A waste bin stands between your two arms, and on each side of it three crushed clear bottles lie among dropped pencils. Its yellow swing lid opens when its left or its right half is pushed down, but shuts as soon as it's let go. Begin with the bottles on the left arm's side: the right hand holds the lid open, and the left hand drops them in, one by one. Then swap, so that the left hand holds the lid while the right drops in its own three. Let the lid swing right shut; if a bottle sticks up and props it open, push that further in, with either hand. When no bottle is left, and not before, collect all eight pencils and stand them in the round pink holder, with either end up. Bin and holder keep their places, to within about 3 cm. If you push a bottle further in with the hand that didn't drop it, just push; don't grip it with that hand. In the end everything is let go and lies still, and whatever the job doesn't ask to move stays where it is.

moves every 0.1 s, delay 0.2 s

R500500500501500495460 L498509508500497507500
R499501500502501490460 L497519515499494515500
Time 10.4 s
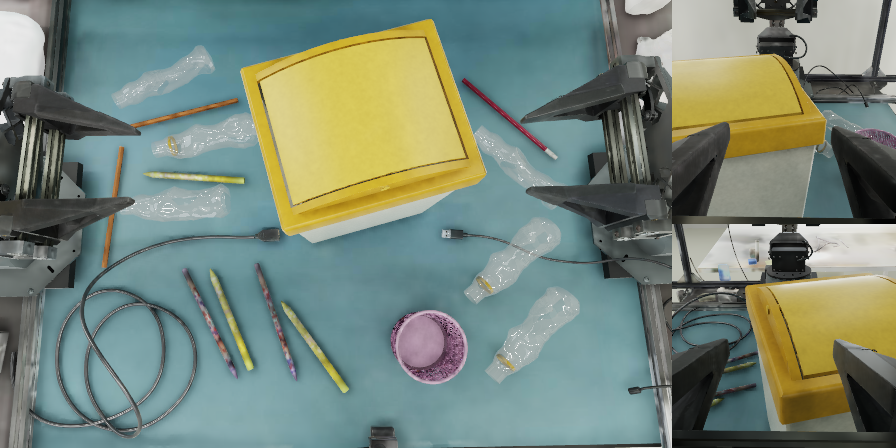C580 R542594281400500497497501600057 L457594277600496501501499400057

R498496501503501488460 L496523521499492520500
R497492501502501488476 L496520521499491520500
R497491503502501488491 L496518522498491519500
R496490504502501488500 L496518522498491519500
R495491506502500487500 L496519523498491520500
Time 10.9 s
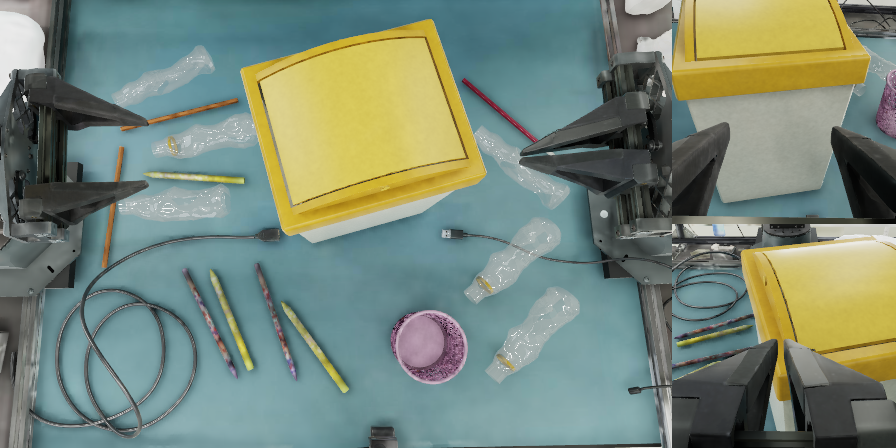C580 R542597281402518497497499600000 L454604284597522511511499401057

R495491508502500487500 L496519522499492519500
R495490511500500488500 L496518524498492519500
R494490512499499488500 L496519524498492520500
R493489513499499488500 L496519525497492520500
R493488514499499488500 L496519525497492519500
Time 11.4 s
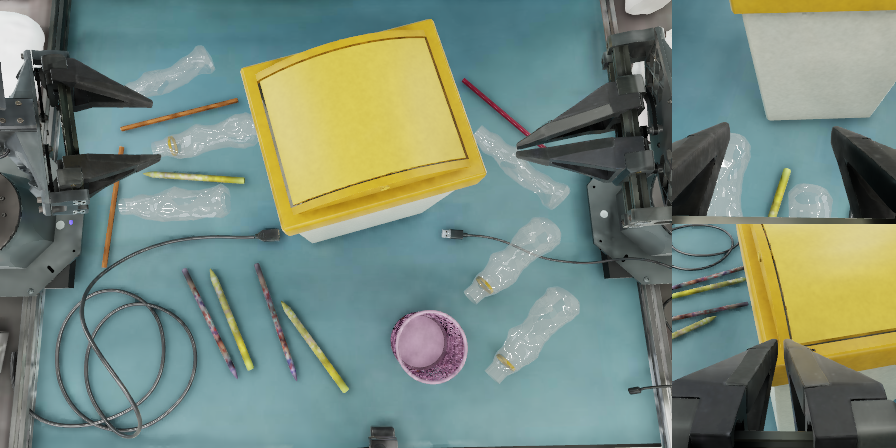C580 R540596283408539496494495600000 L451615294583551522525501403057

R493488515499497488500 L495520526497492519500
R493488516499497489500 L495519527497493519500
R493488519499497489500 L494519528496494520500
R492487518500496489500 L493519530495494520500
R492488519500495489500 L493519530494494519500
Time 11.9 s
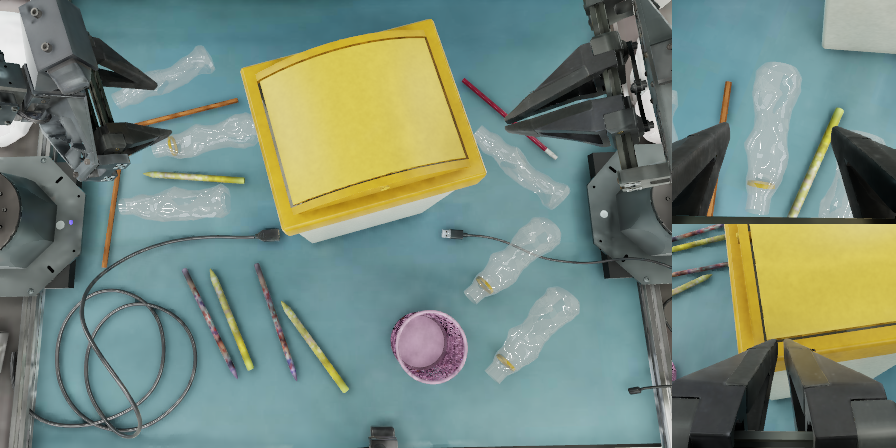C580 R537595289419558492488497599000 L448627305559576527536505407057

R492488519500495489500 L493519531494494519500
R493489519501495490500 L492519532493495518500
R493489518501495490500 L493518533492496517500
R495490513501497494500 L496510523494497511500
R495491511502497495500 L496508522494497509500
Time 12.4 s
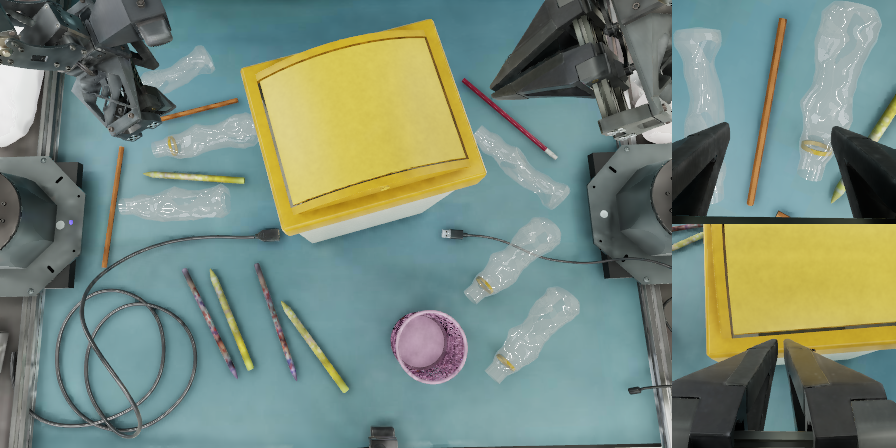C580 R534594295433573486480500598000 L443638318529593521543507410057

R495492511502497495500 L497508522494499509500
R495492511502497494500 L495509524494498510500
R496493509502498495500 L496507521494498508500
R497493507502499497500 L498504517495499505500
R498494504502499498500 L499501515496499503500
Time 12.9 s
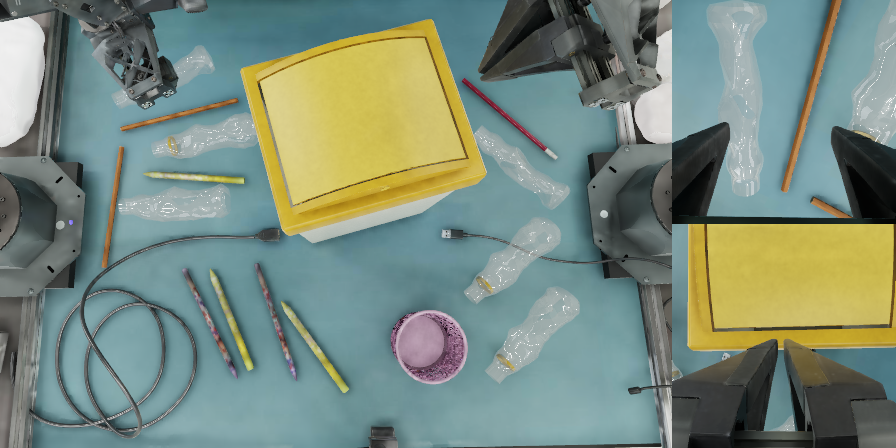C580 R532594299443580483474502597000 L440645328510599510546504411057

R498493503502499499500 L500499512498500502500
R498492502502499499500 L500498510499500502500
R497493501 L501498509499501502500
R497492500501499500500 L501498509498500502500
R498493500501499500500 L501497510499500501500
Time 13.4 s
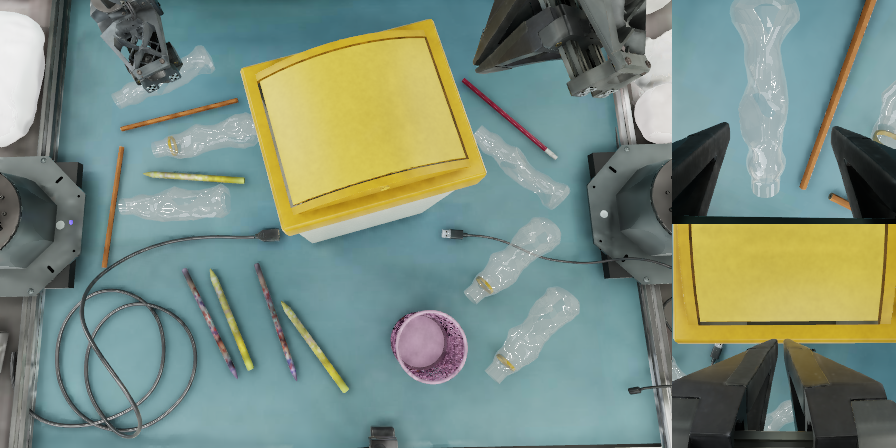C580 R531595301448584484473501596000 L438649333503600504547502412057

R498492500 L500497509499500501500
R498492500 L502495507
R499492500 L503494505
R499491499 L503492504
R499491499 L503492503
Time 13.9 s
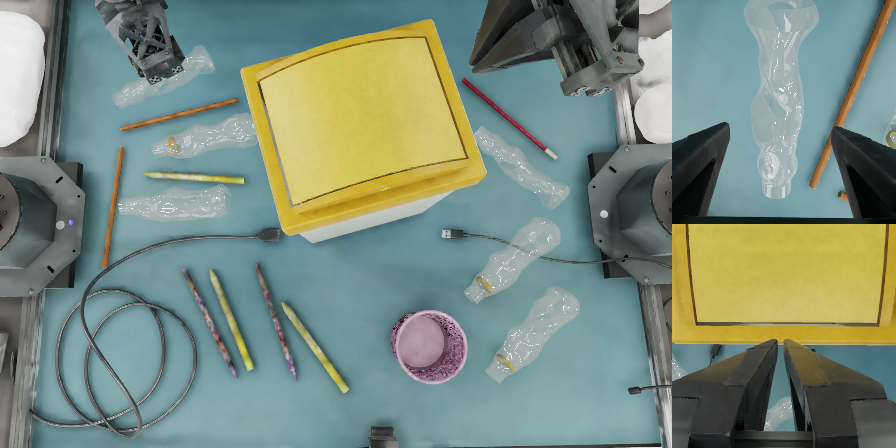C580 R531595301450585484472501596000 L437650335499600500548500412057

R499493499 L503492503
R501495499 L503493503
R501496500 L502495502
R501497499 L502495501
L500498501
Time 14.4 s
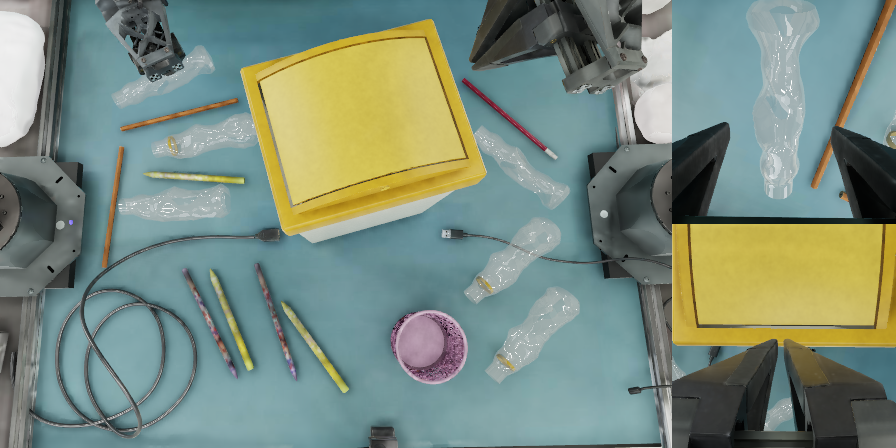C580 R530594301449585484472501596000 L438649336499600500547501412057

R500498499
hold
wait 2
R489510498 L500508500
R477520496 L499516500
R479521496 L498517498
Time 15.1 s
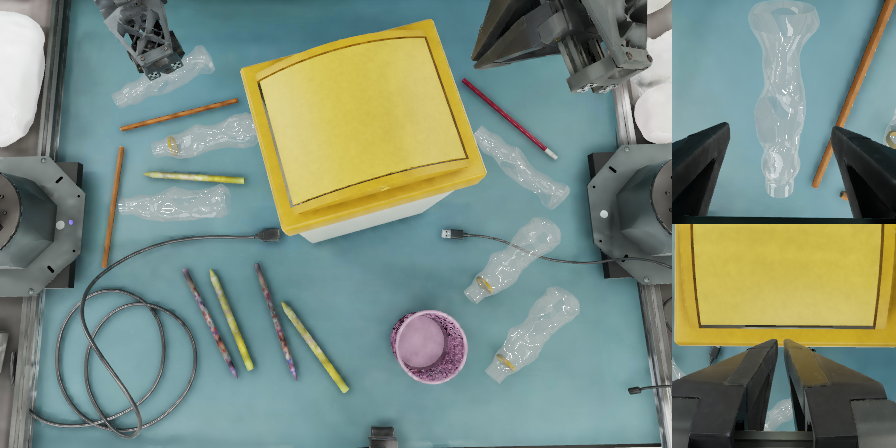C580 R530593301448584485472500596000 L438649336500600501547501412057

R478528495500499497500 L496522495499501502500
R478534496500500496500 L495527495
R482531496500500497500 L495524494498501502500
R486532496 L496523495
R488533497 L495523494497500502500
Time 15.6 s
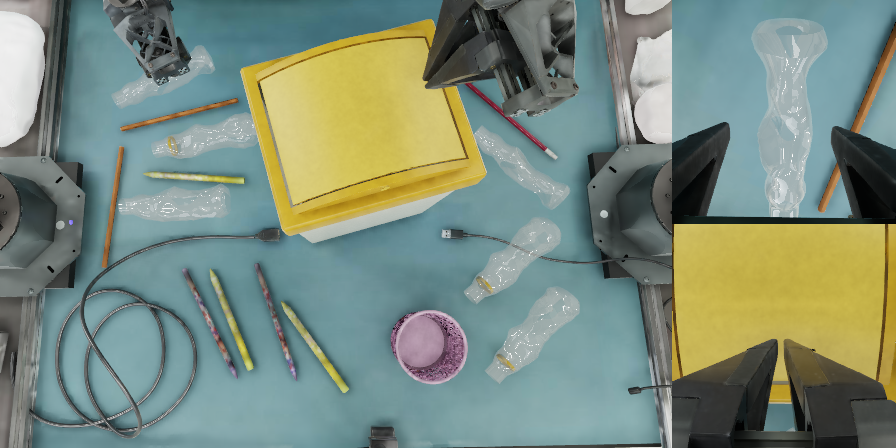C580 R521599299447583485472499596000 L439653337502600504547502412057

R490535496499500497500 L495523494497500502500
R494526497499499497500 L495517494497500502500
R493520496499499497500 L495516494498500502500
R491518496 L495515494
R490516495 L494515493498500502500
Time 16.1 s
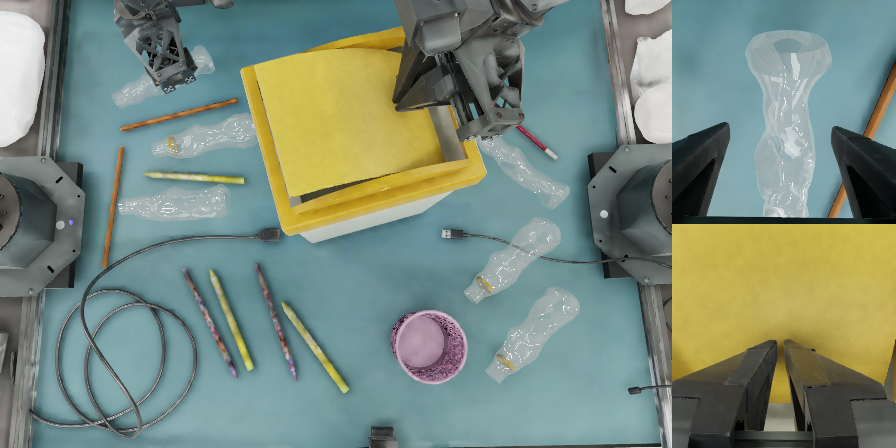C580 R515609298447584485473500596000 L439660337502600503546502411057

R491514496 L495515493497500502500
R492510496 L495513493498500502500
R492508496 L494513493498500502500
R491508497 L495513493497500502500
R491508497 L495513494497499502500
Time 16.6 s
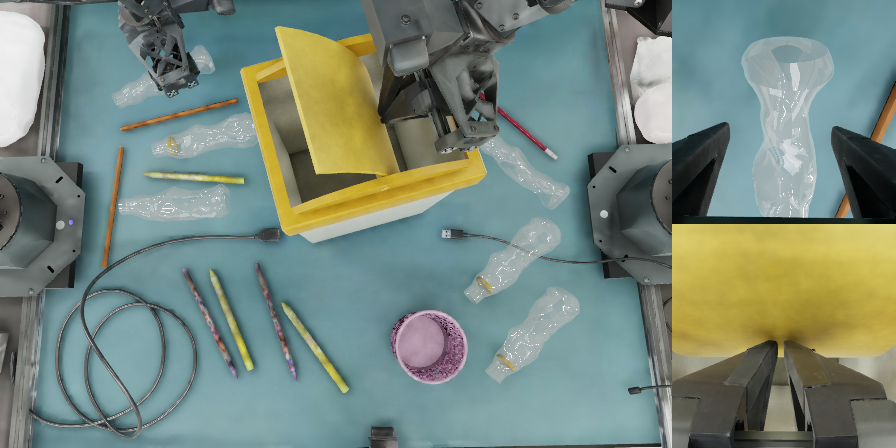C580 R511613297449584484472501596000 L439663337502600504545502411057

R493507497 L495511494498499502500
R496504498 L495509494
R498503499 L494508493498500502500
R498503499 L494508493497500502500
R498503499 L494508493497500502500
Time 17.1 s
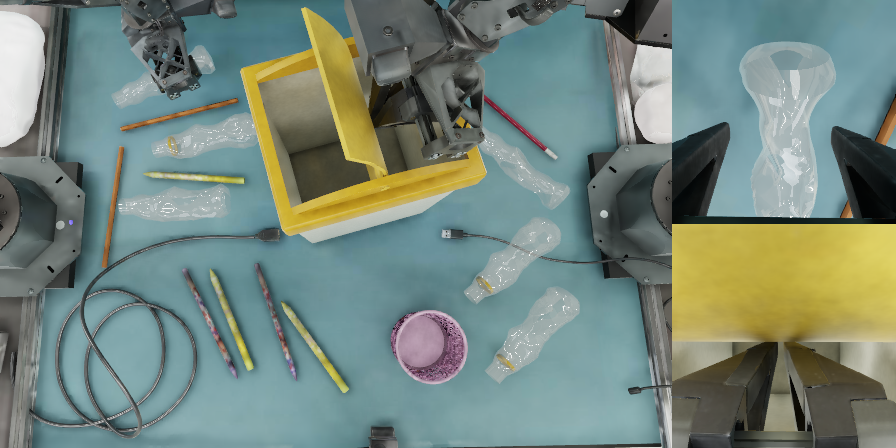C580 R509615296449584484472501596000 L439664337503600504545502411057

R498502499 L494508493498499503500
R499502498 L495506495
L498503497
hold
L499501498
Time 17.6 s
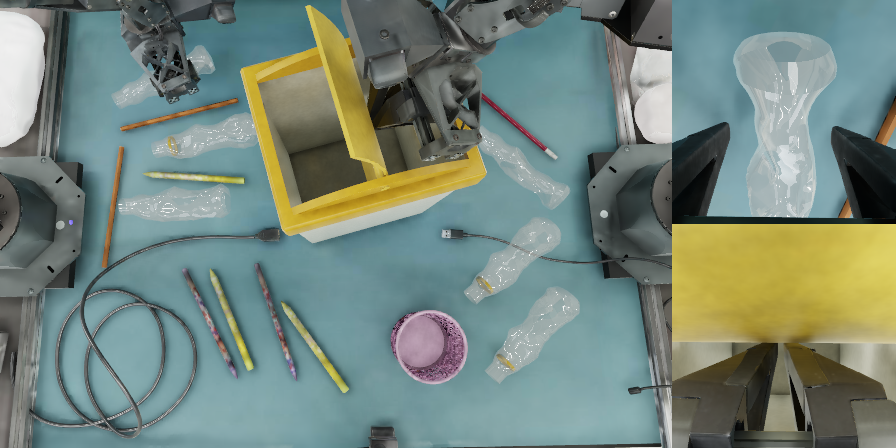C580 R509615296449585484472501596000 L438666336501600502546502411057

hold
hold
hold
hold
L500500500499501500460
L500500500500501500460
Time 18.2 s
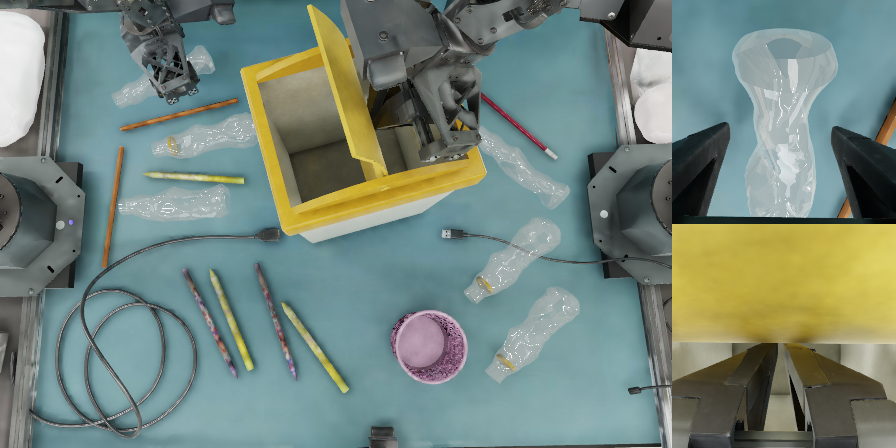C580 R509615296449585484472501596000 L437666336500600502546502411057

L501500500500500499460
L501499501500500499472
L500500500500500500473
L500499501500500500473
hold
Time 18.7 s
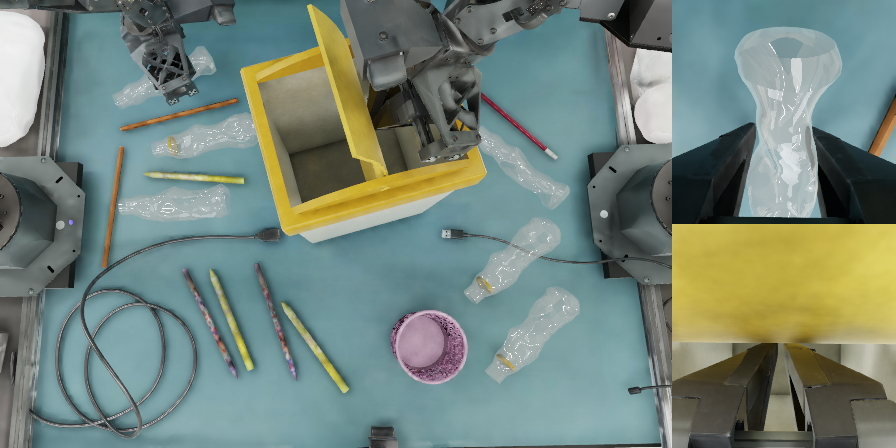C580 R509615296449585484472501596000 L437666336500600501546501411028

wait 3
L503477497505501495490
L505454495510502490490
L510439489513503486490
L512437483514504485490
L514441478514504483490
L515444477513505482490
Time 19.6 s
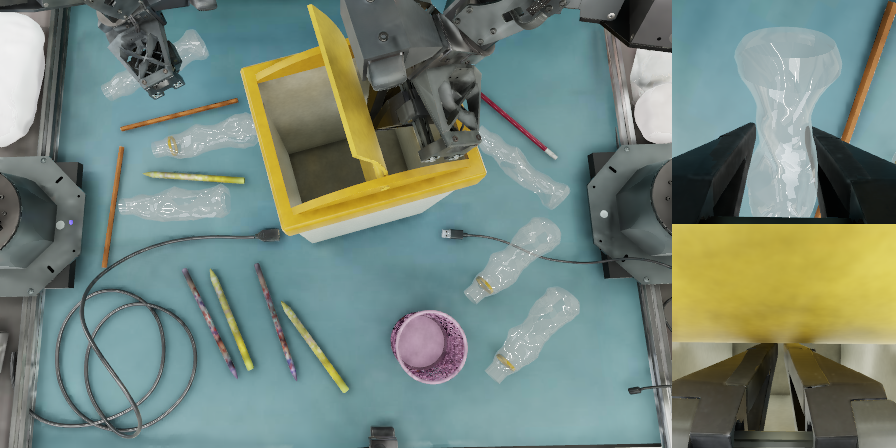C580 R509615296449585484472501596000 L439654334509599511545505411028

L517447477513506481490
L519450476512506481490
L520453475510506481490
L520454475510506481490
L520457475508507480490
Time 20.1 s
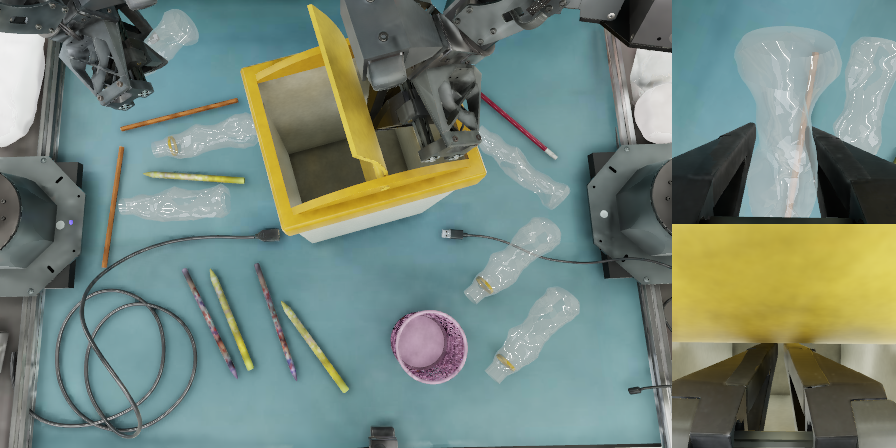C580 R509615296449585484472501596000 L445629325536589528540513409027

L521459475508508480490
L522461476507507479490
L523461475506508479490
L524463476505508479490
L523465476504508479490
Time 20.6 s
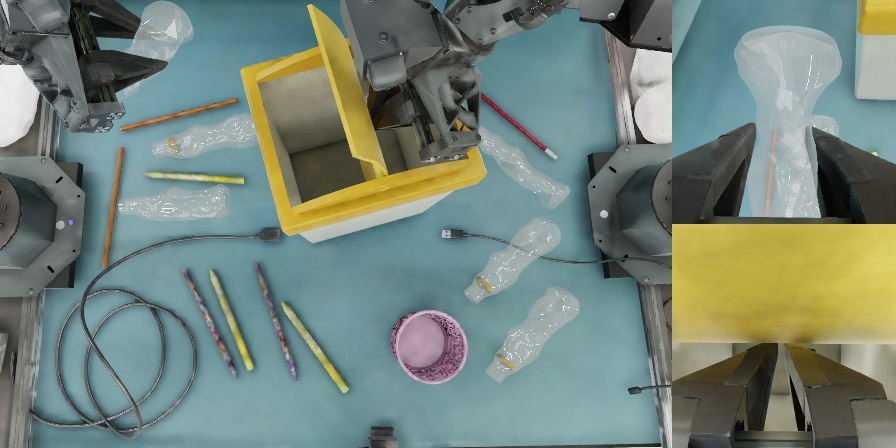C580 R509615296449585484472501596000 L453610313564569534534514407027

L524467476503508479490
L525468476502508479490
L526470476501508479490
L526471476501508478490
L527474477501508478490
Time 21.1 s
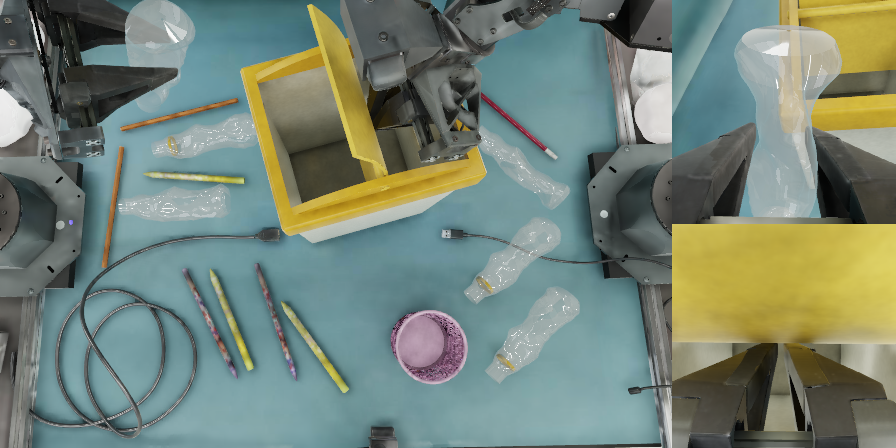C580 R509615296449585484472501596000 L463594303586542528526512404027

L528476478500507478490
L529481478499507479490
L530483478499507479490
L531489480499507479490
L529493483499506481490
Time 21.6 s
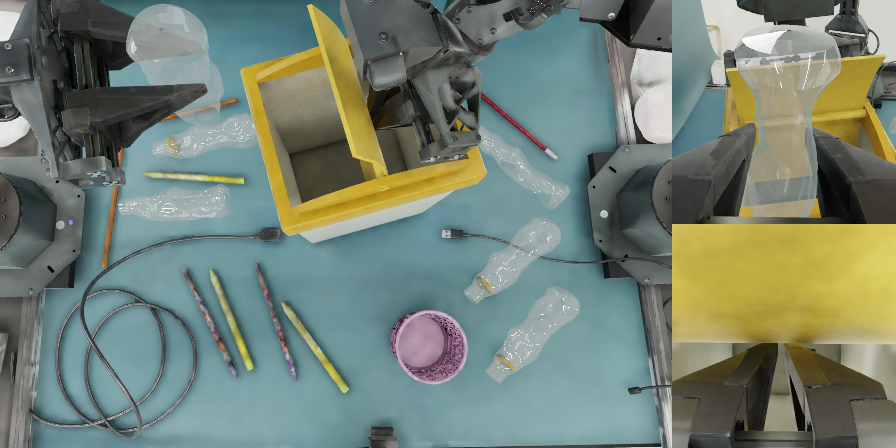C580 R509615296449585484472501596000 L474582293598510518517506402027

L522497488499504486490
L518503491500503490490
L515508495500502492490
L514510497499502493490
L511508497499501494490
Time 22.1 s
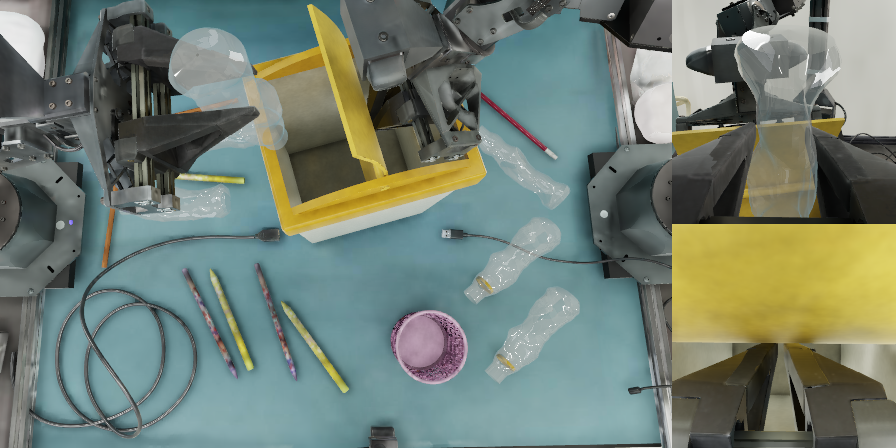C580 R509615296449585484472501596000 L486579287598484510510502401027

L510507497500501495490
L509507497500501496490
L508507497500501497490
L508506497500501496490
L507505497500501496490
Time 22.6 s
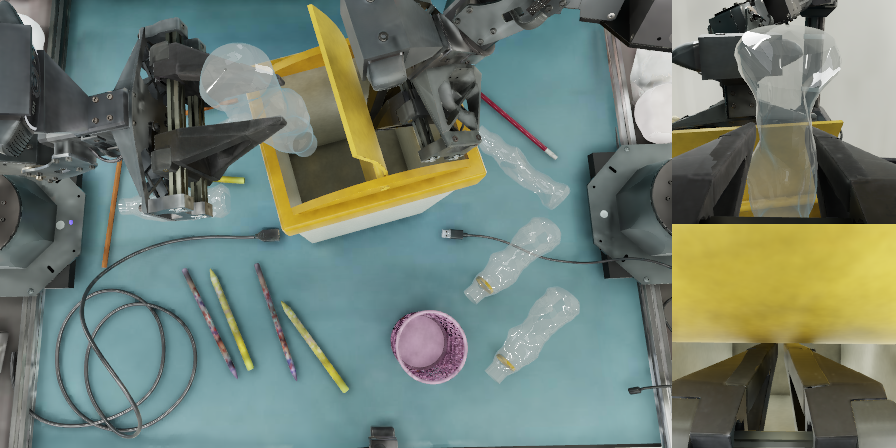C580 R509615296449585484472501596000 L490582286597476509509501400027

L505504498
L503503498
L501501498
L501501497
L501501498
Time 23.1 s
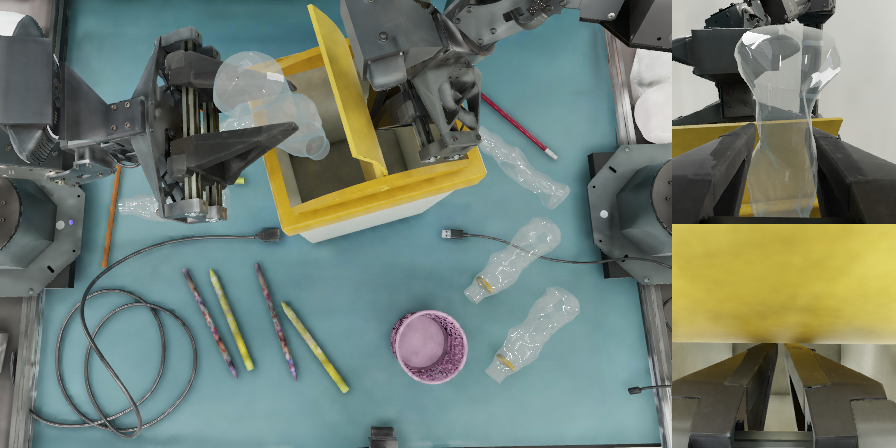C580 R509615296449585484472501596000 L492583286596473508509501400027

L501501498
hold
hold
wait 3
L500500500500500500529
L501500500499500501529
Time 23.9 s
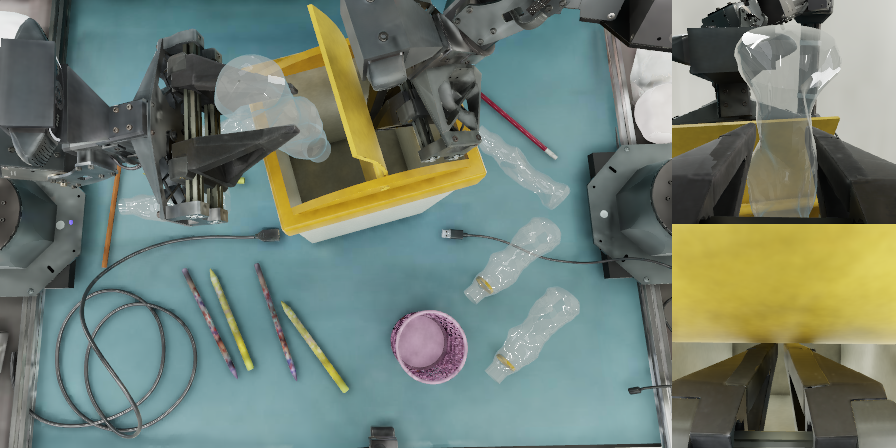C580 R509615296449585484472501596000 L492583286596473508508501400027

L500500500500500500524
L500500500500500500506
hold
hold
hold
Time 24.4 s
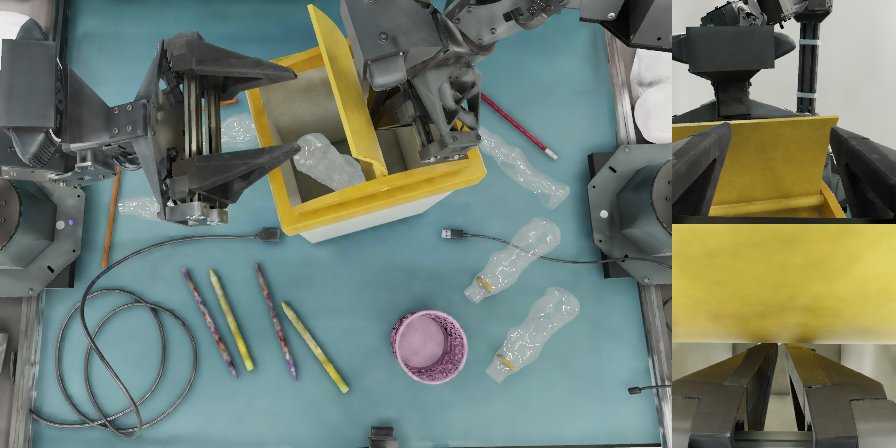C580 R509615296449585484472501596000 L492584285596473508508500400055

hold
hold
hold
hold
hold
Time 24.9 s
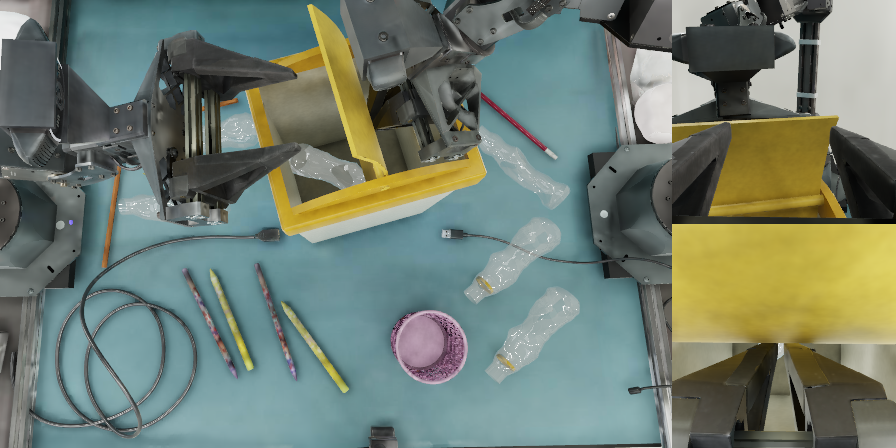C580 R509615296449585484472501596000 L492584285596473508508500400055

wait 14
L487506497500501506500
L473512494499501512500
L471515493499501513500
L475523494499501516500
L477532496499501520500
L479536497499501523500
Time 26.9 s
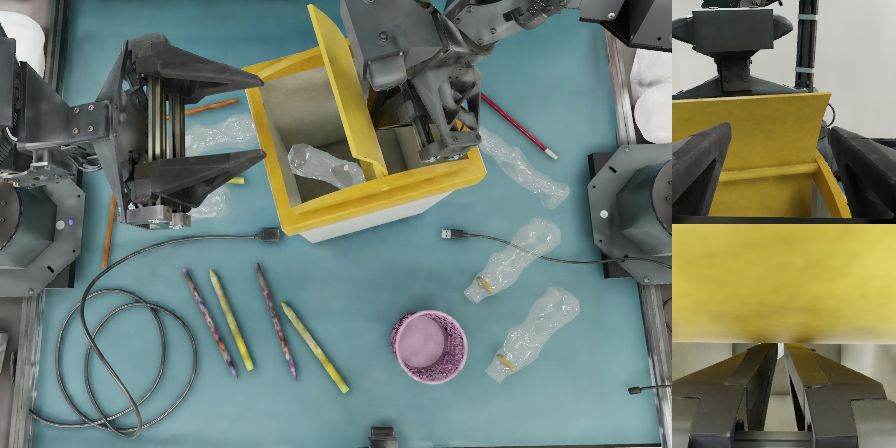C580 R509615296449585484472501596000 L484585284598484508508500400055

L481539498499500525500
L482540500499500525500
L483541500499500525500
L483540500499500525500
L483539500499500524500
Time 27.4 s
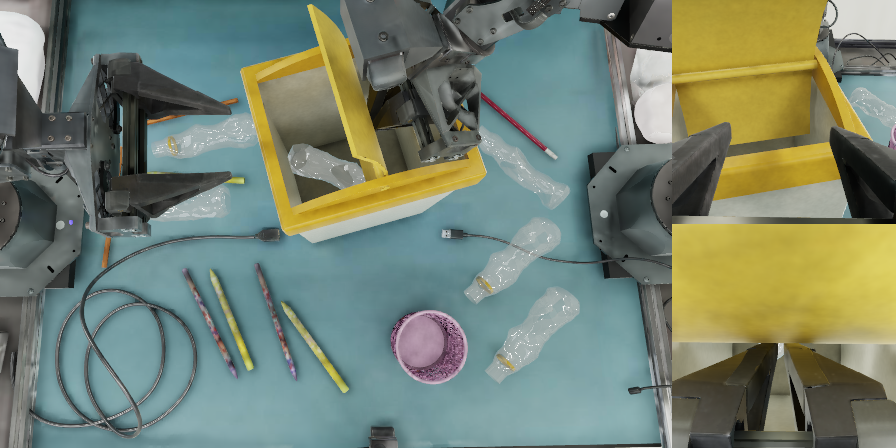C580 R509615296449585484472501596000 L475598283598516507507501400055

L483537502499499524500
L484535502499499524500
L485533503499499523500
L485533503499499523500
L485533503499499523500
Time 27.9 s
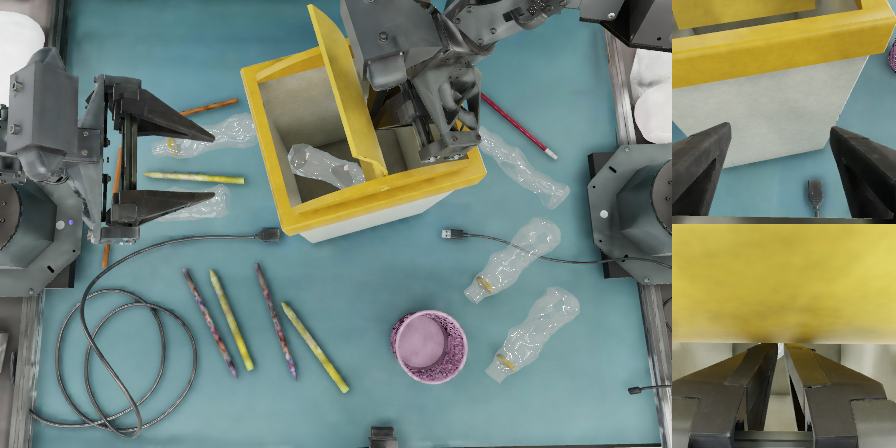C580 R509615296449585484472501596000 L468613283588548507507502400055

L484533502499499523500
L484533502499499523500
L484532502499500523500
L483533502498500523500
L483532502498499523500
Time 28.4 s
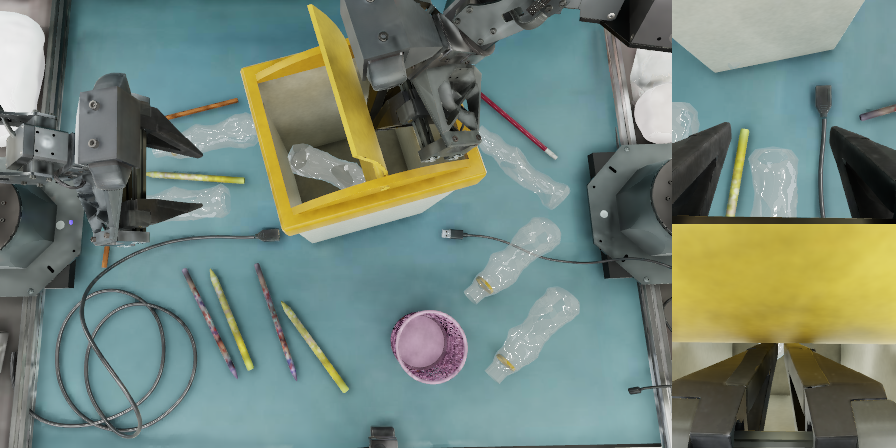C580 R509615296449585484472501596000 L459629283563577506507502400055

L483530502499499522500
L486526501499500519500
L489521502499499515500
L494513501499499510500
L494511501499499508500
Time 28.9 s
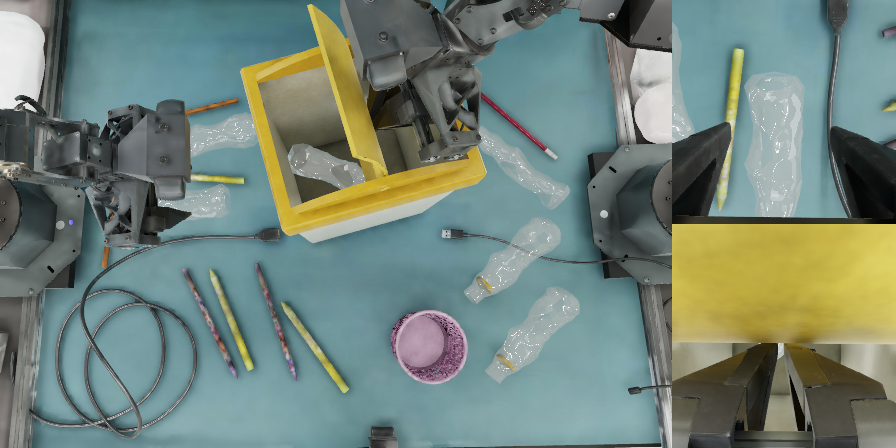C580 R509615296449585484472501596000 L452641283536593504506502400055

L495510502499500508500
L495511502500500508500
L496509501500500506500
L496509501500499506500
L496509501499499506500
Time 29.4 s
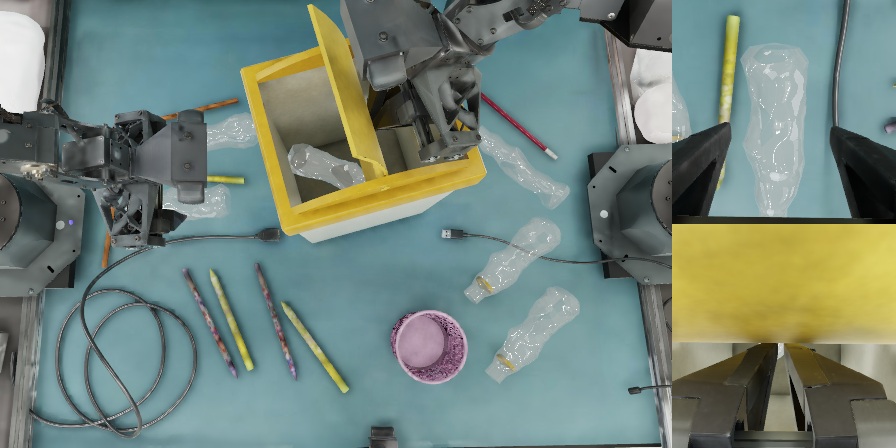C580 R509615296449585484472501596000 L449646284525597503506502400055

L496509501499499506500
L497506501500500505500
L499504501500500503500
L500502501
L501502501
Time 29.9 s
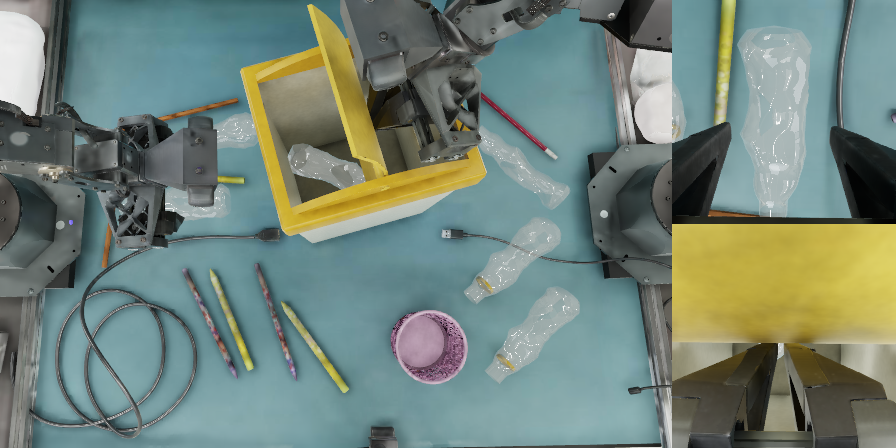C580 R509615296449585484472501596000 L447648284518598503507501400055

hold
hold
hold
hold
hold
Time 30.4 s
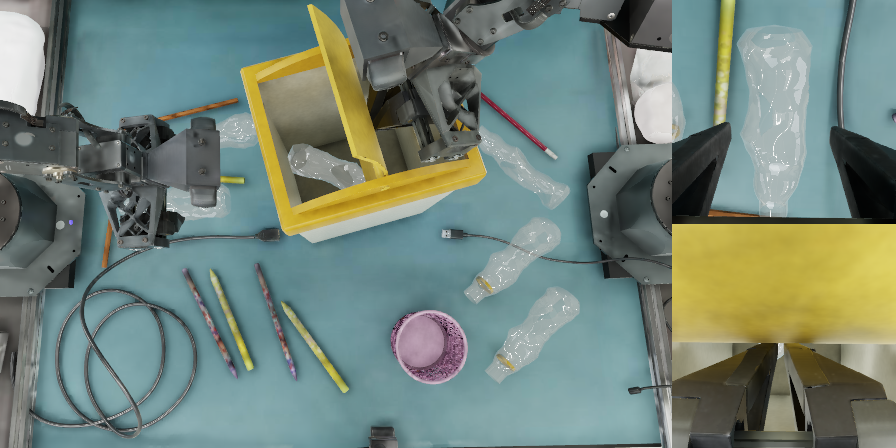C580 R509615296449585484472501596000 L447649284517599503507501400055

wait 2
L500513501
L499524502
L496530502
L494523500
L494520500
L494519499
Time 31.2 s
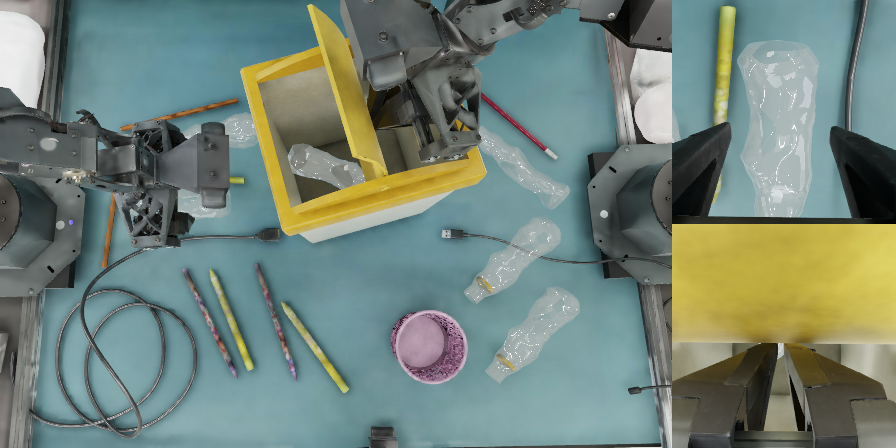C580 R509615296449585484472501596000 L449655285518598503507502400055

L494519499
L493517499
L493515499
L493513499
L493512499
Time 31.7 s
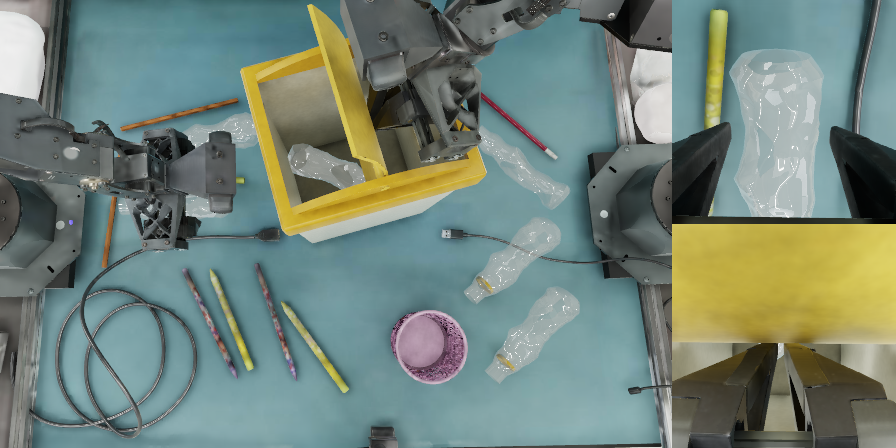C580 R509615296449585484472501596000 L449661285518598503507502400055

L493512499
L493512499
L492509500
L492506499
L493504499
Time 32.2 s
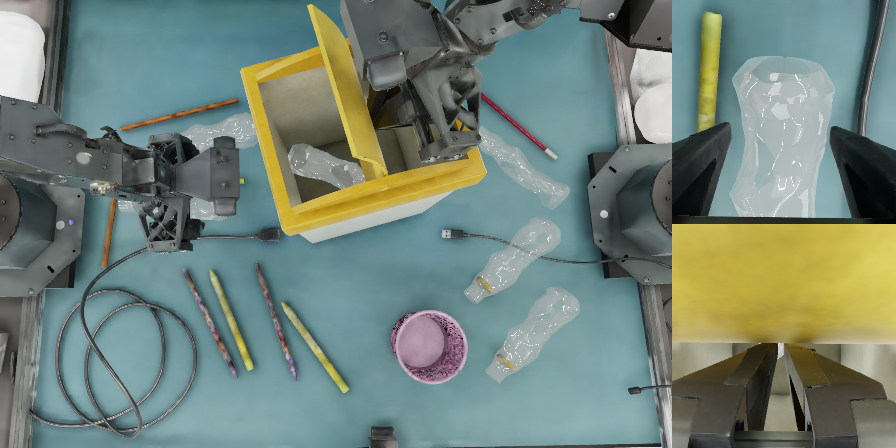C580 R509615296449585484472501596000 L449665285518598503506501400055

L492504499
L492504499
L492504499
L495502499
L497501499
L498501500
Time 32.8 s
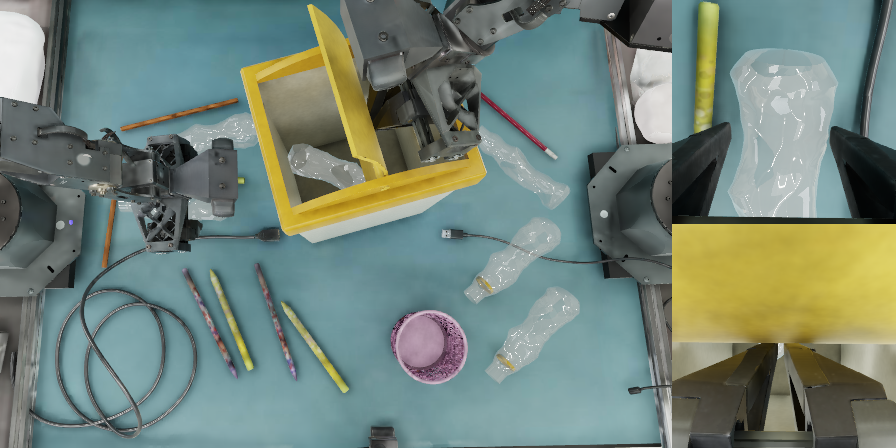C580 R509615296449585484472501596000 L448666284517598503506501400055

hold
hold
hold
L499500500500500500460
L501499500500500500460
L501499500500500500460
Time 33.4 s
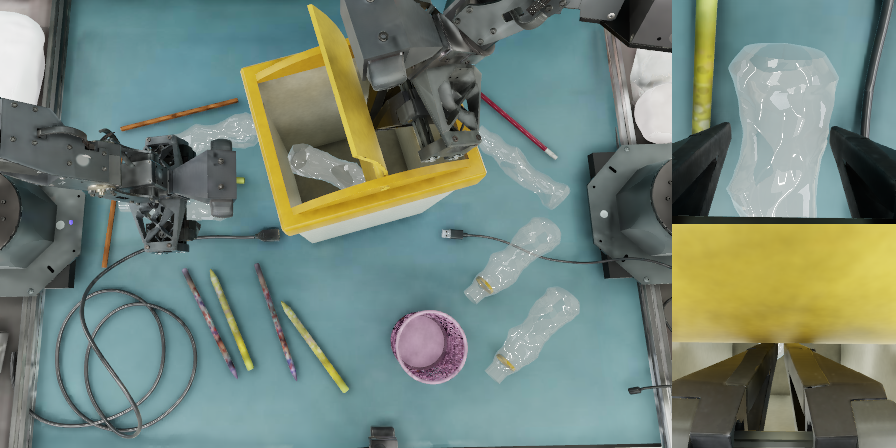C580 R509615296449585484472501596000 L447666284517599502506501400055

L500500500500500500460
L501499500500500500460
hold
hold
hold
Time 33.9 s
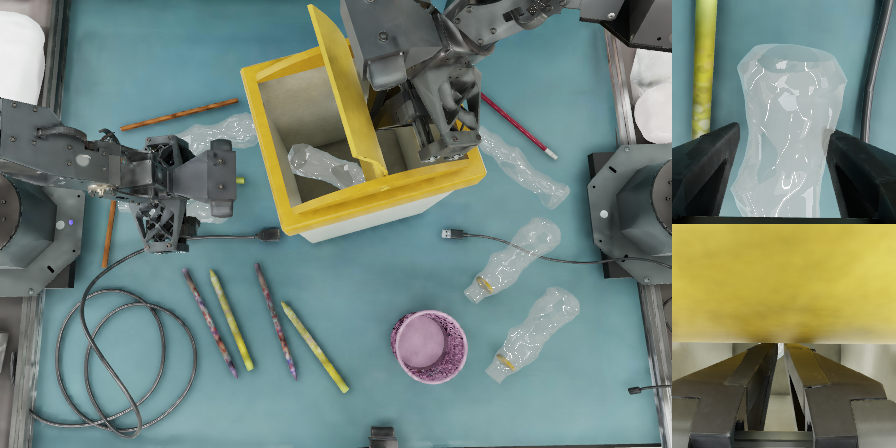C580 R509615296449585484472501596000 L447666284517599502506501400045

hold
L503476500501500493490
L506452501502500486490
L508439501502500480490
L507438501502500479490
L508442501502499478490
L510445501502499478490
L513448502502499478490
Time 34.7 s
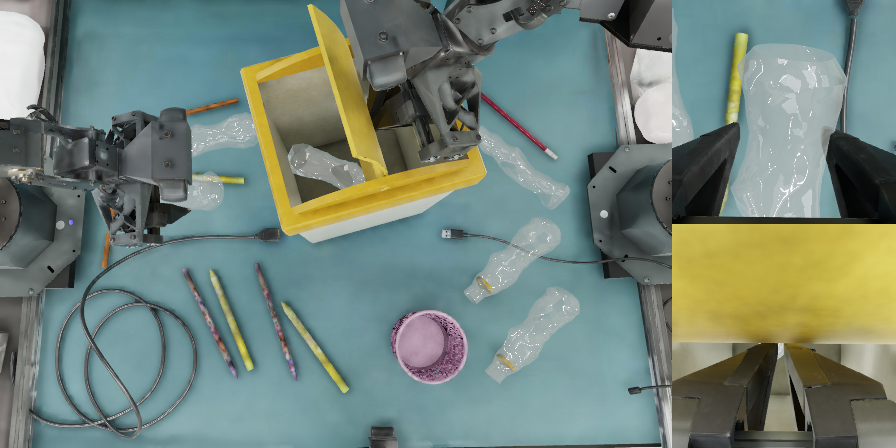C580 R509615296449585484472501596000 L450645285540591505507503400045

L515448502502499477490
L518448503502499476490
L520447503502499476490
L521448503502499476490
L521450504502499476490
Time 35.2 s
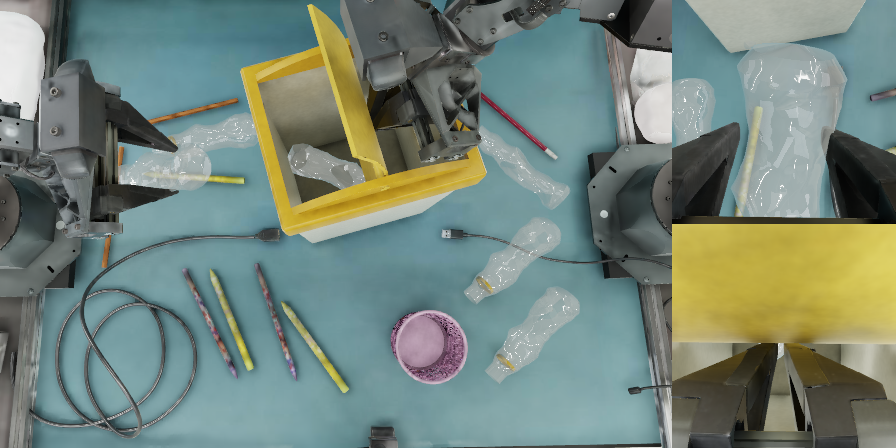C580 R509615296449585484472501596000 L454623286568573509509503400045

L521452504502499475490
L522453504502499475490
L522454504502499475490
L522455505502499476490
L522457505502499476490
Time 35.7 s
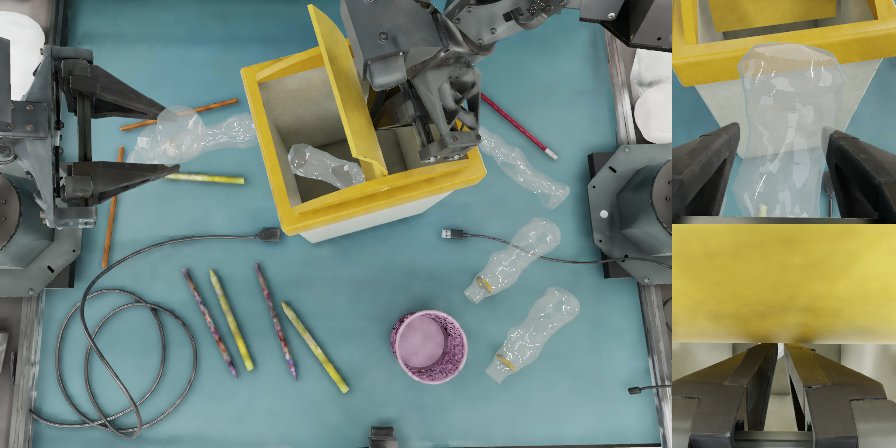C580 R509615296449585484472501596000 L462604287589544512511503401045

L523459506502499476490
L524463505502499476490
L524466506502499476490
L525470506502499476490
L525473506502499476490
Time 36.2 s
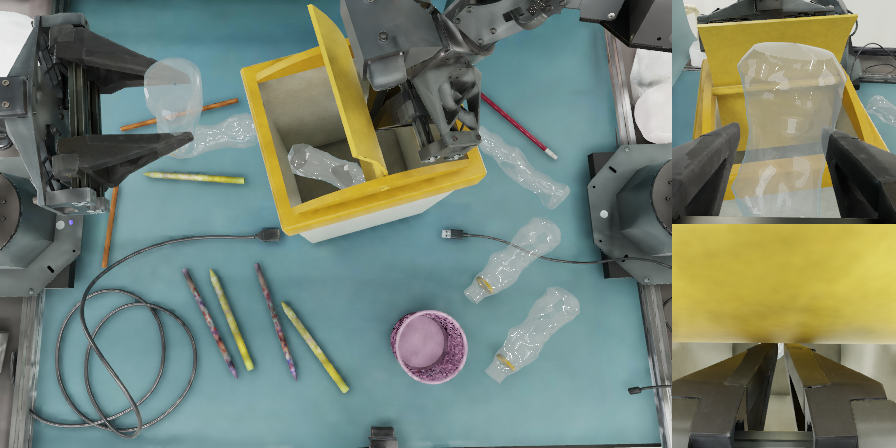C580 R509615296449585484472501596000 L470587288599509513513502401045

L526479506502499476490
L525485507502499478490
L518490506502499484490
L515496505501499488490
L514501504501499491490
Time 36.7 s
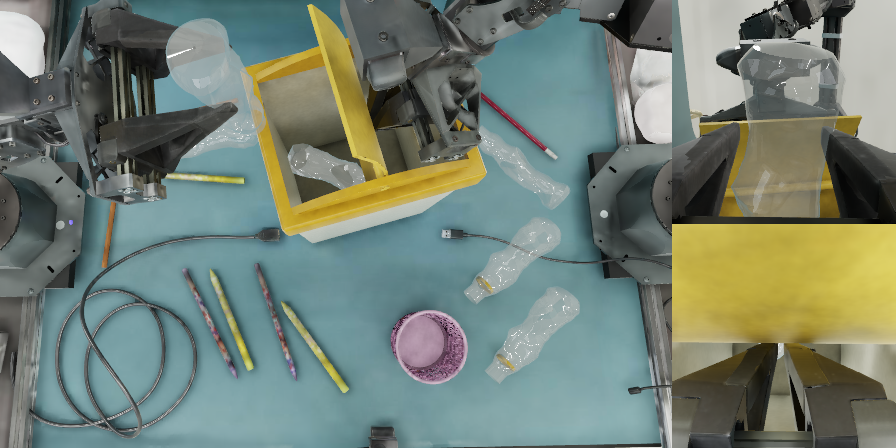C580 R509615296449585484472501596000 L481579290596476514514501401045

L513503504501500492490
L511502504501500493490
L509500504501499493490
L509501502501500494490
L509501502500500495490
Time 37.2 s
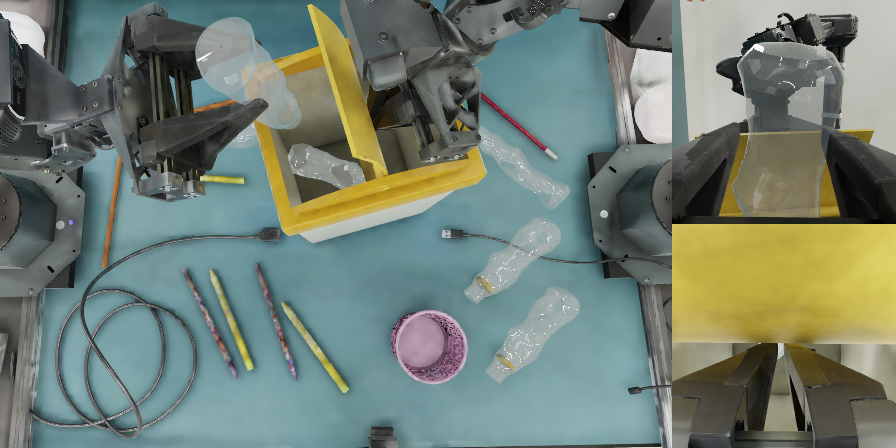C580 R509615296449585484472501596000 L486581292593465513515501401045

L509501503500500495490
L507499503500500495490
L504498502500500497490
L502497501
L502497501
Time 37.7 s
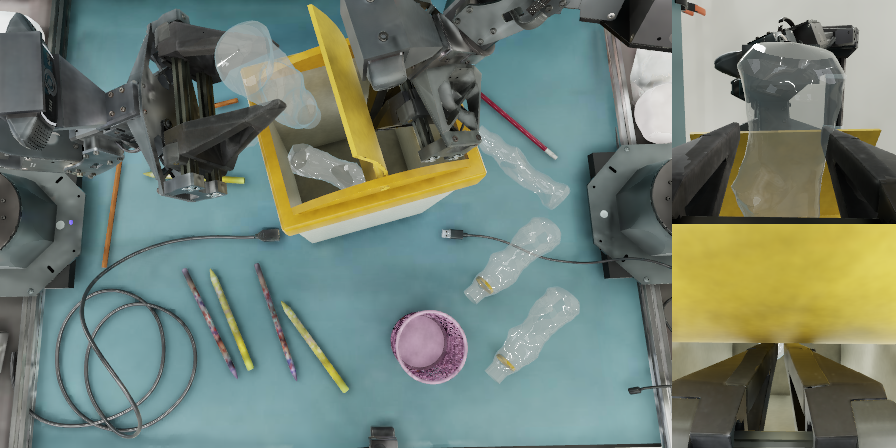C580 R509615296449585484472501596000 L489583293591460513515500401045

L502498501
L502497501
L501498501
L501498501
hold
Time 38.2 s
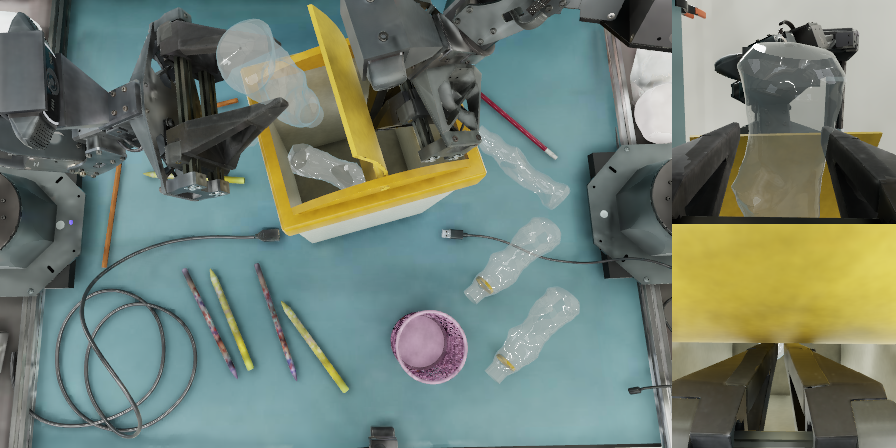C580 R509615296449585484472501596000 L489582293590459513515500401045

hold
hold
hold
L500500500500500500514
L500500500500500499512
L500500500500500500510
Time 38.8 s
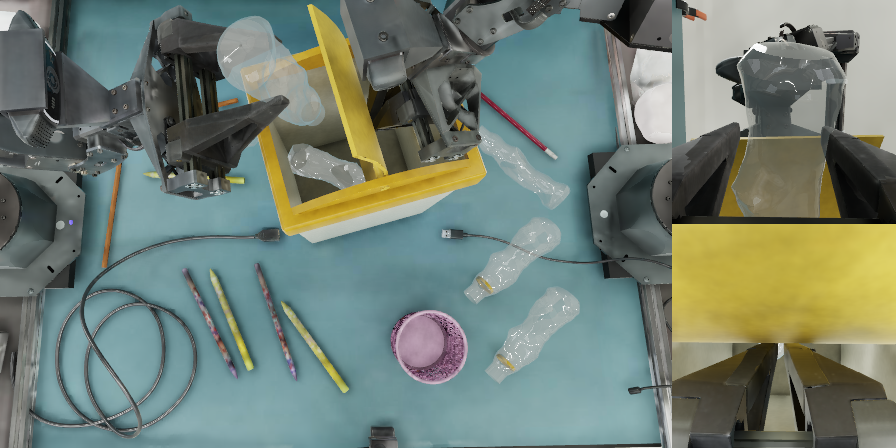C580 R509615296449585484472501596000 L489582293590459513515500401045

hold
hold
hold
hold
hold
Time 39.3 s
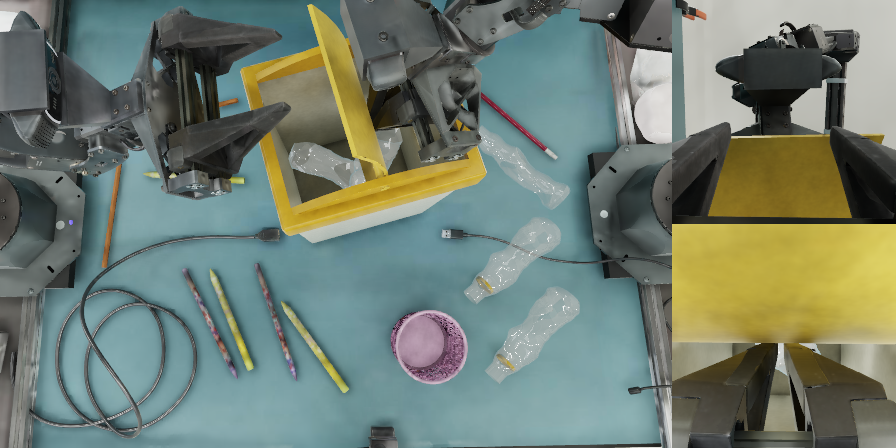C580 R509615296449585484472501596000 L490582293590459513515500401055

hold
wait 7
L486507498499499506500
L473513497499499512500
L472516496499500512500
L476526499498499516500
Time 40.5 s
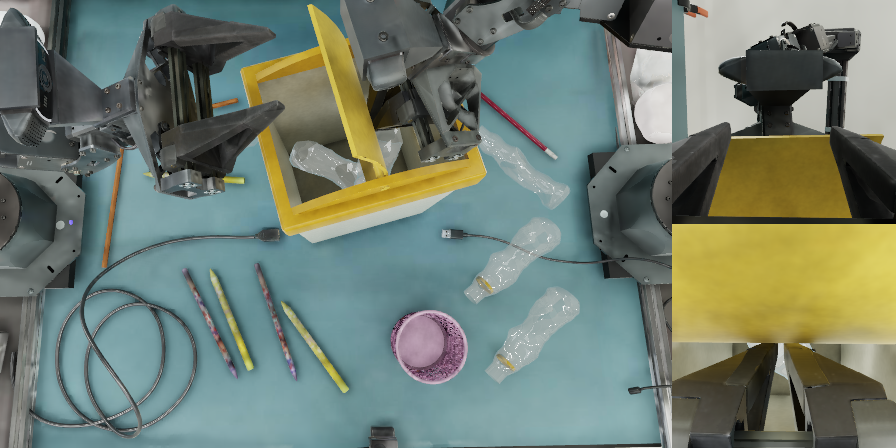C580 R509615296449585484472501596000 L488582293590460514515500401055

L479534503498498521500
L481539506498497524500
L482541509498496525500
L484542510498496525500
L485542509497497525500
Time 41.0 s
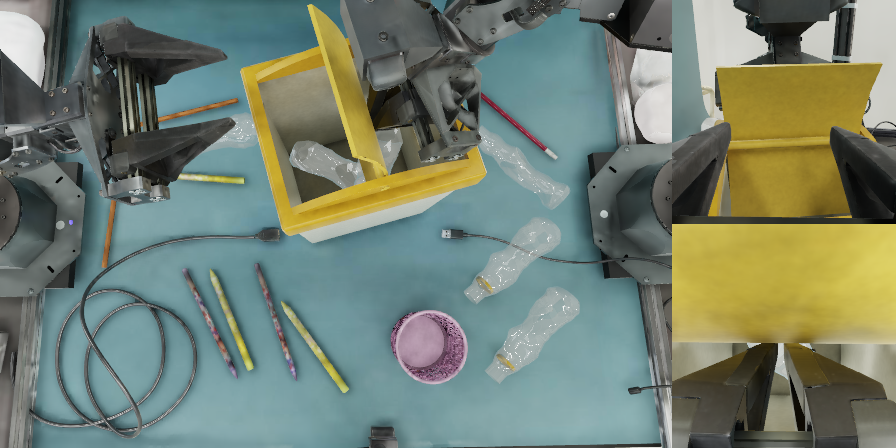C580 R509615296449585484472501596000 L476590293597486517518501402055

L485543509497497525500
L485543510497496526500
L485543511497496526500
L485541509497497525500
L486537510497497523500
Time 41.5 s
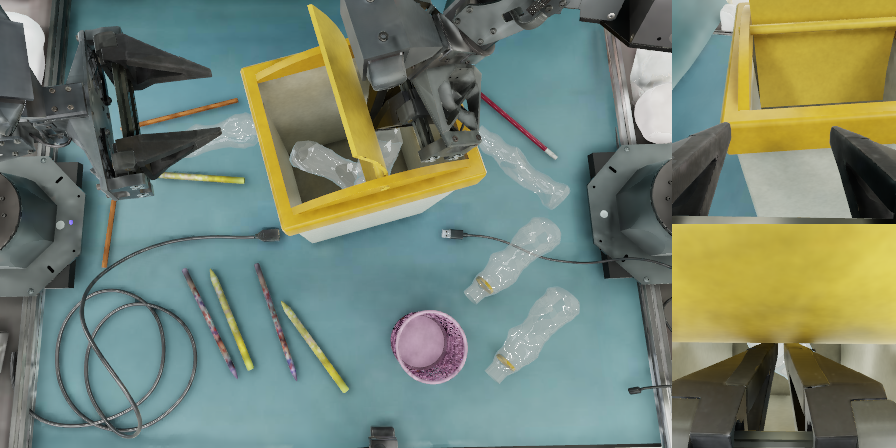C580 R509615296449585484472501596000 L469606297595522522522505403055

L486535510497497523500
L486535511497497523500
L485535511496497524500
L485535511496497524500
L484536511496497524500
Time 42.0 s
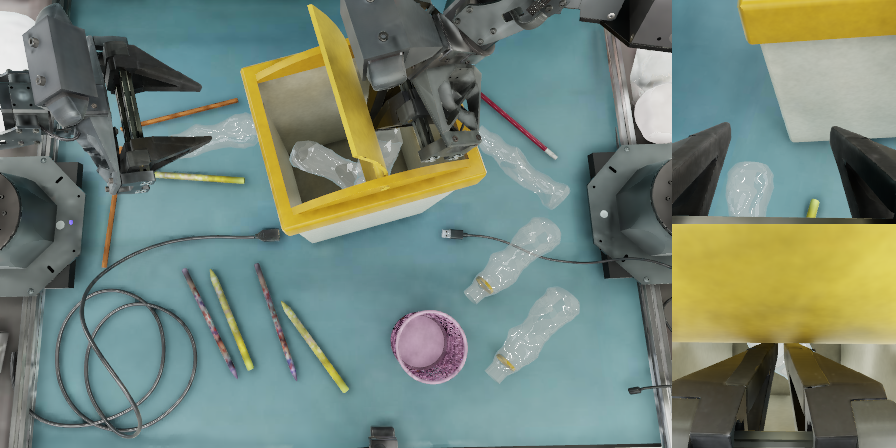C580 R509615296449585484472501596000 L462621301580554525524508403055

L484535510495498523500
L484535511495498523500
L484533511494498522500
L486529509495498519500
L488524507495498515500
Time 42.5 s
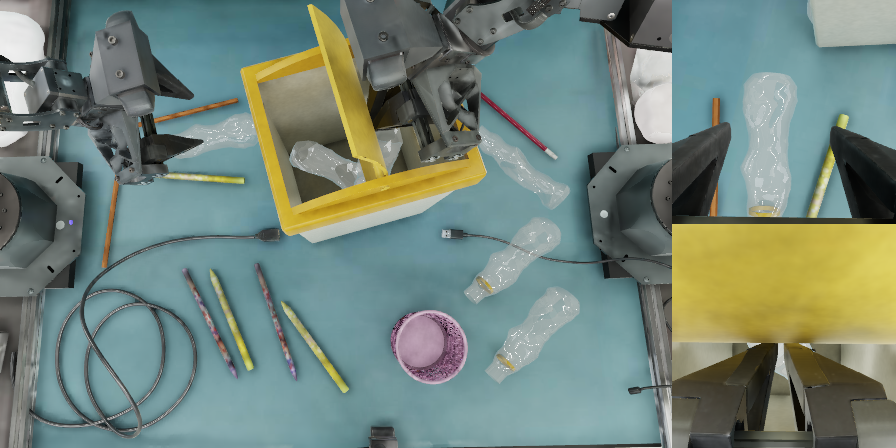C580 R509615296449585484472501596000 L455636305556580522525510404055

L494515504497499509500
L495513504497499508500
L496512504498500507500
L495513504497500508500
L495511503497500507500
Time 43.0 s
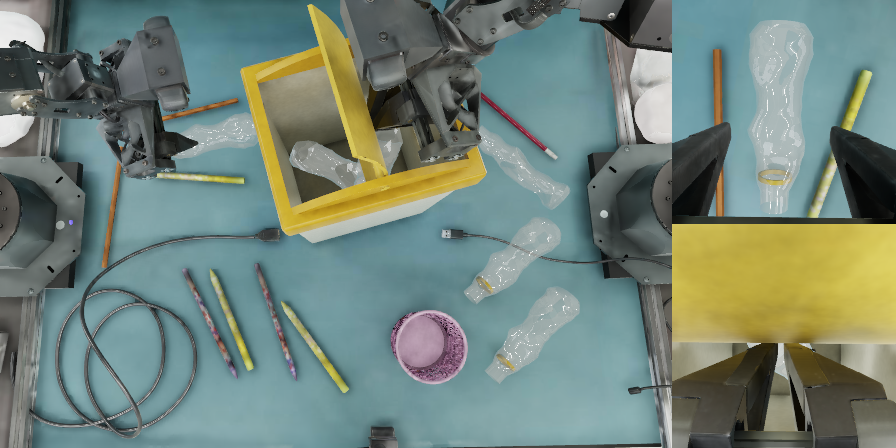C580 R509615296449585484472501596000 L451643308540590519525509404055

L495510503498499506500
L496510503498499506500
L496510503498500506500
L496508503498499505500
L497506502499499503500
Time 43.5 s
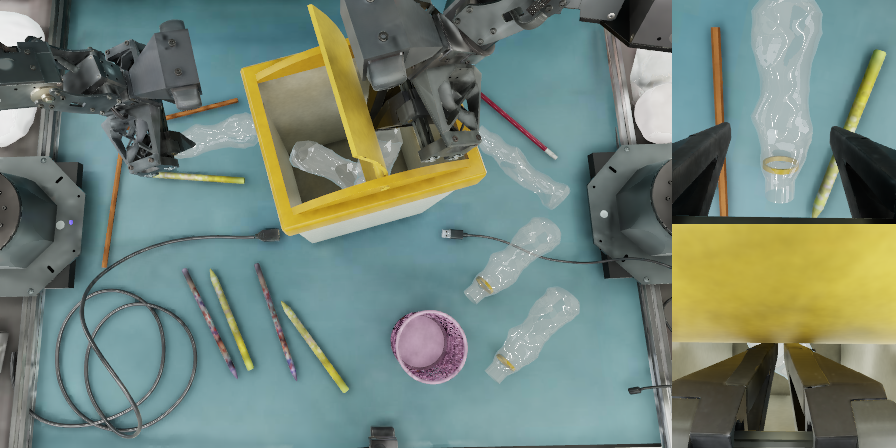C580 R509615296449585484472501596000 L449647308533593516524508403055

L499504501
L500503501
L500503501
L500503500
L500502500
hold
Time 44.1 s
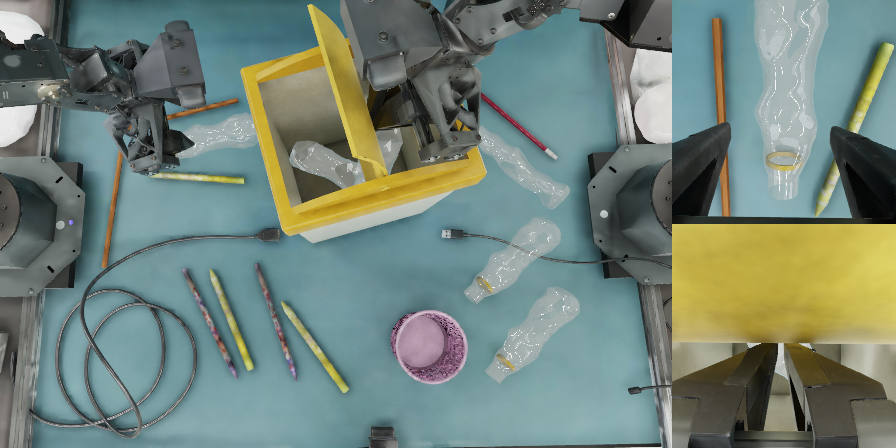C580 R509615296449585484472501596000 L448648309529594515525508403055

hold
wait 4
L502514501500501500500
L502525502500502501500
L500530501500503501500
L496523499
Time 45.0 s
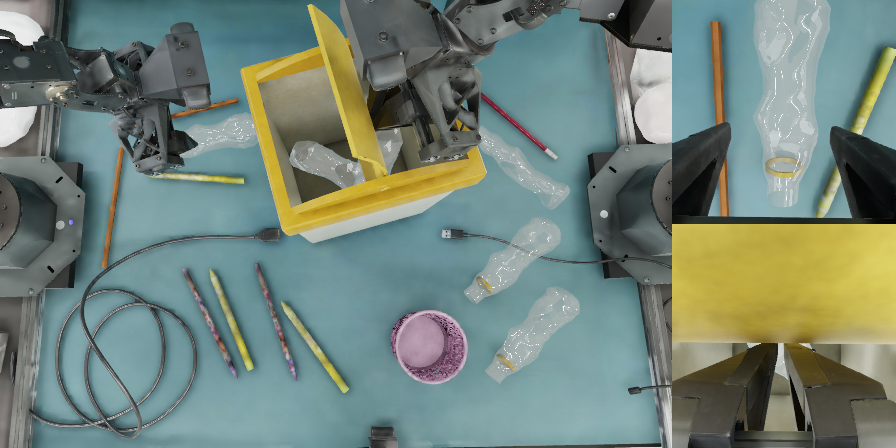C580 R509615296449585484472501596000 L449650309529594515525508403055

L495519498
L494519497
L494519497
L494517497
L493515497
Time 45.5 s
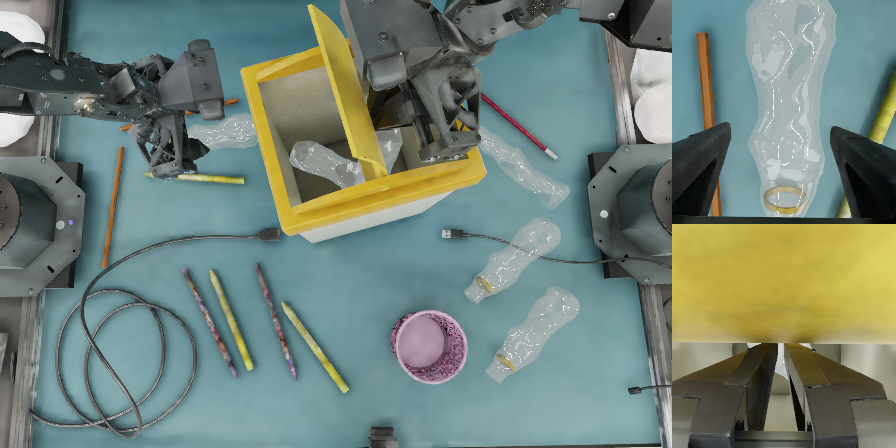C580 R509615296449585484472501596000 L450659311530594515523508403055

L493513497
L492513497
L493512497
L493512497
L493509497
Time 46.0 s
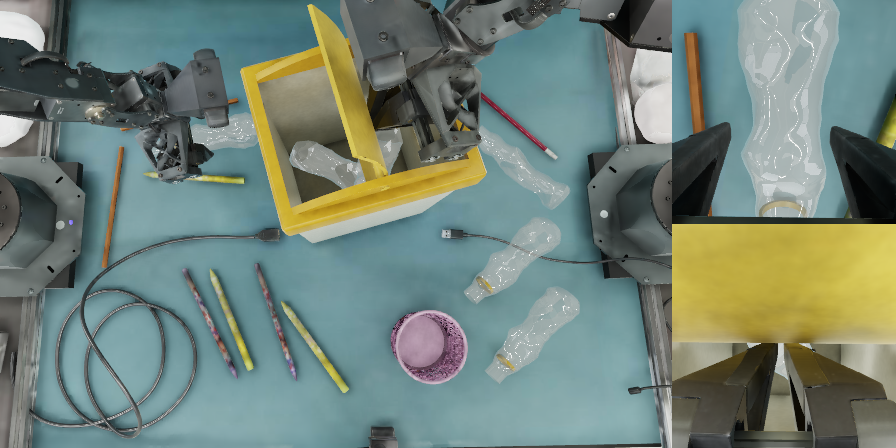C580 R509615296449585484472501596000 L450664311530594515523508403055

L493506497
L492505496
L493504497
L493504496
L495503498
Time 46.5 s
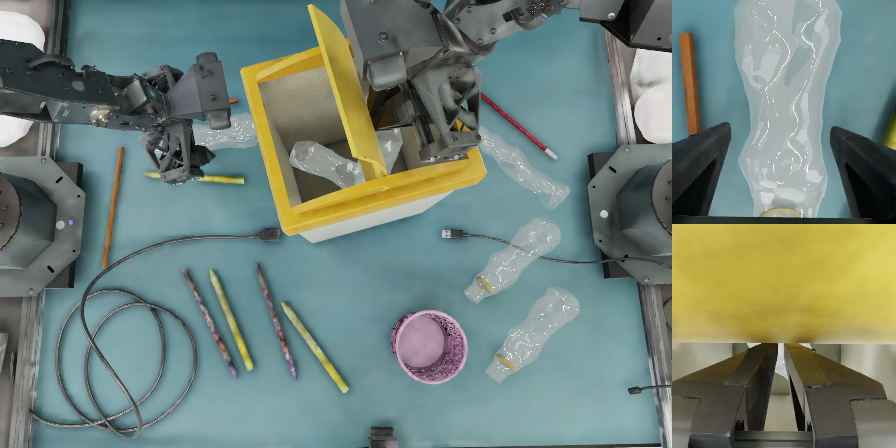C580 R509615296449585484472501596000 L450665311530594515523508403055

L497501499
hold
hold
hold
L499500500500500500460
L499500500500500500460
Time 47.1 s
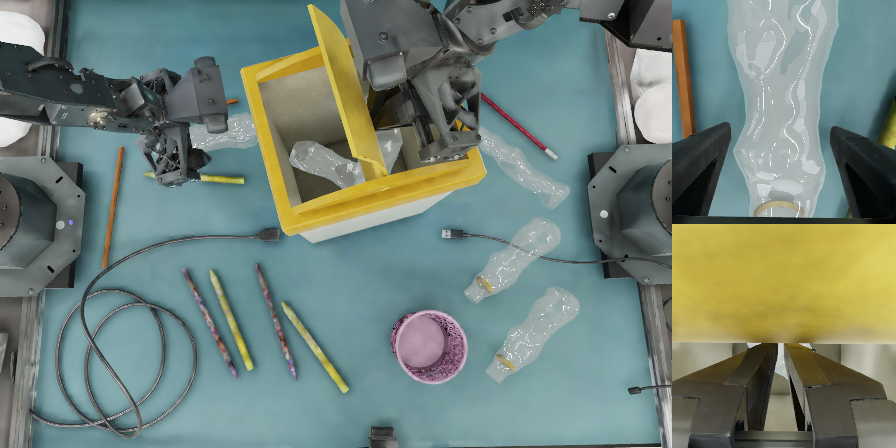C580 R509615296449585484472501596000 L449666310529595514522508403055

L500500500500500500460
L500500500501500500460
L500500500500500500460
hold
hold
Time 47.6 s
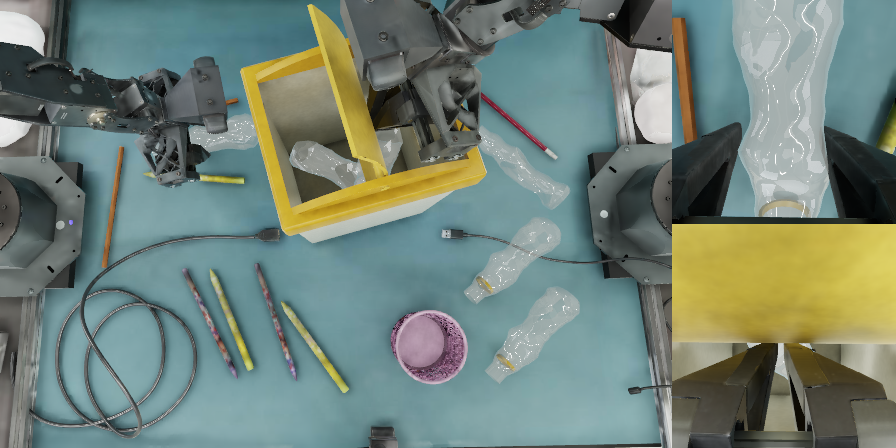C580 R509615296449585484472501596000 L449666310529595515522508403043

hold
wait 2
L500477498503500493490
L500454496506500487490
L501443492508501482490
L502444488508502480490
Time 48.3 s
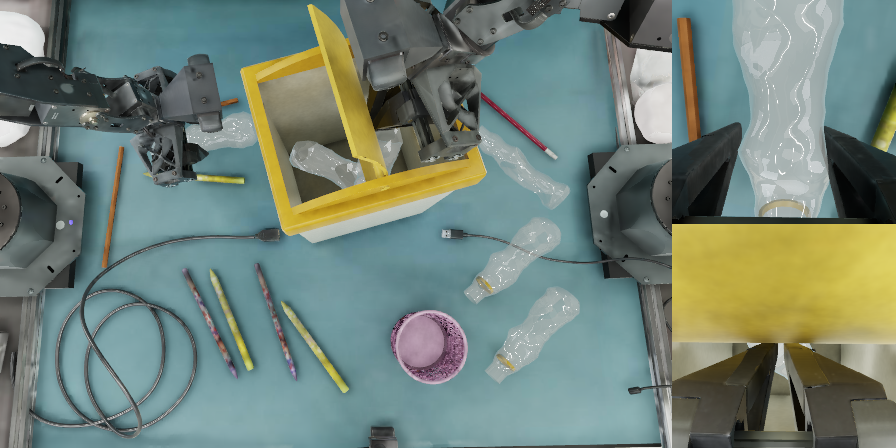C580 R509615296449585484472501596000 L448664310530594515522509403043

L503450486508503479490
L505453485507503479490
L507456485506504479490
L509457485506504479490
L511459486505504478490
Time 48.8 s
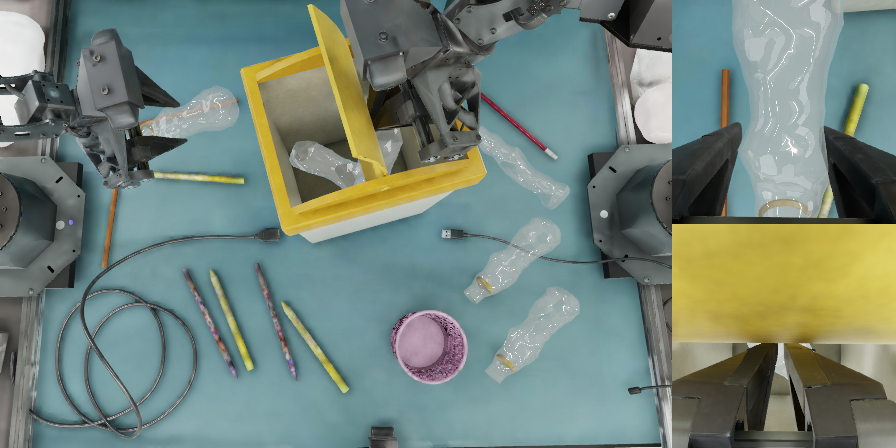C580 R509615296449585484472501596000 L449638305560576526524514404043

L513460486504505478490
L515461487503505478490
L515461487503505478490
L517462486503505479490
L519462487502505478490
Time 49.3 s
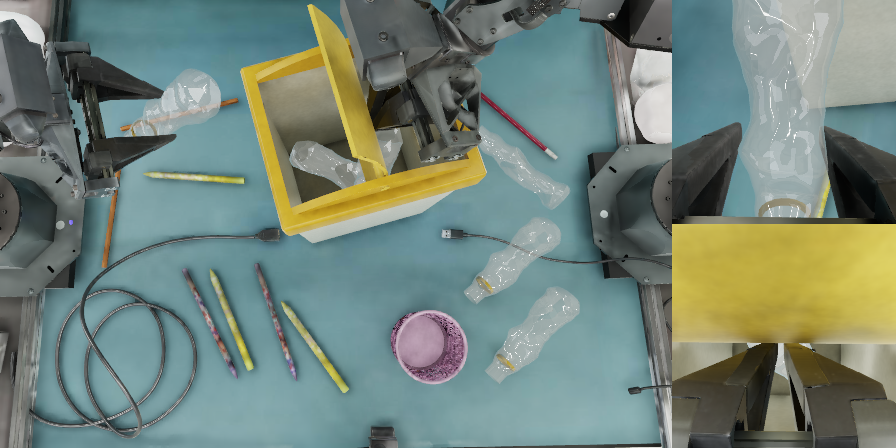C580 R509615296449585484472501596000 L453620300583549527523513404043

L522463487502505478490
L522464488501505478490
L524466489500505478490
L526467488501505479490
L529466489501505478490
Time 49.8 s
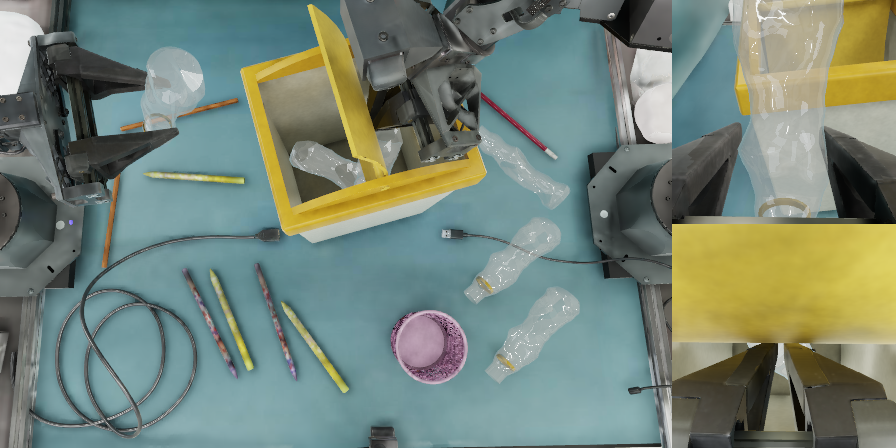C580 R509615296449585484472501596000 L461603295596517523521509403043

L531465489501505477490
L534463491501505476490
L536464492501505476490
L537469493501505477490
L534475494500504480490
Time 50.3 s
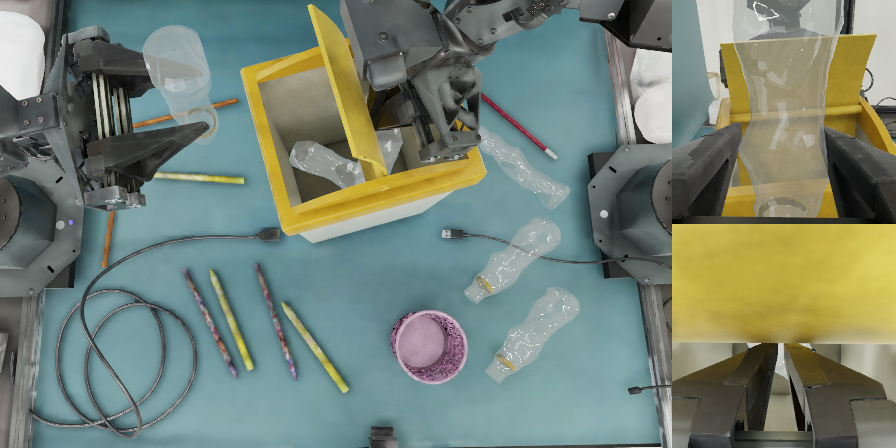C580 R509615296449585484472501596000 L473591291597485516517504402043

L528480494500503483490
L524490495500503487490
L521496497500502489490
L518499498500501491490
L515499498500501493490
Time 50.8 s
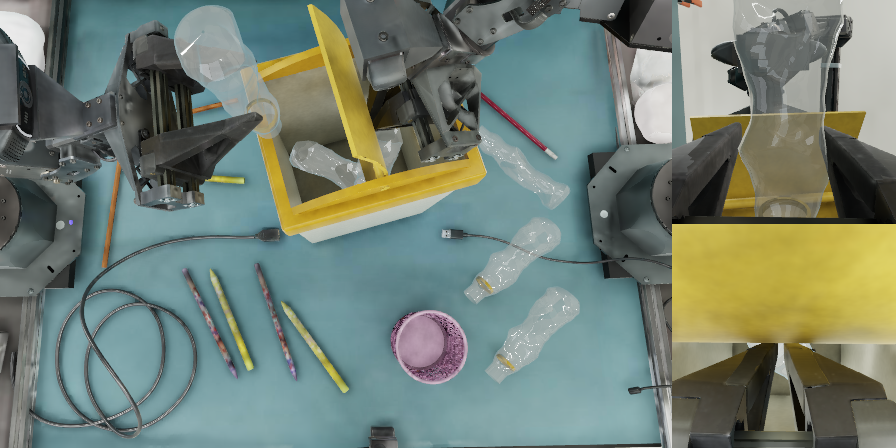C580 R509615296449585484472501596000 L484584290592463512514502401043

L513499497500502494490
L511498498500501494490
L510498498500501494490
L510498498500501495490
L510499497500502495490
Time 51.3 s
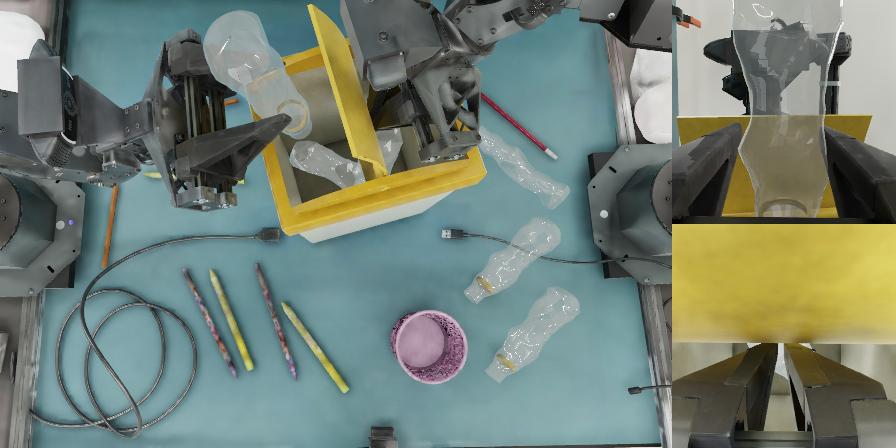C580 R509615296449585484472501596000 L490586291588454512514501401043

L507497497500502496490
L505496497
L503495498
L503496498
L503496498
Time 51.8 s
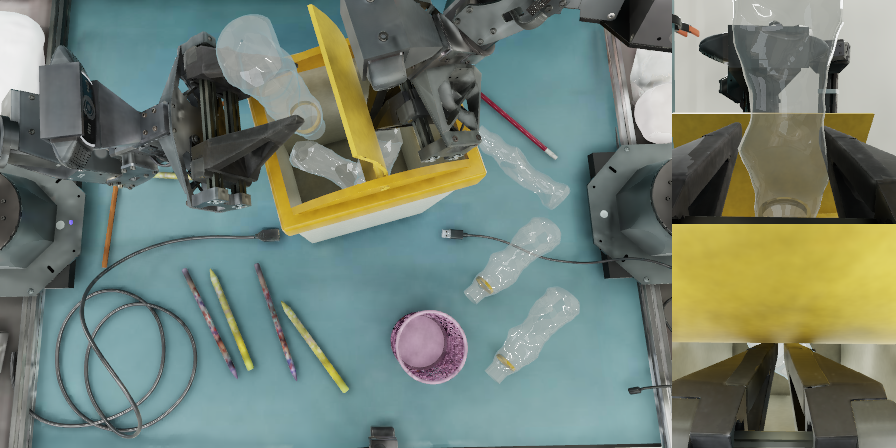C580 R509615296449585484472501596000 L492587291586451511513500401043

L503496498
L502497498
L501498498
hold
hold
hold
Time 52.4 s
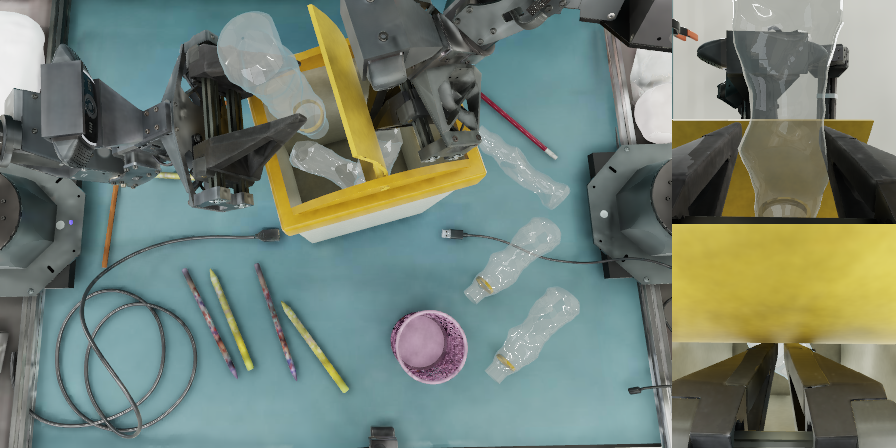C580 R509615296449585484472501596000 L493586291586450511512500401043

hold
hold
L500500501500500500514
L500499500500500500514
L500499500500500500512
hold
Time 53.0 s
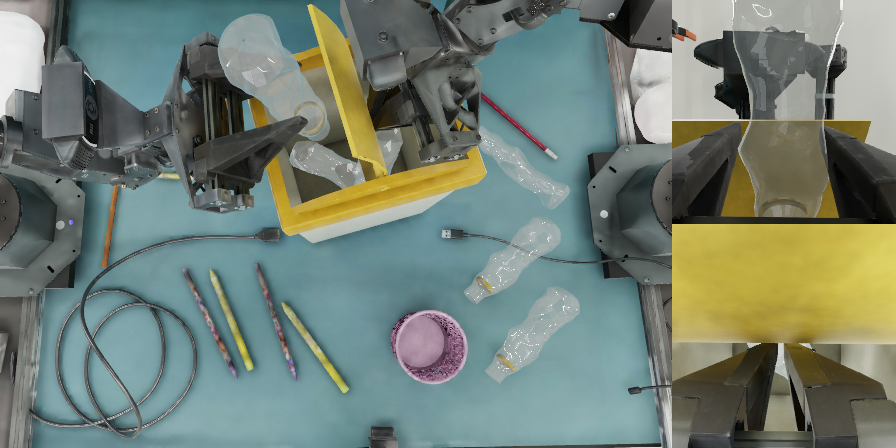C580 R509615296449585484472501596000 L493586290586450510512500401049

hold
hold
hold
hold
hold
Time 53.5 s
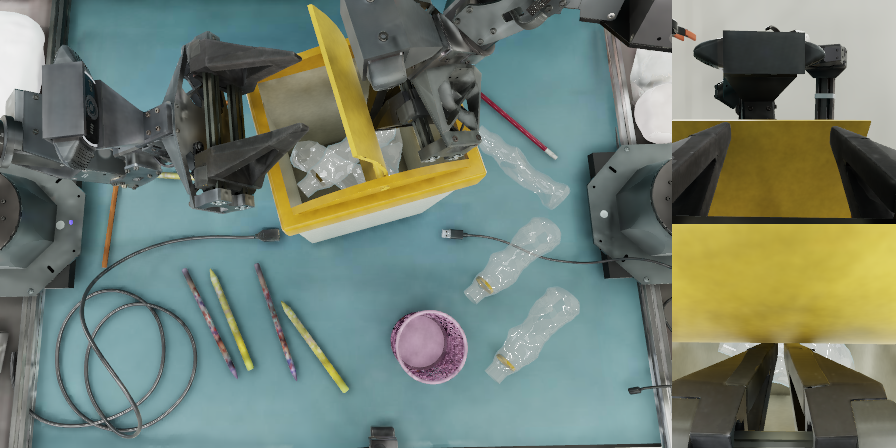C580 R509615296449585484472501596000 L493586290586450510512500401055

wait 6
R503499501500500500540 L485500496500500505460
R505498501500500500540 L471500492499501510460
R506498502500500500540 L465502491499501512460
R514494504500500500526 L471507493498501517476
R522490508501501500513 L477510495498501521492
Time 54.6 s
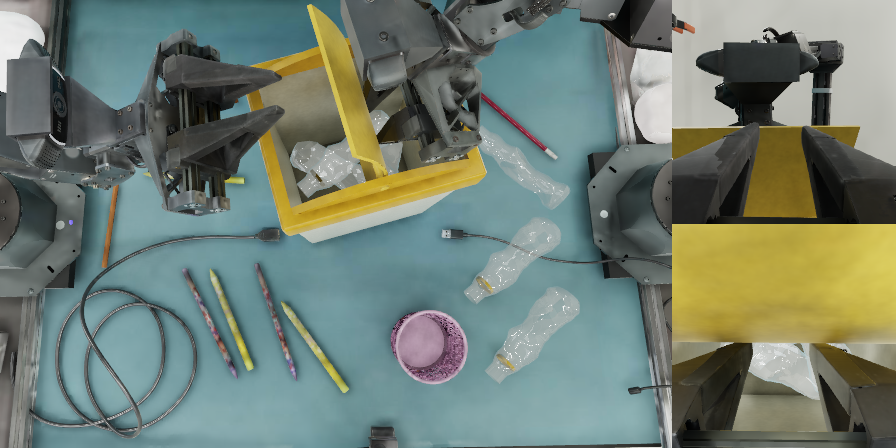C580 R509615295449585484472501596036 L487584289589455510511500401016

R524478510500501500505 L486512498498500522500
R523468510 L492514499498500520500
R521465509 L496513499498500519500
R524464509 L499510500498500518500
R528466509502500500500 L501507500498500518500
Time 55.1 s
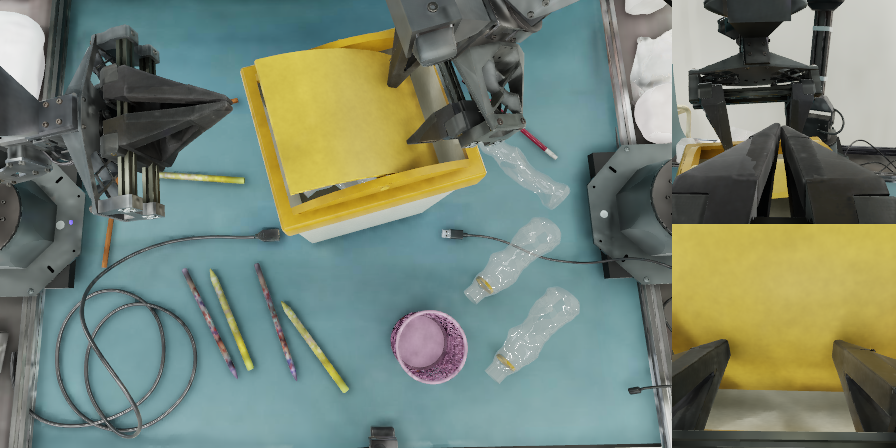C580 R517608297450585483471502596055 L478585287597480511511499401000

R528470509 L502505500499500516500
R531486502504498498500 L502505501499500516500
R535500495505497496500 L504504501499500516500
R537511491505496493500 L504504501499500515500
R534520487505495492500 L504504502499499515500
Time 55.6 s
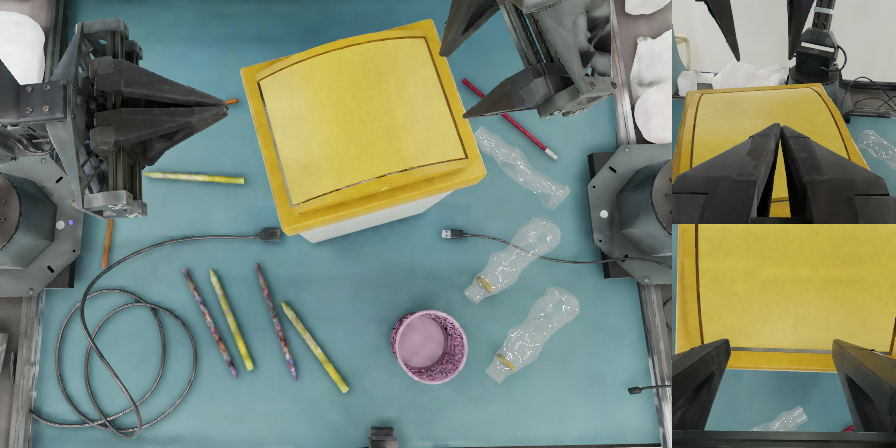C580 R527597298450585484470500595055 L477587287599503511511499401000

R530527482505493491500 L504504502499499516500
R527530481505493491500 L504505502499498516500
R526532480505493491500 L505504502499497516500
R524533480506493490500 L505505501501497516500
R523533481506493490500 L505505501500498516500
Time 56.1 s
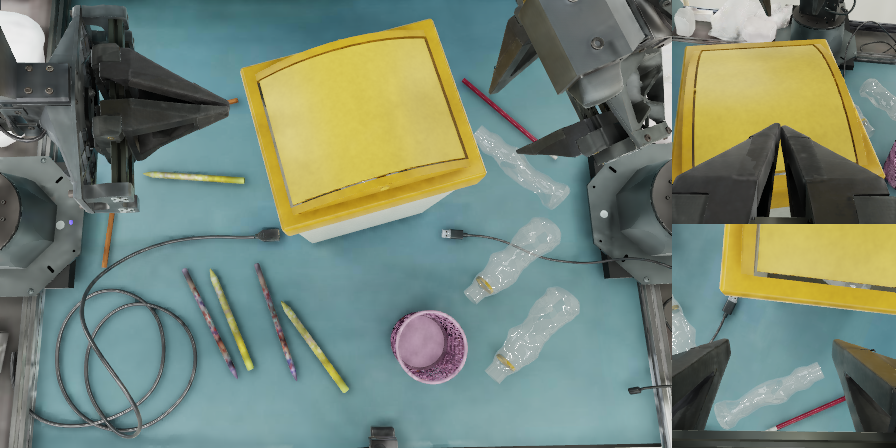C580 R540603292459590488462495592055 L478588287596526512513497401000

R522535481505494490500 L505506501499497516500
R521536481505497490500 L505505502499496516500
R521535482505498490500 L505505501499496516500
R520535482505497490500 L506505500499497516500
R520537483504497490500 L505505500498496516500
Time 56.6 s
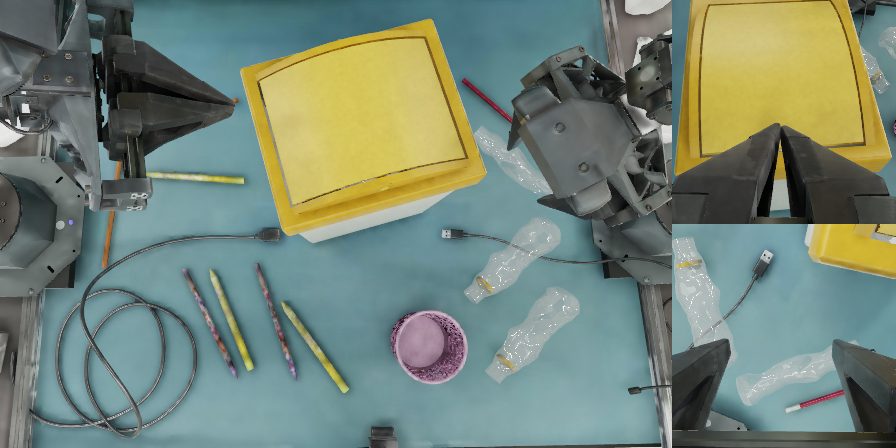C580 R551618282472596492453494588055 L478589288586549516519499402000

R519537483504497490500 L505505500498496515500
R518539484504496489500 L505506500497496515500
R518540485504494488500 L505506500497496515500
R518538487504494489500 L505506500497497514500
R513528492504496492500 L505504500498498510500
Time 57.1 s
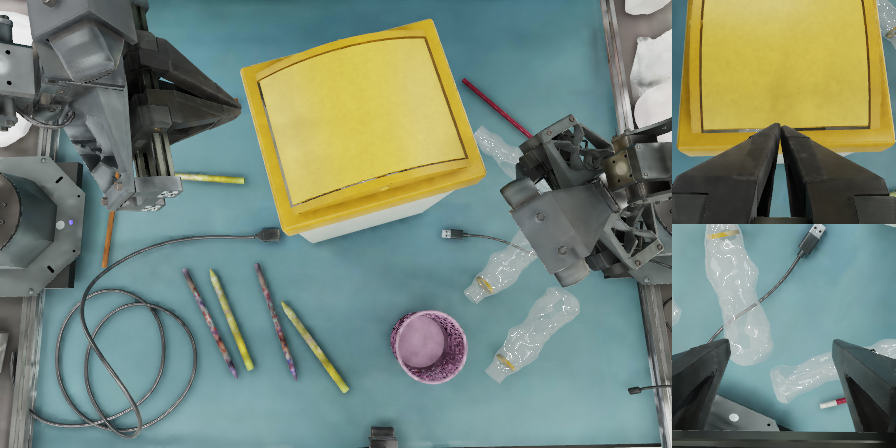C580 R557630274483598495448495585055 L479590288573566518524500403000

R511525495503496493500 L504504501499499508500
R511523497503495493500 L505505501499499508500
R510522497503495493500 L505504502499499508500
R510520497503495494500 L505504502499499507500
R509518498502495495500 L504504502499500505500
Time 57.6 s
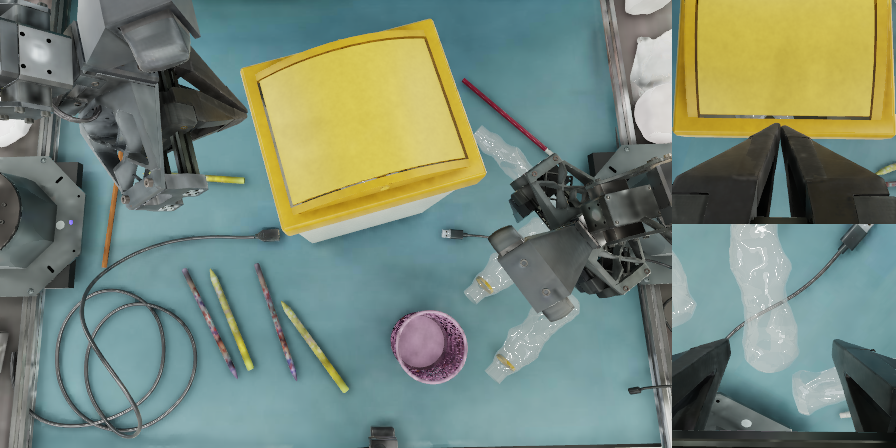C580 R562641268492600497441498581055 L480591287560578517528500404000

R508516499502496495500 L504504502500500504500
R507514500502497495500 L503504503500499504500
R508514500502497495500 L504503503500499504500
R508513500502497496500 L503503504499499504500
R508513500502497496500 L503503503499499503500
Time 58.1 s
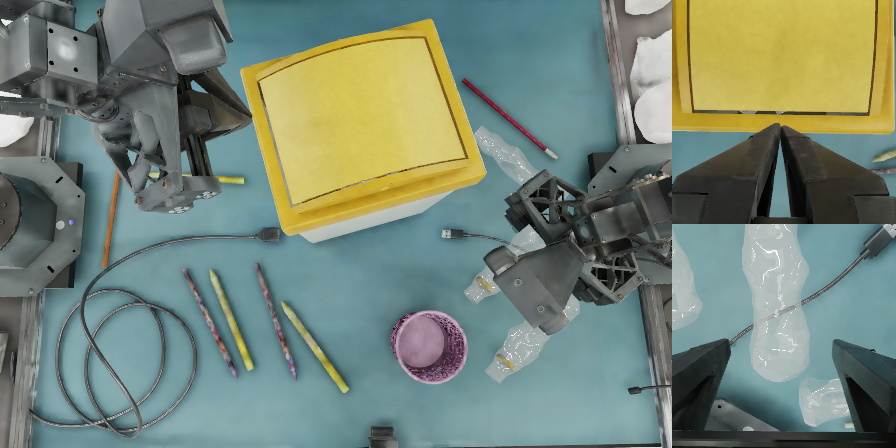C580 R563646267496600498437499578055 L481592287555582516528500404000

R507510501502498496500 L503502504
R506507502502499496500 L503502504
R506506503502499497500 L503502504
R506506503502499497500 L502501504
R505506504502499497500 L502502503
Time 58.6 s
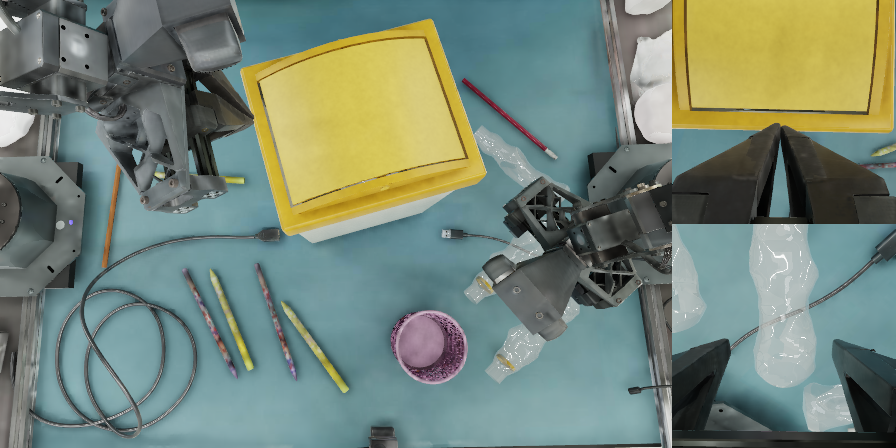C580 R564648266497600498435500576055 L481593287552584515529500404000

R505506504502499497500 L501501502
R504505503502500497500
R503503502
R502501501
hold
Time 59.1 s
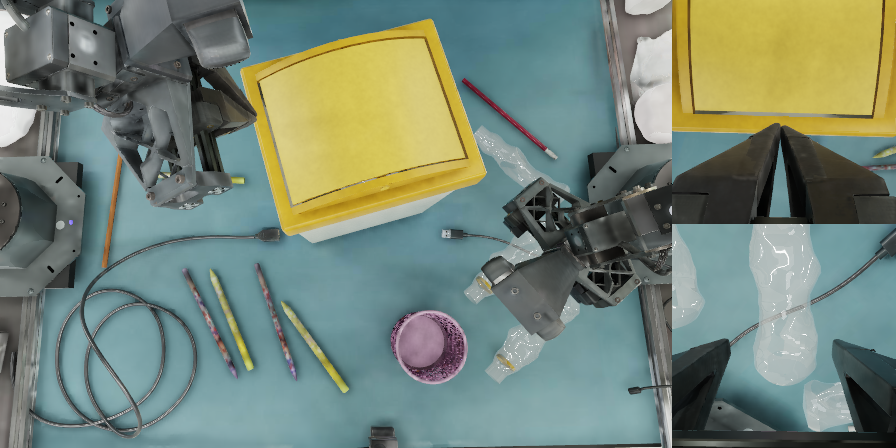C580 R565649266499600499435500576055 L481593288552584516529500404000

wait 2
R500509500500500500500 L512509503
R498516500500498501500 L523519505
R498514500 L520517504
R498515500 L520518504
R498519501499499500500 L523522504
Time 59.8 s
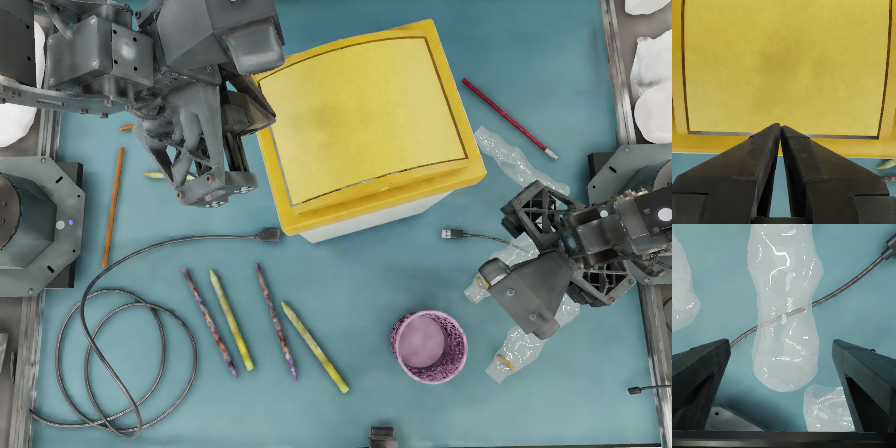C580 R565653266500600500434500575055 L486597289552584516529501404000

R498515501 L518518503
R498514501 L514519503
R499514501 L512521502
R499514501 L511522502
R500510502 L505519502
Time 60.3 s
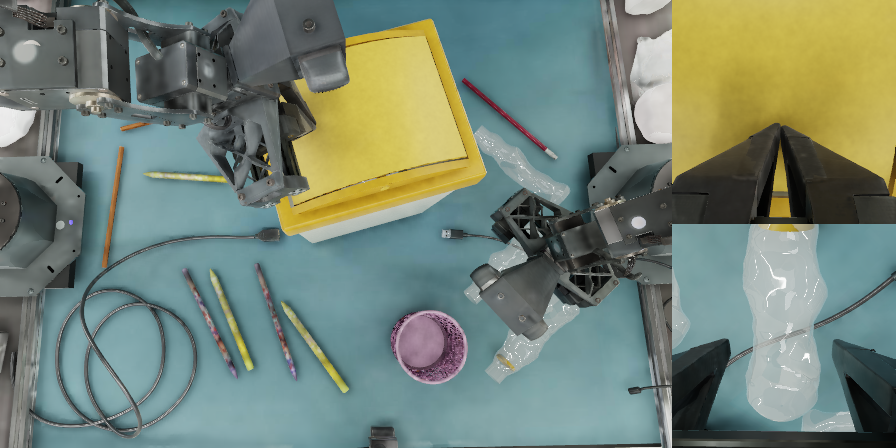C580 R565659266500600500433500574055 L494605290552584516529500404000

R499508501 L505515502
R500508502 L507512502
R500507502 L508510503
R500506502 L508506502
R500506502 L508504502
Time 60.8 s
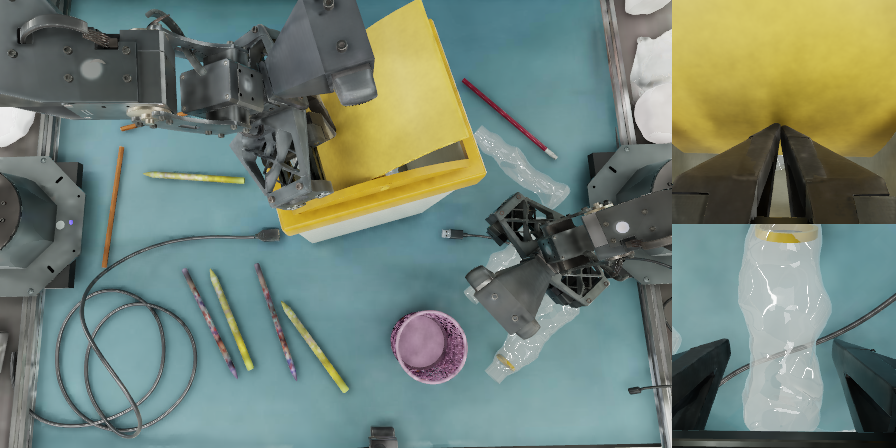C580 R565664266500600500432500574055 L499612292552584516529500404000

R499505502 L507502502
R500505502 L507501502
R500505502 L507501502
R499504502 L506500501
R499502502 L503499501
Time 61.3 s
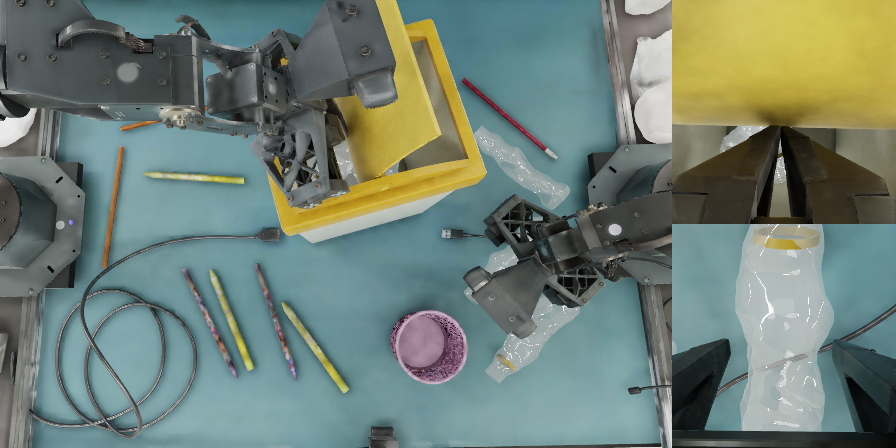C580 R565666266500600500432500574055 L502615293551584516529501404000

R499501502 L501497501
L501497500
R500500502 L500497500
L501496500
L500497500
L500497500
L500497500
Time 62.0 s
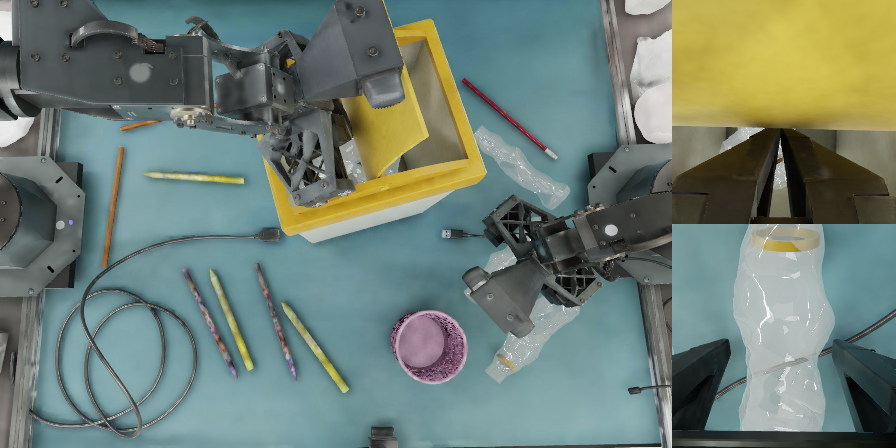C580 R565667266500600500433500574055 L503615293551585516529501404000

L501497500
hold
L500498500
hold
hold
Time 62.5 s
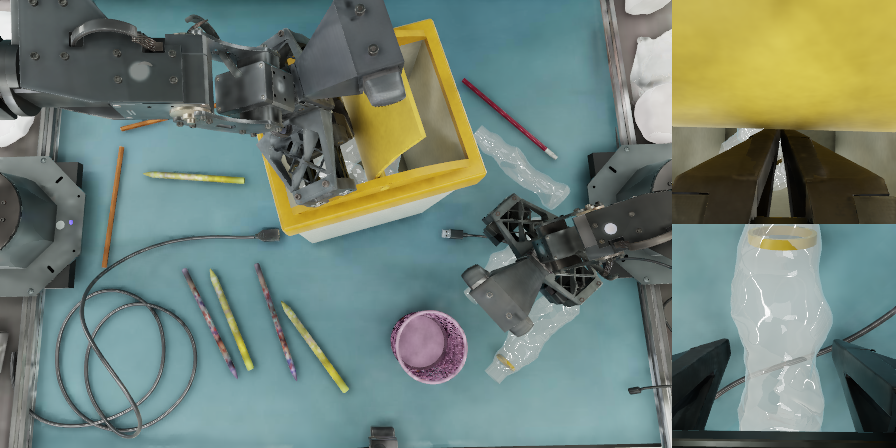C580 R565667266500600499433500574055 L503615293552584516529500404000

L500497501
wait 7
R500500500500500500460
R500500501500500500460
R500500501500499500460
R500500500500499500460
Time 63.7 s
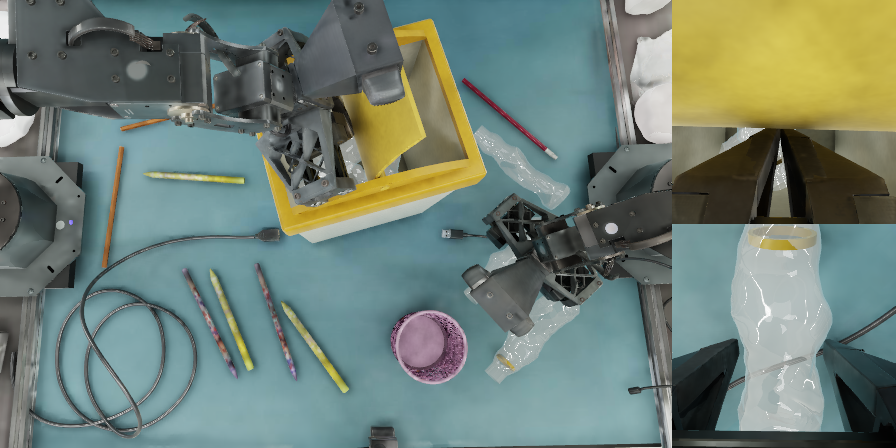C580 R565667266500600499433500574045 L503615293552584516529500404000

R500500500500500500460
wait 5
R498477501498502507490
R497453503497503513490
R494441506495506518490
R494441508495508519490
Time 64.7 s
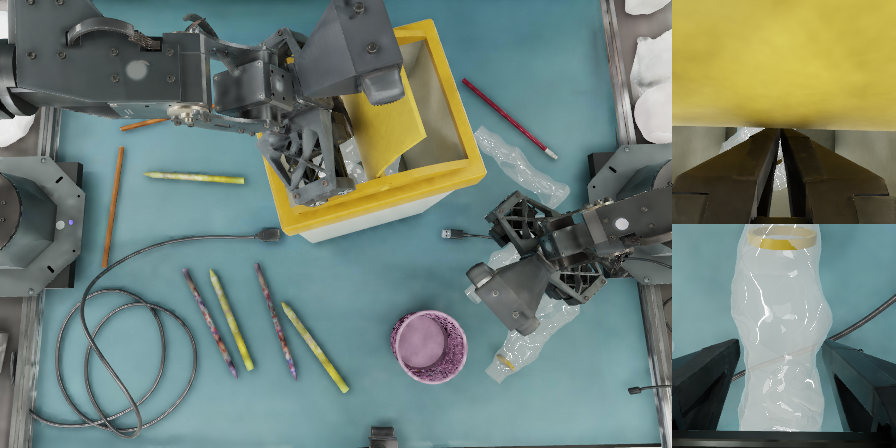C580 R564662267495600498433498574044 L503615293552584516529500404000

R491446510494510520490
R488448511494510520490
R485450511494511520490
R484451511494512520490
R483453510494511521490
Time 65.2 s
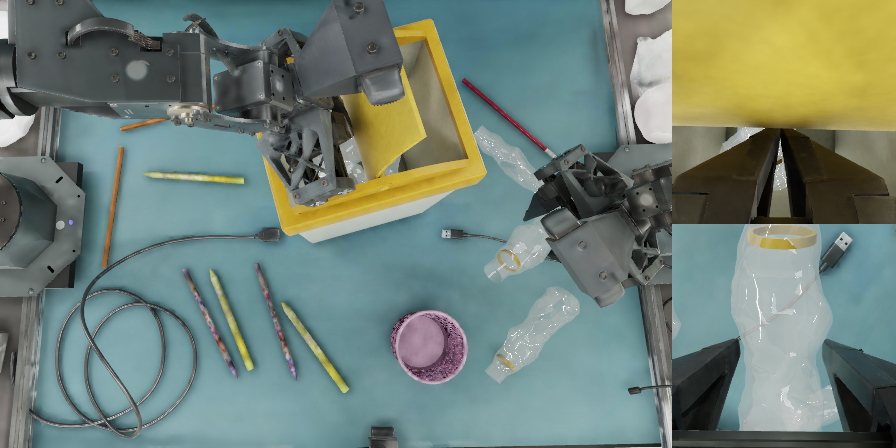C580 R562639271466594492445487583044 L503615293552584516529500404000

R482454511494511521490
R481454512494511521490
R481454512494511521490
R480456513494511522490
R480457512495511522490
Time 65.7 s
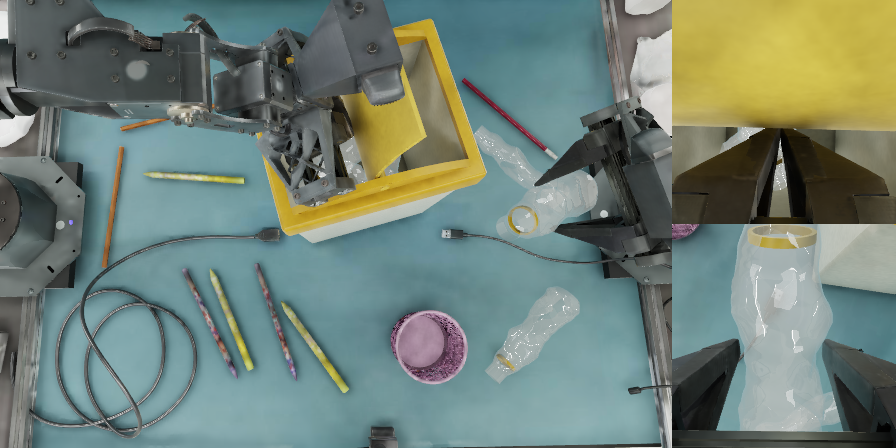C580 R557621276439579492465481592044 L503615293552584516529500404000

R479459513495511522490
R479460513495509522490
R478460514495509523490
R478462515495509523490
R478467514495508522490
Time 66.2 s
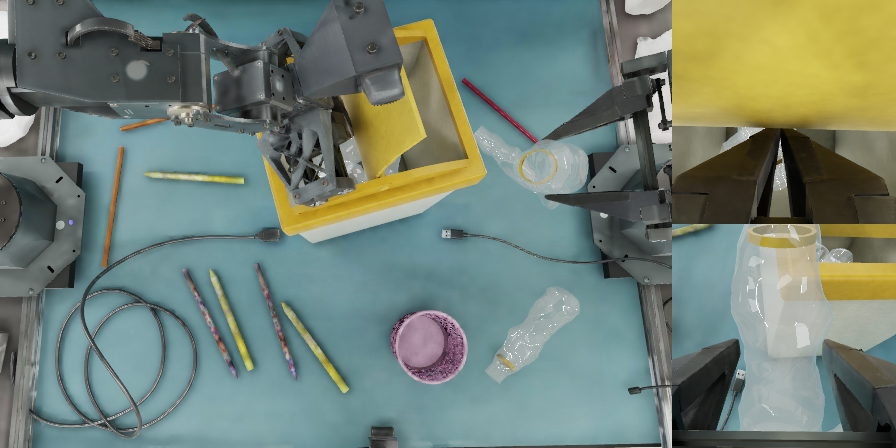C580 R549605282416554498486482597044 L503615293552584516529500404000

R477471515495508521490
R476476515495507521490
R475478514496506521490
R474480514496505522490
R473483514495505522490
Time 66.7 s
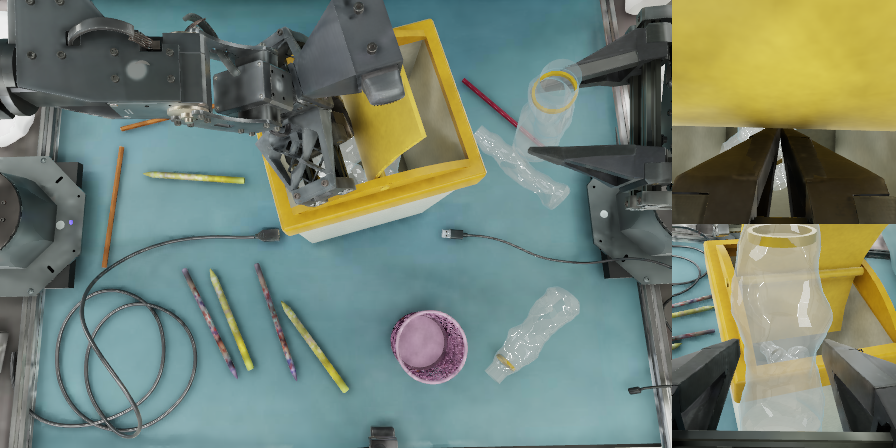C580 R541590288403523506504488599044 L503615293552584516529500404000

R471488514496504523490
R472493513496503521490
R480497508498502514490
R483503504499501510490
R484508502499500507490
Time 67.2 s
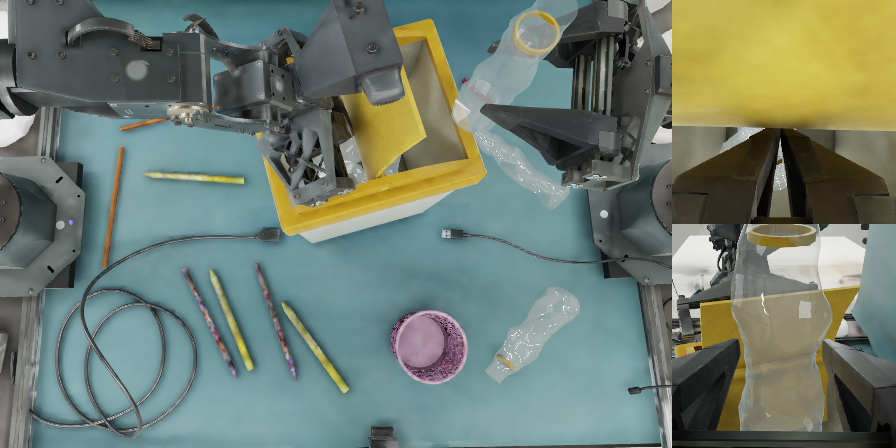C580 R530584294401491512513497599044 L503615293552584516529500404000

R485510500499499507490
R487509500500499505490
R489508498500498504490
R490508498499498503490
R490507499499499504490
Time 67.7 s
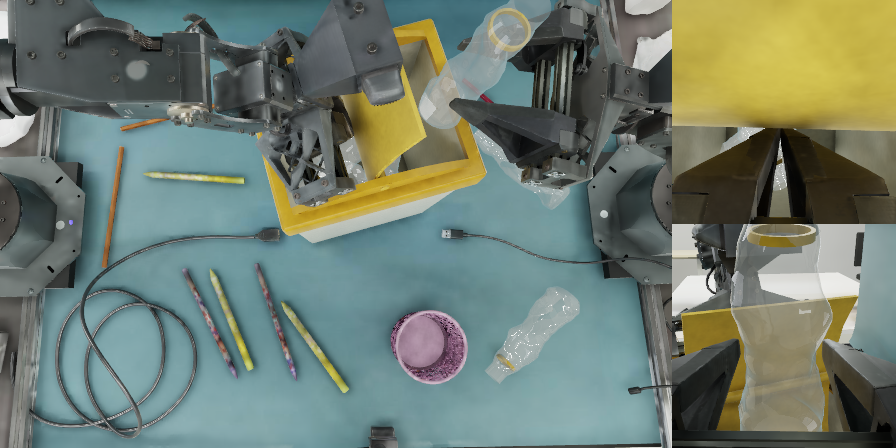C580 R525586295403480513514499599044 L503615293552584516529500404000

R491506500500500504490
R492505500500499503490
R494505500
R496504498
R497502500
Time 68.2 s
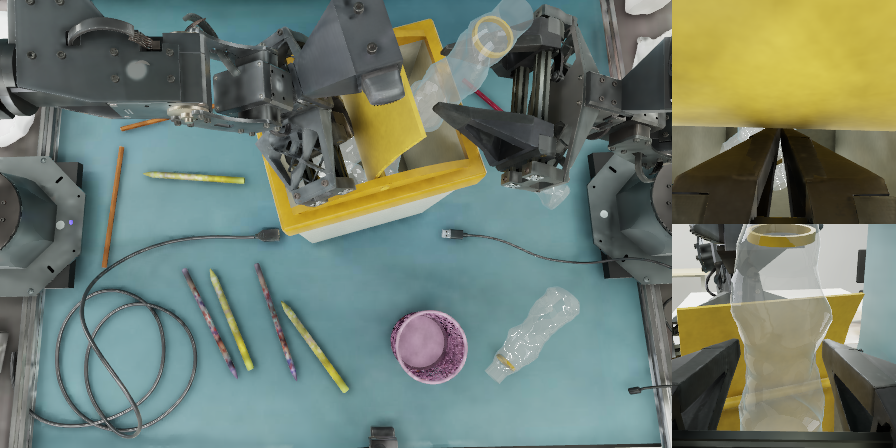C580 R522588295404474512513500599044 L503615293552584516529500404000

R497502499
R497502499
R497502500
R497501500
R498499500
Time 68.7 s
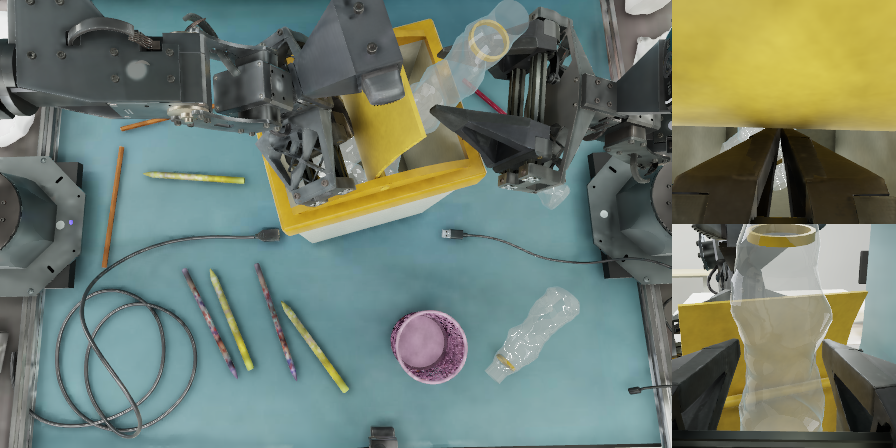C580 R522589295404474512512500599044 L503615293552584516529500404000

hold
R499498499
R500498500
hold
hold
hold
R500497500
R499498500
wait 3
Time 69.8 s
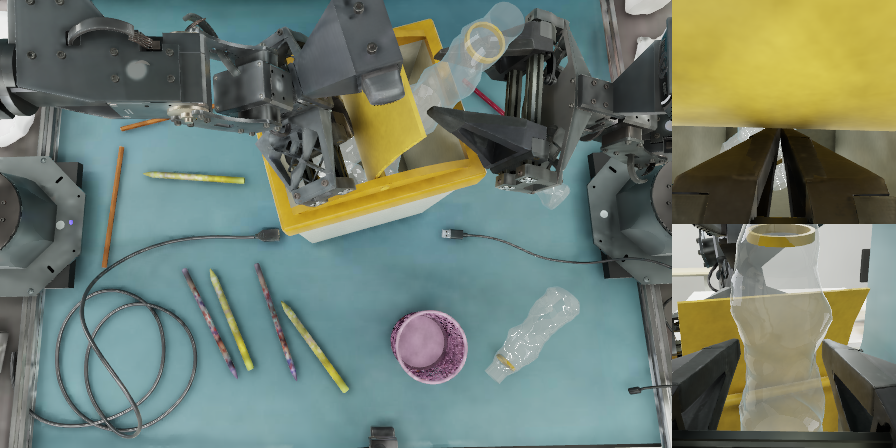C580 R521589295404474512512500599044 L503615293552584516529500404000

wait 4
R500501500500500500514
R500501500500500500513
R501500500500500500511
hold
hold
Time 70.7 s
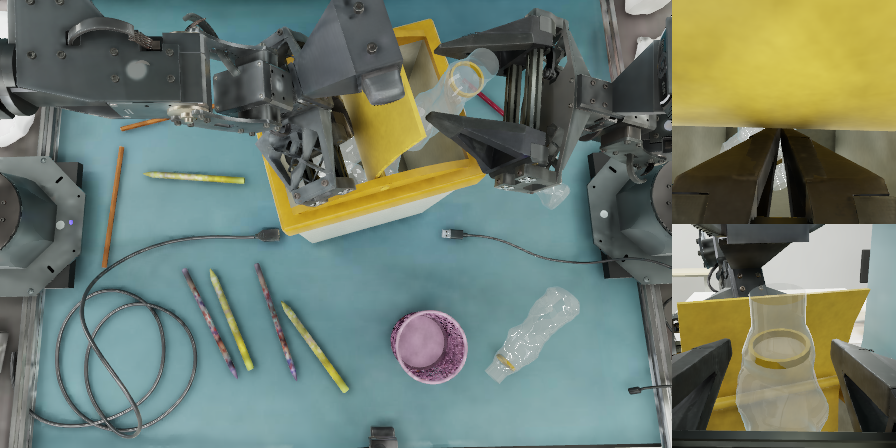C580 R521589295404474512512500599054 L503615293552584516529500404000

hold
hold
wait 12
R514505504498502495500
R528509508496504490500
R529511508495504489500
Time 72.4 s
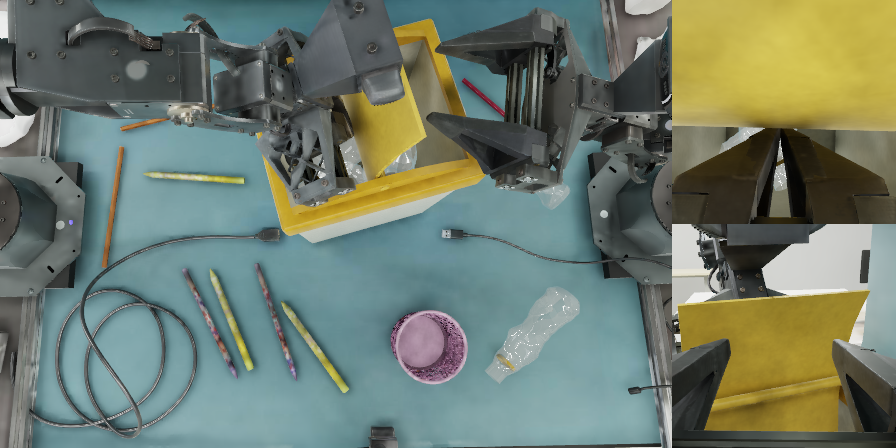C580 R522589295404475512512500599055 L503615293552584516529500404000

R527517508493504485500
R525523507492503482500
R523527505491503479500
R522529505490503478500
R519529503490503479500
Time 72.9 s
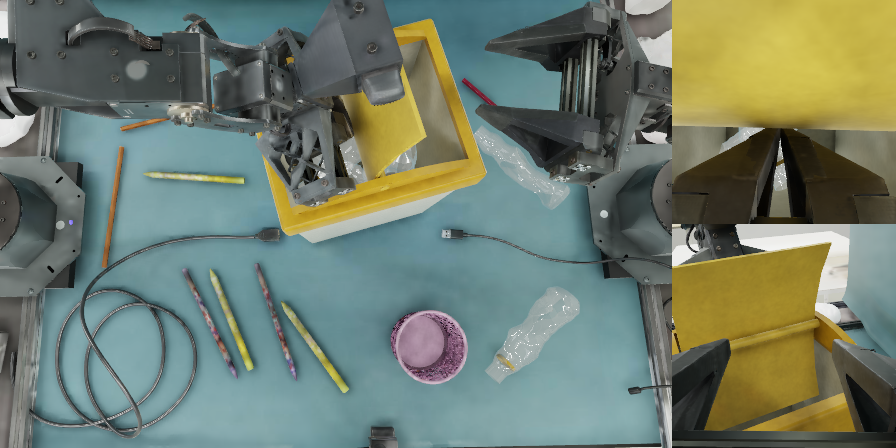C580 R534593298402495518518506598055 L503615293552584516529500404000

R518528503490503479500
R516525503491503480500
R515523501490503480500
R514522501490504481500
R514521501490504481500
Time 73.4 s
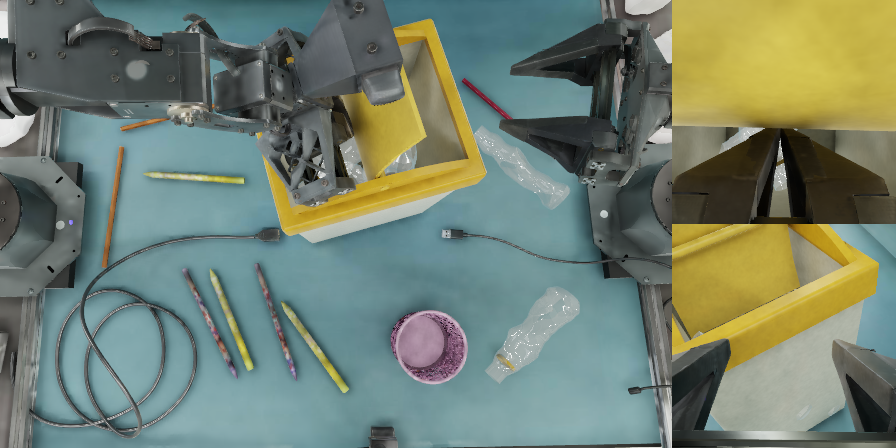C580 R543606300407529521526513596055 L503615293552584516529500404000

R513522501491504480500
R513521501491504480500
R513523501491504480500
R513523500491504480500
R513523500490505480500
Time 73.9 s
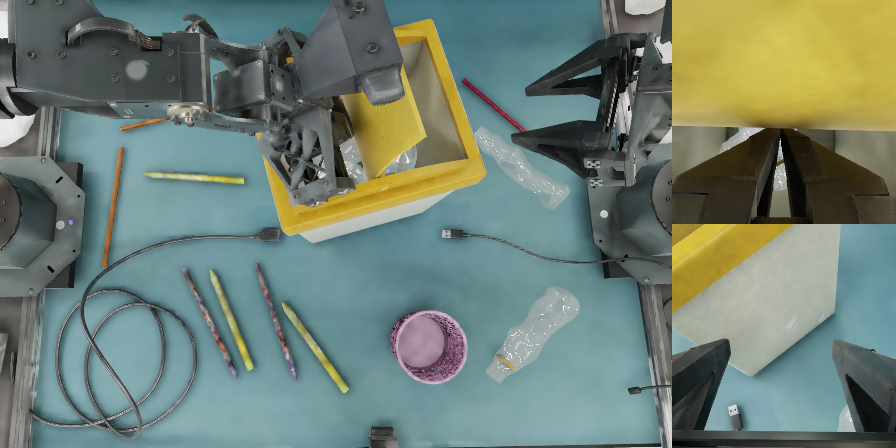C580 R549616300419555520535518592055 L503615293552584516529500404000

R512524499490505480500
R512524499491505480500
R512524498491505480500
R512523498492505480500
R513523499492505480500
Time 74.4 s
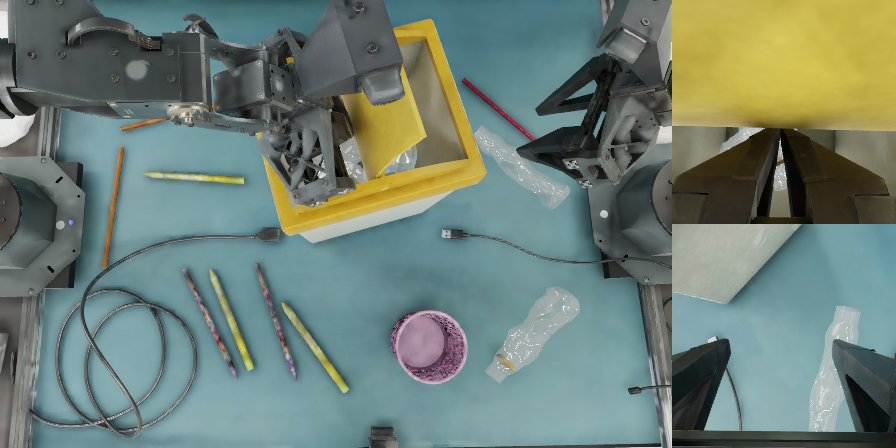C580 R557629300444581515549518586055 L503615293552584516529500404000

R513523499492505480500
R513524499492505479500
R511522498492504481500
R510518498494504484500
R507515498495504487500
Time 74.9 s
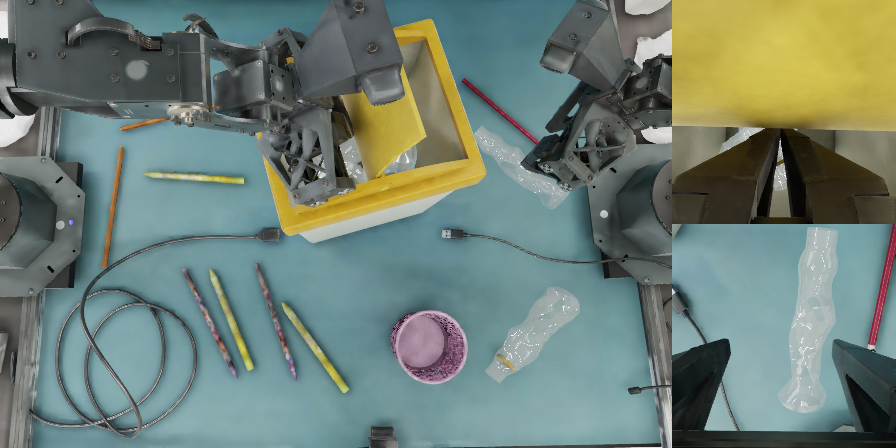C580 R563640299472596508560511579055 L503615293552584516529500404000

R504509498497502491500
R503507499497501493500
R503507499498501493500
R502507499498501493500
R502507499497501493500
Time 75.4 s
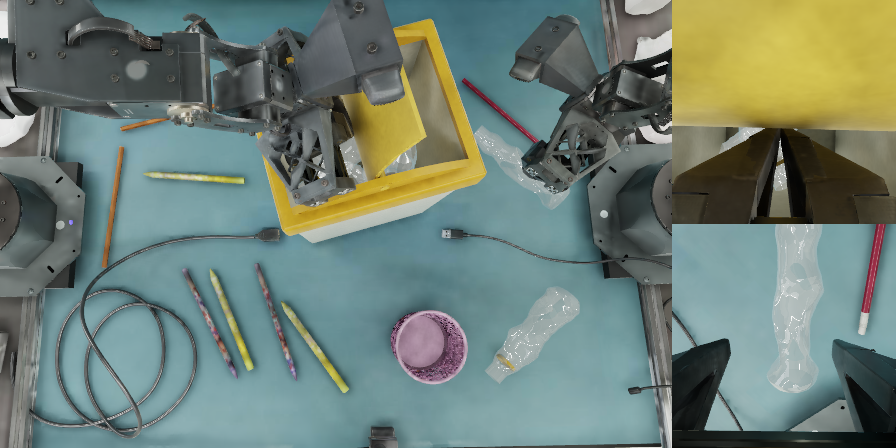C580 R567646298488599503565505576055 L503615293552584516529500404000

R502507499497501493500
R503507499498501493500
R502505499498501495500
R500502499
hold
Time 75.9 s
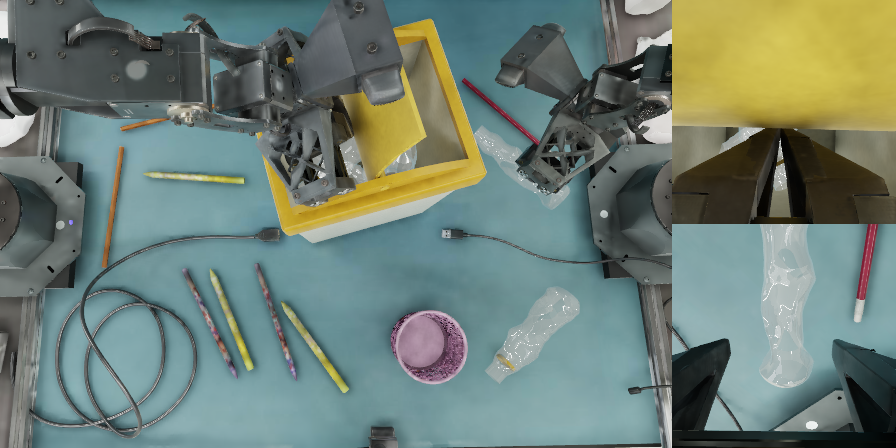C580 R568649298497600500567502574055 L503615293552584516529500404000

hold
hold
hold
hold
hold
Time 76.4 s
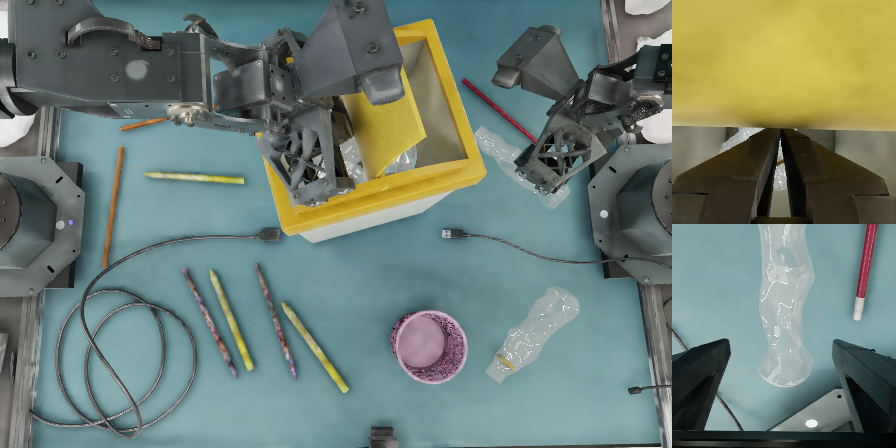C580 R569649298499600500567501574055 L503615293552584516529500404000

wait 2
R501515499500499500500
R503527499500498500500
R506533498
R507523498
R506520498
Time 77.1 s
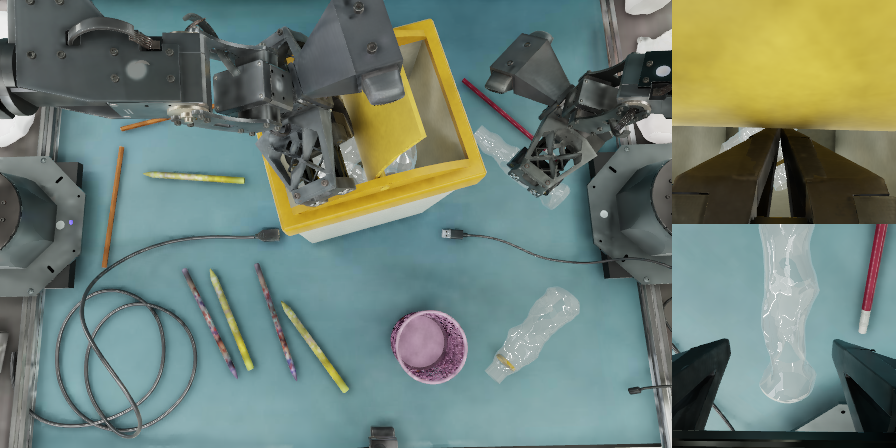C580 R568654298499600500567501574055 L503615293552584516529500404000

R506520498
R506519498
R506517498
R507515498
R507513497
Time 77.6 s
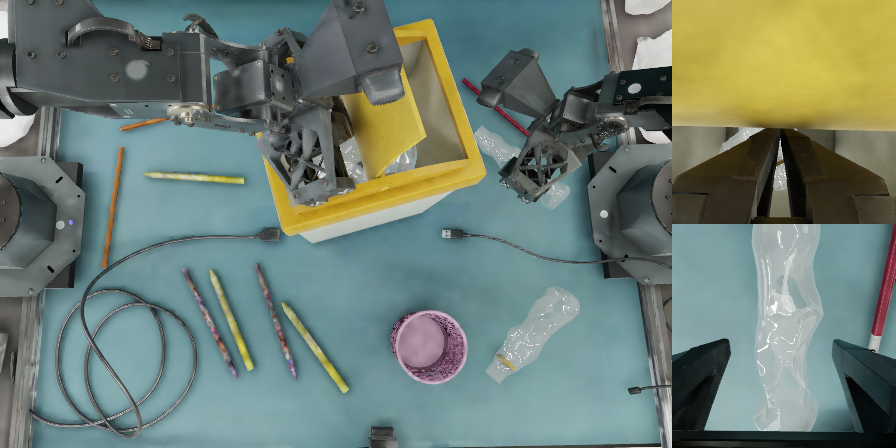C580 R568662298498600500566501575055 L503615293552584516529500404000

R507512497
R507511498
R507512498
R507509498
R507506498
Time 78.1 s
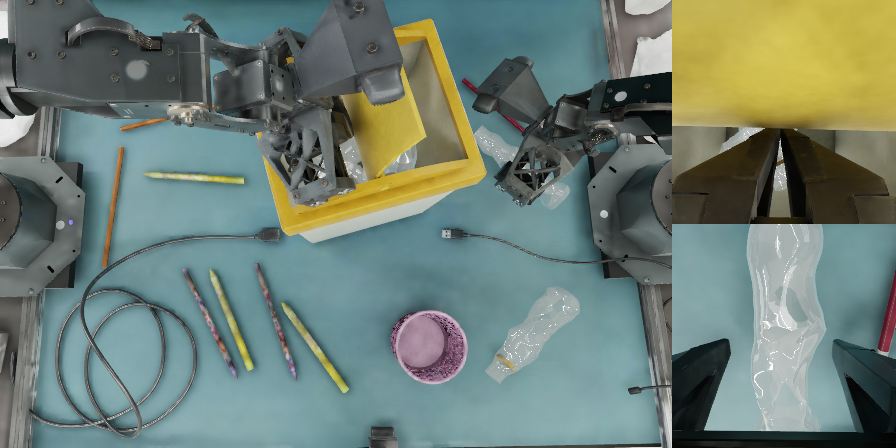C580 R568665298498600500566501575055 L503615293552584516529500404000

R507504497
R508504498
R508504498
R508504497
R505502498
R503501499
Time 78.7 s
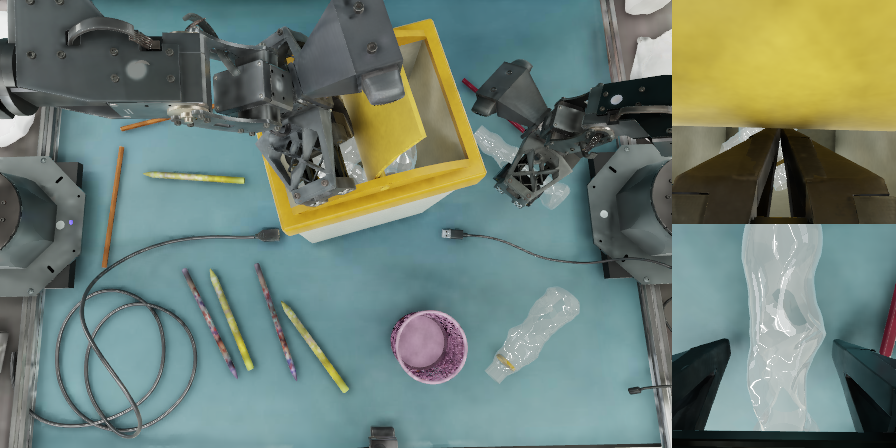C580 R568667298499600500566501575055 L503615293552584516529500404000

hold
hold
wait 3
R499499500500499500460
R500500500500499500460
R499500500500500500460
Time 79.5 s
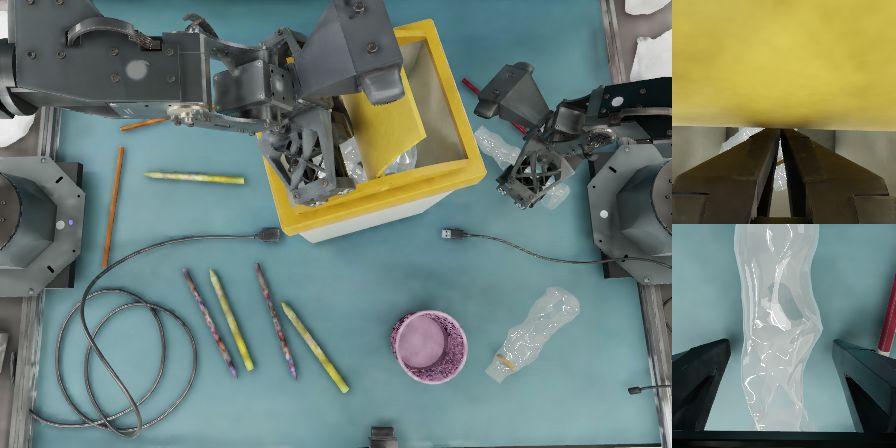C580 R569668298500600499566501575055 L503615293552584516529500404000

R498500500500500501473
R499500500500500500473
R500500500501500500473
hold
hold
hold
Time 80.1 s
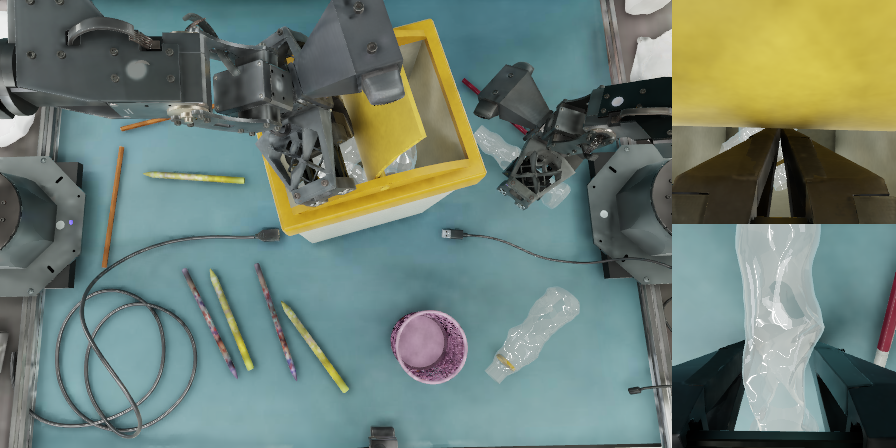C580 R569668298500600499566501575027 L503615293552584516529500404000

hold
hold
hold
hold
R498478501502499507490
R495455502504499513490
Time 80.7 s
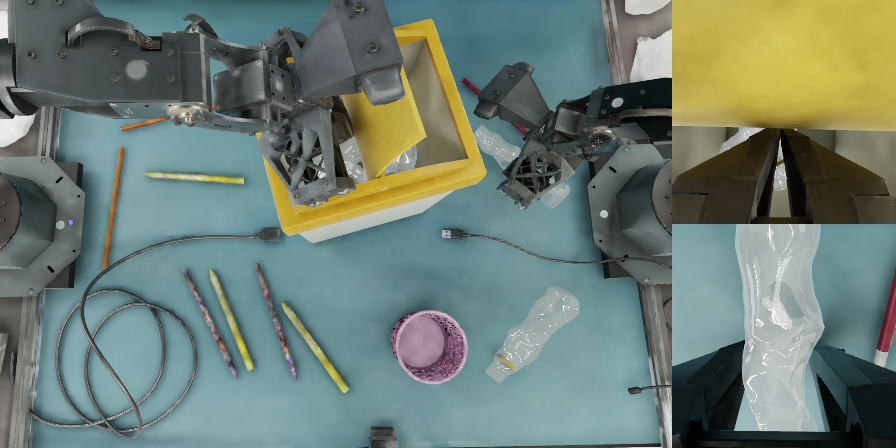C580 R569668298500600500566500575027 L503615293552584516529500404000

R492443503506498517490
R490442504506497519490
R486445505507496520490
R482446506508496521490
R481448506509495520490
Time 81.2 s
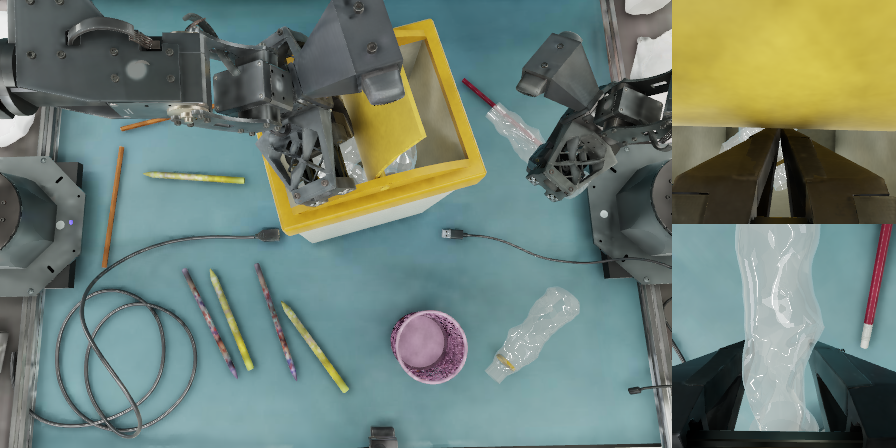C580 R568649298479598506563509578027 L503615293552584516529500404000

R480449507509495520490
R479451507509494520490
R478452507510495521490
R477453507510496521490
R476453507510495521490
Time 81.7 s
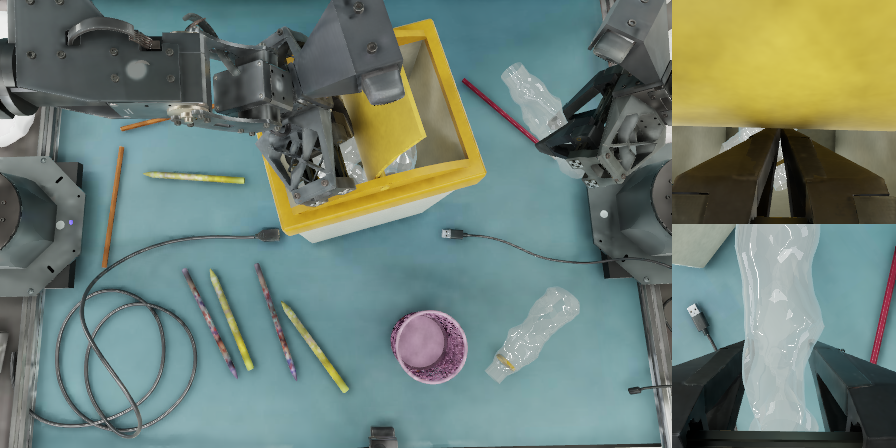C580 R561629300450585515553516583027 L503615293552584516529500404000

R476455506511494521490
R476455507511496521490
R476457507511497521490
R475457506511496520490
R475459505512495520490
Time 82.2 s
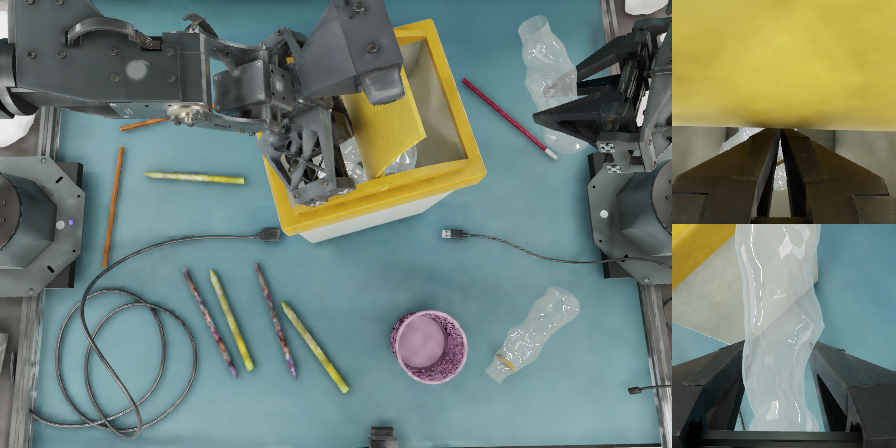C580 R553612302426564522542518589027 L503615293552584516529500404000

R474459505512496521490
R474462505511497521490
R474467504512497520490
R473472504512497519490
R473476503511497518490
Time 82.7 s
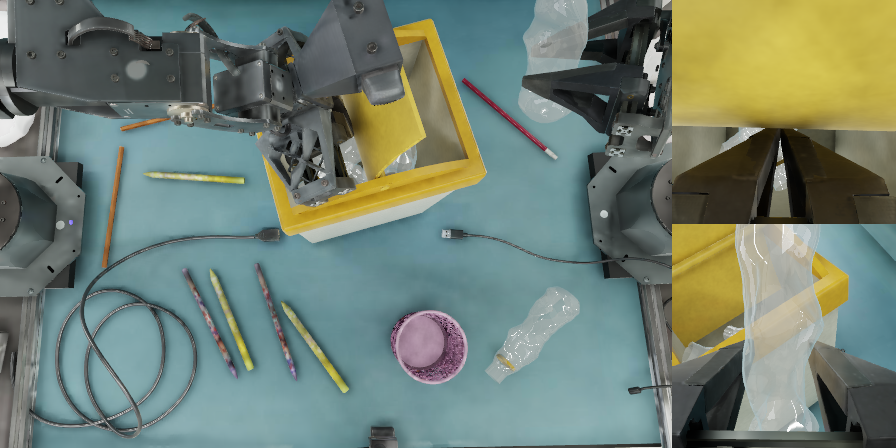C580 R543595304409533526532514594027 L503615293552584516529500404000

R472479503511497518490
R472482502510498519490
R470487501510498519490
R471491500508498519490
R479496501506499513490
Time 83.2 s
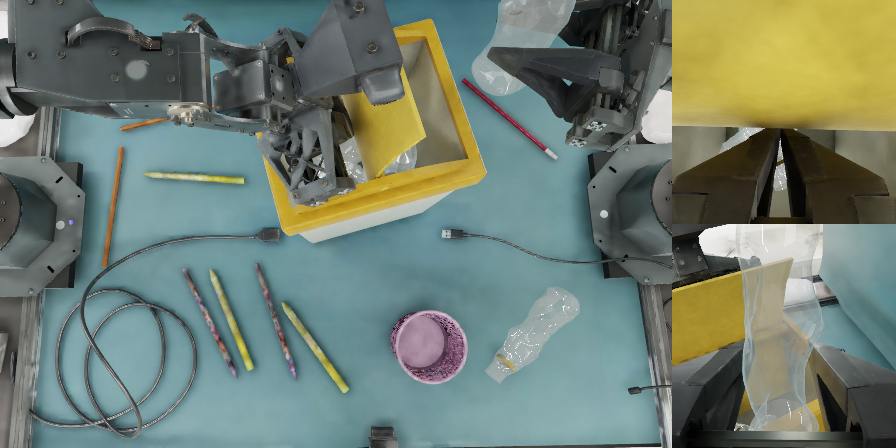C580 R532585304403501524524505597027 L503615293552584516529500404000

R484502500504499509490
R485506500503499506490
R486508499503499505490
R488507500503500505490
R490506500502500504490
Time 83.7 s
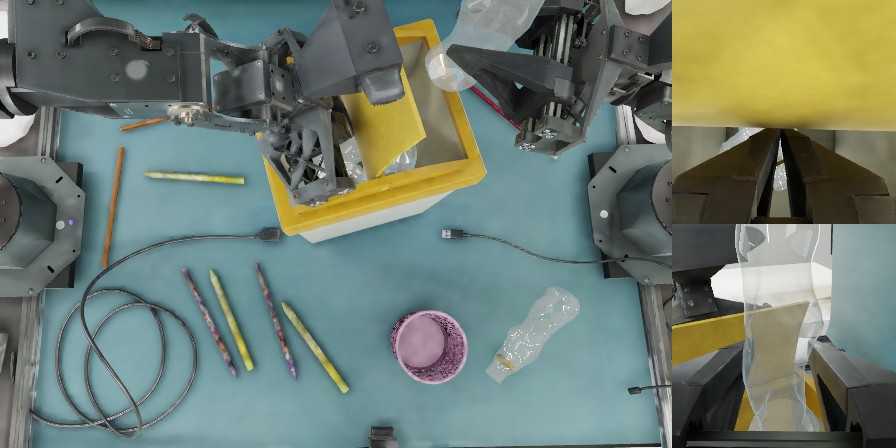C580 R525584304404483522521503598027 L503615293552584516529500404000

R491507500502500503490
R492506501502500503490
R492506500502500503490
R493505500501500503490
R495504500
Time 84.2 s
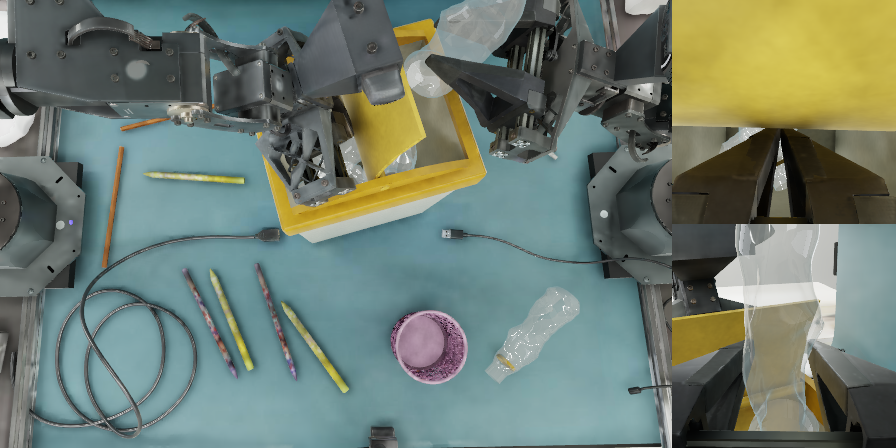C580 R520587303405476520520502598027 L503615293552584516529500404000

R497503501
R498503502
R499501502
R498501501
R498502502
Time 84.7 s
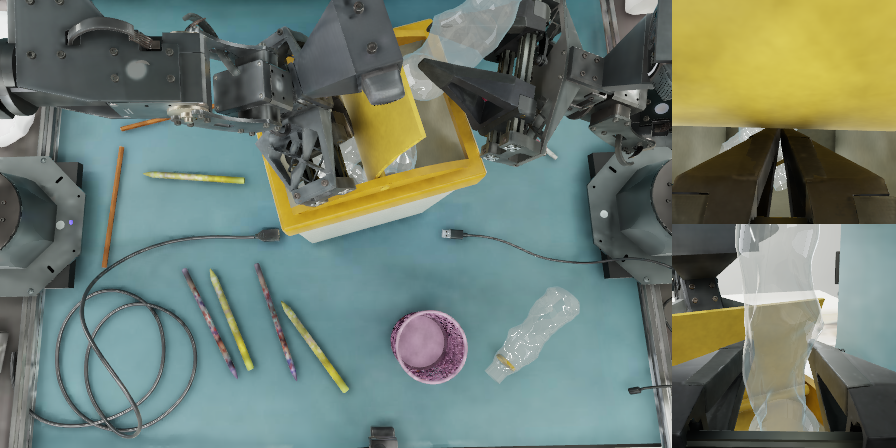C580 R519588303405474519520502598027 L503615293552584516529500404000

R499501502
hold
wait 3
R499499501500500500530
R500499501500500500530
R499499500500500500524
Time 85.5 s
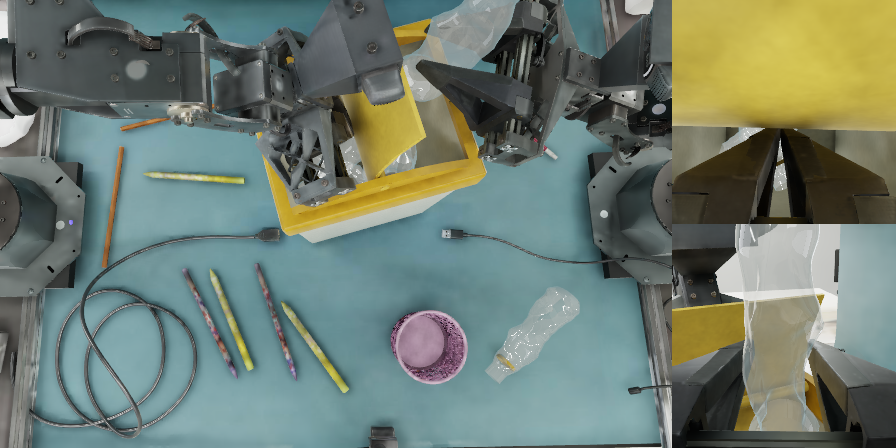C580 R519588303405474520520501598029 L503615293552584516529500404000

R499499500500500500506
hold
hold
hold
hold
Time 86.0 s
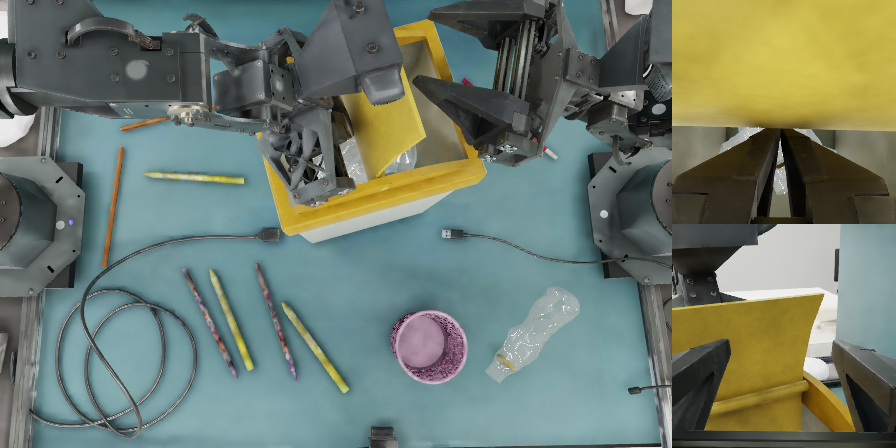C580 R519588303405474520520501598055 L503615293552584516529500404000

hold
hold
hold
hold
hold
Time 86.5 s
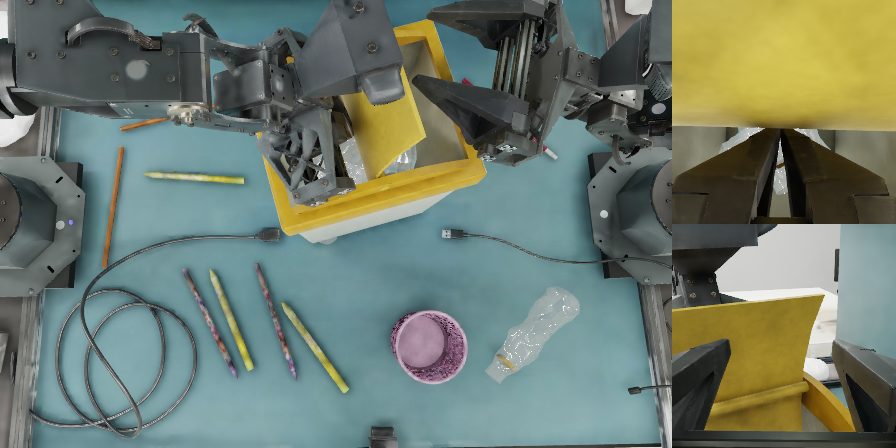C580 R519588303405474520520501598055 L503615293552584516529500404000

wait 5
R515502497500500495500
R529505493500500489500
R533508492501500488500
R530515485501498484500
R527521478500495480500
R525525473500493478500
R522527470500491478500
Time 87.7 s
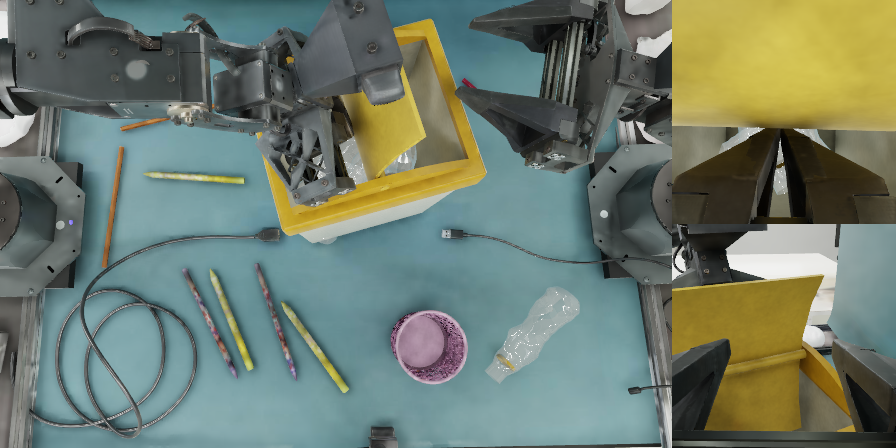C580 R529589300402489518519497598055 L503615293552584516529500404000

R520528470500490478500
R519528471500490478500
R518526471501490479500
R517523472502489480500
R516522472502489480500
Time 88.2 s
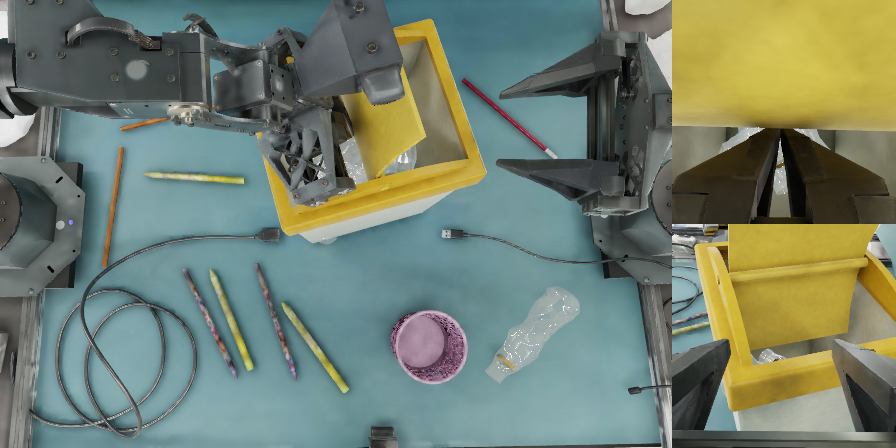C580 R538600287402521505503492600055 L503615293552584516529500404000

R515522473502489480500
R515522473502489480500
R515523474502489481500
R515524474503489481500
R515524474503488480500
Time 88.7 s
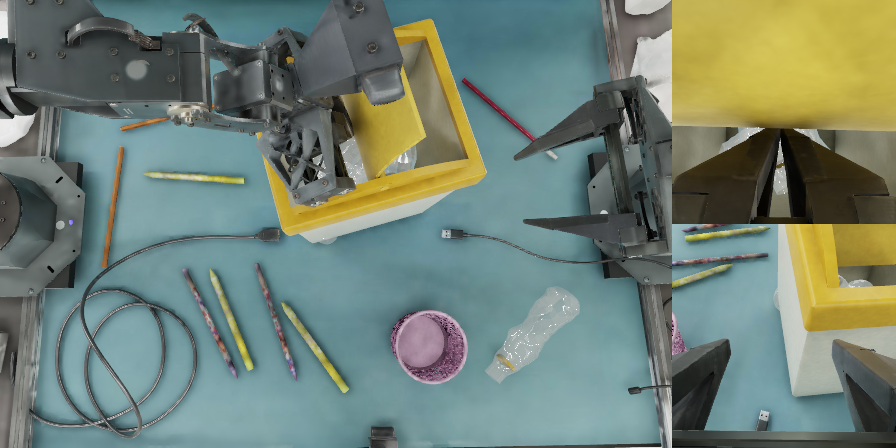C580 R545609277412546492486490598055 L503615293552584516529500404000

R515525475504488480500
R514525476504489480500
R515525475504489481500
R516526475505488481500
R516526475506488481500
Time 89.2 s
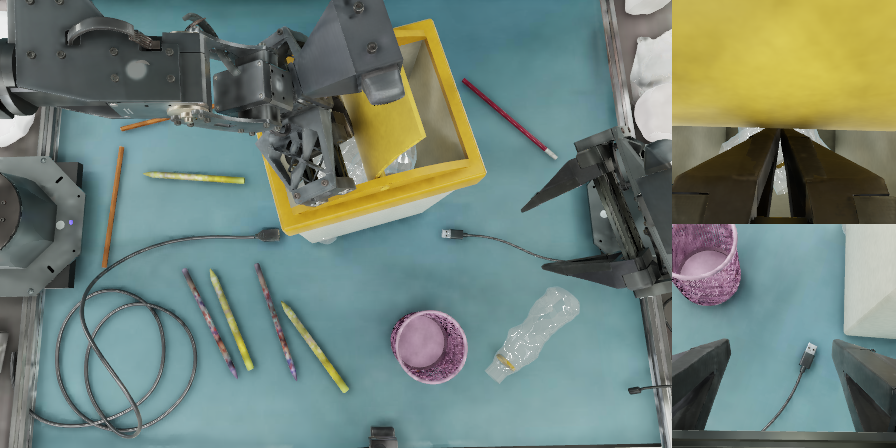C580 R552619266431570482467491594055 L503615293552584516529500404000

R515526476506489481500
R516526475507489481500
R517527476507489481500
R517527477508489481500
R517528477509490482500
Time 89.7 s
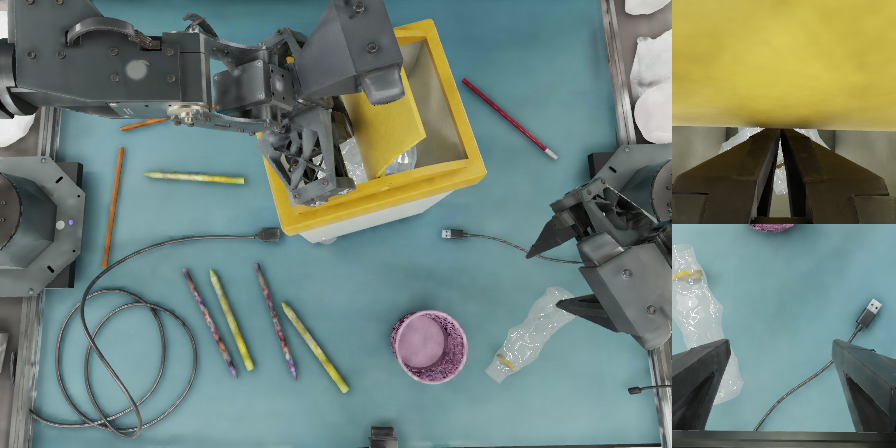C580 R560632255460590481447495585055 L503615293552584516529500404000

R516526478509491484500
R514522481509492486500
R511518485508493488500
R507511492505496493500
R507509493504497494500
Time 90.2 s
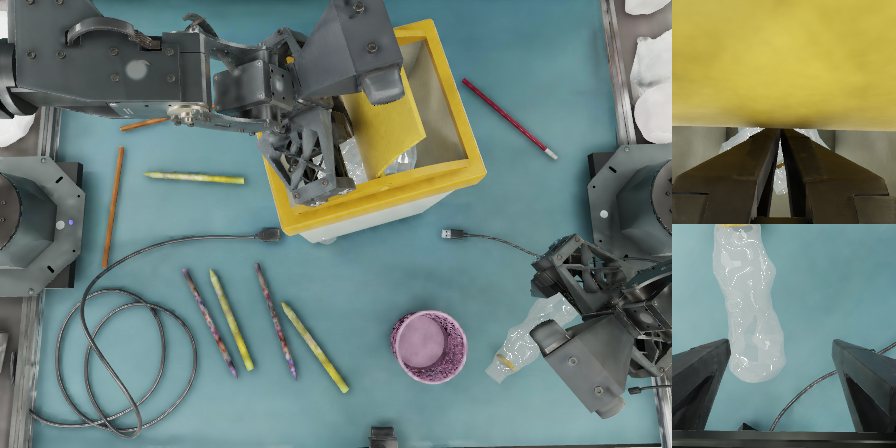C580 R566642247484598488436499577055 L503615293552584516529500404000

R506509493504497495500
R508509492504497494500
R507508493503497495500
R506507495503498496500
R505506495503498496500
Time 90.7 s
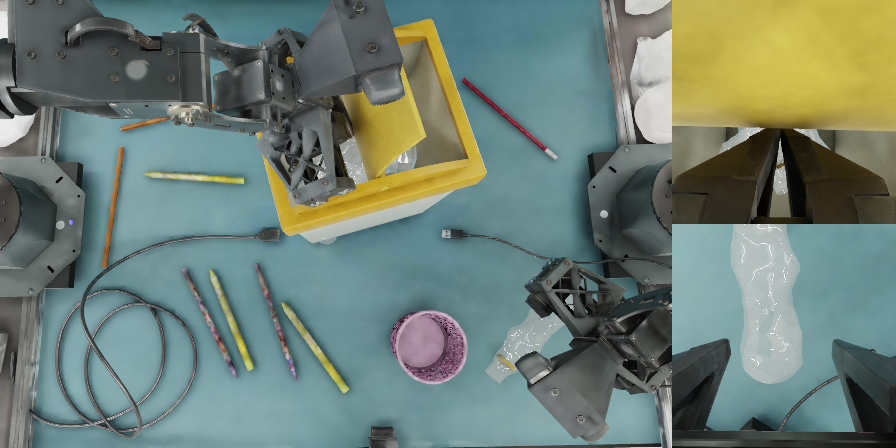C580 R568647243494600495431500573055 L503615293552584516529500404000

R506506495503498496500
R505505495503498496500
R504503496502499498500
R504502498
R503501499
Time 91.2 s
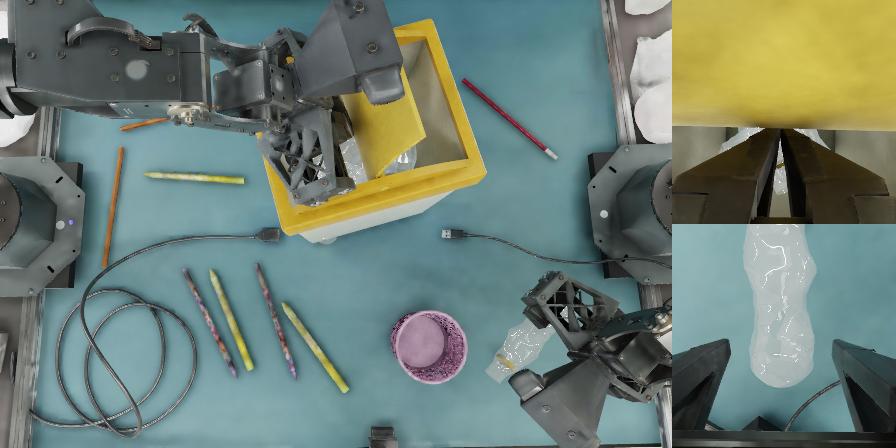C580 R570650241499600499429500571055 L503615293552584516529500404000

R503501500
R503501500
R502500500
R502501501
hold
hold
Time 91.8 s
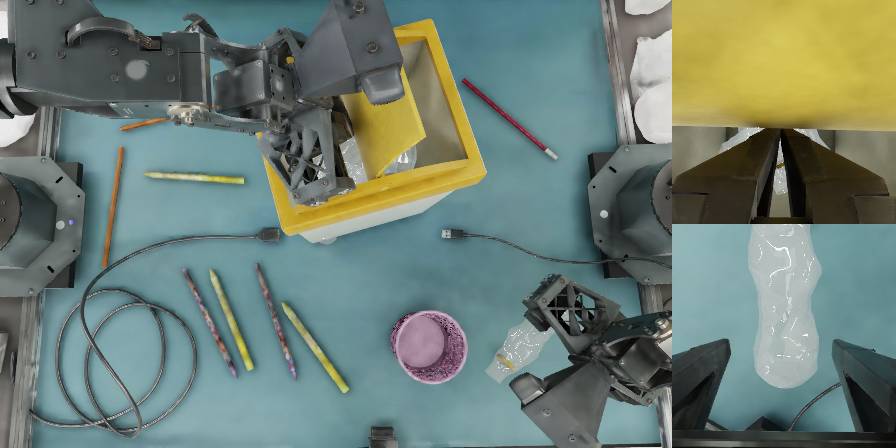C580 R570650241500600500429500571055 L503615293552584516529500404000

R500514501500498499500
R499525503500497499500
R500530504500497499500
R500521504
R501518504
R502518505
R502518505
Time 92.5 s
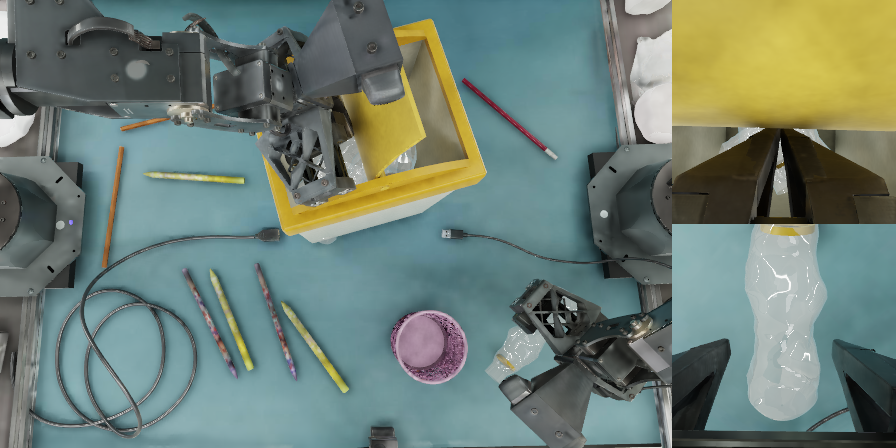C580 R570658240499600499427500568055 L503615293552584516529500404000

R501515505
R501513505
R501511505
R501511505
R502511505
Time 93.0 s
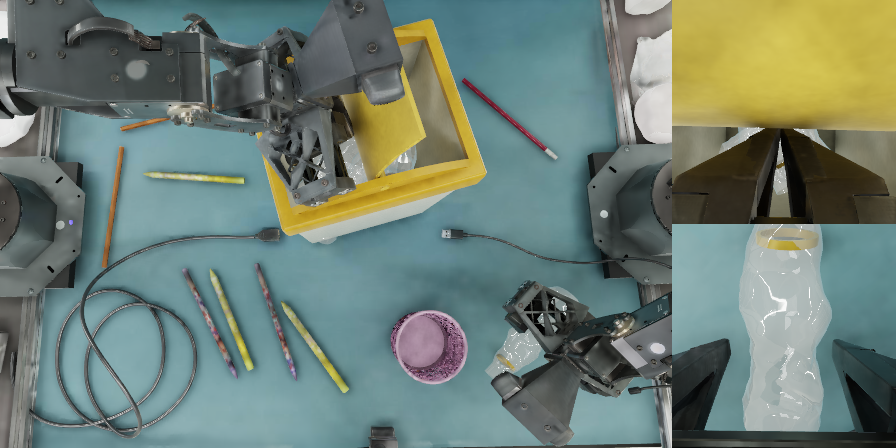C580 R570664240500600499427500568055 L503615293552584516529500404000

R502510505
R501507505
R502504506
R502503506
R501502505
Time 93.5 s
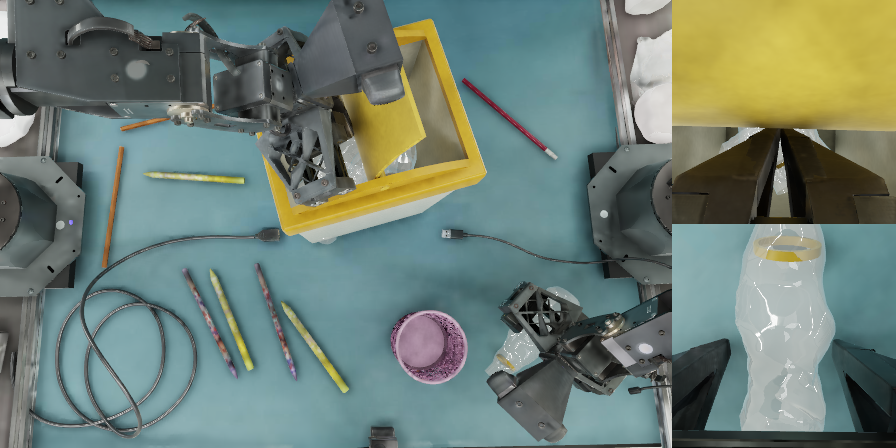C580 R570667240500600499427500568055 L503615293552584516529500404000

R502503506
R502503506
R501502504
hold
hold
hold
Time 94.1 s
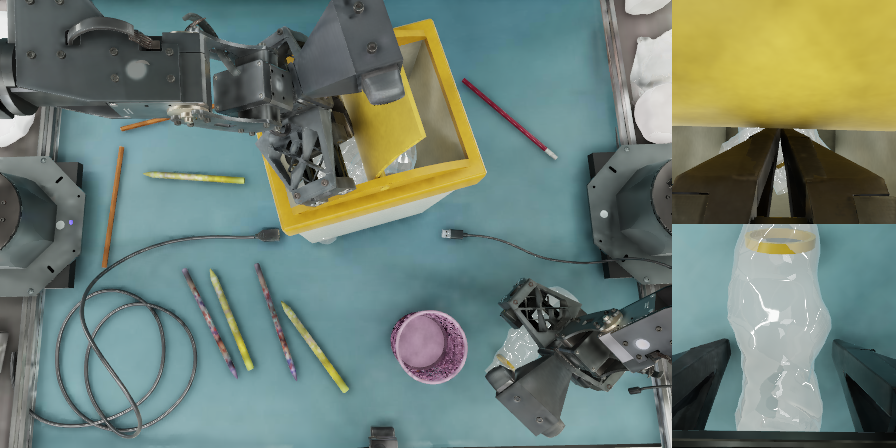C580 R570668241500600500427500568055 L503615293552584516529500404000

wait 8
R500500500500500500460
R500499500500499500460
R500499500500499500460
R500499500500500501460
R500500500500500500460
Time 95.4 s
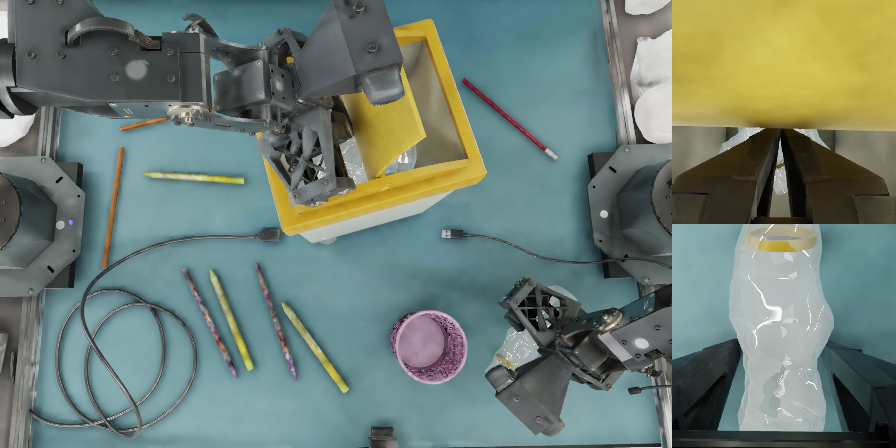C580 R570668241500600500427501568043 L503615293552584516529500404000

R500500501500500500460
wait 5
R499477503496501505490
R496453506492503510490
R493440511488506515490
R492441516487508516490
R490446519488510516490
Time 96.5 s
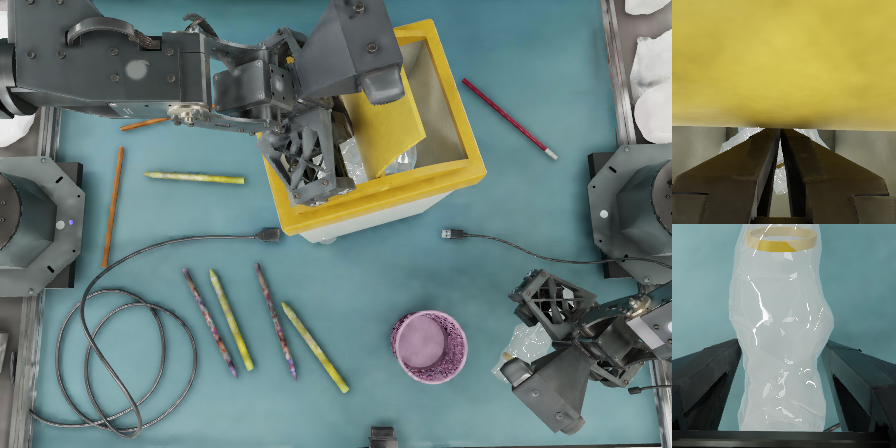C580 R569658243493600493428499570043 L503615293552584516529500404000

R489450520489511516490
R489454521489512516490
R488456522490512517490
R487458522491513517490
R486460522492513517490
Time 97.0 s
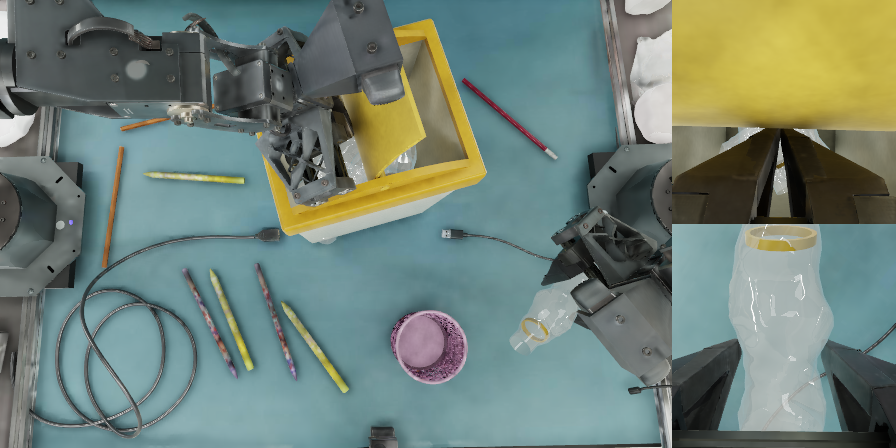C580 R565637251469593480439497579043 L503615293552584516529500404000

R485462522492513516490
R483462523492514516490
R482462522493514518490
R481461522493513518490
R480461521494513519490
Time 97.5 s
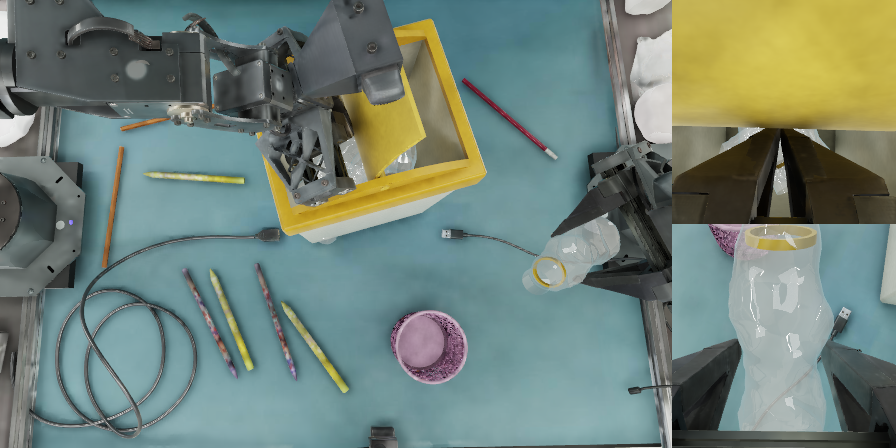C580 R560619263441578479460494591043 L503615293552584516529500404000

R479461523494514519490
R478462522495513520490
R478462524496513520490
R477464525497512520490
R477467525497512520490
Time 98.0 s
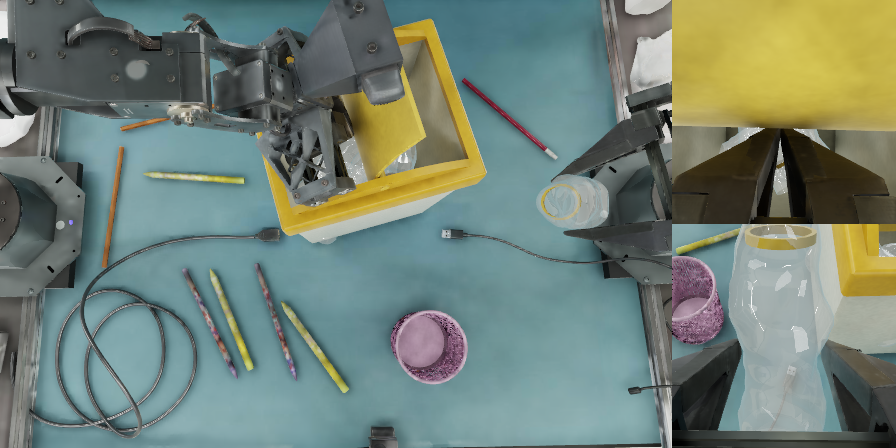C580 R552605273418556487481494598043 L503615293552584516529500404000

R476469525497512521490
R475472524498511521490
R474475524499509520490
R473478525499509520490
R471481525499508520490
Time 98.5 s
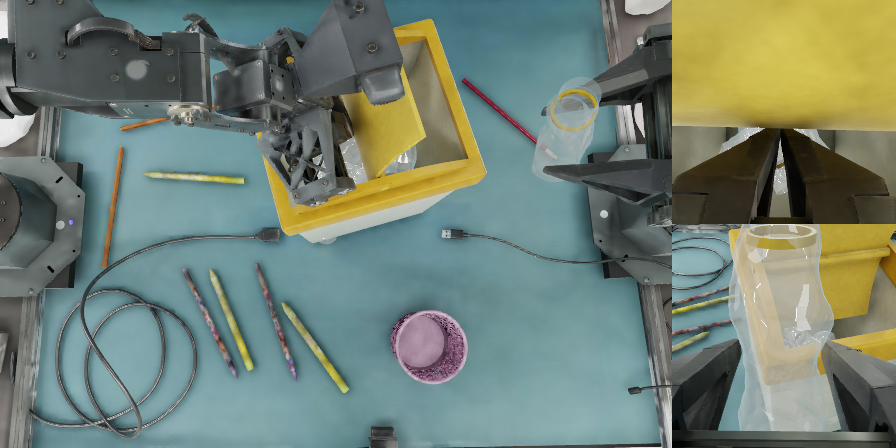C580 R544591284404527502501495600043 L503615293552584516529500404000

R470482525499508521490
R468488523499506521490
R470492520499506520490
R476495514500504515490
R480501509500502511490
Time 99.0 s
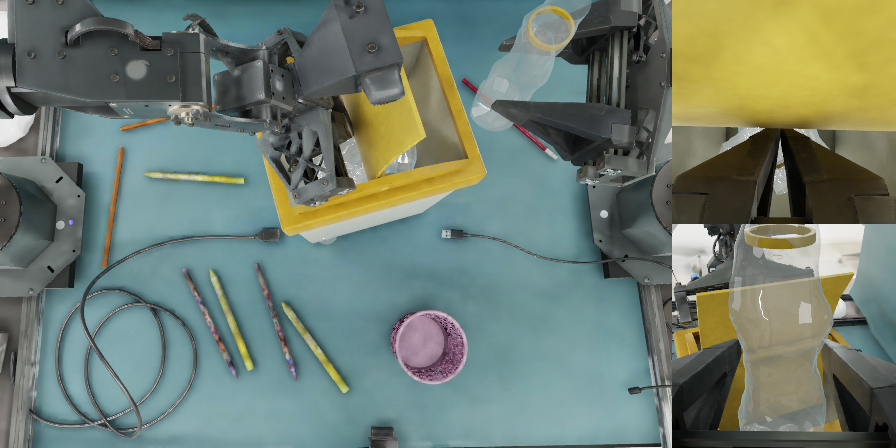C580 R532584295401497514514498599043 L503615293552584516529500404000

R483506506500501508490
R485507505500500507490
R486507502500499506490
R489505502500500505490
R490506502499500504490
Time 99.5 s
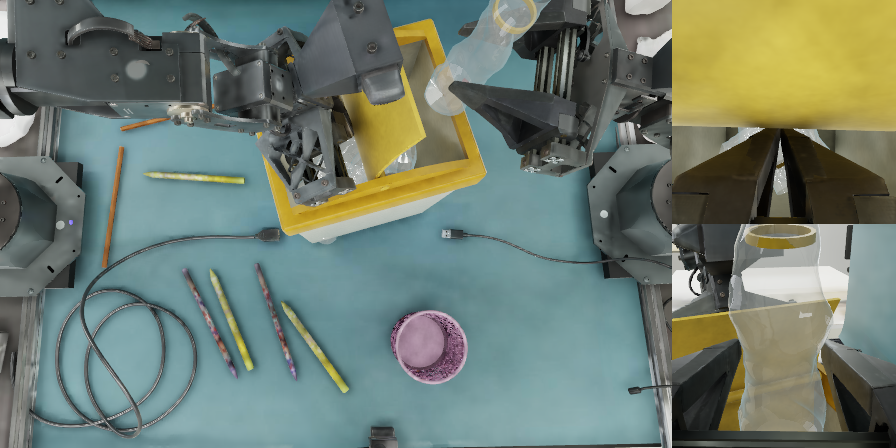C580 R525585298403482516517499599043 L503615293552584516529500404000

R490506502499500504490
R490505501500499504490
R490505501499499504490
R493503501
R495502500
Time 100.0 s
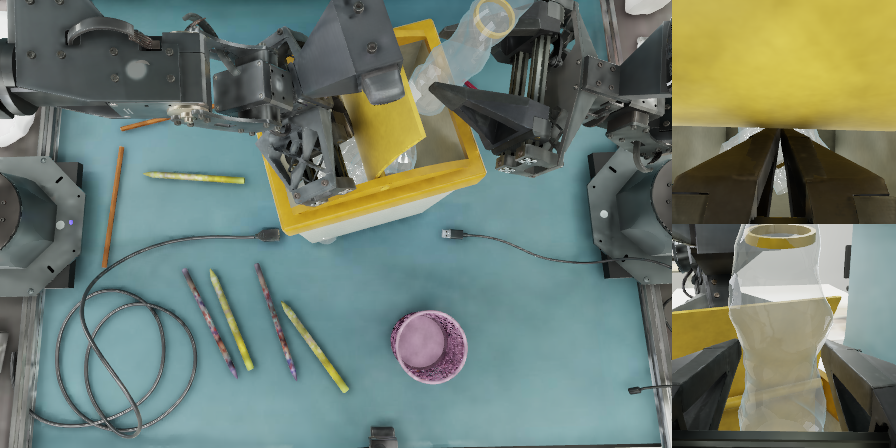C580 R521588299404475516517500599043 L503615293552584516529500404000

R497500500
R497500500
R497500500
R497500499
R497499499
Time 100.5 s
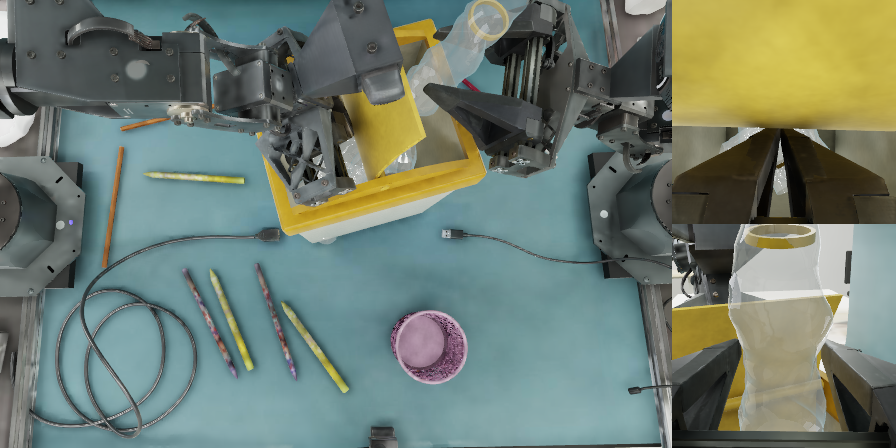C580 R521588299405474516517500599043 L503615293552584516529500404000

R498499500
R498497500
R499496500
R499498500
R499497500
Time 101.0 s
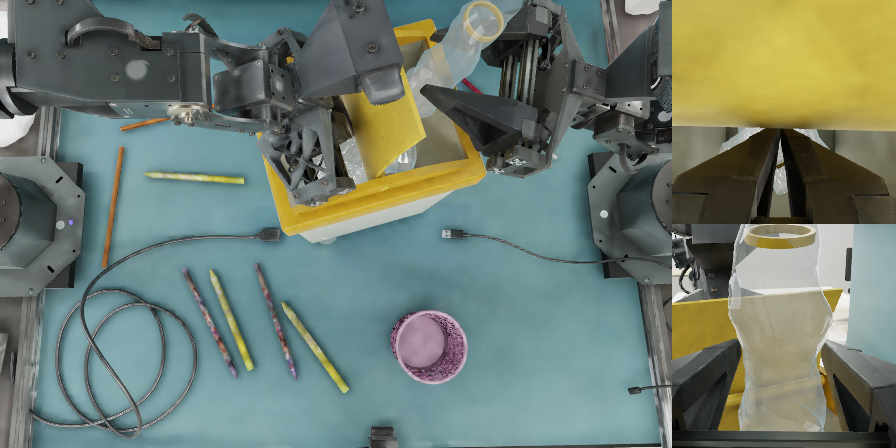C580 R520589300405475516517501599043 L503615293552584516529500404000

R500498500
hold
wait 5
R500499499501500500514
R500500500500500500514
R500499500500500500512
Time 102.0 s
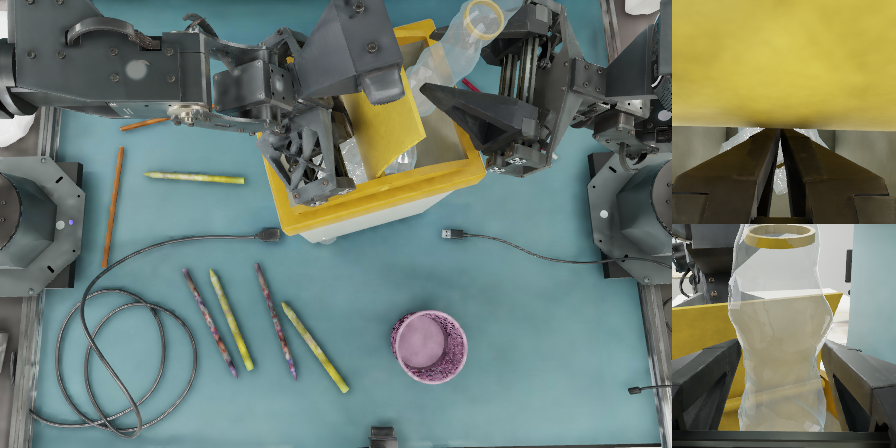C580 R520588300405474516516501599043 L503615293552584516529500404000

hold
hold
hold
hold
hold
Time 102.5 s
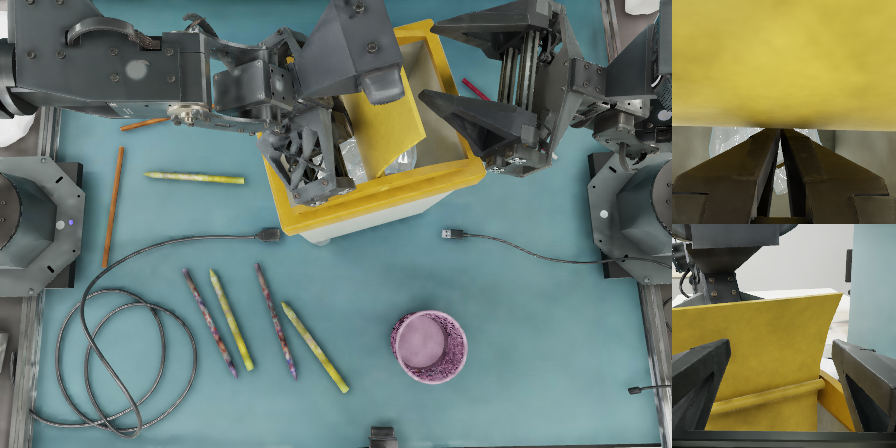C580 R520588300405474516516501599055 L503615293552584516529500404000

hold
hold
hold
hold
hold
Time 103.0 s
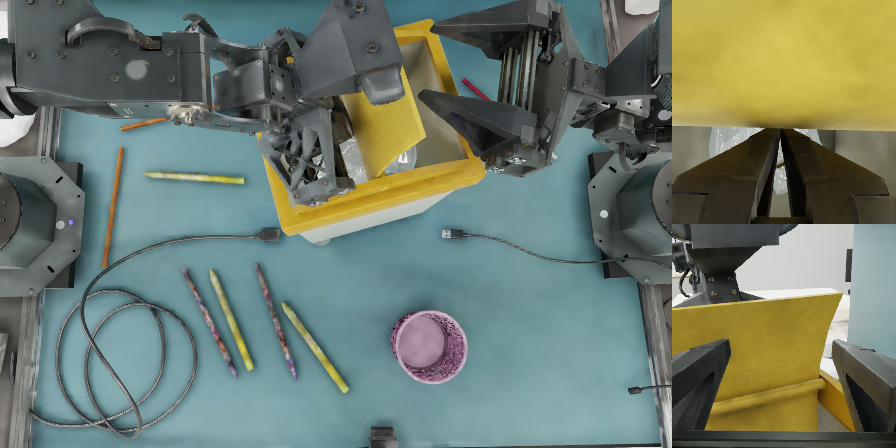C580 R520588300405474516516501599055 L503615293552584516529500404000

R515501505500503497469 L497499499500500500525
R529502509499505494469 L493498498500500500525
R536509513497506491482 L485494495500500500518
R535518517495508487500 L478490493
R526521514495506487500 L477479492
R519522511495505488500 L478472491
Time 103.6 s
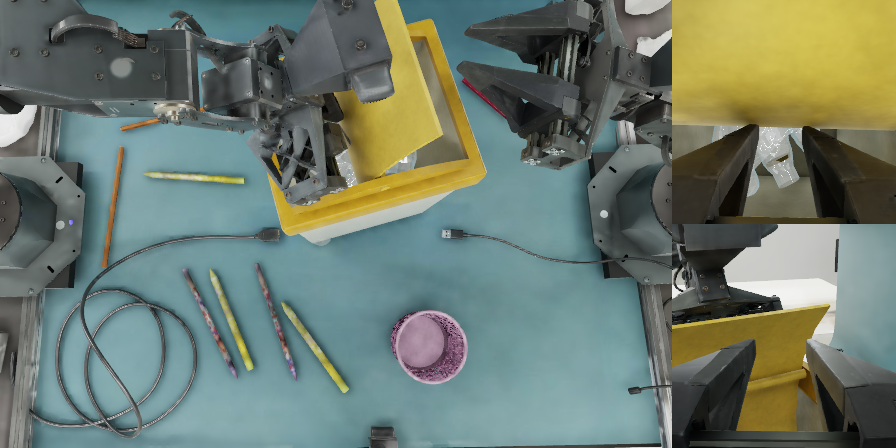C580 R527586301404478519520501598026 L501614293552584516529500404024

R514522510495504489500 L479468492
R509519506496503492500 L487475492
R508520506496503491500 L483478488499499501500
R509521507496504490500 L476479484497497501500
R509522508496504490500 L473478482497496501500
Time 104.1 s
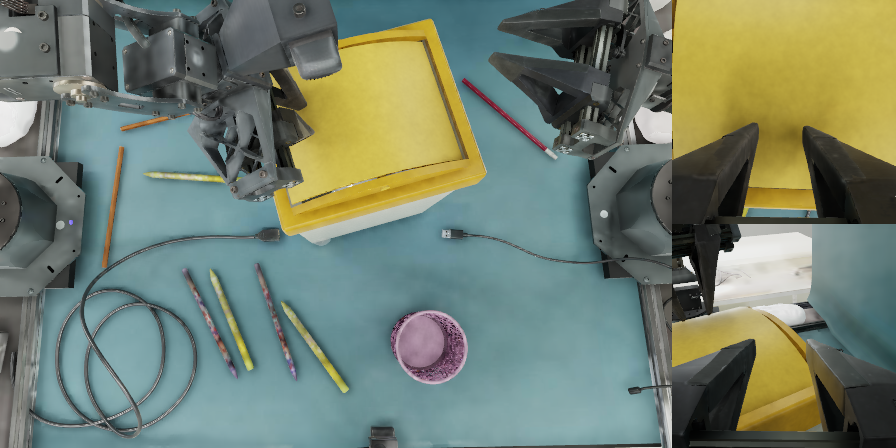C580 R536591306404493527527504596026 L492602291551584517530500405024

R510525510494504488500 L474491477493491501500
R510529511493505486500 L474507473490486503500
R510530512493505485500 L477519470489484504500
R508529511493505486500 L479524472489483505500
R507528511493505486500 L482526474490483505500
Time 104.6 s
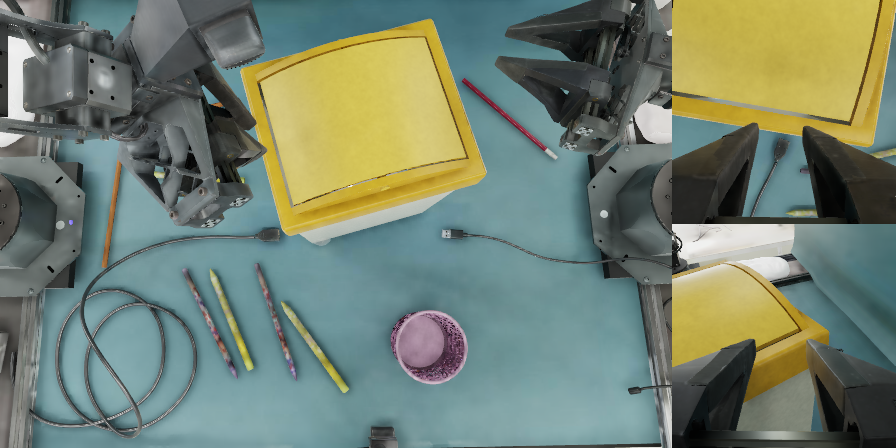C580 R539599309406510532533506594026 L482596283550585515545490411024

R507526511493505487500 L484526476490482505500
R506525511493505487500 L486527477491482505500
R505526512492505486500 L487528478491482505500
R505526512492505486500 L488528479491482505500
R505526511492505486500 L489529479491482505500
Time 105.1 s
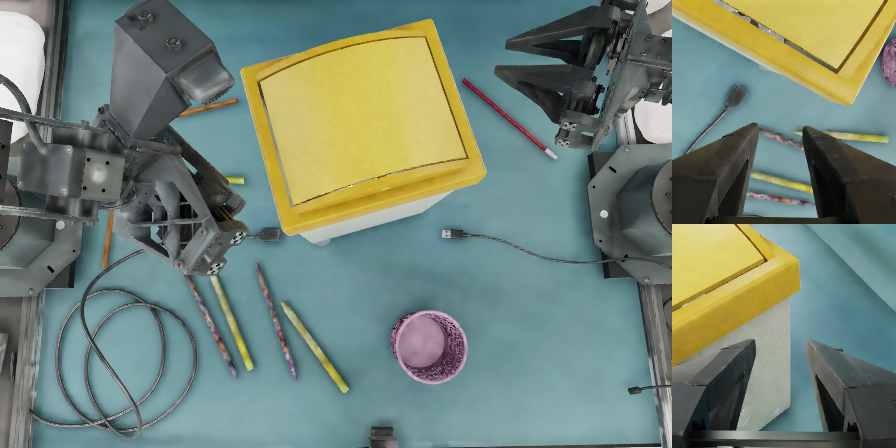C580 R543610313412531536540508591026 L476604272543589513570476432024

R505525511493505487500 L491530479492482506500
R505526511493505487500 L492530480492482506500
R505526511493505487500 L492533479492482507500
R506526512493505486500 L492536477491483507500
R506525511492505487500 L493539475490484508500
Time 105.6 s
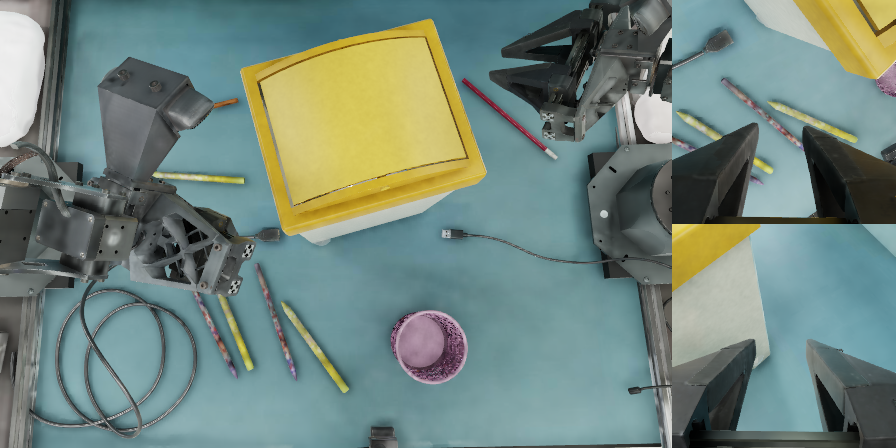C580 R545619316421549537546509588026 L473611265538592511586469459024

R506525512492505487500 L494541473489484509500
R506525511493505487500 L496544474490484511500
R507525511493505487500 L498545474490485512500
R505517508495503491500 L497534481494491510500
R505518508494504491500 L500534483496489510500
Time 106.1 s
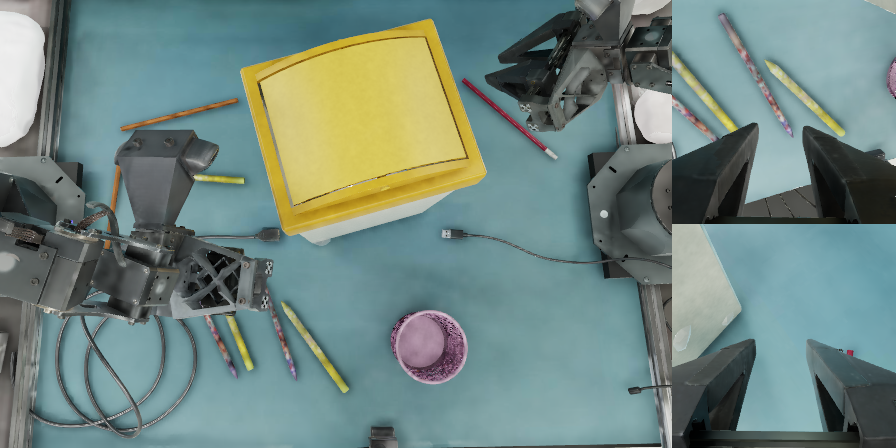C580 R547629321435567536554508584026 L473624255529596503595471490024

R506521509493504490500 L505536481496486511500
R508525511492505488500 L510536479496483512500
R509526511492505487500 L513533481497481511500
R508524511492505487500 L513528484498481510500
R508524511492505487500 L512525487499481509500
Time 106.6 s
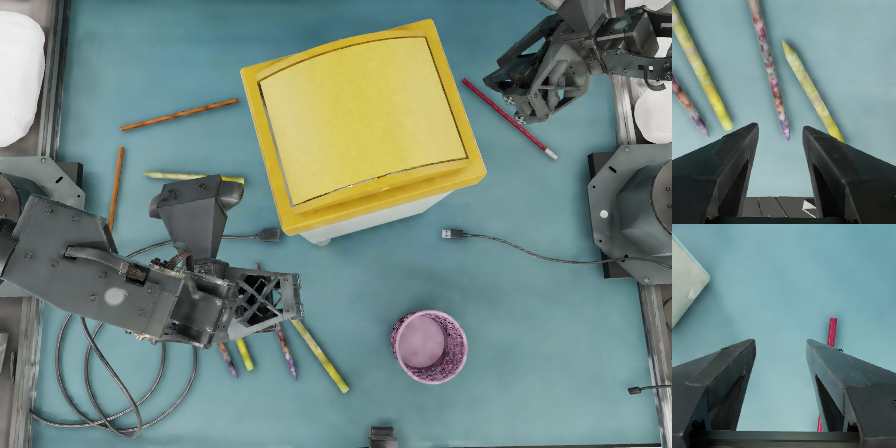C580 R550639325449580532560507580026 L478639247515599498597486518024

R506517508494503492500 L507516491500488506500
R506516507494503493500 L506514493501489506500
R506516507494503493500 L506514493501488506500
R507517506494503492500 L506514493501488506500
R505511504496502495500 L502509494501493504500
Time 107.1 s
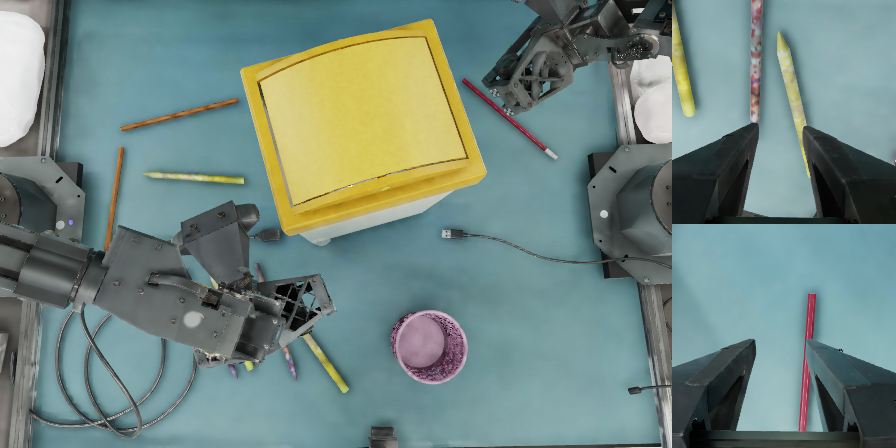C580 R553646328462589526564505576026 L484647244507600498590494543024

R504509504497502495500 L501508495501494504500
R503508504497502496500 L502508496501494504500
R505510505497502495500 L502509495501493504500
R505510505497502496500 L502509496501493504500
R505510504497502495500 L502508496501494504500
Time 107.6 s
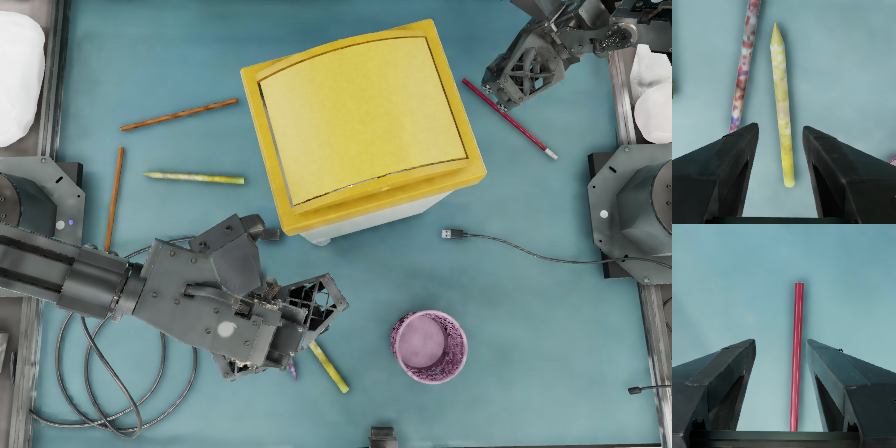C580 R554650329469592522566504575026 L487649243504600499584497554025

R505509504496502496500 L502508496501494504500
R504506503497501497500 L500506497501496503500
R503504502 L498504497
R502503501 L496503497
R501503500 L496503498
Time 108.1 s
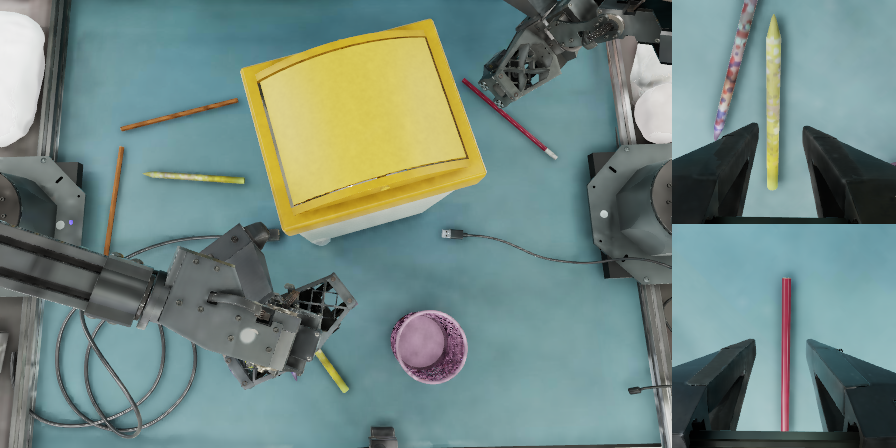C580 R555653331475595519568503573026 L490651242502600500579499562025

R502503500 L496504498
R501502500 L496503498
R501502500 L497502498
L497502498
L498502499
L499500500
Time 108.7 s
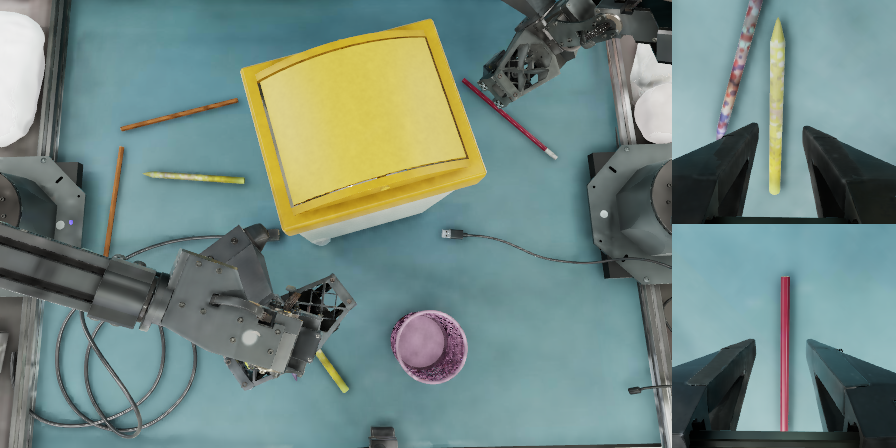C580 R555654331475595519568503573026 L489652242500600501578499562025

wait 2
L499513500
L499523500500502500500
L497528501
L496520501
L497517501
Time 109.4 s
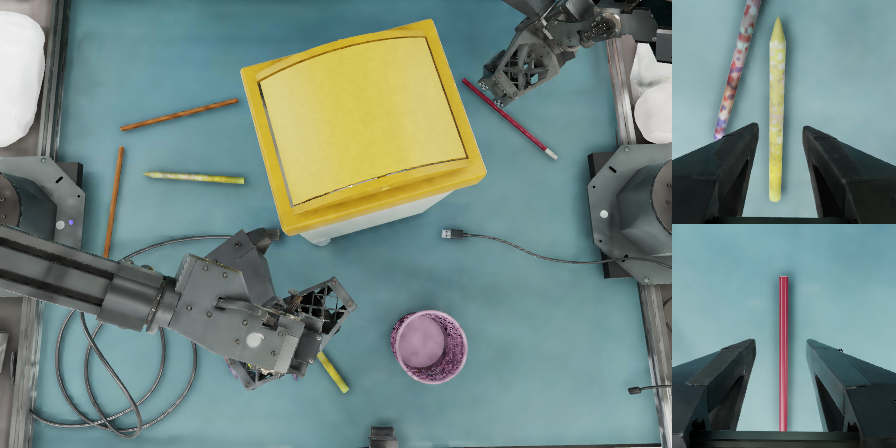C580 R555654331476595519568503573026 L489656242501600500579499562025

L496517501
L496517502
L496515502
L496513501
L496512502
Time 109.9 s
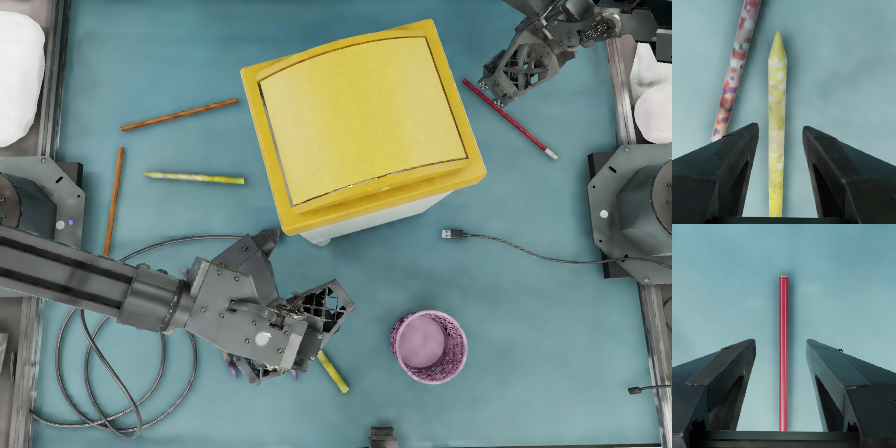C580 R555654331476595519568503573026 L489662241501600500579499562025

L496512502
L496512502
L497509501
L497506502
L496504502
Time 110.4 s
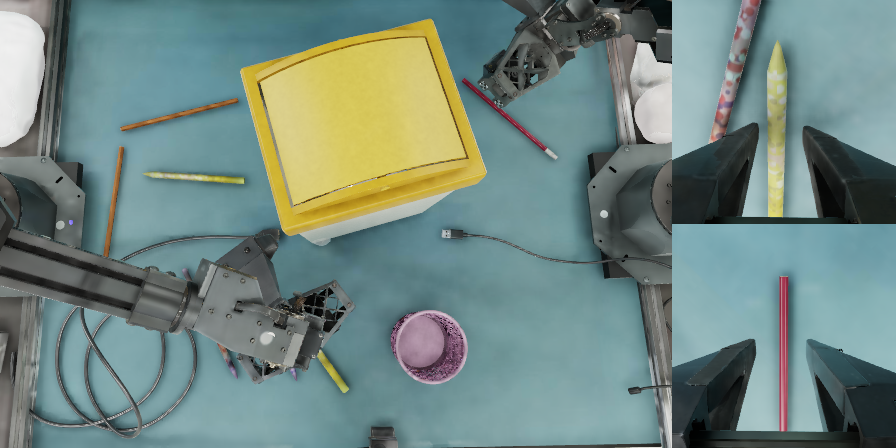C580 R555654331476595519568503573026 L489667241501600500579499561025

L496504502
L496503502
L496503502
L498502501
L498502501
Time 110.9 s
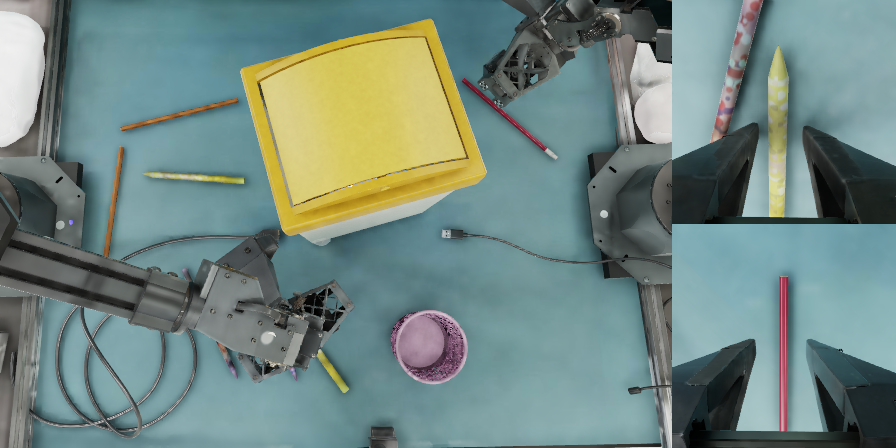C580 R555654331476595519568503573026 L489667241501600500579499561025

hold
hold
L499500500500501500475
L500499500500500500475
L501500500500500500488
L500501501500500500493
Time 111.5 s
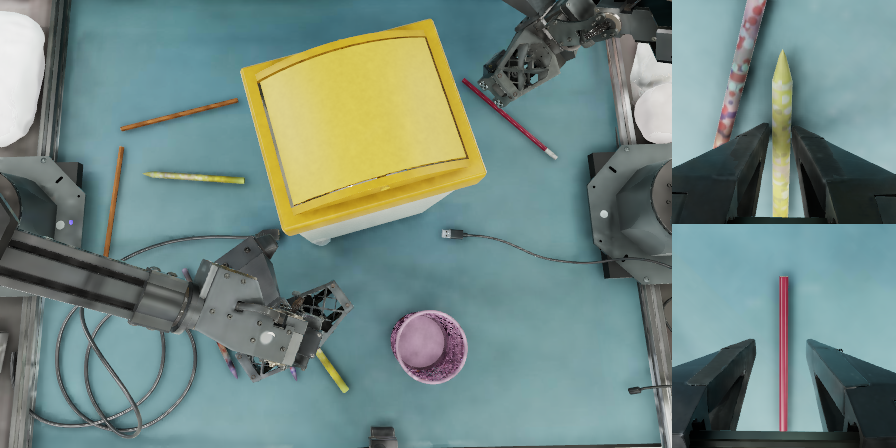C580 R555654331476595519568503573026 L489668241500600500580500560010

L500500501500500500493
L500499501500500500493
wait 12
L498477501499504495493
L497453501497507491493
L497440500496513487493
L495441501496516486492
L495451501498518486492
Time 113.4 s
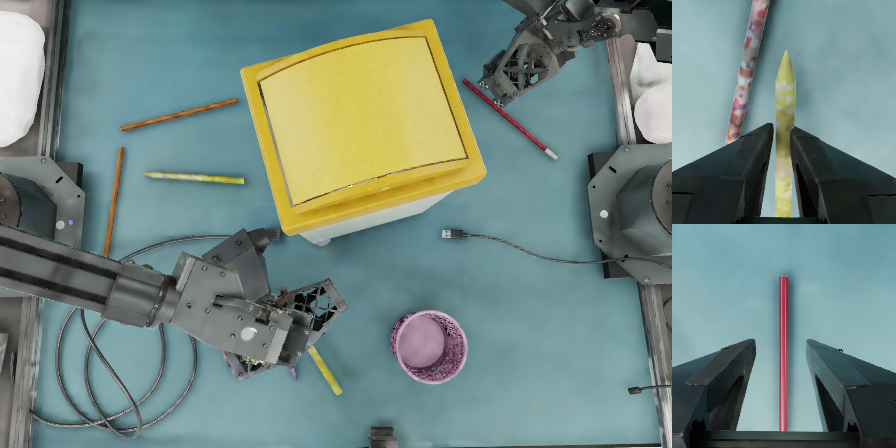C580 R555654331476595519568503573026 L487663242503600500582498557008

L496456500498518486493
L497462500499519486493
L498465500500519486492
L499468500501519486493
L500469500502518486492
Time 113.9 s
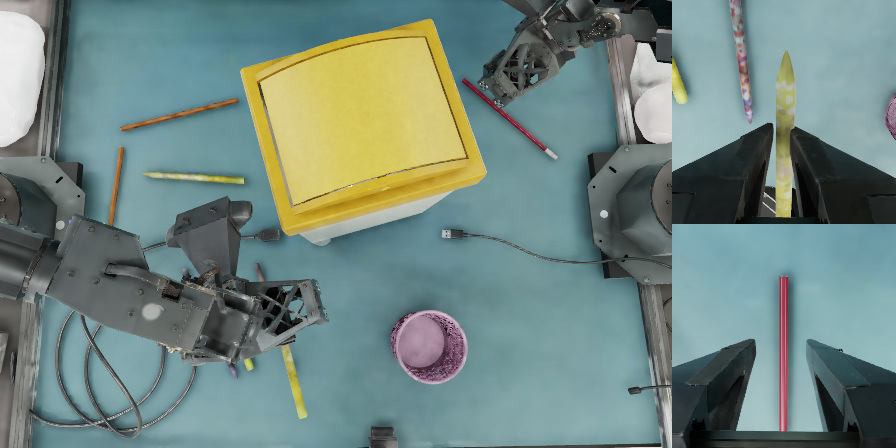C580 R555654331476595519568503573025 L484642243521597493593482532008

L502471500503518486492
L503473500503519486493
L504474499504519486493
L505475500504518486493
L505477499505517486492
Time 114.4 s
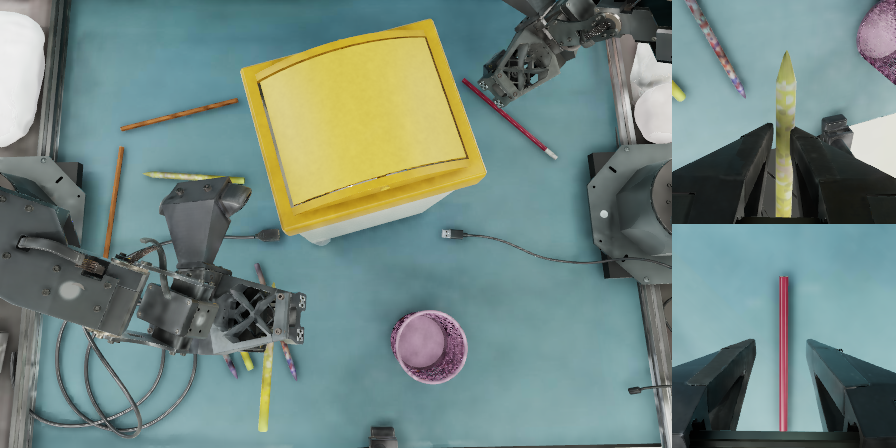C580 R555654331476595519568503573025 L483629243538592488592461499008

L507478500505517485492
L508479500506516485492
L509480500507516485492
L511480500508516485492
L511481500508516484492
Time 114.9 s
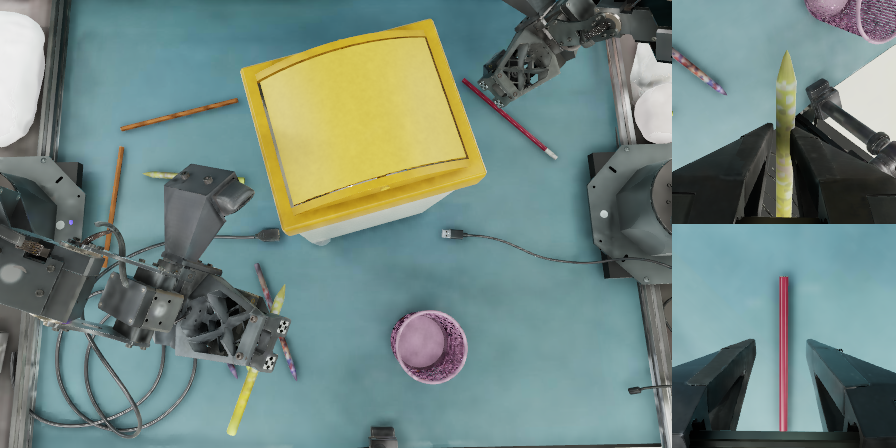C580 R555654331476595519568503573025 L483620242552584483578445470008

L512483501508515485492
L513483501509514485492
L514483501510514484492
L514484500510514483492
L515485500510514483492
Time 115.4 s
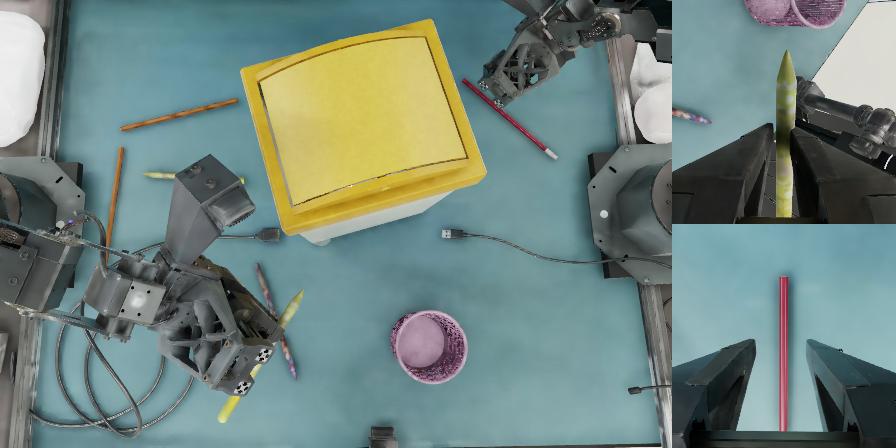C580 R555654331476595519568503573025 L486614242564574480555438444008

L515486500511513484492
L516486500511512484492
L516486499511512483492
L516488499512511483492
L517490500512510484492
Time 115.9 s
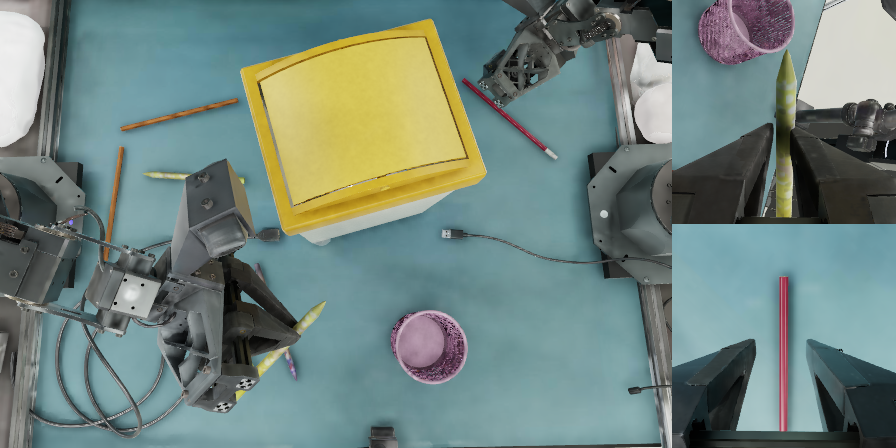C580 R555654331476595519568503573025 L490610242574564477529440426008

L518491499513510483492
L518494498514510484492
L519495499514509484492
L519495498514508484492
L520496499514508483492
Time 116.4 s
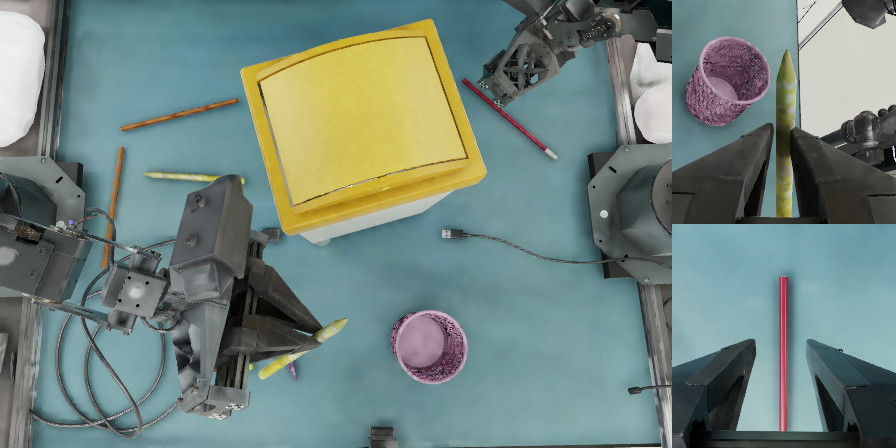C580 R555654331476595519568503573025 L496606241584548474499455411008

L520497498515508483492
L520498498515507483492
L520499498515506483492
L519500498514505483492
L520499498513504483492
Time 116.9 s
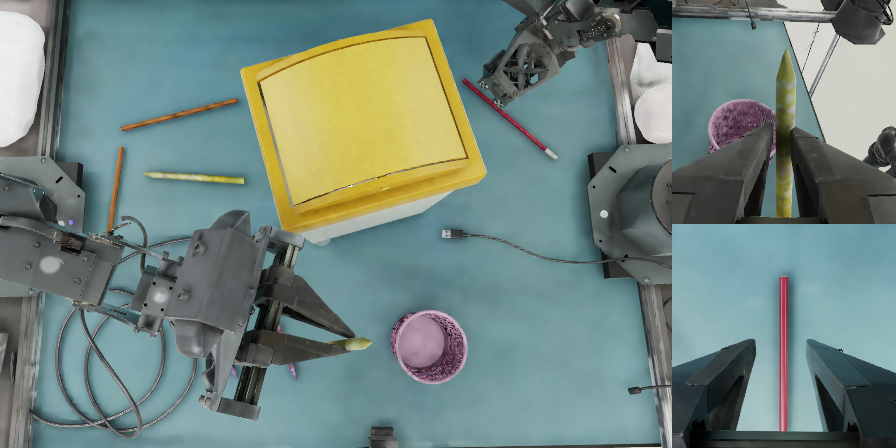C580 R555654331476595519568503573025 L503606240590533473478481404008

L519500499513503484492
L517500500511502486492
L514500500509502489492
L510499500505501493492
L510499501505500493492
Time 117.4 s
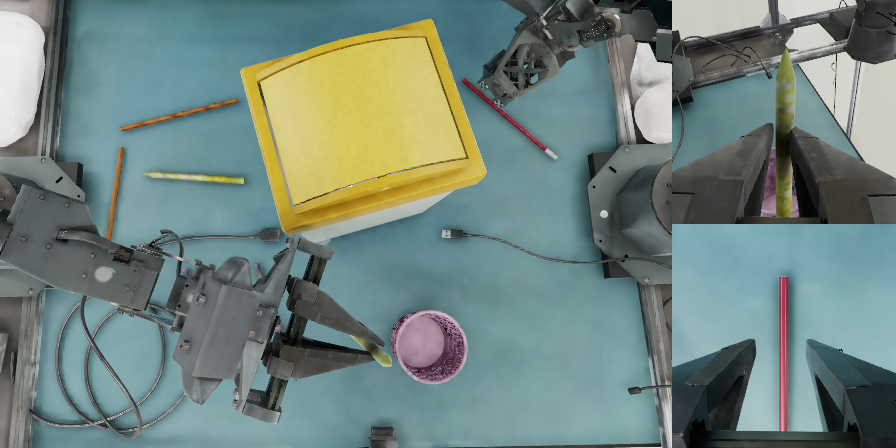C580 R555654331476595519568503573025 L510607239594519472470508405008

L511498500506500492492
L512498499506501491492
L512497498506501490492
L511495499504500492492
L508493500501500495492
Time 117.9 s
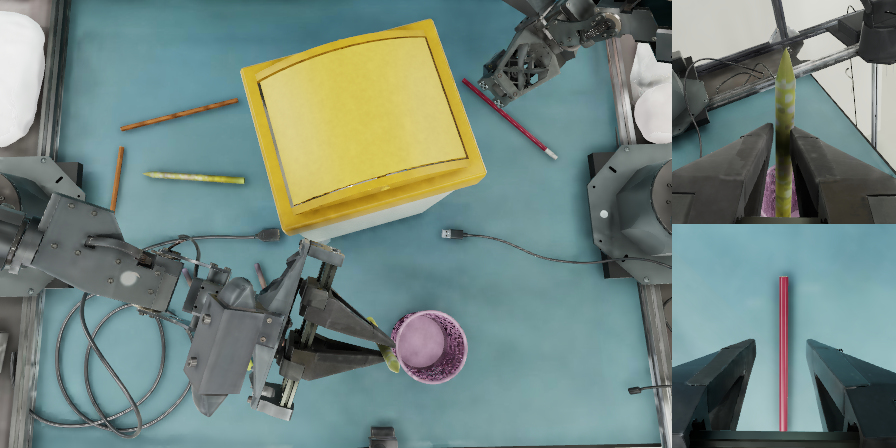C580 R555654331476595519568503573025 L512609238595514472469521407008

L507492500499500497492
L506492500499499497492
L506491501498499497492
L506490500498499497492
L505494500
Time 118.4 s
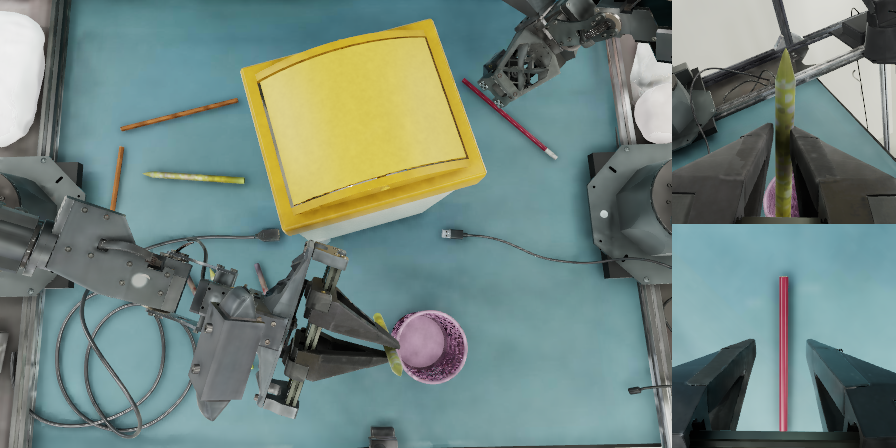C580 R555654331476595519568503573025 L513610238595511472470526408008

L503496500
L501498501
L500498500
L500500500
hold
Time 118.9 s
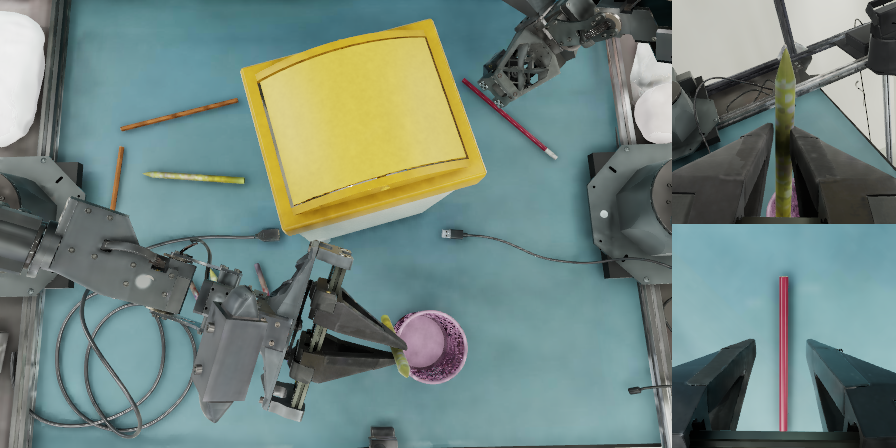C580 R555654331476595519568503573025 L515608238596509472471525408008

R500505499 L514502495
R500511500 L528504489
R501515499 L533505487
R502519498 L530516489
R503520497 L526525490
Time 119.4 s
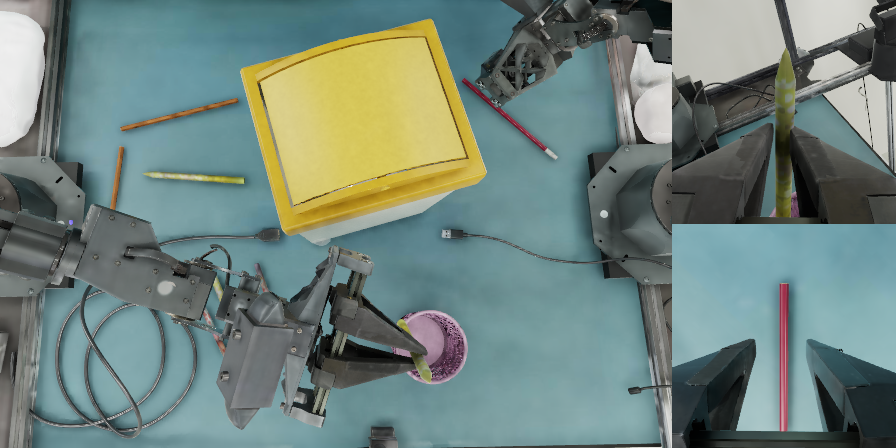C580 R555655332475595519568503573025 L521608237596508472471525407008

R503519496 L521527492
R504519496 L511530496
R504519496 L504533499
R504519496 L500533502
R504514496 L498525503
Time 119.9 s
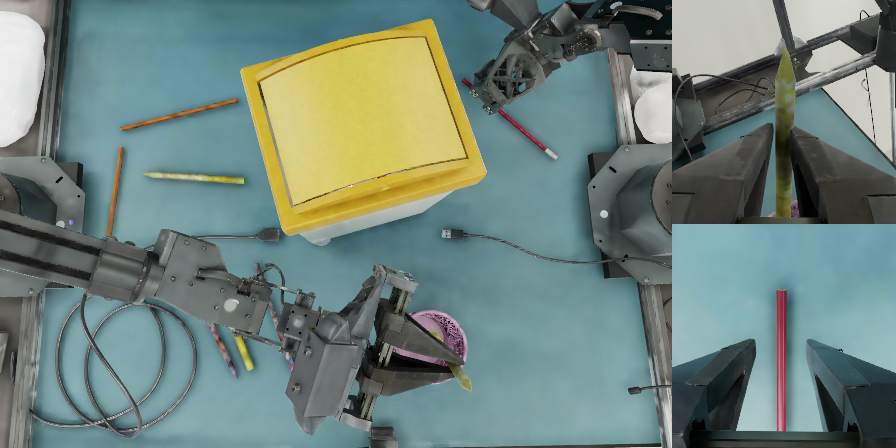C580 R554661332474595520568503573025 L530620234596509472471525408008

R504512496 L497524502
R504512496 L496522503
R504511496 L496523503
R505510495 L496520503
R505509495 L496517503
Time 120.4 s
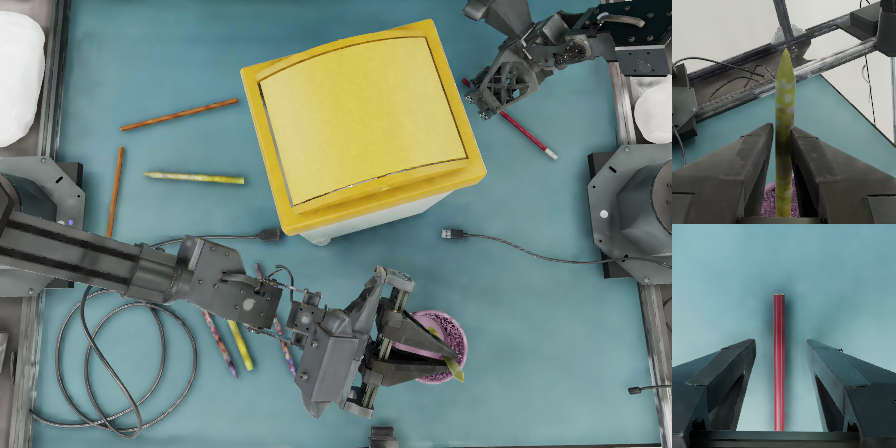C580 R554665333474595520568503573025 L531628234596507472471525408008

R504508496 L496515502
R504508496 L496513502
R504507496 L495514501
R505508495 L495514503
R505507495 L495512502
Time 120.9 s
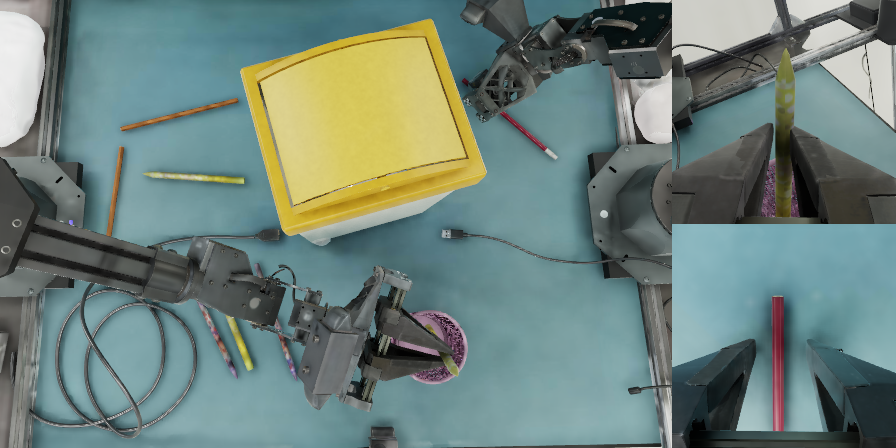C580 R554668333474595520568503573025 L531634235596507472471525408008

R504505496 L496508502
R505505495 L496506501
R505505495 L496506501
R505505495 L496504502
R505505495 L496504502
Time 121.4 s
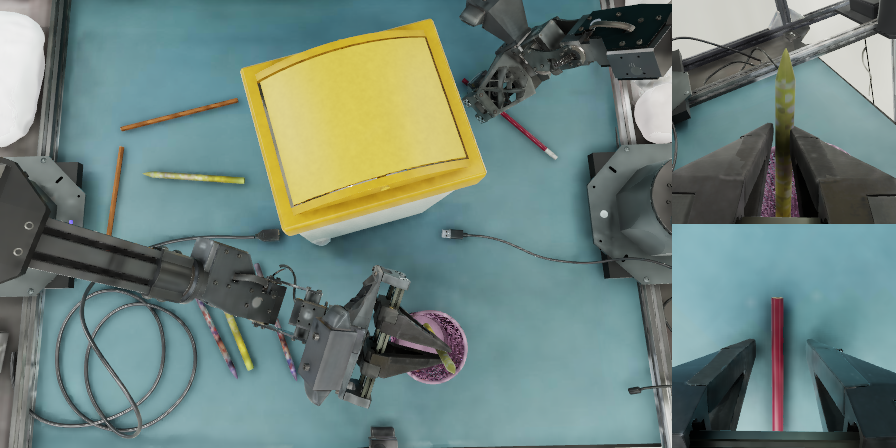C580 R554668333474595520568503573025 L531637235596507472471525408008

R505505495 L497503501
R504504496 L498500500
R504504496
R504504496
R504504496 L500497500
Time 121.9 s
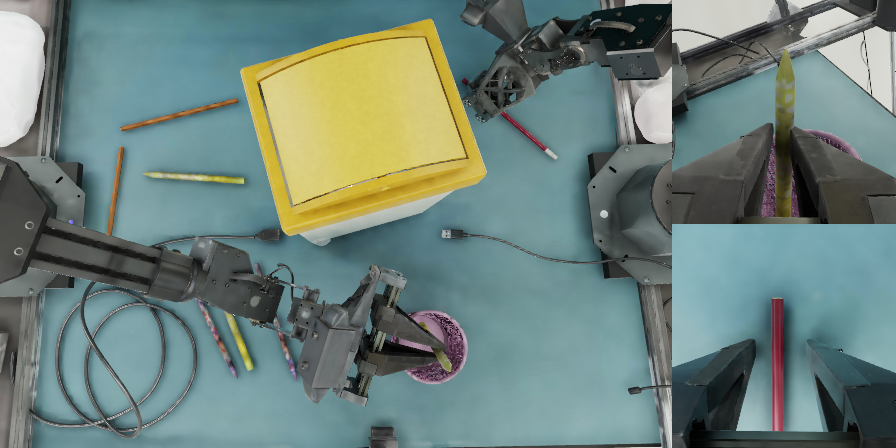C580 R554668333474594520568503573025 L530638235596509472471525408008

R504504495
R504504496 L501498501
R504504496 L500498500
R505504496
R504504496
R504504497
R504502496499500498474 L500498500500499500517
R504500496499500499474 L500498500500499500517
R503500496499500499487 L500498499500500499513
R503500496499500499494 L500500498
R503500496499500499494
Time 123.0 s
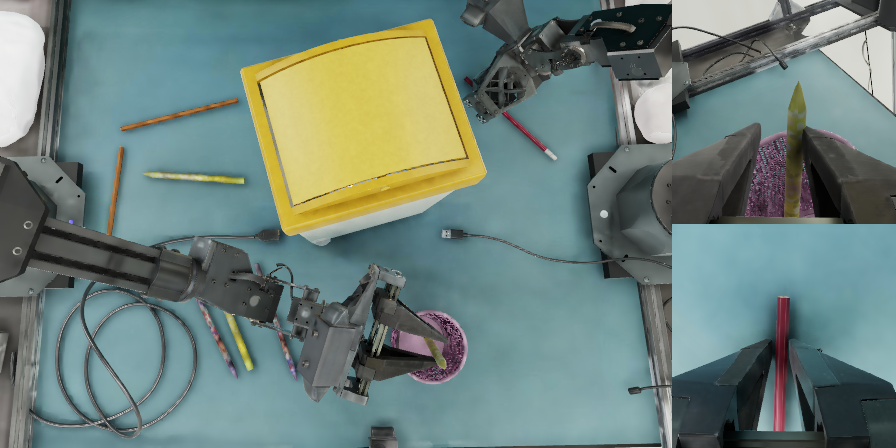C580 R554668333475595520568503573006 L530638236596509473471524407023

R503501497500500499494
R502500497
R502500497
R502500497
R501500498
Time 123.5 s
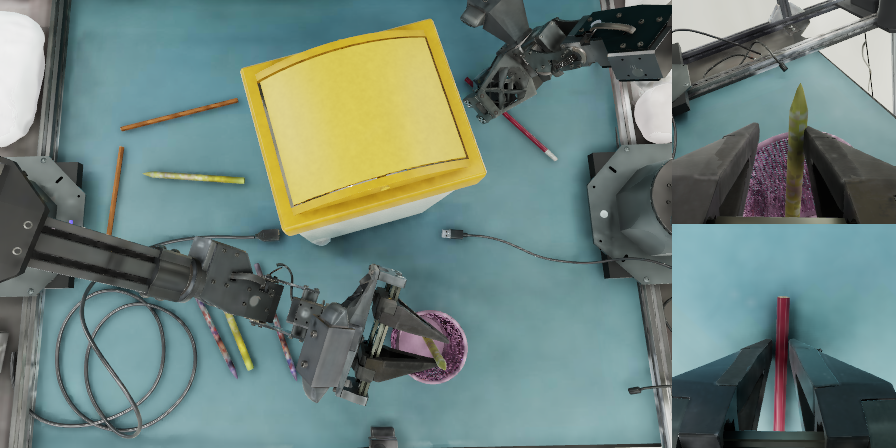C580 R555668332475595520569503573006 L530638236596509473471525407024

hold
R499485495502498503494 L488496502501500503500
R499472491504497505494 L477492504503500506500
R496462491505496507494 L472487505503501507500
R494461488507494509494 L474489502504501508500
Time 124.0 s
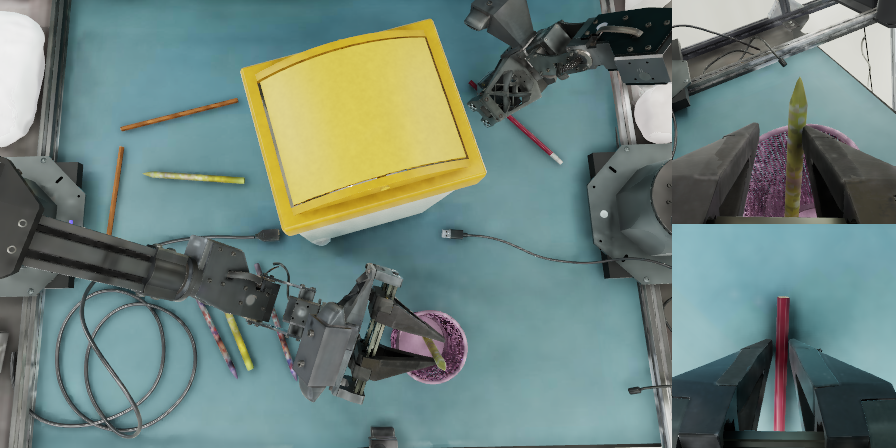C580 R556666330475595520568503573006 L528638236596511473471525408024

R493462483507493510494 L476495497505502509500
R493462480508492511494 L477497495506503510500
R494473487505494508494 L484498496504502507500
R494476485505493508494 L487501496505502507500
R494473480506491509494 L486504494506503509500
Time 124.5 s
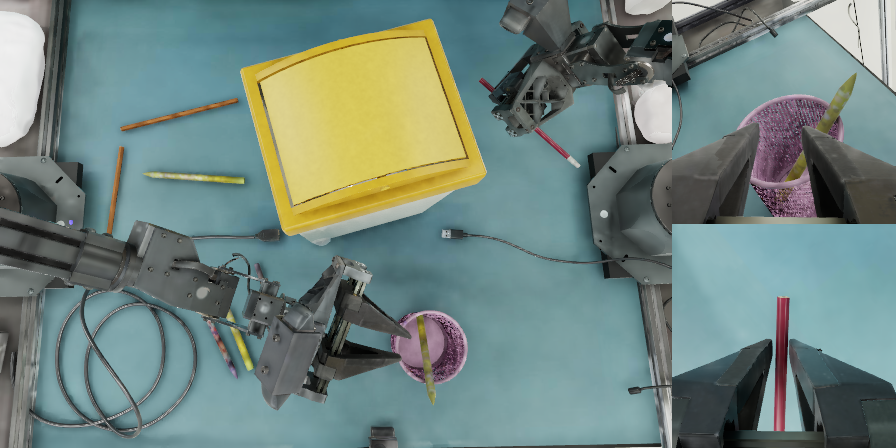C580 R555651323461589525560504580006 L518634237593524472466528410024

R493471477507490510494 L485504495506503509500
R493472475507488510494 L485506494507504510500
R493471473506488511494 L485507494508504511500
R493475477505489510494 L488506495507503509500
R493475476505488510494 L488506494506504509500
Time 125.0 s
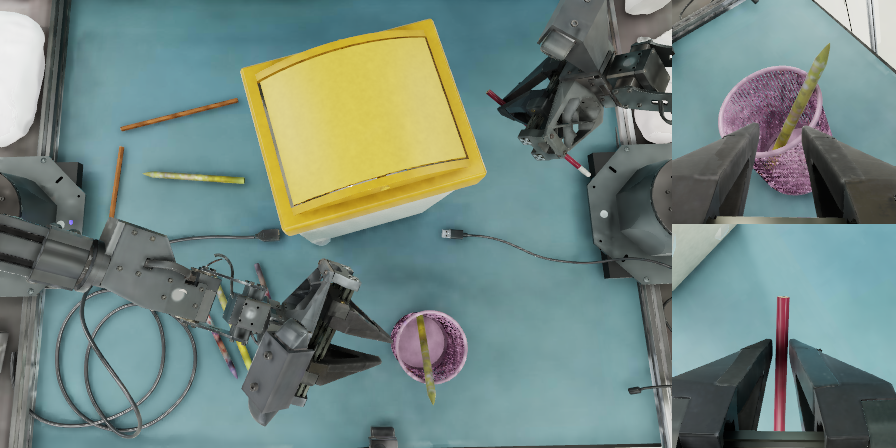C580 R554640313446581525548504588006 L512635236588538472459532414024

R492474473505487511494 L488507493507504510500
R493479477504489509494 L491505495506503509500
R493478476504488510494 L493503494506503509500
R493476474504487511494 L492503494507504510500
R493479479503489510494 L494501495505503507500
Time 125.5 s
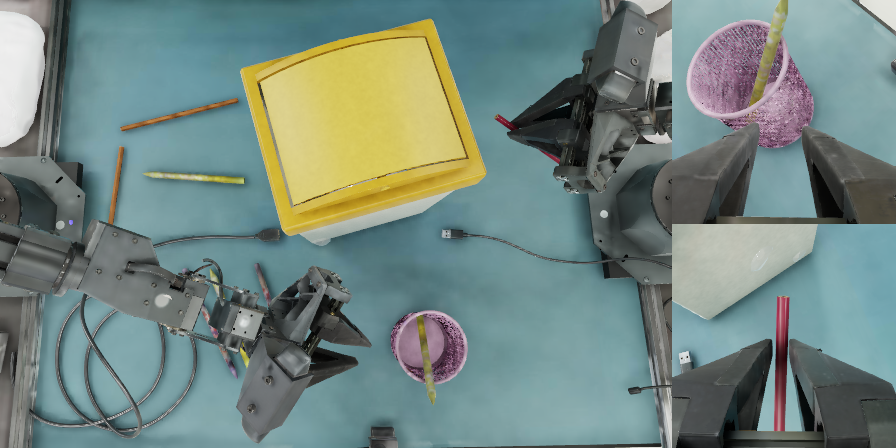C580 R552630301431570519530504595006 L506639235579554473450534421024

R493479476503488510494 L494501495506504507500
R493477473503487512494 L492502495507504509500
R493481477503489510494 L495501495505503507500
R493479476503488510494 L494502496506504508500
R493476473503487512494 L492503496507505510500
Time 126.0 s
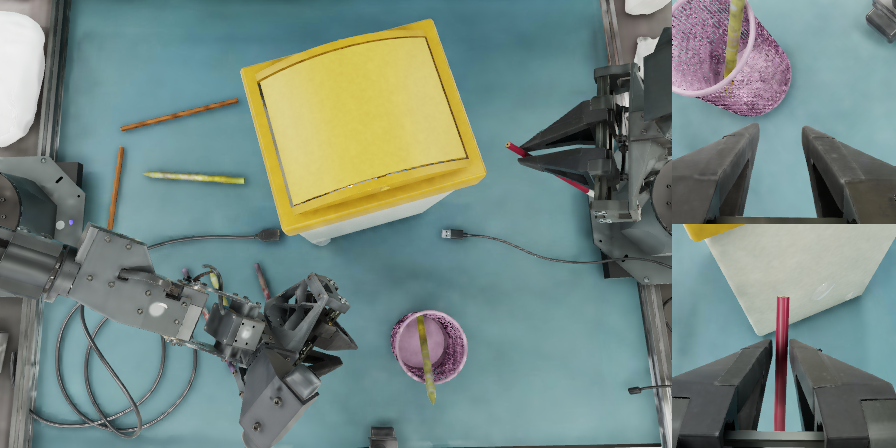C580 R551622289419558508511503599006 L502641235569568475440534428024

R494481479502490510494 L494502496505503508500
R494481475501488510494 L493502496505504508500
R493478472501487512494 L492504497507505510500
R494482478501490510494 L494503497505504508500
R495481475501488511494 L493505497505504509500
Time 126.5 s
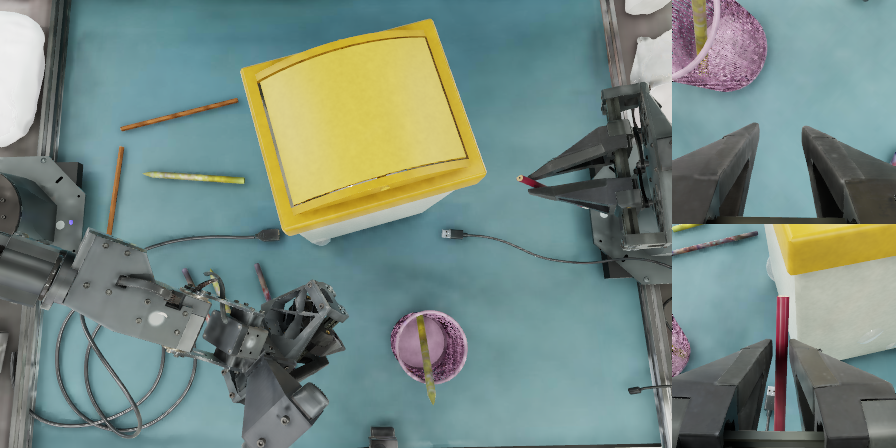C580 R550615279411546494494500600006 L498643235558578479432533435024

R495478471501487513494 L491509499507505511500
R495475465500485516494 L487512500508506514500
R496475461501483517494 L486513500509506515500
R496476462500484518494 L486511500508506514500
R497478462500485518494 L486512500509507515500
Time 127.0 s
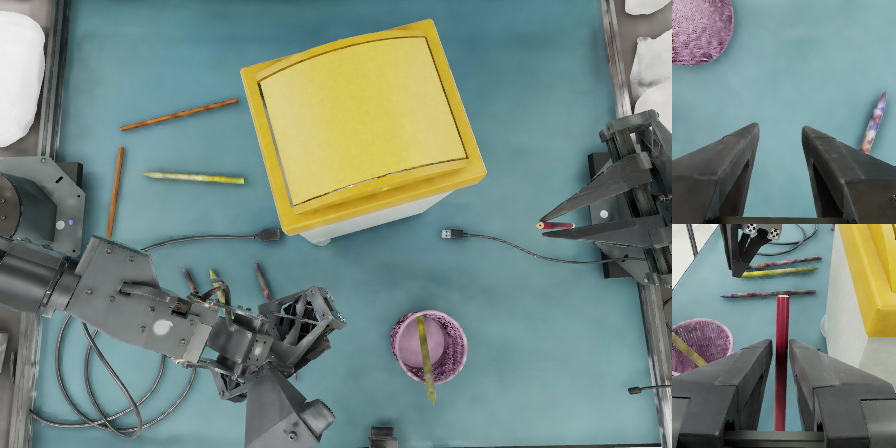C580 R550607266407528476473495596006 L493645236544589484422528443024

R498480463499486518494 L485511501508507515500
R499482463499487517494 L485511502508507515500
R499487476498492511494 L491508501505504510500
R499489479497494510494 L492507500504504509500
R499491481497494511494 L492507500504504509500
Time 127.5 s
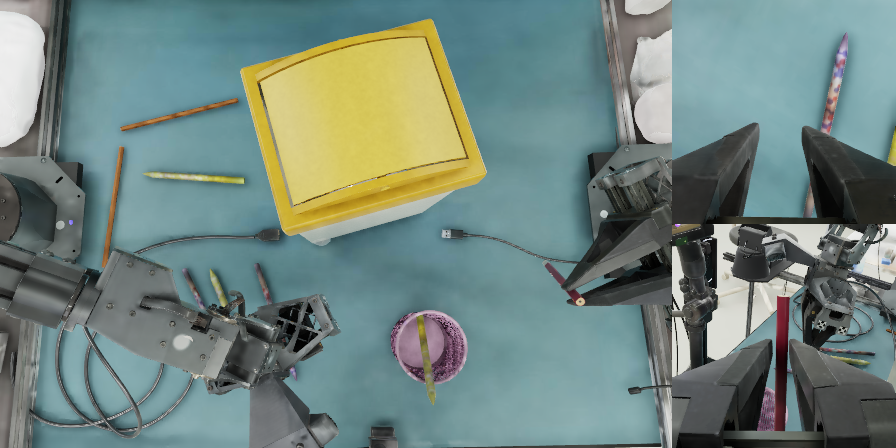C580 R551599250411504454454485588006 L486649238523597492413517454024

R500491479498493511494 L492507500504504510500
R499493485499495508494 L494506498503503507500
R500494487499497507494 L495506498503502506500
R500495488498497507494 L496505499502502506500
R500496488498497506494 L495505499502503506500
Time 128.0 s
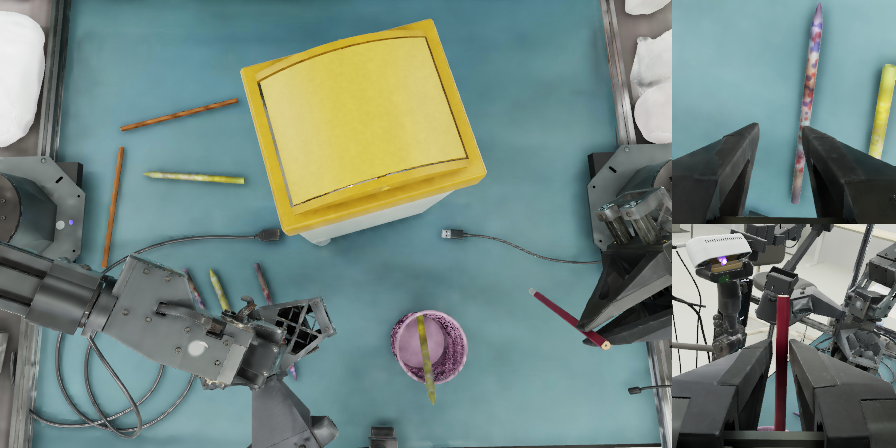C580 R552596243416491447449481584006 L482650239512599496409509459024

R499496490498497506494 L496505499502502505500
R499496491499497506494 L497504499502502505500
R500497491499498505494 L497504499502502505500
R500497491499498505494 L496505499502502505500
R499497492499498504494 L498504498501501503500
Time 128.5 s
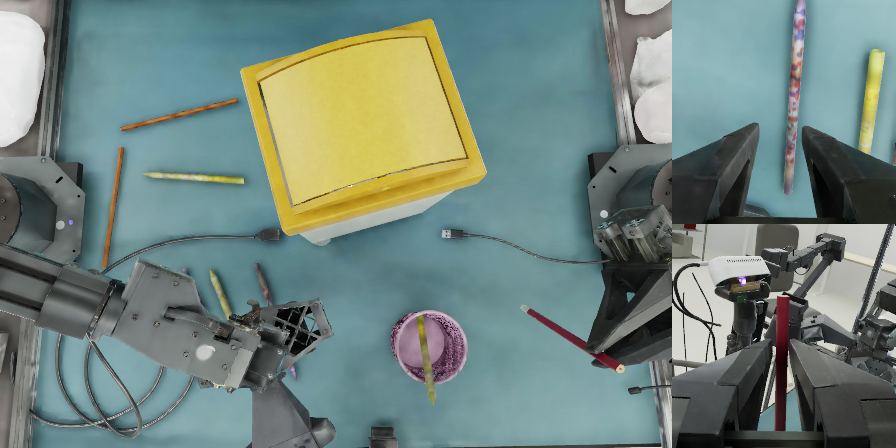C580 R553595239420483443447478582006 L480651240506600498408505462024

R497497496 L500503498
R497498499 L500503497
R497498499 L500503498
R497499499 L500503498
R497498500 L501502497
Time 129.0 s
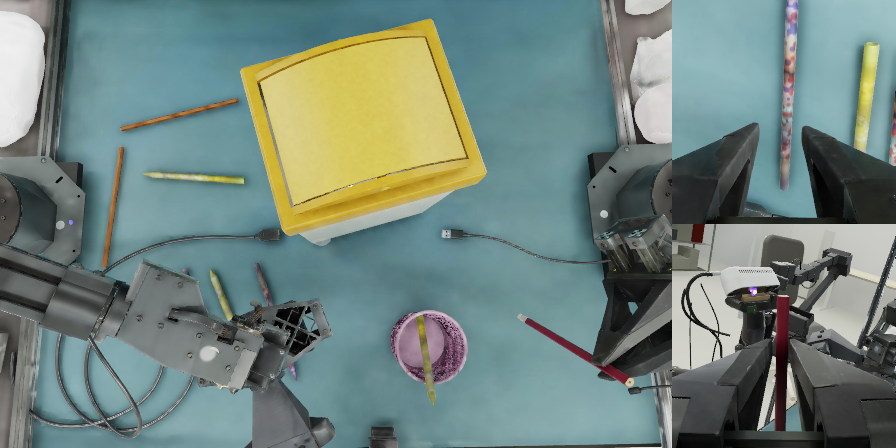C580 R554595236422479441446476581006 L479652240503600499407502463024

R497498500 L500502498
R497498500 L500501498
R498498499
R498496500
R499497500
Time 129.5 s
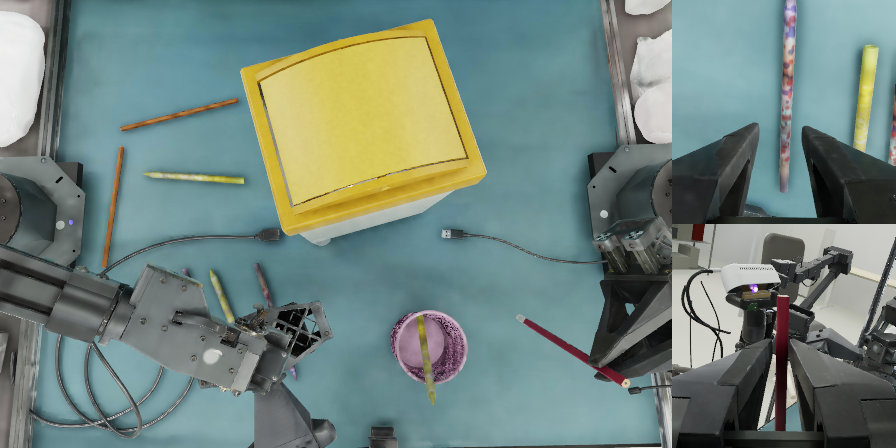C580 R554596236422479441446476580006 L479652240502600500407502463024

R499497500
R499498500
hold
hold
hold
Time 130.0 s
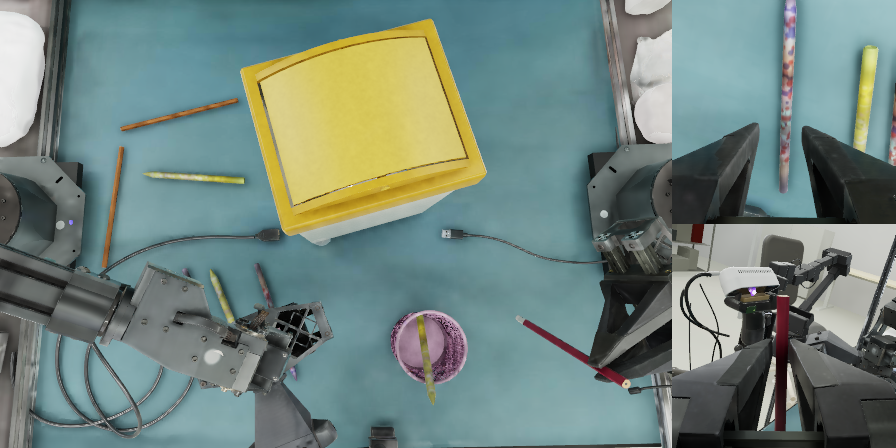C580 R554595236422479441446476581006 L479652240502600500407501463024

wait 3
R485500496500502500494 L500504500
R471502492500504500494 L499509501500501500500
R465504490500504499494 L497512502
R464504490499504500494 L495514503
R462505489500504500494 L493516505
R465504490499503500494 L493516504
R468513493500503500494 L494517504501501502500
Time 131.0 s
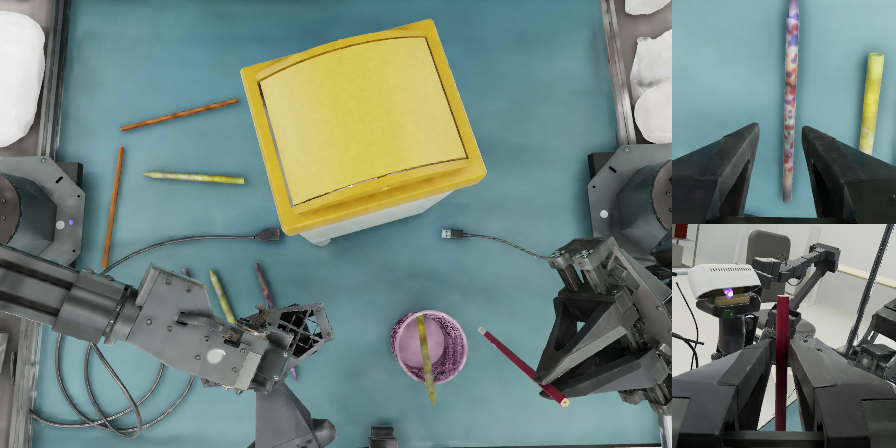C580 R543596233419479445449476583006 L480654239503600499407502464024

R471522494500503500494 L494518504
R476523495 L494517504
R486527499499502501494 L494516504
R494531502 L494516504
R498532504 L495516504
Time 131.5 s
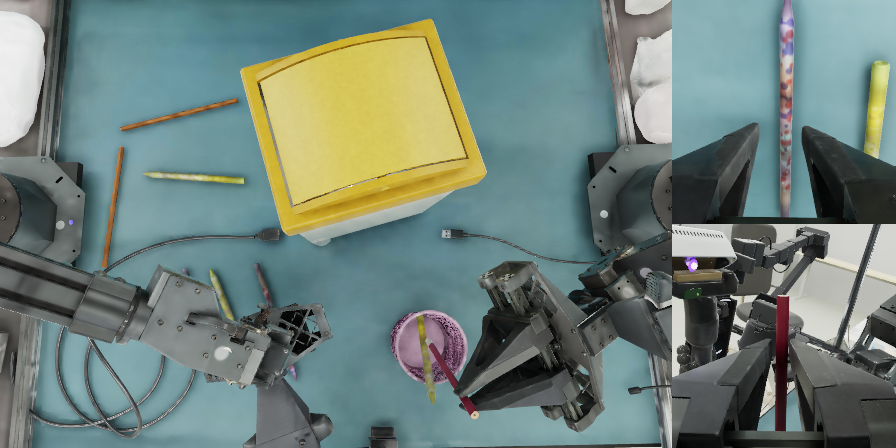C580 R527604229416480449454476585006 L479660240502600499406502465024

R502523504 L495512503
R504522504 L495511504
R504521504501501499494 L495511504
R504521504 L496510503
R505517504 L495509503
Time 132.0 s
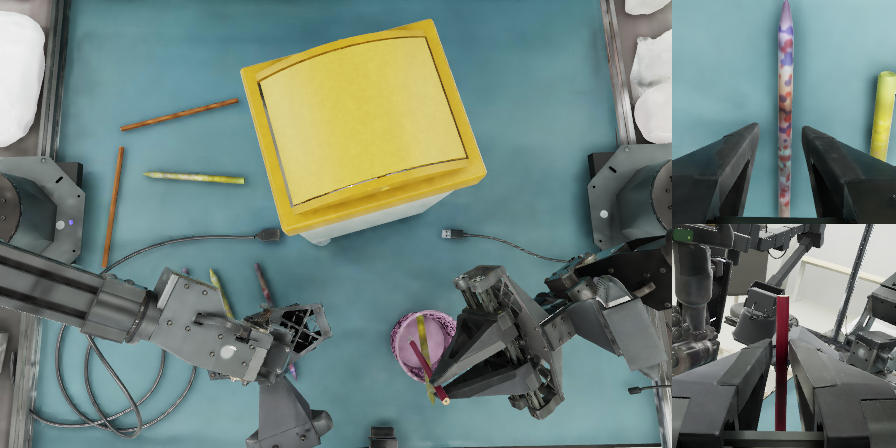C580 R525615229416478450455477586006 L479664240502600499406502465024

R505514504 L495508504
R505513505 L494508504
R505511504 L495507504
R505511503 L495507504
R505511503 L495507504
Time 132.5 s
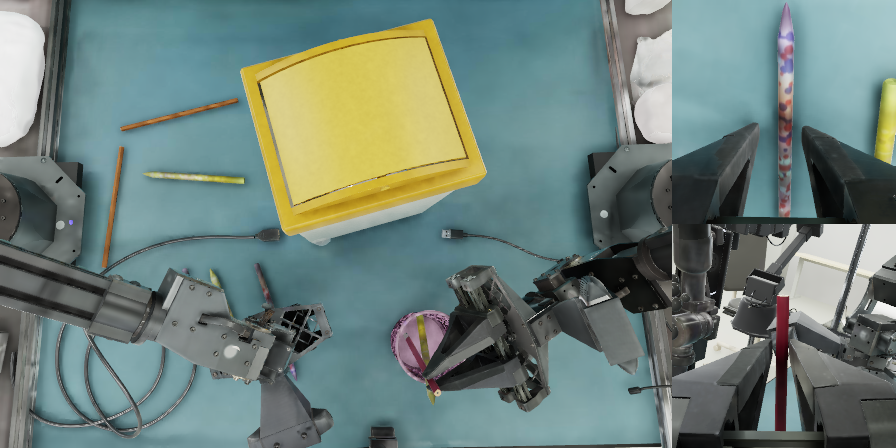C580 R524621230416478451456477587006 L479666240502600499406502465024

R505509503 L495507505
R505505503 L495506505
R505503502 L495505504
R505501502 L494505504
R505500502 L495504504
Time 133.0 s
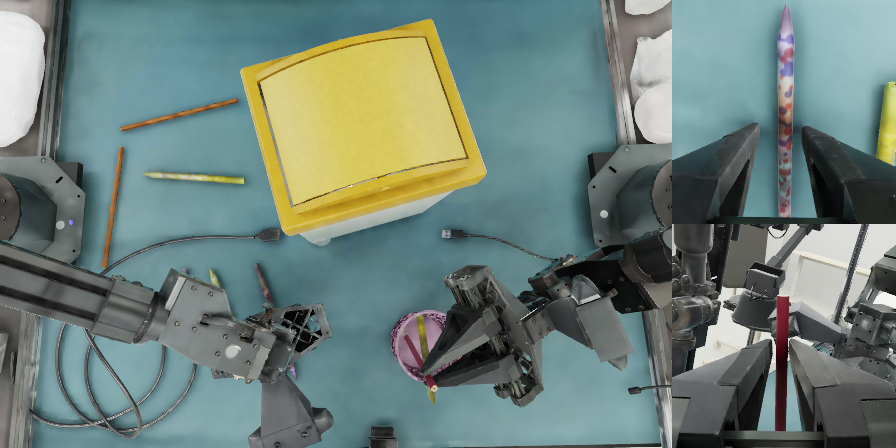C580 R524624230416478451456476587006 L479667240502600499406502465024

R505501502 L496504503
R504501502 L498502502
R503499501
R502498501
R501497501
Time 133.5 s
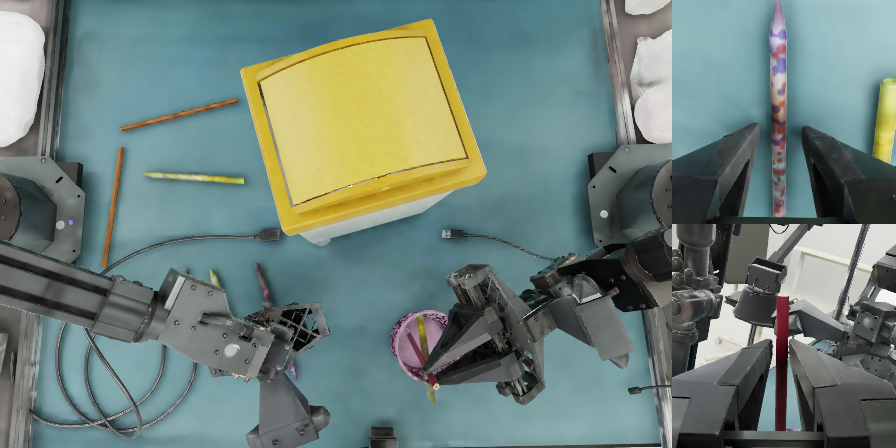C580 R525625230415479451455476586006 L478668240501600500406501465024

R500497500
R501498499
hold
hold
hold
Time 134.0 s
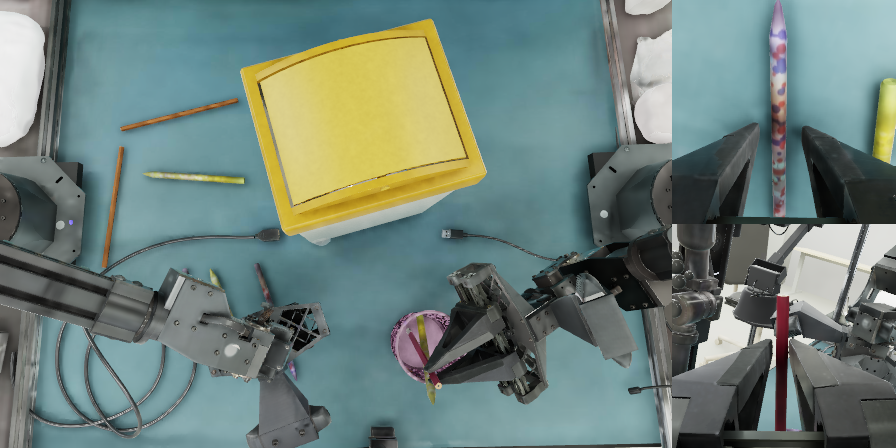C580 R525625231416479451456476586006 L478668240501600500406501465024

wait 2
R500500499500500500519 L499501501500500500476
R500500499500500500519 L499501501500500500476
R500501499500500500514 L500501501500500500488
L500500501500500500494
L499501501500500500494
L499501501500500500494
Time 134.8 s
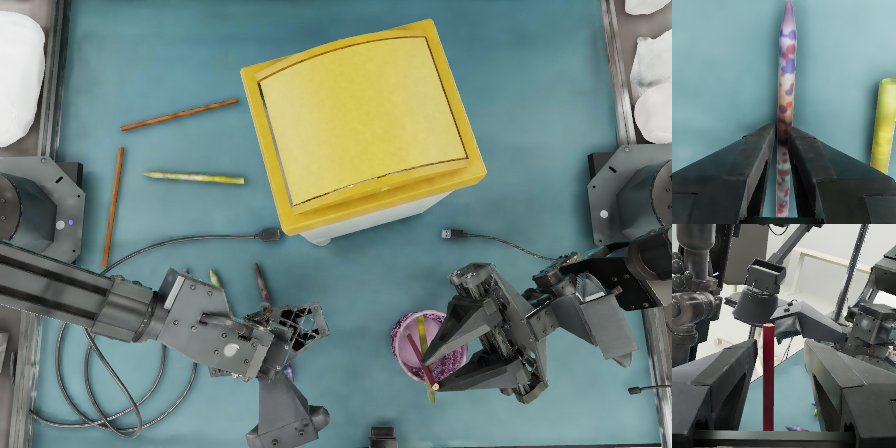C580 R525625231415479451456476586023 L478668240501600499406501465006

hold
hold
hold
hold
hold
hold
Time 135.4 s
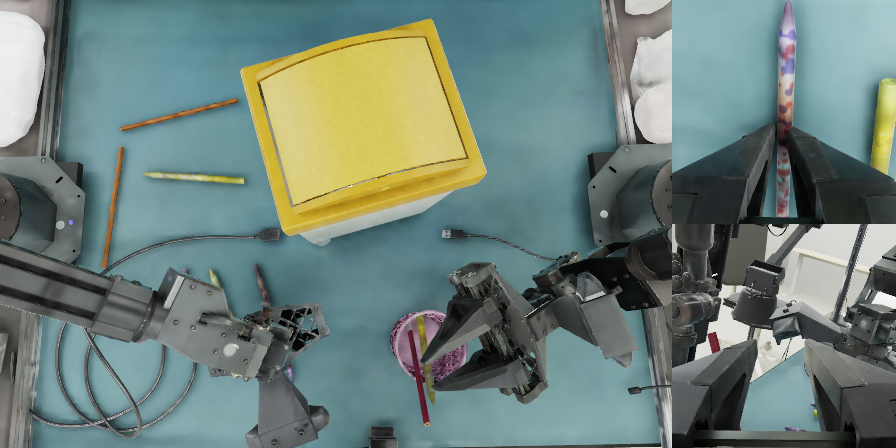C580 R525625231415479451456476587024 L478668240502600499406501465006

hold
hold
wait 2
R506497505500501498532 L501486501499499497494
R513494510501501497532 L502471500497498493494
R519493512502500496520 L505458499496498491494
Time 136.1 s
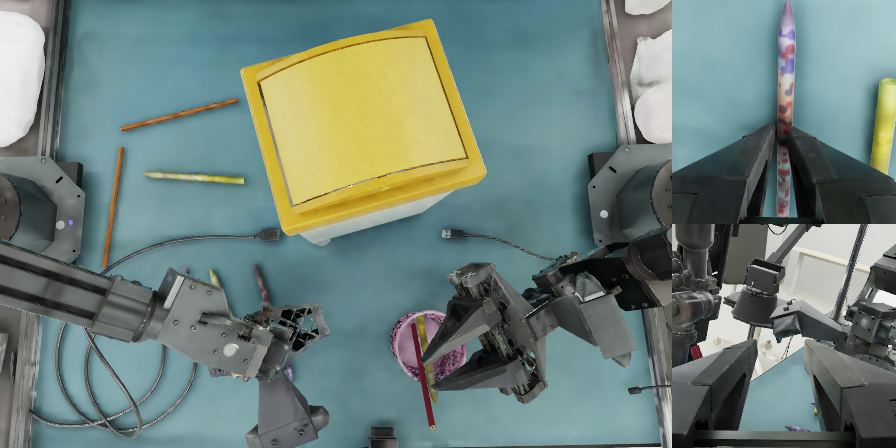C580 R525625231415479451456476587030 L478668240502600499406501465006

R522491517502501493500 L510452498494495486494
R521489522502502490500 L512451498492493483494
R514492517501502492500 L510465499494494487494
R509495520501504492500 L512470499493494486494
R508494521501505490500 L513471499492493484494
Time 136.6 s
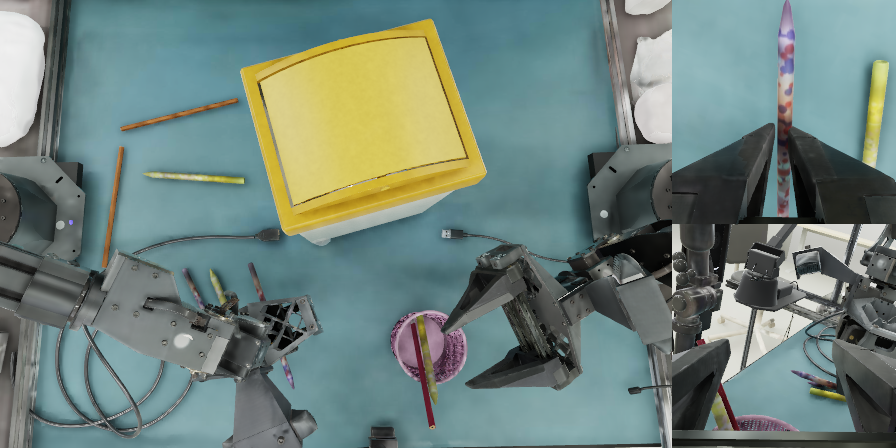C580 R532621236413488452455477586055 L480653240517598494409513461006

R506494525500506488500 L516467498489491481494
R505494526500506488500 L517467498488490480494
R505496526500507487500 L517469498488490481494
R505497525500507487500 L518470499488491481494
R507498524499507488500 L517472499488491482494
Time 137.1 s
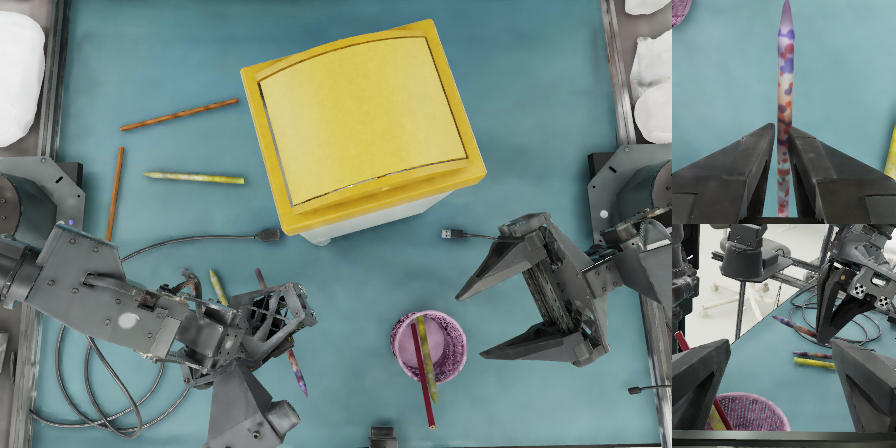C580 R535617244410501457458483589055 L484643239541590485419528449006

R507498525499507488500 L518472500487491481494
R508498525499508488500 L518472500487492481494
R508497525500508488500 L518472500486492481494
R509495523499508489500 L518471500486492482494
R510494525499508490500 L518471500486492482494
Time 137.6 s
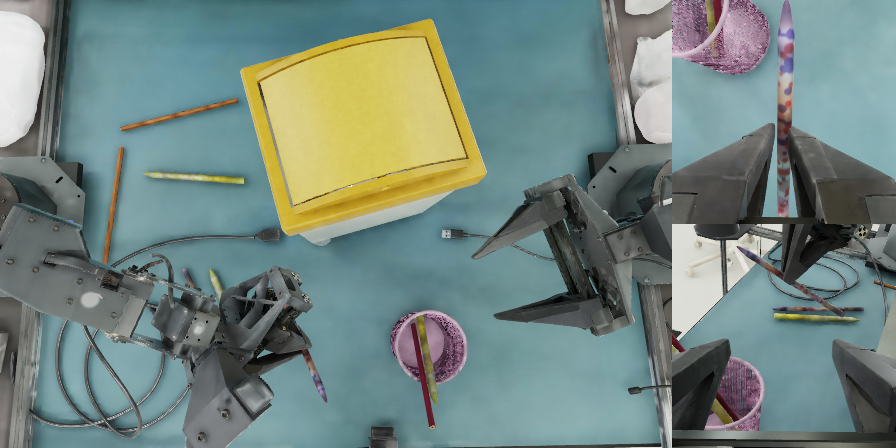C580 R538616253408515465463490592055 L490635238563575477433536436006

R512494524499508490500 L518470501486493482494
R513494524499508490500 L518470501486494481494
R514495524499509490500 L518470502485494481494
R514495523499509490500 L518470502484494482494
R514495522499509491500 L517471503486495483494
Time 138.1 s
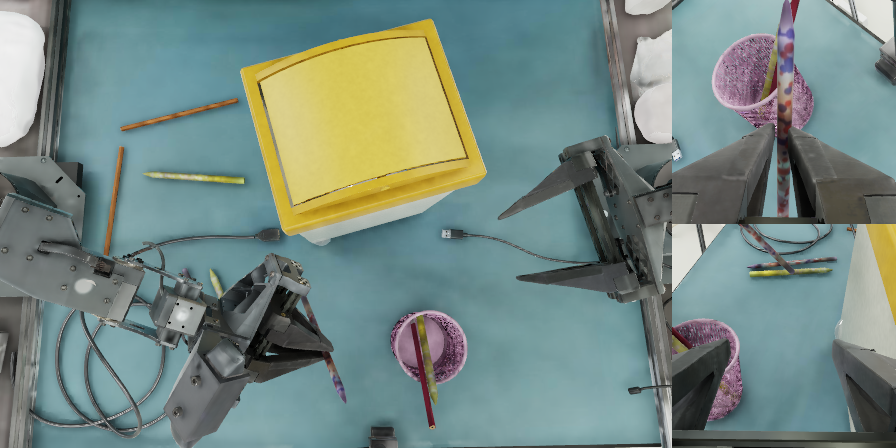C580 R545614264408531475473496596055 L498624237583548471451537421006

R512495519500508492500 L515476503488496486494
R510496516500507494500 L512482503490496489494
R504495510500505496500 L508489502494498493494
R503496508500504497500 L507492502494498494494
R503496508500503497500 L507492503494498495494
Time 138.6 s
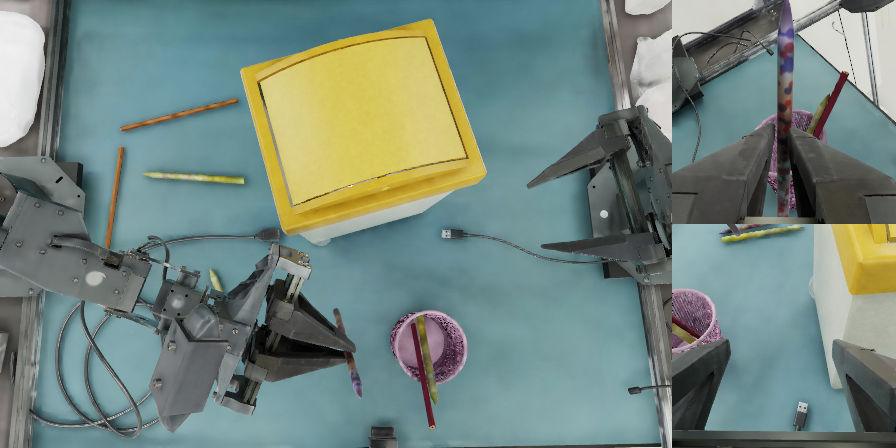C580 R551614271411542484482500598055 L503615238592525469463531413006

R503496508500504497500 L508490503494498494494
R502495509499504497500 L508492503495498495494
R503496507500503497500 L507491502495499495494
R503496508500504497500 L507491502495499495494
R502496506500503498500 L507491502496499495494
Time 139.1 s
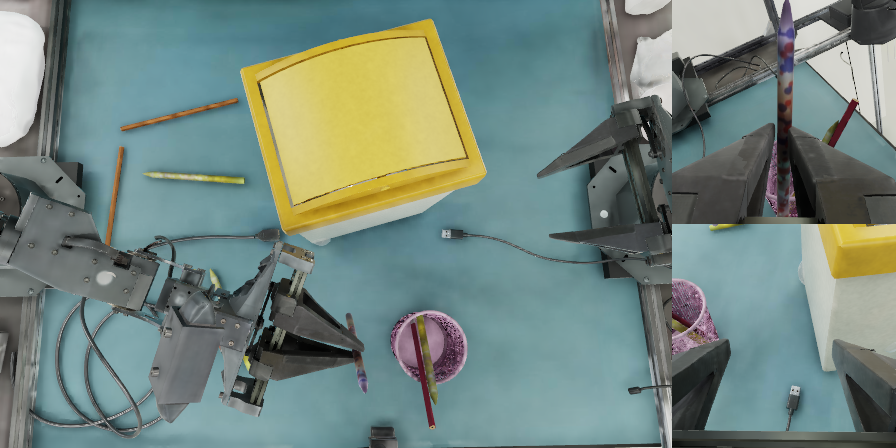C580 R553614274412546487486500599055 L505612238594515470466528410006

R500497504 L506494501497499497494
R498497503 L505495501
R497496502 L504495501
R497496502 L504494501
R497496502 L504495501
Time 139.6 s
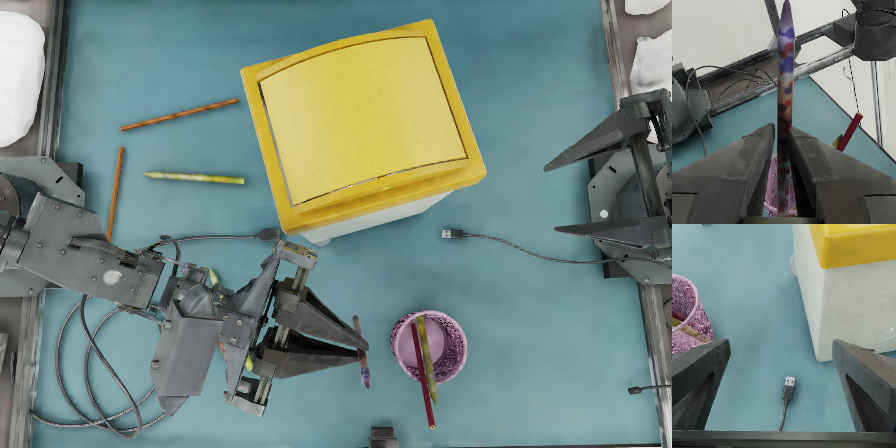C580 R555613276413548489488501599055 L506611238595510470468526409006

R498499502 L504495501
L503495500
L503495500
L501497500
L501497500
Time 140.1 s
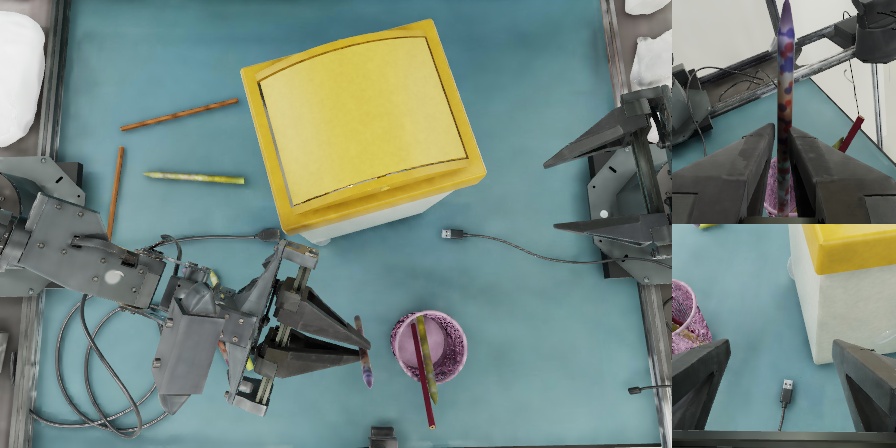C580 R554612276413548490489501599055 L507610238595510470468525409006

hold
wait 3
L515501497
L529503494
L538504492
L539510492501499501494
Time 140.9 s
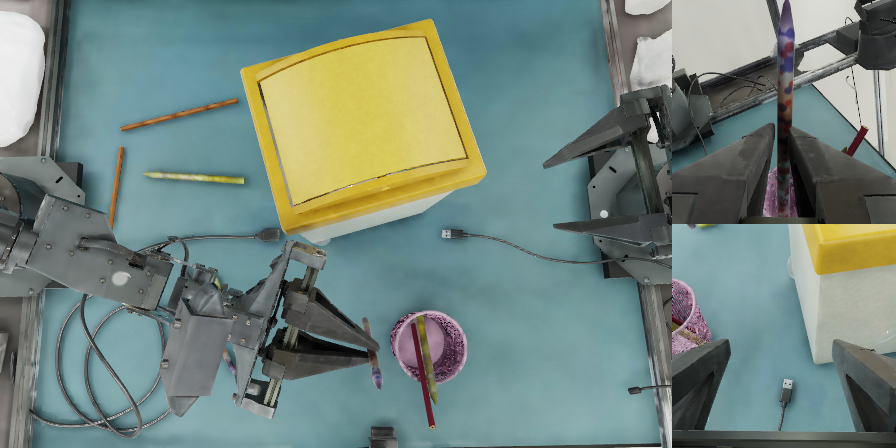C580 R554612276413548490489501599055 L510609238595508470469525408006

L538513493
L536515494
L524524498500499500494
L513532501
L505535502
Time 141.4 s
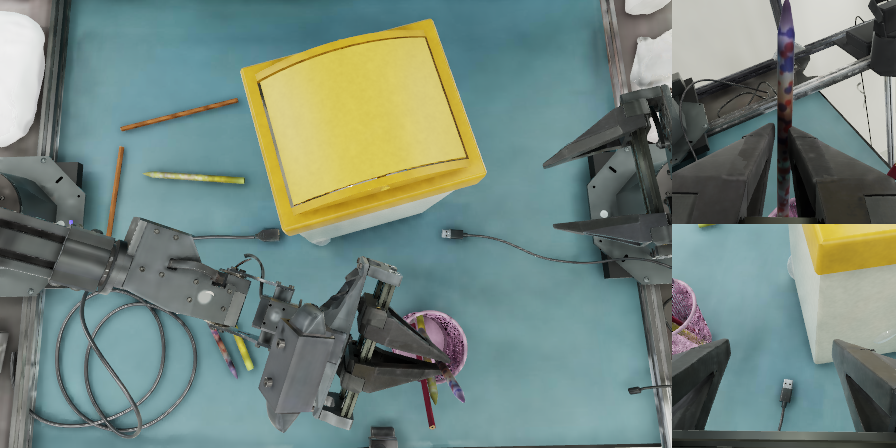C580 R554612276413548490489501599055 L526615235595509471470525408006

L503522502500499499494
L500518502
L498519502
L498519501
L497518502
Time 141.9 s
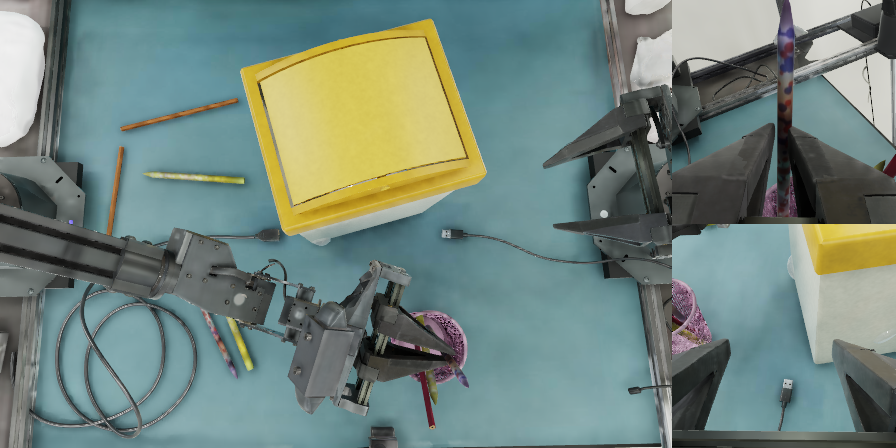C580 R554612276413548490489501599055 L530626236596508472471524407006

L496517502
L496514502
L496513502
L496512502
L495513502
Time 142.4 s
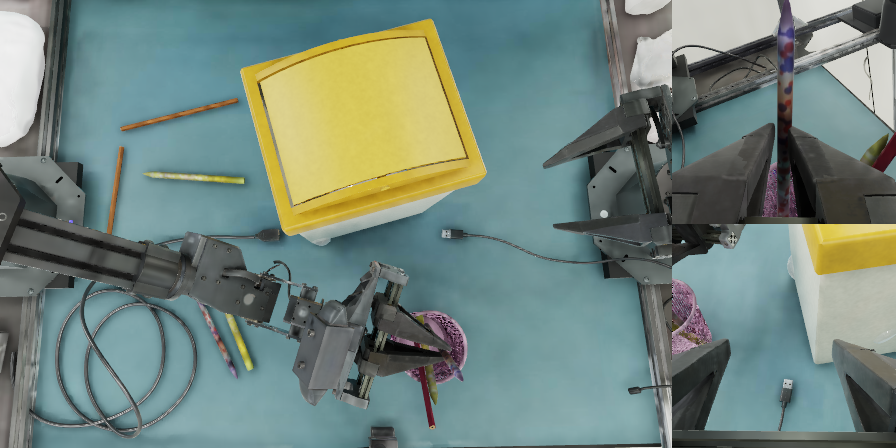C580 R554612276413548490489501599055 L530632236596507473472524407006

L495511502
L495508501
L496505501
L496504500
L495505500
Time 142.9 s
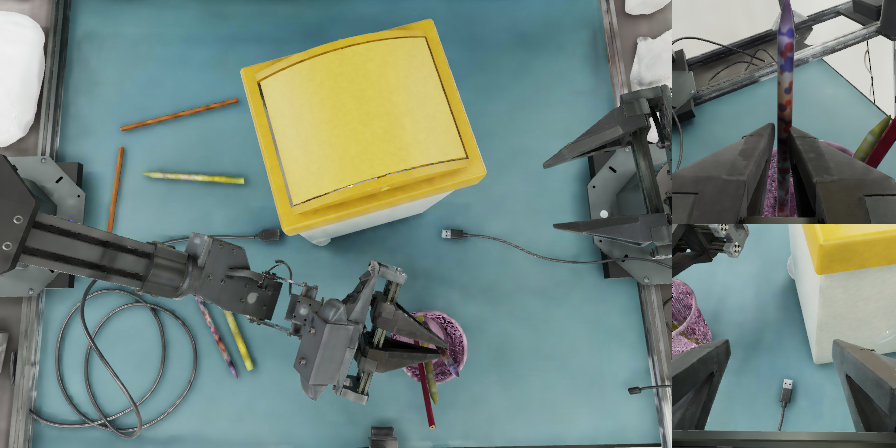C580 R554612276413548490489501599055 L530635236596507473472524407006

L496503500
L496502500
L497501500
L498501500
hold
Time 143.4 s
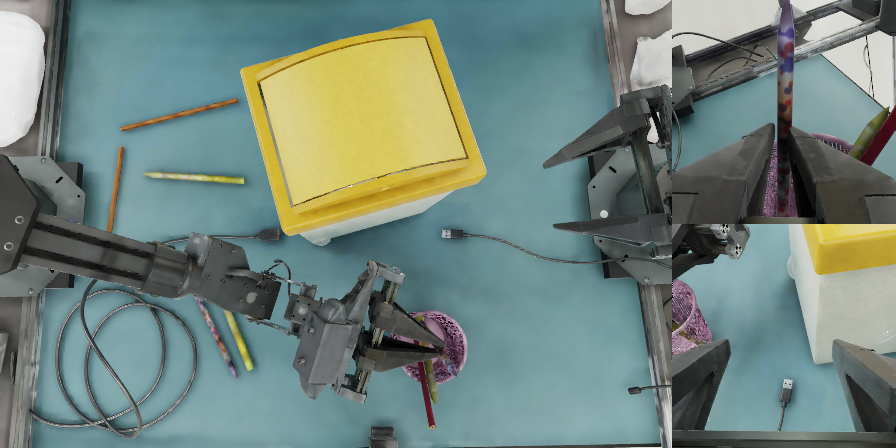C580 R554612276413548490489501599055 L530636237596508473471525407006

hold
L500497500
L500497499
L500498499
L500498499
L500498499
L500498499
L500498500
L500498499500499500519
L500498500500499500519
L500499499500500500514
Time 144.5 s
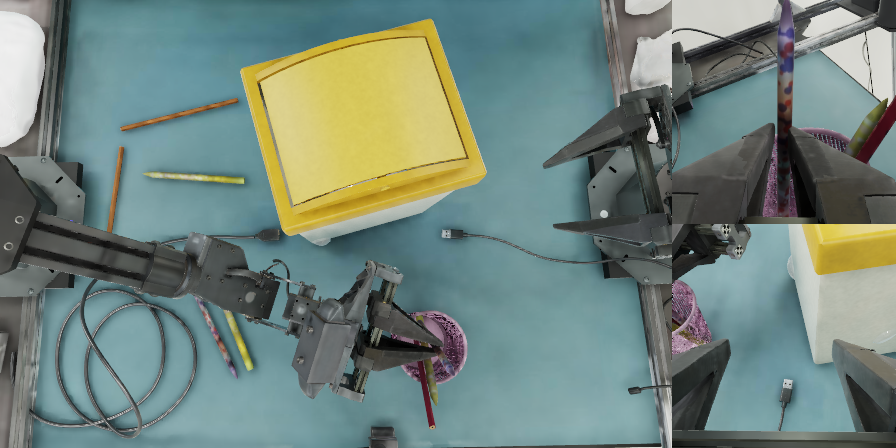C580 R554612276413548490489501599055 L529637237596509473471525407008

hold
hold
hold
hold
hold
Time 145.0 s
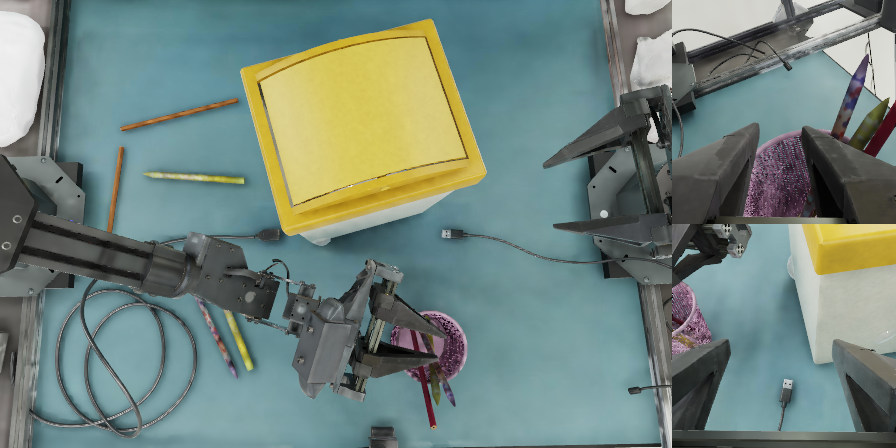C580 R554612276413548490489501599055 L529637237596509473472525407024

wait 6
L486495501500500503500
L471491501499501507500
L462488499499502510500
L458497495498502514500
L457506492496502517500
L465510492496502515500
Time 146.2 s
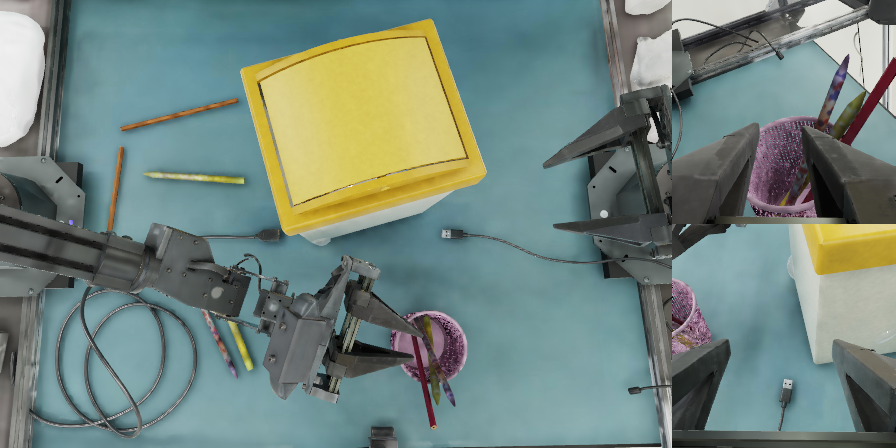C580 R554612276413548490489501599055 L522633238595514473470522407024

L466514496496500516500
L463519499496499519500
L473515500497499515500
L472517504498498515500
L468520510499497518500
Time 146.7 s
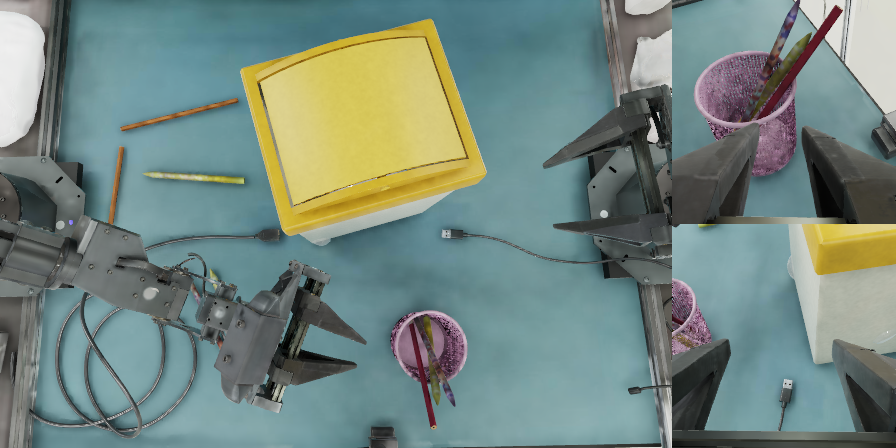C580 R554612276413548490489501599055 L506634235589533470465508407024

L474517507499497515500
L474517511499496515500
L469519516499495517500
L474517514500496515500
L474518519501494515500
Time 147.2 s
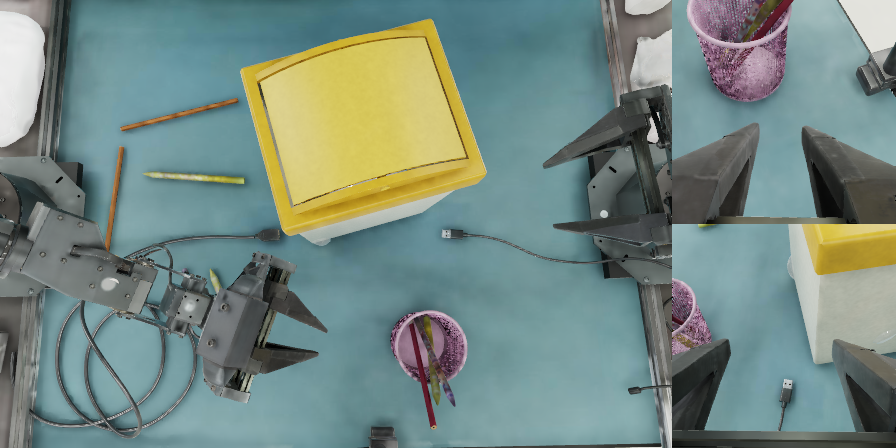C580 R554612276413548490489501599055 L494637238582550472468498405024

L471519524501493517500
L475517524501493515500
L474516525502492515500
L471517528502491516500
L475516527503493515500
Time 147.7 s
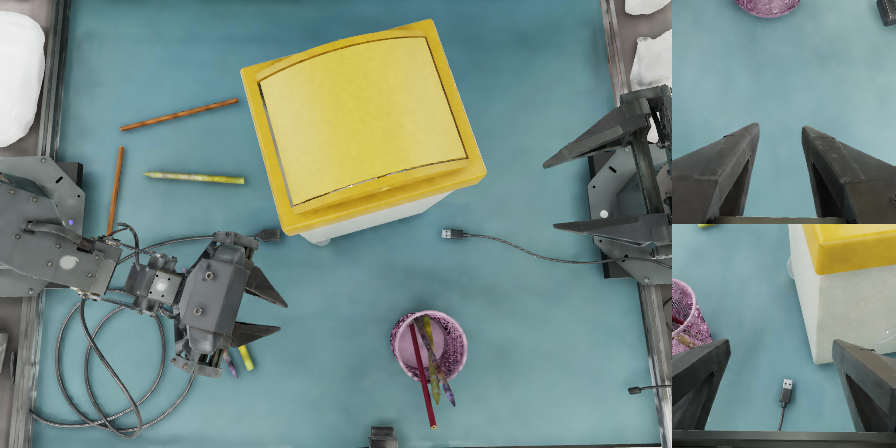C580 R554612276413548490489501599055 L481641246571567478479490403024

L474516528502492515500
L471517531502490516500
L474515527502491514500
L474515528502491515500
L471516530502489517500
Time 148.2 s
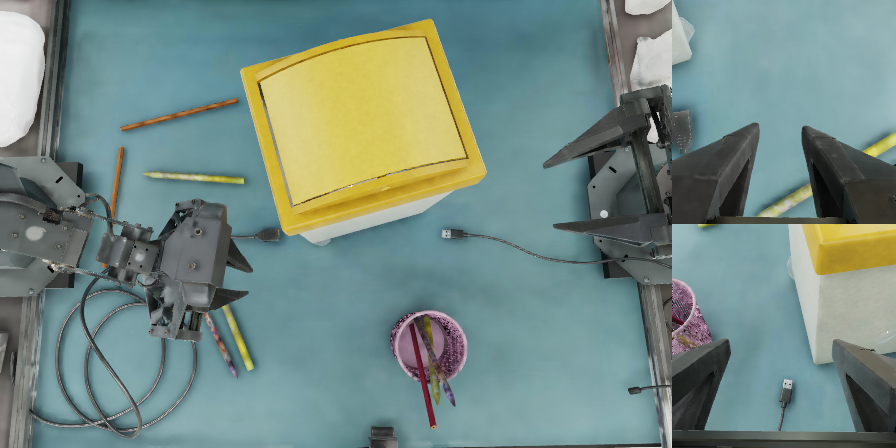C580 R554612276413548490489501599055 L470644257559580487493489401024

L475515527501490515500
L474515528501490515500
L472514530501488516500
L476513526501490514500
L475513527500489514500
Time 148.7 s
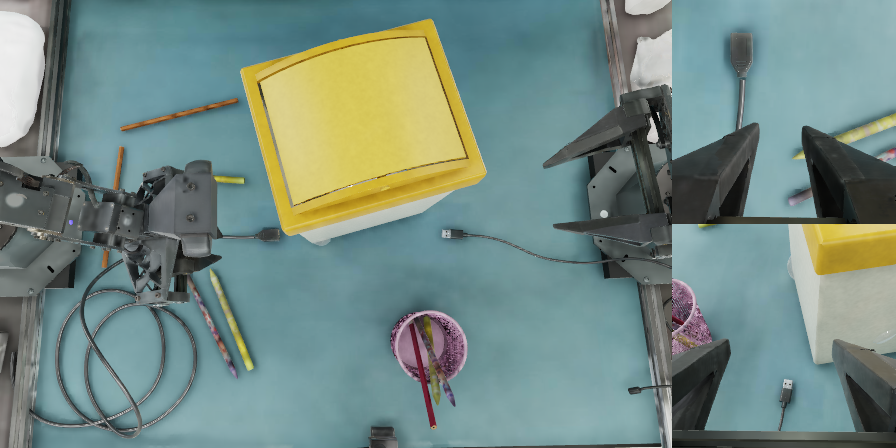C580 R554612276413548490489501599055 L460646268545589496509490401024

L472513529500487516500
L477512524500489513500
L476512525500488514500
L474512527499486515500
L478512522499489513500
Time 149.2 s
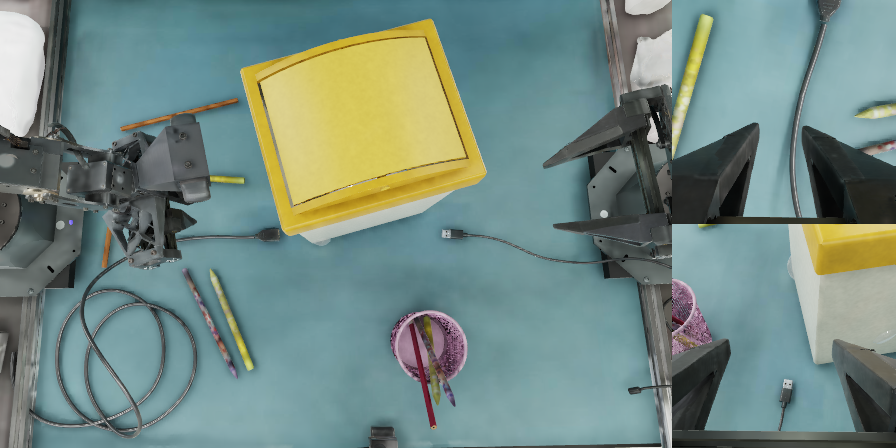C580 R554612276413548490489501599055 L451648279530595502527493404024

L480511521499489512500
L480510519498489512500
L480510519498489512500
L486509514498492510500
L489508511498493508500
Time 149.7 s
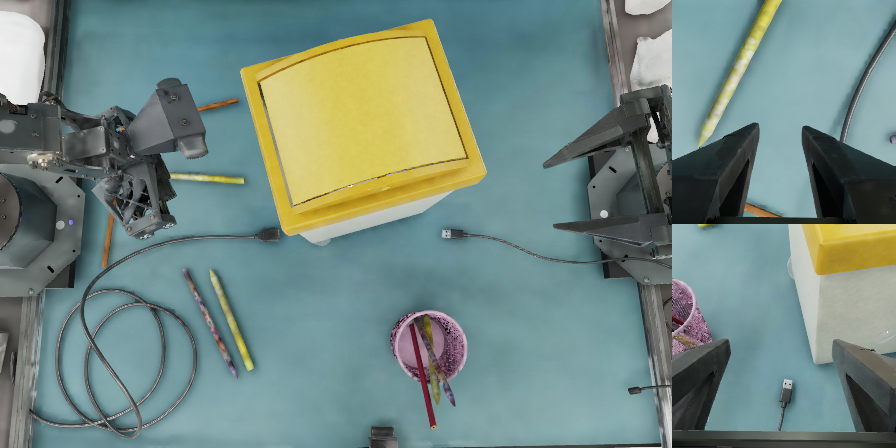C580 R554612276413548490489501599055 L443649287517598504542496409024

L490507511498493508500
L492507511498493507500
L493506509498494507500
L494506508498494506500
L495506508498495506500
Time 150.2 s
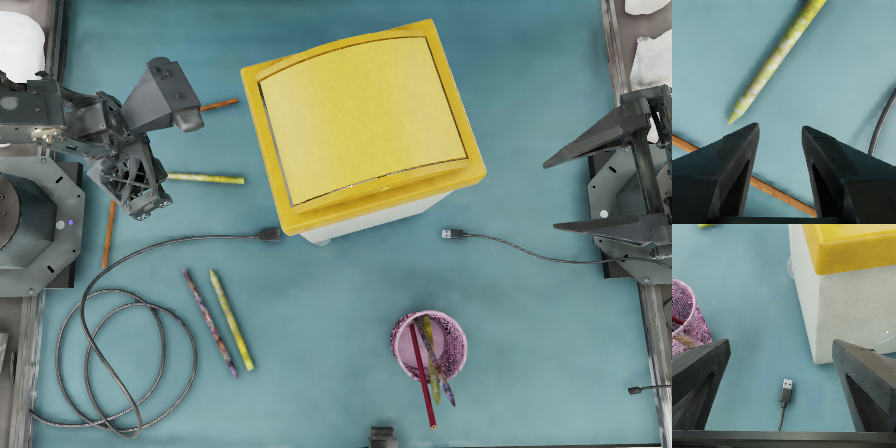C580 R554612276413548490489501599055 L438650292508600503552499415024

L495506508498495506500
L495506507498495506500
L497506505498473505500
L498506503498451504500
L499505502498439503500
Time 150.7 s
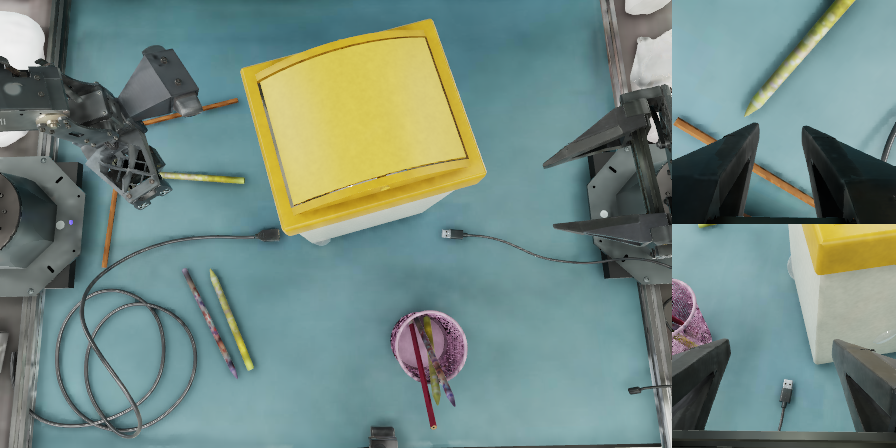C580 R554612276413548490489501599055 L436651295504600502561500421024

L499505502498438503500
L499505502499437503500
L499505501498438503500
L499505502499438503500
L498505501498438503500
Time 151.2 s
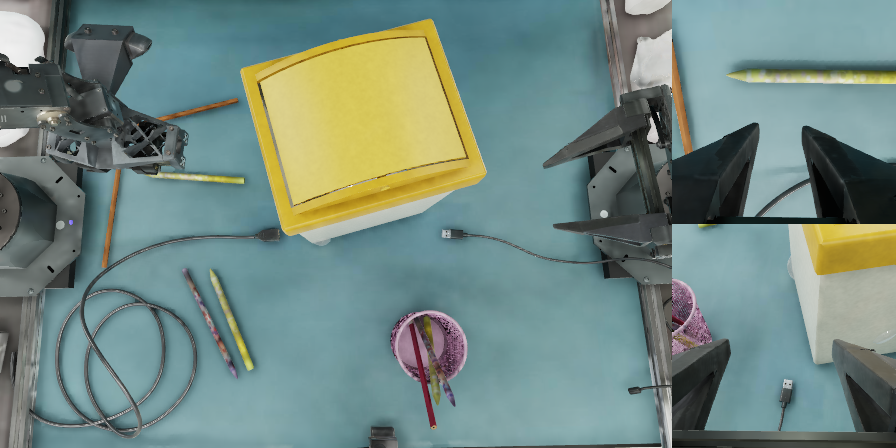C580 R554612276413548490489501599055 L437651296503600502600497505024

L498505501498438503500
L499505501498438503500
L497506501498438503500
L498506500498437503500
L497506501499460504500
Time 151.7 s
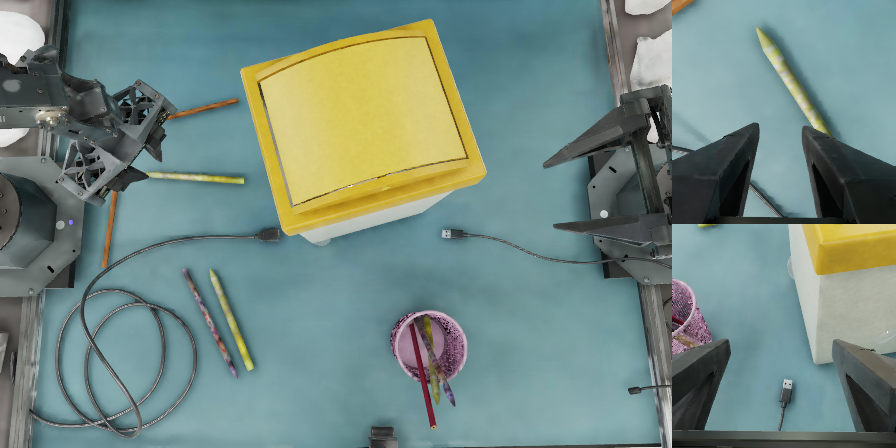C580 R554612276413548490489501599055 L437650296503600501557497582024

L496507500499484504500
L497506500499497504500
L496507500499500504500
L496507500499500504500
L496507500499500504500
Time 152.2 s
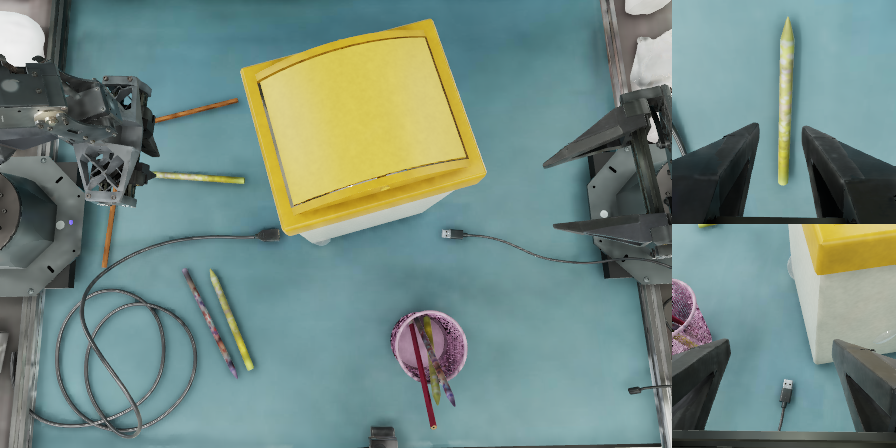C580 R554612276413548490489501599055 L437650298504600502506498600024

L497506499499500504500
L498504499499500503500
hold
hold
hold
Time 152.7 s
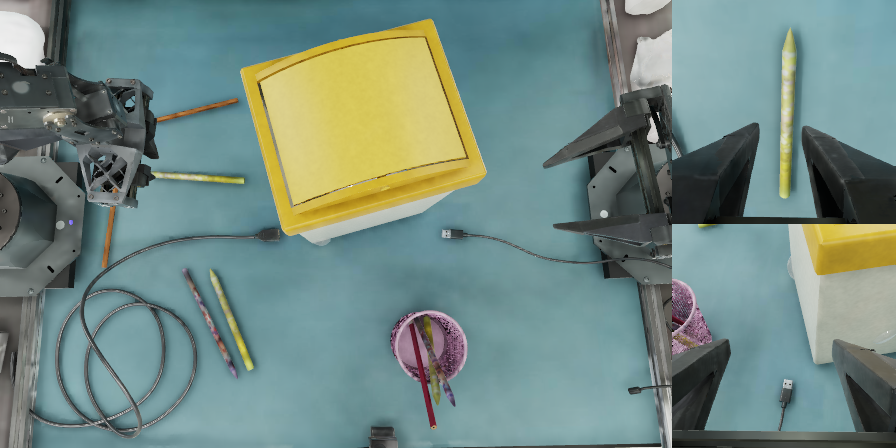C580 R554612276413548490489501599055 L436652297500600501506499600024

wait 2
L499512502
L497522505
L495527505500502500500
L492520503
L493517501
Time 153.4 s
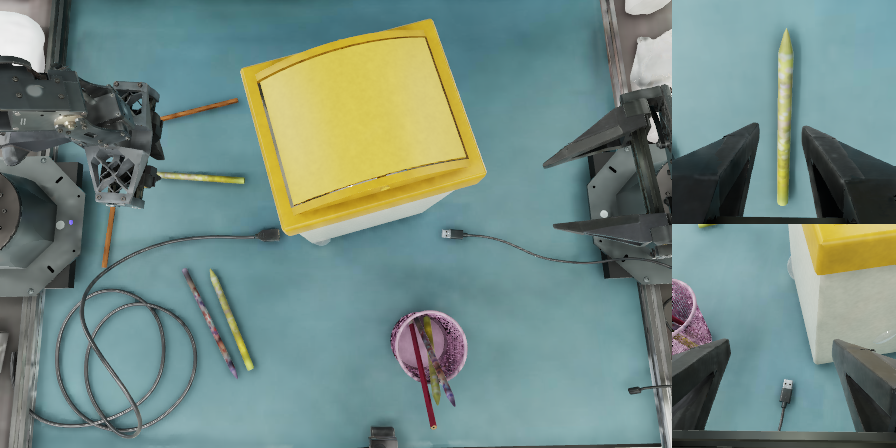C580 R554612276413548490489501599055 L437655298501600501506499600024

L494516500
L494517499
L494515499
L494513499
L493512499
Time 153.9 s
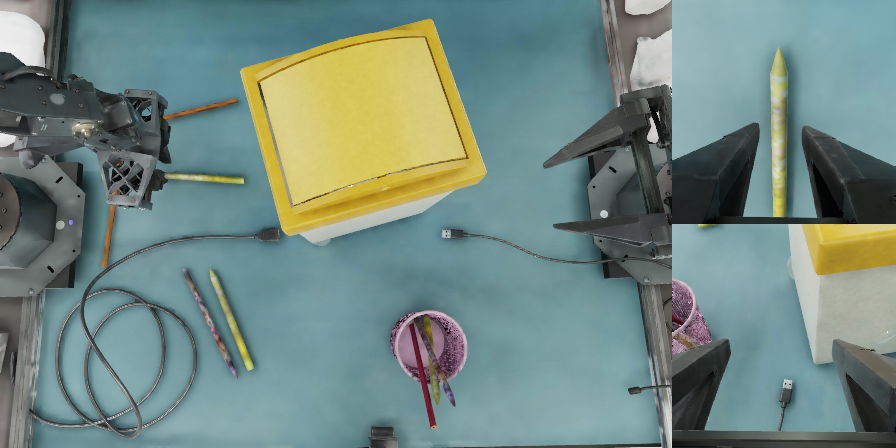C580 R554612276413548490489501599055 L437663299501600501508499600024

L493511499
L494511499
L494509499
L494506500
L493504500
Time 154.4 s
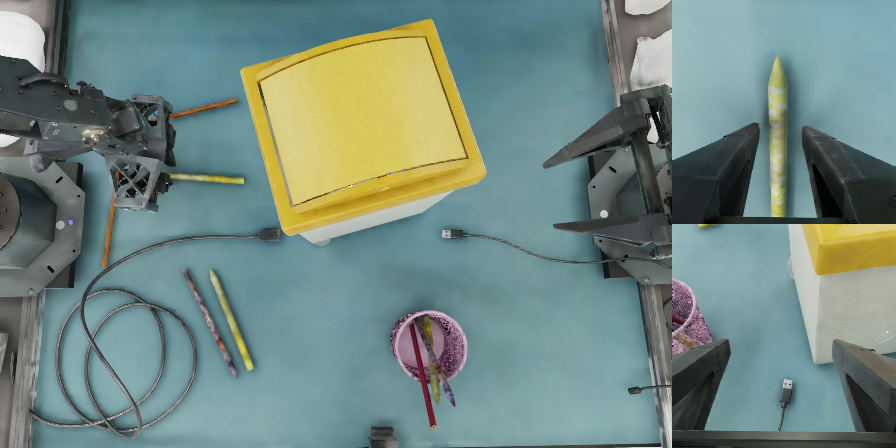C580 R554612276413548490489501599055 L437666299501600501508499600024

L493503499
L494503499
L493503499
L494502499
L497501499
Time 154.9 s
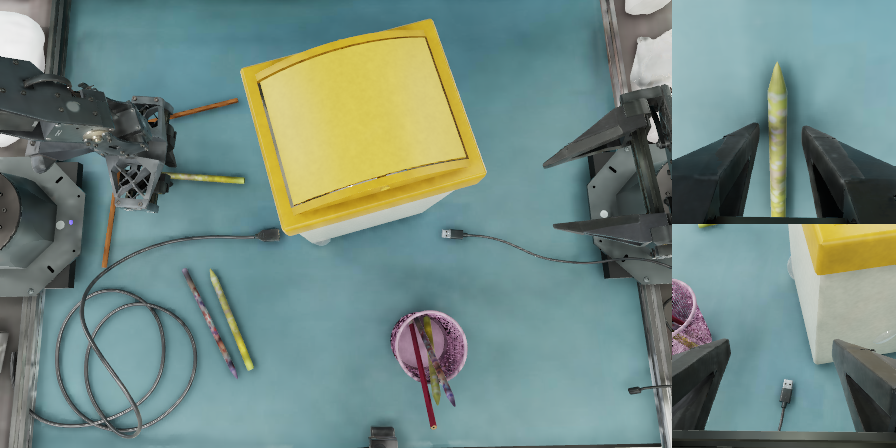C580 R554612276413548490489501599055 L437667299501600501508499600024

hold
hold
hold
L500500500500500500476
L500500500500500500476
L500500500500500499488
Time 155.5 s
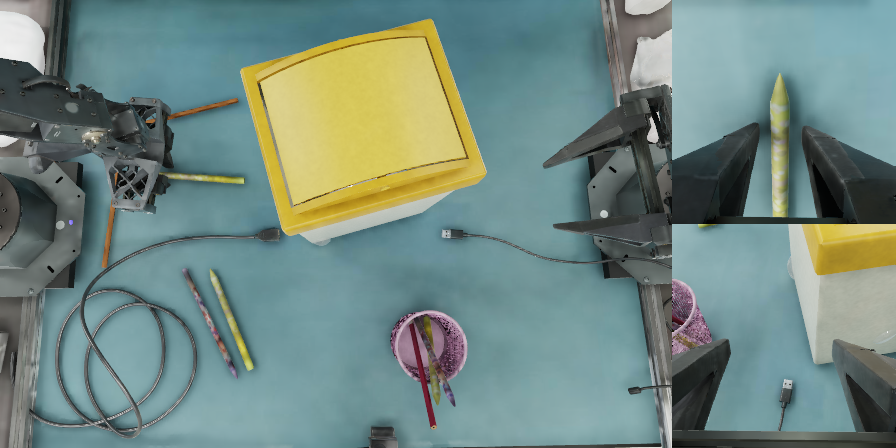C580 R554612276413548490489501599055 L436668299500600501508499600018

L500500500500500500492
L501499501500500500492
L500500500500499500492
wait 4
L503477499501505496492
L506455498503510492492
L510447495504515490492
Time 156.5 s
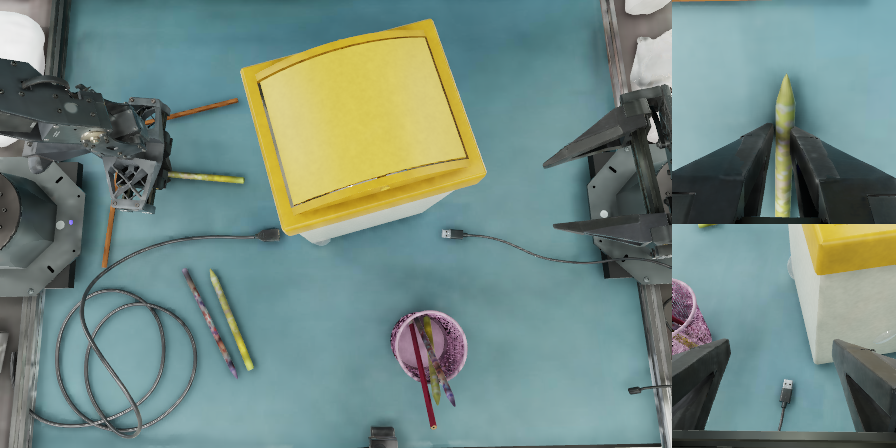C580 R554612276413548490489501599055 L436667299500600501508499600008

L515451494505519489492
L517458493506522490492
L519461493506522490492
L519464493506522491492
L520465493506523491492
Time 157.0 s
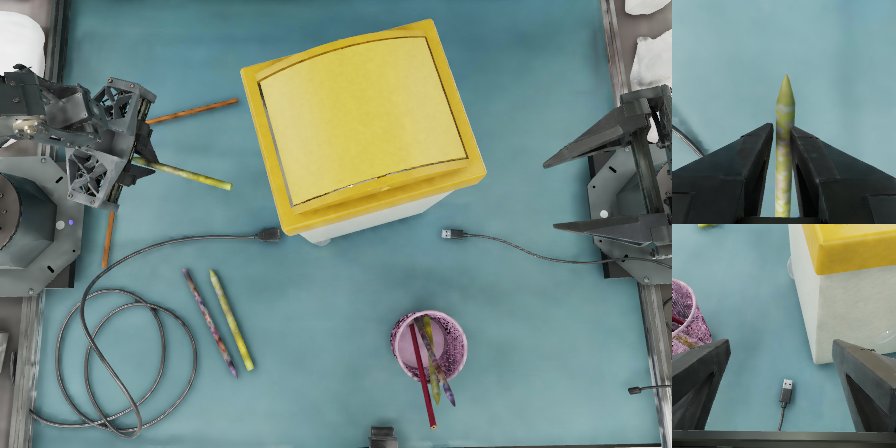C580 R554612276413548490489501599055 L438650297512599505528492596008

L519467492507523491492
L520469491507522491492
L520470492507522491492
L521469492507522491492
L520471491508522491492
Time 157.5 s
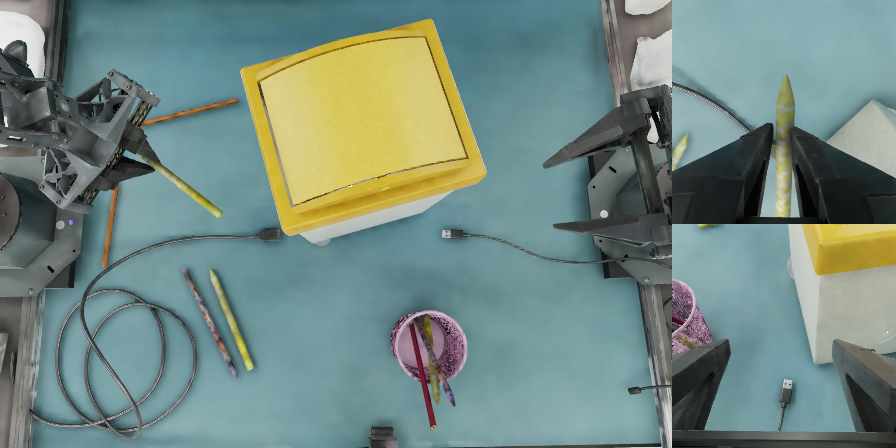C580 R554612276413548490489501599055 L444636293527596508558477578008

L520471490508522491492
L520472490509522491492
L521472490509522491492
L521473490510522490492
L521473489510522490492
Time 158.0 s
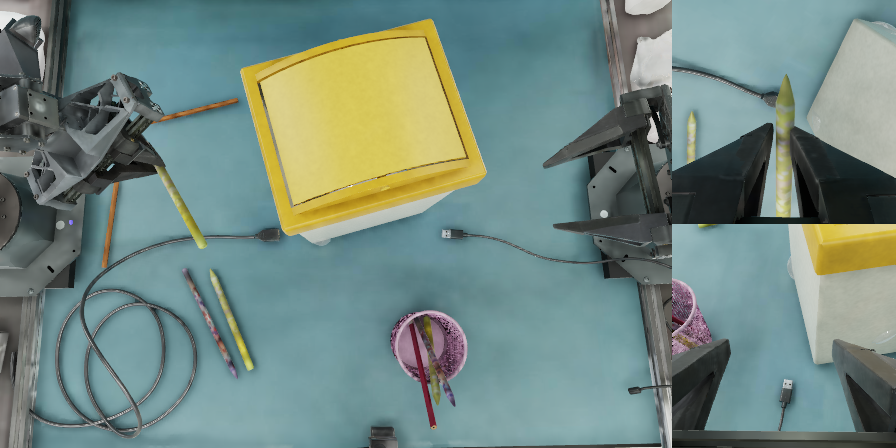C580 R554612276413548490489501599055 L450626289539592508577463553008

L522473489510522490492
L522473489510521490492
L522474489510520490492
L522474487511521489492
L522475486511521489492
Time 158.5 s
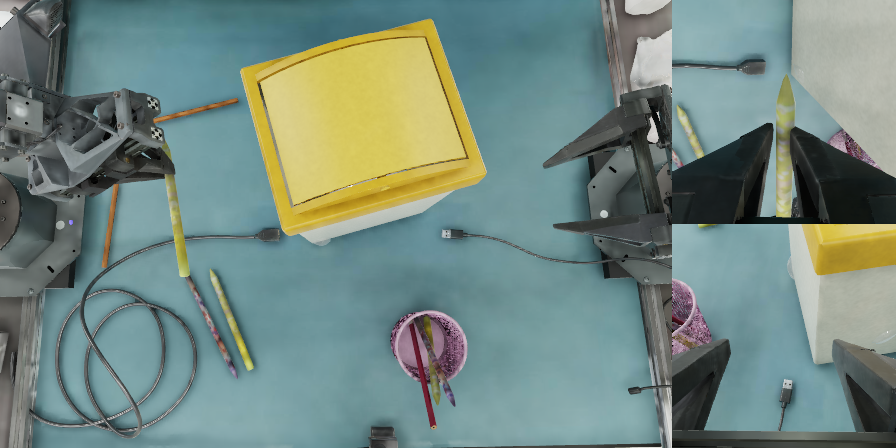C580 R554612276413548490489501599055 L456618285550586506584449520008

L522475486511521489492
L523475486512520489492
L522476486512520489492
L523477485513520489492
L523477485513519488492
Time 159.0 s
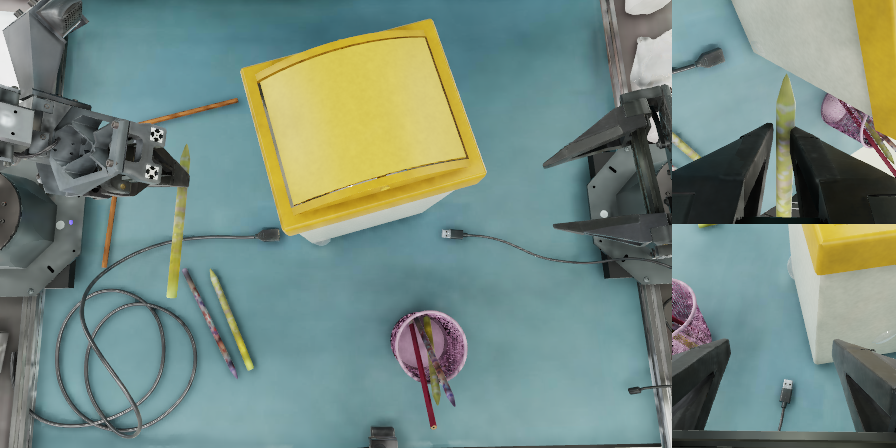C580 R554612276413548490489501599055 L463611279562579503578439486008

L517482489509513491492
L511486494504506494492
L508490498502503497492
L507490498501502497492
L507491498501502497492
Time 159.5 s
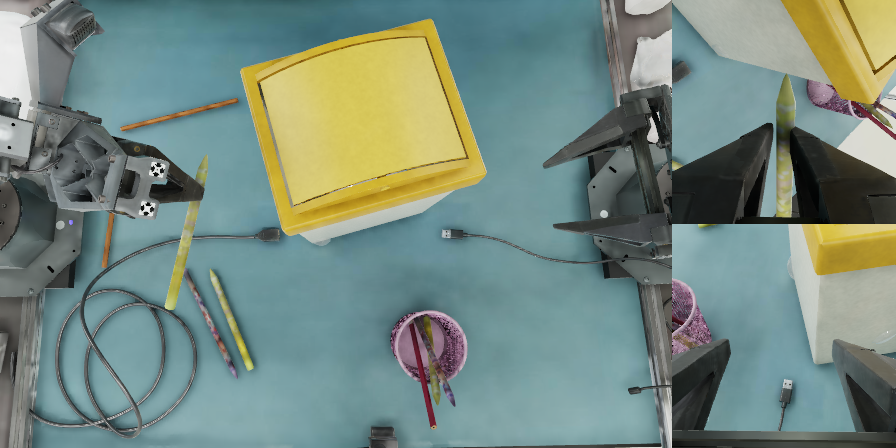C580 R554612276413548490489501599055 L467608276569573500568436466008

L506490498501502497492
L505493498
L503495498
L501498499
hold
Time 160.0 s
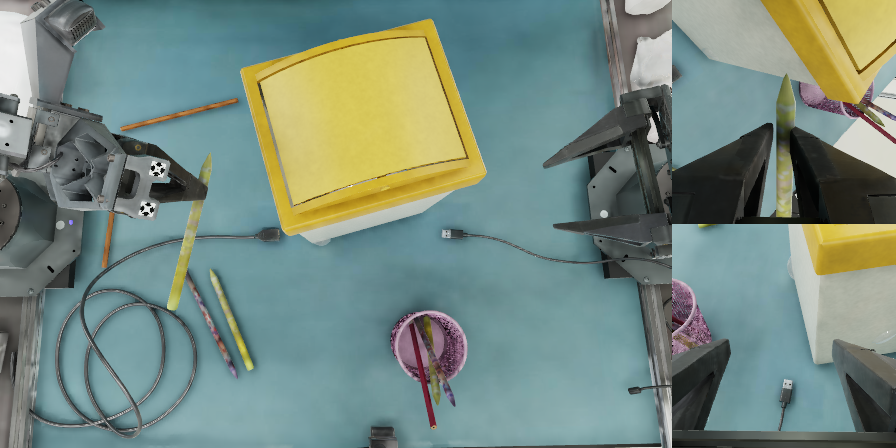C580 R554612276413548490489501599055 L468606275570572500567435464008

hold
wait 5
L506496495505506496492
L512492490510512493492
L516490487512515491492
L517491486513516491492
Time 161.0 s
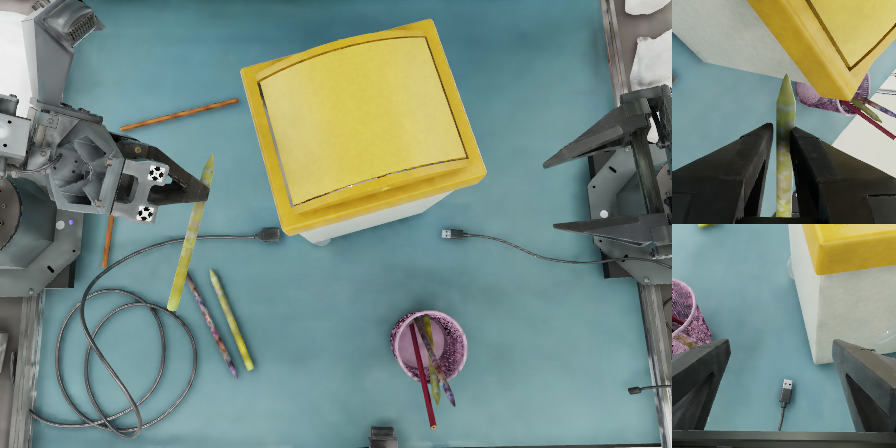C580 R554612276413548490489501599055 L470604274572569499563434458008

L517491486513515490492
L517491485513515490492
L517492485514515490492
L518492485514515489492
L518494484514514489492
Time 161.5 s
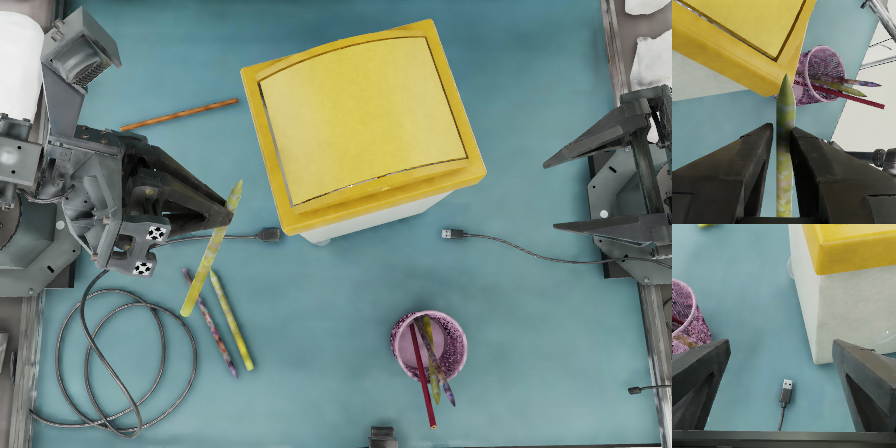C580 R554612276413548490489501599055 L477600268580559494540439431008

L518495484513513489492
L518495483514513488492
L518495483514513488492
L518498482514512488492
L519498483514511487492
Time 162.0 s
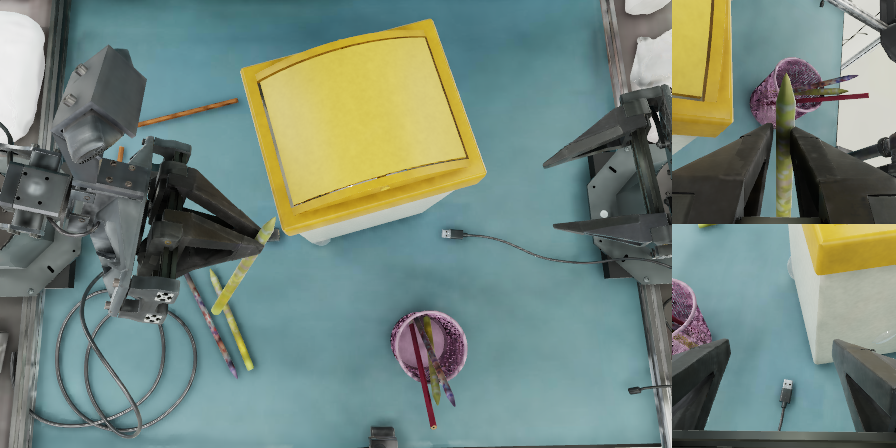C580 R554612276413548490489501599055 L484598261587547487513453412008

L519498482514511487492
L518500482515511487492
L518502481515510487492
L519503481515510486492
L519503480515509485492
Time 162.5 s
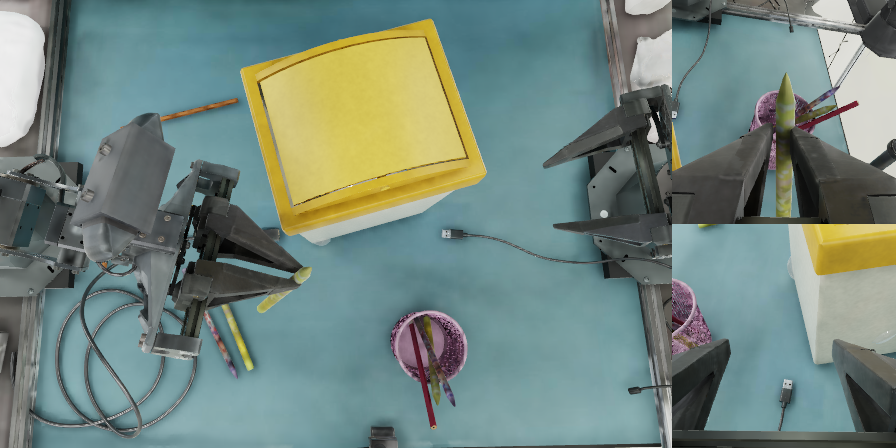C580 R554612276413548490489501599055 L493598253592534481489476404008

L519504479514508485492
L518504481512507486492
L516505483510506488492
L513503487509504489492
L510502489507503491492
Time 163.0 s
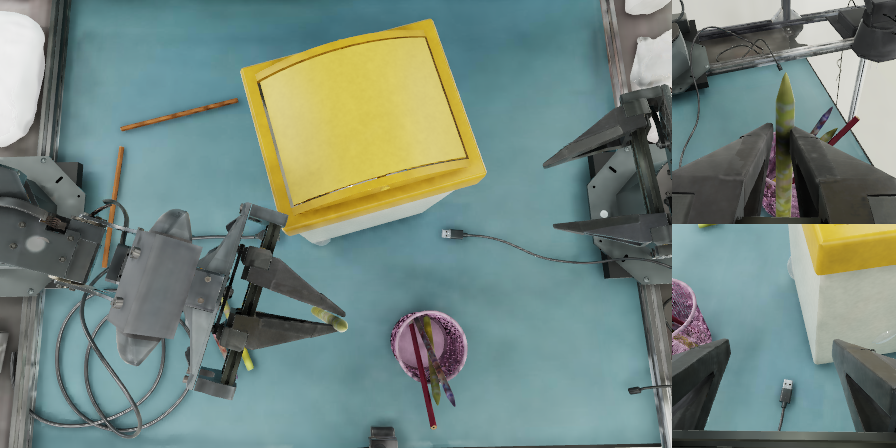C580 R554612276413548490489501599055 L500601245594522475474502404008

L508501491505502493492
L506501493503502495492
L505500495502501495492
L504499495503501495492
L504499495503501495492
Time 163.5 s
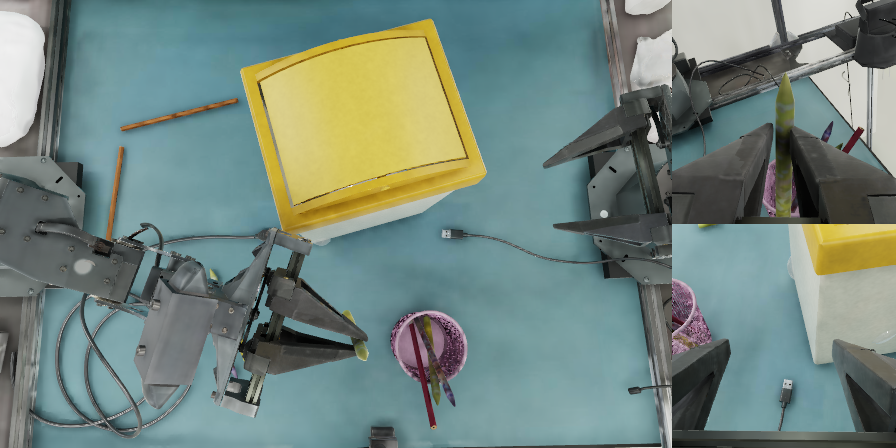C580 R554612276413548490489501599055 L506604240595513471469519407008

L504500494502501496492
L503498497501501497492
L501497498
L500496501
L499496501
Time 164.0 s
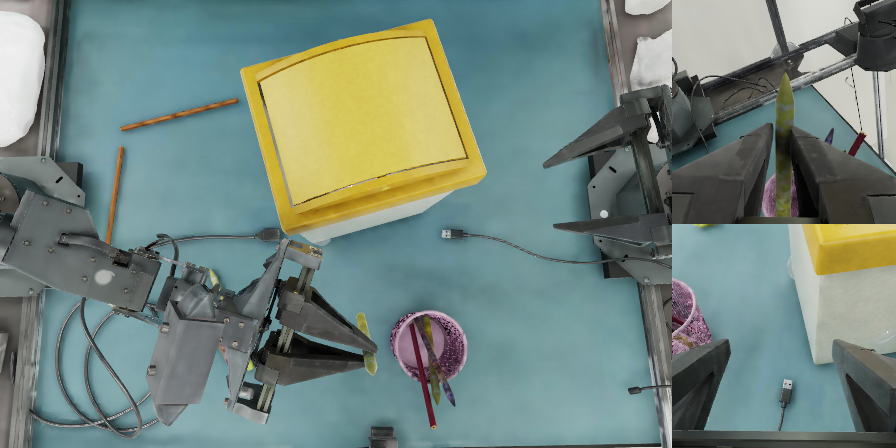C580 R554612276413548490489501599055 L508605238595510470468526409008

L499496502
L499496503
L499496502
L499497502
L499497501
L499497501
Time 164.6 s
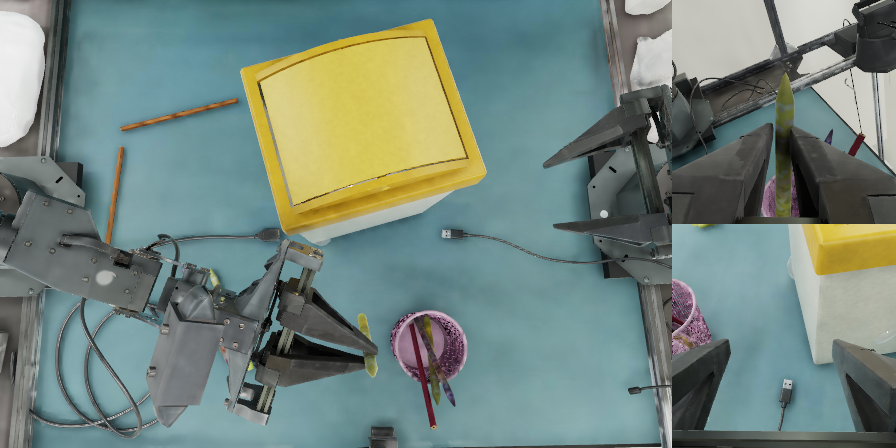C580 R554612276413548490489501599055 L508605238595510470468526409008

L499498501
hold
hold
hold
hold
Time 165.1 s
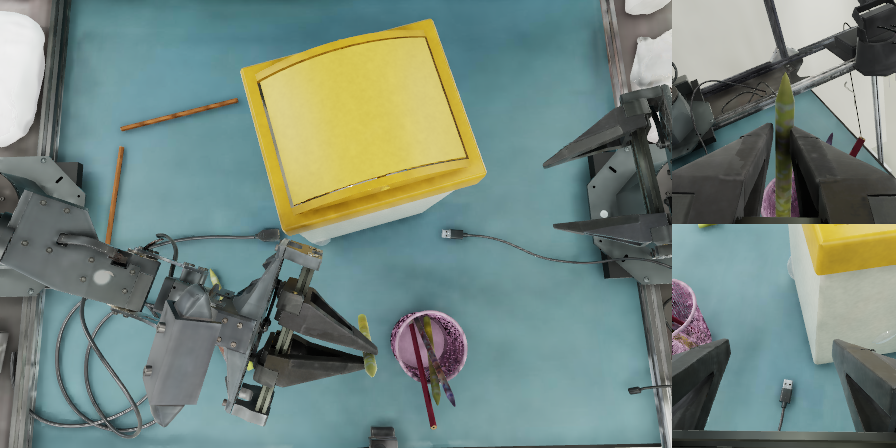C580 R554612276413548490489501599055 L508604238595509470468525409008

L515502497
L529504494
L540505493500499500492
L542512493
L542515494500498501492
L540518494
L528526498
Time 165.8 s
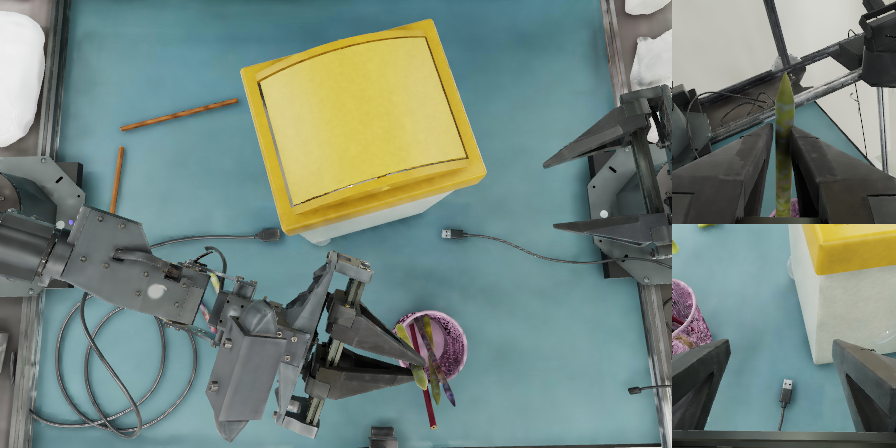C580 R554612276413548490489501599055 L520606235595508470469525408008

L516535503501498500492
L509537505
L505527504
L503525504
L501525505
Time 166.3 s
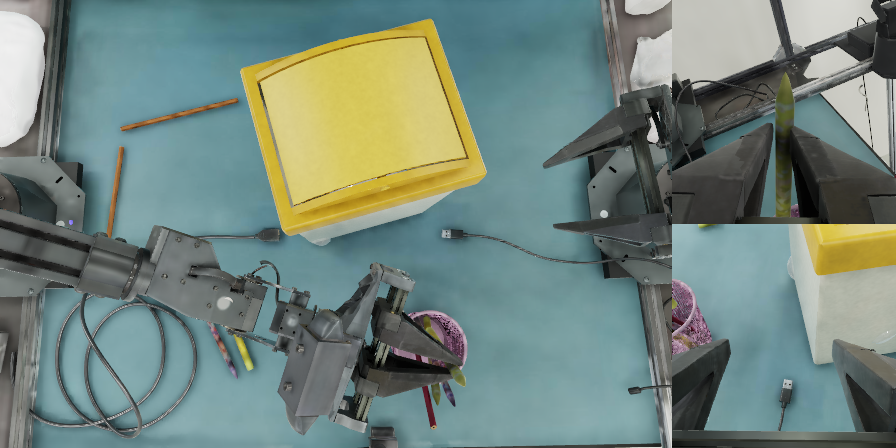C580 R554612276413548490489501599055 L529617234596508472471525408008

L500526505
L499524504
L499521504
L499518503
L499517503
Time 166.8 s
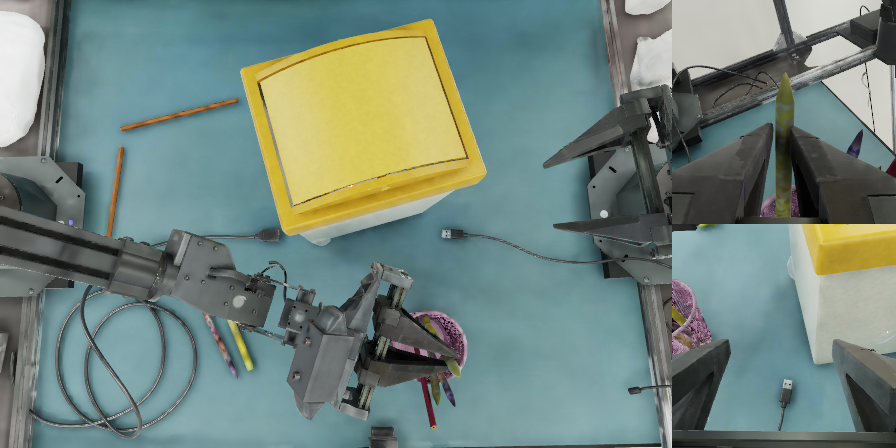C580 R554612276413548490489501599055 L530625235596507472471525408008

L499517503
L498515503
L498516504
L499513504
L499511503
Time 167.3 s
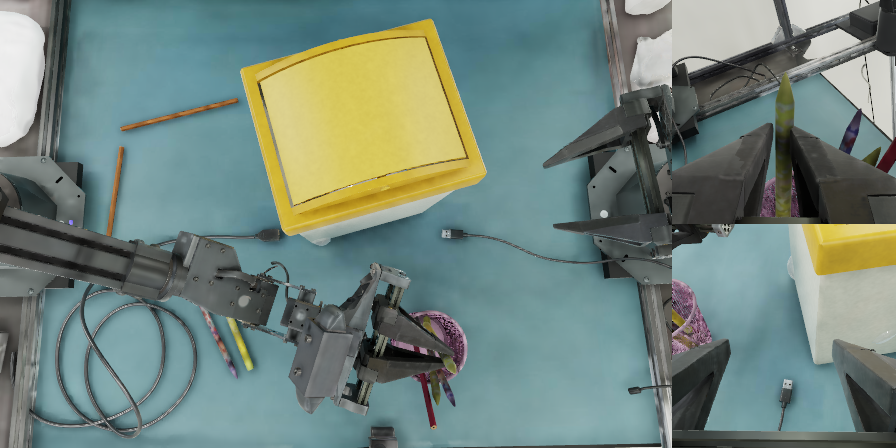C580 R554612276413548490489501599055 L530629235596507472471525408008

L499507502
L499507502
L498507501
L499505502
L499503501
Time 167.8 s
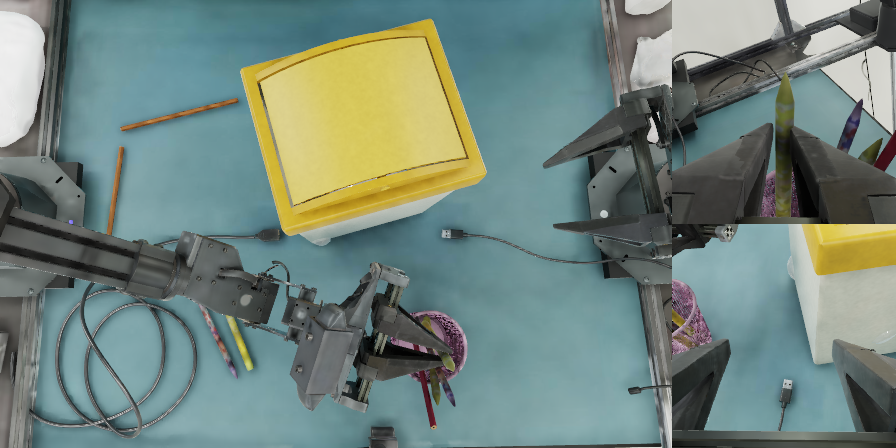C580 R554612276413548490489501599055 L530630235596508472471525408008

L500502501
hold
hold
hold
hold
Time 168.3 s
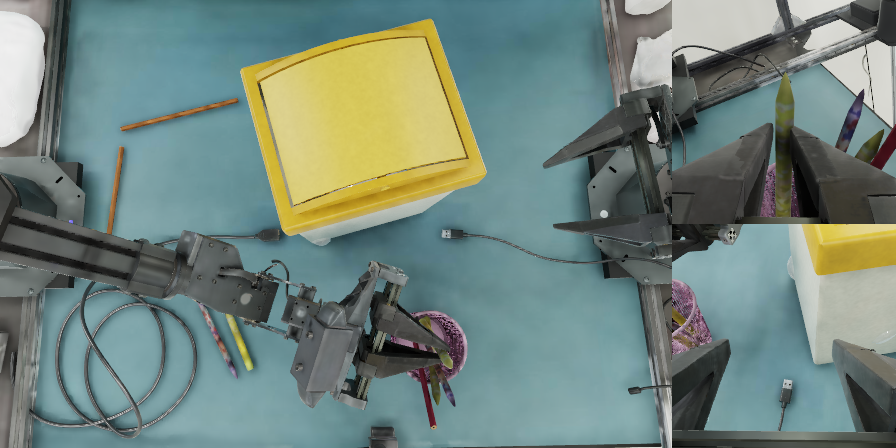C580 R554612276413548490489501599055 L530631236596509472471525408008

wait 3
L500500499500499500517
L500500499500499500517
L500500499500500500513
hold
hold
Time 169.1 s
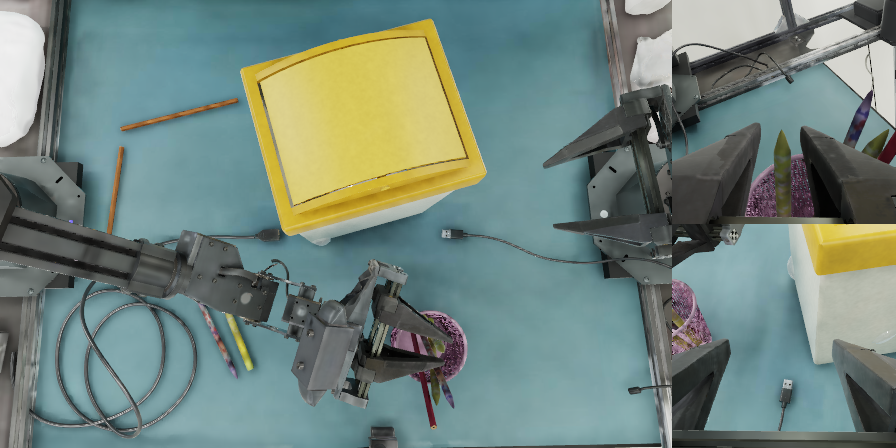C580 R554612276413548490489501599055 L530631236596509473472525407023

L499500498
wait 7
L486495500502500504500
L472490501504501508500
L463481501504502509500
L462483495507504512500
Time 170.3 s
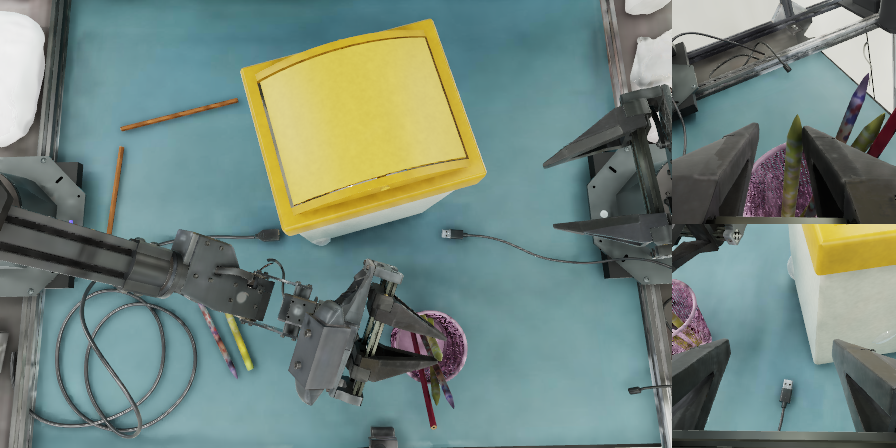C580 R554612276413548490489501599055 L527633237595513473471525408024

L462492492509505515500
L465501488511507517500
L468507487512507518500
L471511488512507518500
L473512489512507518500
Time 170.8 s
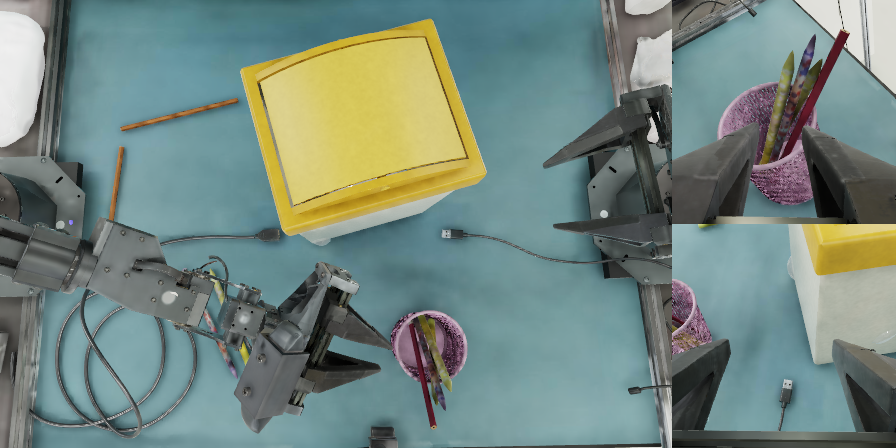C580 R554612276413548490489501599055 L511631234588538471459529414024

L475510490512507518500
L477507492512507517500
L478506493512507516500
L478506494512508516500
L478506495511508516500
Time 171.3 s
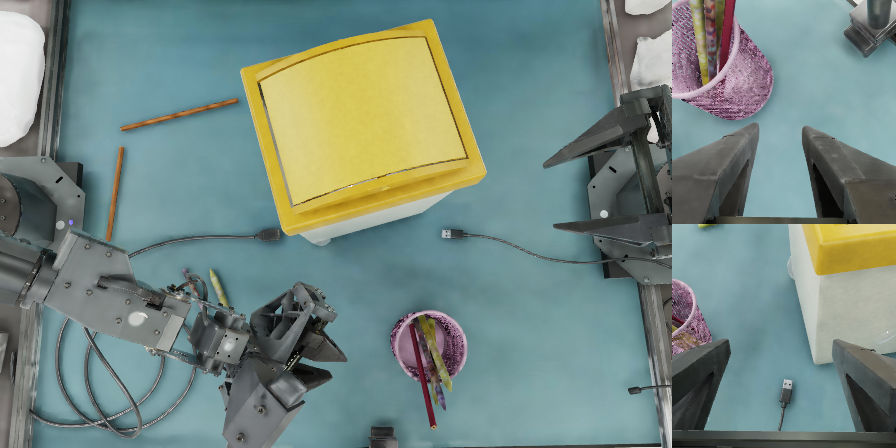C580 R554612276413548490489501599055 L499639232570565472442529424024

L477505496511508516500
L477506498511508516500
L476507498511508517500
L475509500511508518500
L473511501511508518500
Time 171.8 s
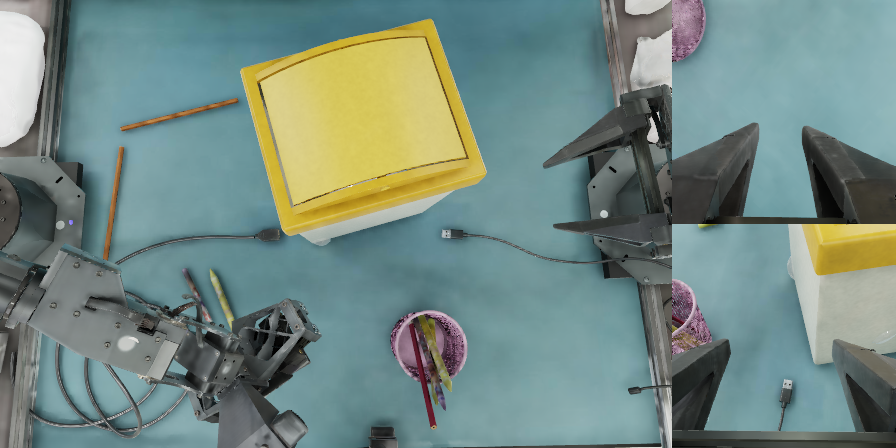C580 R554612276413548490489501599055 L486644231544588481425524438024

L475510501510507517500
L479509502508506515500
L483506501507505512500
L491503500504503507500
L494501498503503506500
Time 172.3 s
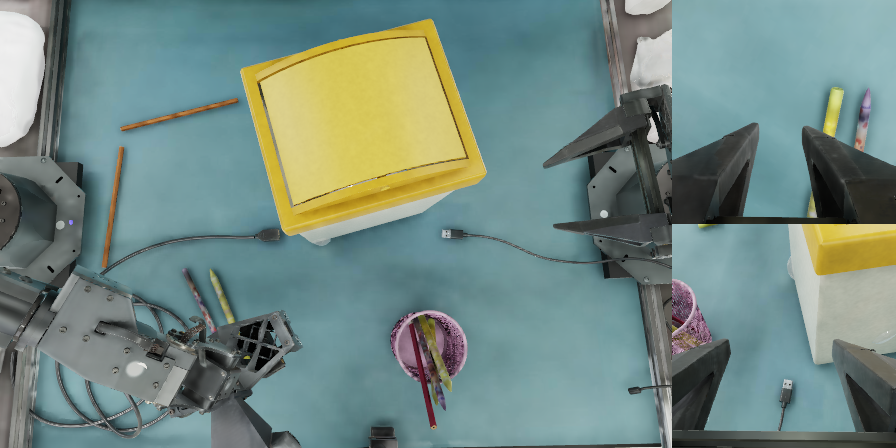C580 R554612276413548490489501599055 L474649233518598492415511449024

L494502499503503506500
L493502499503503505500
L495502499502503505500
L495502499502503505500
L495501499502503505500
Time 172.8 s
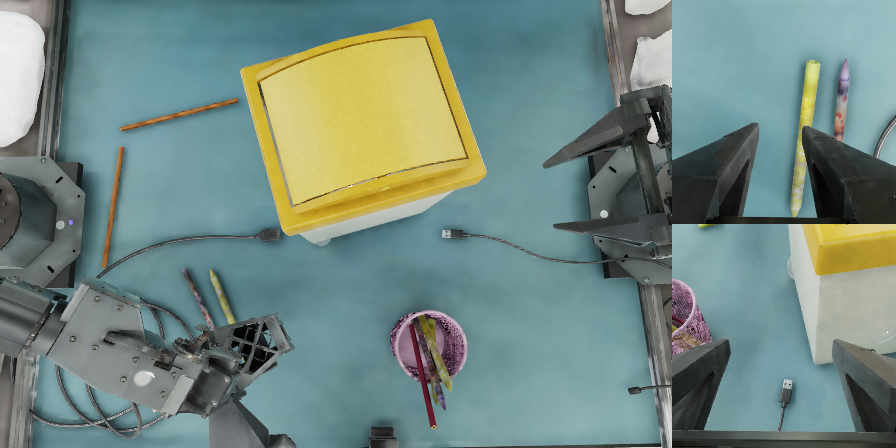C580 R554612276413548490489501599055 L470651234508600497412505453024

L495501499502503504500
L497500497501502503500
L500499497
L502499497
L502499497
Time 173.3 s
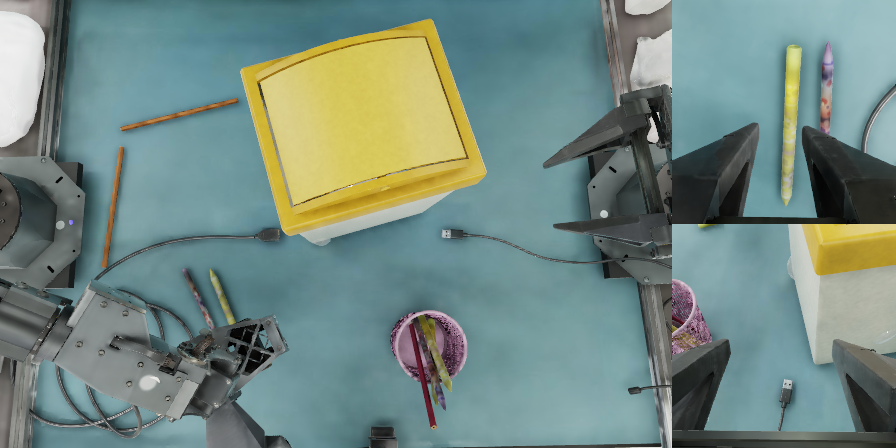C580 R554612276413548490489501599055 L467652235501600500410501456024

L504498497
L503498497
L501499498
L501499498
hold
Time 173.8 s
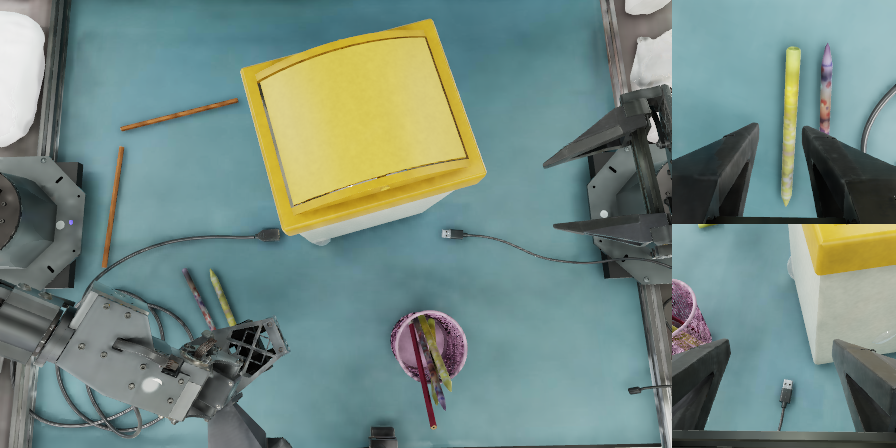C580 R554612276413548490489501599055 L467652234501600500410501456024

hold
hold
hold
L499513499
L497523497500501500500
L495528498
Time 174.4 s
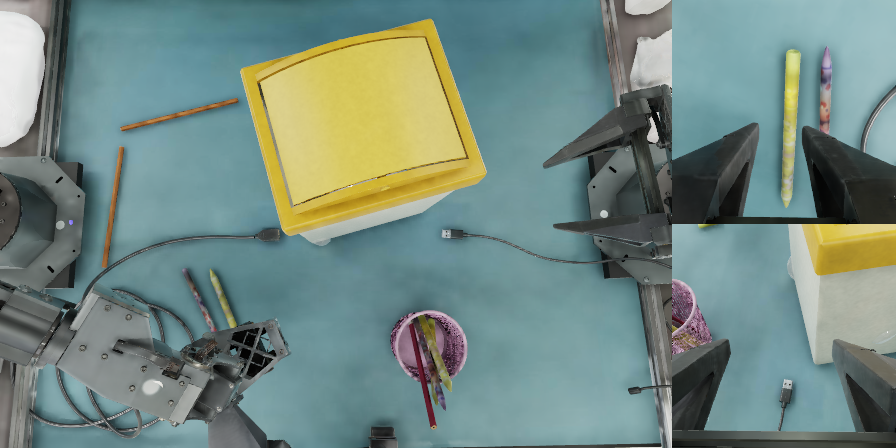C580 R554612276413548490489501599055 L468652234501600499410501457024

L494520500
L495518502
L495518503
L495518504
L495516504
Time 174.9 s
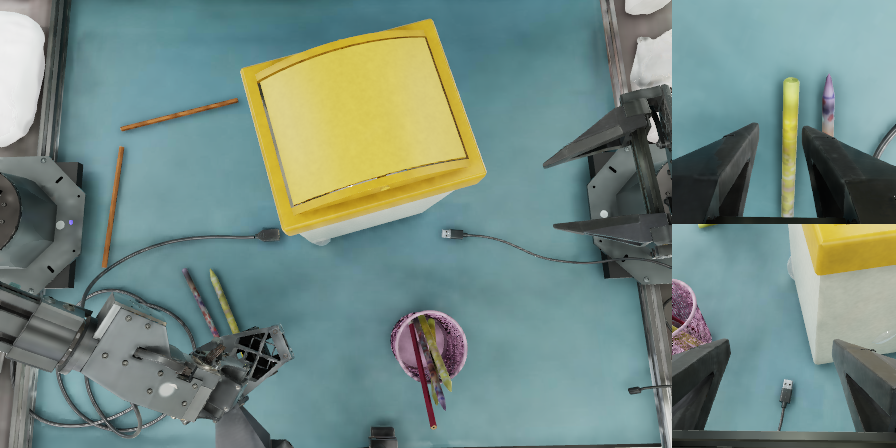C580 R554612276413548490489501599055 L468660232502600499409501458024

L494513503
L494513504
L495512504
L494513503
L494511503
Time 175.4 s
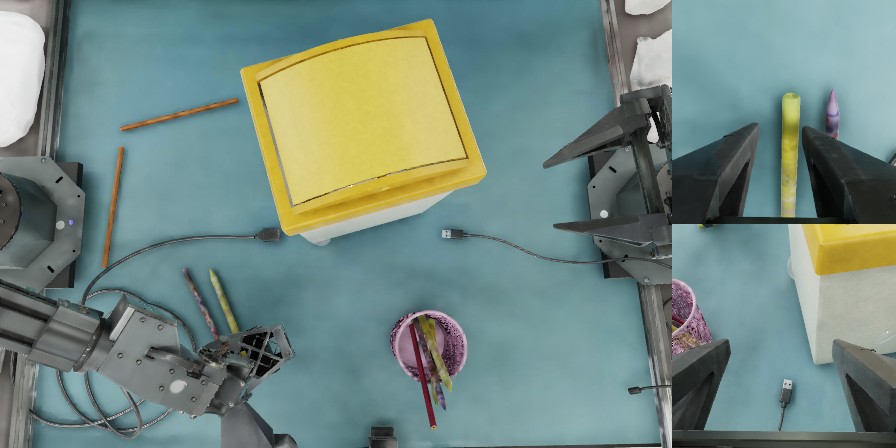C580 R554612276413548490489501599055 L468664232502600499409501458024

L494508504
L494505504
L494504504
L494504504
L495503503
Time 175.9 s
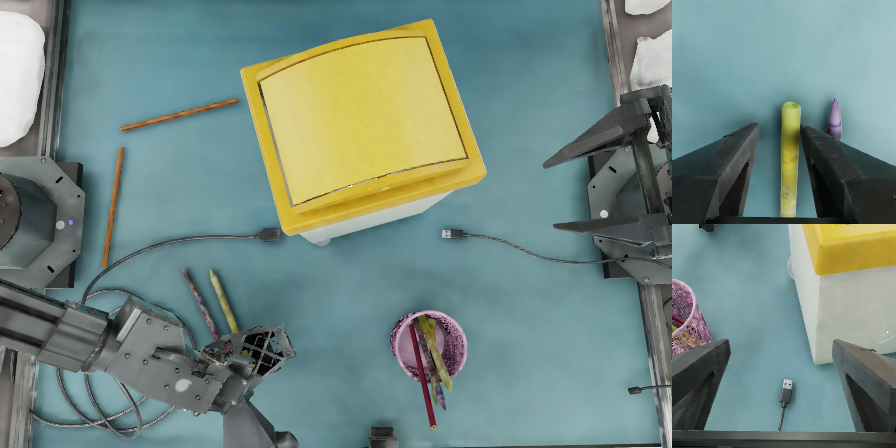C580 R554612276413548490489501599055 L468667232502600499409501458024

L496503503
L498502502
hold
hold
hold
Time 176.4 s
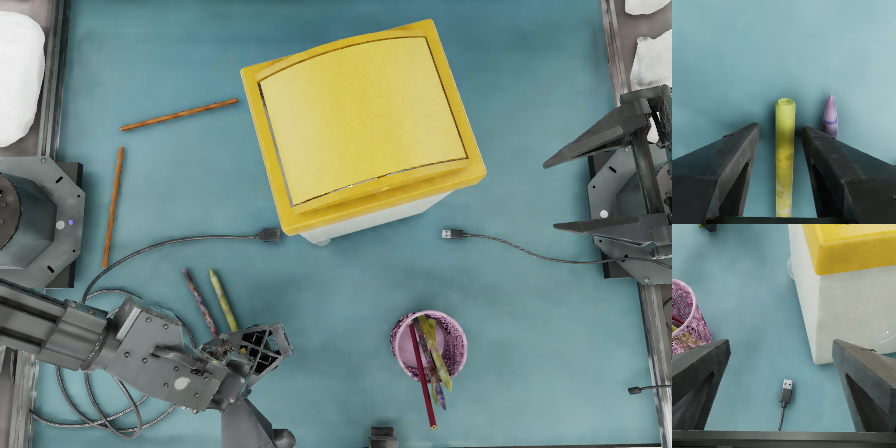C580 R554612276413548490489501599055 L467668232501600499409501458024

hold
L500500500500500500476
L500500500500500500476
L500500501500500500488
L500500501500500499492
L500500501500500499492
L500500500500500500492
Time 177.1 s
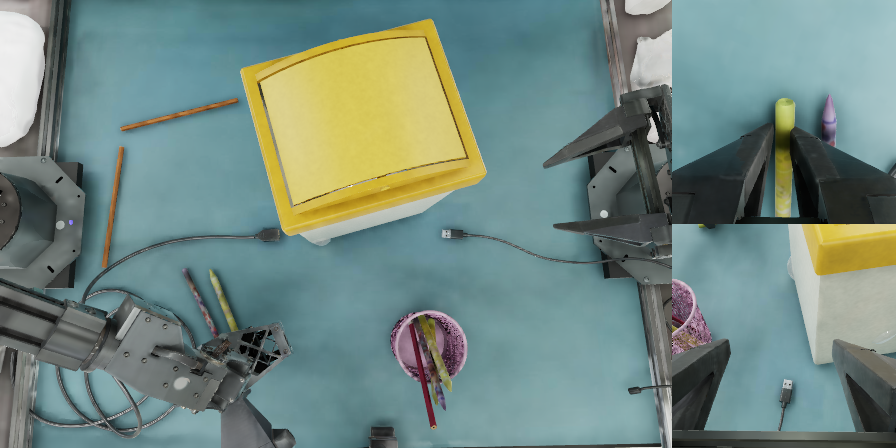C580 R554612276413548490489501599055 L467668232501600499409501458008

hold
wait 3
L503476501498499495492
L506453500495498490492
L514440500491495483492
L517442500489493481492
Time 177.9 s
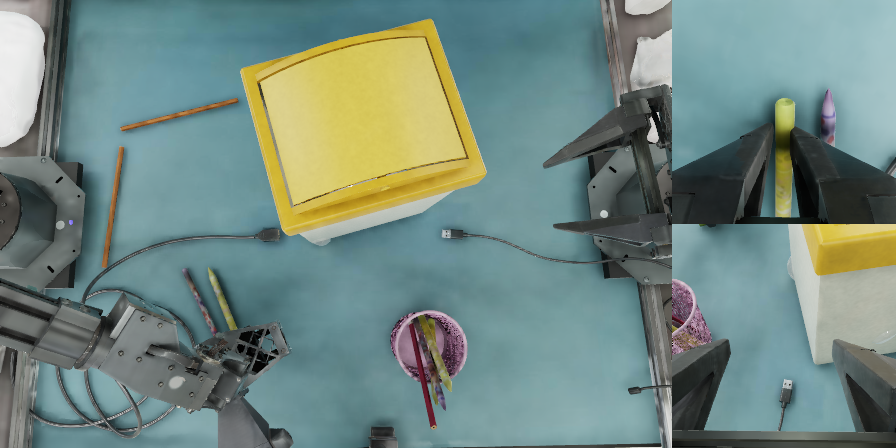C580 R554612276413548490489501599055 L467665233504600499409503458008

L522452500487492480492
L524458502487492479492
L525462501487491479492
L524464501487491480492
L525466501487491480492
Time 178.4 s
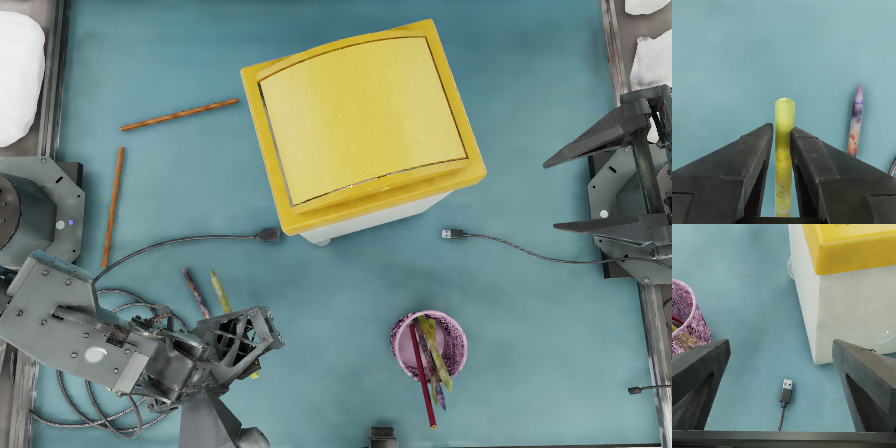C580 R554612276413548490489501599055 L473645233531594485417519448008

L525466502487491480492
L526467502486492479492
L526466502486492479492
L527466504486492480492
L527465503486492479492
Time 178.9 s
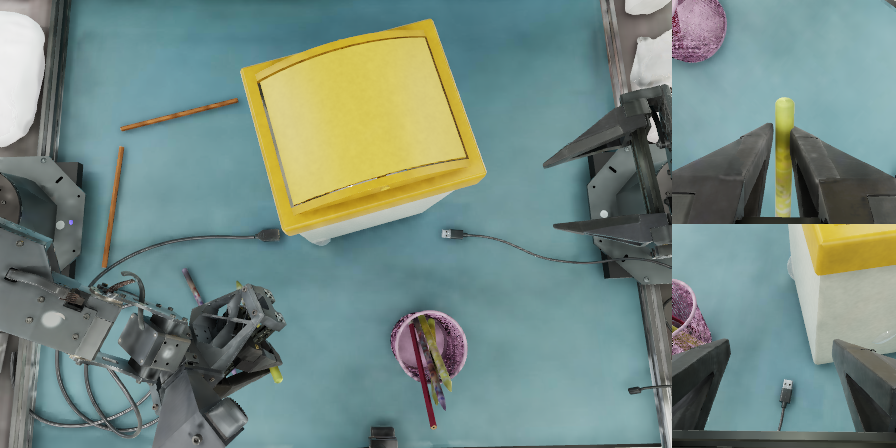C580 R554612276413548490489501599055 L482634233556579475429529436008

L527464504486492479492
L526464503486493479492
L526463504486494479492
L526463505486494479492
L526464506485494480492
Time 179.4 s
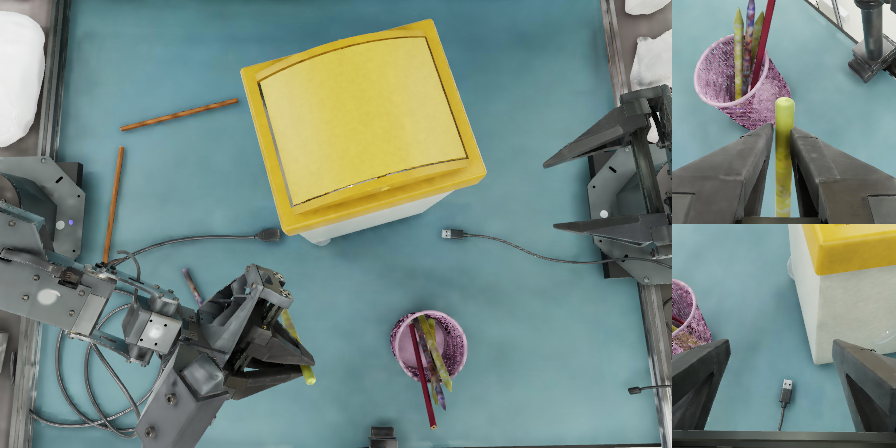C580 R554612276413548490489501599055 L493621234580551469448533421008

L526465506485494481492
L526466507485494481492
L527464507486495480492
L520472504490497486492
L512481503495498492492
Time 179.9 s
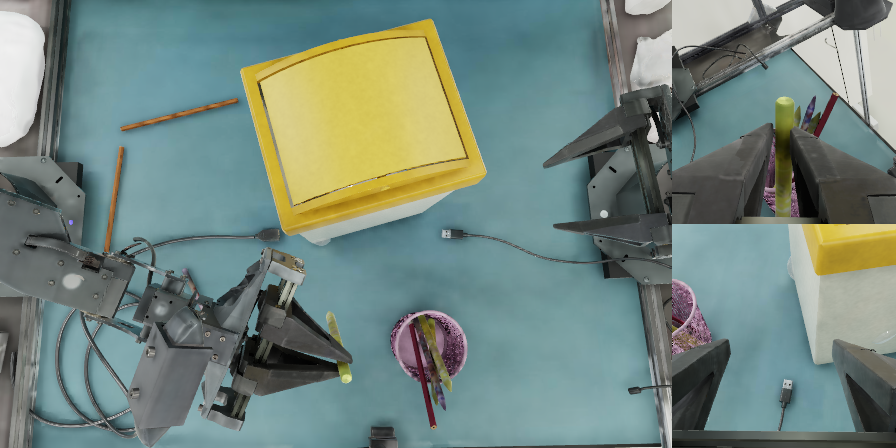C580 R554612276413548490489501599055 L503608236592520468463528411008

L507488501498499496492
L505490500499499497492
L505490500499499497492
L505490500499500497492
L504492499
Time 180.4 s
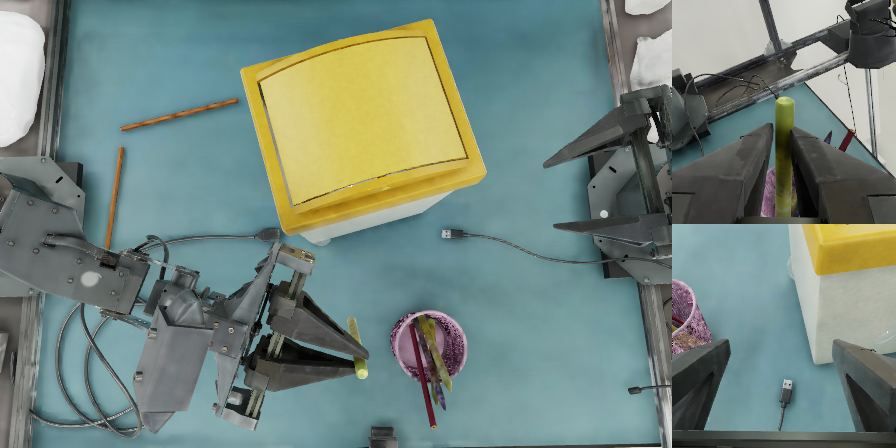C580 R554612276413548490489501599056 L506604237594511469467525409008

L502496500
L501497501
L501499501
L501499501
hold
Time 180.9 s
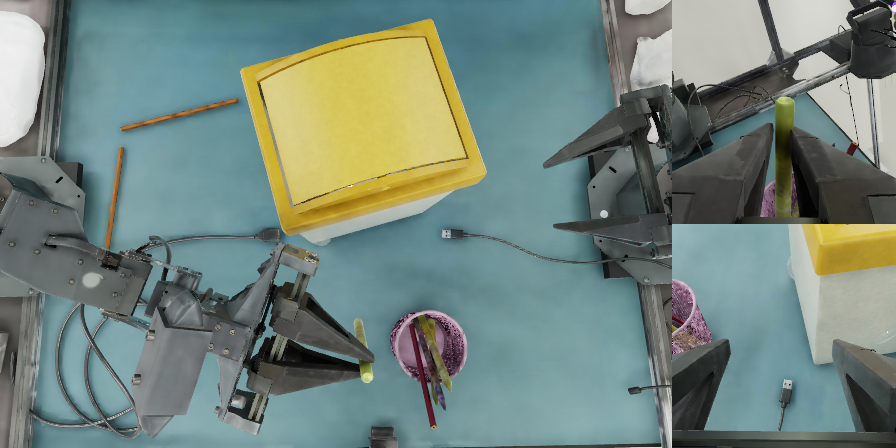C580 R554612276413548490489501599056 L507602236594509469467526409008

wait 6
L515502497499499498492
L529503494499499497492
L535503493499499497492
L536508495499499496492
L536514495499499496492
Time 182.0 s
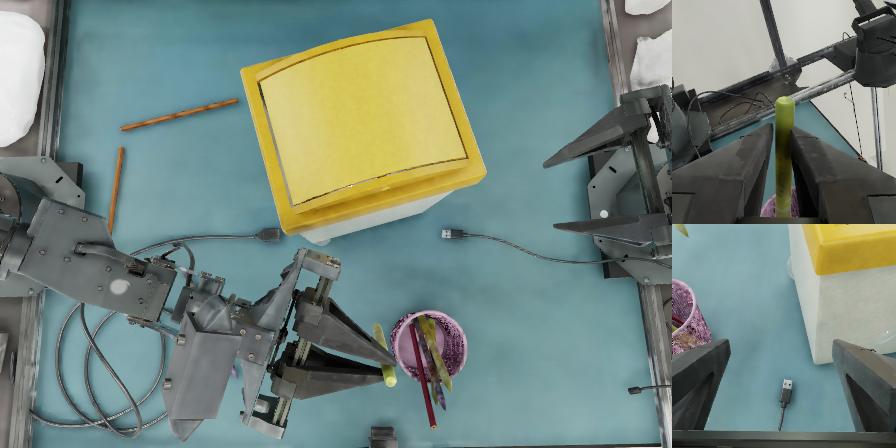C580 R554612276413548490489501599056 L512603235595507469468525408008

L532515496499499496492
L520523499
L510528502
L504531504500499499492
L501521504
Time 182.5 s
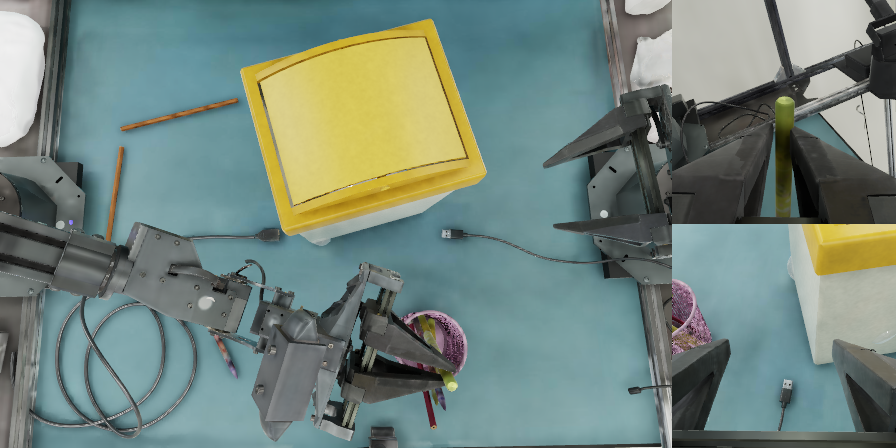C580 R554612276413548490489501599056 L526612233595502470471525408008

L498520503
L497521504
L496521504
L496519504
L496515504
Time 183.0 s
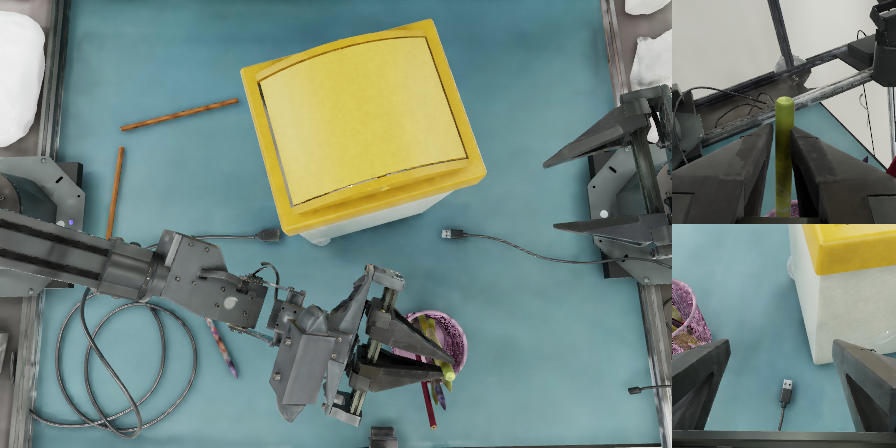C580 R554612276413548490489501599056 L528620234596501471472525407008

L496513503
L496513503500499501492
L496512503
L497511503
L496511503
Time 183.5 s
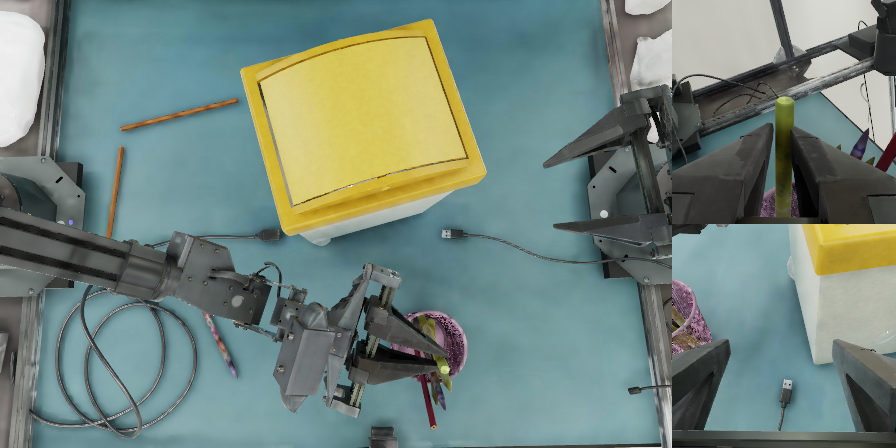C580 R554612276413548490489501599056 L528626235596500471472525407008

L496507502
L496504502
L496504502
L496504502
L496503502
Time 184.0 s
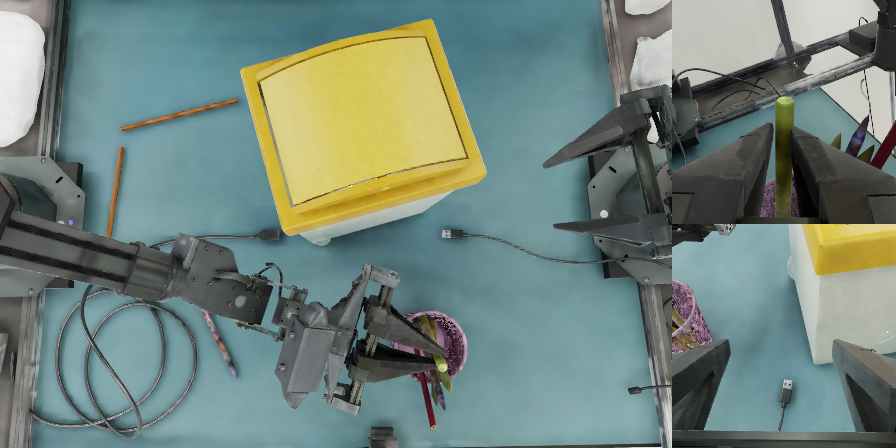C580 R554612276413548490489501599056 L528628235596500471472525407008

L497502502
L498500501
L499498500
L500498501
L500498500
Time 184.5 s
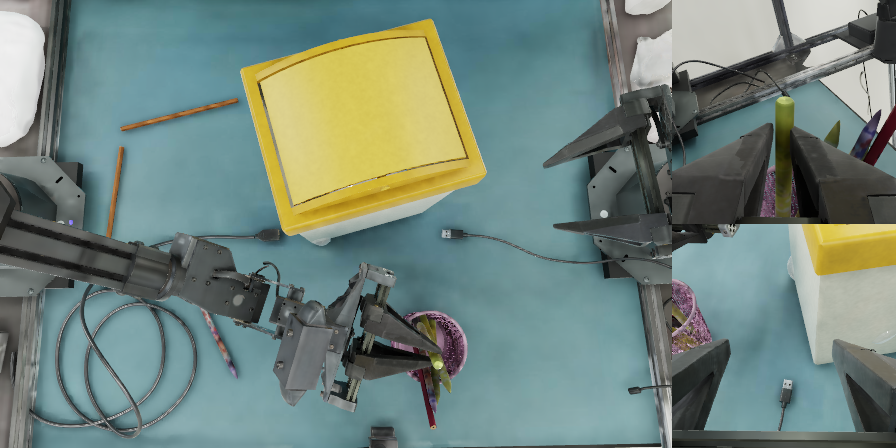C580 R554612276413548490489501599056 L527630235596502472472525407008

L500497500
L500496500
L500497500
L500497500
hold
hold
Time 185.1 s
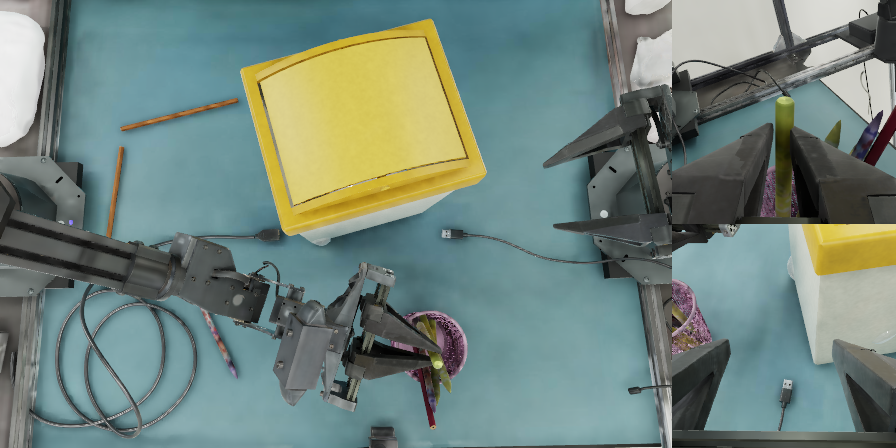C580 R554612276413548490489501599056 L527630235596502472472525407008

hold
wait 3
L500500500500500500517
L500500500500500500517
L500499500500500500513
hold
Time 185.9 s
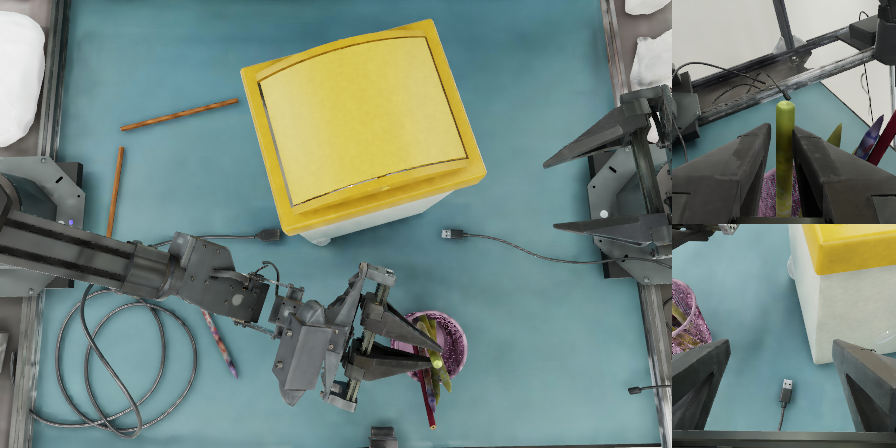C580 R554612276413548490489501599056 L527629235596501472472525407016

hold
hold
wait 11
L486496500502501504500
L472492501504501508500
L465490501504502509500
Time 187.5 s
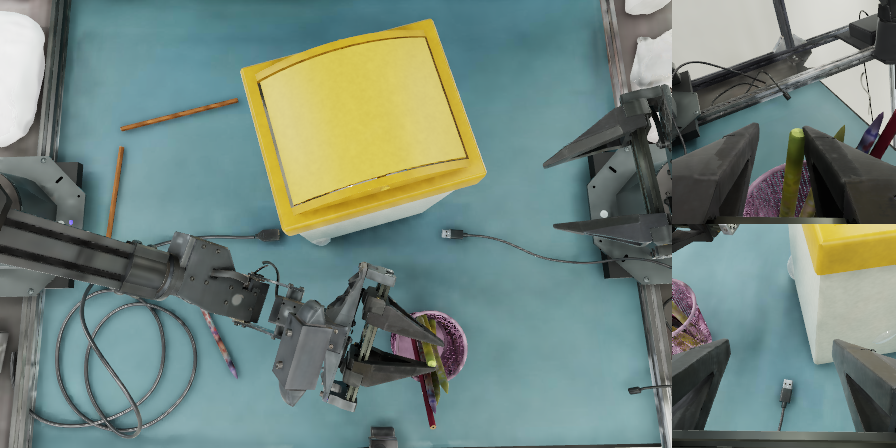C580 R554612276413548490489501599056 L526629236596503472472525407024

L464497494506504513500
L462504485509506517500
L464510481511507519500
L467514480511507519500
L471519482511507519500
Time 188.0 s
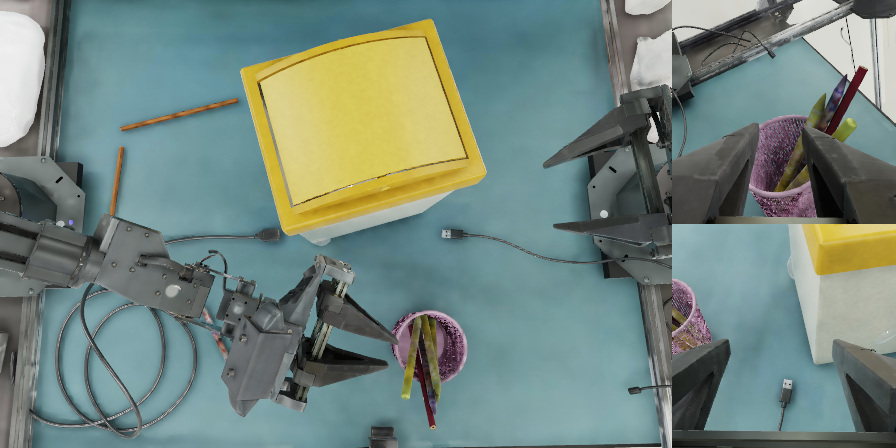C580 R554612276413548490489501599056 L512626236593522470464527411024

L472520483511507519500
L473521486511507520500
L474518486511507519500
L476516487511507518500
L476514488511507517500
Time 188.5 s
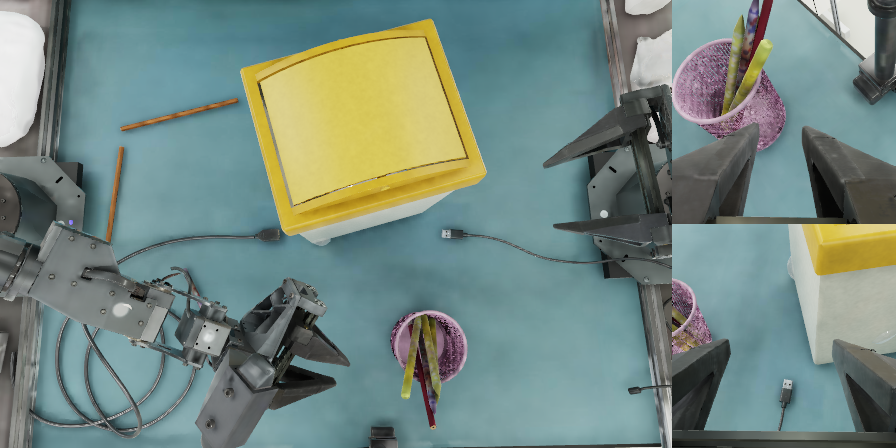C580 R554612276413548490489501599056 L499633230578553468448528419024

L476513489511507517500
L476513491511507517500
L475513493511507517500
L474513493511507517500
L473514495511507518500
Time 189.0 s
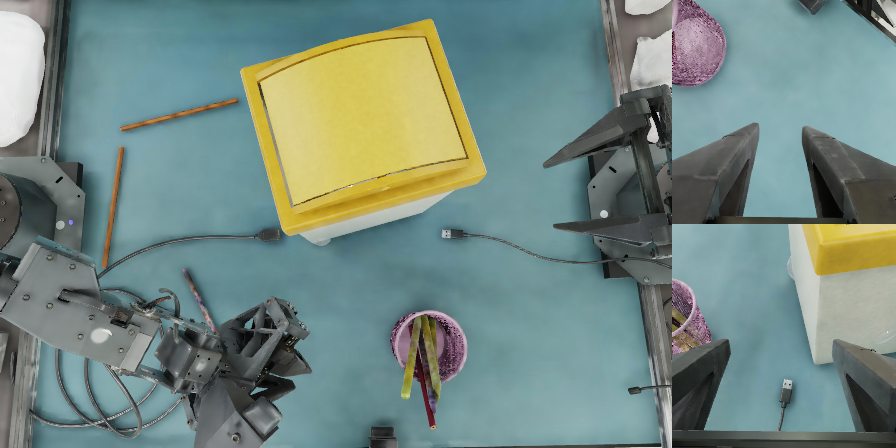C580 R554612276413548490489501599056 L487640228557578474434525429024

L473514496511507518500
L472516496511508518500
L471517497512508519500
L472518498511507518500
L476515498509506515500
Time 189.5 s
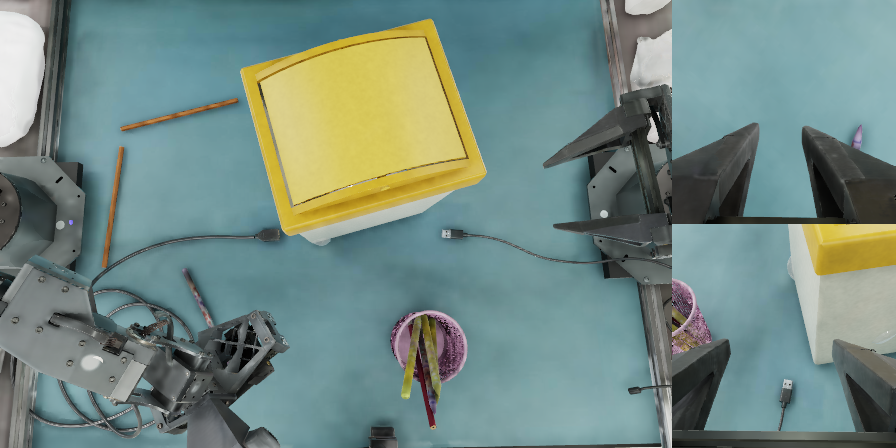C580 R554612276413548490489501599056 L475645229532593484422516440024

L480514498508505513500
L488511497505504509500
L491509496504503507500
L492509497504503507500
L491509497504503506500
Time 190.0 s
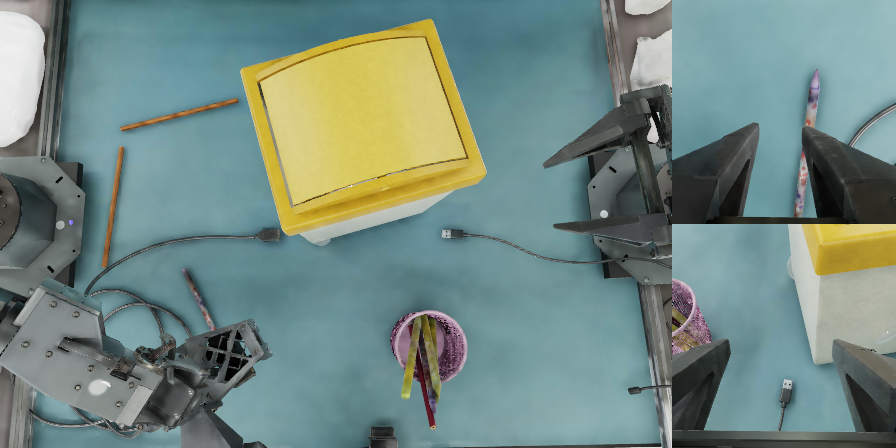C580 R554612276413548490489501599056 L466648230514599493416508446024

L492508496504503506500
L493507496504503506500
L492508497504503506500
L492508497504504506500
L495506496502503504500
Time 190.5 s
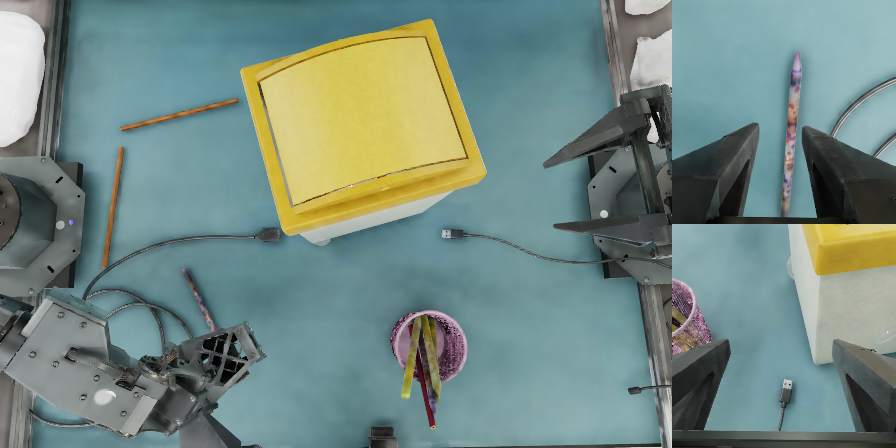C580 R554612276413548490489501599056 L462650231506600497415503448024

L499505496501502502500
L501505496
L500505496
L501504496
L501505496
L500504496
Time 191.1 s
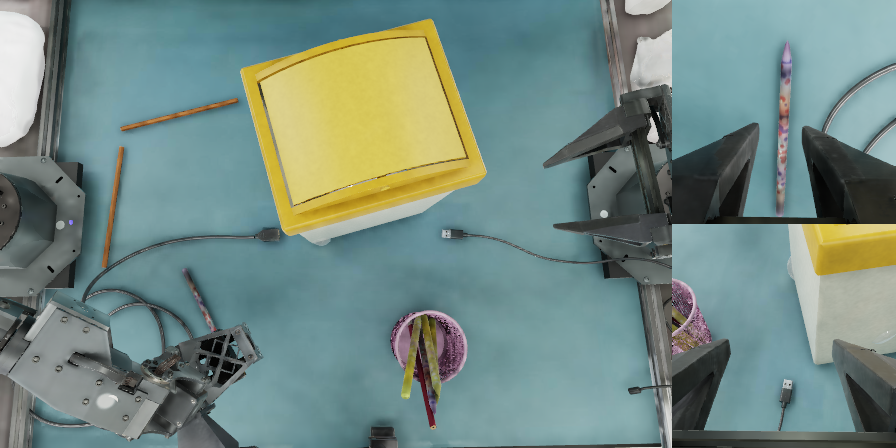C580 R554612276413548490489501599056 L460651231503600499414502449024

L500502497
hold
hold
hold
hold
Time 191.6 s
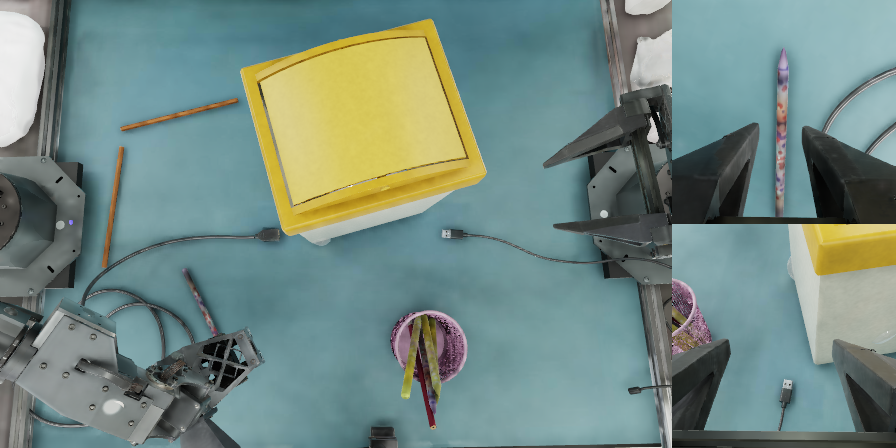C580 R554612276413548490489501599056 L461652230502600500413501450024

L500513499500501500500
L500523499
L499528499501501501500
L496521500
L496518502
L496517503
L495517504
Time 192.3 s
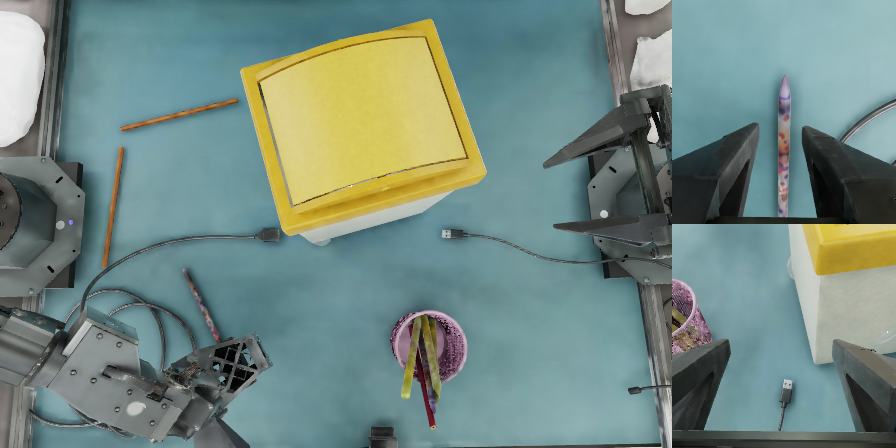C580 R554612276413548490489501599056 L462659228502600499413501451024

L496515503
L496512503
L495512504
L495512504
L495512504
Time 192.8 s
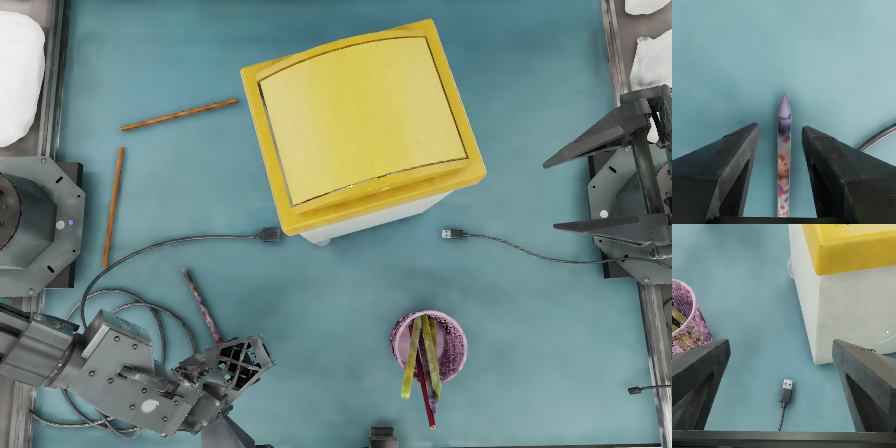C580 R554612276413548490489501599056 L462664228502600499413501452024

L495510504
L495506503
L495504503
L495504504
L496503504
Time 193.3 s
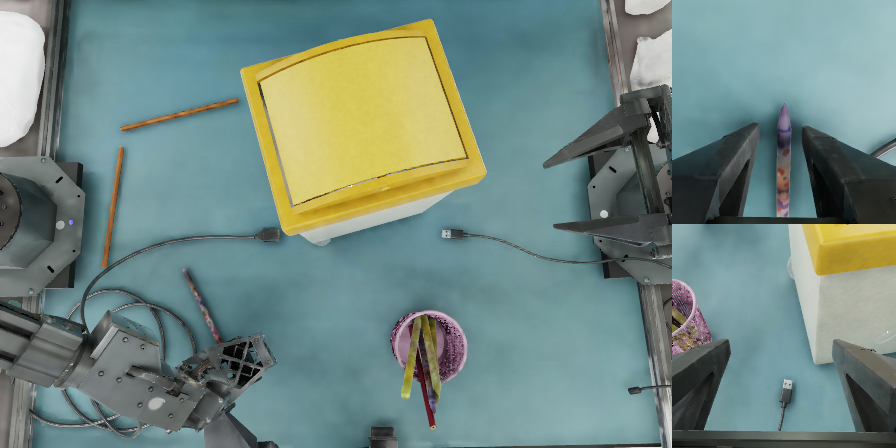C580 R554612276413548490489501599056 L462667228502600499413501452024

L496503503
L496502503
L498501502
L499501502
hold
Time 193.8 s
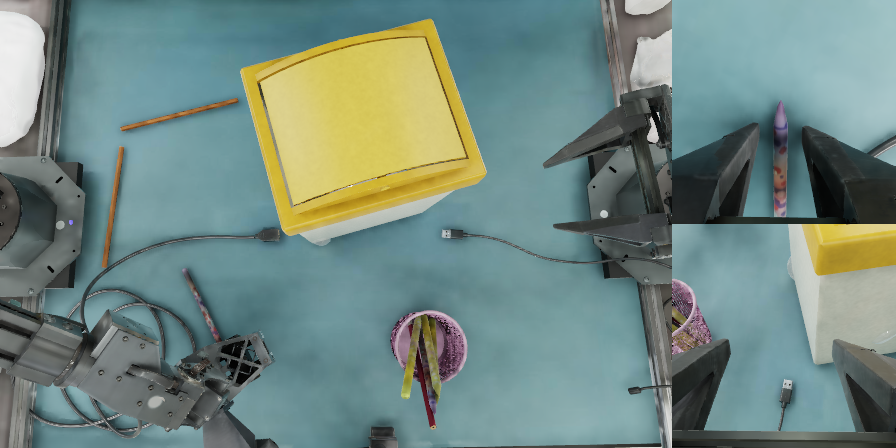C580 R554612276413548490489501599056 L461668229501600500412501452024

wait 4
L500500500500500500476
L500500501500500500476
L500500501500500500488
L500500500500500500494
L501500500500500500494
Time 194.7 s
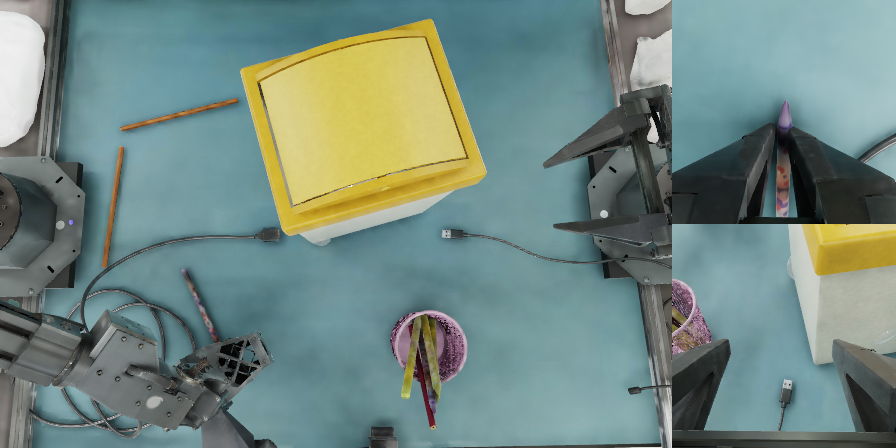C580 R554612276413548490489501599056 L461668229501600500412501452006

L500500500500500500494
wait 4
L504476500497499495494
L507454500494498490494
L515440500489496484494
L520441501487494482494
L524449503487492481494
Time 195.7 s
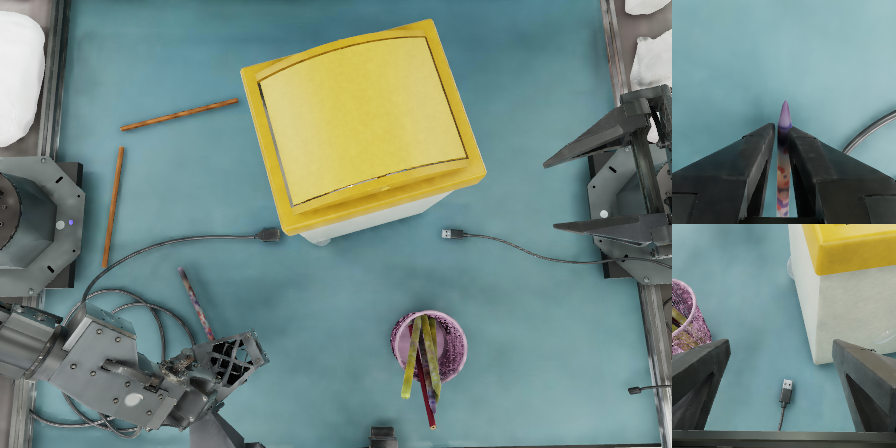C580 R554612276413548490489501599056 L461660229508600496412505452006

L526455503487491481494
L527460502487492480494
L528462502487492480494
L528463502487491480494
L528464502486491480494
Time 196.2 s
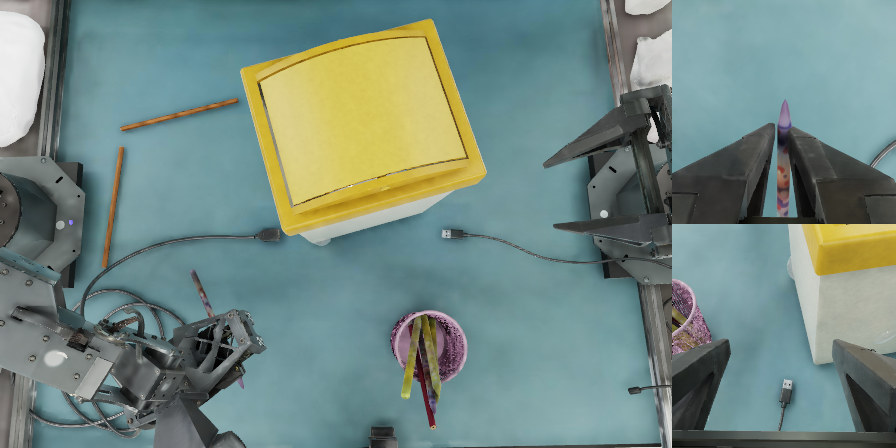C580 R554612276413548490489501599056 L471641230536591481421519442006

L529464503486492480494
L530463504486492480494
L530463504486492480494
L530463503486492480494
L530462504486493480494
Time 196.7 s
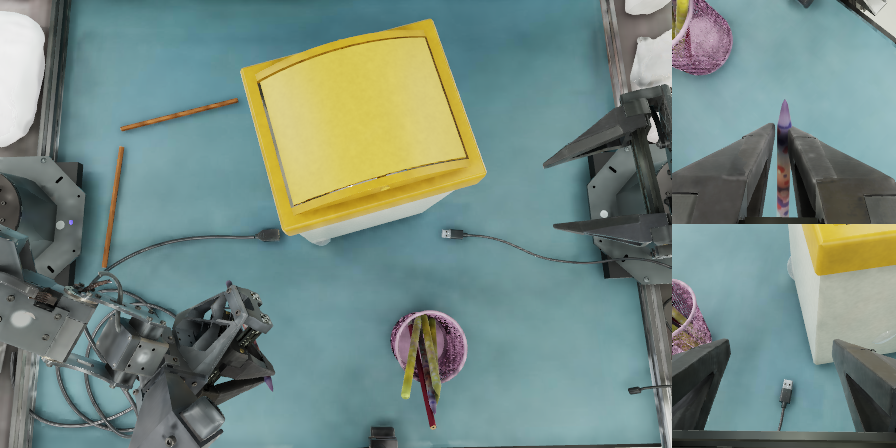C580 R554612276413548490489501599056 L482628231563572471435528430006

L529461504486493480494
L530460505486493480494
L530459505486493480494
L530460506486494479494
L530461506486494480494
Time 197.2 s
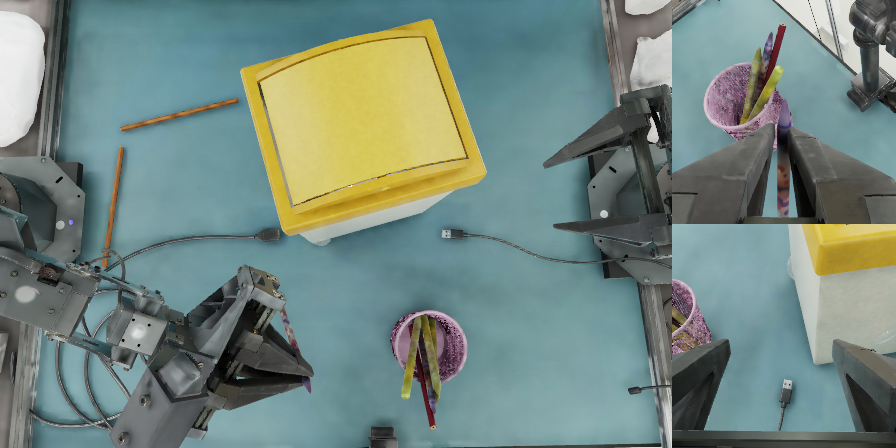C580 R554612276413548490489501599056 L493614232583545466450530419006

L531461507486494480494
L532457506486495479494
L524468505489496485494
L513480503494498492494
L507488501497499497494
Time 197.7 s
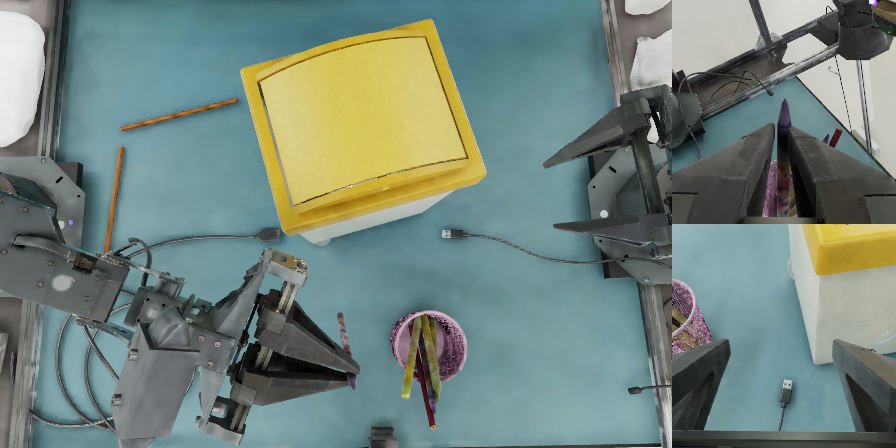C580 R554612276413548490489501599056 L504600235593515467464527411006

L506489500498499498494
L506490500
L505491500
L504493500
L503496501
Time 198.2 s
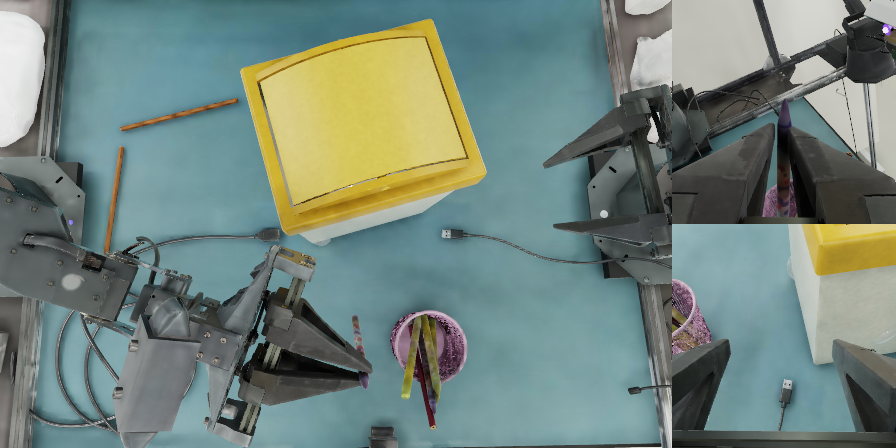C580 R554612276413548490489501599056 L506598235594510468466526409006

L502498501
hold
hold
hold
hold
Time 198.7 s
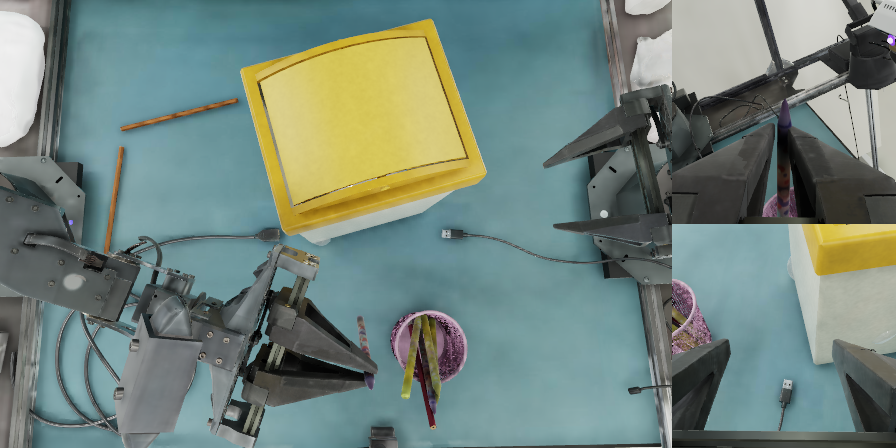C580 R554612276413548490489501599056 L507596235594509468467526409006

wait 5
L514501496
L529502493
L538503493500499500494
L539508494
L538511494
L536513494500498500494
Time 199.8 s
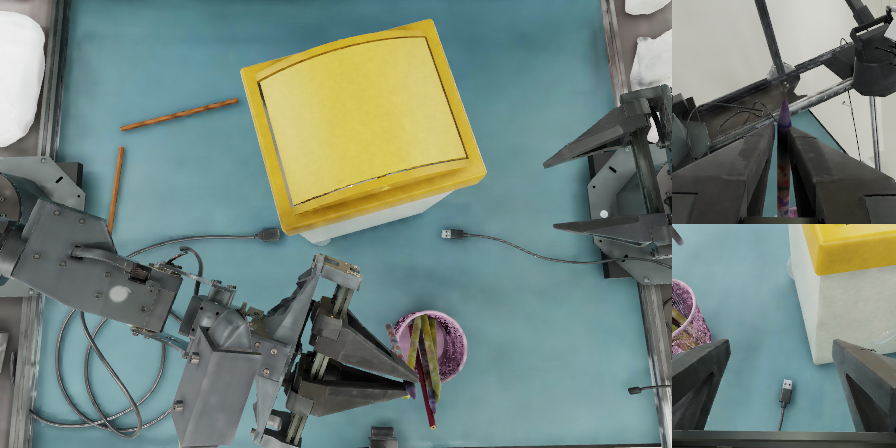C580 R554612276413548490489501599056 L517598233594509468467525409006

L524521497
L513530501
L506532503
L502522503
L499522504
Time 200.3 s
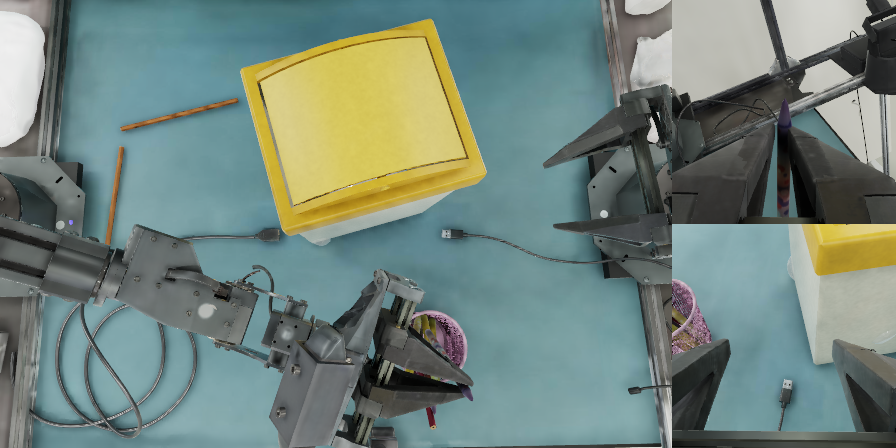C580 R554612276413548490489501599056 L529608231595509470469525408006

L496523503
L496523503
L496520503500499500494
L496516502
L496513503
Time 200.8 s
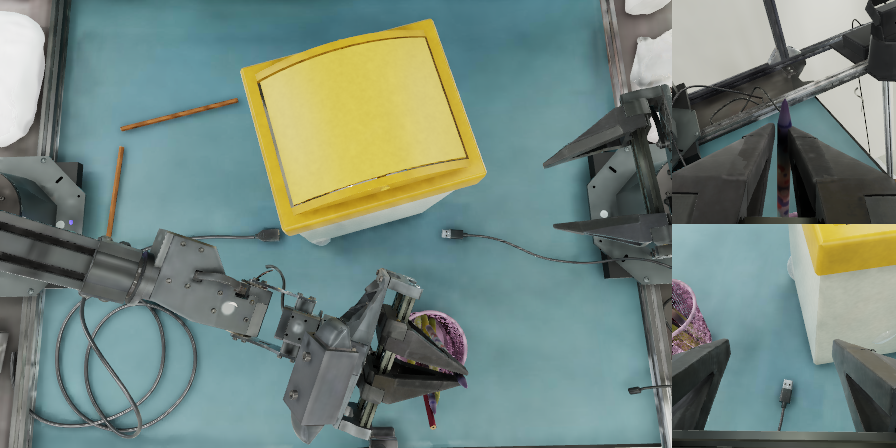C580 R554612276413548490489501599056 L530616232595508470469525408006

L496512501
L496512502
L496511502
L496511502
L496507502
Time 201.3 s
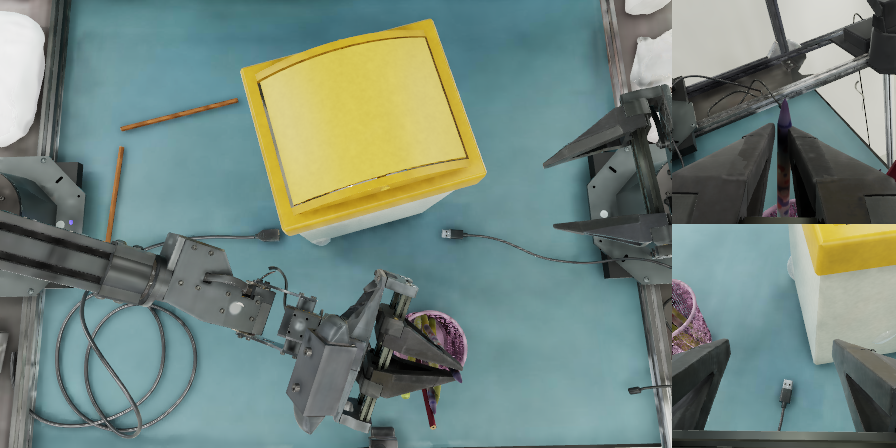C580 R554612276413548490489501599056 L530621233595508471470524408006

L496505502
L496503502
L496503502
L496503501
L496502501
L497502501
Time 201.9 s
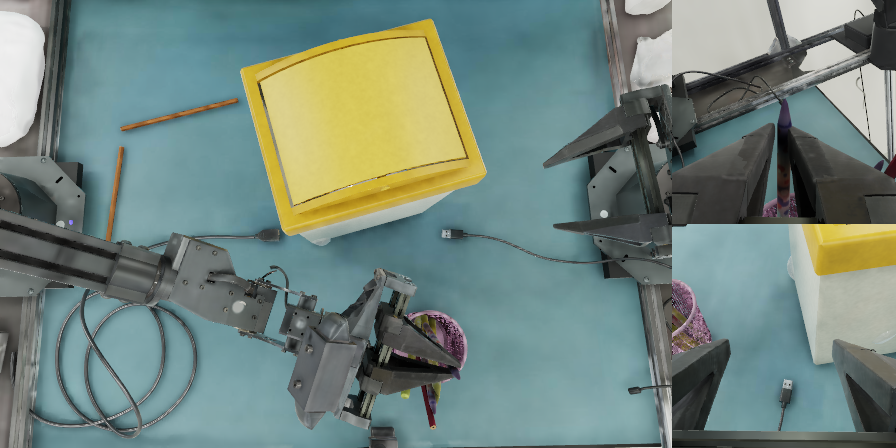C580 R554612276413548490489501599056 L530623233595508471470524408006

L498499500
L498498500
L499497501
L499496500
L500497500
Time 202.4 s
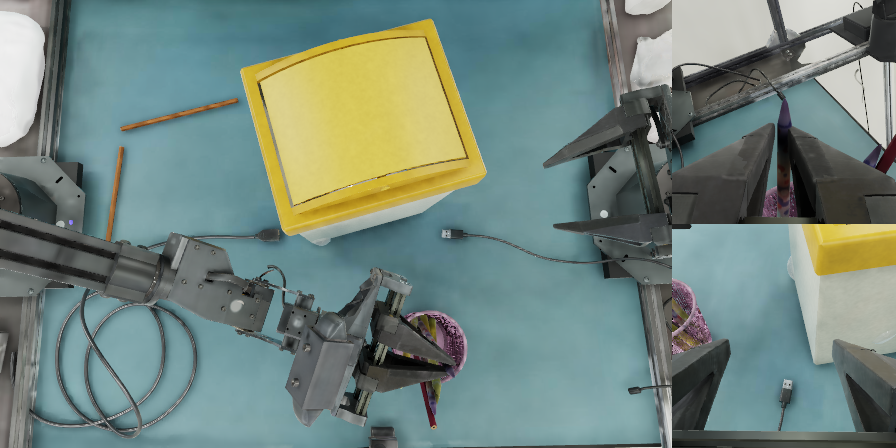C580 R554612276413548490489501599056 L529624233595509471470524408006

L500496500
L500496500
L500497500
hold
hold
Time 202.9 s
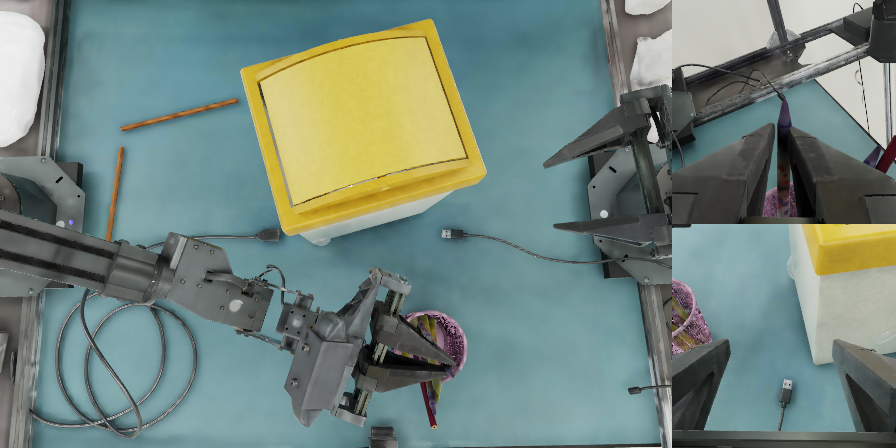C580 R554612276413548490489501599056 L529624233595509471470525408006

hold
hold
L500500500500500500519
L500500499500500500519
L500500500500500500514
hold
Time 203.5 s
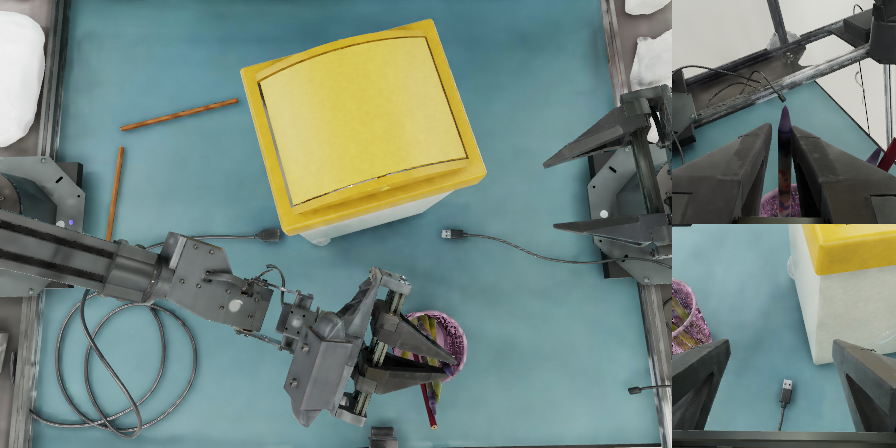C580 R554612276413548490489501599056 L529624233595509471470525408016

hold
hold
hold
hold
hold
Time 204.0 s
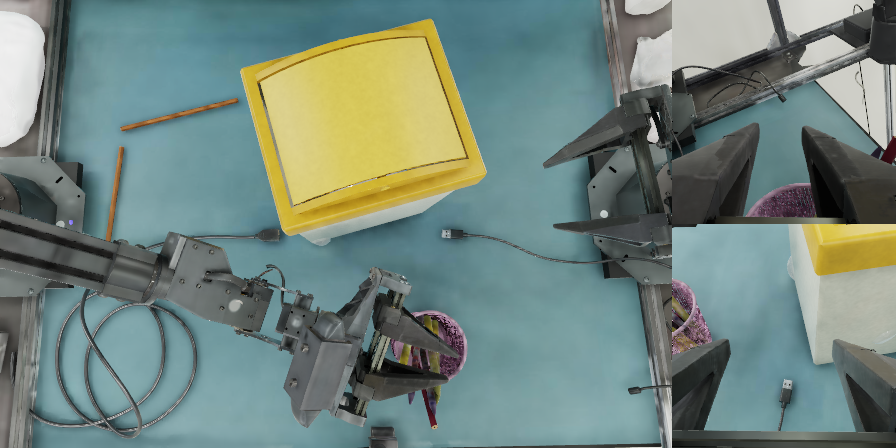C580 R554612276413548490489501599056 L529624233595509471470525408024

hold
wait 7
L485498501500500503500
L471497503499500505500
L461494503499501507500
L471497501499501505500
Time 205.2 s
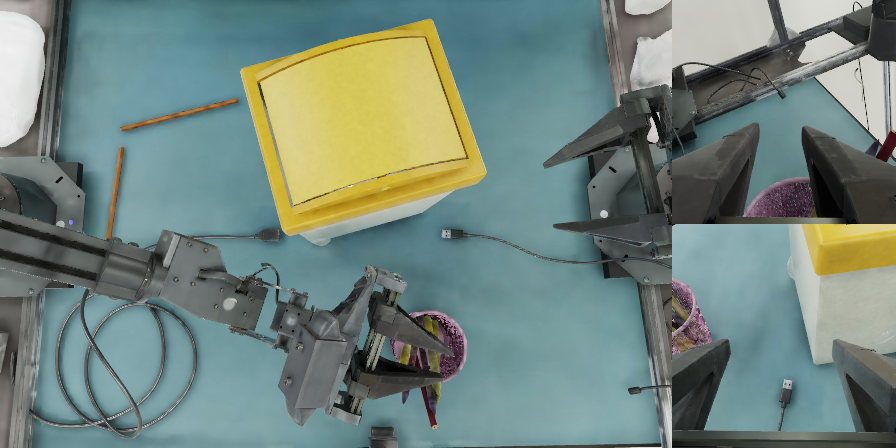C580 R554612276413548490489501599056 L526623234595510471470524408024

L470503498498502506500
L464510497497502508500
L458510497497502509500
L469509497498502507500
L470510499498502507500
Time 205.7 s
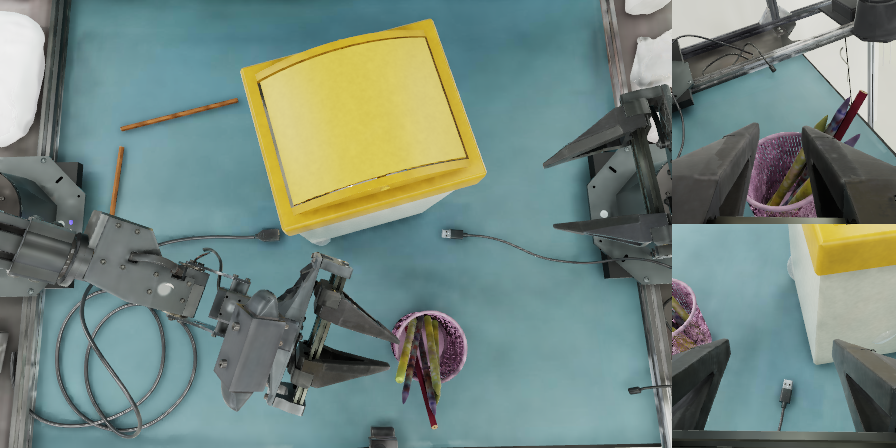C580 R554612276413548490489501599056 L512621237594517470468519407024

L465514501497501509500
L459516501497501510500
L470513498498502508500
L470515501498501509500
L465518505498500510500
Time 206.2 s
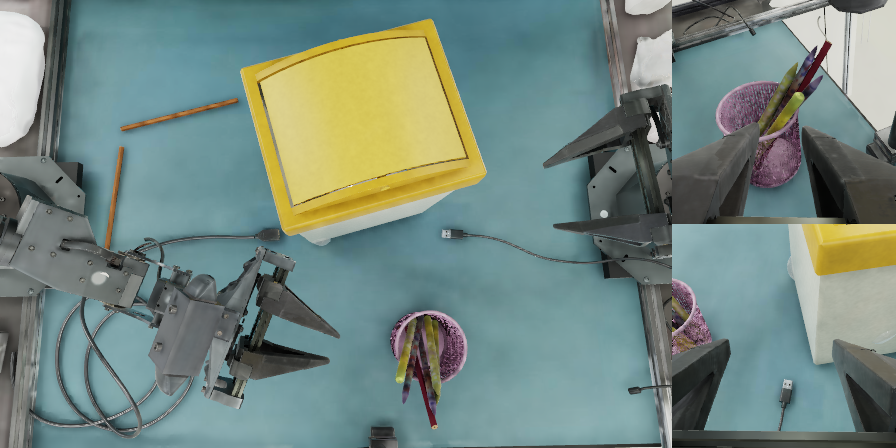C580 R554612276413548490489501599056 L497623238592524468465511407024

L460519507498500512500
L471516504499500509500
L471517506500499510500
L467519510499499512500
L463520514499498513500
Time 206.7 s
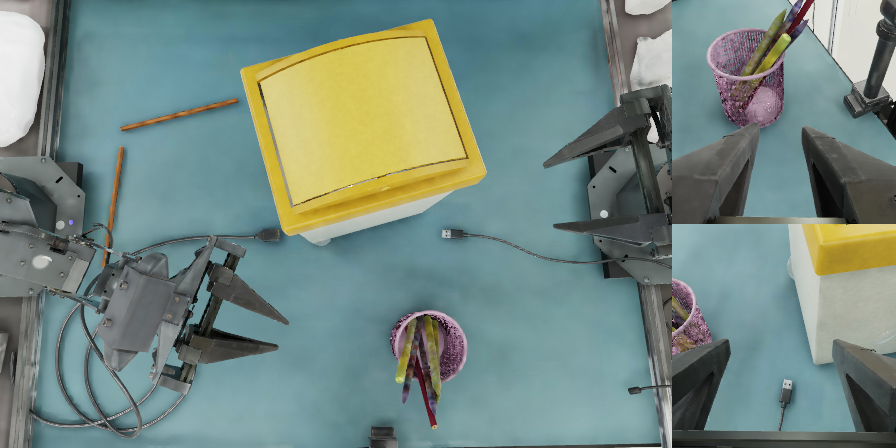C580 R554612276413548490489501599056 L484626241589533468466503406024

L473518510500498511500
L475518515501496511500
L472519520501495513500
L468519525501494514500
L477518519501495512500
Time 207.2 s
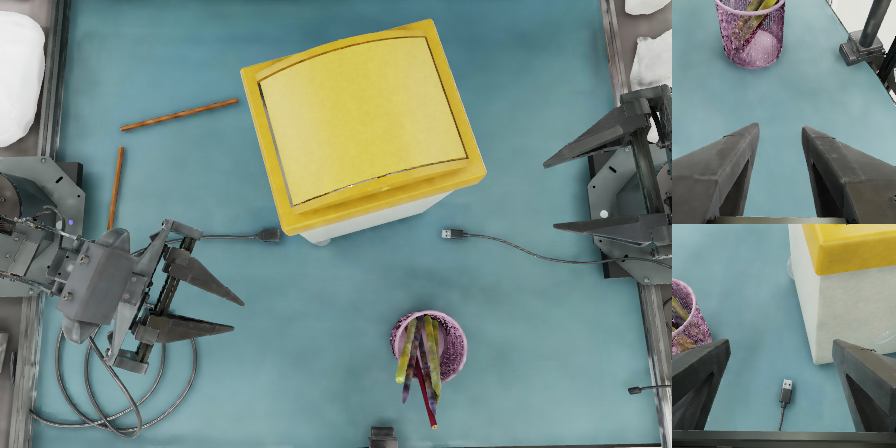C580 R554612276413548490489501599056 L471629246585543471469497405024

L479518522501494513500
L477519526502492515500
L475518530502491515500
L476518533503489516500
L478518535503488516500
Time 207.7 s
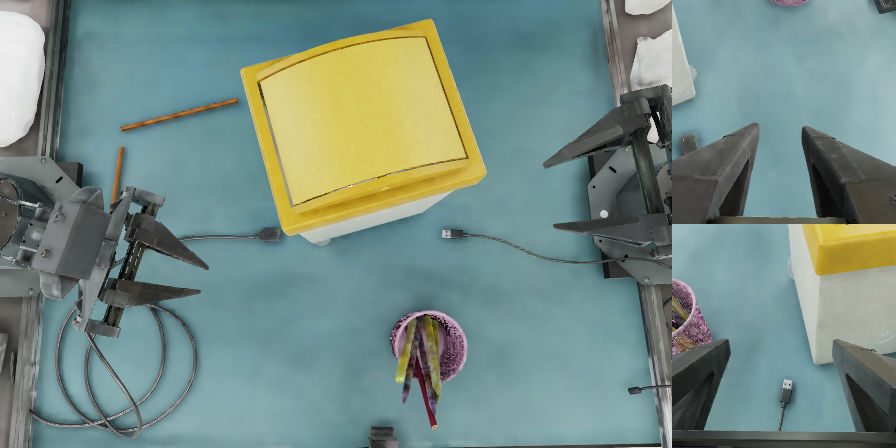C580 R554612276413548490489501599056 L460632257581556479480493402024

L482516531503490514500
L484516532502489515500
L484516534502487517500
L488513527502489514500
L492509529502489513500
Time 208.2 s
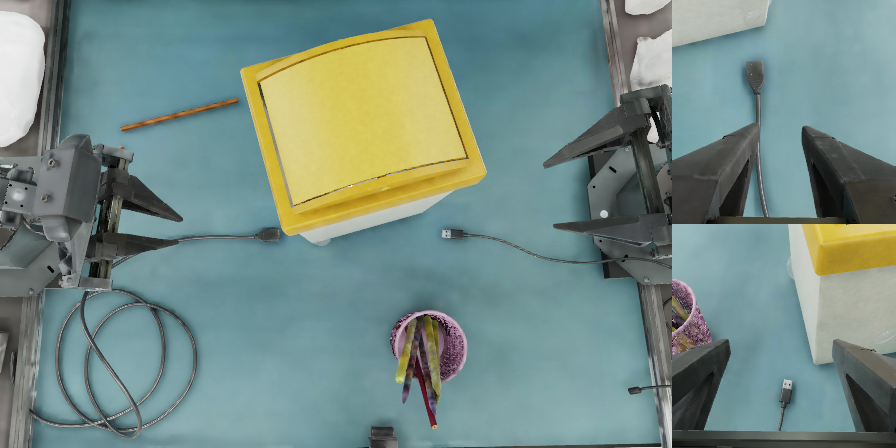C580 R554612276413548490489501599056 L451635271572569495499493400024

L494508534501487514500
L496507529500489512500
L497508530500489513500
L497509533500489515500
L498509530500490514500
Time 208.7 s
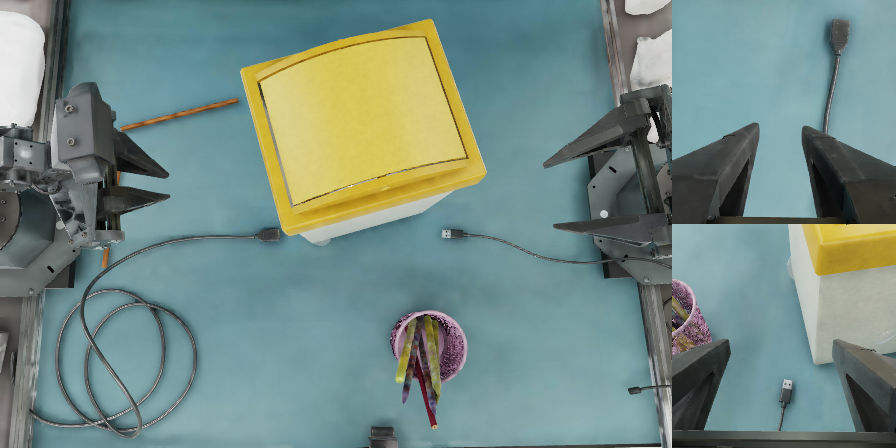C580 R554612276413548490489501599056 L446638285560580508519496402024

L500509532499491514500
L501510535498492516500
L501510533498492515500
L503511535497493515500
L506513536496496516500
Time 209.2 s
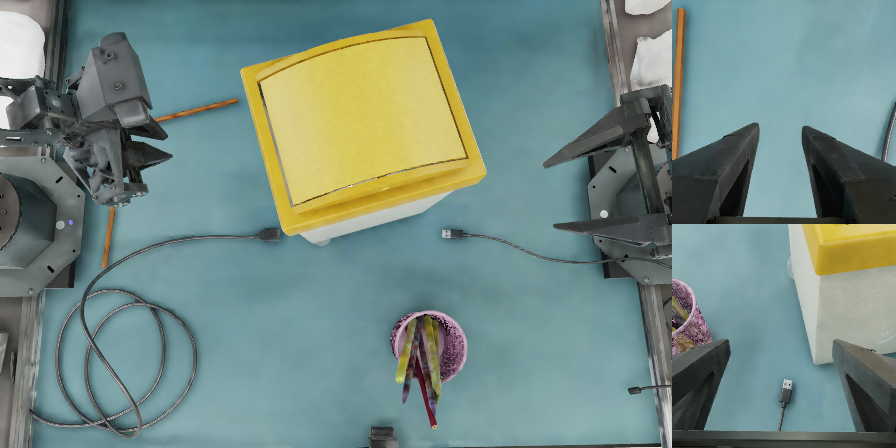C580 R554612276413548490489501599056 L445640299542589516534501406024

L506514536496496516500
L508516534495499516500
L510517530494502516500
L510517527494503514500
L508514520495502511500
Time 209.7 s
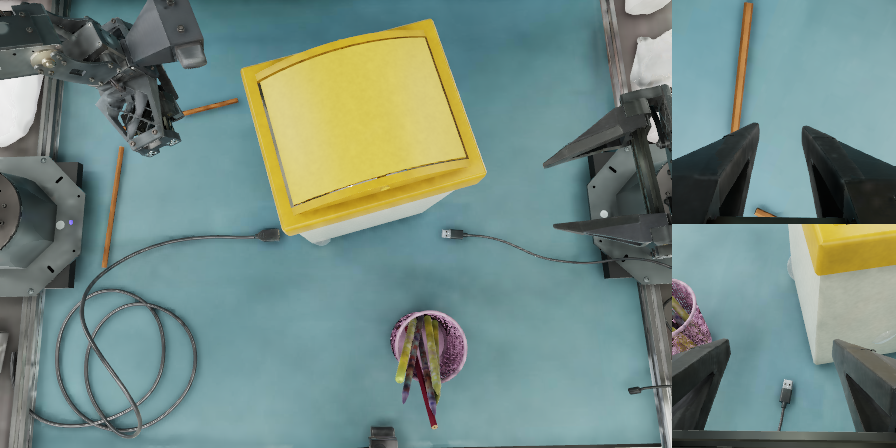C580 R554612276413548490489501599056 L447644314522597513538504408024

L508513514495503509500
L508513510495505508500
L507513509496505507500
L506512508496503506500
L505510506496503506500
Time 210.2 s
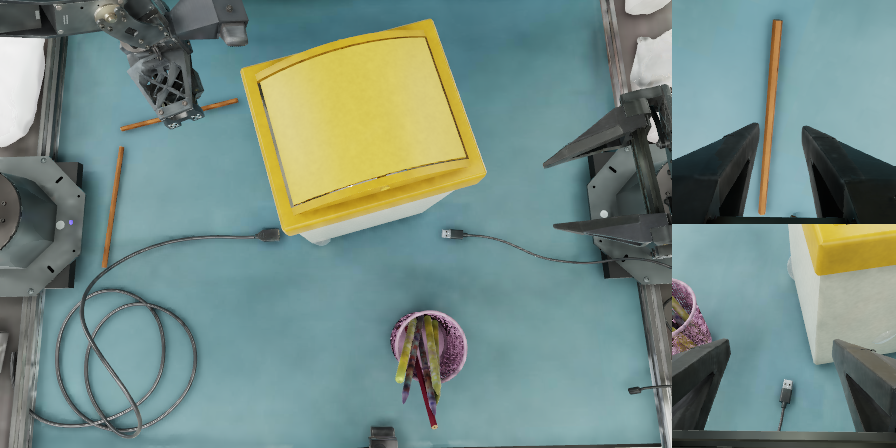C580 R554612276413548490489501599056 L450648322509599507533504406024

L506509506496503505500
L506510506497503505500
L505510505497503505500
L504509503497503504500
L502507502498501503500
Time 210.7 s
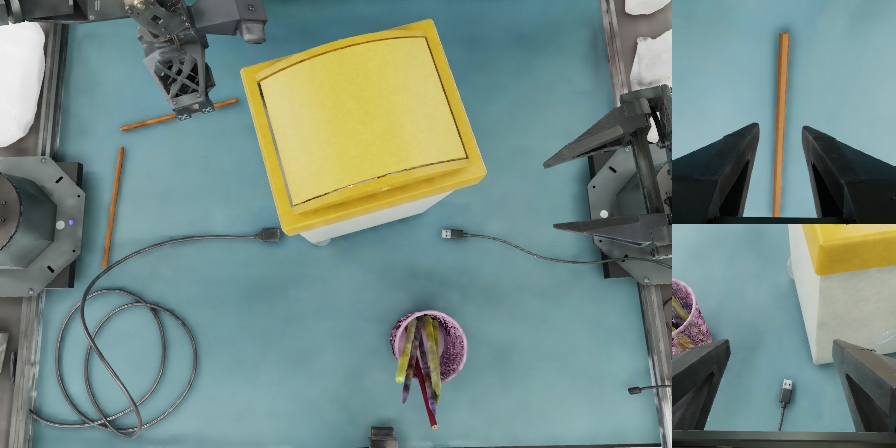C580 R554612276413548490489501599056 L452650325504600503529502404024

L501505501498500503500
L501505501
L501505500
L501505501
L501504500
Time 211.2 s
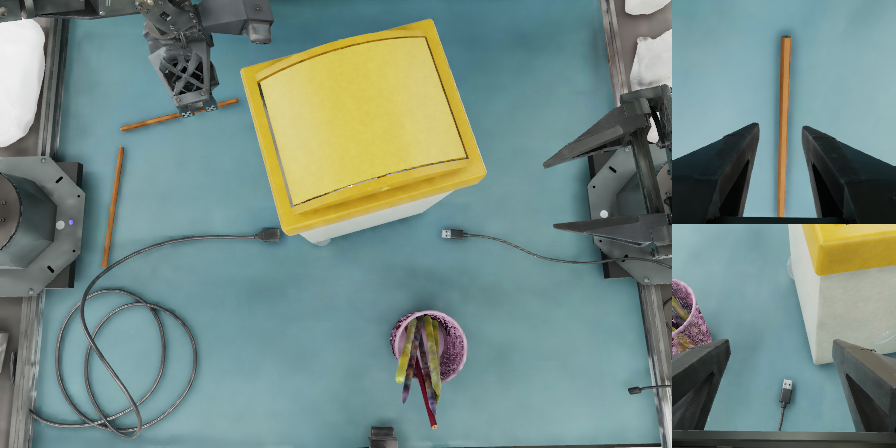C580 R554612276413548490489501599056 L452651325502600502527501404024

L501502500
hold
hold
hold
L500513499500501500500
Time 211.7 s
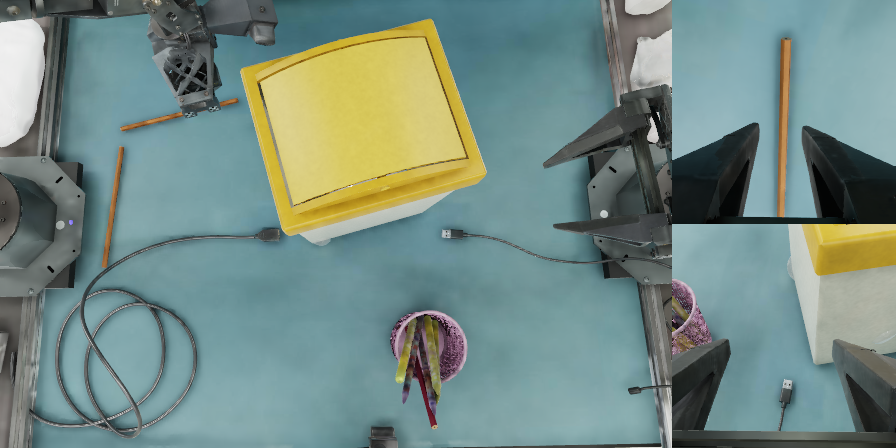C580 R554612276413548490489501599056 L452652325500600501527501404024

L500524499
L499528497
L496520495
L496518495500501501500
L496518496
L496518496
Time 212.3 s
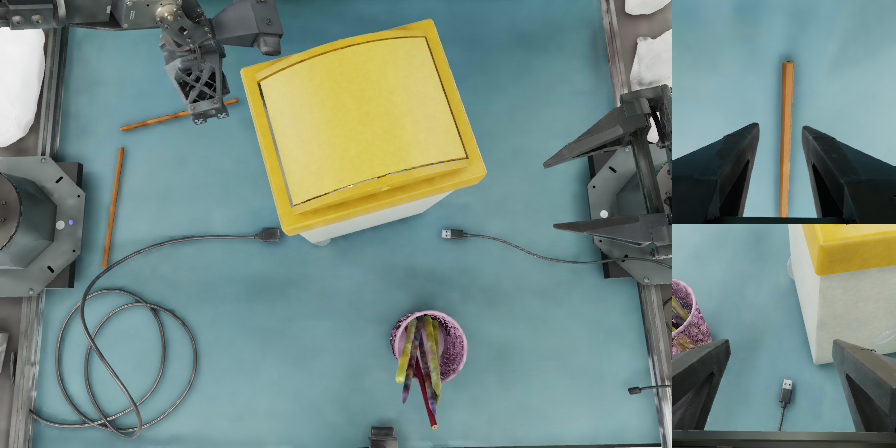C580 R554612276413548490489501599056 L453659326502600502527501404024

L496515495
L496513495
L496513495
L496512495
L495511495
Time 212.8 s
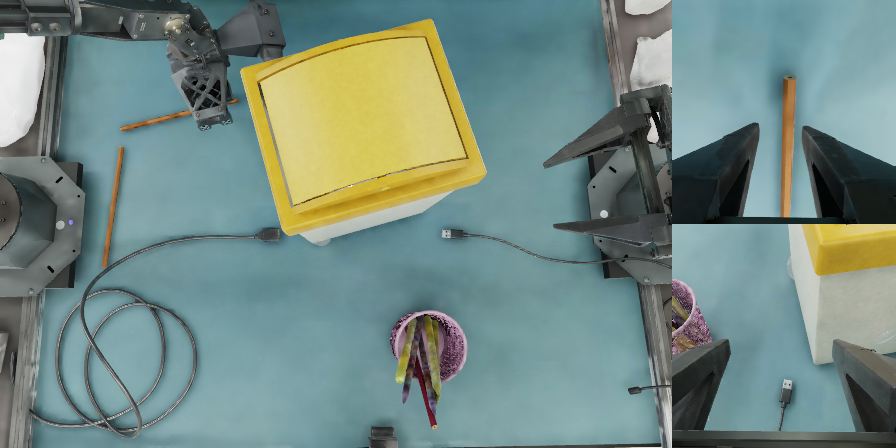C580 R554612276413548490489501599056 L454664326501600502527502404024

L495510495
L496507495
L495505495
L496504495
L495503495
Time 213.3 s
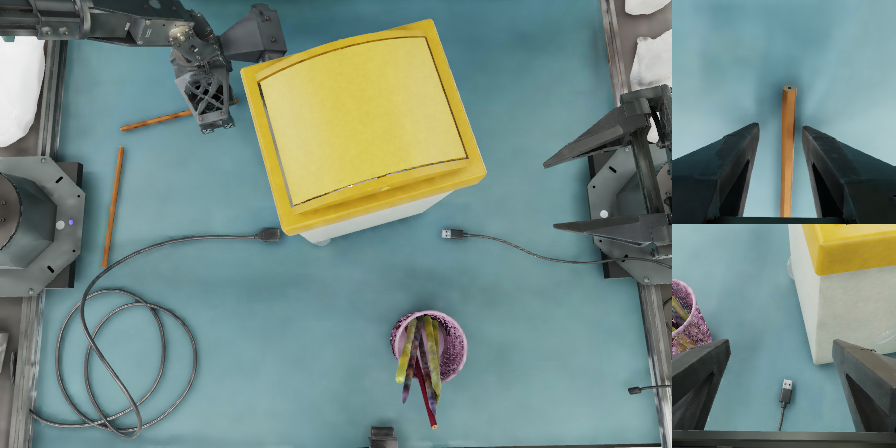C580 R554612276413548490489501599056 L454667326501600502527502404024

L495503495
L495503495
L498502496
L499501498
hold
hold
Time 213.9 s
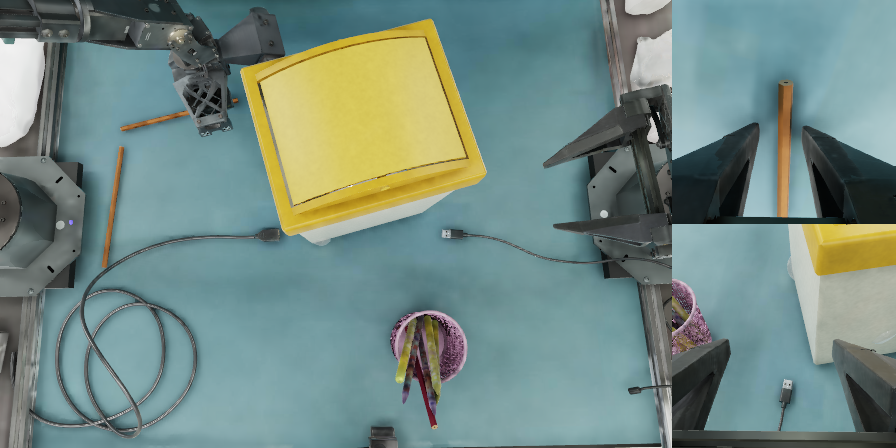C580 R554612276413548490489501599056 L453668326501600502527501404024

hold
hold
L500500500500500500476
L500500499500500500476
L500500500500500500488
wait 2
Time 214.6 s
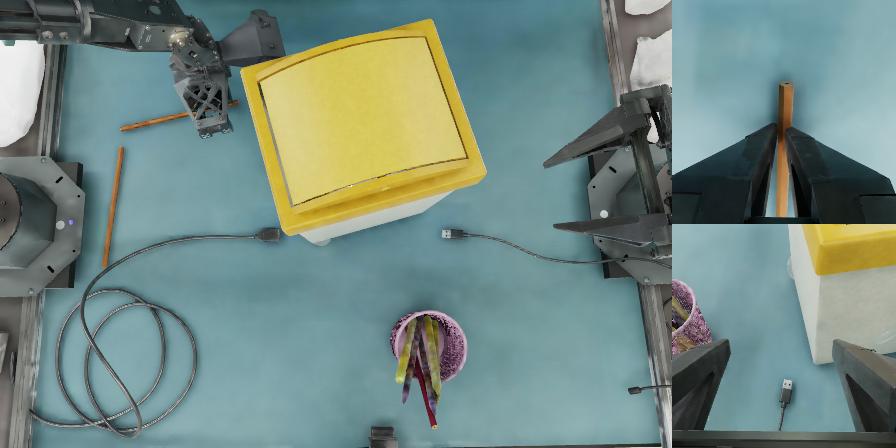C580 R554612276413548490489501599056 L453668325501600502526501403004

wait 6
L499476500502499496497
L499452500504498492497
L500434497508497487497
L500430493509496485497
L502433484509499483497
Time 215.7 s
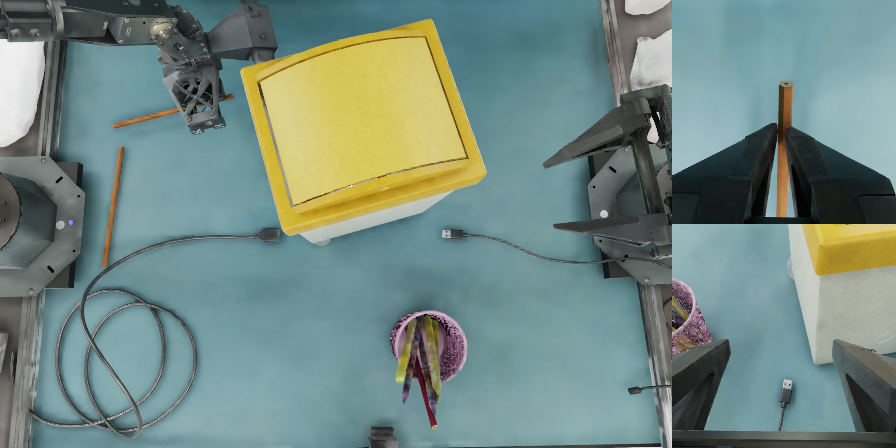C580 R554612276413548490489501599056 L452659324506600505527503404004

L504437476510502482497
L509443467509505480497
L513449462508508479497
L517457459507511480497
L519462458506512480497
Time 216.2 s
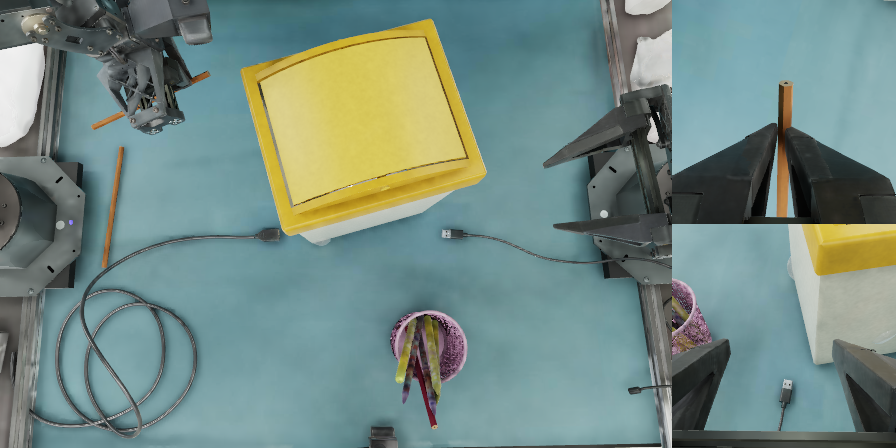C580 R554612276413548490489501599056 L453632315532593518529508405004

L519470460504513482497
L519475464504513484497
L516482471503510488497
L518483470502511489497
L520483468502512488497
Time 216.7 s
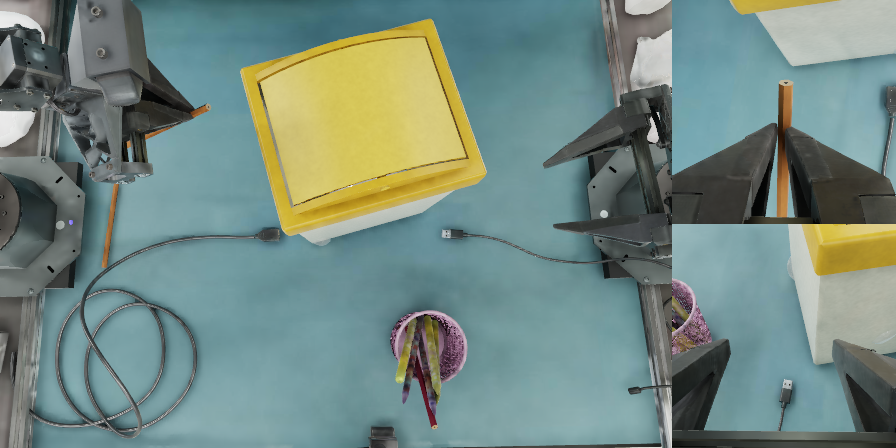C580 R554612276413548490489501599056 L460618298559579517515510402004

L519485471502511489497
L520486470501511488497
L521486468501511488497
L520487469501511488497
L521487467501511488497
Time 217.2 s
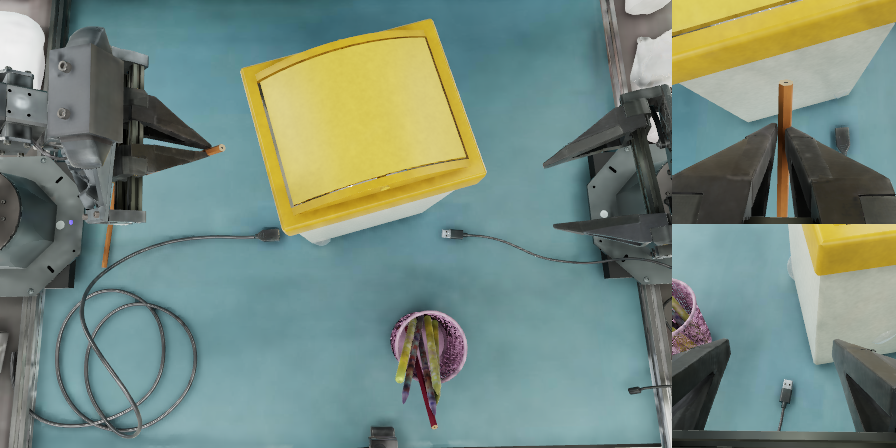C580 R554612276413548490489501599056 L467612286573568508501511401004

L524488467500511488497
L524489467501511489497
L525489467501510489497
L527488465500510488497
L528485464500510486497
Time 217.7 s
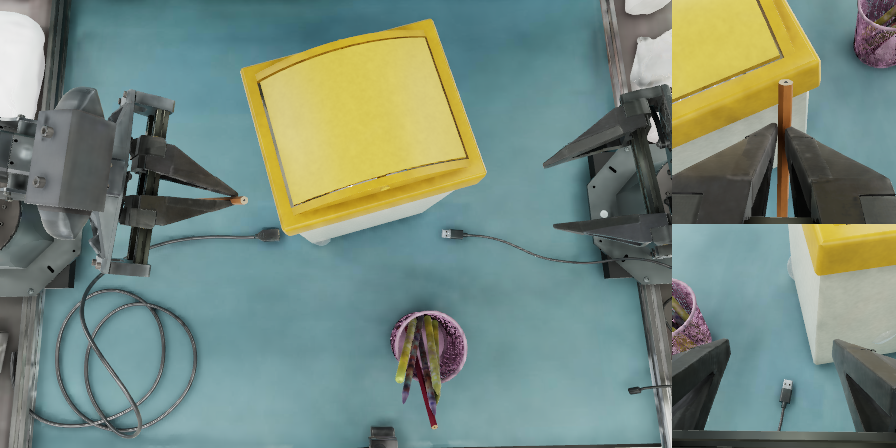C580 R554612276413548490489501599056 L476607272584554496487513402004

L530484464500510486497
L531482464500510485497
L532482463500509485497
L524484474500506489497
L525486475500505489497
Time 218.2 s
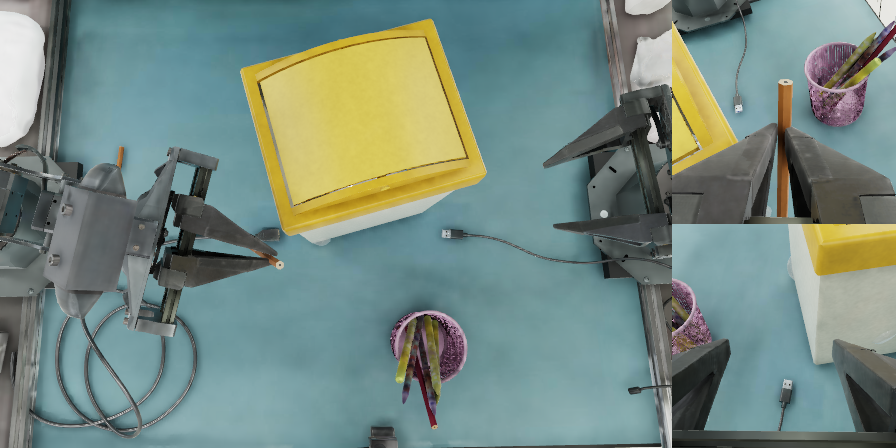C580 R554612276413548490489501599056 L486605258591539483476516404004

L528485471499506487497
L530484467499506486497
L524484474499505489497
L522486478499504490497
L521487481499503491497
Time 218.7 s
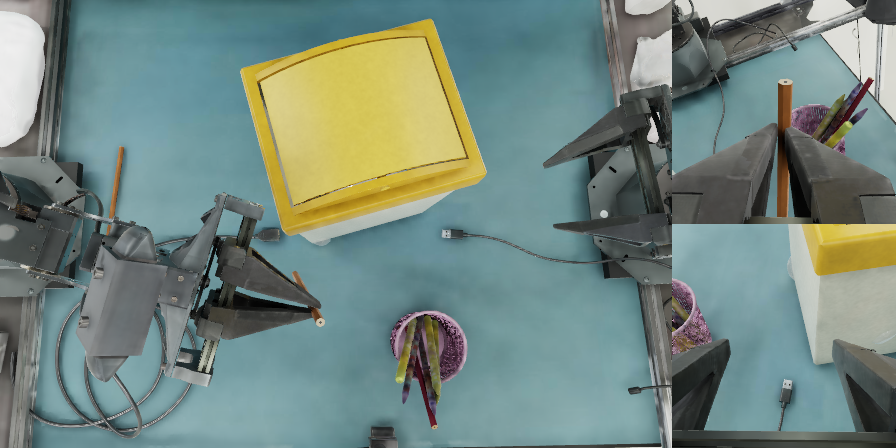C580 R554612276413548490489501599056 L496602247594525475470520407004

L519487481499503491497
L516488483499503492497
L514487486500503493497
L512487488500502494497
L511488489499502494497
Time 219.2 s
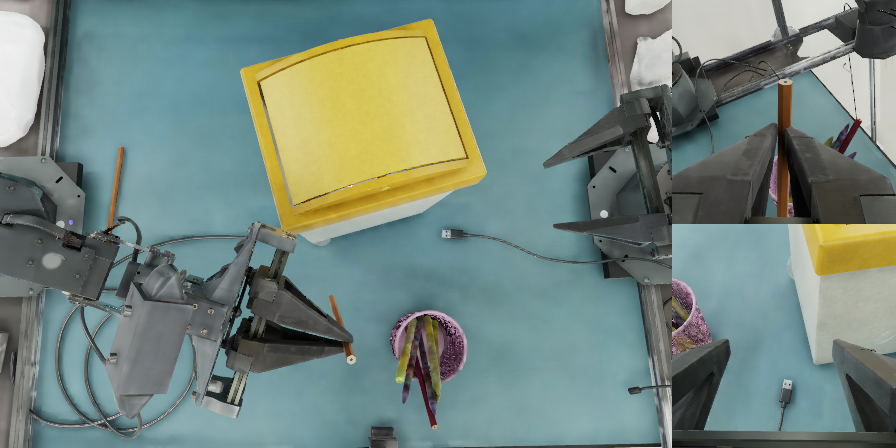C580 R554612276413548490489501599056 L503601240594516471468523408004

L510489489499502494497
L510489490499502495497
L509488490499501495497
L508489491500501496497
L505489493500501496497
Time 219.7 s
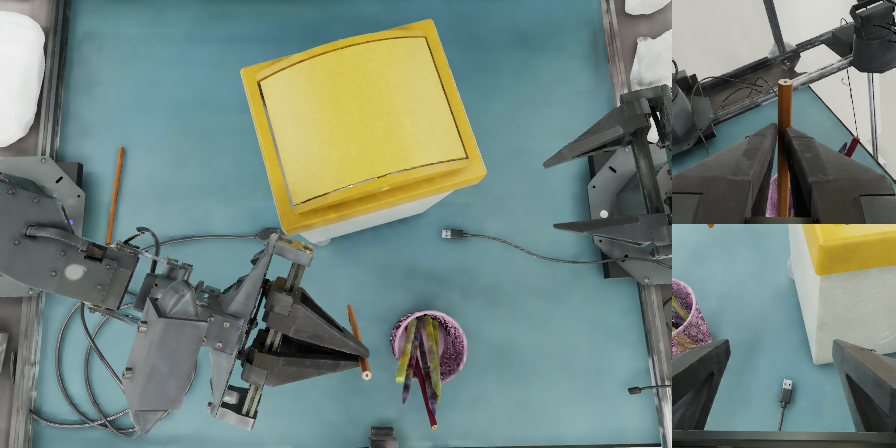C580 R554612276413548490489501599056 L506600238594512469467524409004

L504489495500501497497
L504491496500501497497
L504490495500501497497
L503490496499500497497
L502491497
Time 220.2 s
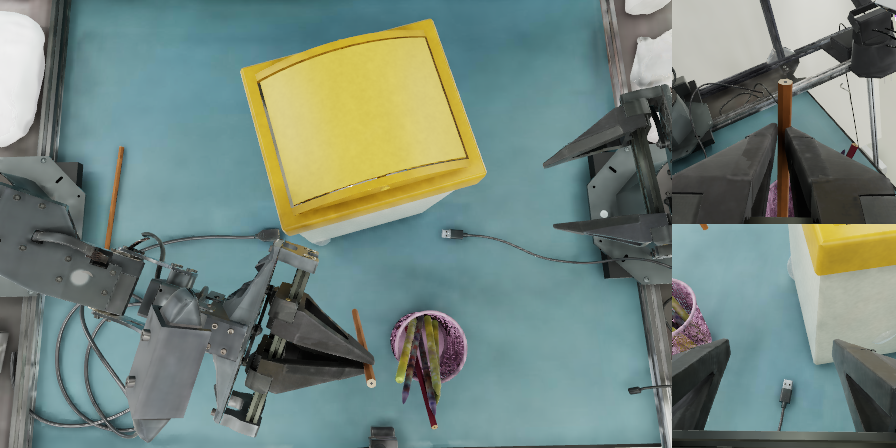C580 R554612276413548490489501599056 L507600237594511469467525409004

L501496498
L501498499
hold
hold
hold
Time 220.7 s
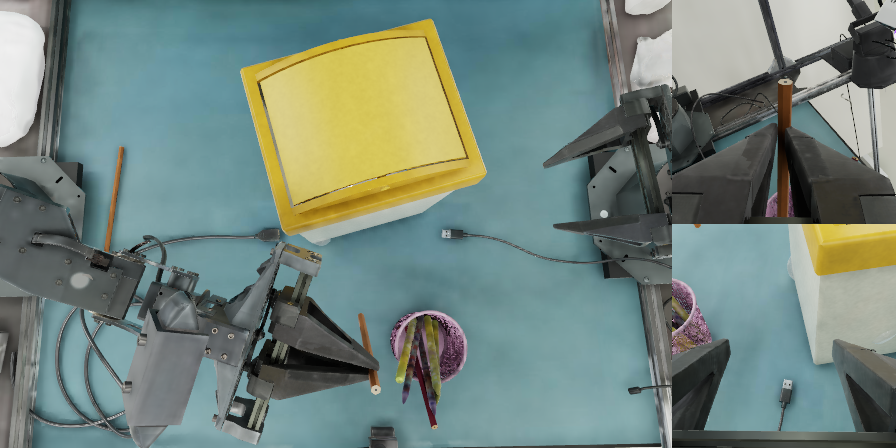C580 R554612276413548490489501599056 L508597236595509469468525409003

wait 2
L515501498499500500497
L530502497498499501497
L539503498497498501497
L527503502498498502497
L527506504497497501497
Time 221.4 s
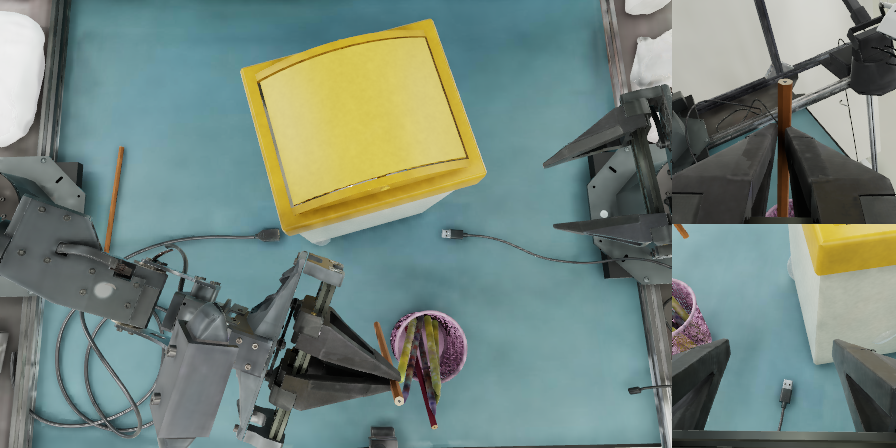C580 R554612276413548490489501599056 L514598233594508468467524409003

L533510504497497501497
L538513503497497501497
L527522507497497501497
L515532509498497501497
L508534508
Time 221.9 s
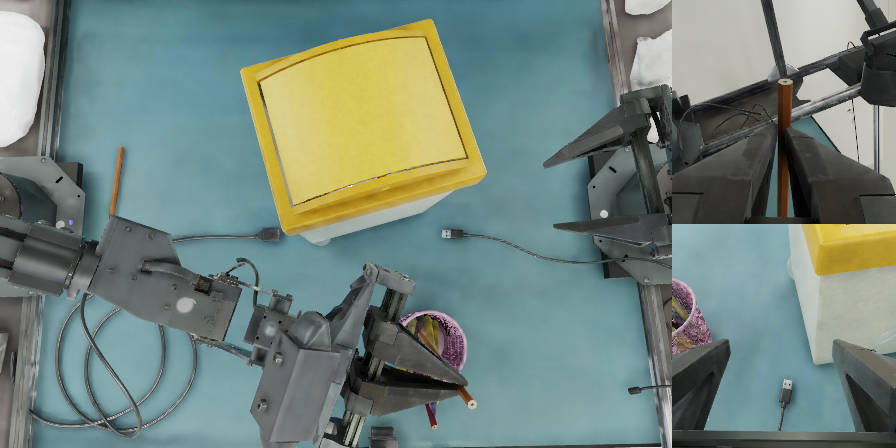C580 R554612276413548490489501599056 L526601232595509470469520407003

L504525509
L500524509
L499523509
L498523510
L498520510
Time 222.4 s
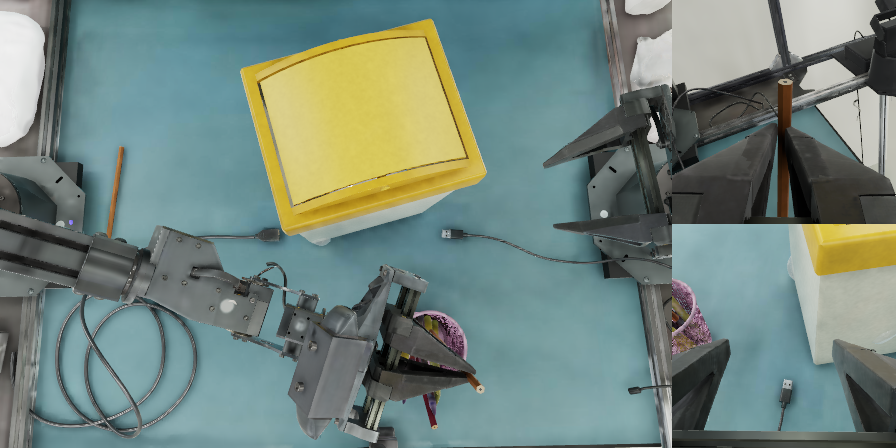C580 R554612276413548490489501599056 L531613233596508471470519406003

L498518509
L498515508
L497513507
L497512508500498501497
L497512508
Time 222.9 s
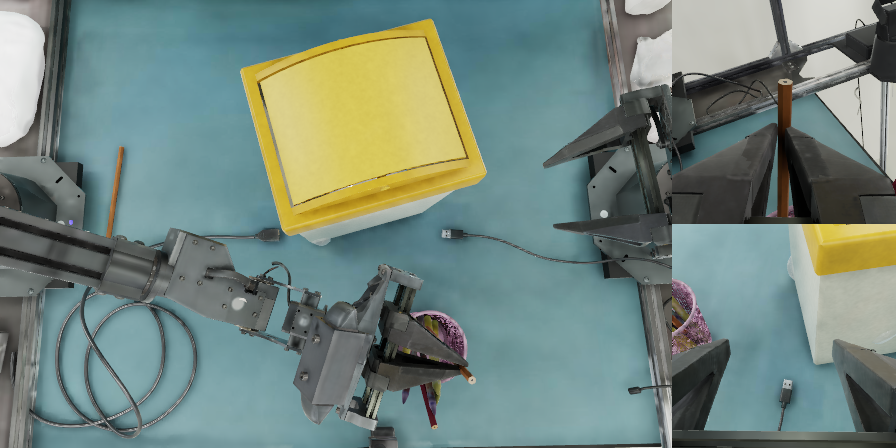C580 R554612276413548490489501599056 L531619234596508471470519406003

L498512508
L497510507
L497507507
L497505507
L498504506
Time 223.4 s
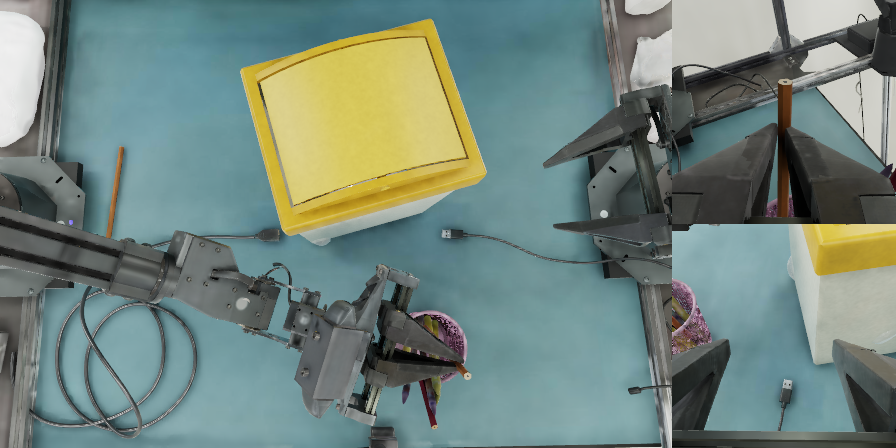C580 R554612276413548490489501599056 L531623234596508472471518406003

L498504506
L498503505
L499502504
L499500502
L500497501
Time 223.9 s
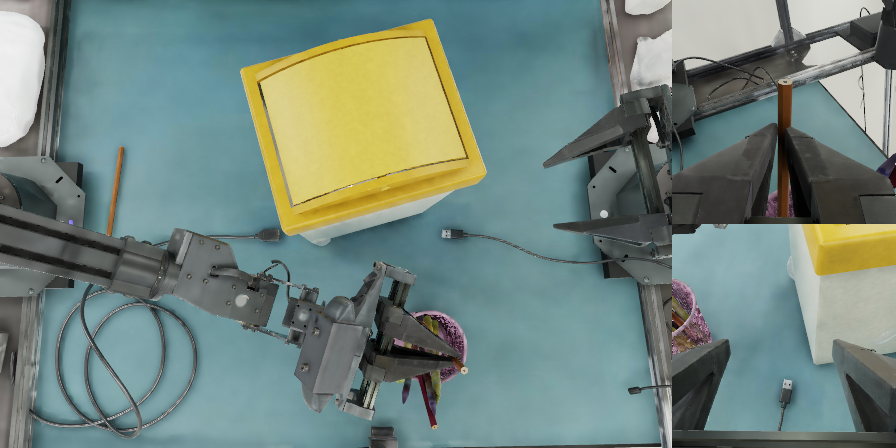C580 R554612276413548490489501599056 L531624235596509473472518406003

L499497499
L500498500
L500498500
L500497500
L500498500
L500497500
L500497499
L500497500
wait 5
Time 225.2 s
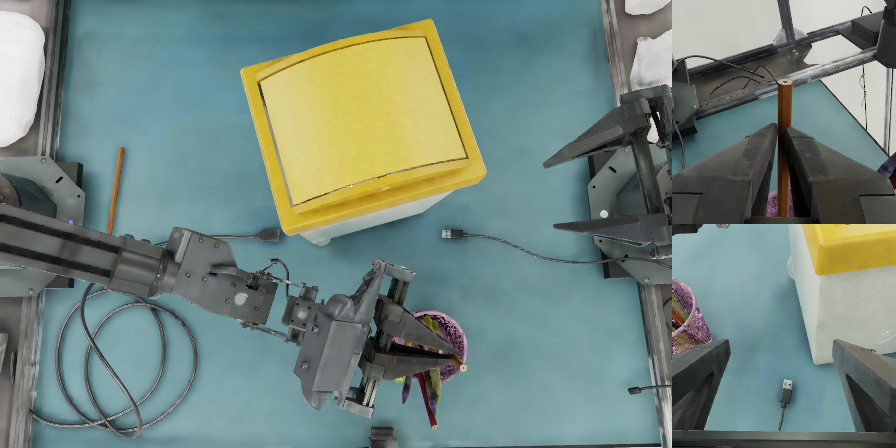C580 R554612276413548490489501599056 L531624236596509473472518406003

L500501500500500500522
L500500500500500500522
L500501500500500500516
hold
hold
hold
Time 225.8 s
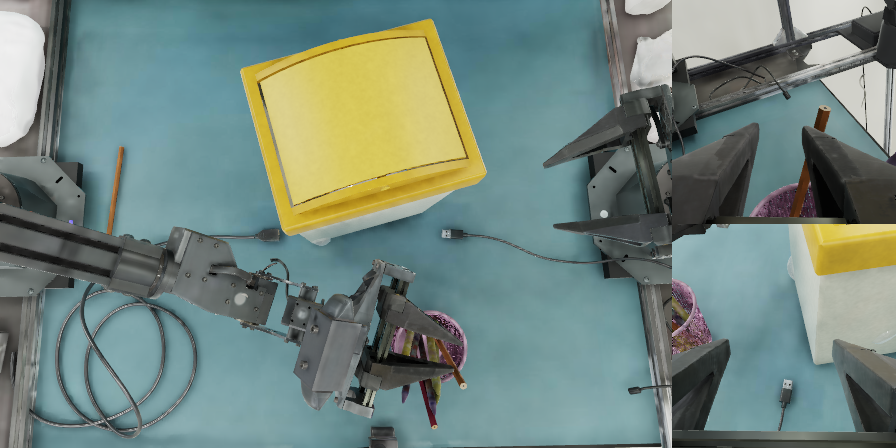C580 R554612276413548490489501599056 L531624236596509473472518406024

hold
hold
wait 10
L487493500499500504500
L474486500498501508500
L465478498497502510500
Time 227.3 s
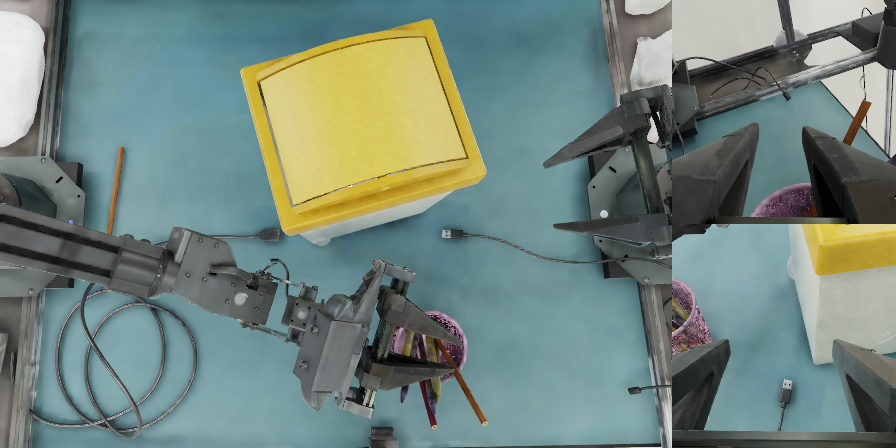C580 R554612276413548490489501599056 L530624236596509473472518406024

L474484496498502507500
L473487492496501510500
L467489488493501515500
L473491488493501512500
L473494490493501514500
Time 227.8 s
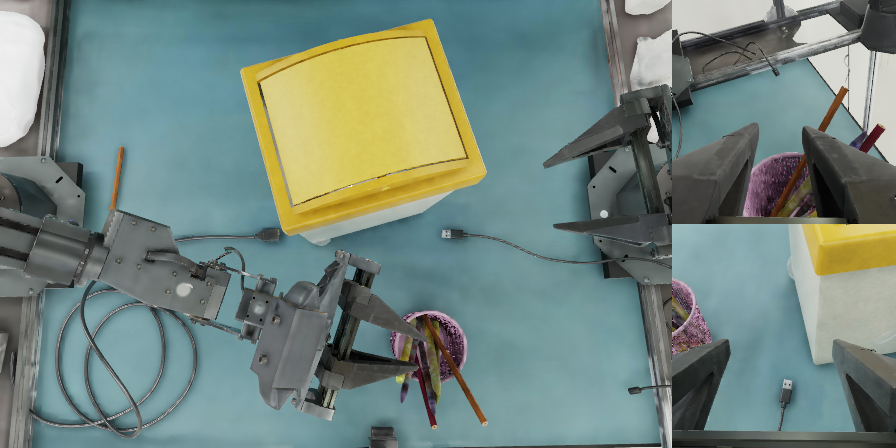C580 R554612276413548490489501599056 L519617237594521472470510405024

L470498494491499518500
L465499499491497520500
L463503501492496520500
L461507507492494521500
L461509511492493521500
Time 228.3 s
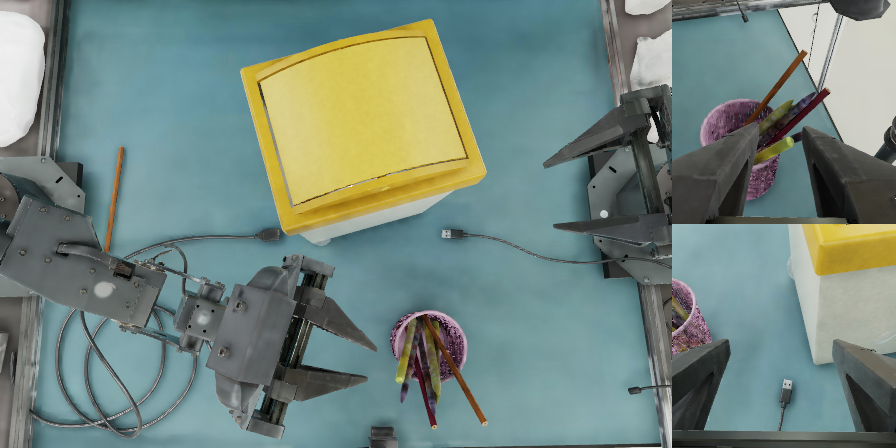C580 R554612276413548490489501599056 L506614235587539471472490404024

L461512515494492520500
L462514518496491519500
L473512515498493514500
L475513517498493513500
L472515521498492514500
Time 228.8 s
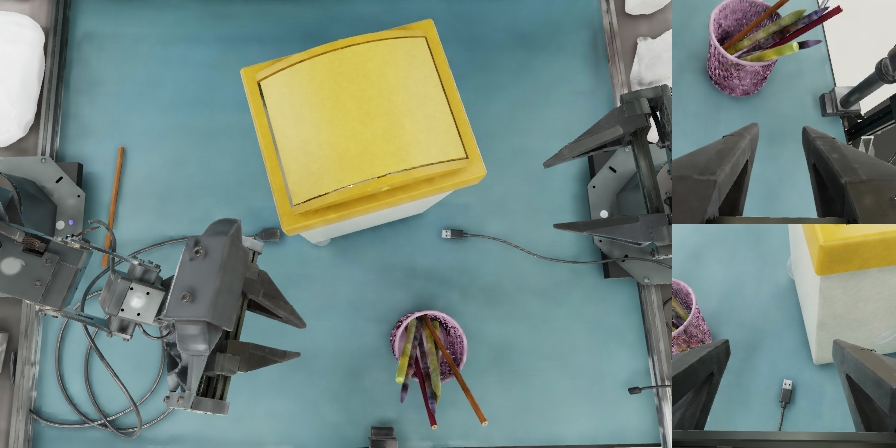C580 R554612276413548490489501599056 L490615240578558474488473405024

L474515520498492513500
L473517521498491514500
L471518523498490514500
L473517522499490513500
L473518523499490513500
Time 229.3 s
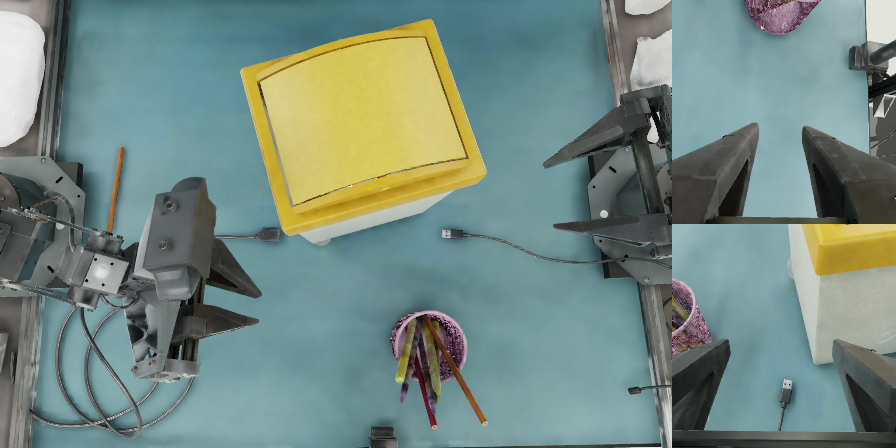C580 R554612276413548490489501599056 L478619248568571480506468406024

L471519524499489514500
L473518524499489513500
L472520524499489513500
L470521525500488514500
L473519523500489513500
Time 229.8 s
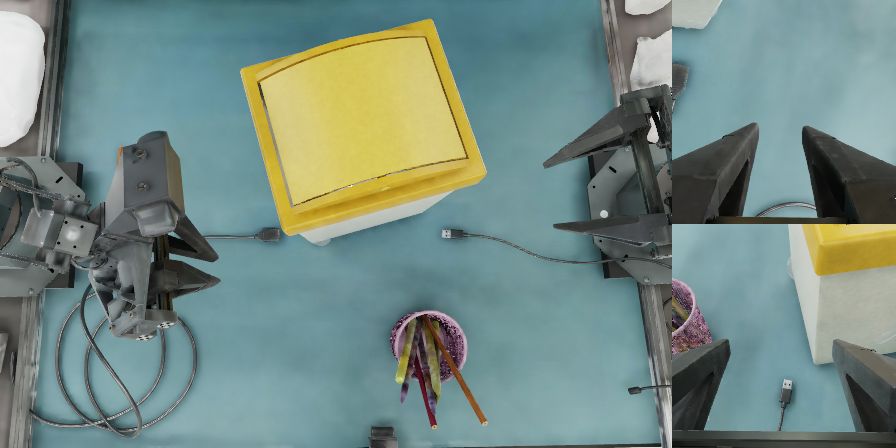C580 R554612276413548490489501599056 L467624257559580487525467409024

L472520524500489513500
L471522526499487513500
L474519523499488512500
L473520523499487512500
L470521524499486513500
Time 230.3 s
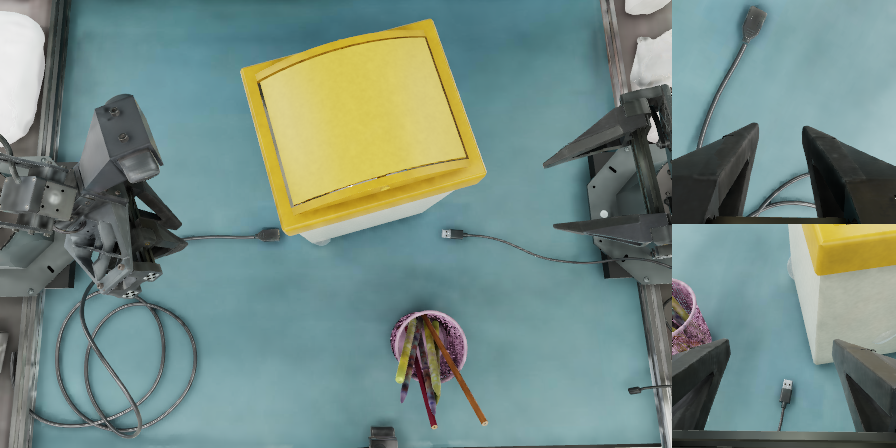C580 R554612276413548490489501599056 L454630269547588496547471417024

L475518520499488512500
L475519521499486512500
L472521522498484513500
L477518518499487511500
L476518519499486511500
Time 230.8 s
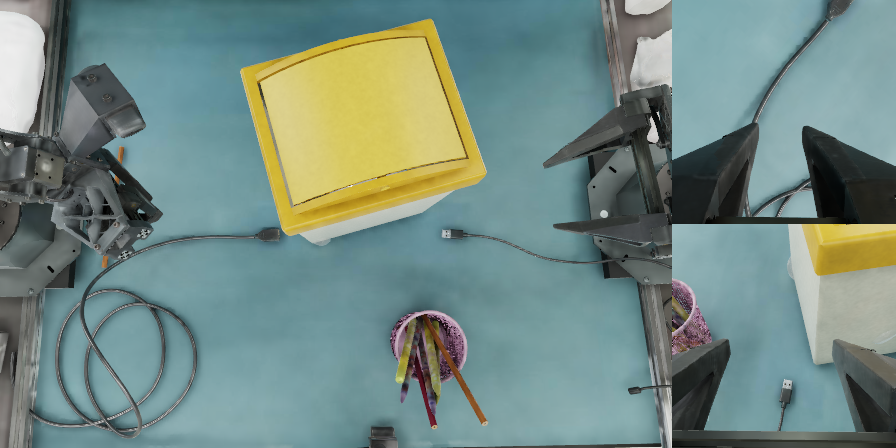C580 R554612276413548490489501599056 L444635278535594502566476429024

L472520521498484512500
L478517517498488510500
L478516517498486510500
L475518518497483511500
L471520521496480513500
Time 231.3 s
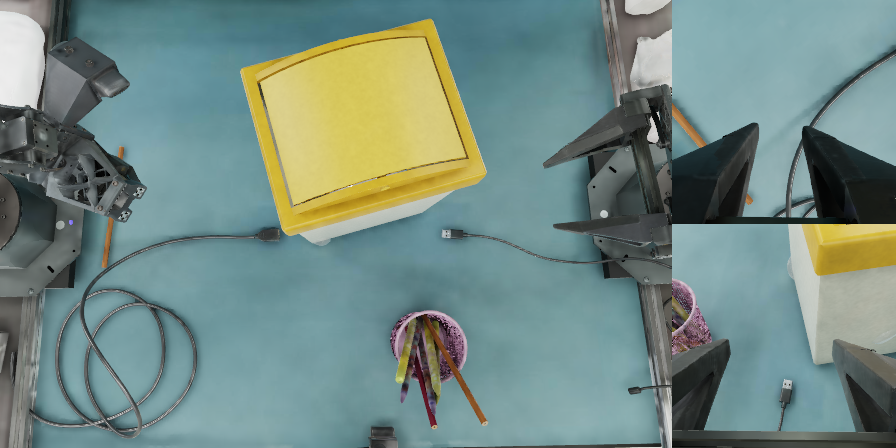C580 R554612276413548490489501599056 L435641286525597506582482445024

L471520521496479513500
L479516513497486510500
L481515510496488509500
L482514510496488508500
L481514511496486509500
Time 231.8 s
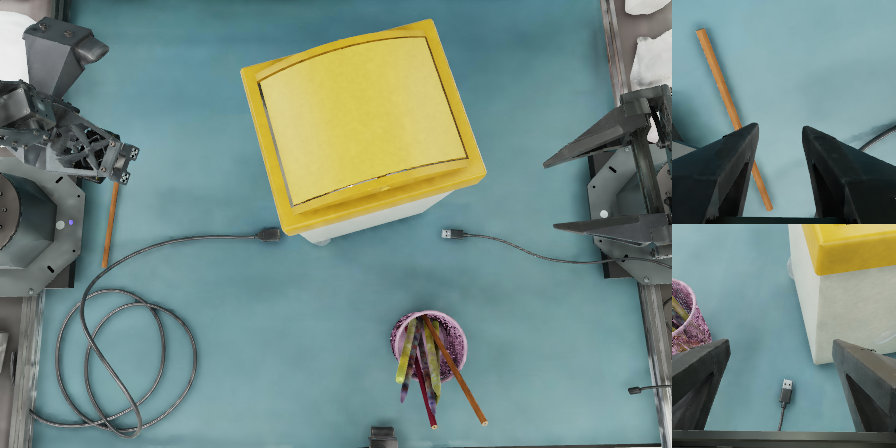C580 R554612276413548490489501599056 L427645294514599507594489468024

L485512506497490508500
L487511504497493507500
L488510504497493506500
L488510505496493506500
L488510503496493506500
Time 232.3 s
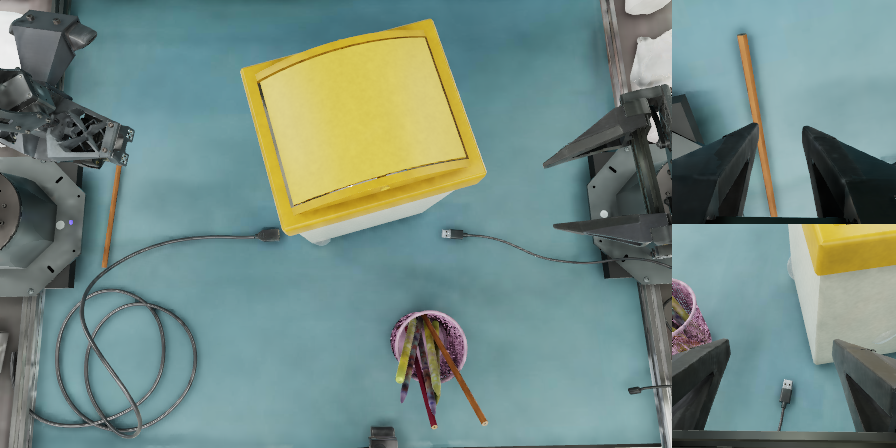C580 R554612276413548490489501599056 L422648298508599506598493482024

L489510502496494506500
L489510502496494506500
L490509502497494506500
L492508501497496505500
L494507499497498504500
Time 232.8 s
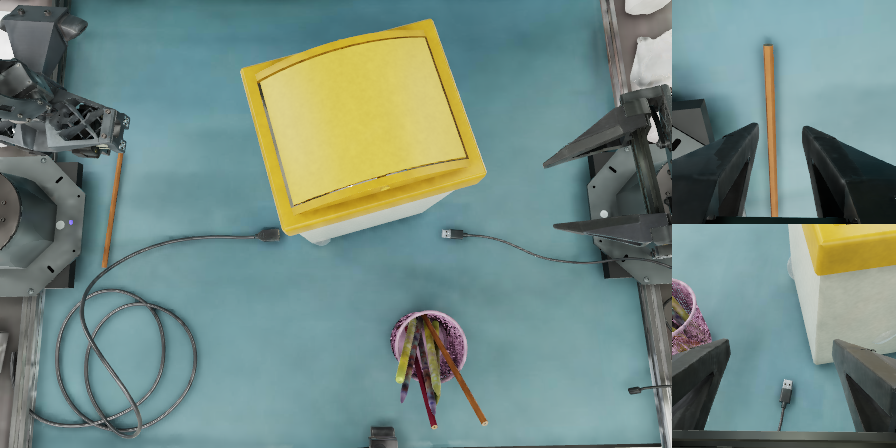C580 R554612276413548490489501599056 L419650301504600504600496493024

L495506498497499504500
L495506497497500504500
L496506497498500504500
L495506497498500504500
L496504498498500503500
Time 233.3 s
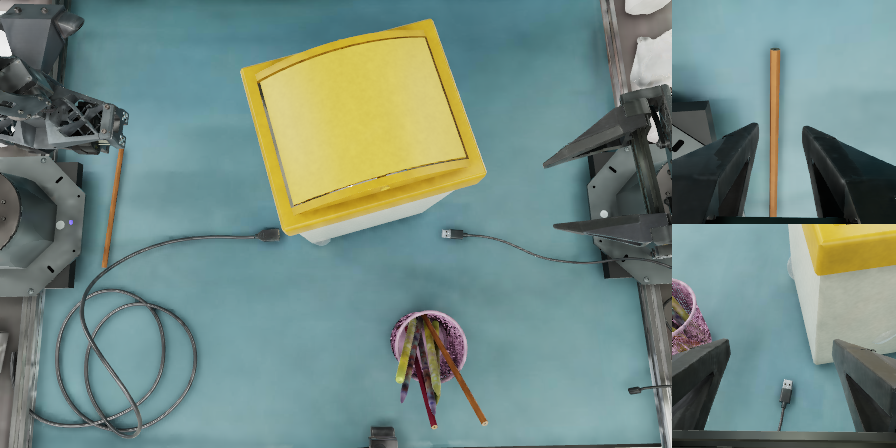C580 R554612276413548490489501599056 L418650302504600504600497496024

L498502498
L499501499
hold
hold
hold
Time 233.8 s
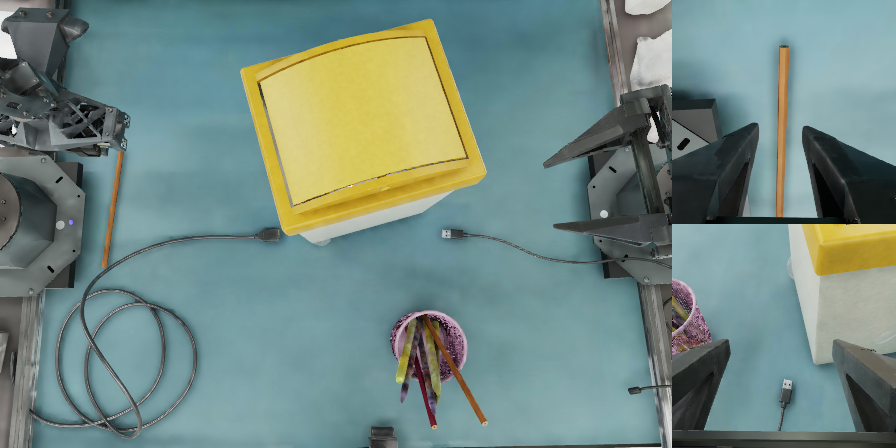C580 R554612276413548490489501599056 L417652301501600502600500496024

hold
L501513501
L501523503500501500500
L501528503
L500518502
L500515501
L499515501
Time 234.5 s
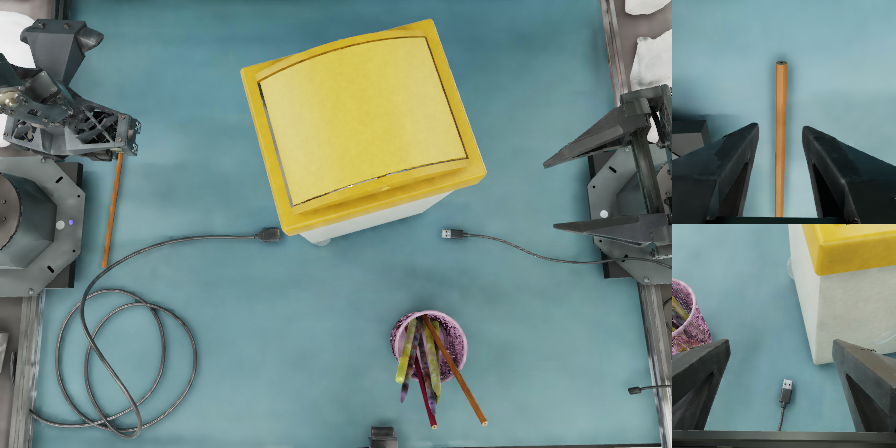C580 R554612276413548490489501599056 L418658302500600501600500495024

L499515501
L498513500
L499510500
L499509500
L499509500
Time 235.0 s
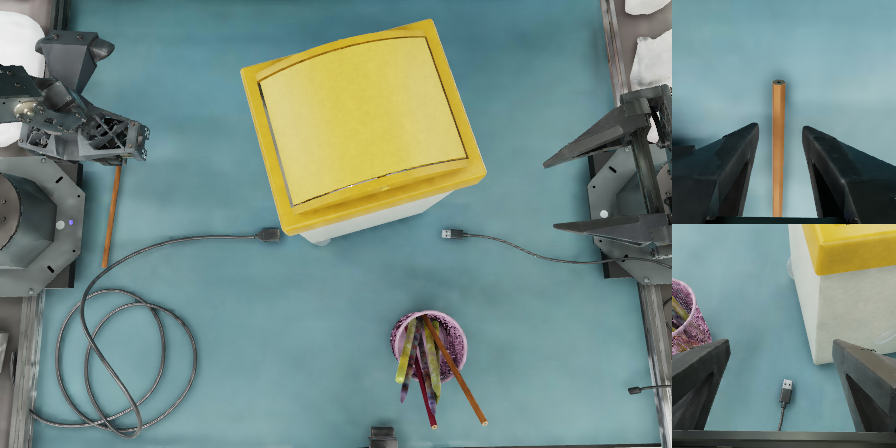C580 R554612276413548490489501599056 L418664302500600501600500495024

L499509500
L498507500
L498505500
L499502500
L498501499
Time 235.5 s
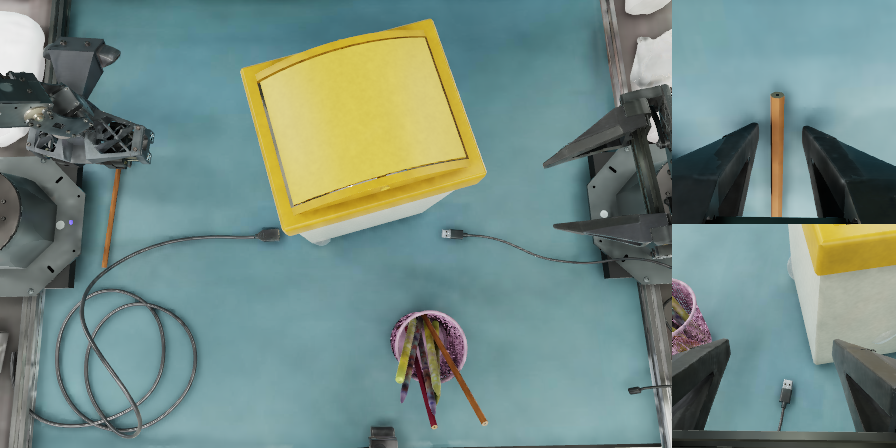C580 R554612276413548490489501599056 L418668302500600501600500495024

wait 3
L498501500
hold
L498501500
hold
L498501500
L498501500
hold
hold
L499501500501501500475
L498502500500501500475
L499501500500501500488
L499501499
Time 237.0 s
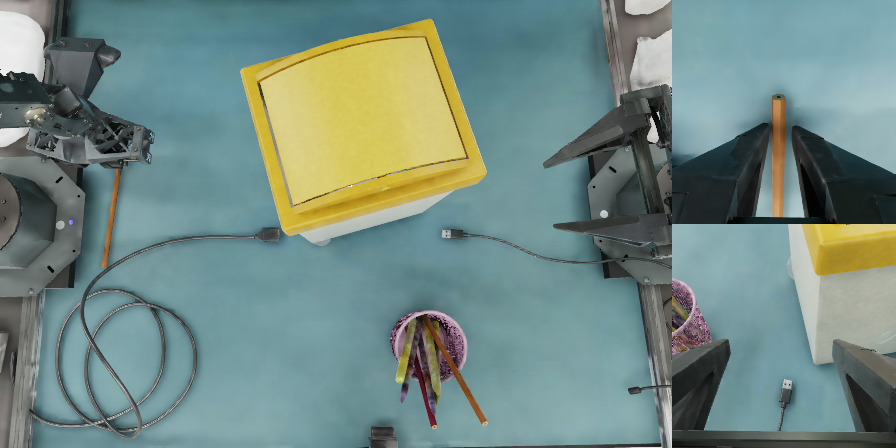C580 R554612276413548490489501599056 L418668302500600502600500495008

hold
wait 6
L506479500503502496496
L513458501506504492496
L527449501508509488496
L538449501509512485496
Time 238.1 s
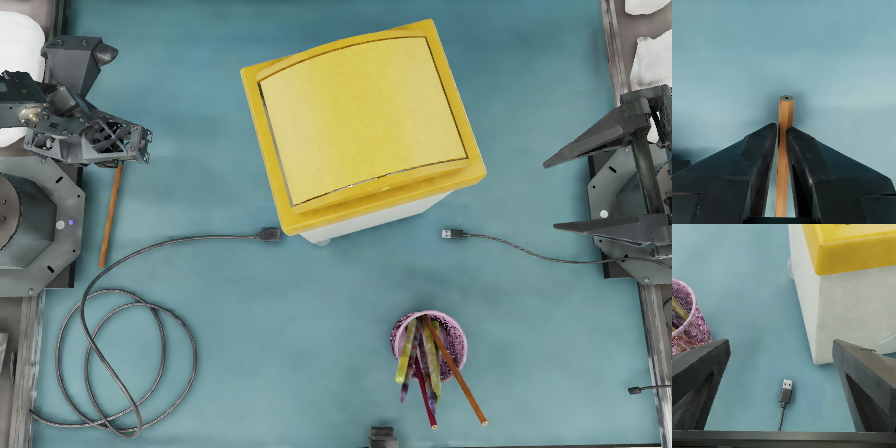C580 R554612276413548490489501599056 L418665302502600503600498493004

L542455498509515485496
L542459496509516484496
L542463493509517485496
L541465491508517485496
L540466488508518485496
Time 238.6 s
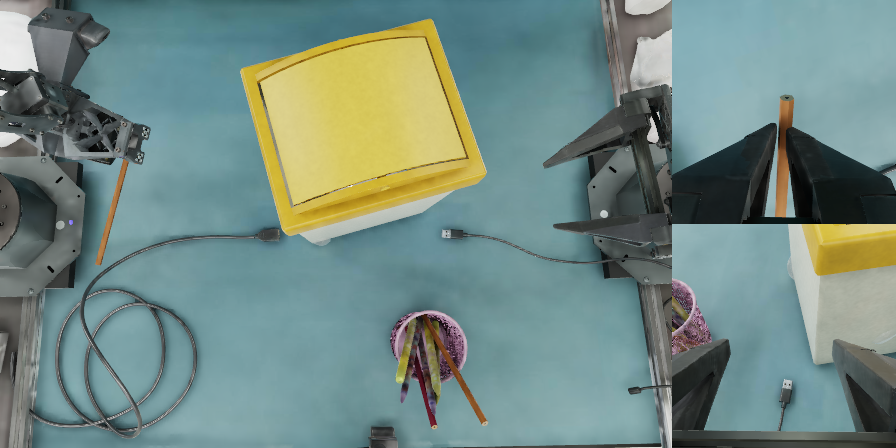C580 R554612276413548490489501599056 L431647300522597512595482474004

L539467487508518484496
L538468484508518484496
L537468483507518484496
L536467481507518485496
L535468481507518485496
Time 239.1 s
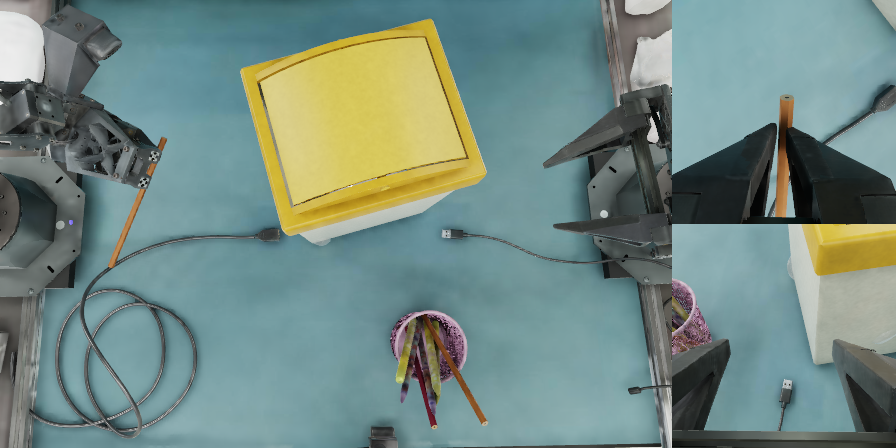C580 R554612276413548490489501599056 L444638295541590514582471450004

L535468478508518484496
L534468477508518484496
L533468475508518484496
L532468475508518484496
L532469474508518484496
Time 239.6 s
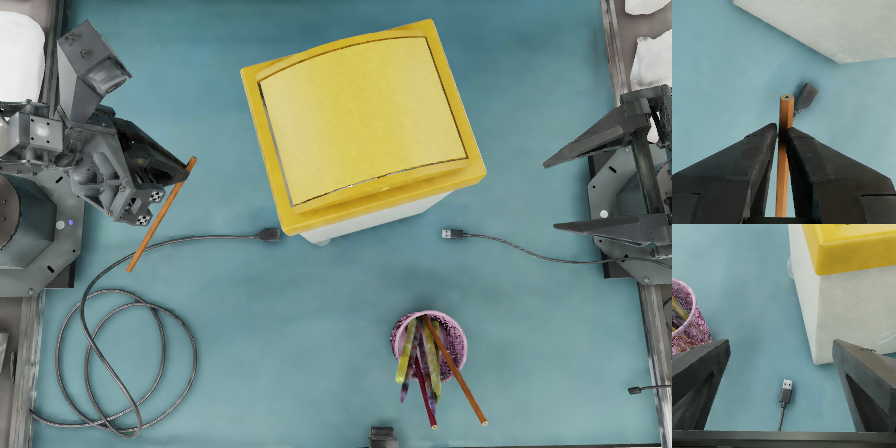C580 R554612276413548490489501599056 L457628285562578508556464426004

L532468474508517484496
L532469472508517484496
L532469471508517484496
L531468470508516483496
L531468470508516483496
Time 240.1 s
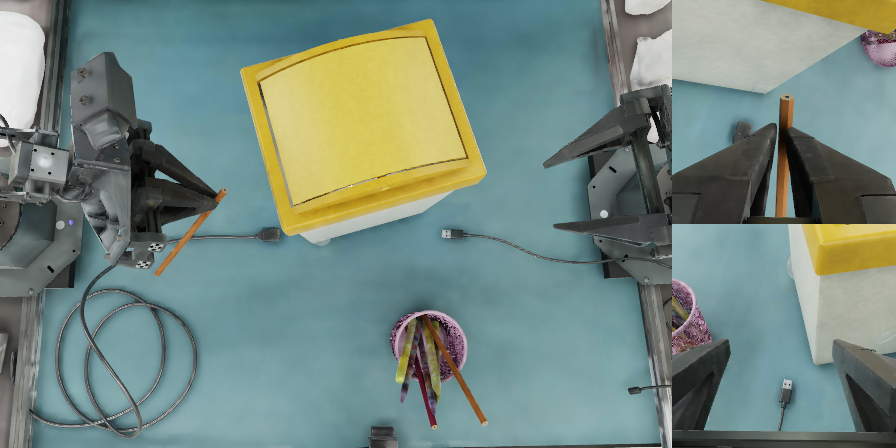C580 R554612276413548490489501599056 L468620275576565499527467410004

L531468468509516483496
L531467469509515482496
L531467467509514482496
L531468467509514482496
L522474478506509486496
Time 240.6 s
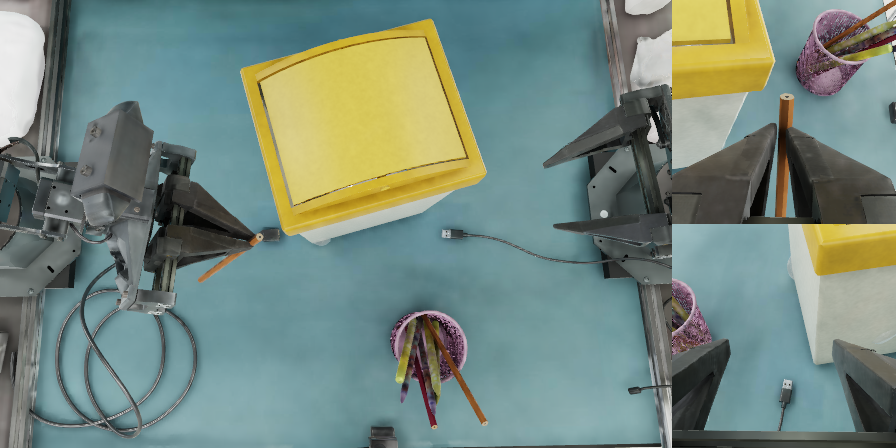C580 R554612276413548490489501599056 L480613262586550488499478403004

L521474478506509486496
L525472474508510484496
L521474478506508487496
L522472476506508486496
L526471474507508484496
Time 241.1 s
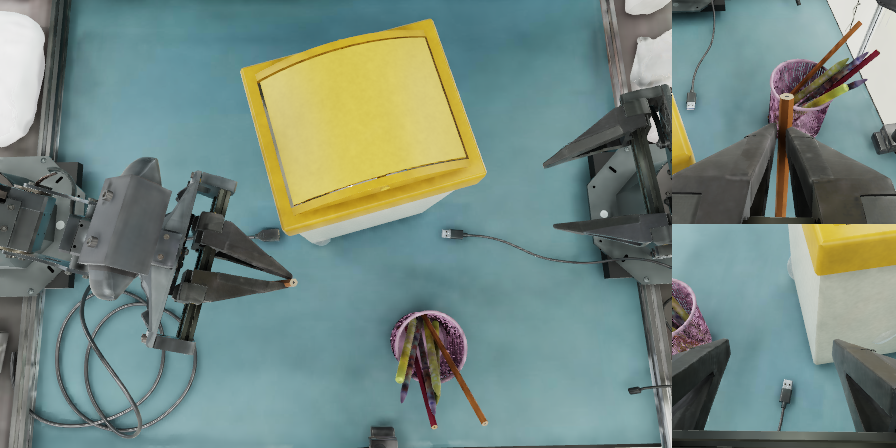C580 R554612276413548490489501599056 L489608253591537480481492402004

L521473478505506486496
L520474478504505486496
L521473479505505486496
L521473479505505486496
L514476485502504490496
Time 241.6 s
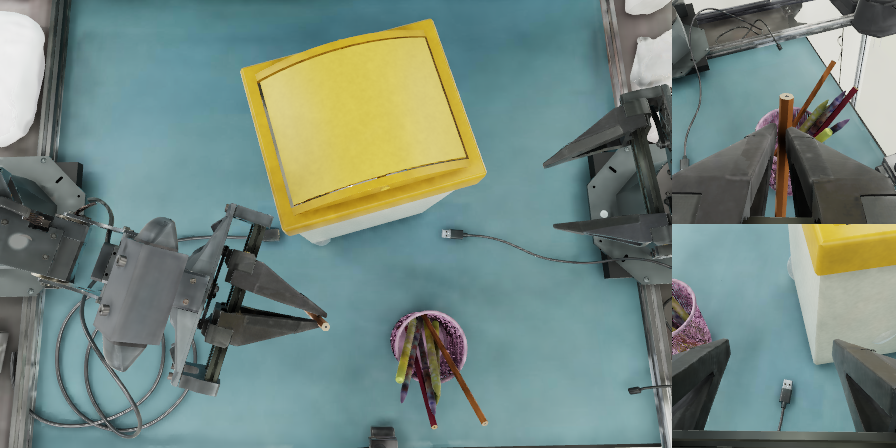C580 R554612276413548490489501599056 L497604245593526474471508405004

L512477487501503490496
L511477488502503490496
L511478488502503490496
L510477489502502491496
L509478490501502492496
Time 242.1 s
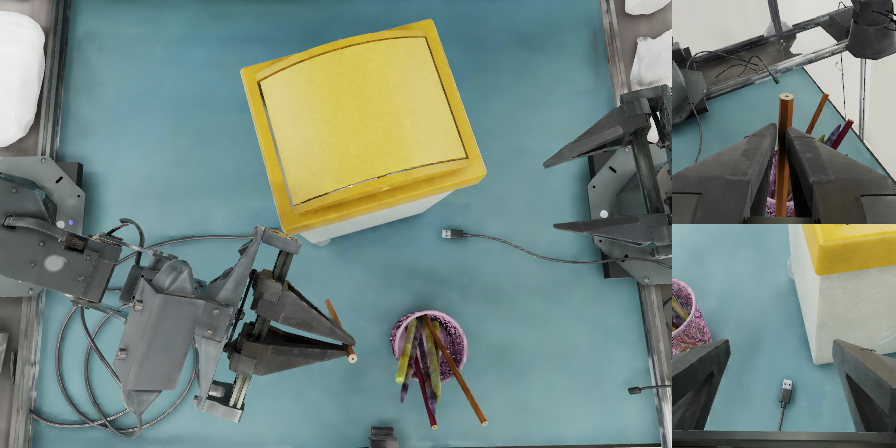C580 R554612276413548490489501599056 L503601240594518471468517407004

L508478490500502492496
L508479491500502493496
L508478491501502492496
L506478492500501493496
L503479493499501494496
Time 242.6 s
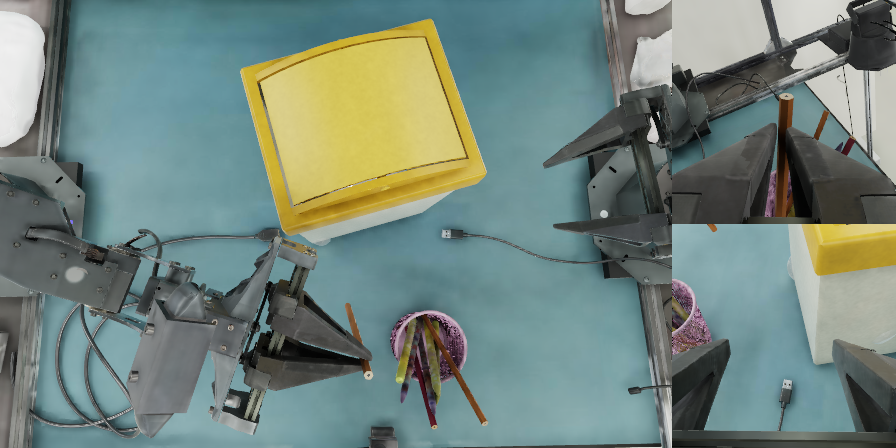C580 R554612276413548490489501599056 L506600237594514469467523409004

L502480495498501495496
L502480496498501495496
L502480497498500495496
L502480497498500496496
L500484498499500497496
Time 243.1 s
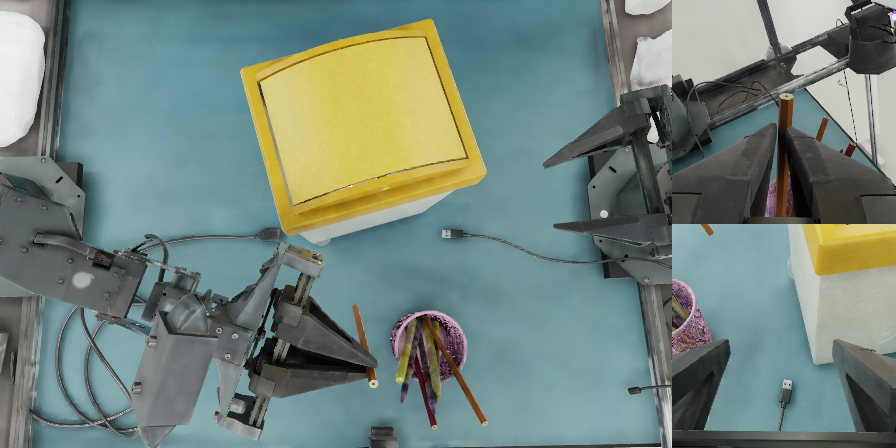C580 R554612276413548490489501599056 L507600236594513468466525409004

L500487499
L499491500
L499494500
L499497500
hold
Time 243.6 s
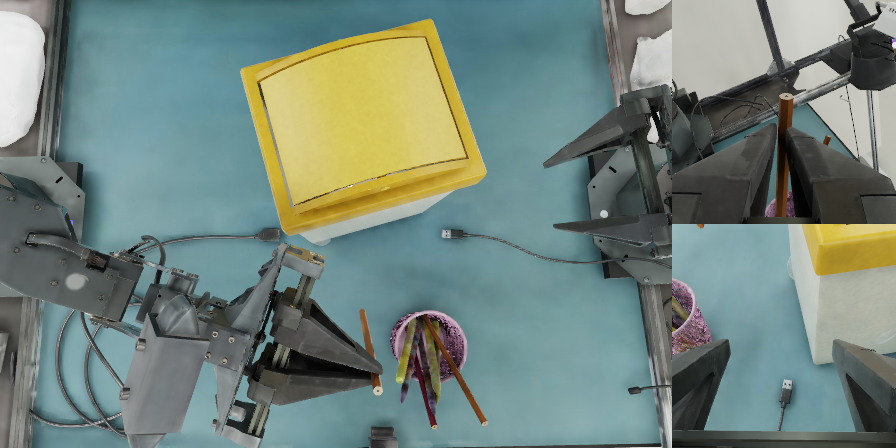C580 R554612276413548490489501599056 L508596235594509468467525409004

hold
hold
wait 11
L514502496
L529503492
L539506489
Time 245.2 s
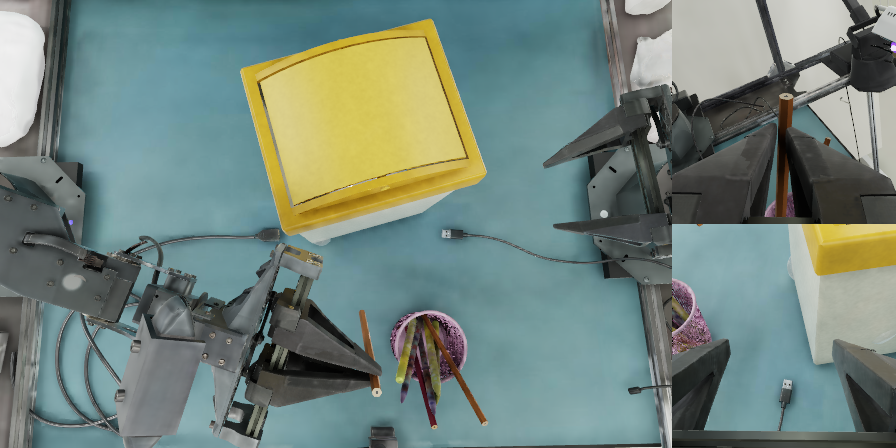C580 R554612276413548490489501599056 L508595235594509468467525409004

L541510491
L542513492
L540516493499498500496
L528525500
L517534504
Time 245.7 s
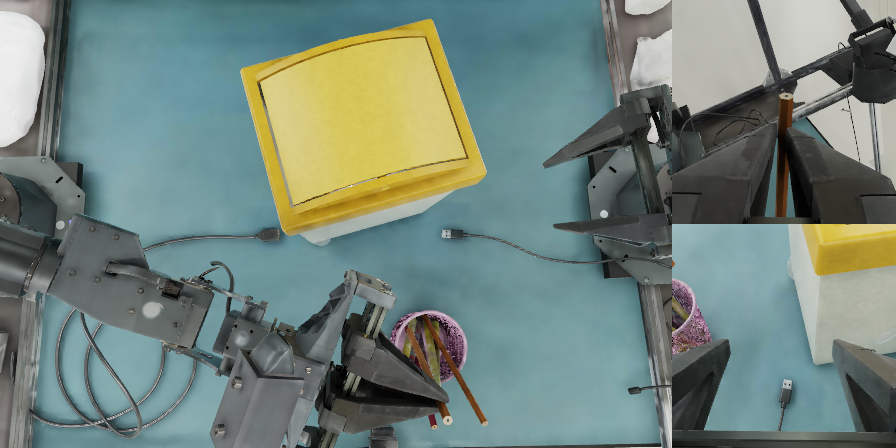C580 R554612276413548490489501599056 L523598229594509467466526410004

L511535508
L506528508
L503526508
L501525508
L501526507
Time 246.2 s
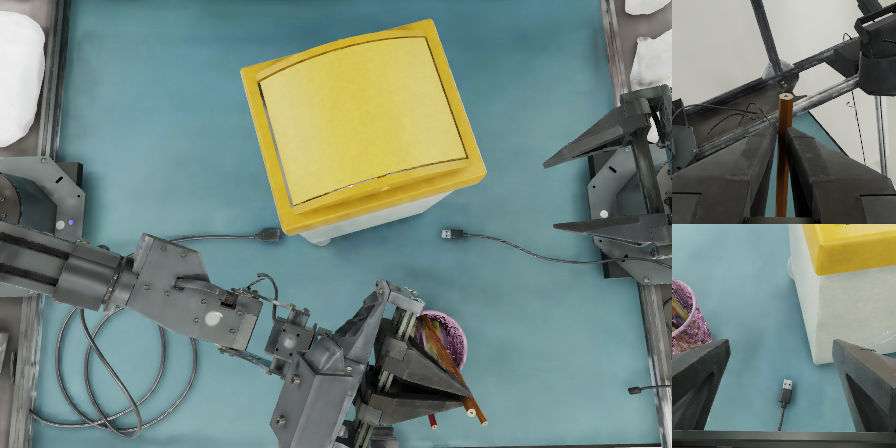C580 R554612276413548490489501599056 L529609229594508468467526409004

L502522509499498501496
L501520509
L501516508
L501517507
L501515508
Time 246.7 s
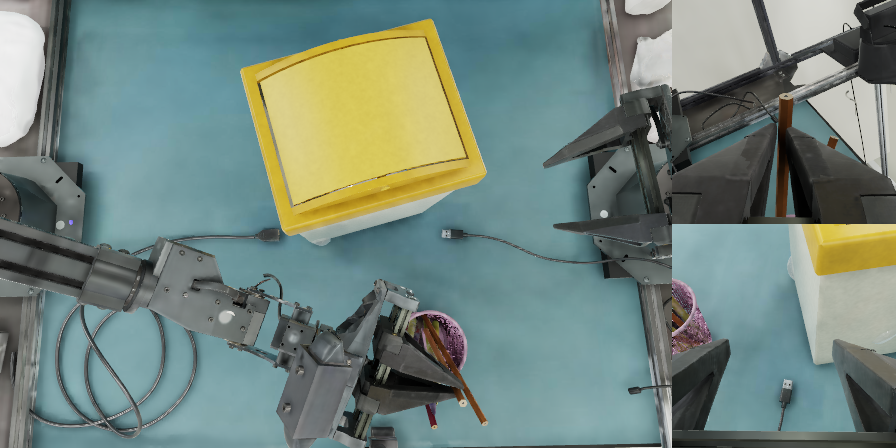C580 R554612276413548490489501599056 L529616229595507468467526409004

L500516508
L500514508
L500511507
L501508507
L501508507
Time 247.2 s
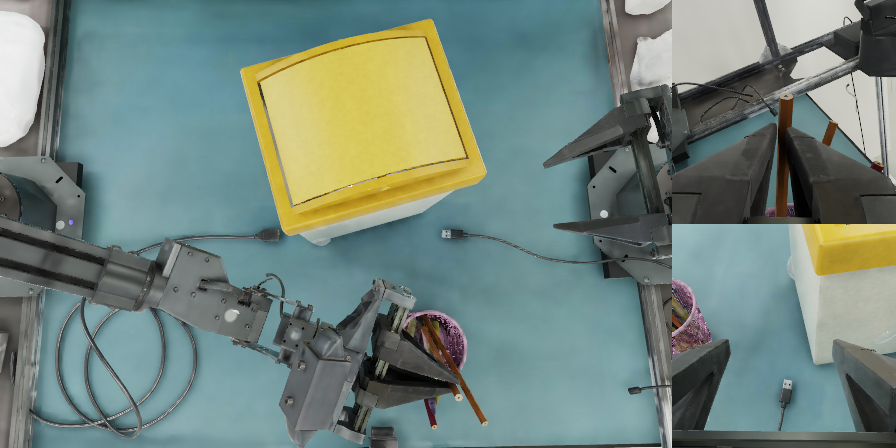C580 R554612276413548490489501599056 L529620230595507469468526409004

L501507506
L501506506
L501505506
L500505505
L500504503
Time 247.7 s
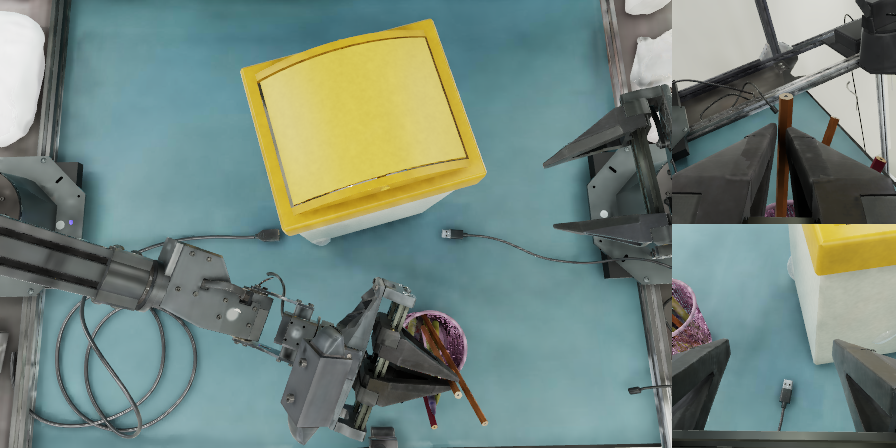C580 R554612276413548490489501599056 L529621230595508469468525409004

L500502502
L500501501
hold
hold
hold
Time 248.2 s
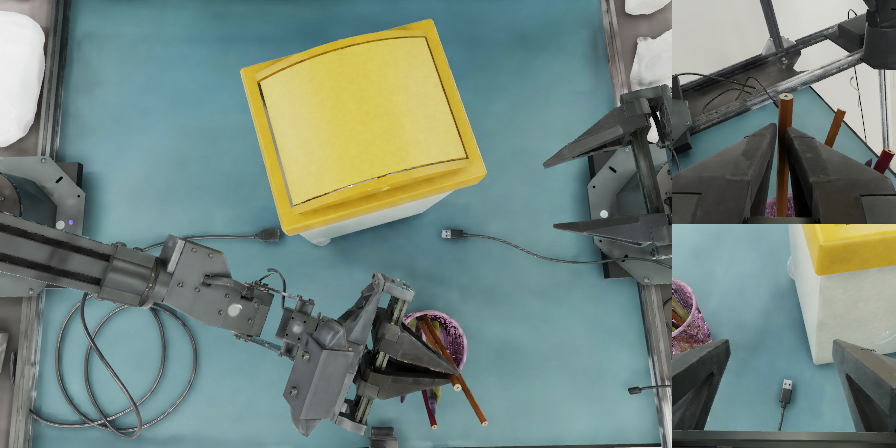C580 R554612276413548490489501599056 L529622232595508470468525408004

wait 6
L500499500500499500521
L500500499500499500521
L500499499500500500516
hold
L499500498
hold
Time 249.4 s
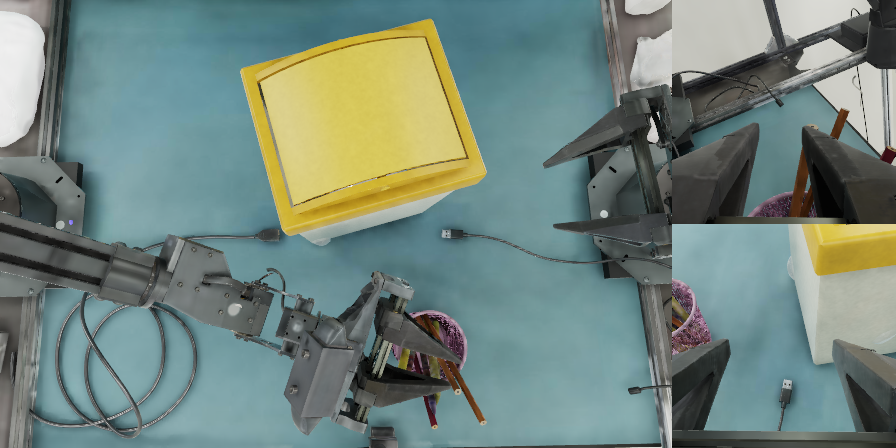C580 R554612276413548490489501599056 L529622232595509470469525408024

hold
hold
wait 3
L487493501501500502532
L474486503501501505532
L468479504501501505519
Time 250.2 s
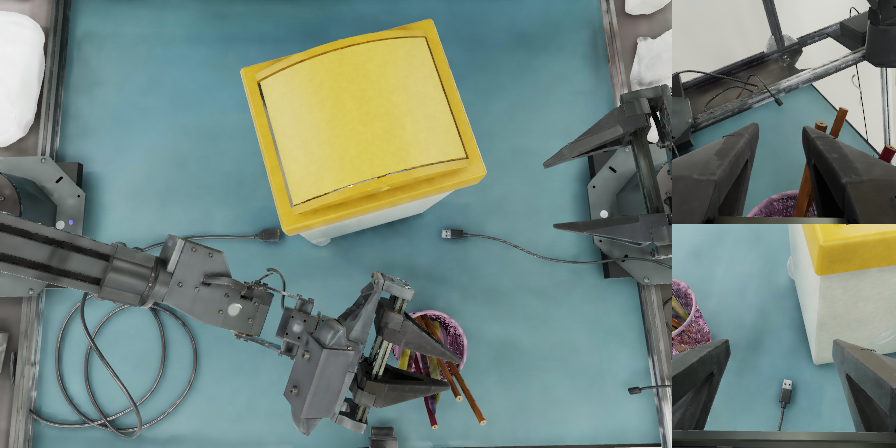C580 R554612276413548490489501599056 L529623232595510470469525408031

L464478499501502505500
L462481496500503507500
L462484493500503507500
L461488497498502507500
L460492501497502507500
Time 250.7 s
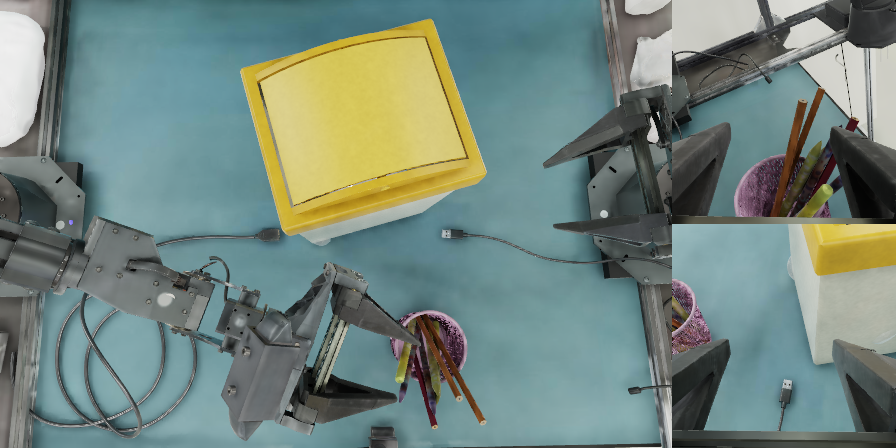C580 R554612276413548490489501599056 L515615233593519469465522409055

L462493503497501507500
L464496510497500506500
L464499514496498506500
L467500517497497505500
L468501520497497505500
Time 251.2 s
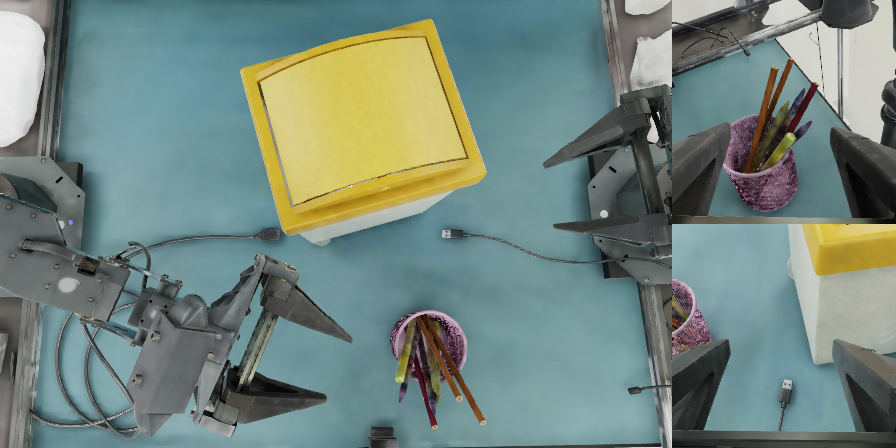C580 R554612276413548490489501599056 L498611235591526467462514408055

L468503524497496505500
L470503526497495504500
L471504527498495504500
L472504526498495504500
L474504525499495503500
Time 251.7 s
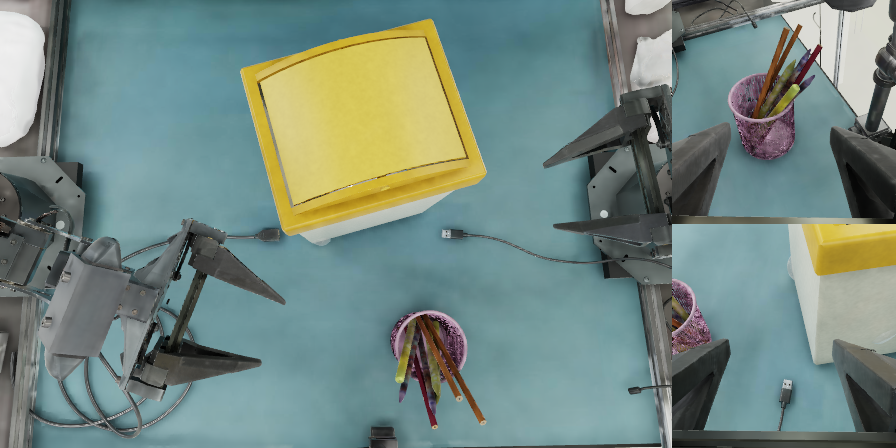C580 R554612276413548490489501599056 L483609243591529470466507406055

L483505517500496503500
L486506513500497503500
L487507513499497503500
L488507513500496503500
L490507512500497503500
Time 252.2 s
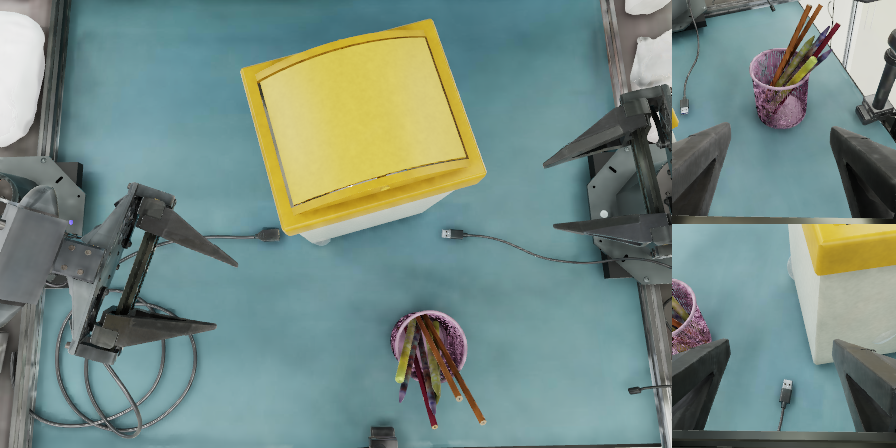C580 R554612276413548490489501599056 L473608251592530474472503404055

L493507509500497503500
L495507508500498503500
L495508507501498503500
L496508507501498503500
L496507507501498503500
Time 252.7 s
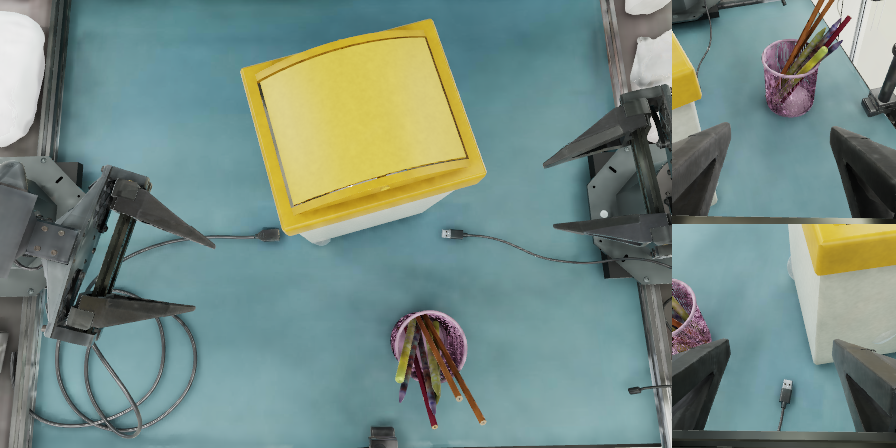C580 R554612276413548490489501599056 L468608255592530476475501403055

L497507506501498503500
L499507504
L501508502
L502508501
L503508501
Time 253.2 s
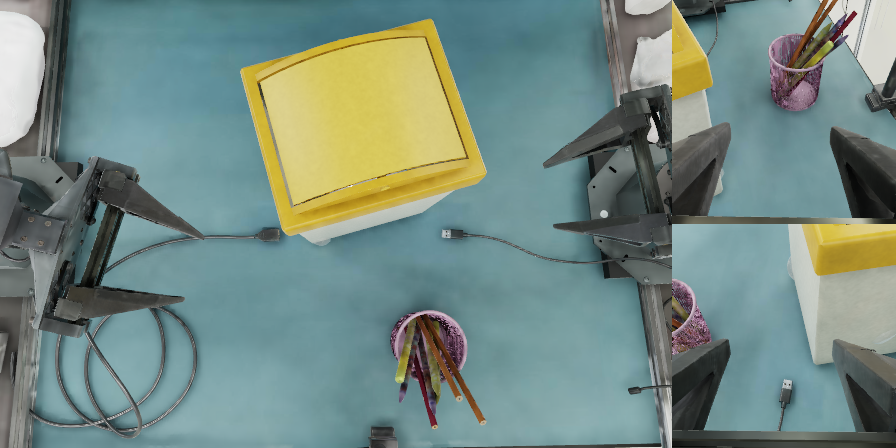C580 R554612276413548490489501599056 L466608257593531478477500403055

L503508501
L503507501
L502506501
L501504501
L501502500
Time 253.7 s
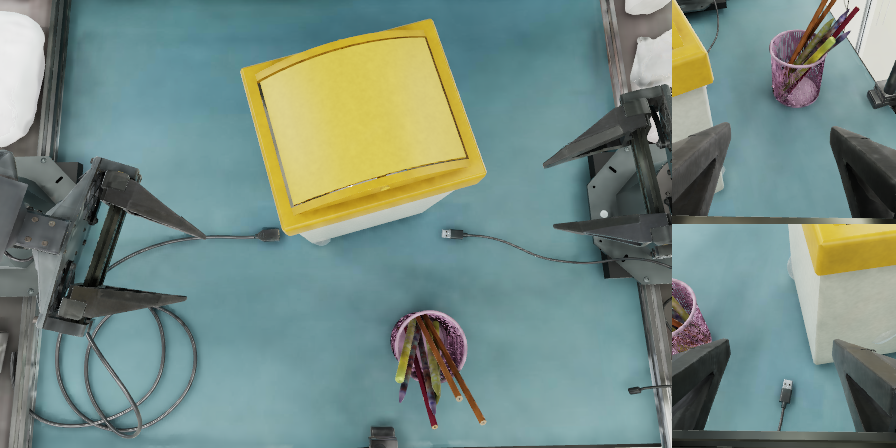C580 R554612276413548490489501599056 L466609257592532478477500403055

hold
hold
hold
hold
hold
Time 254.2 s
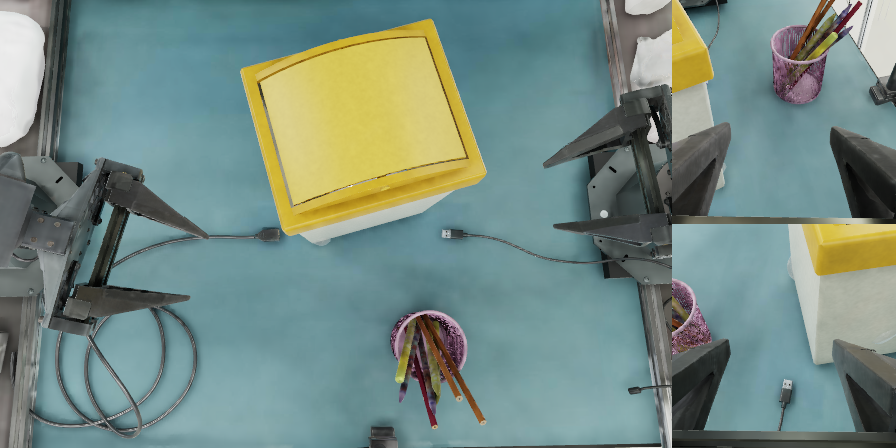C580 R554612276413548490489501599056 L466610257592533479477500403055

hold
hold
hold
hold
hold
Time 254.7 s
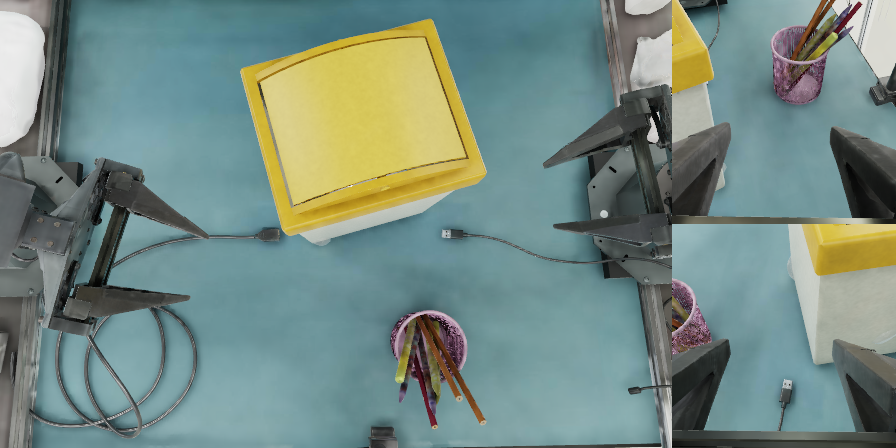C580 R554612276413548490489501599056 L466610257592533479477501403055

hold
hold
hold
hold
hold
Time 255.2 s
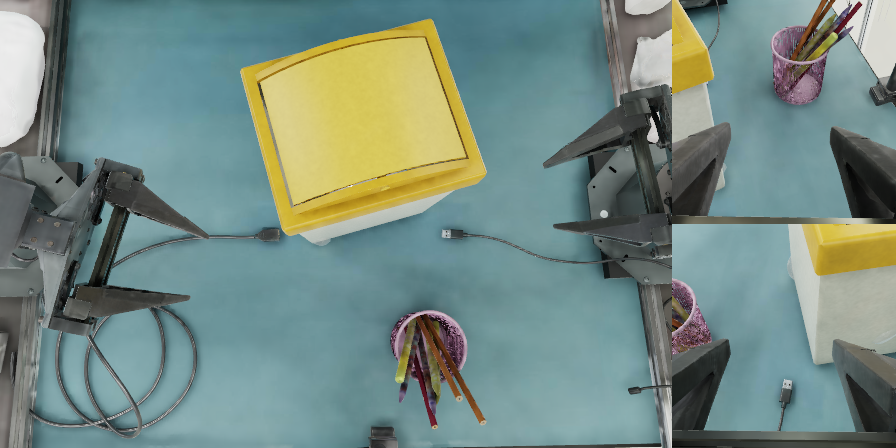C580 R554612276413548490489501599056 L466610257592533479477501403055

done
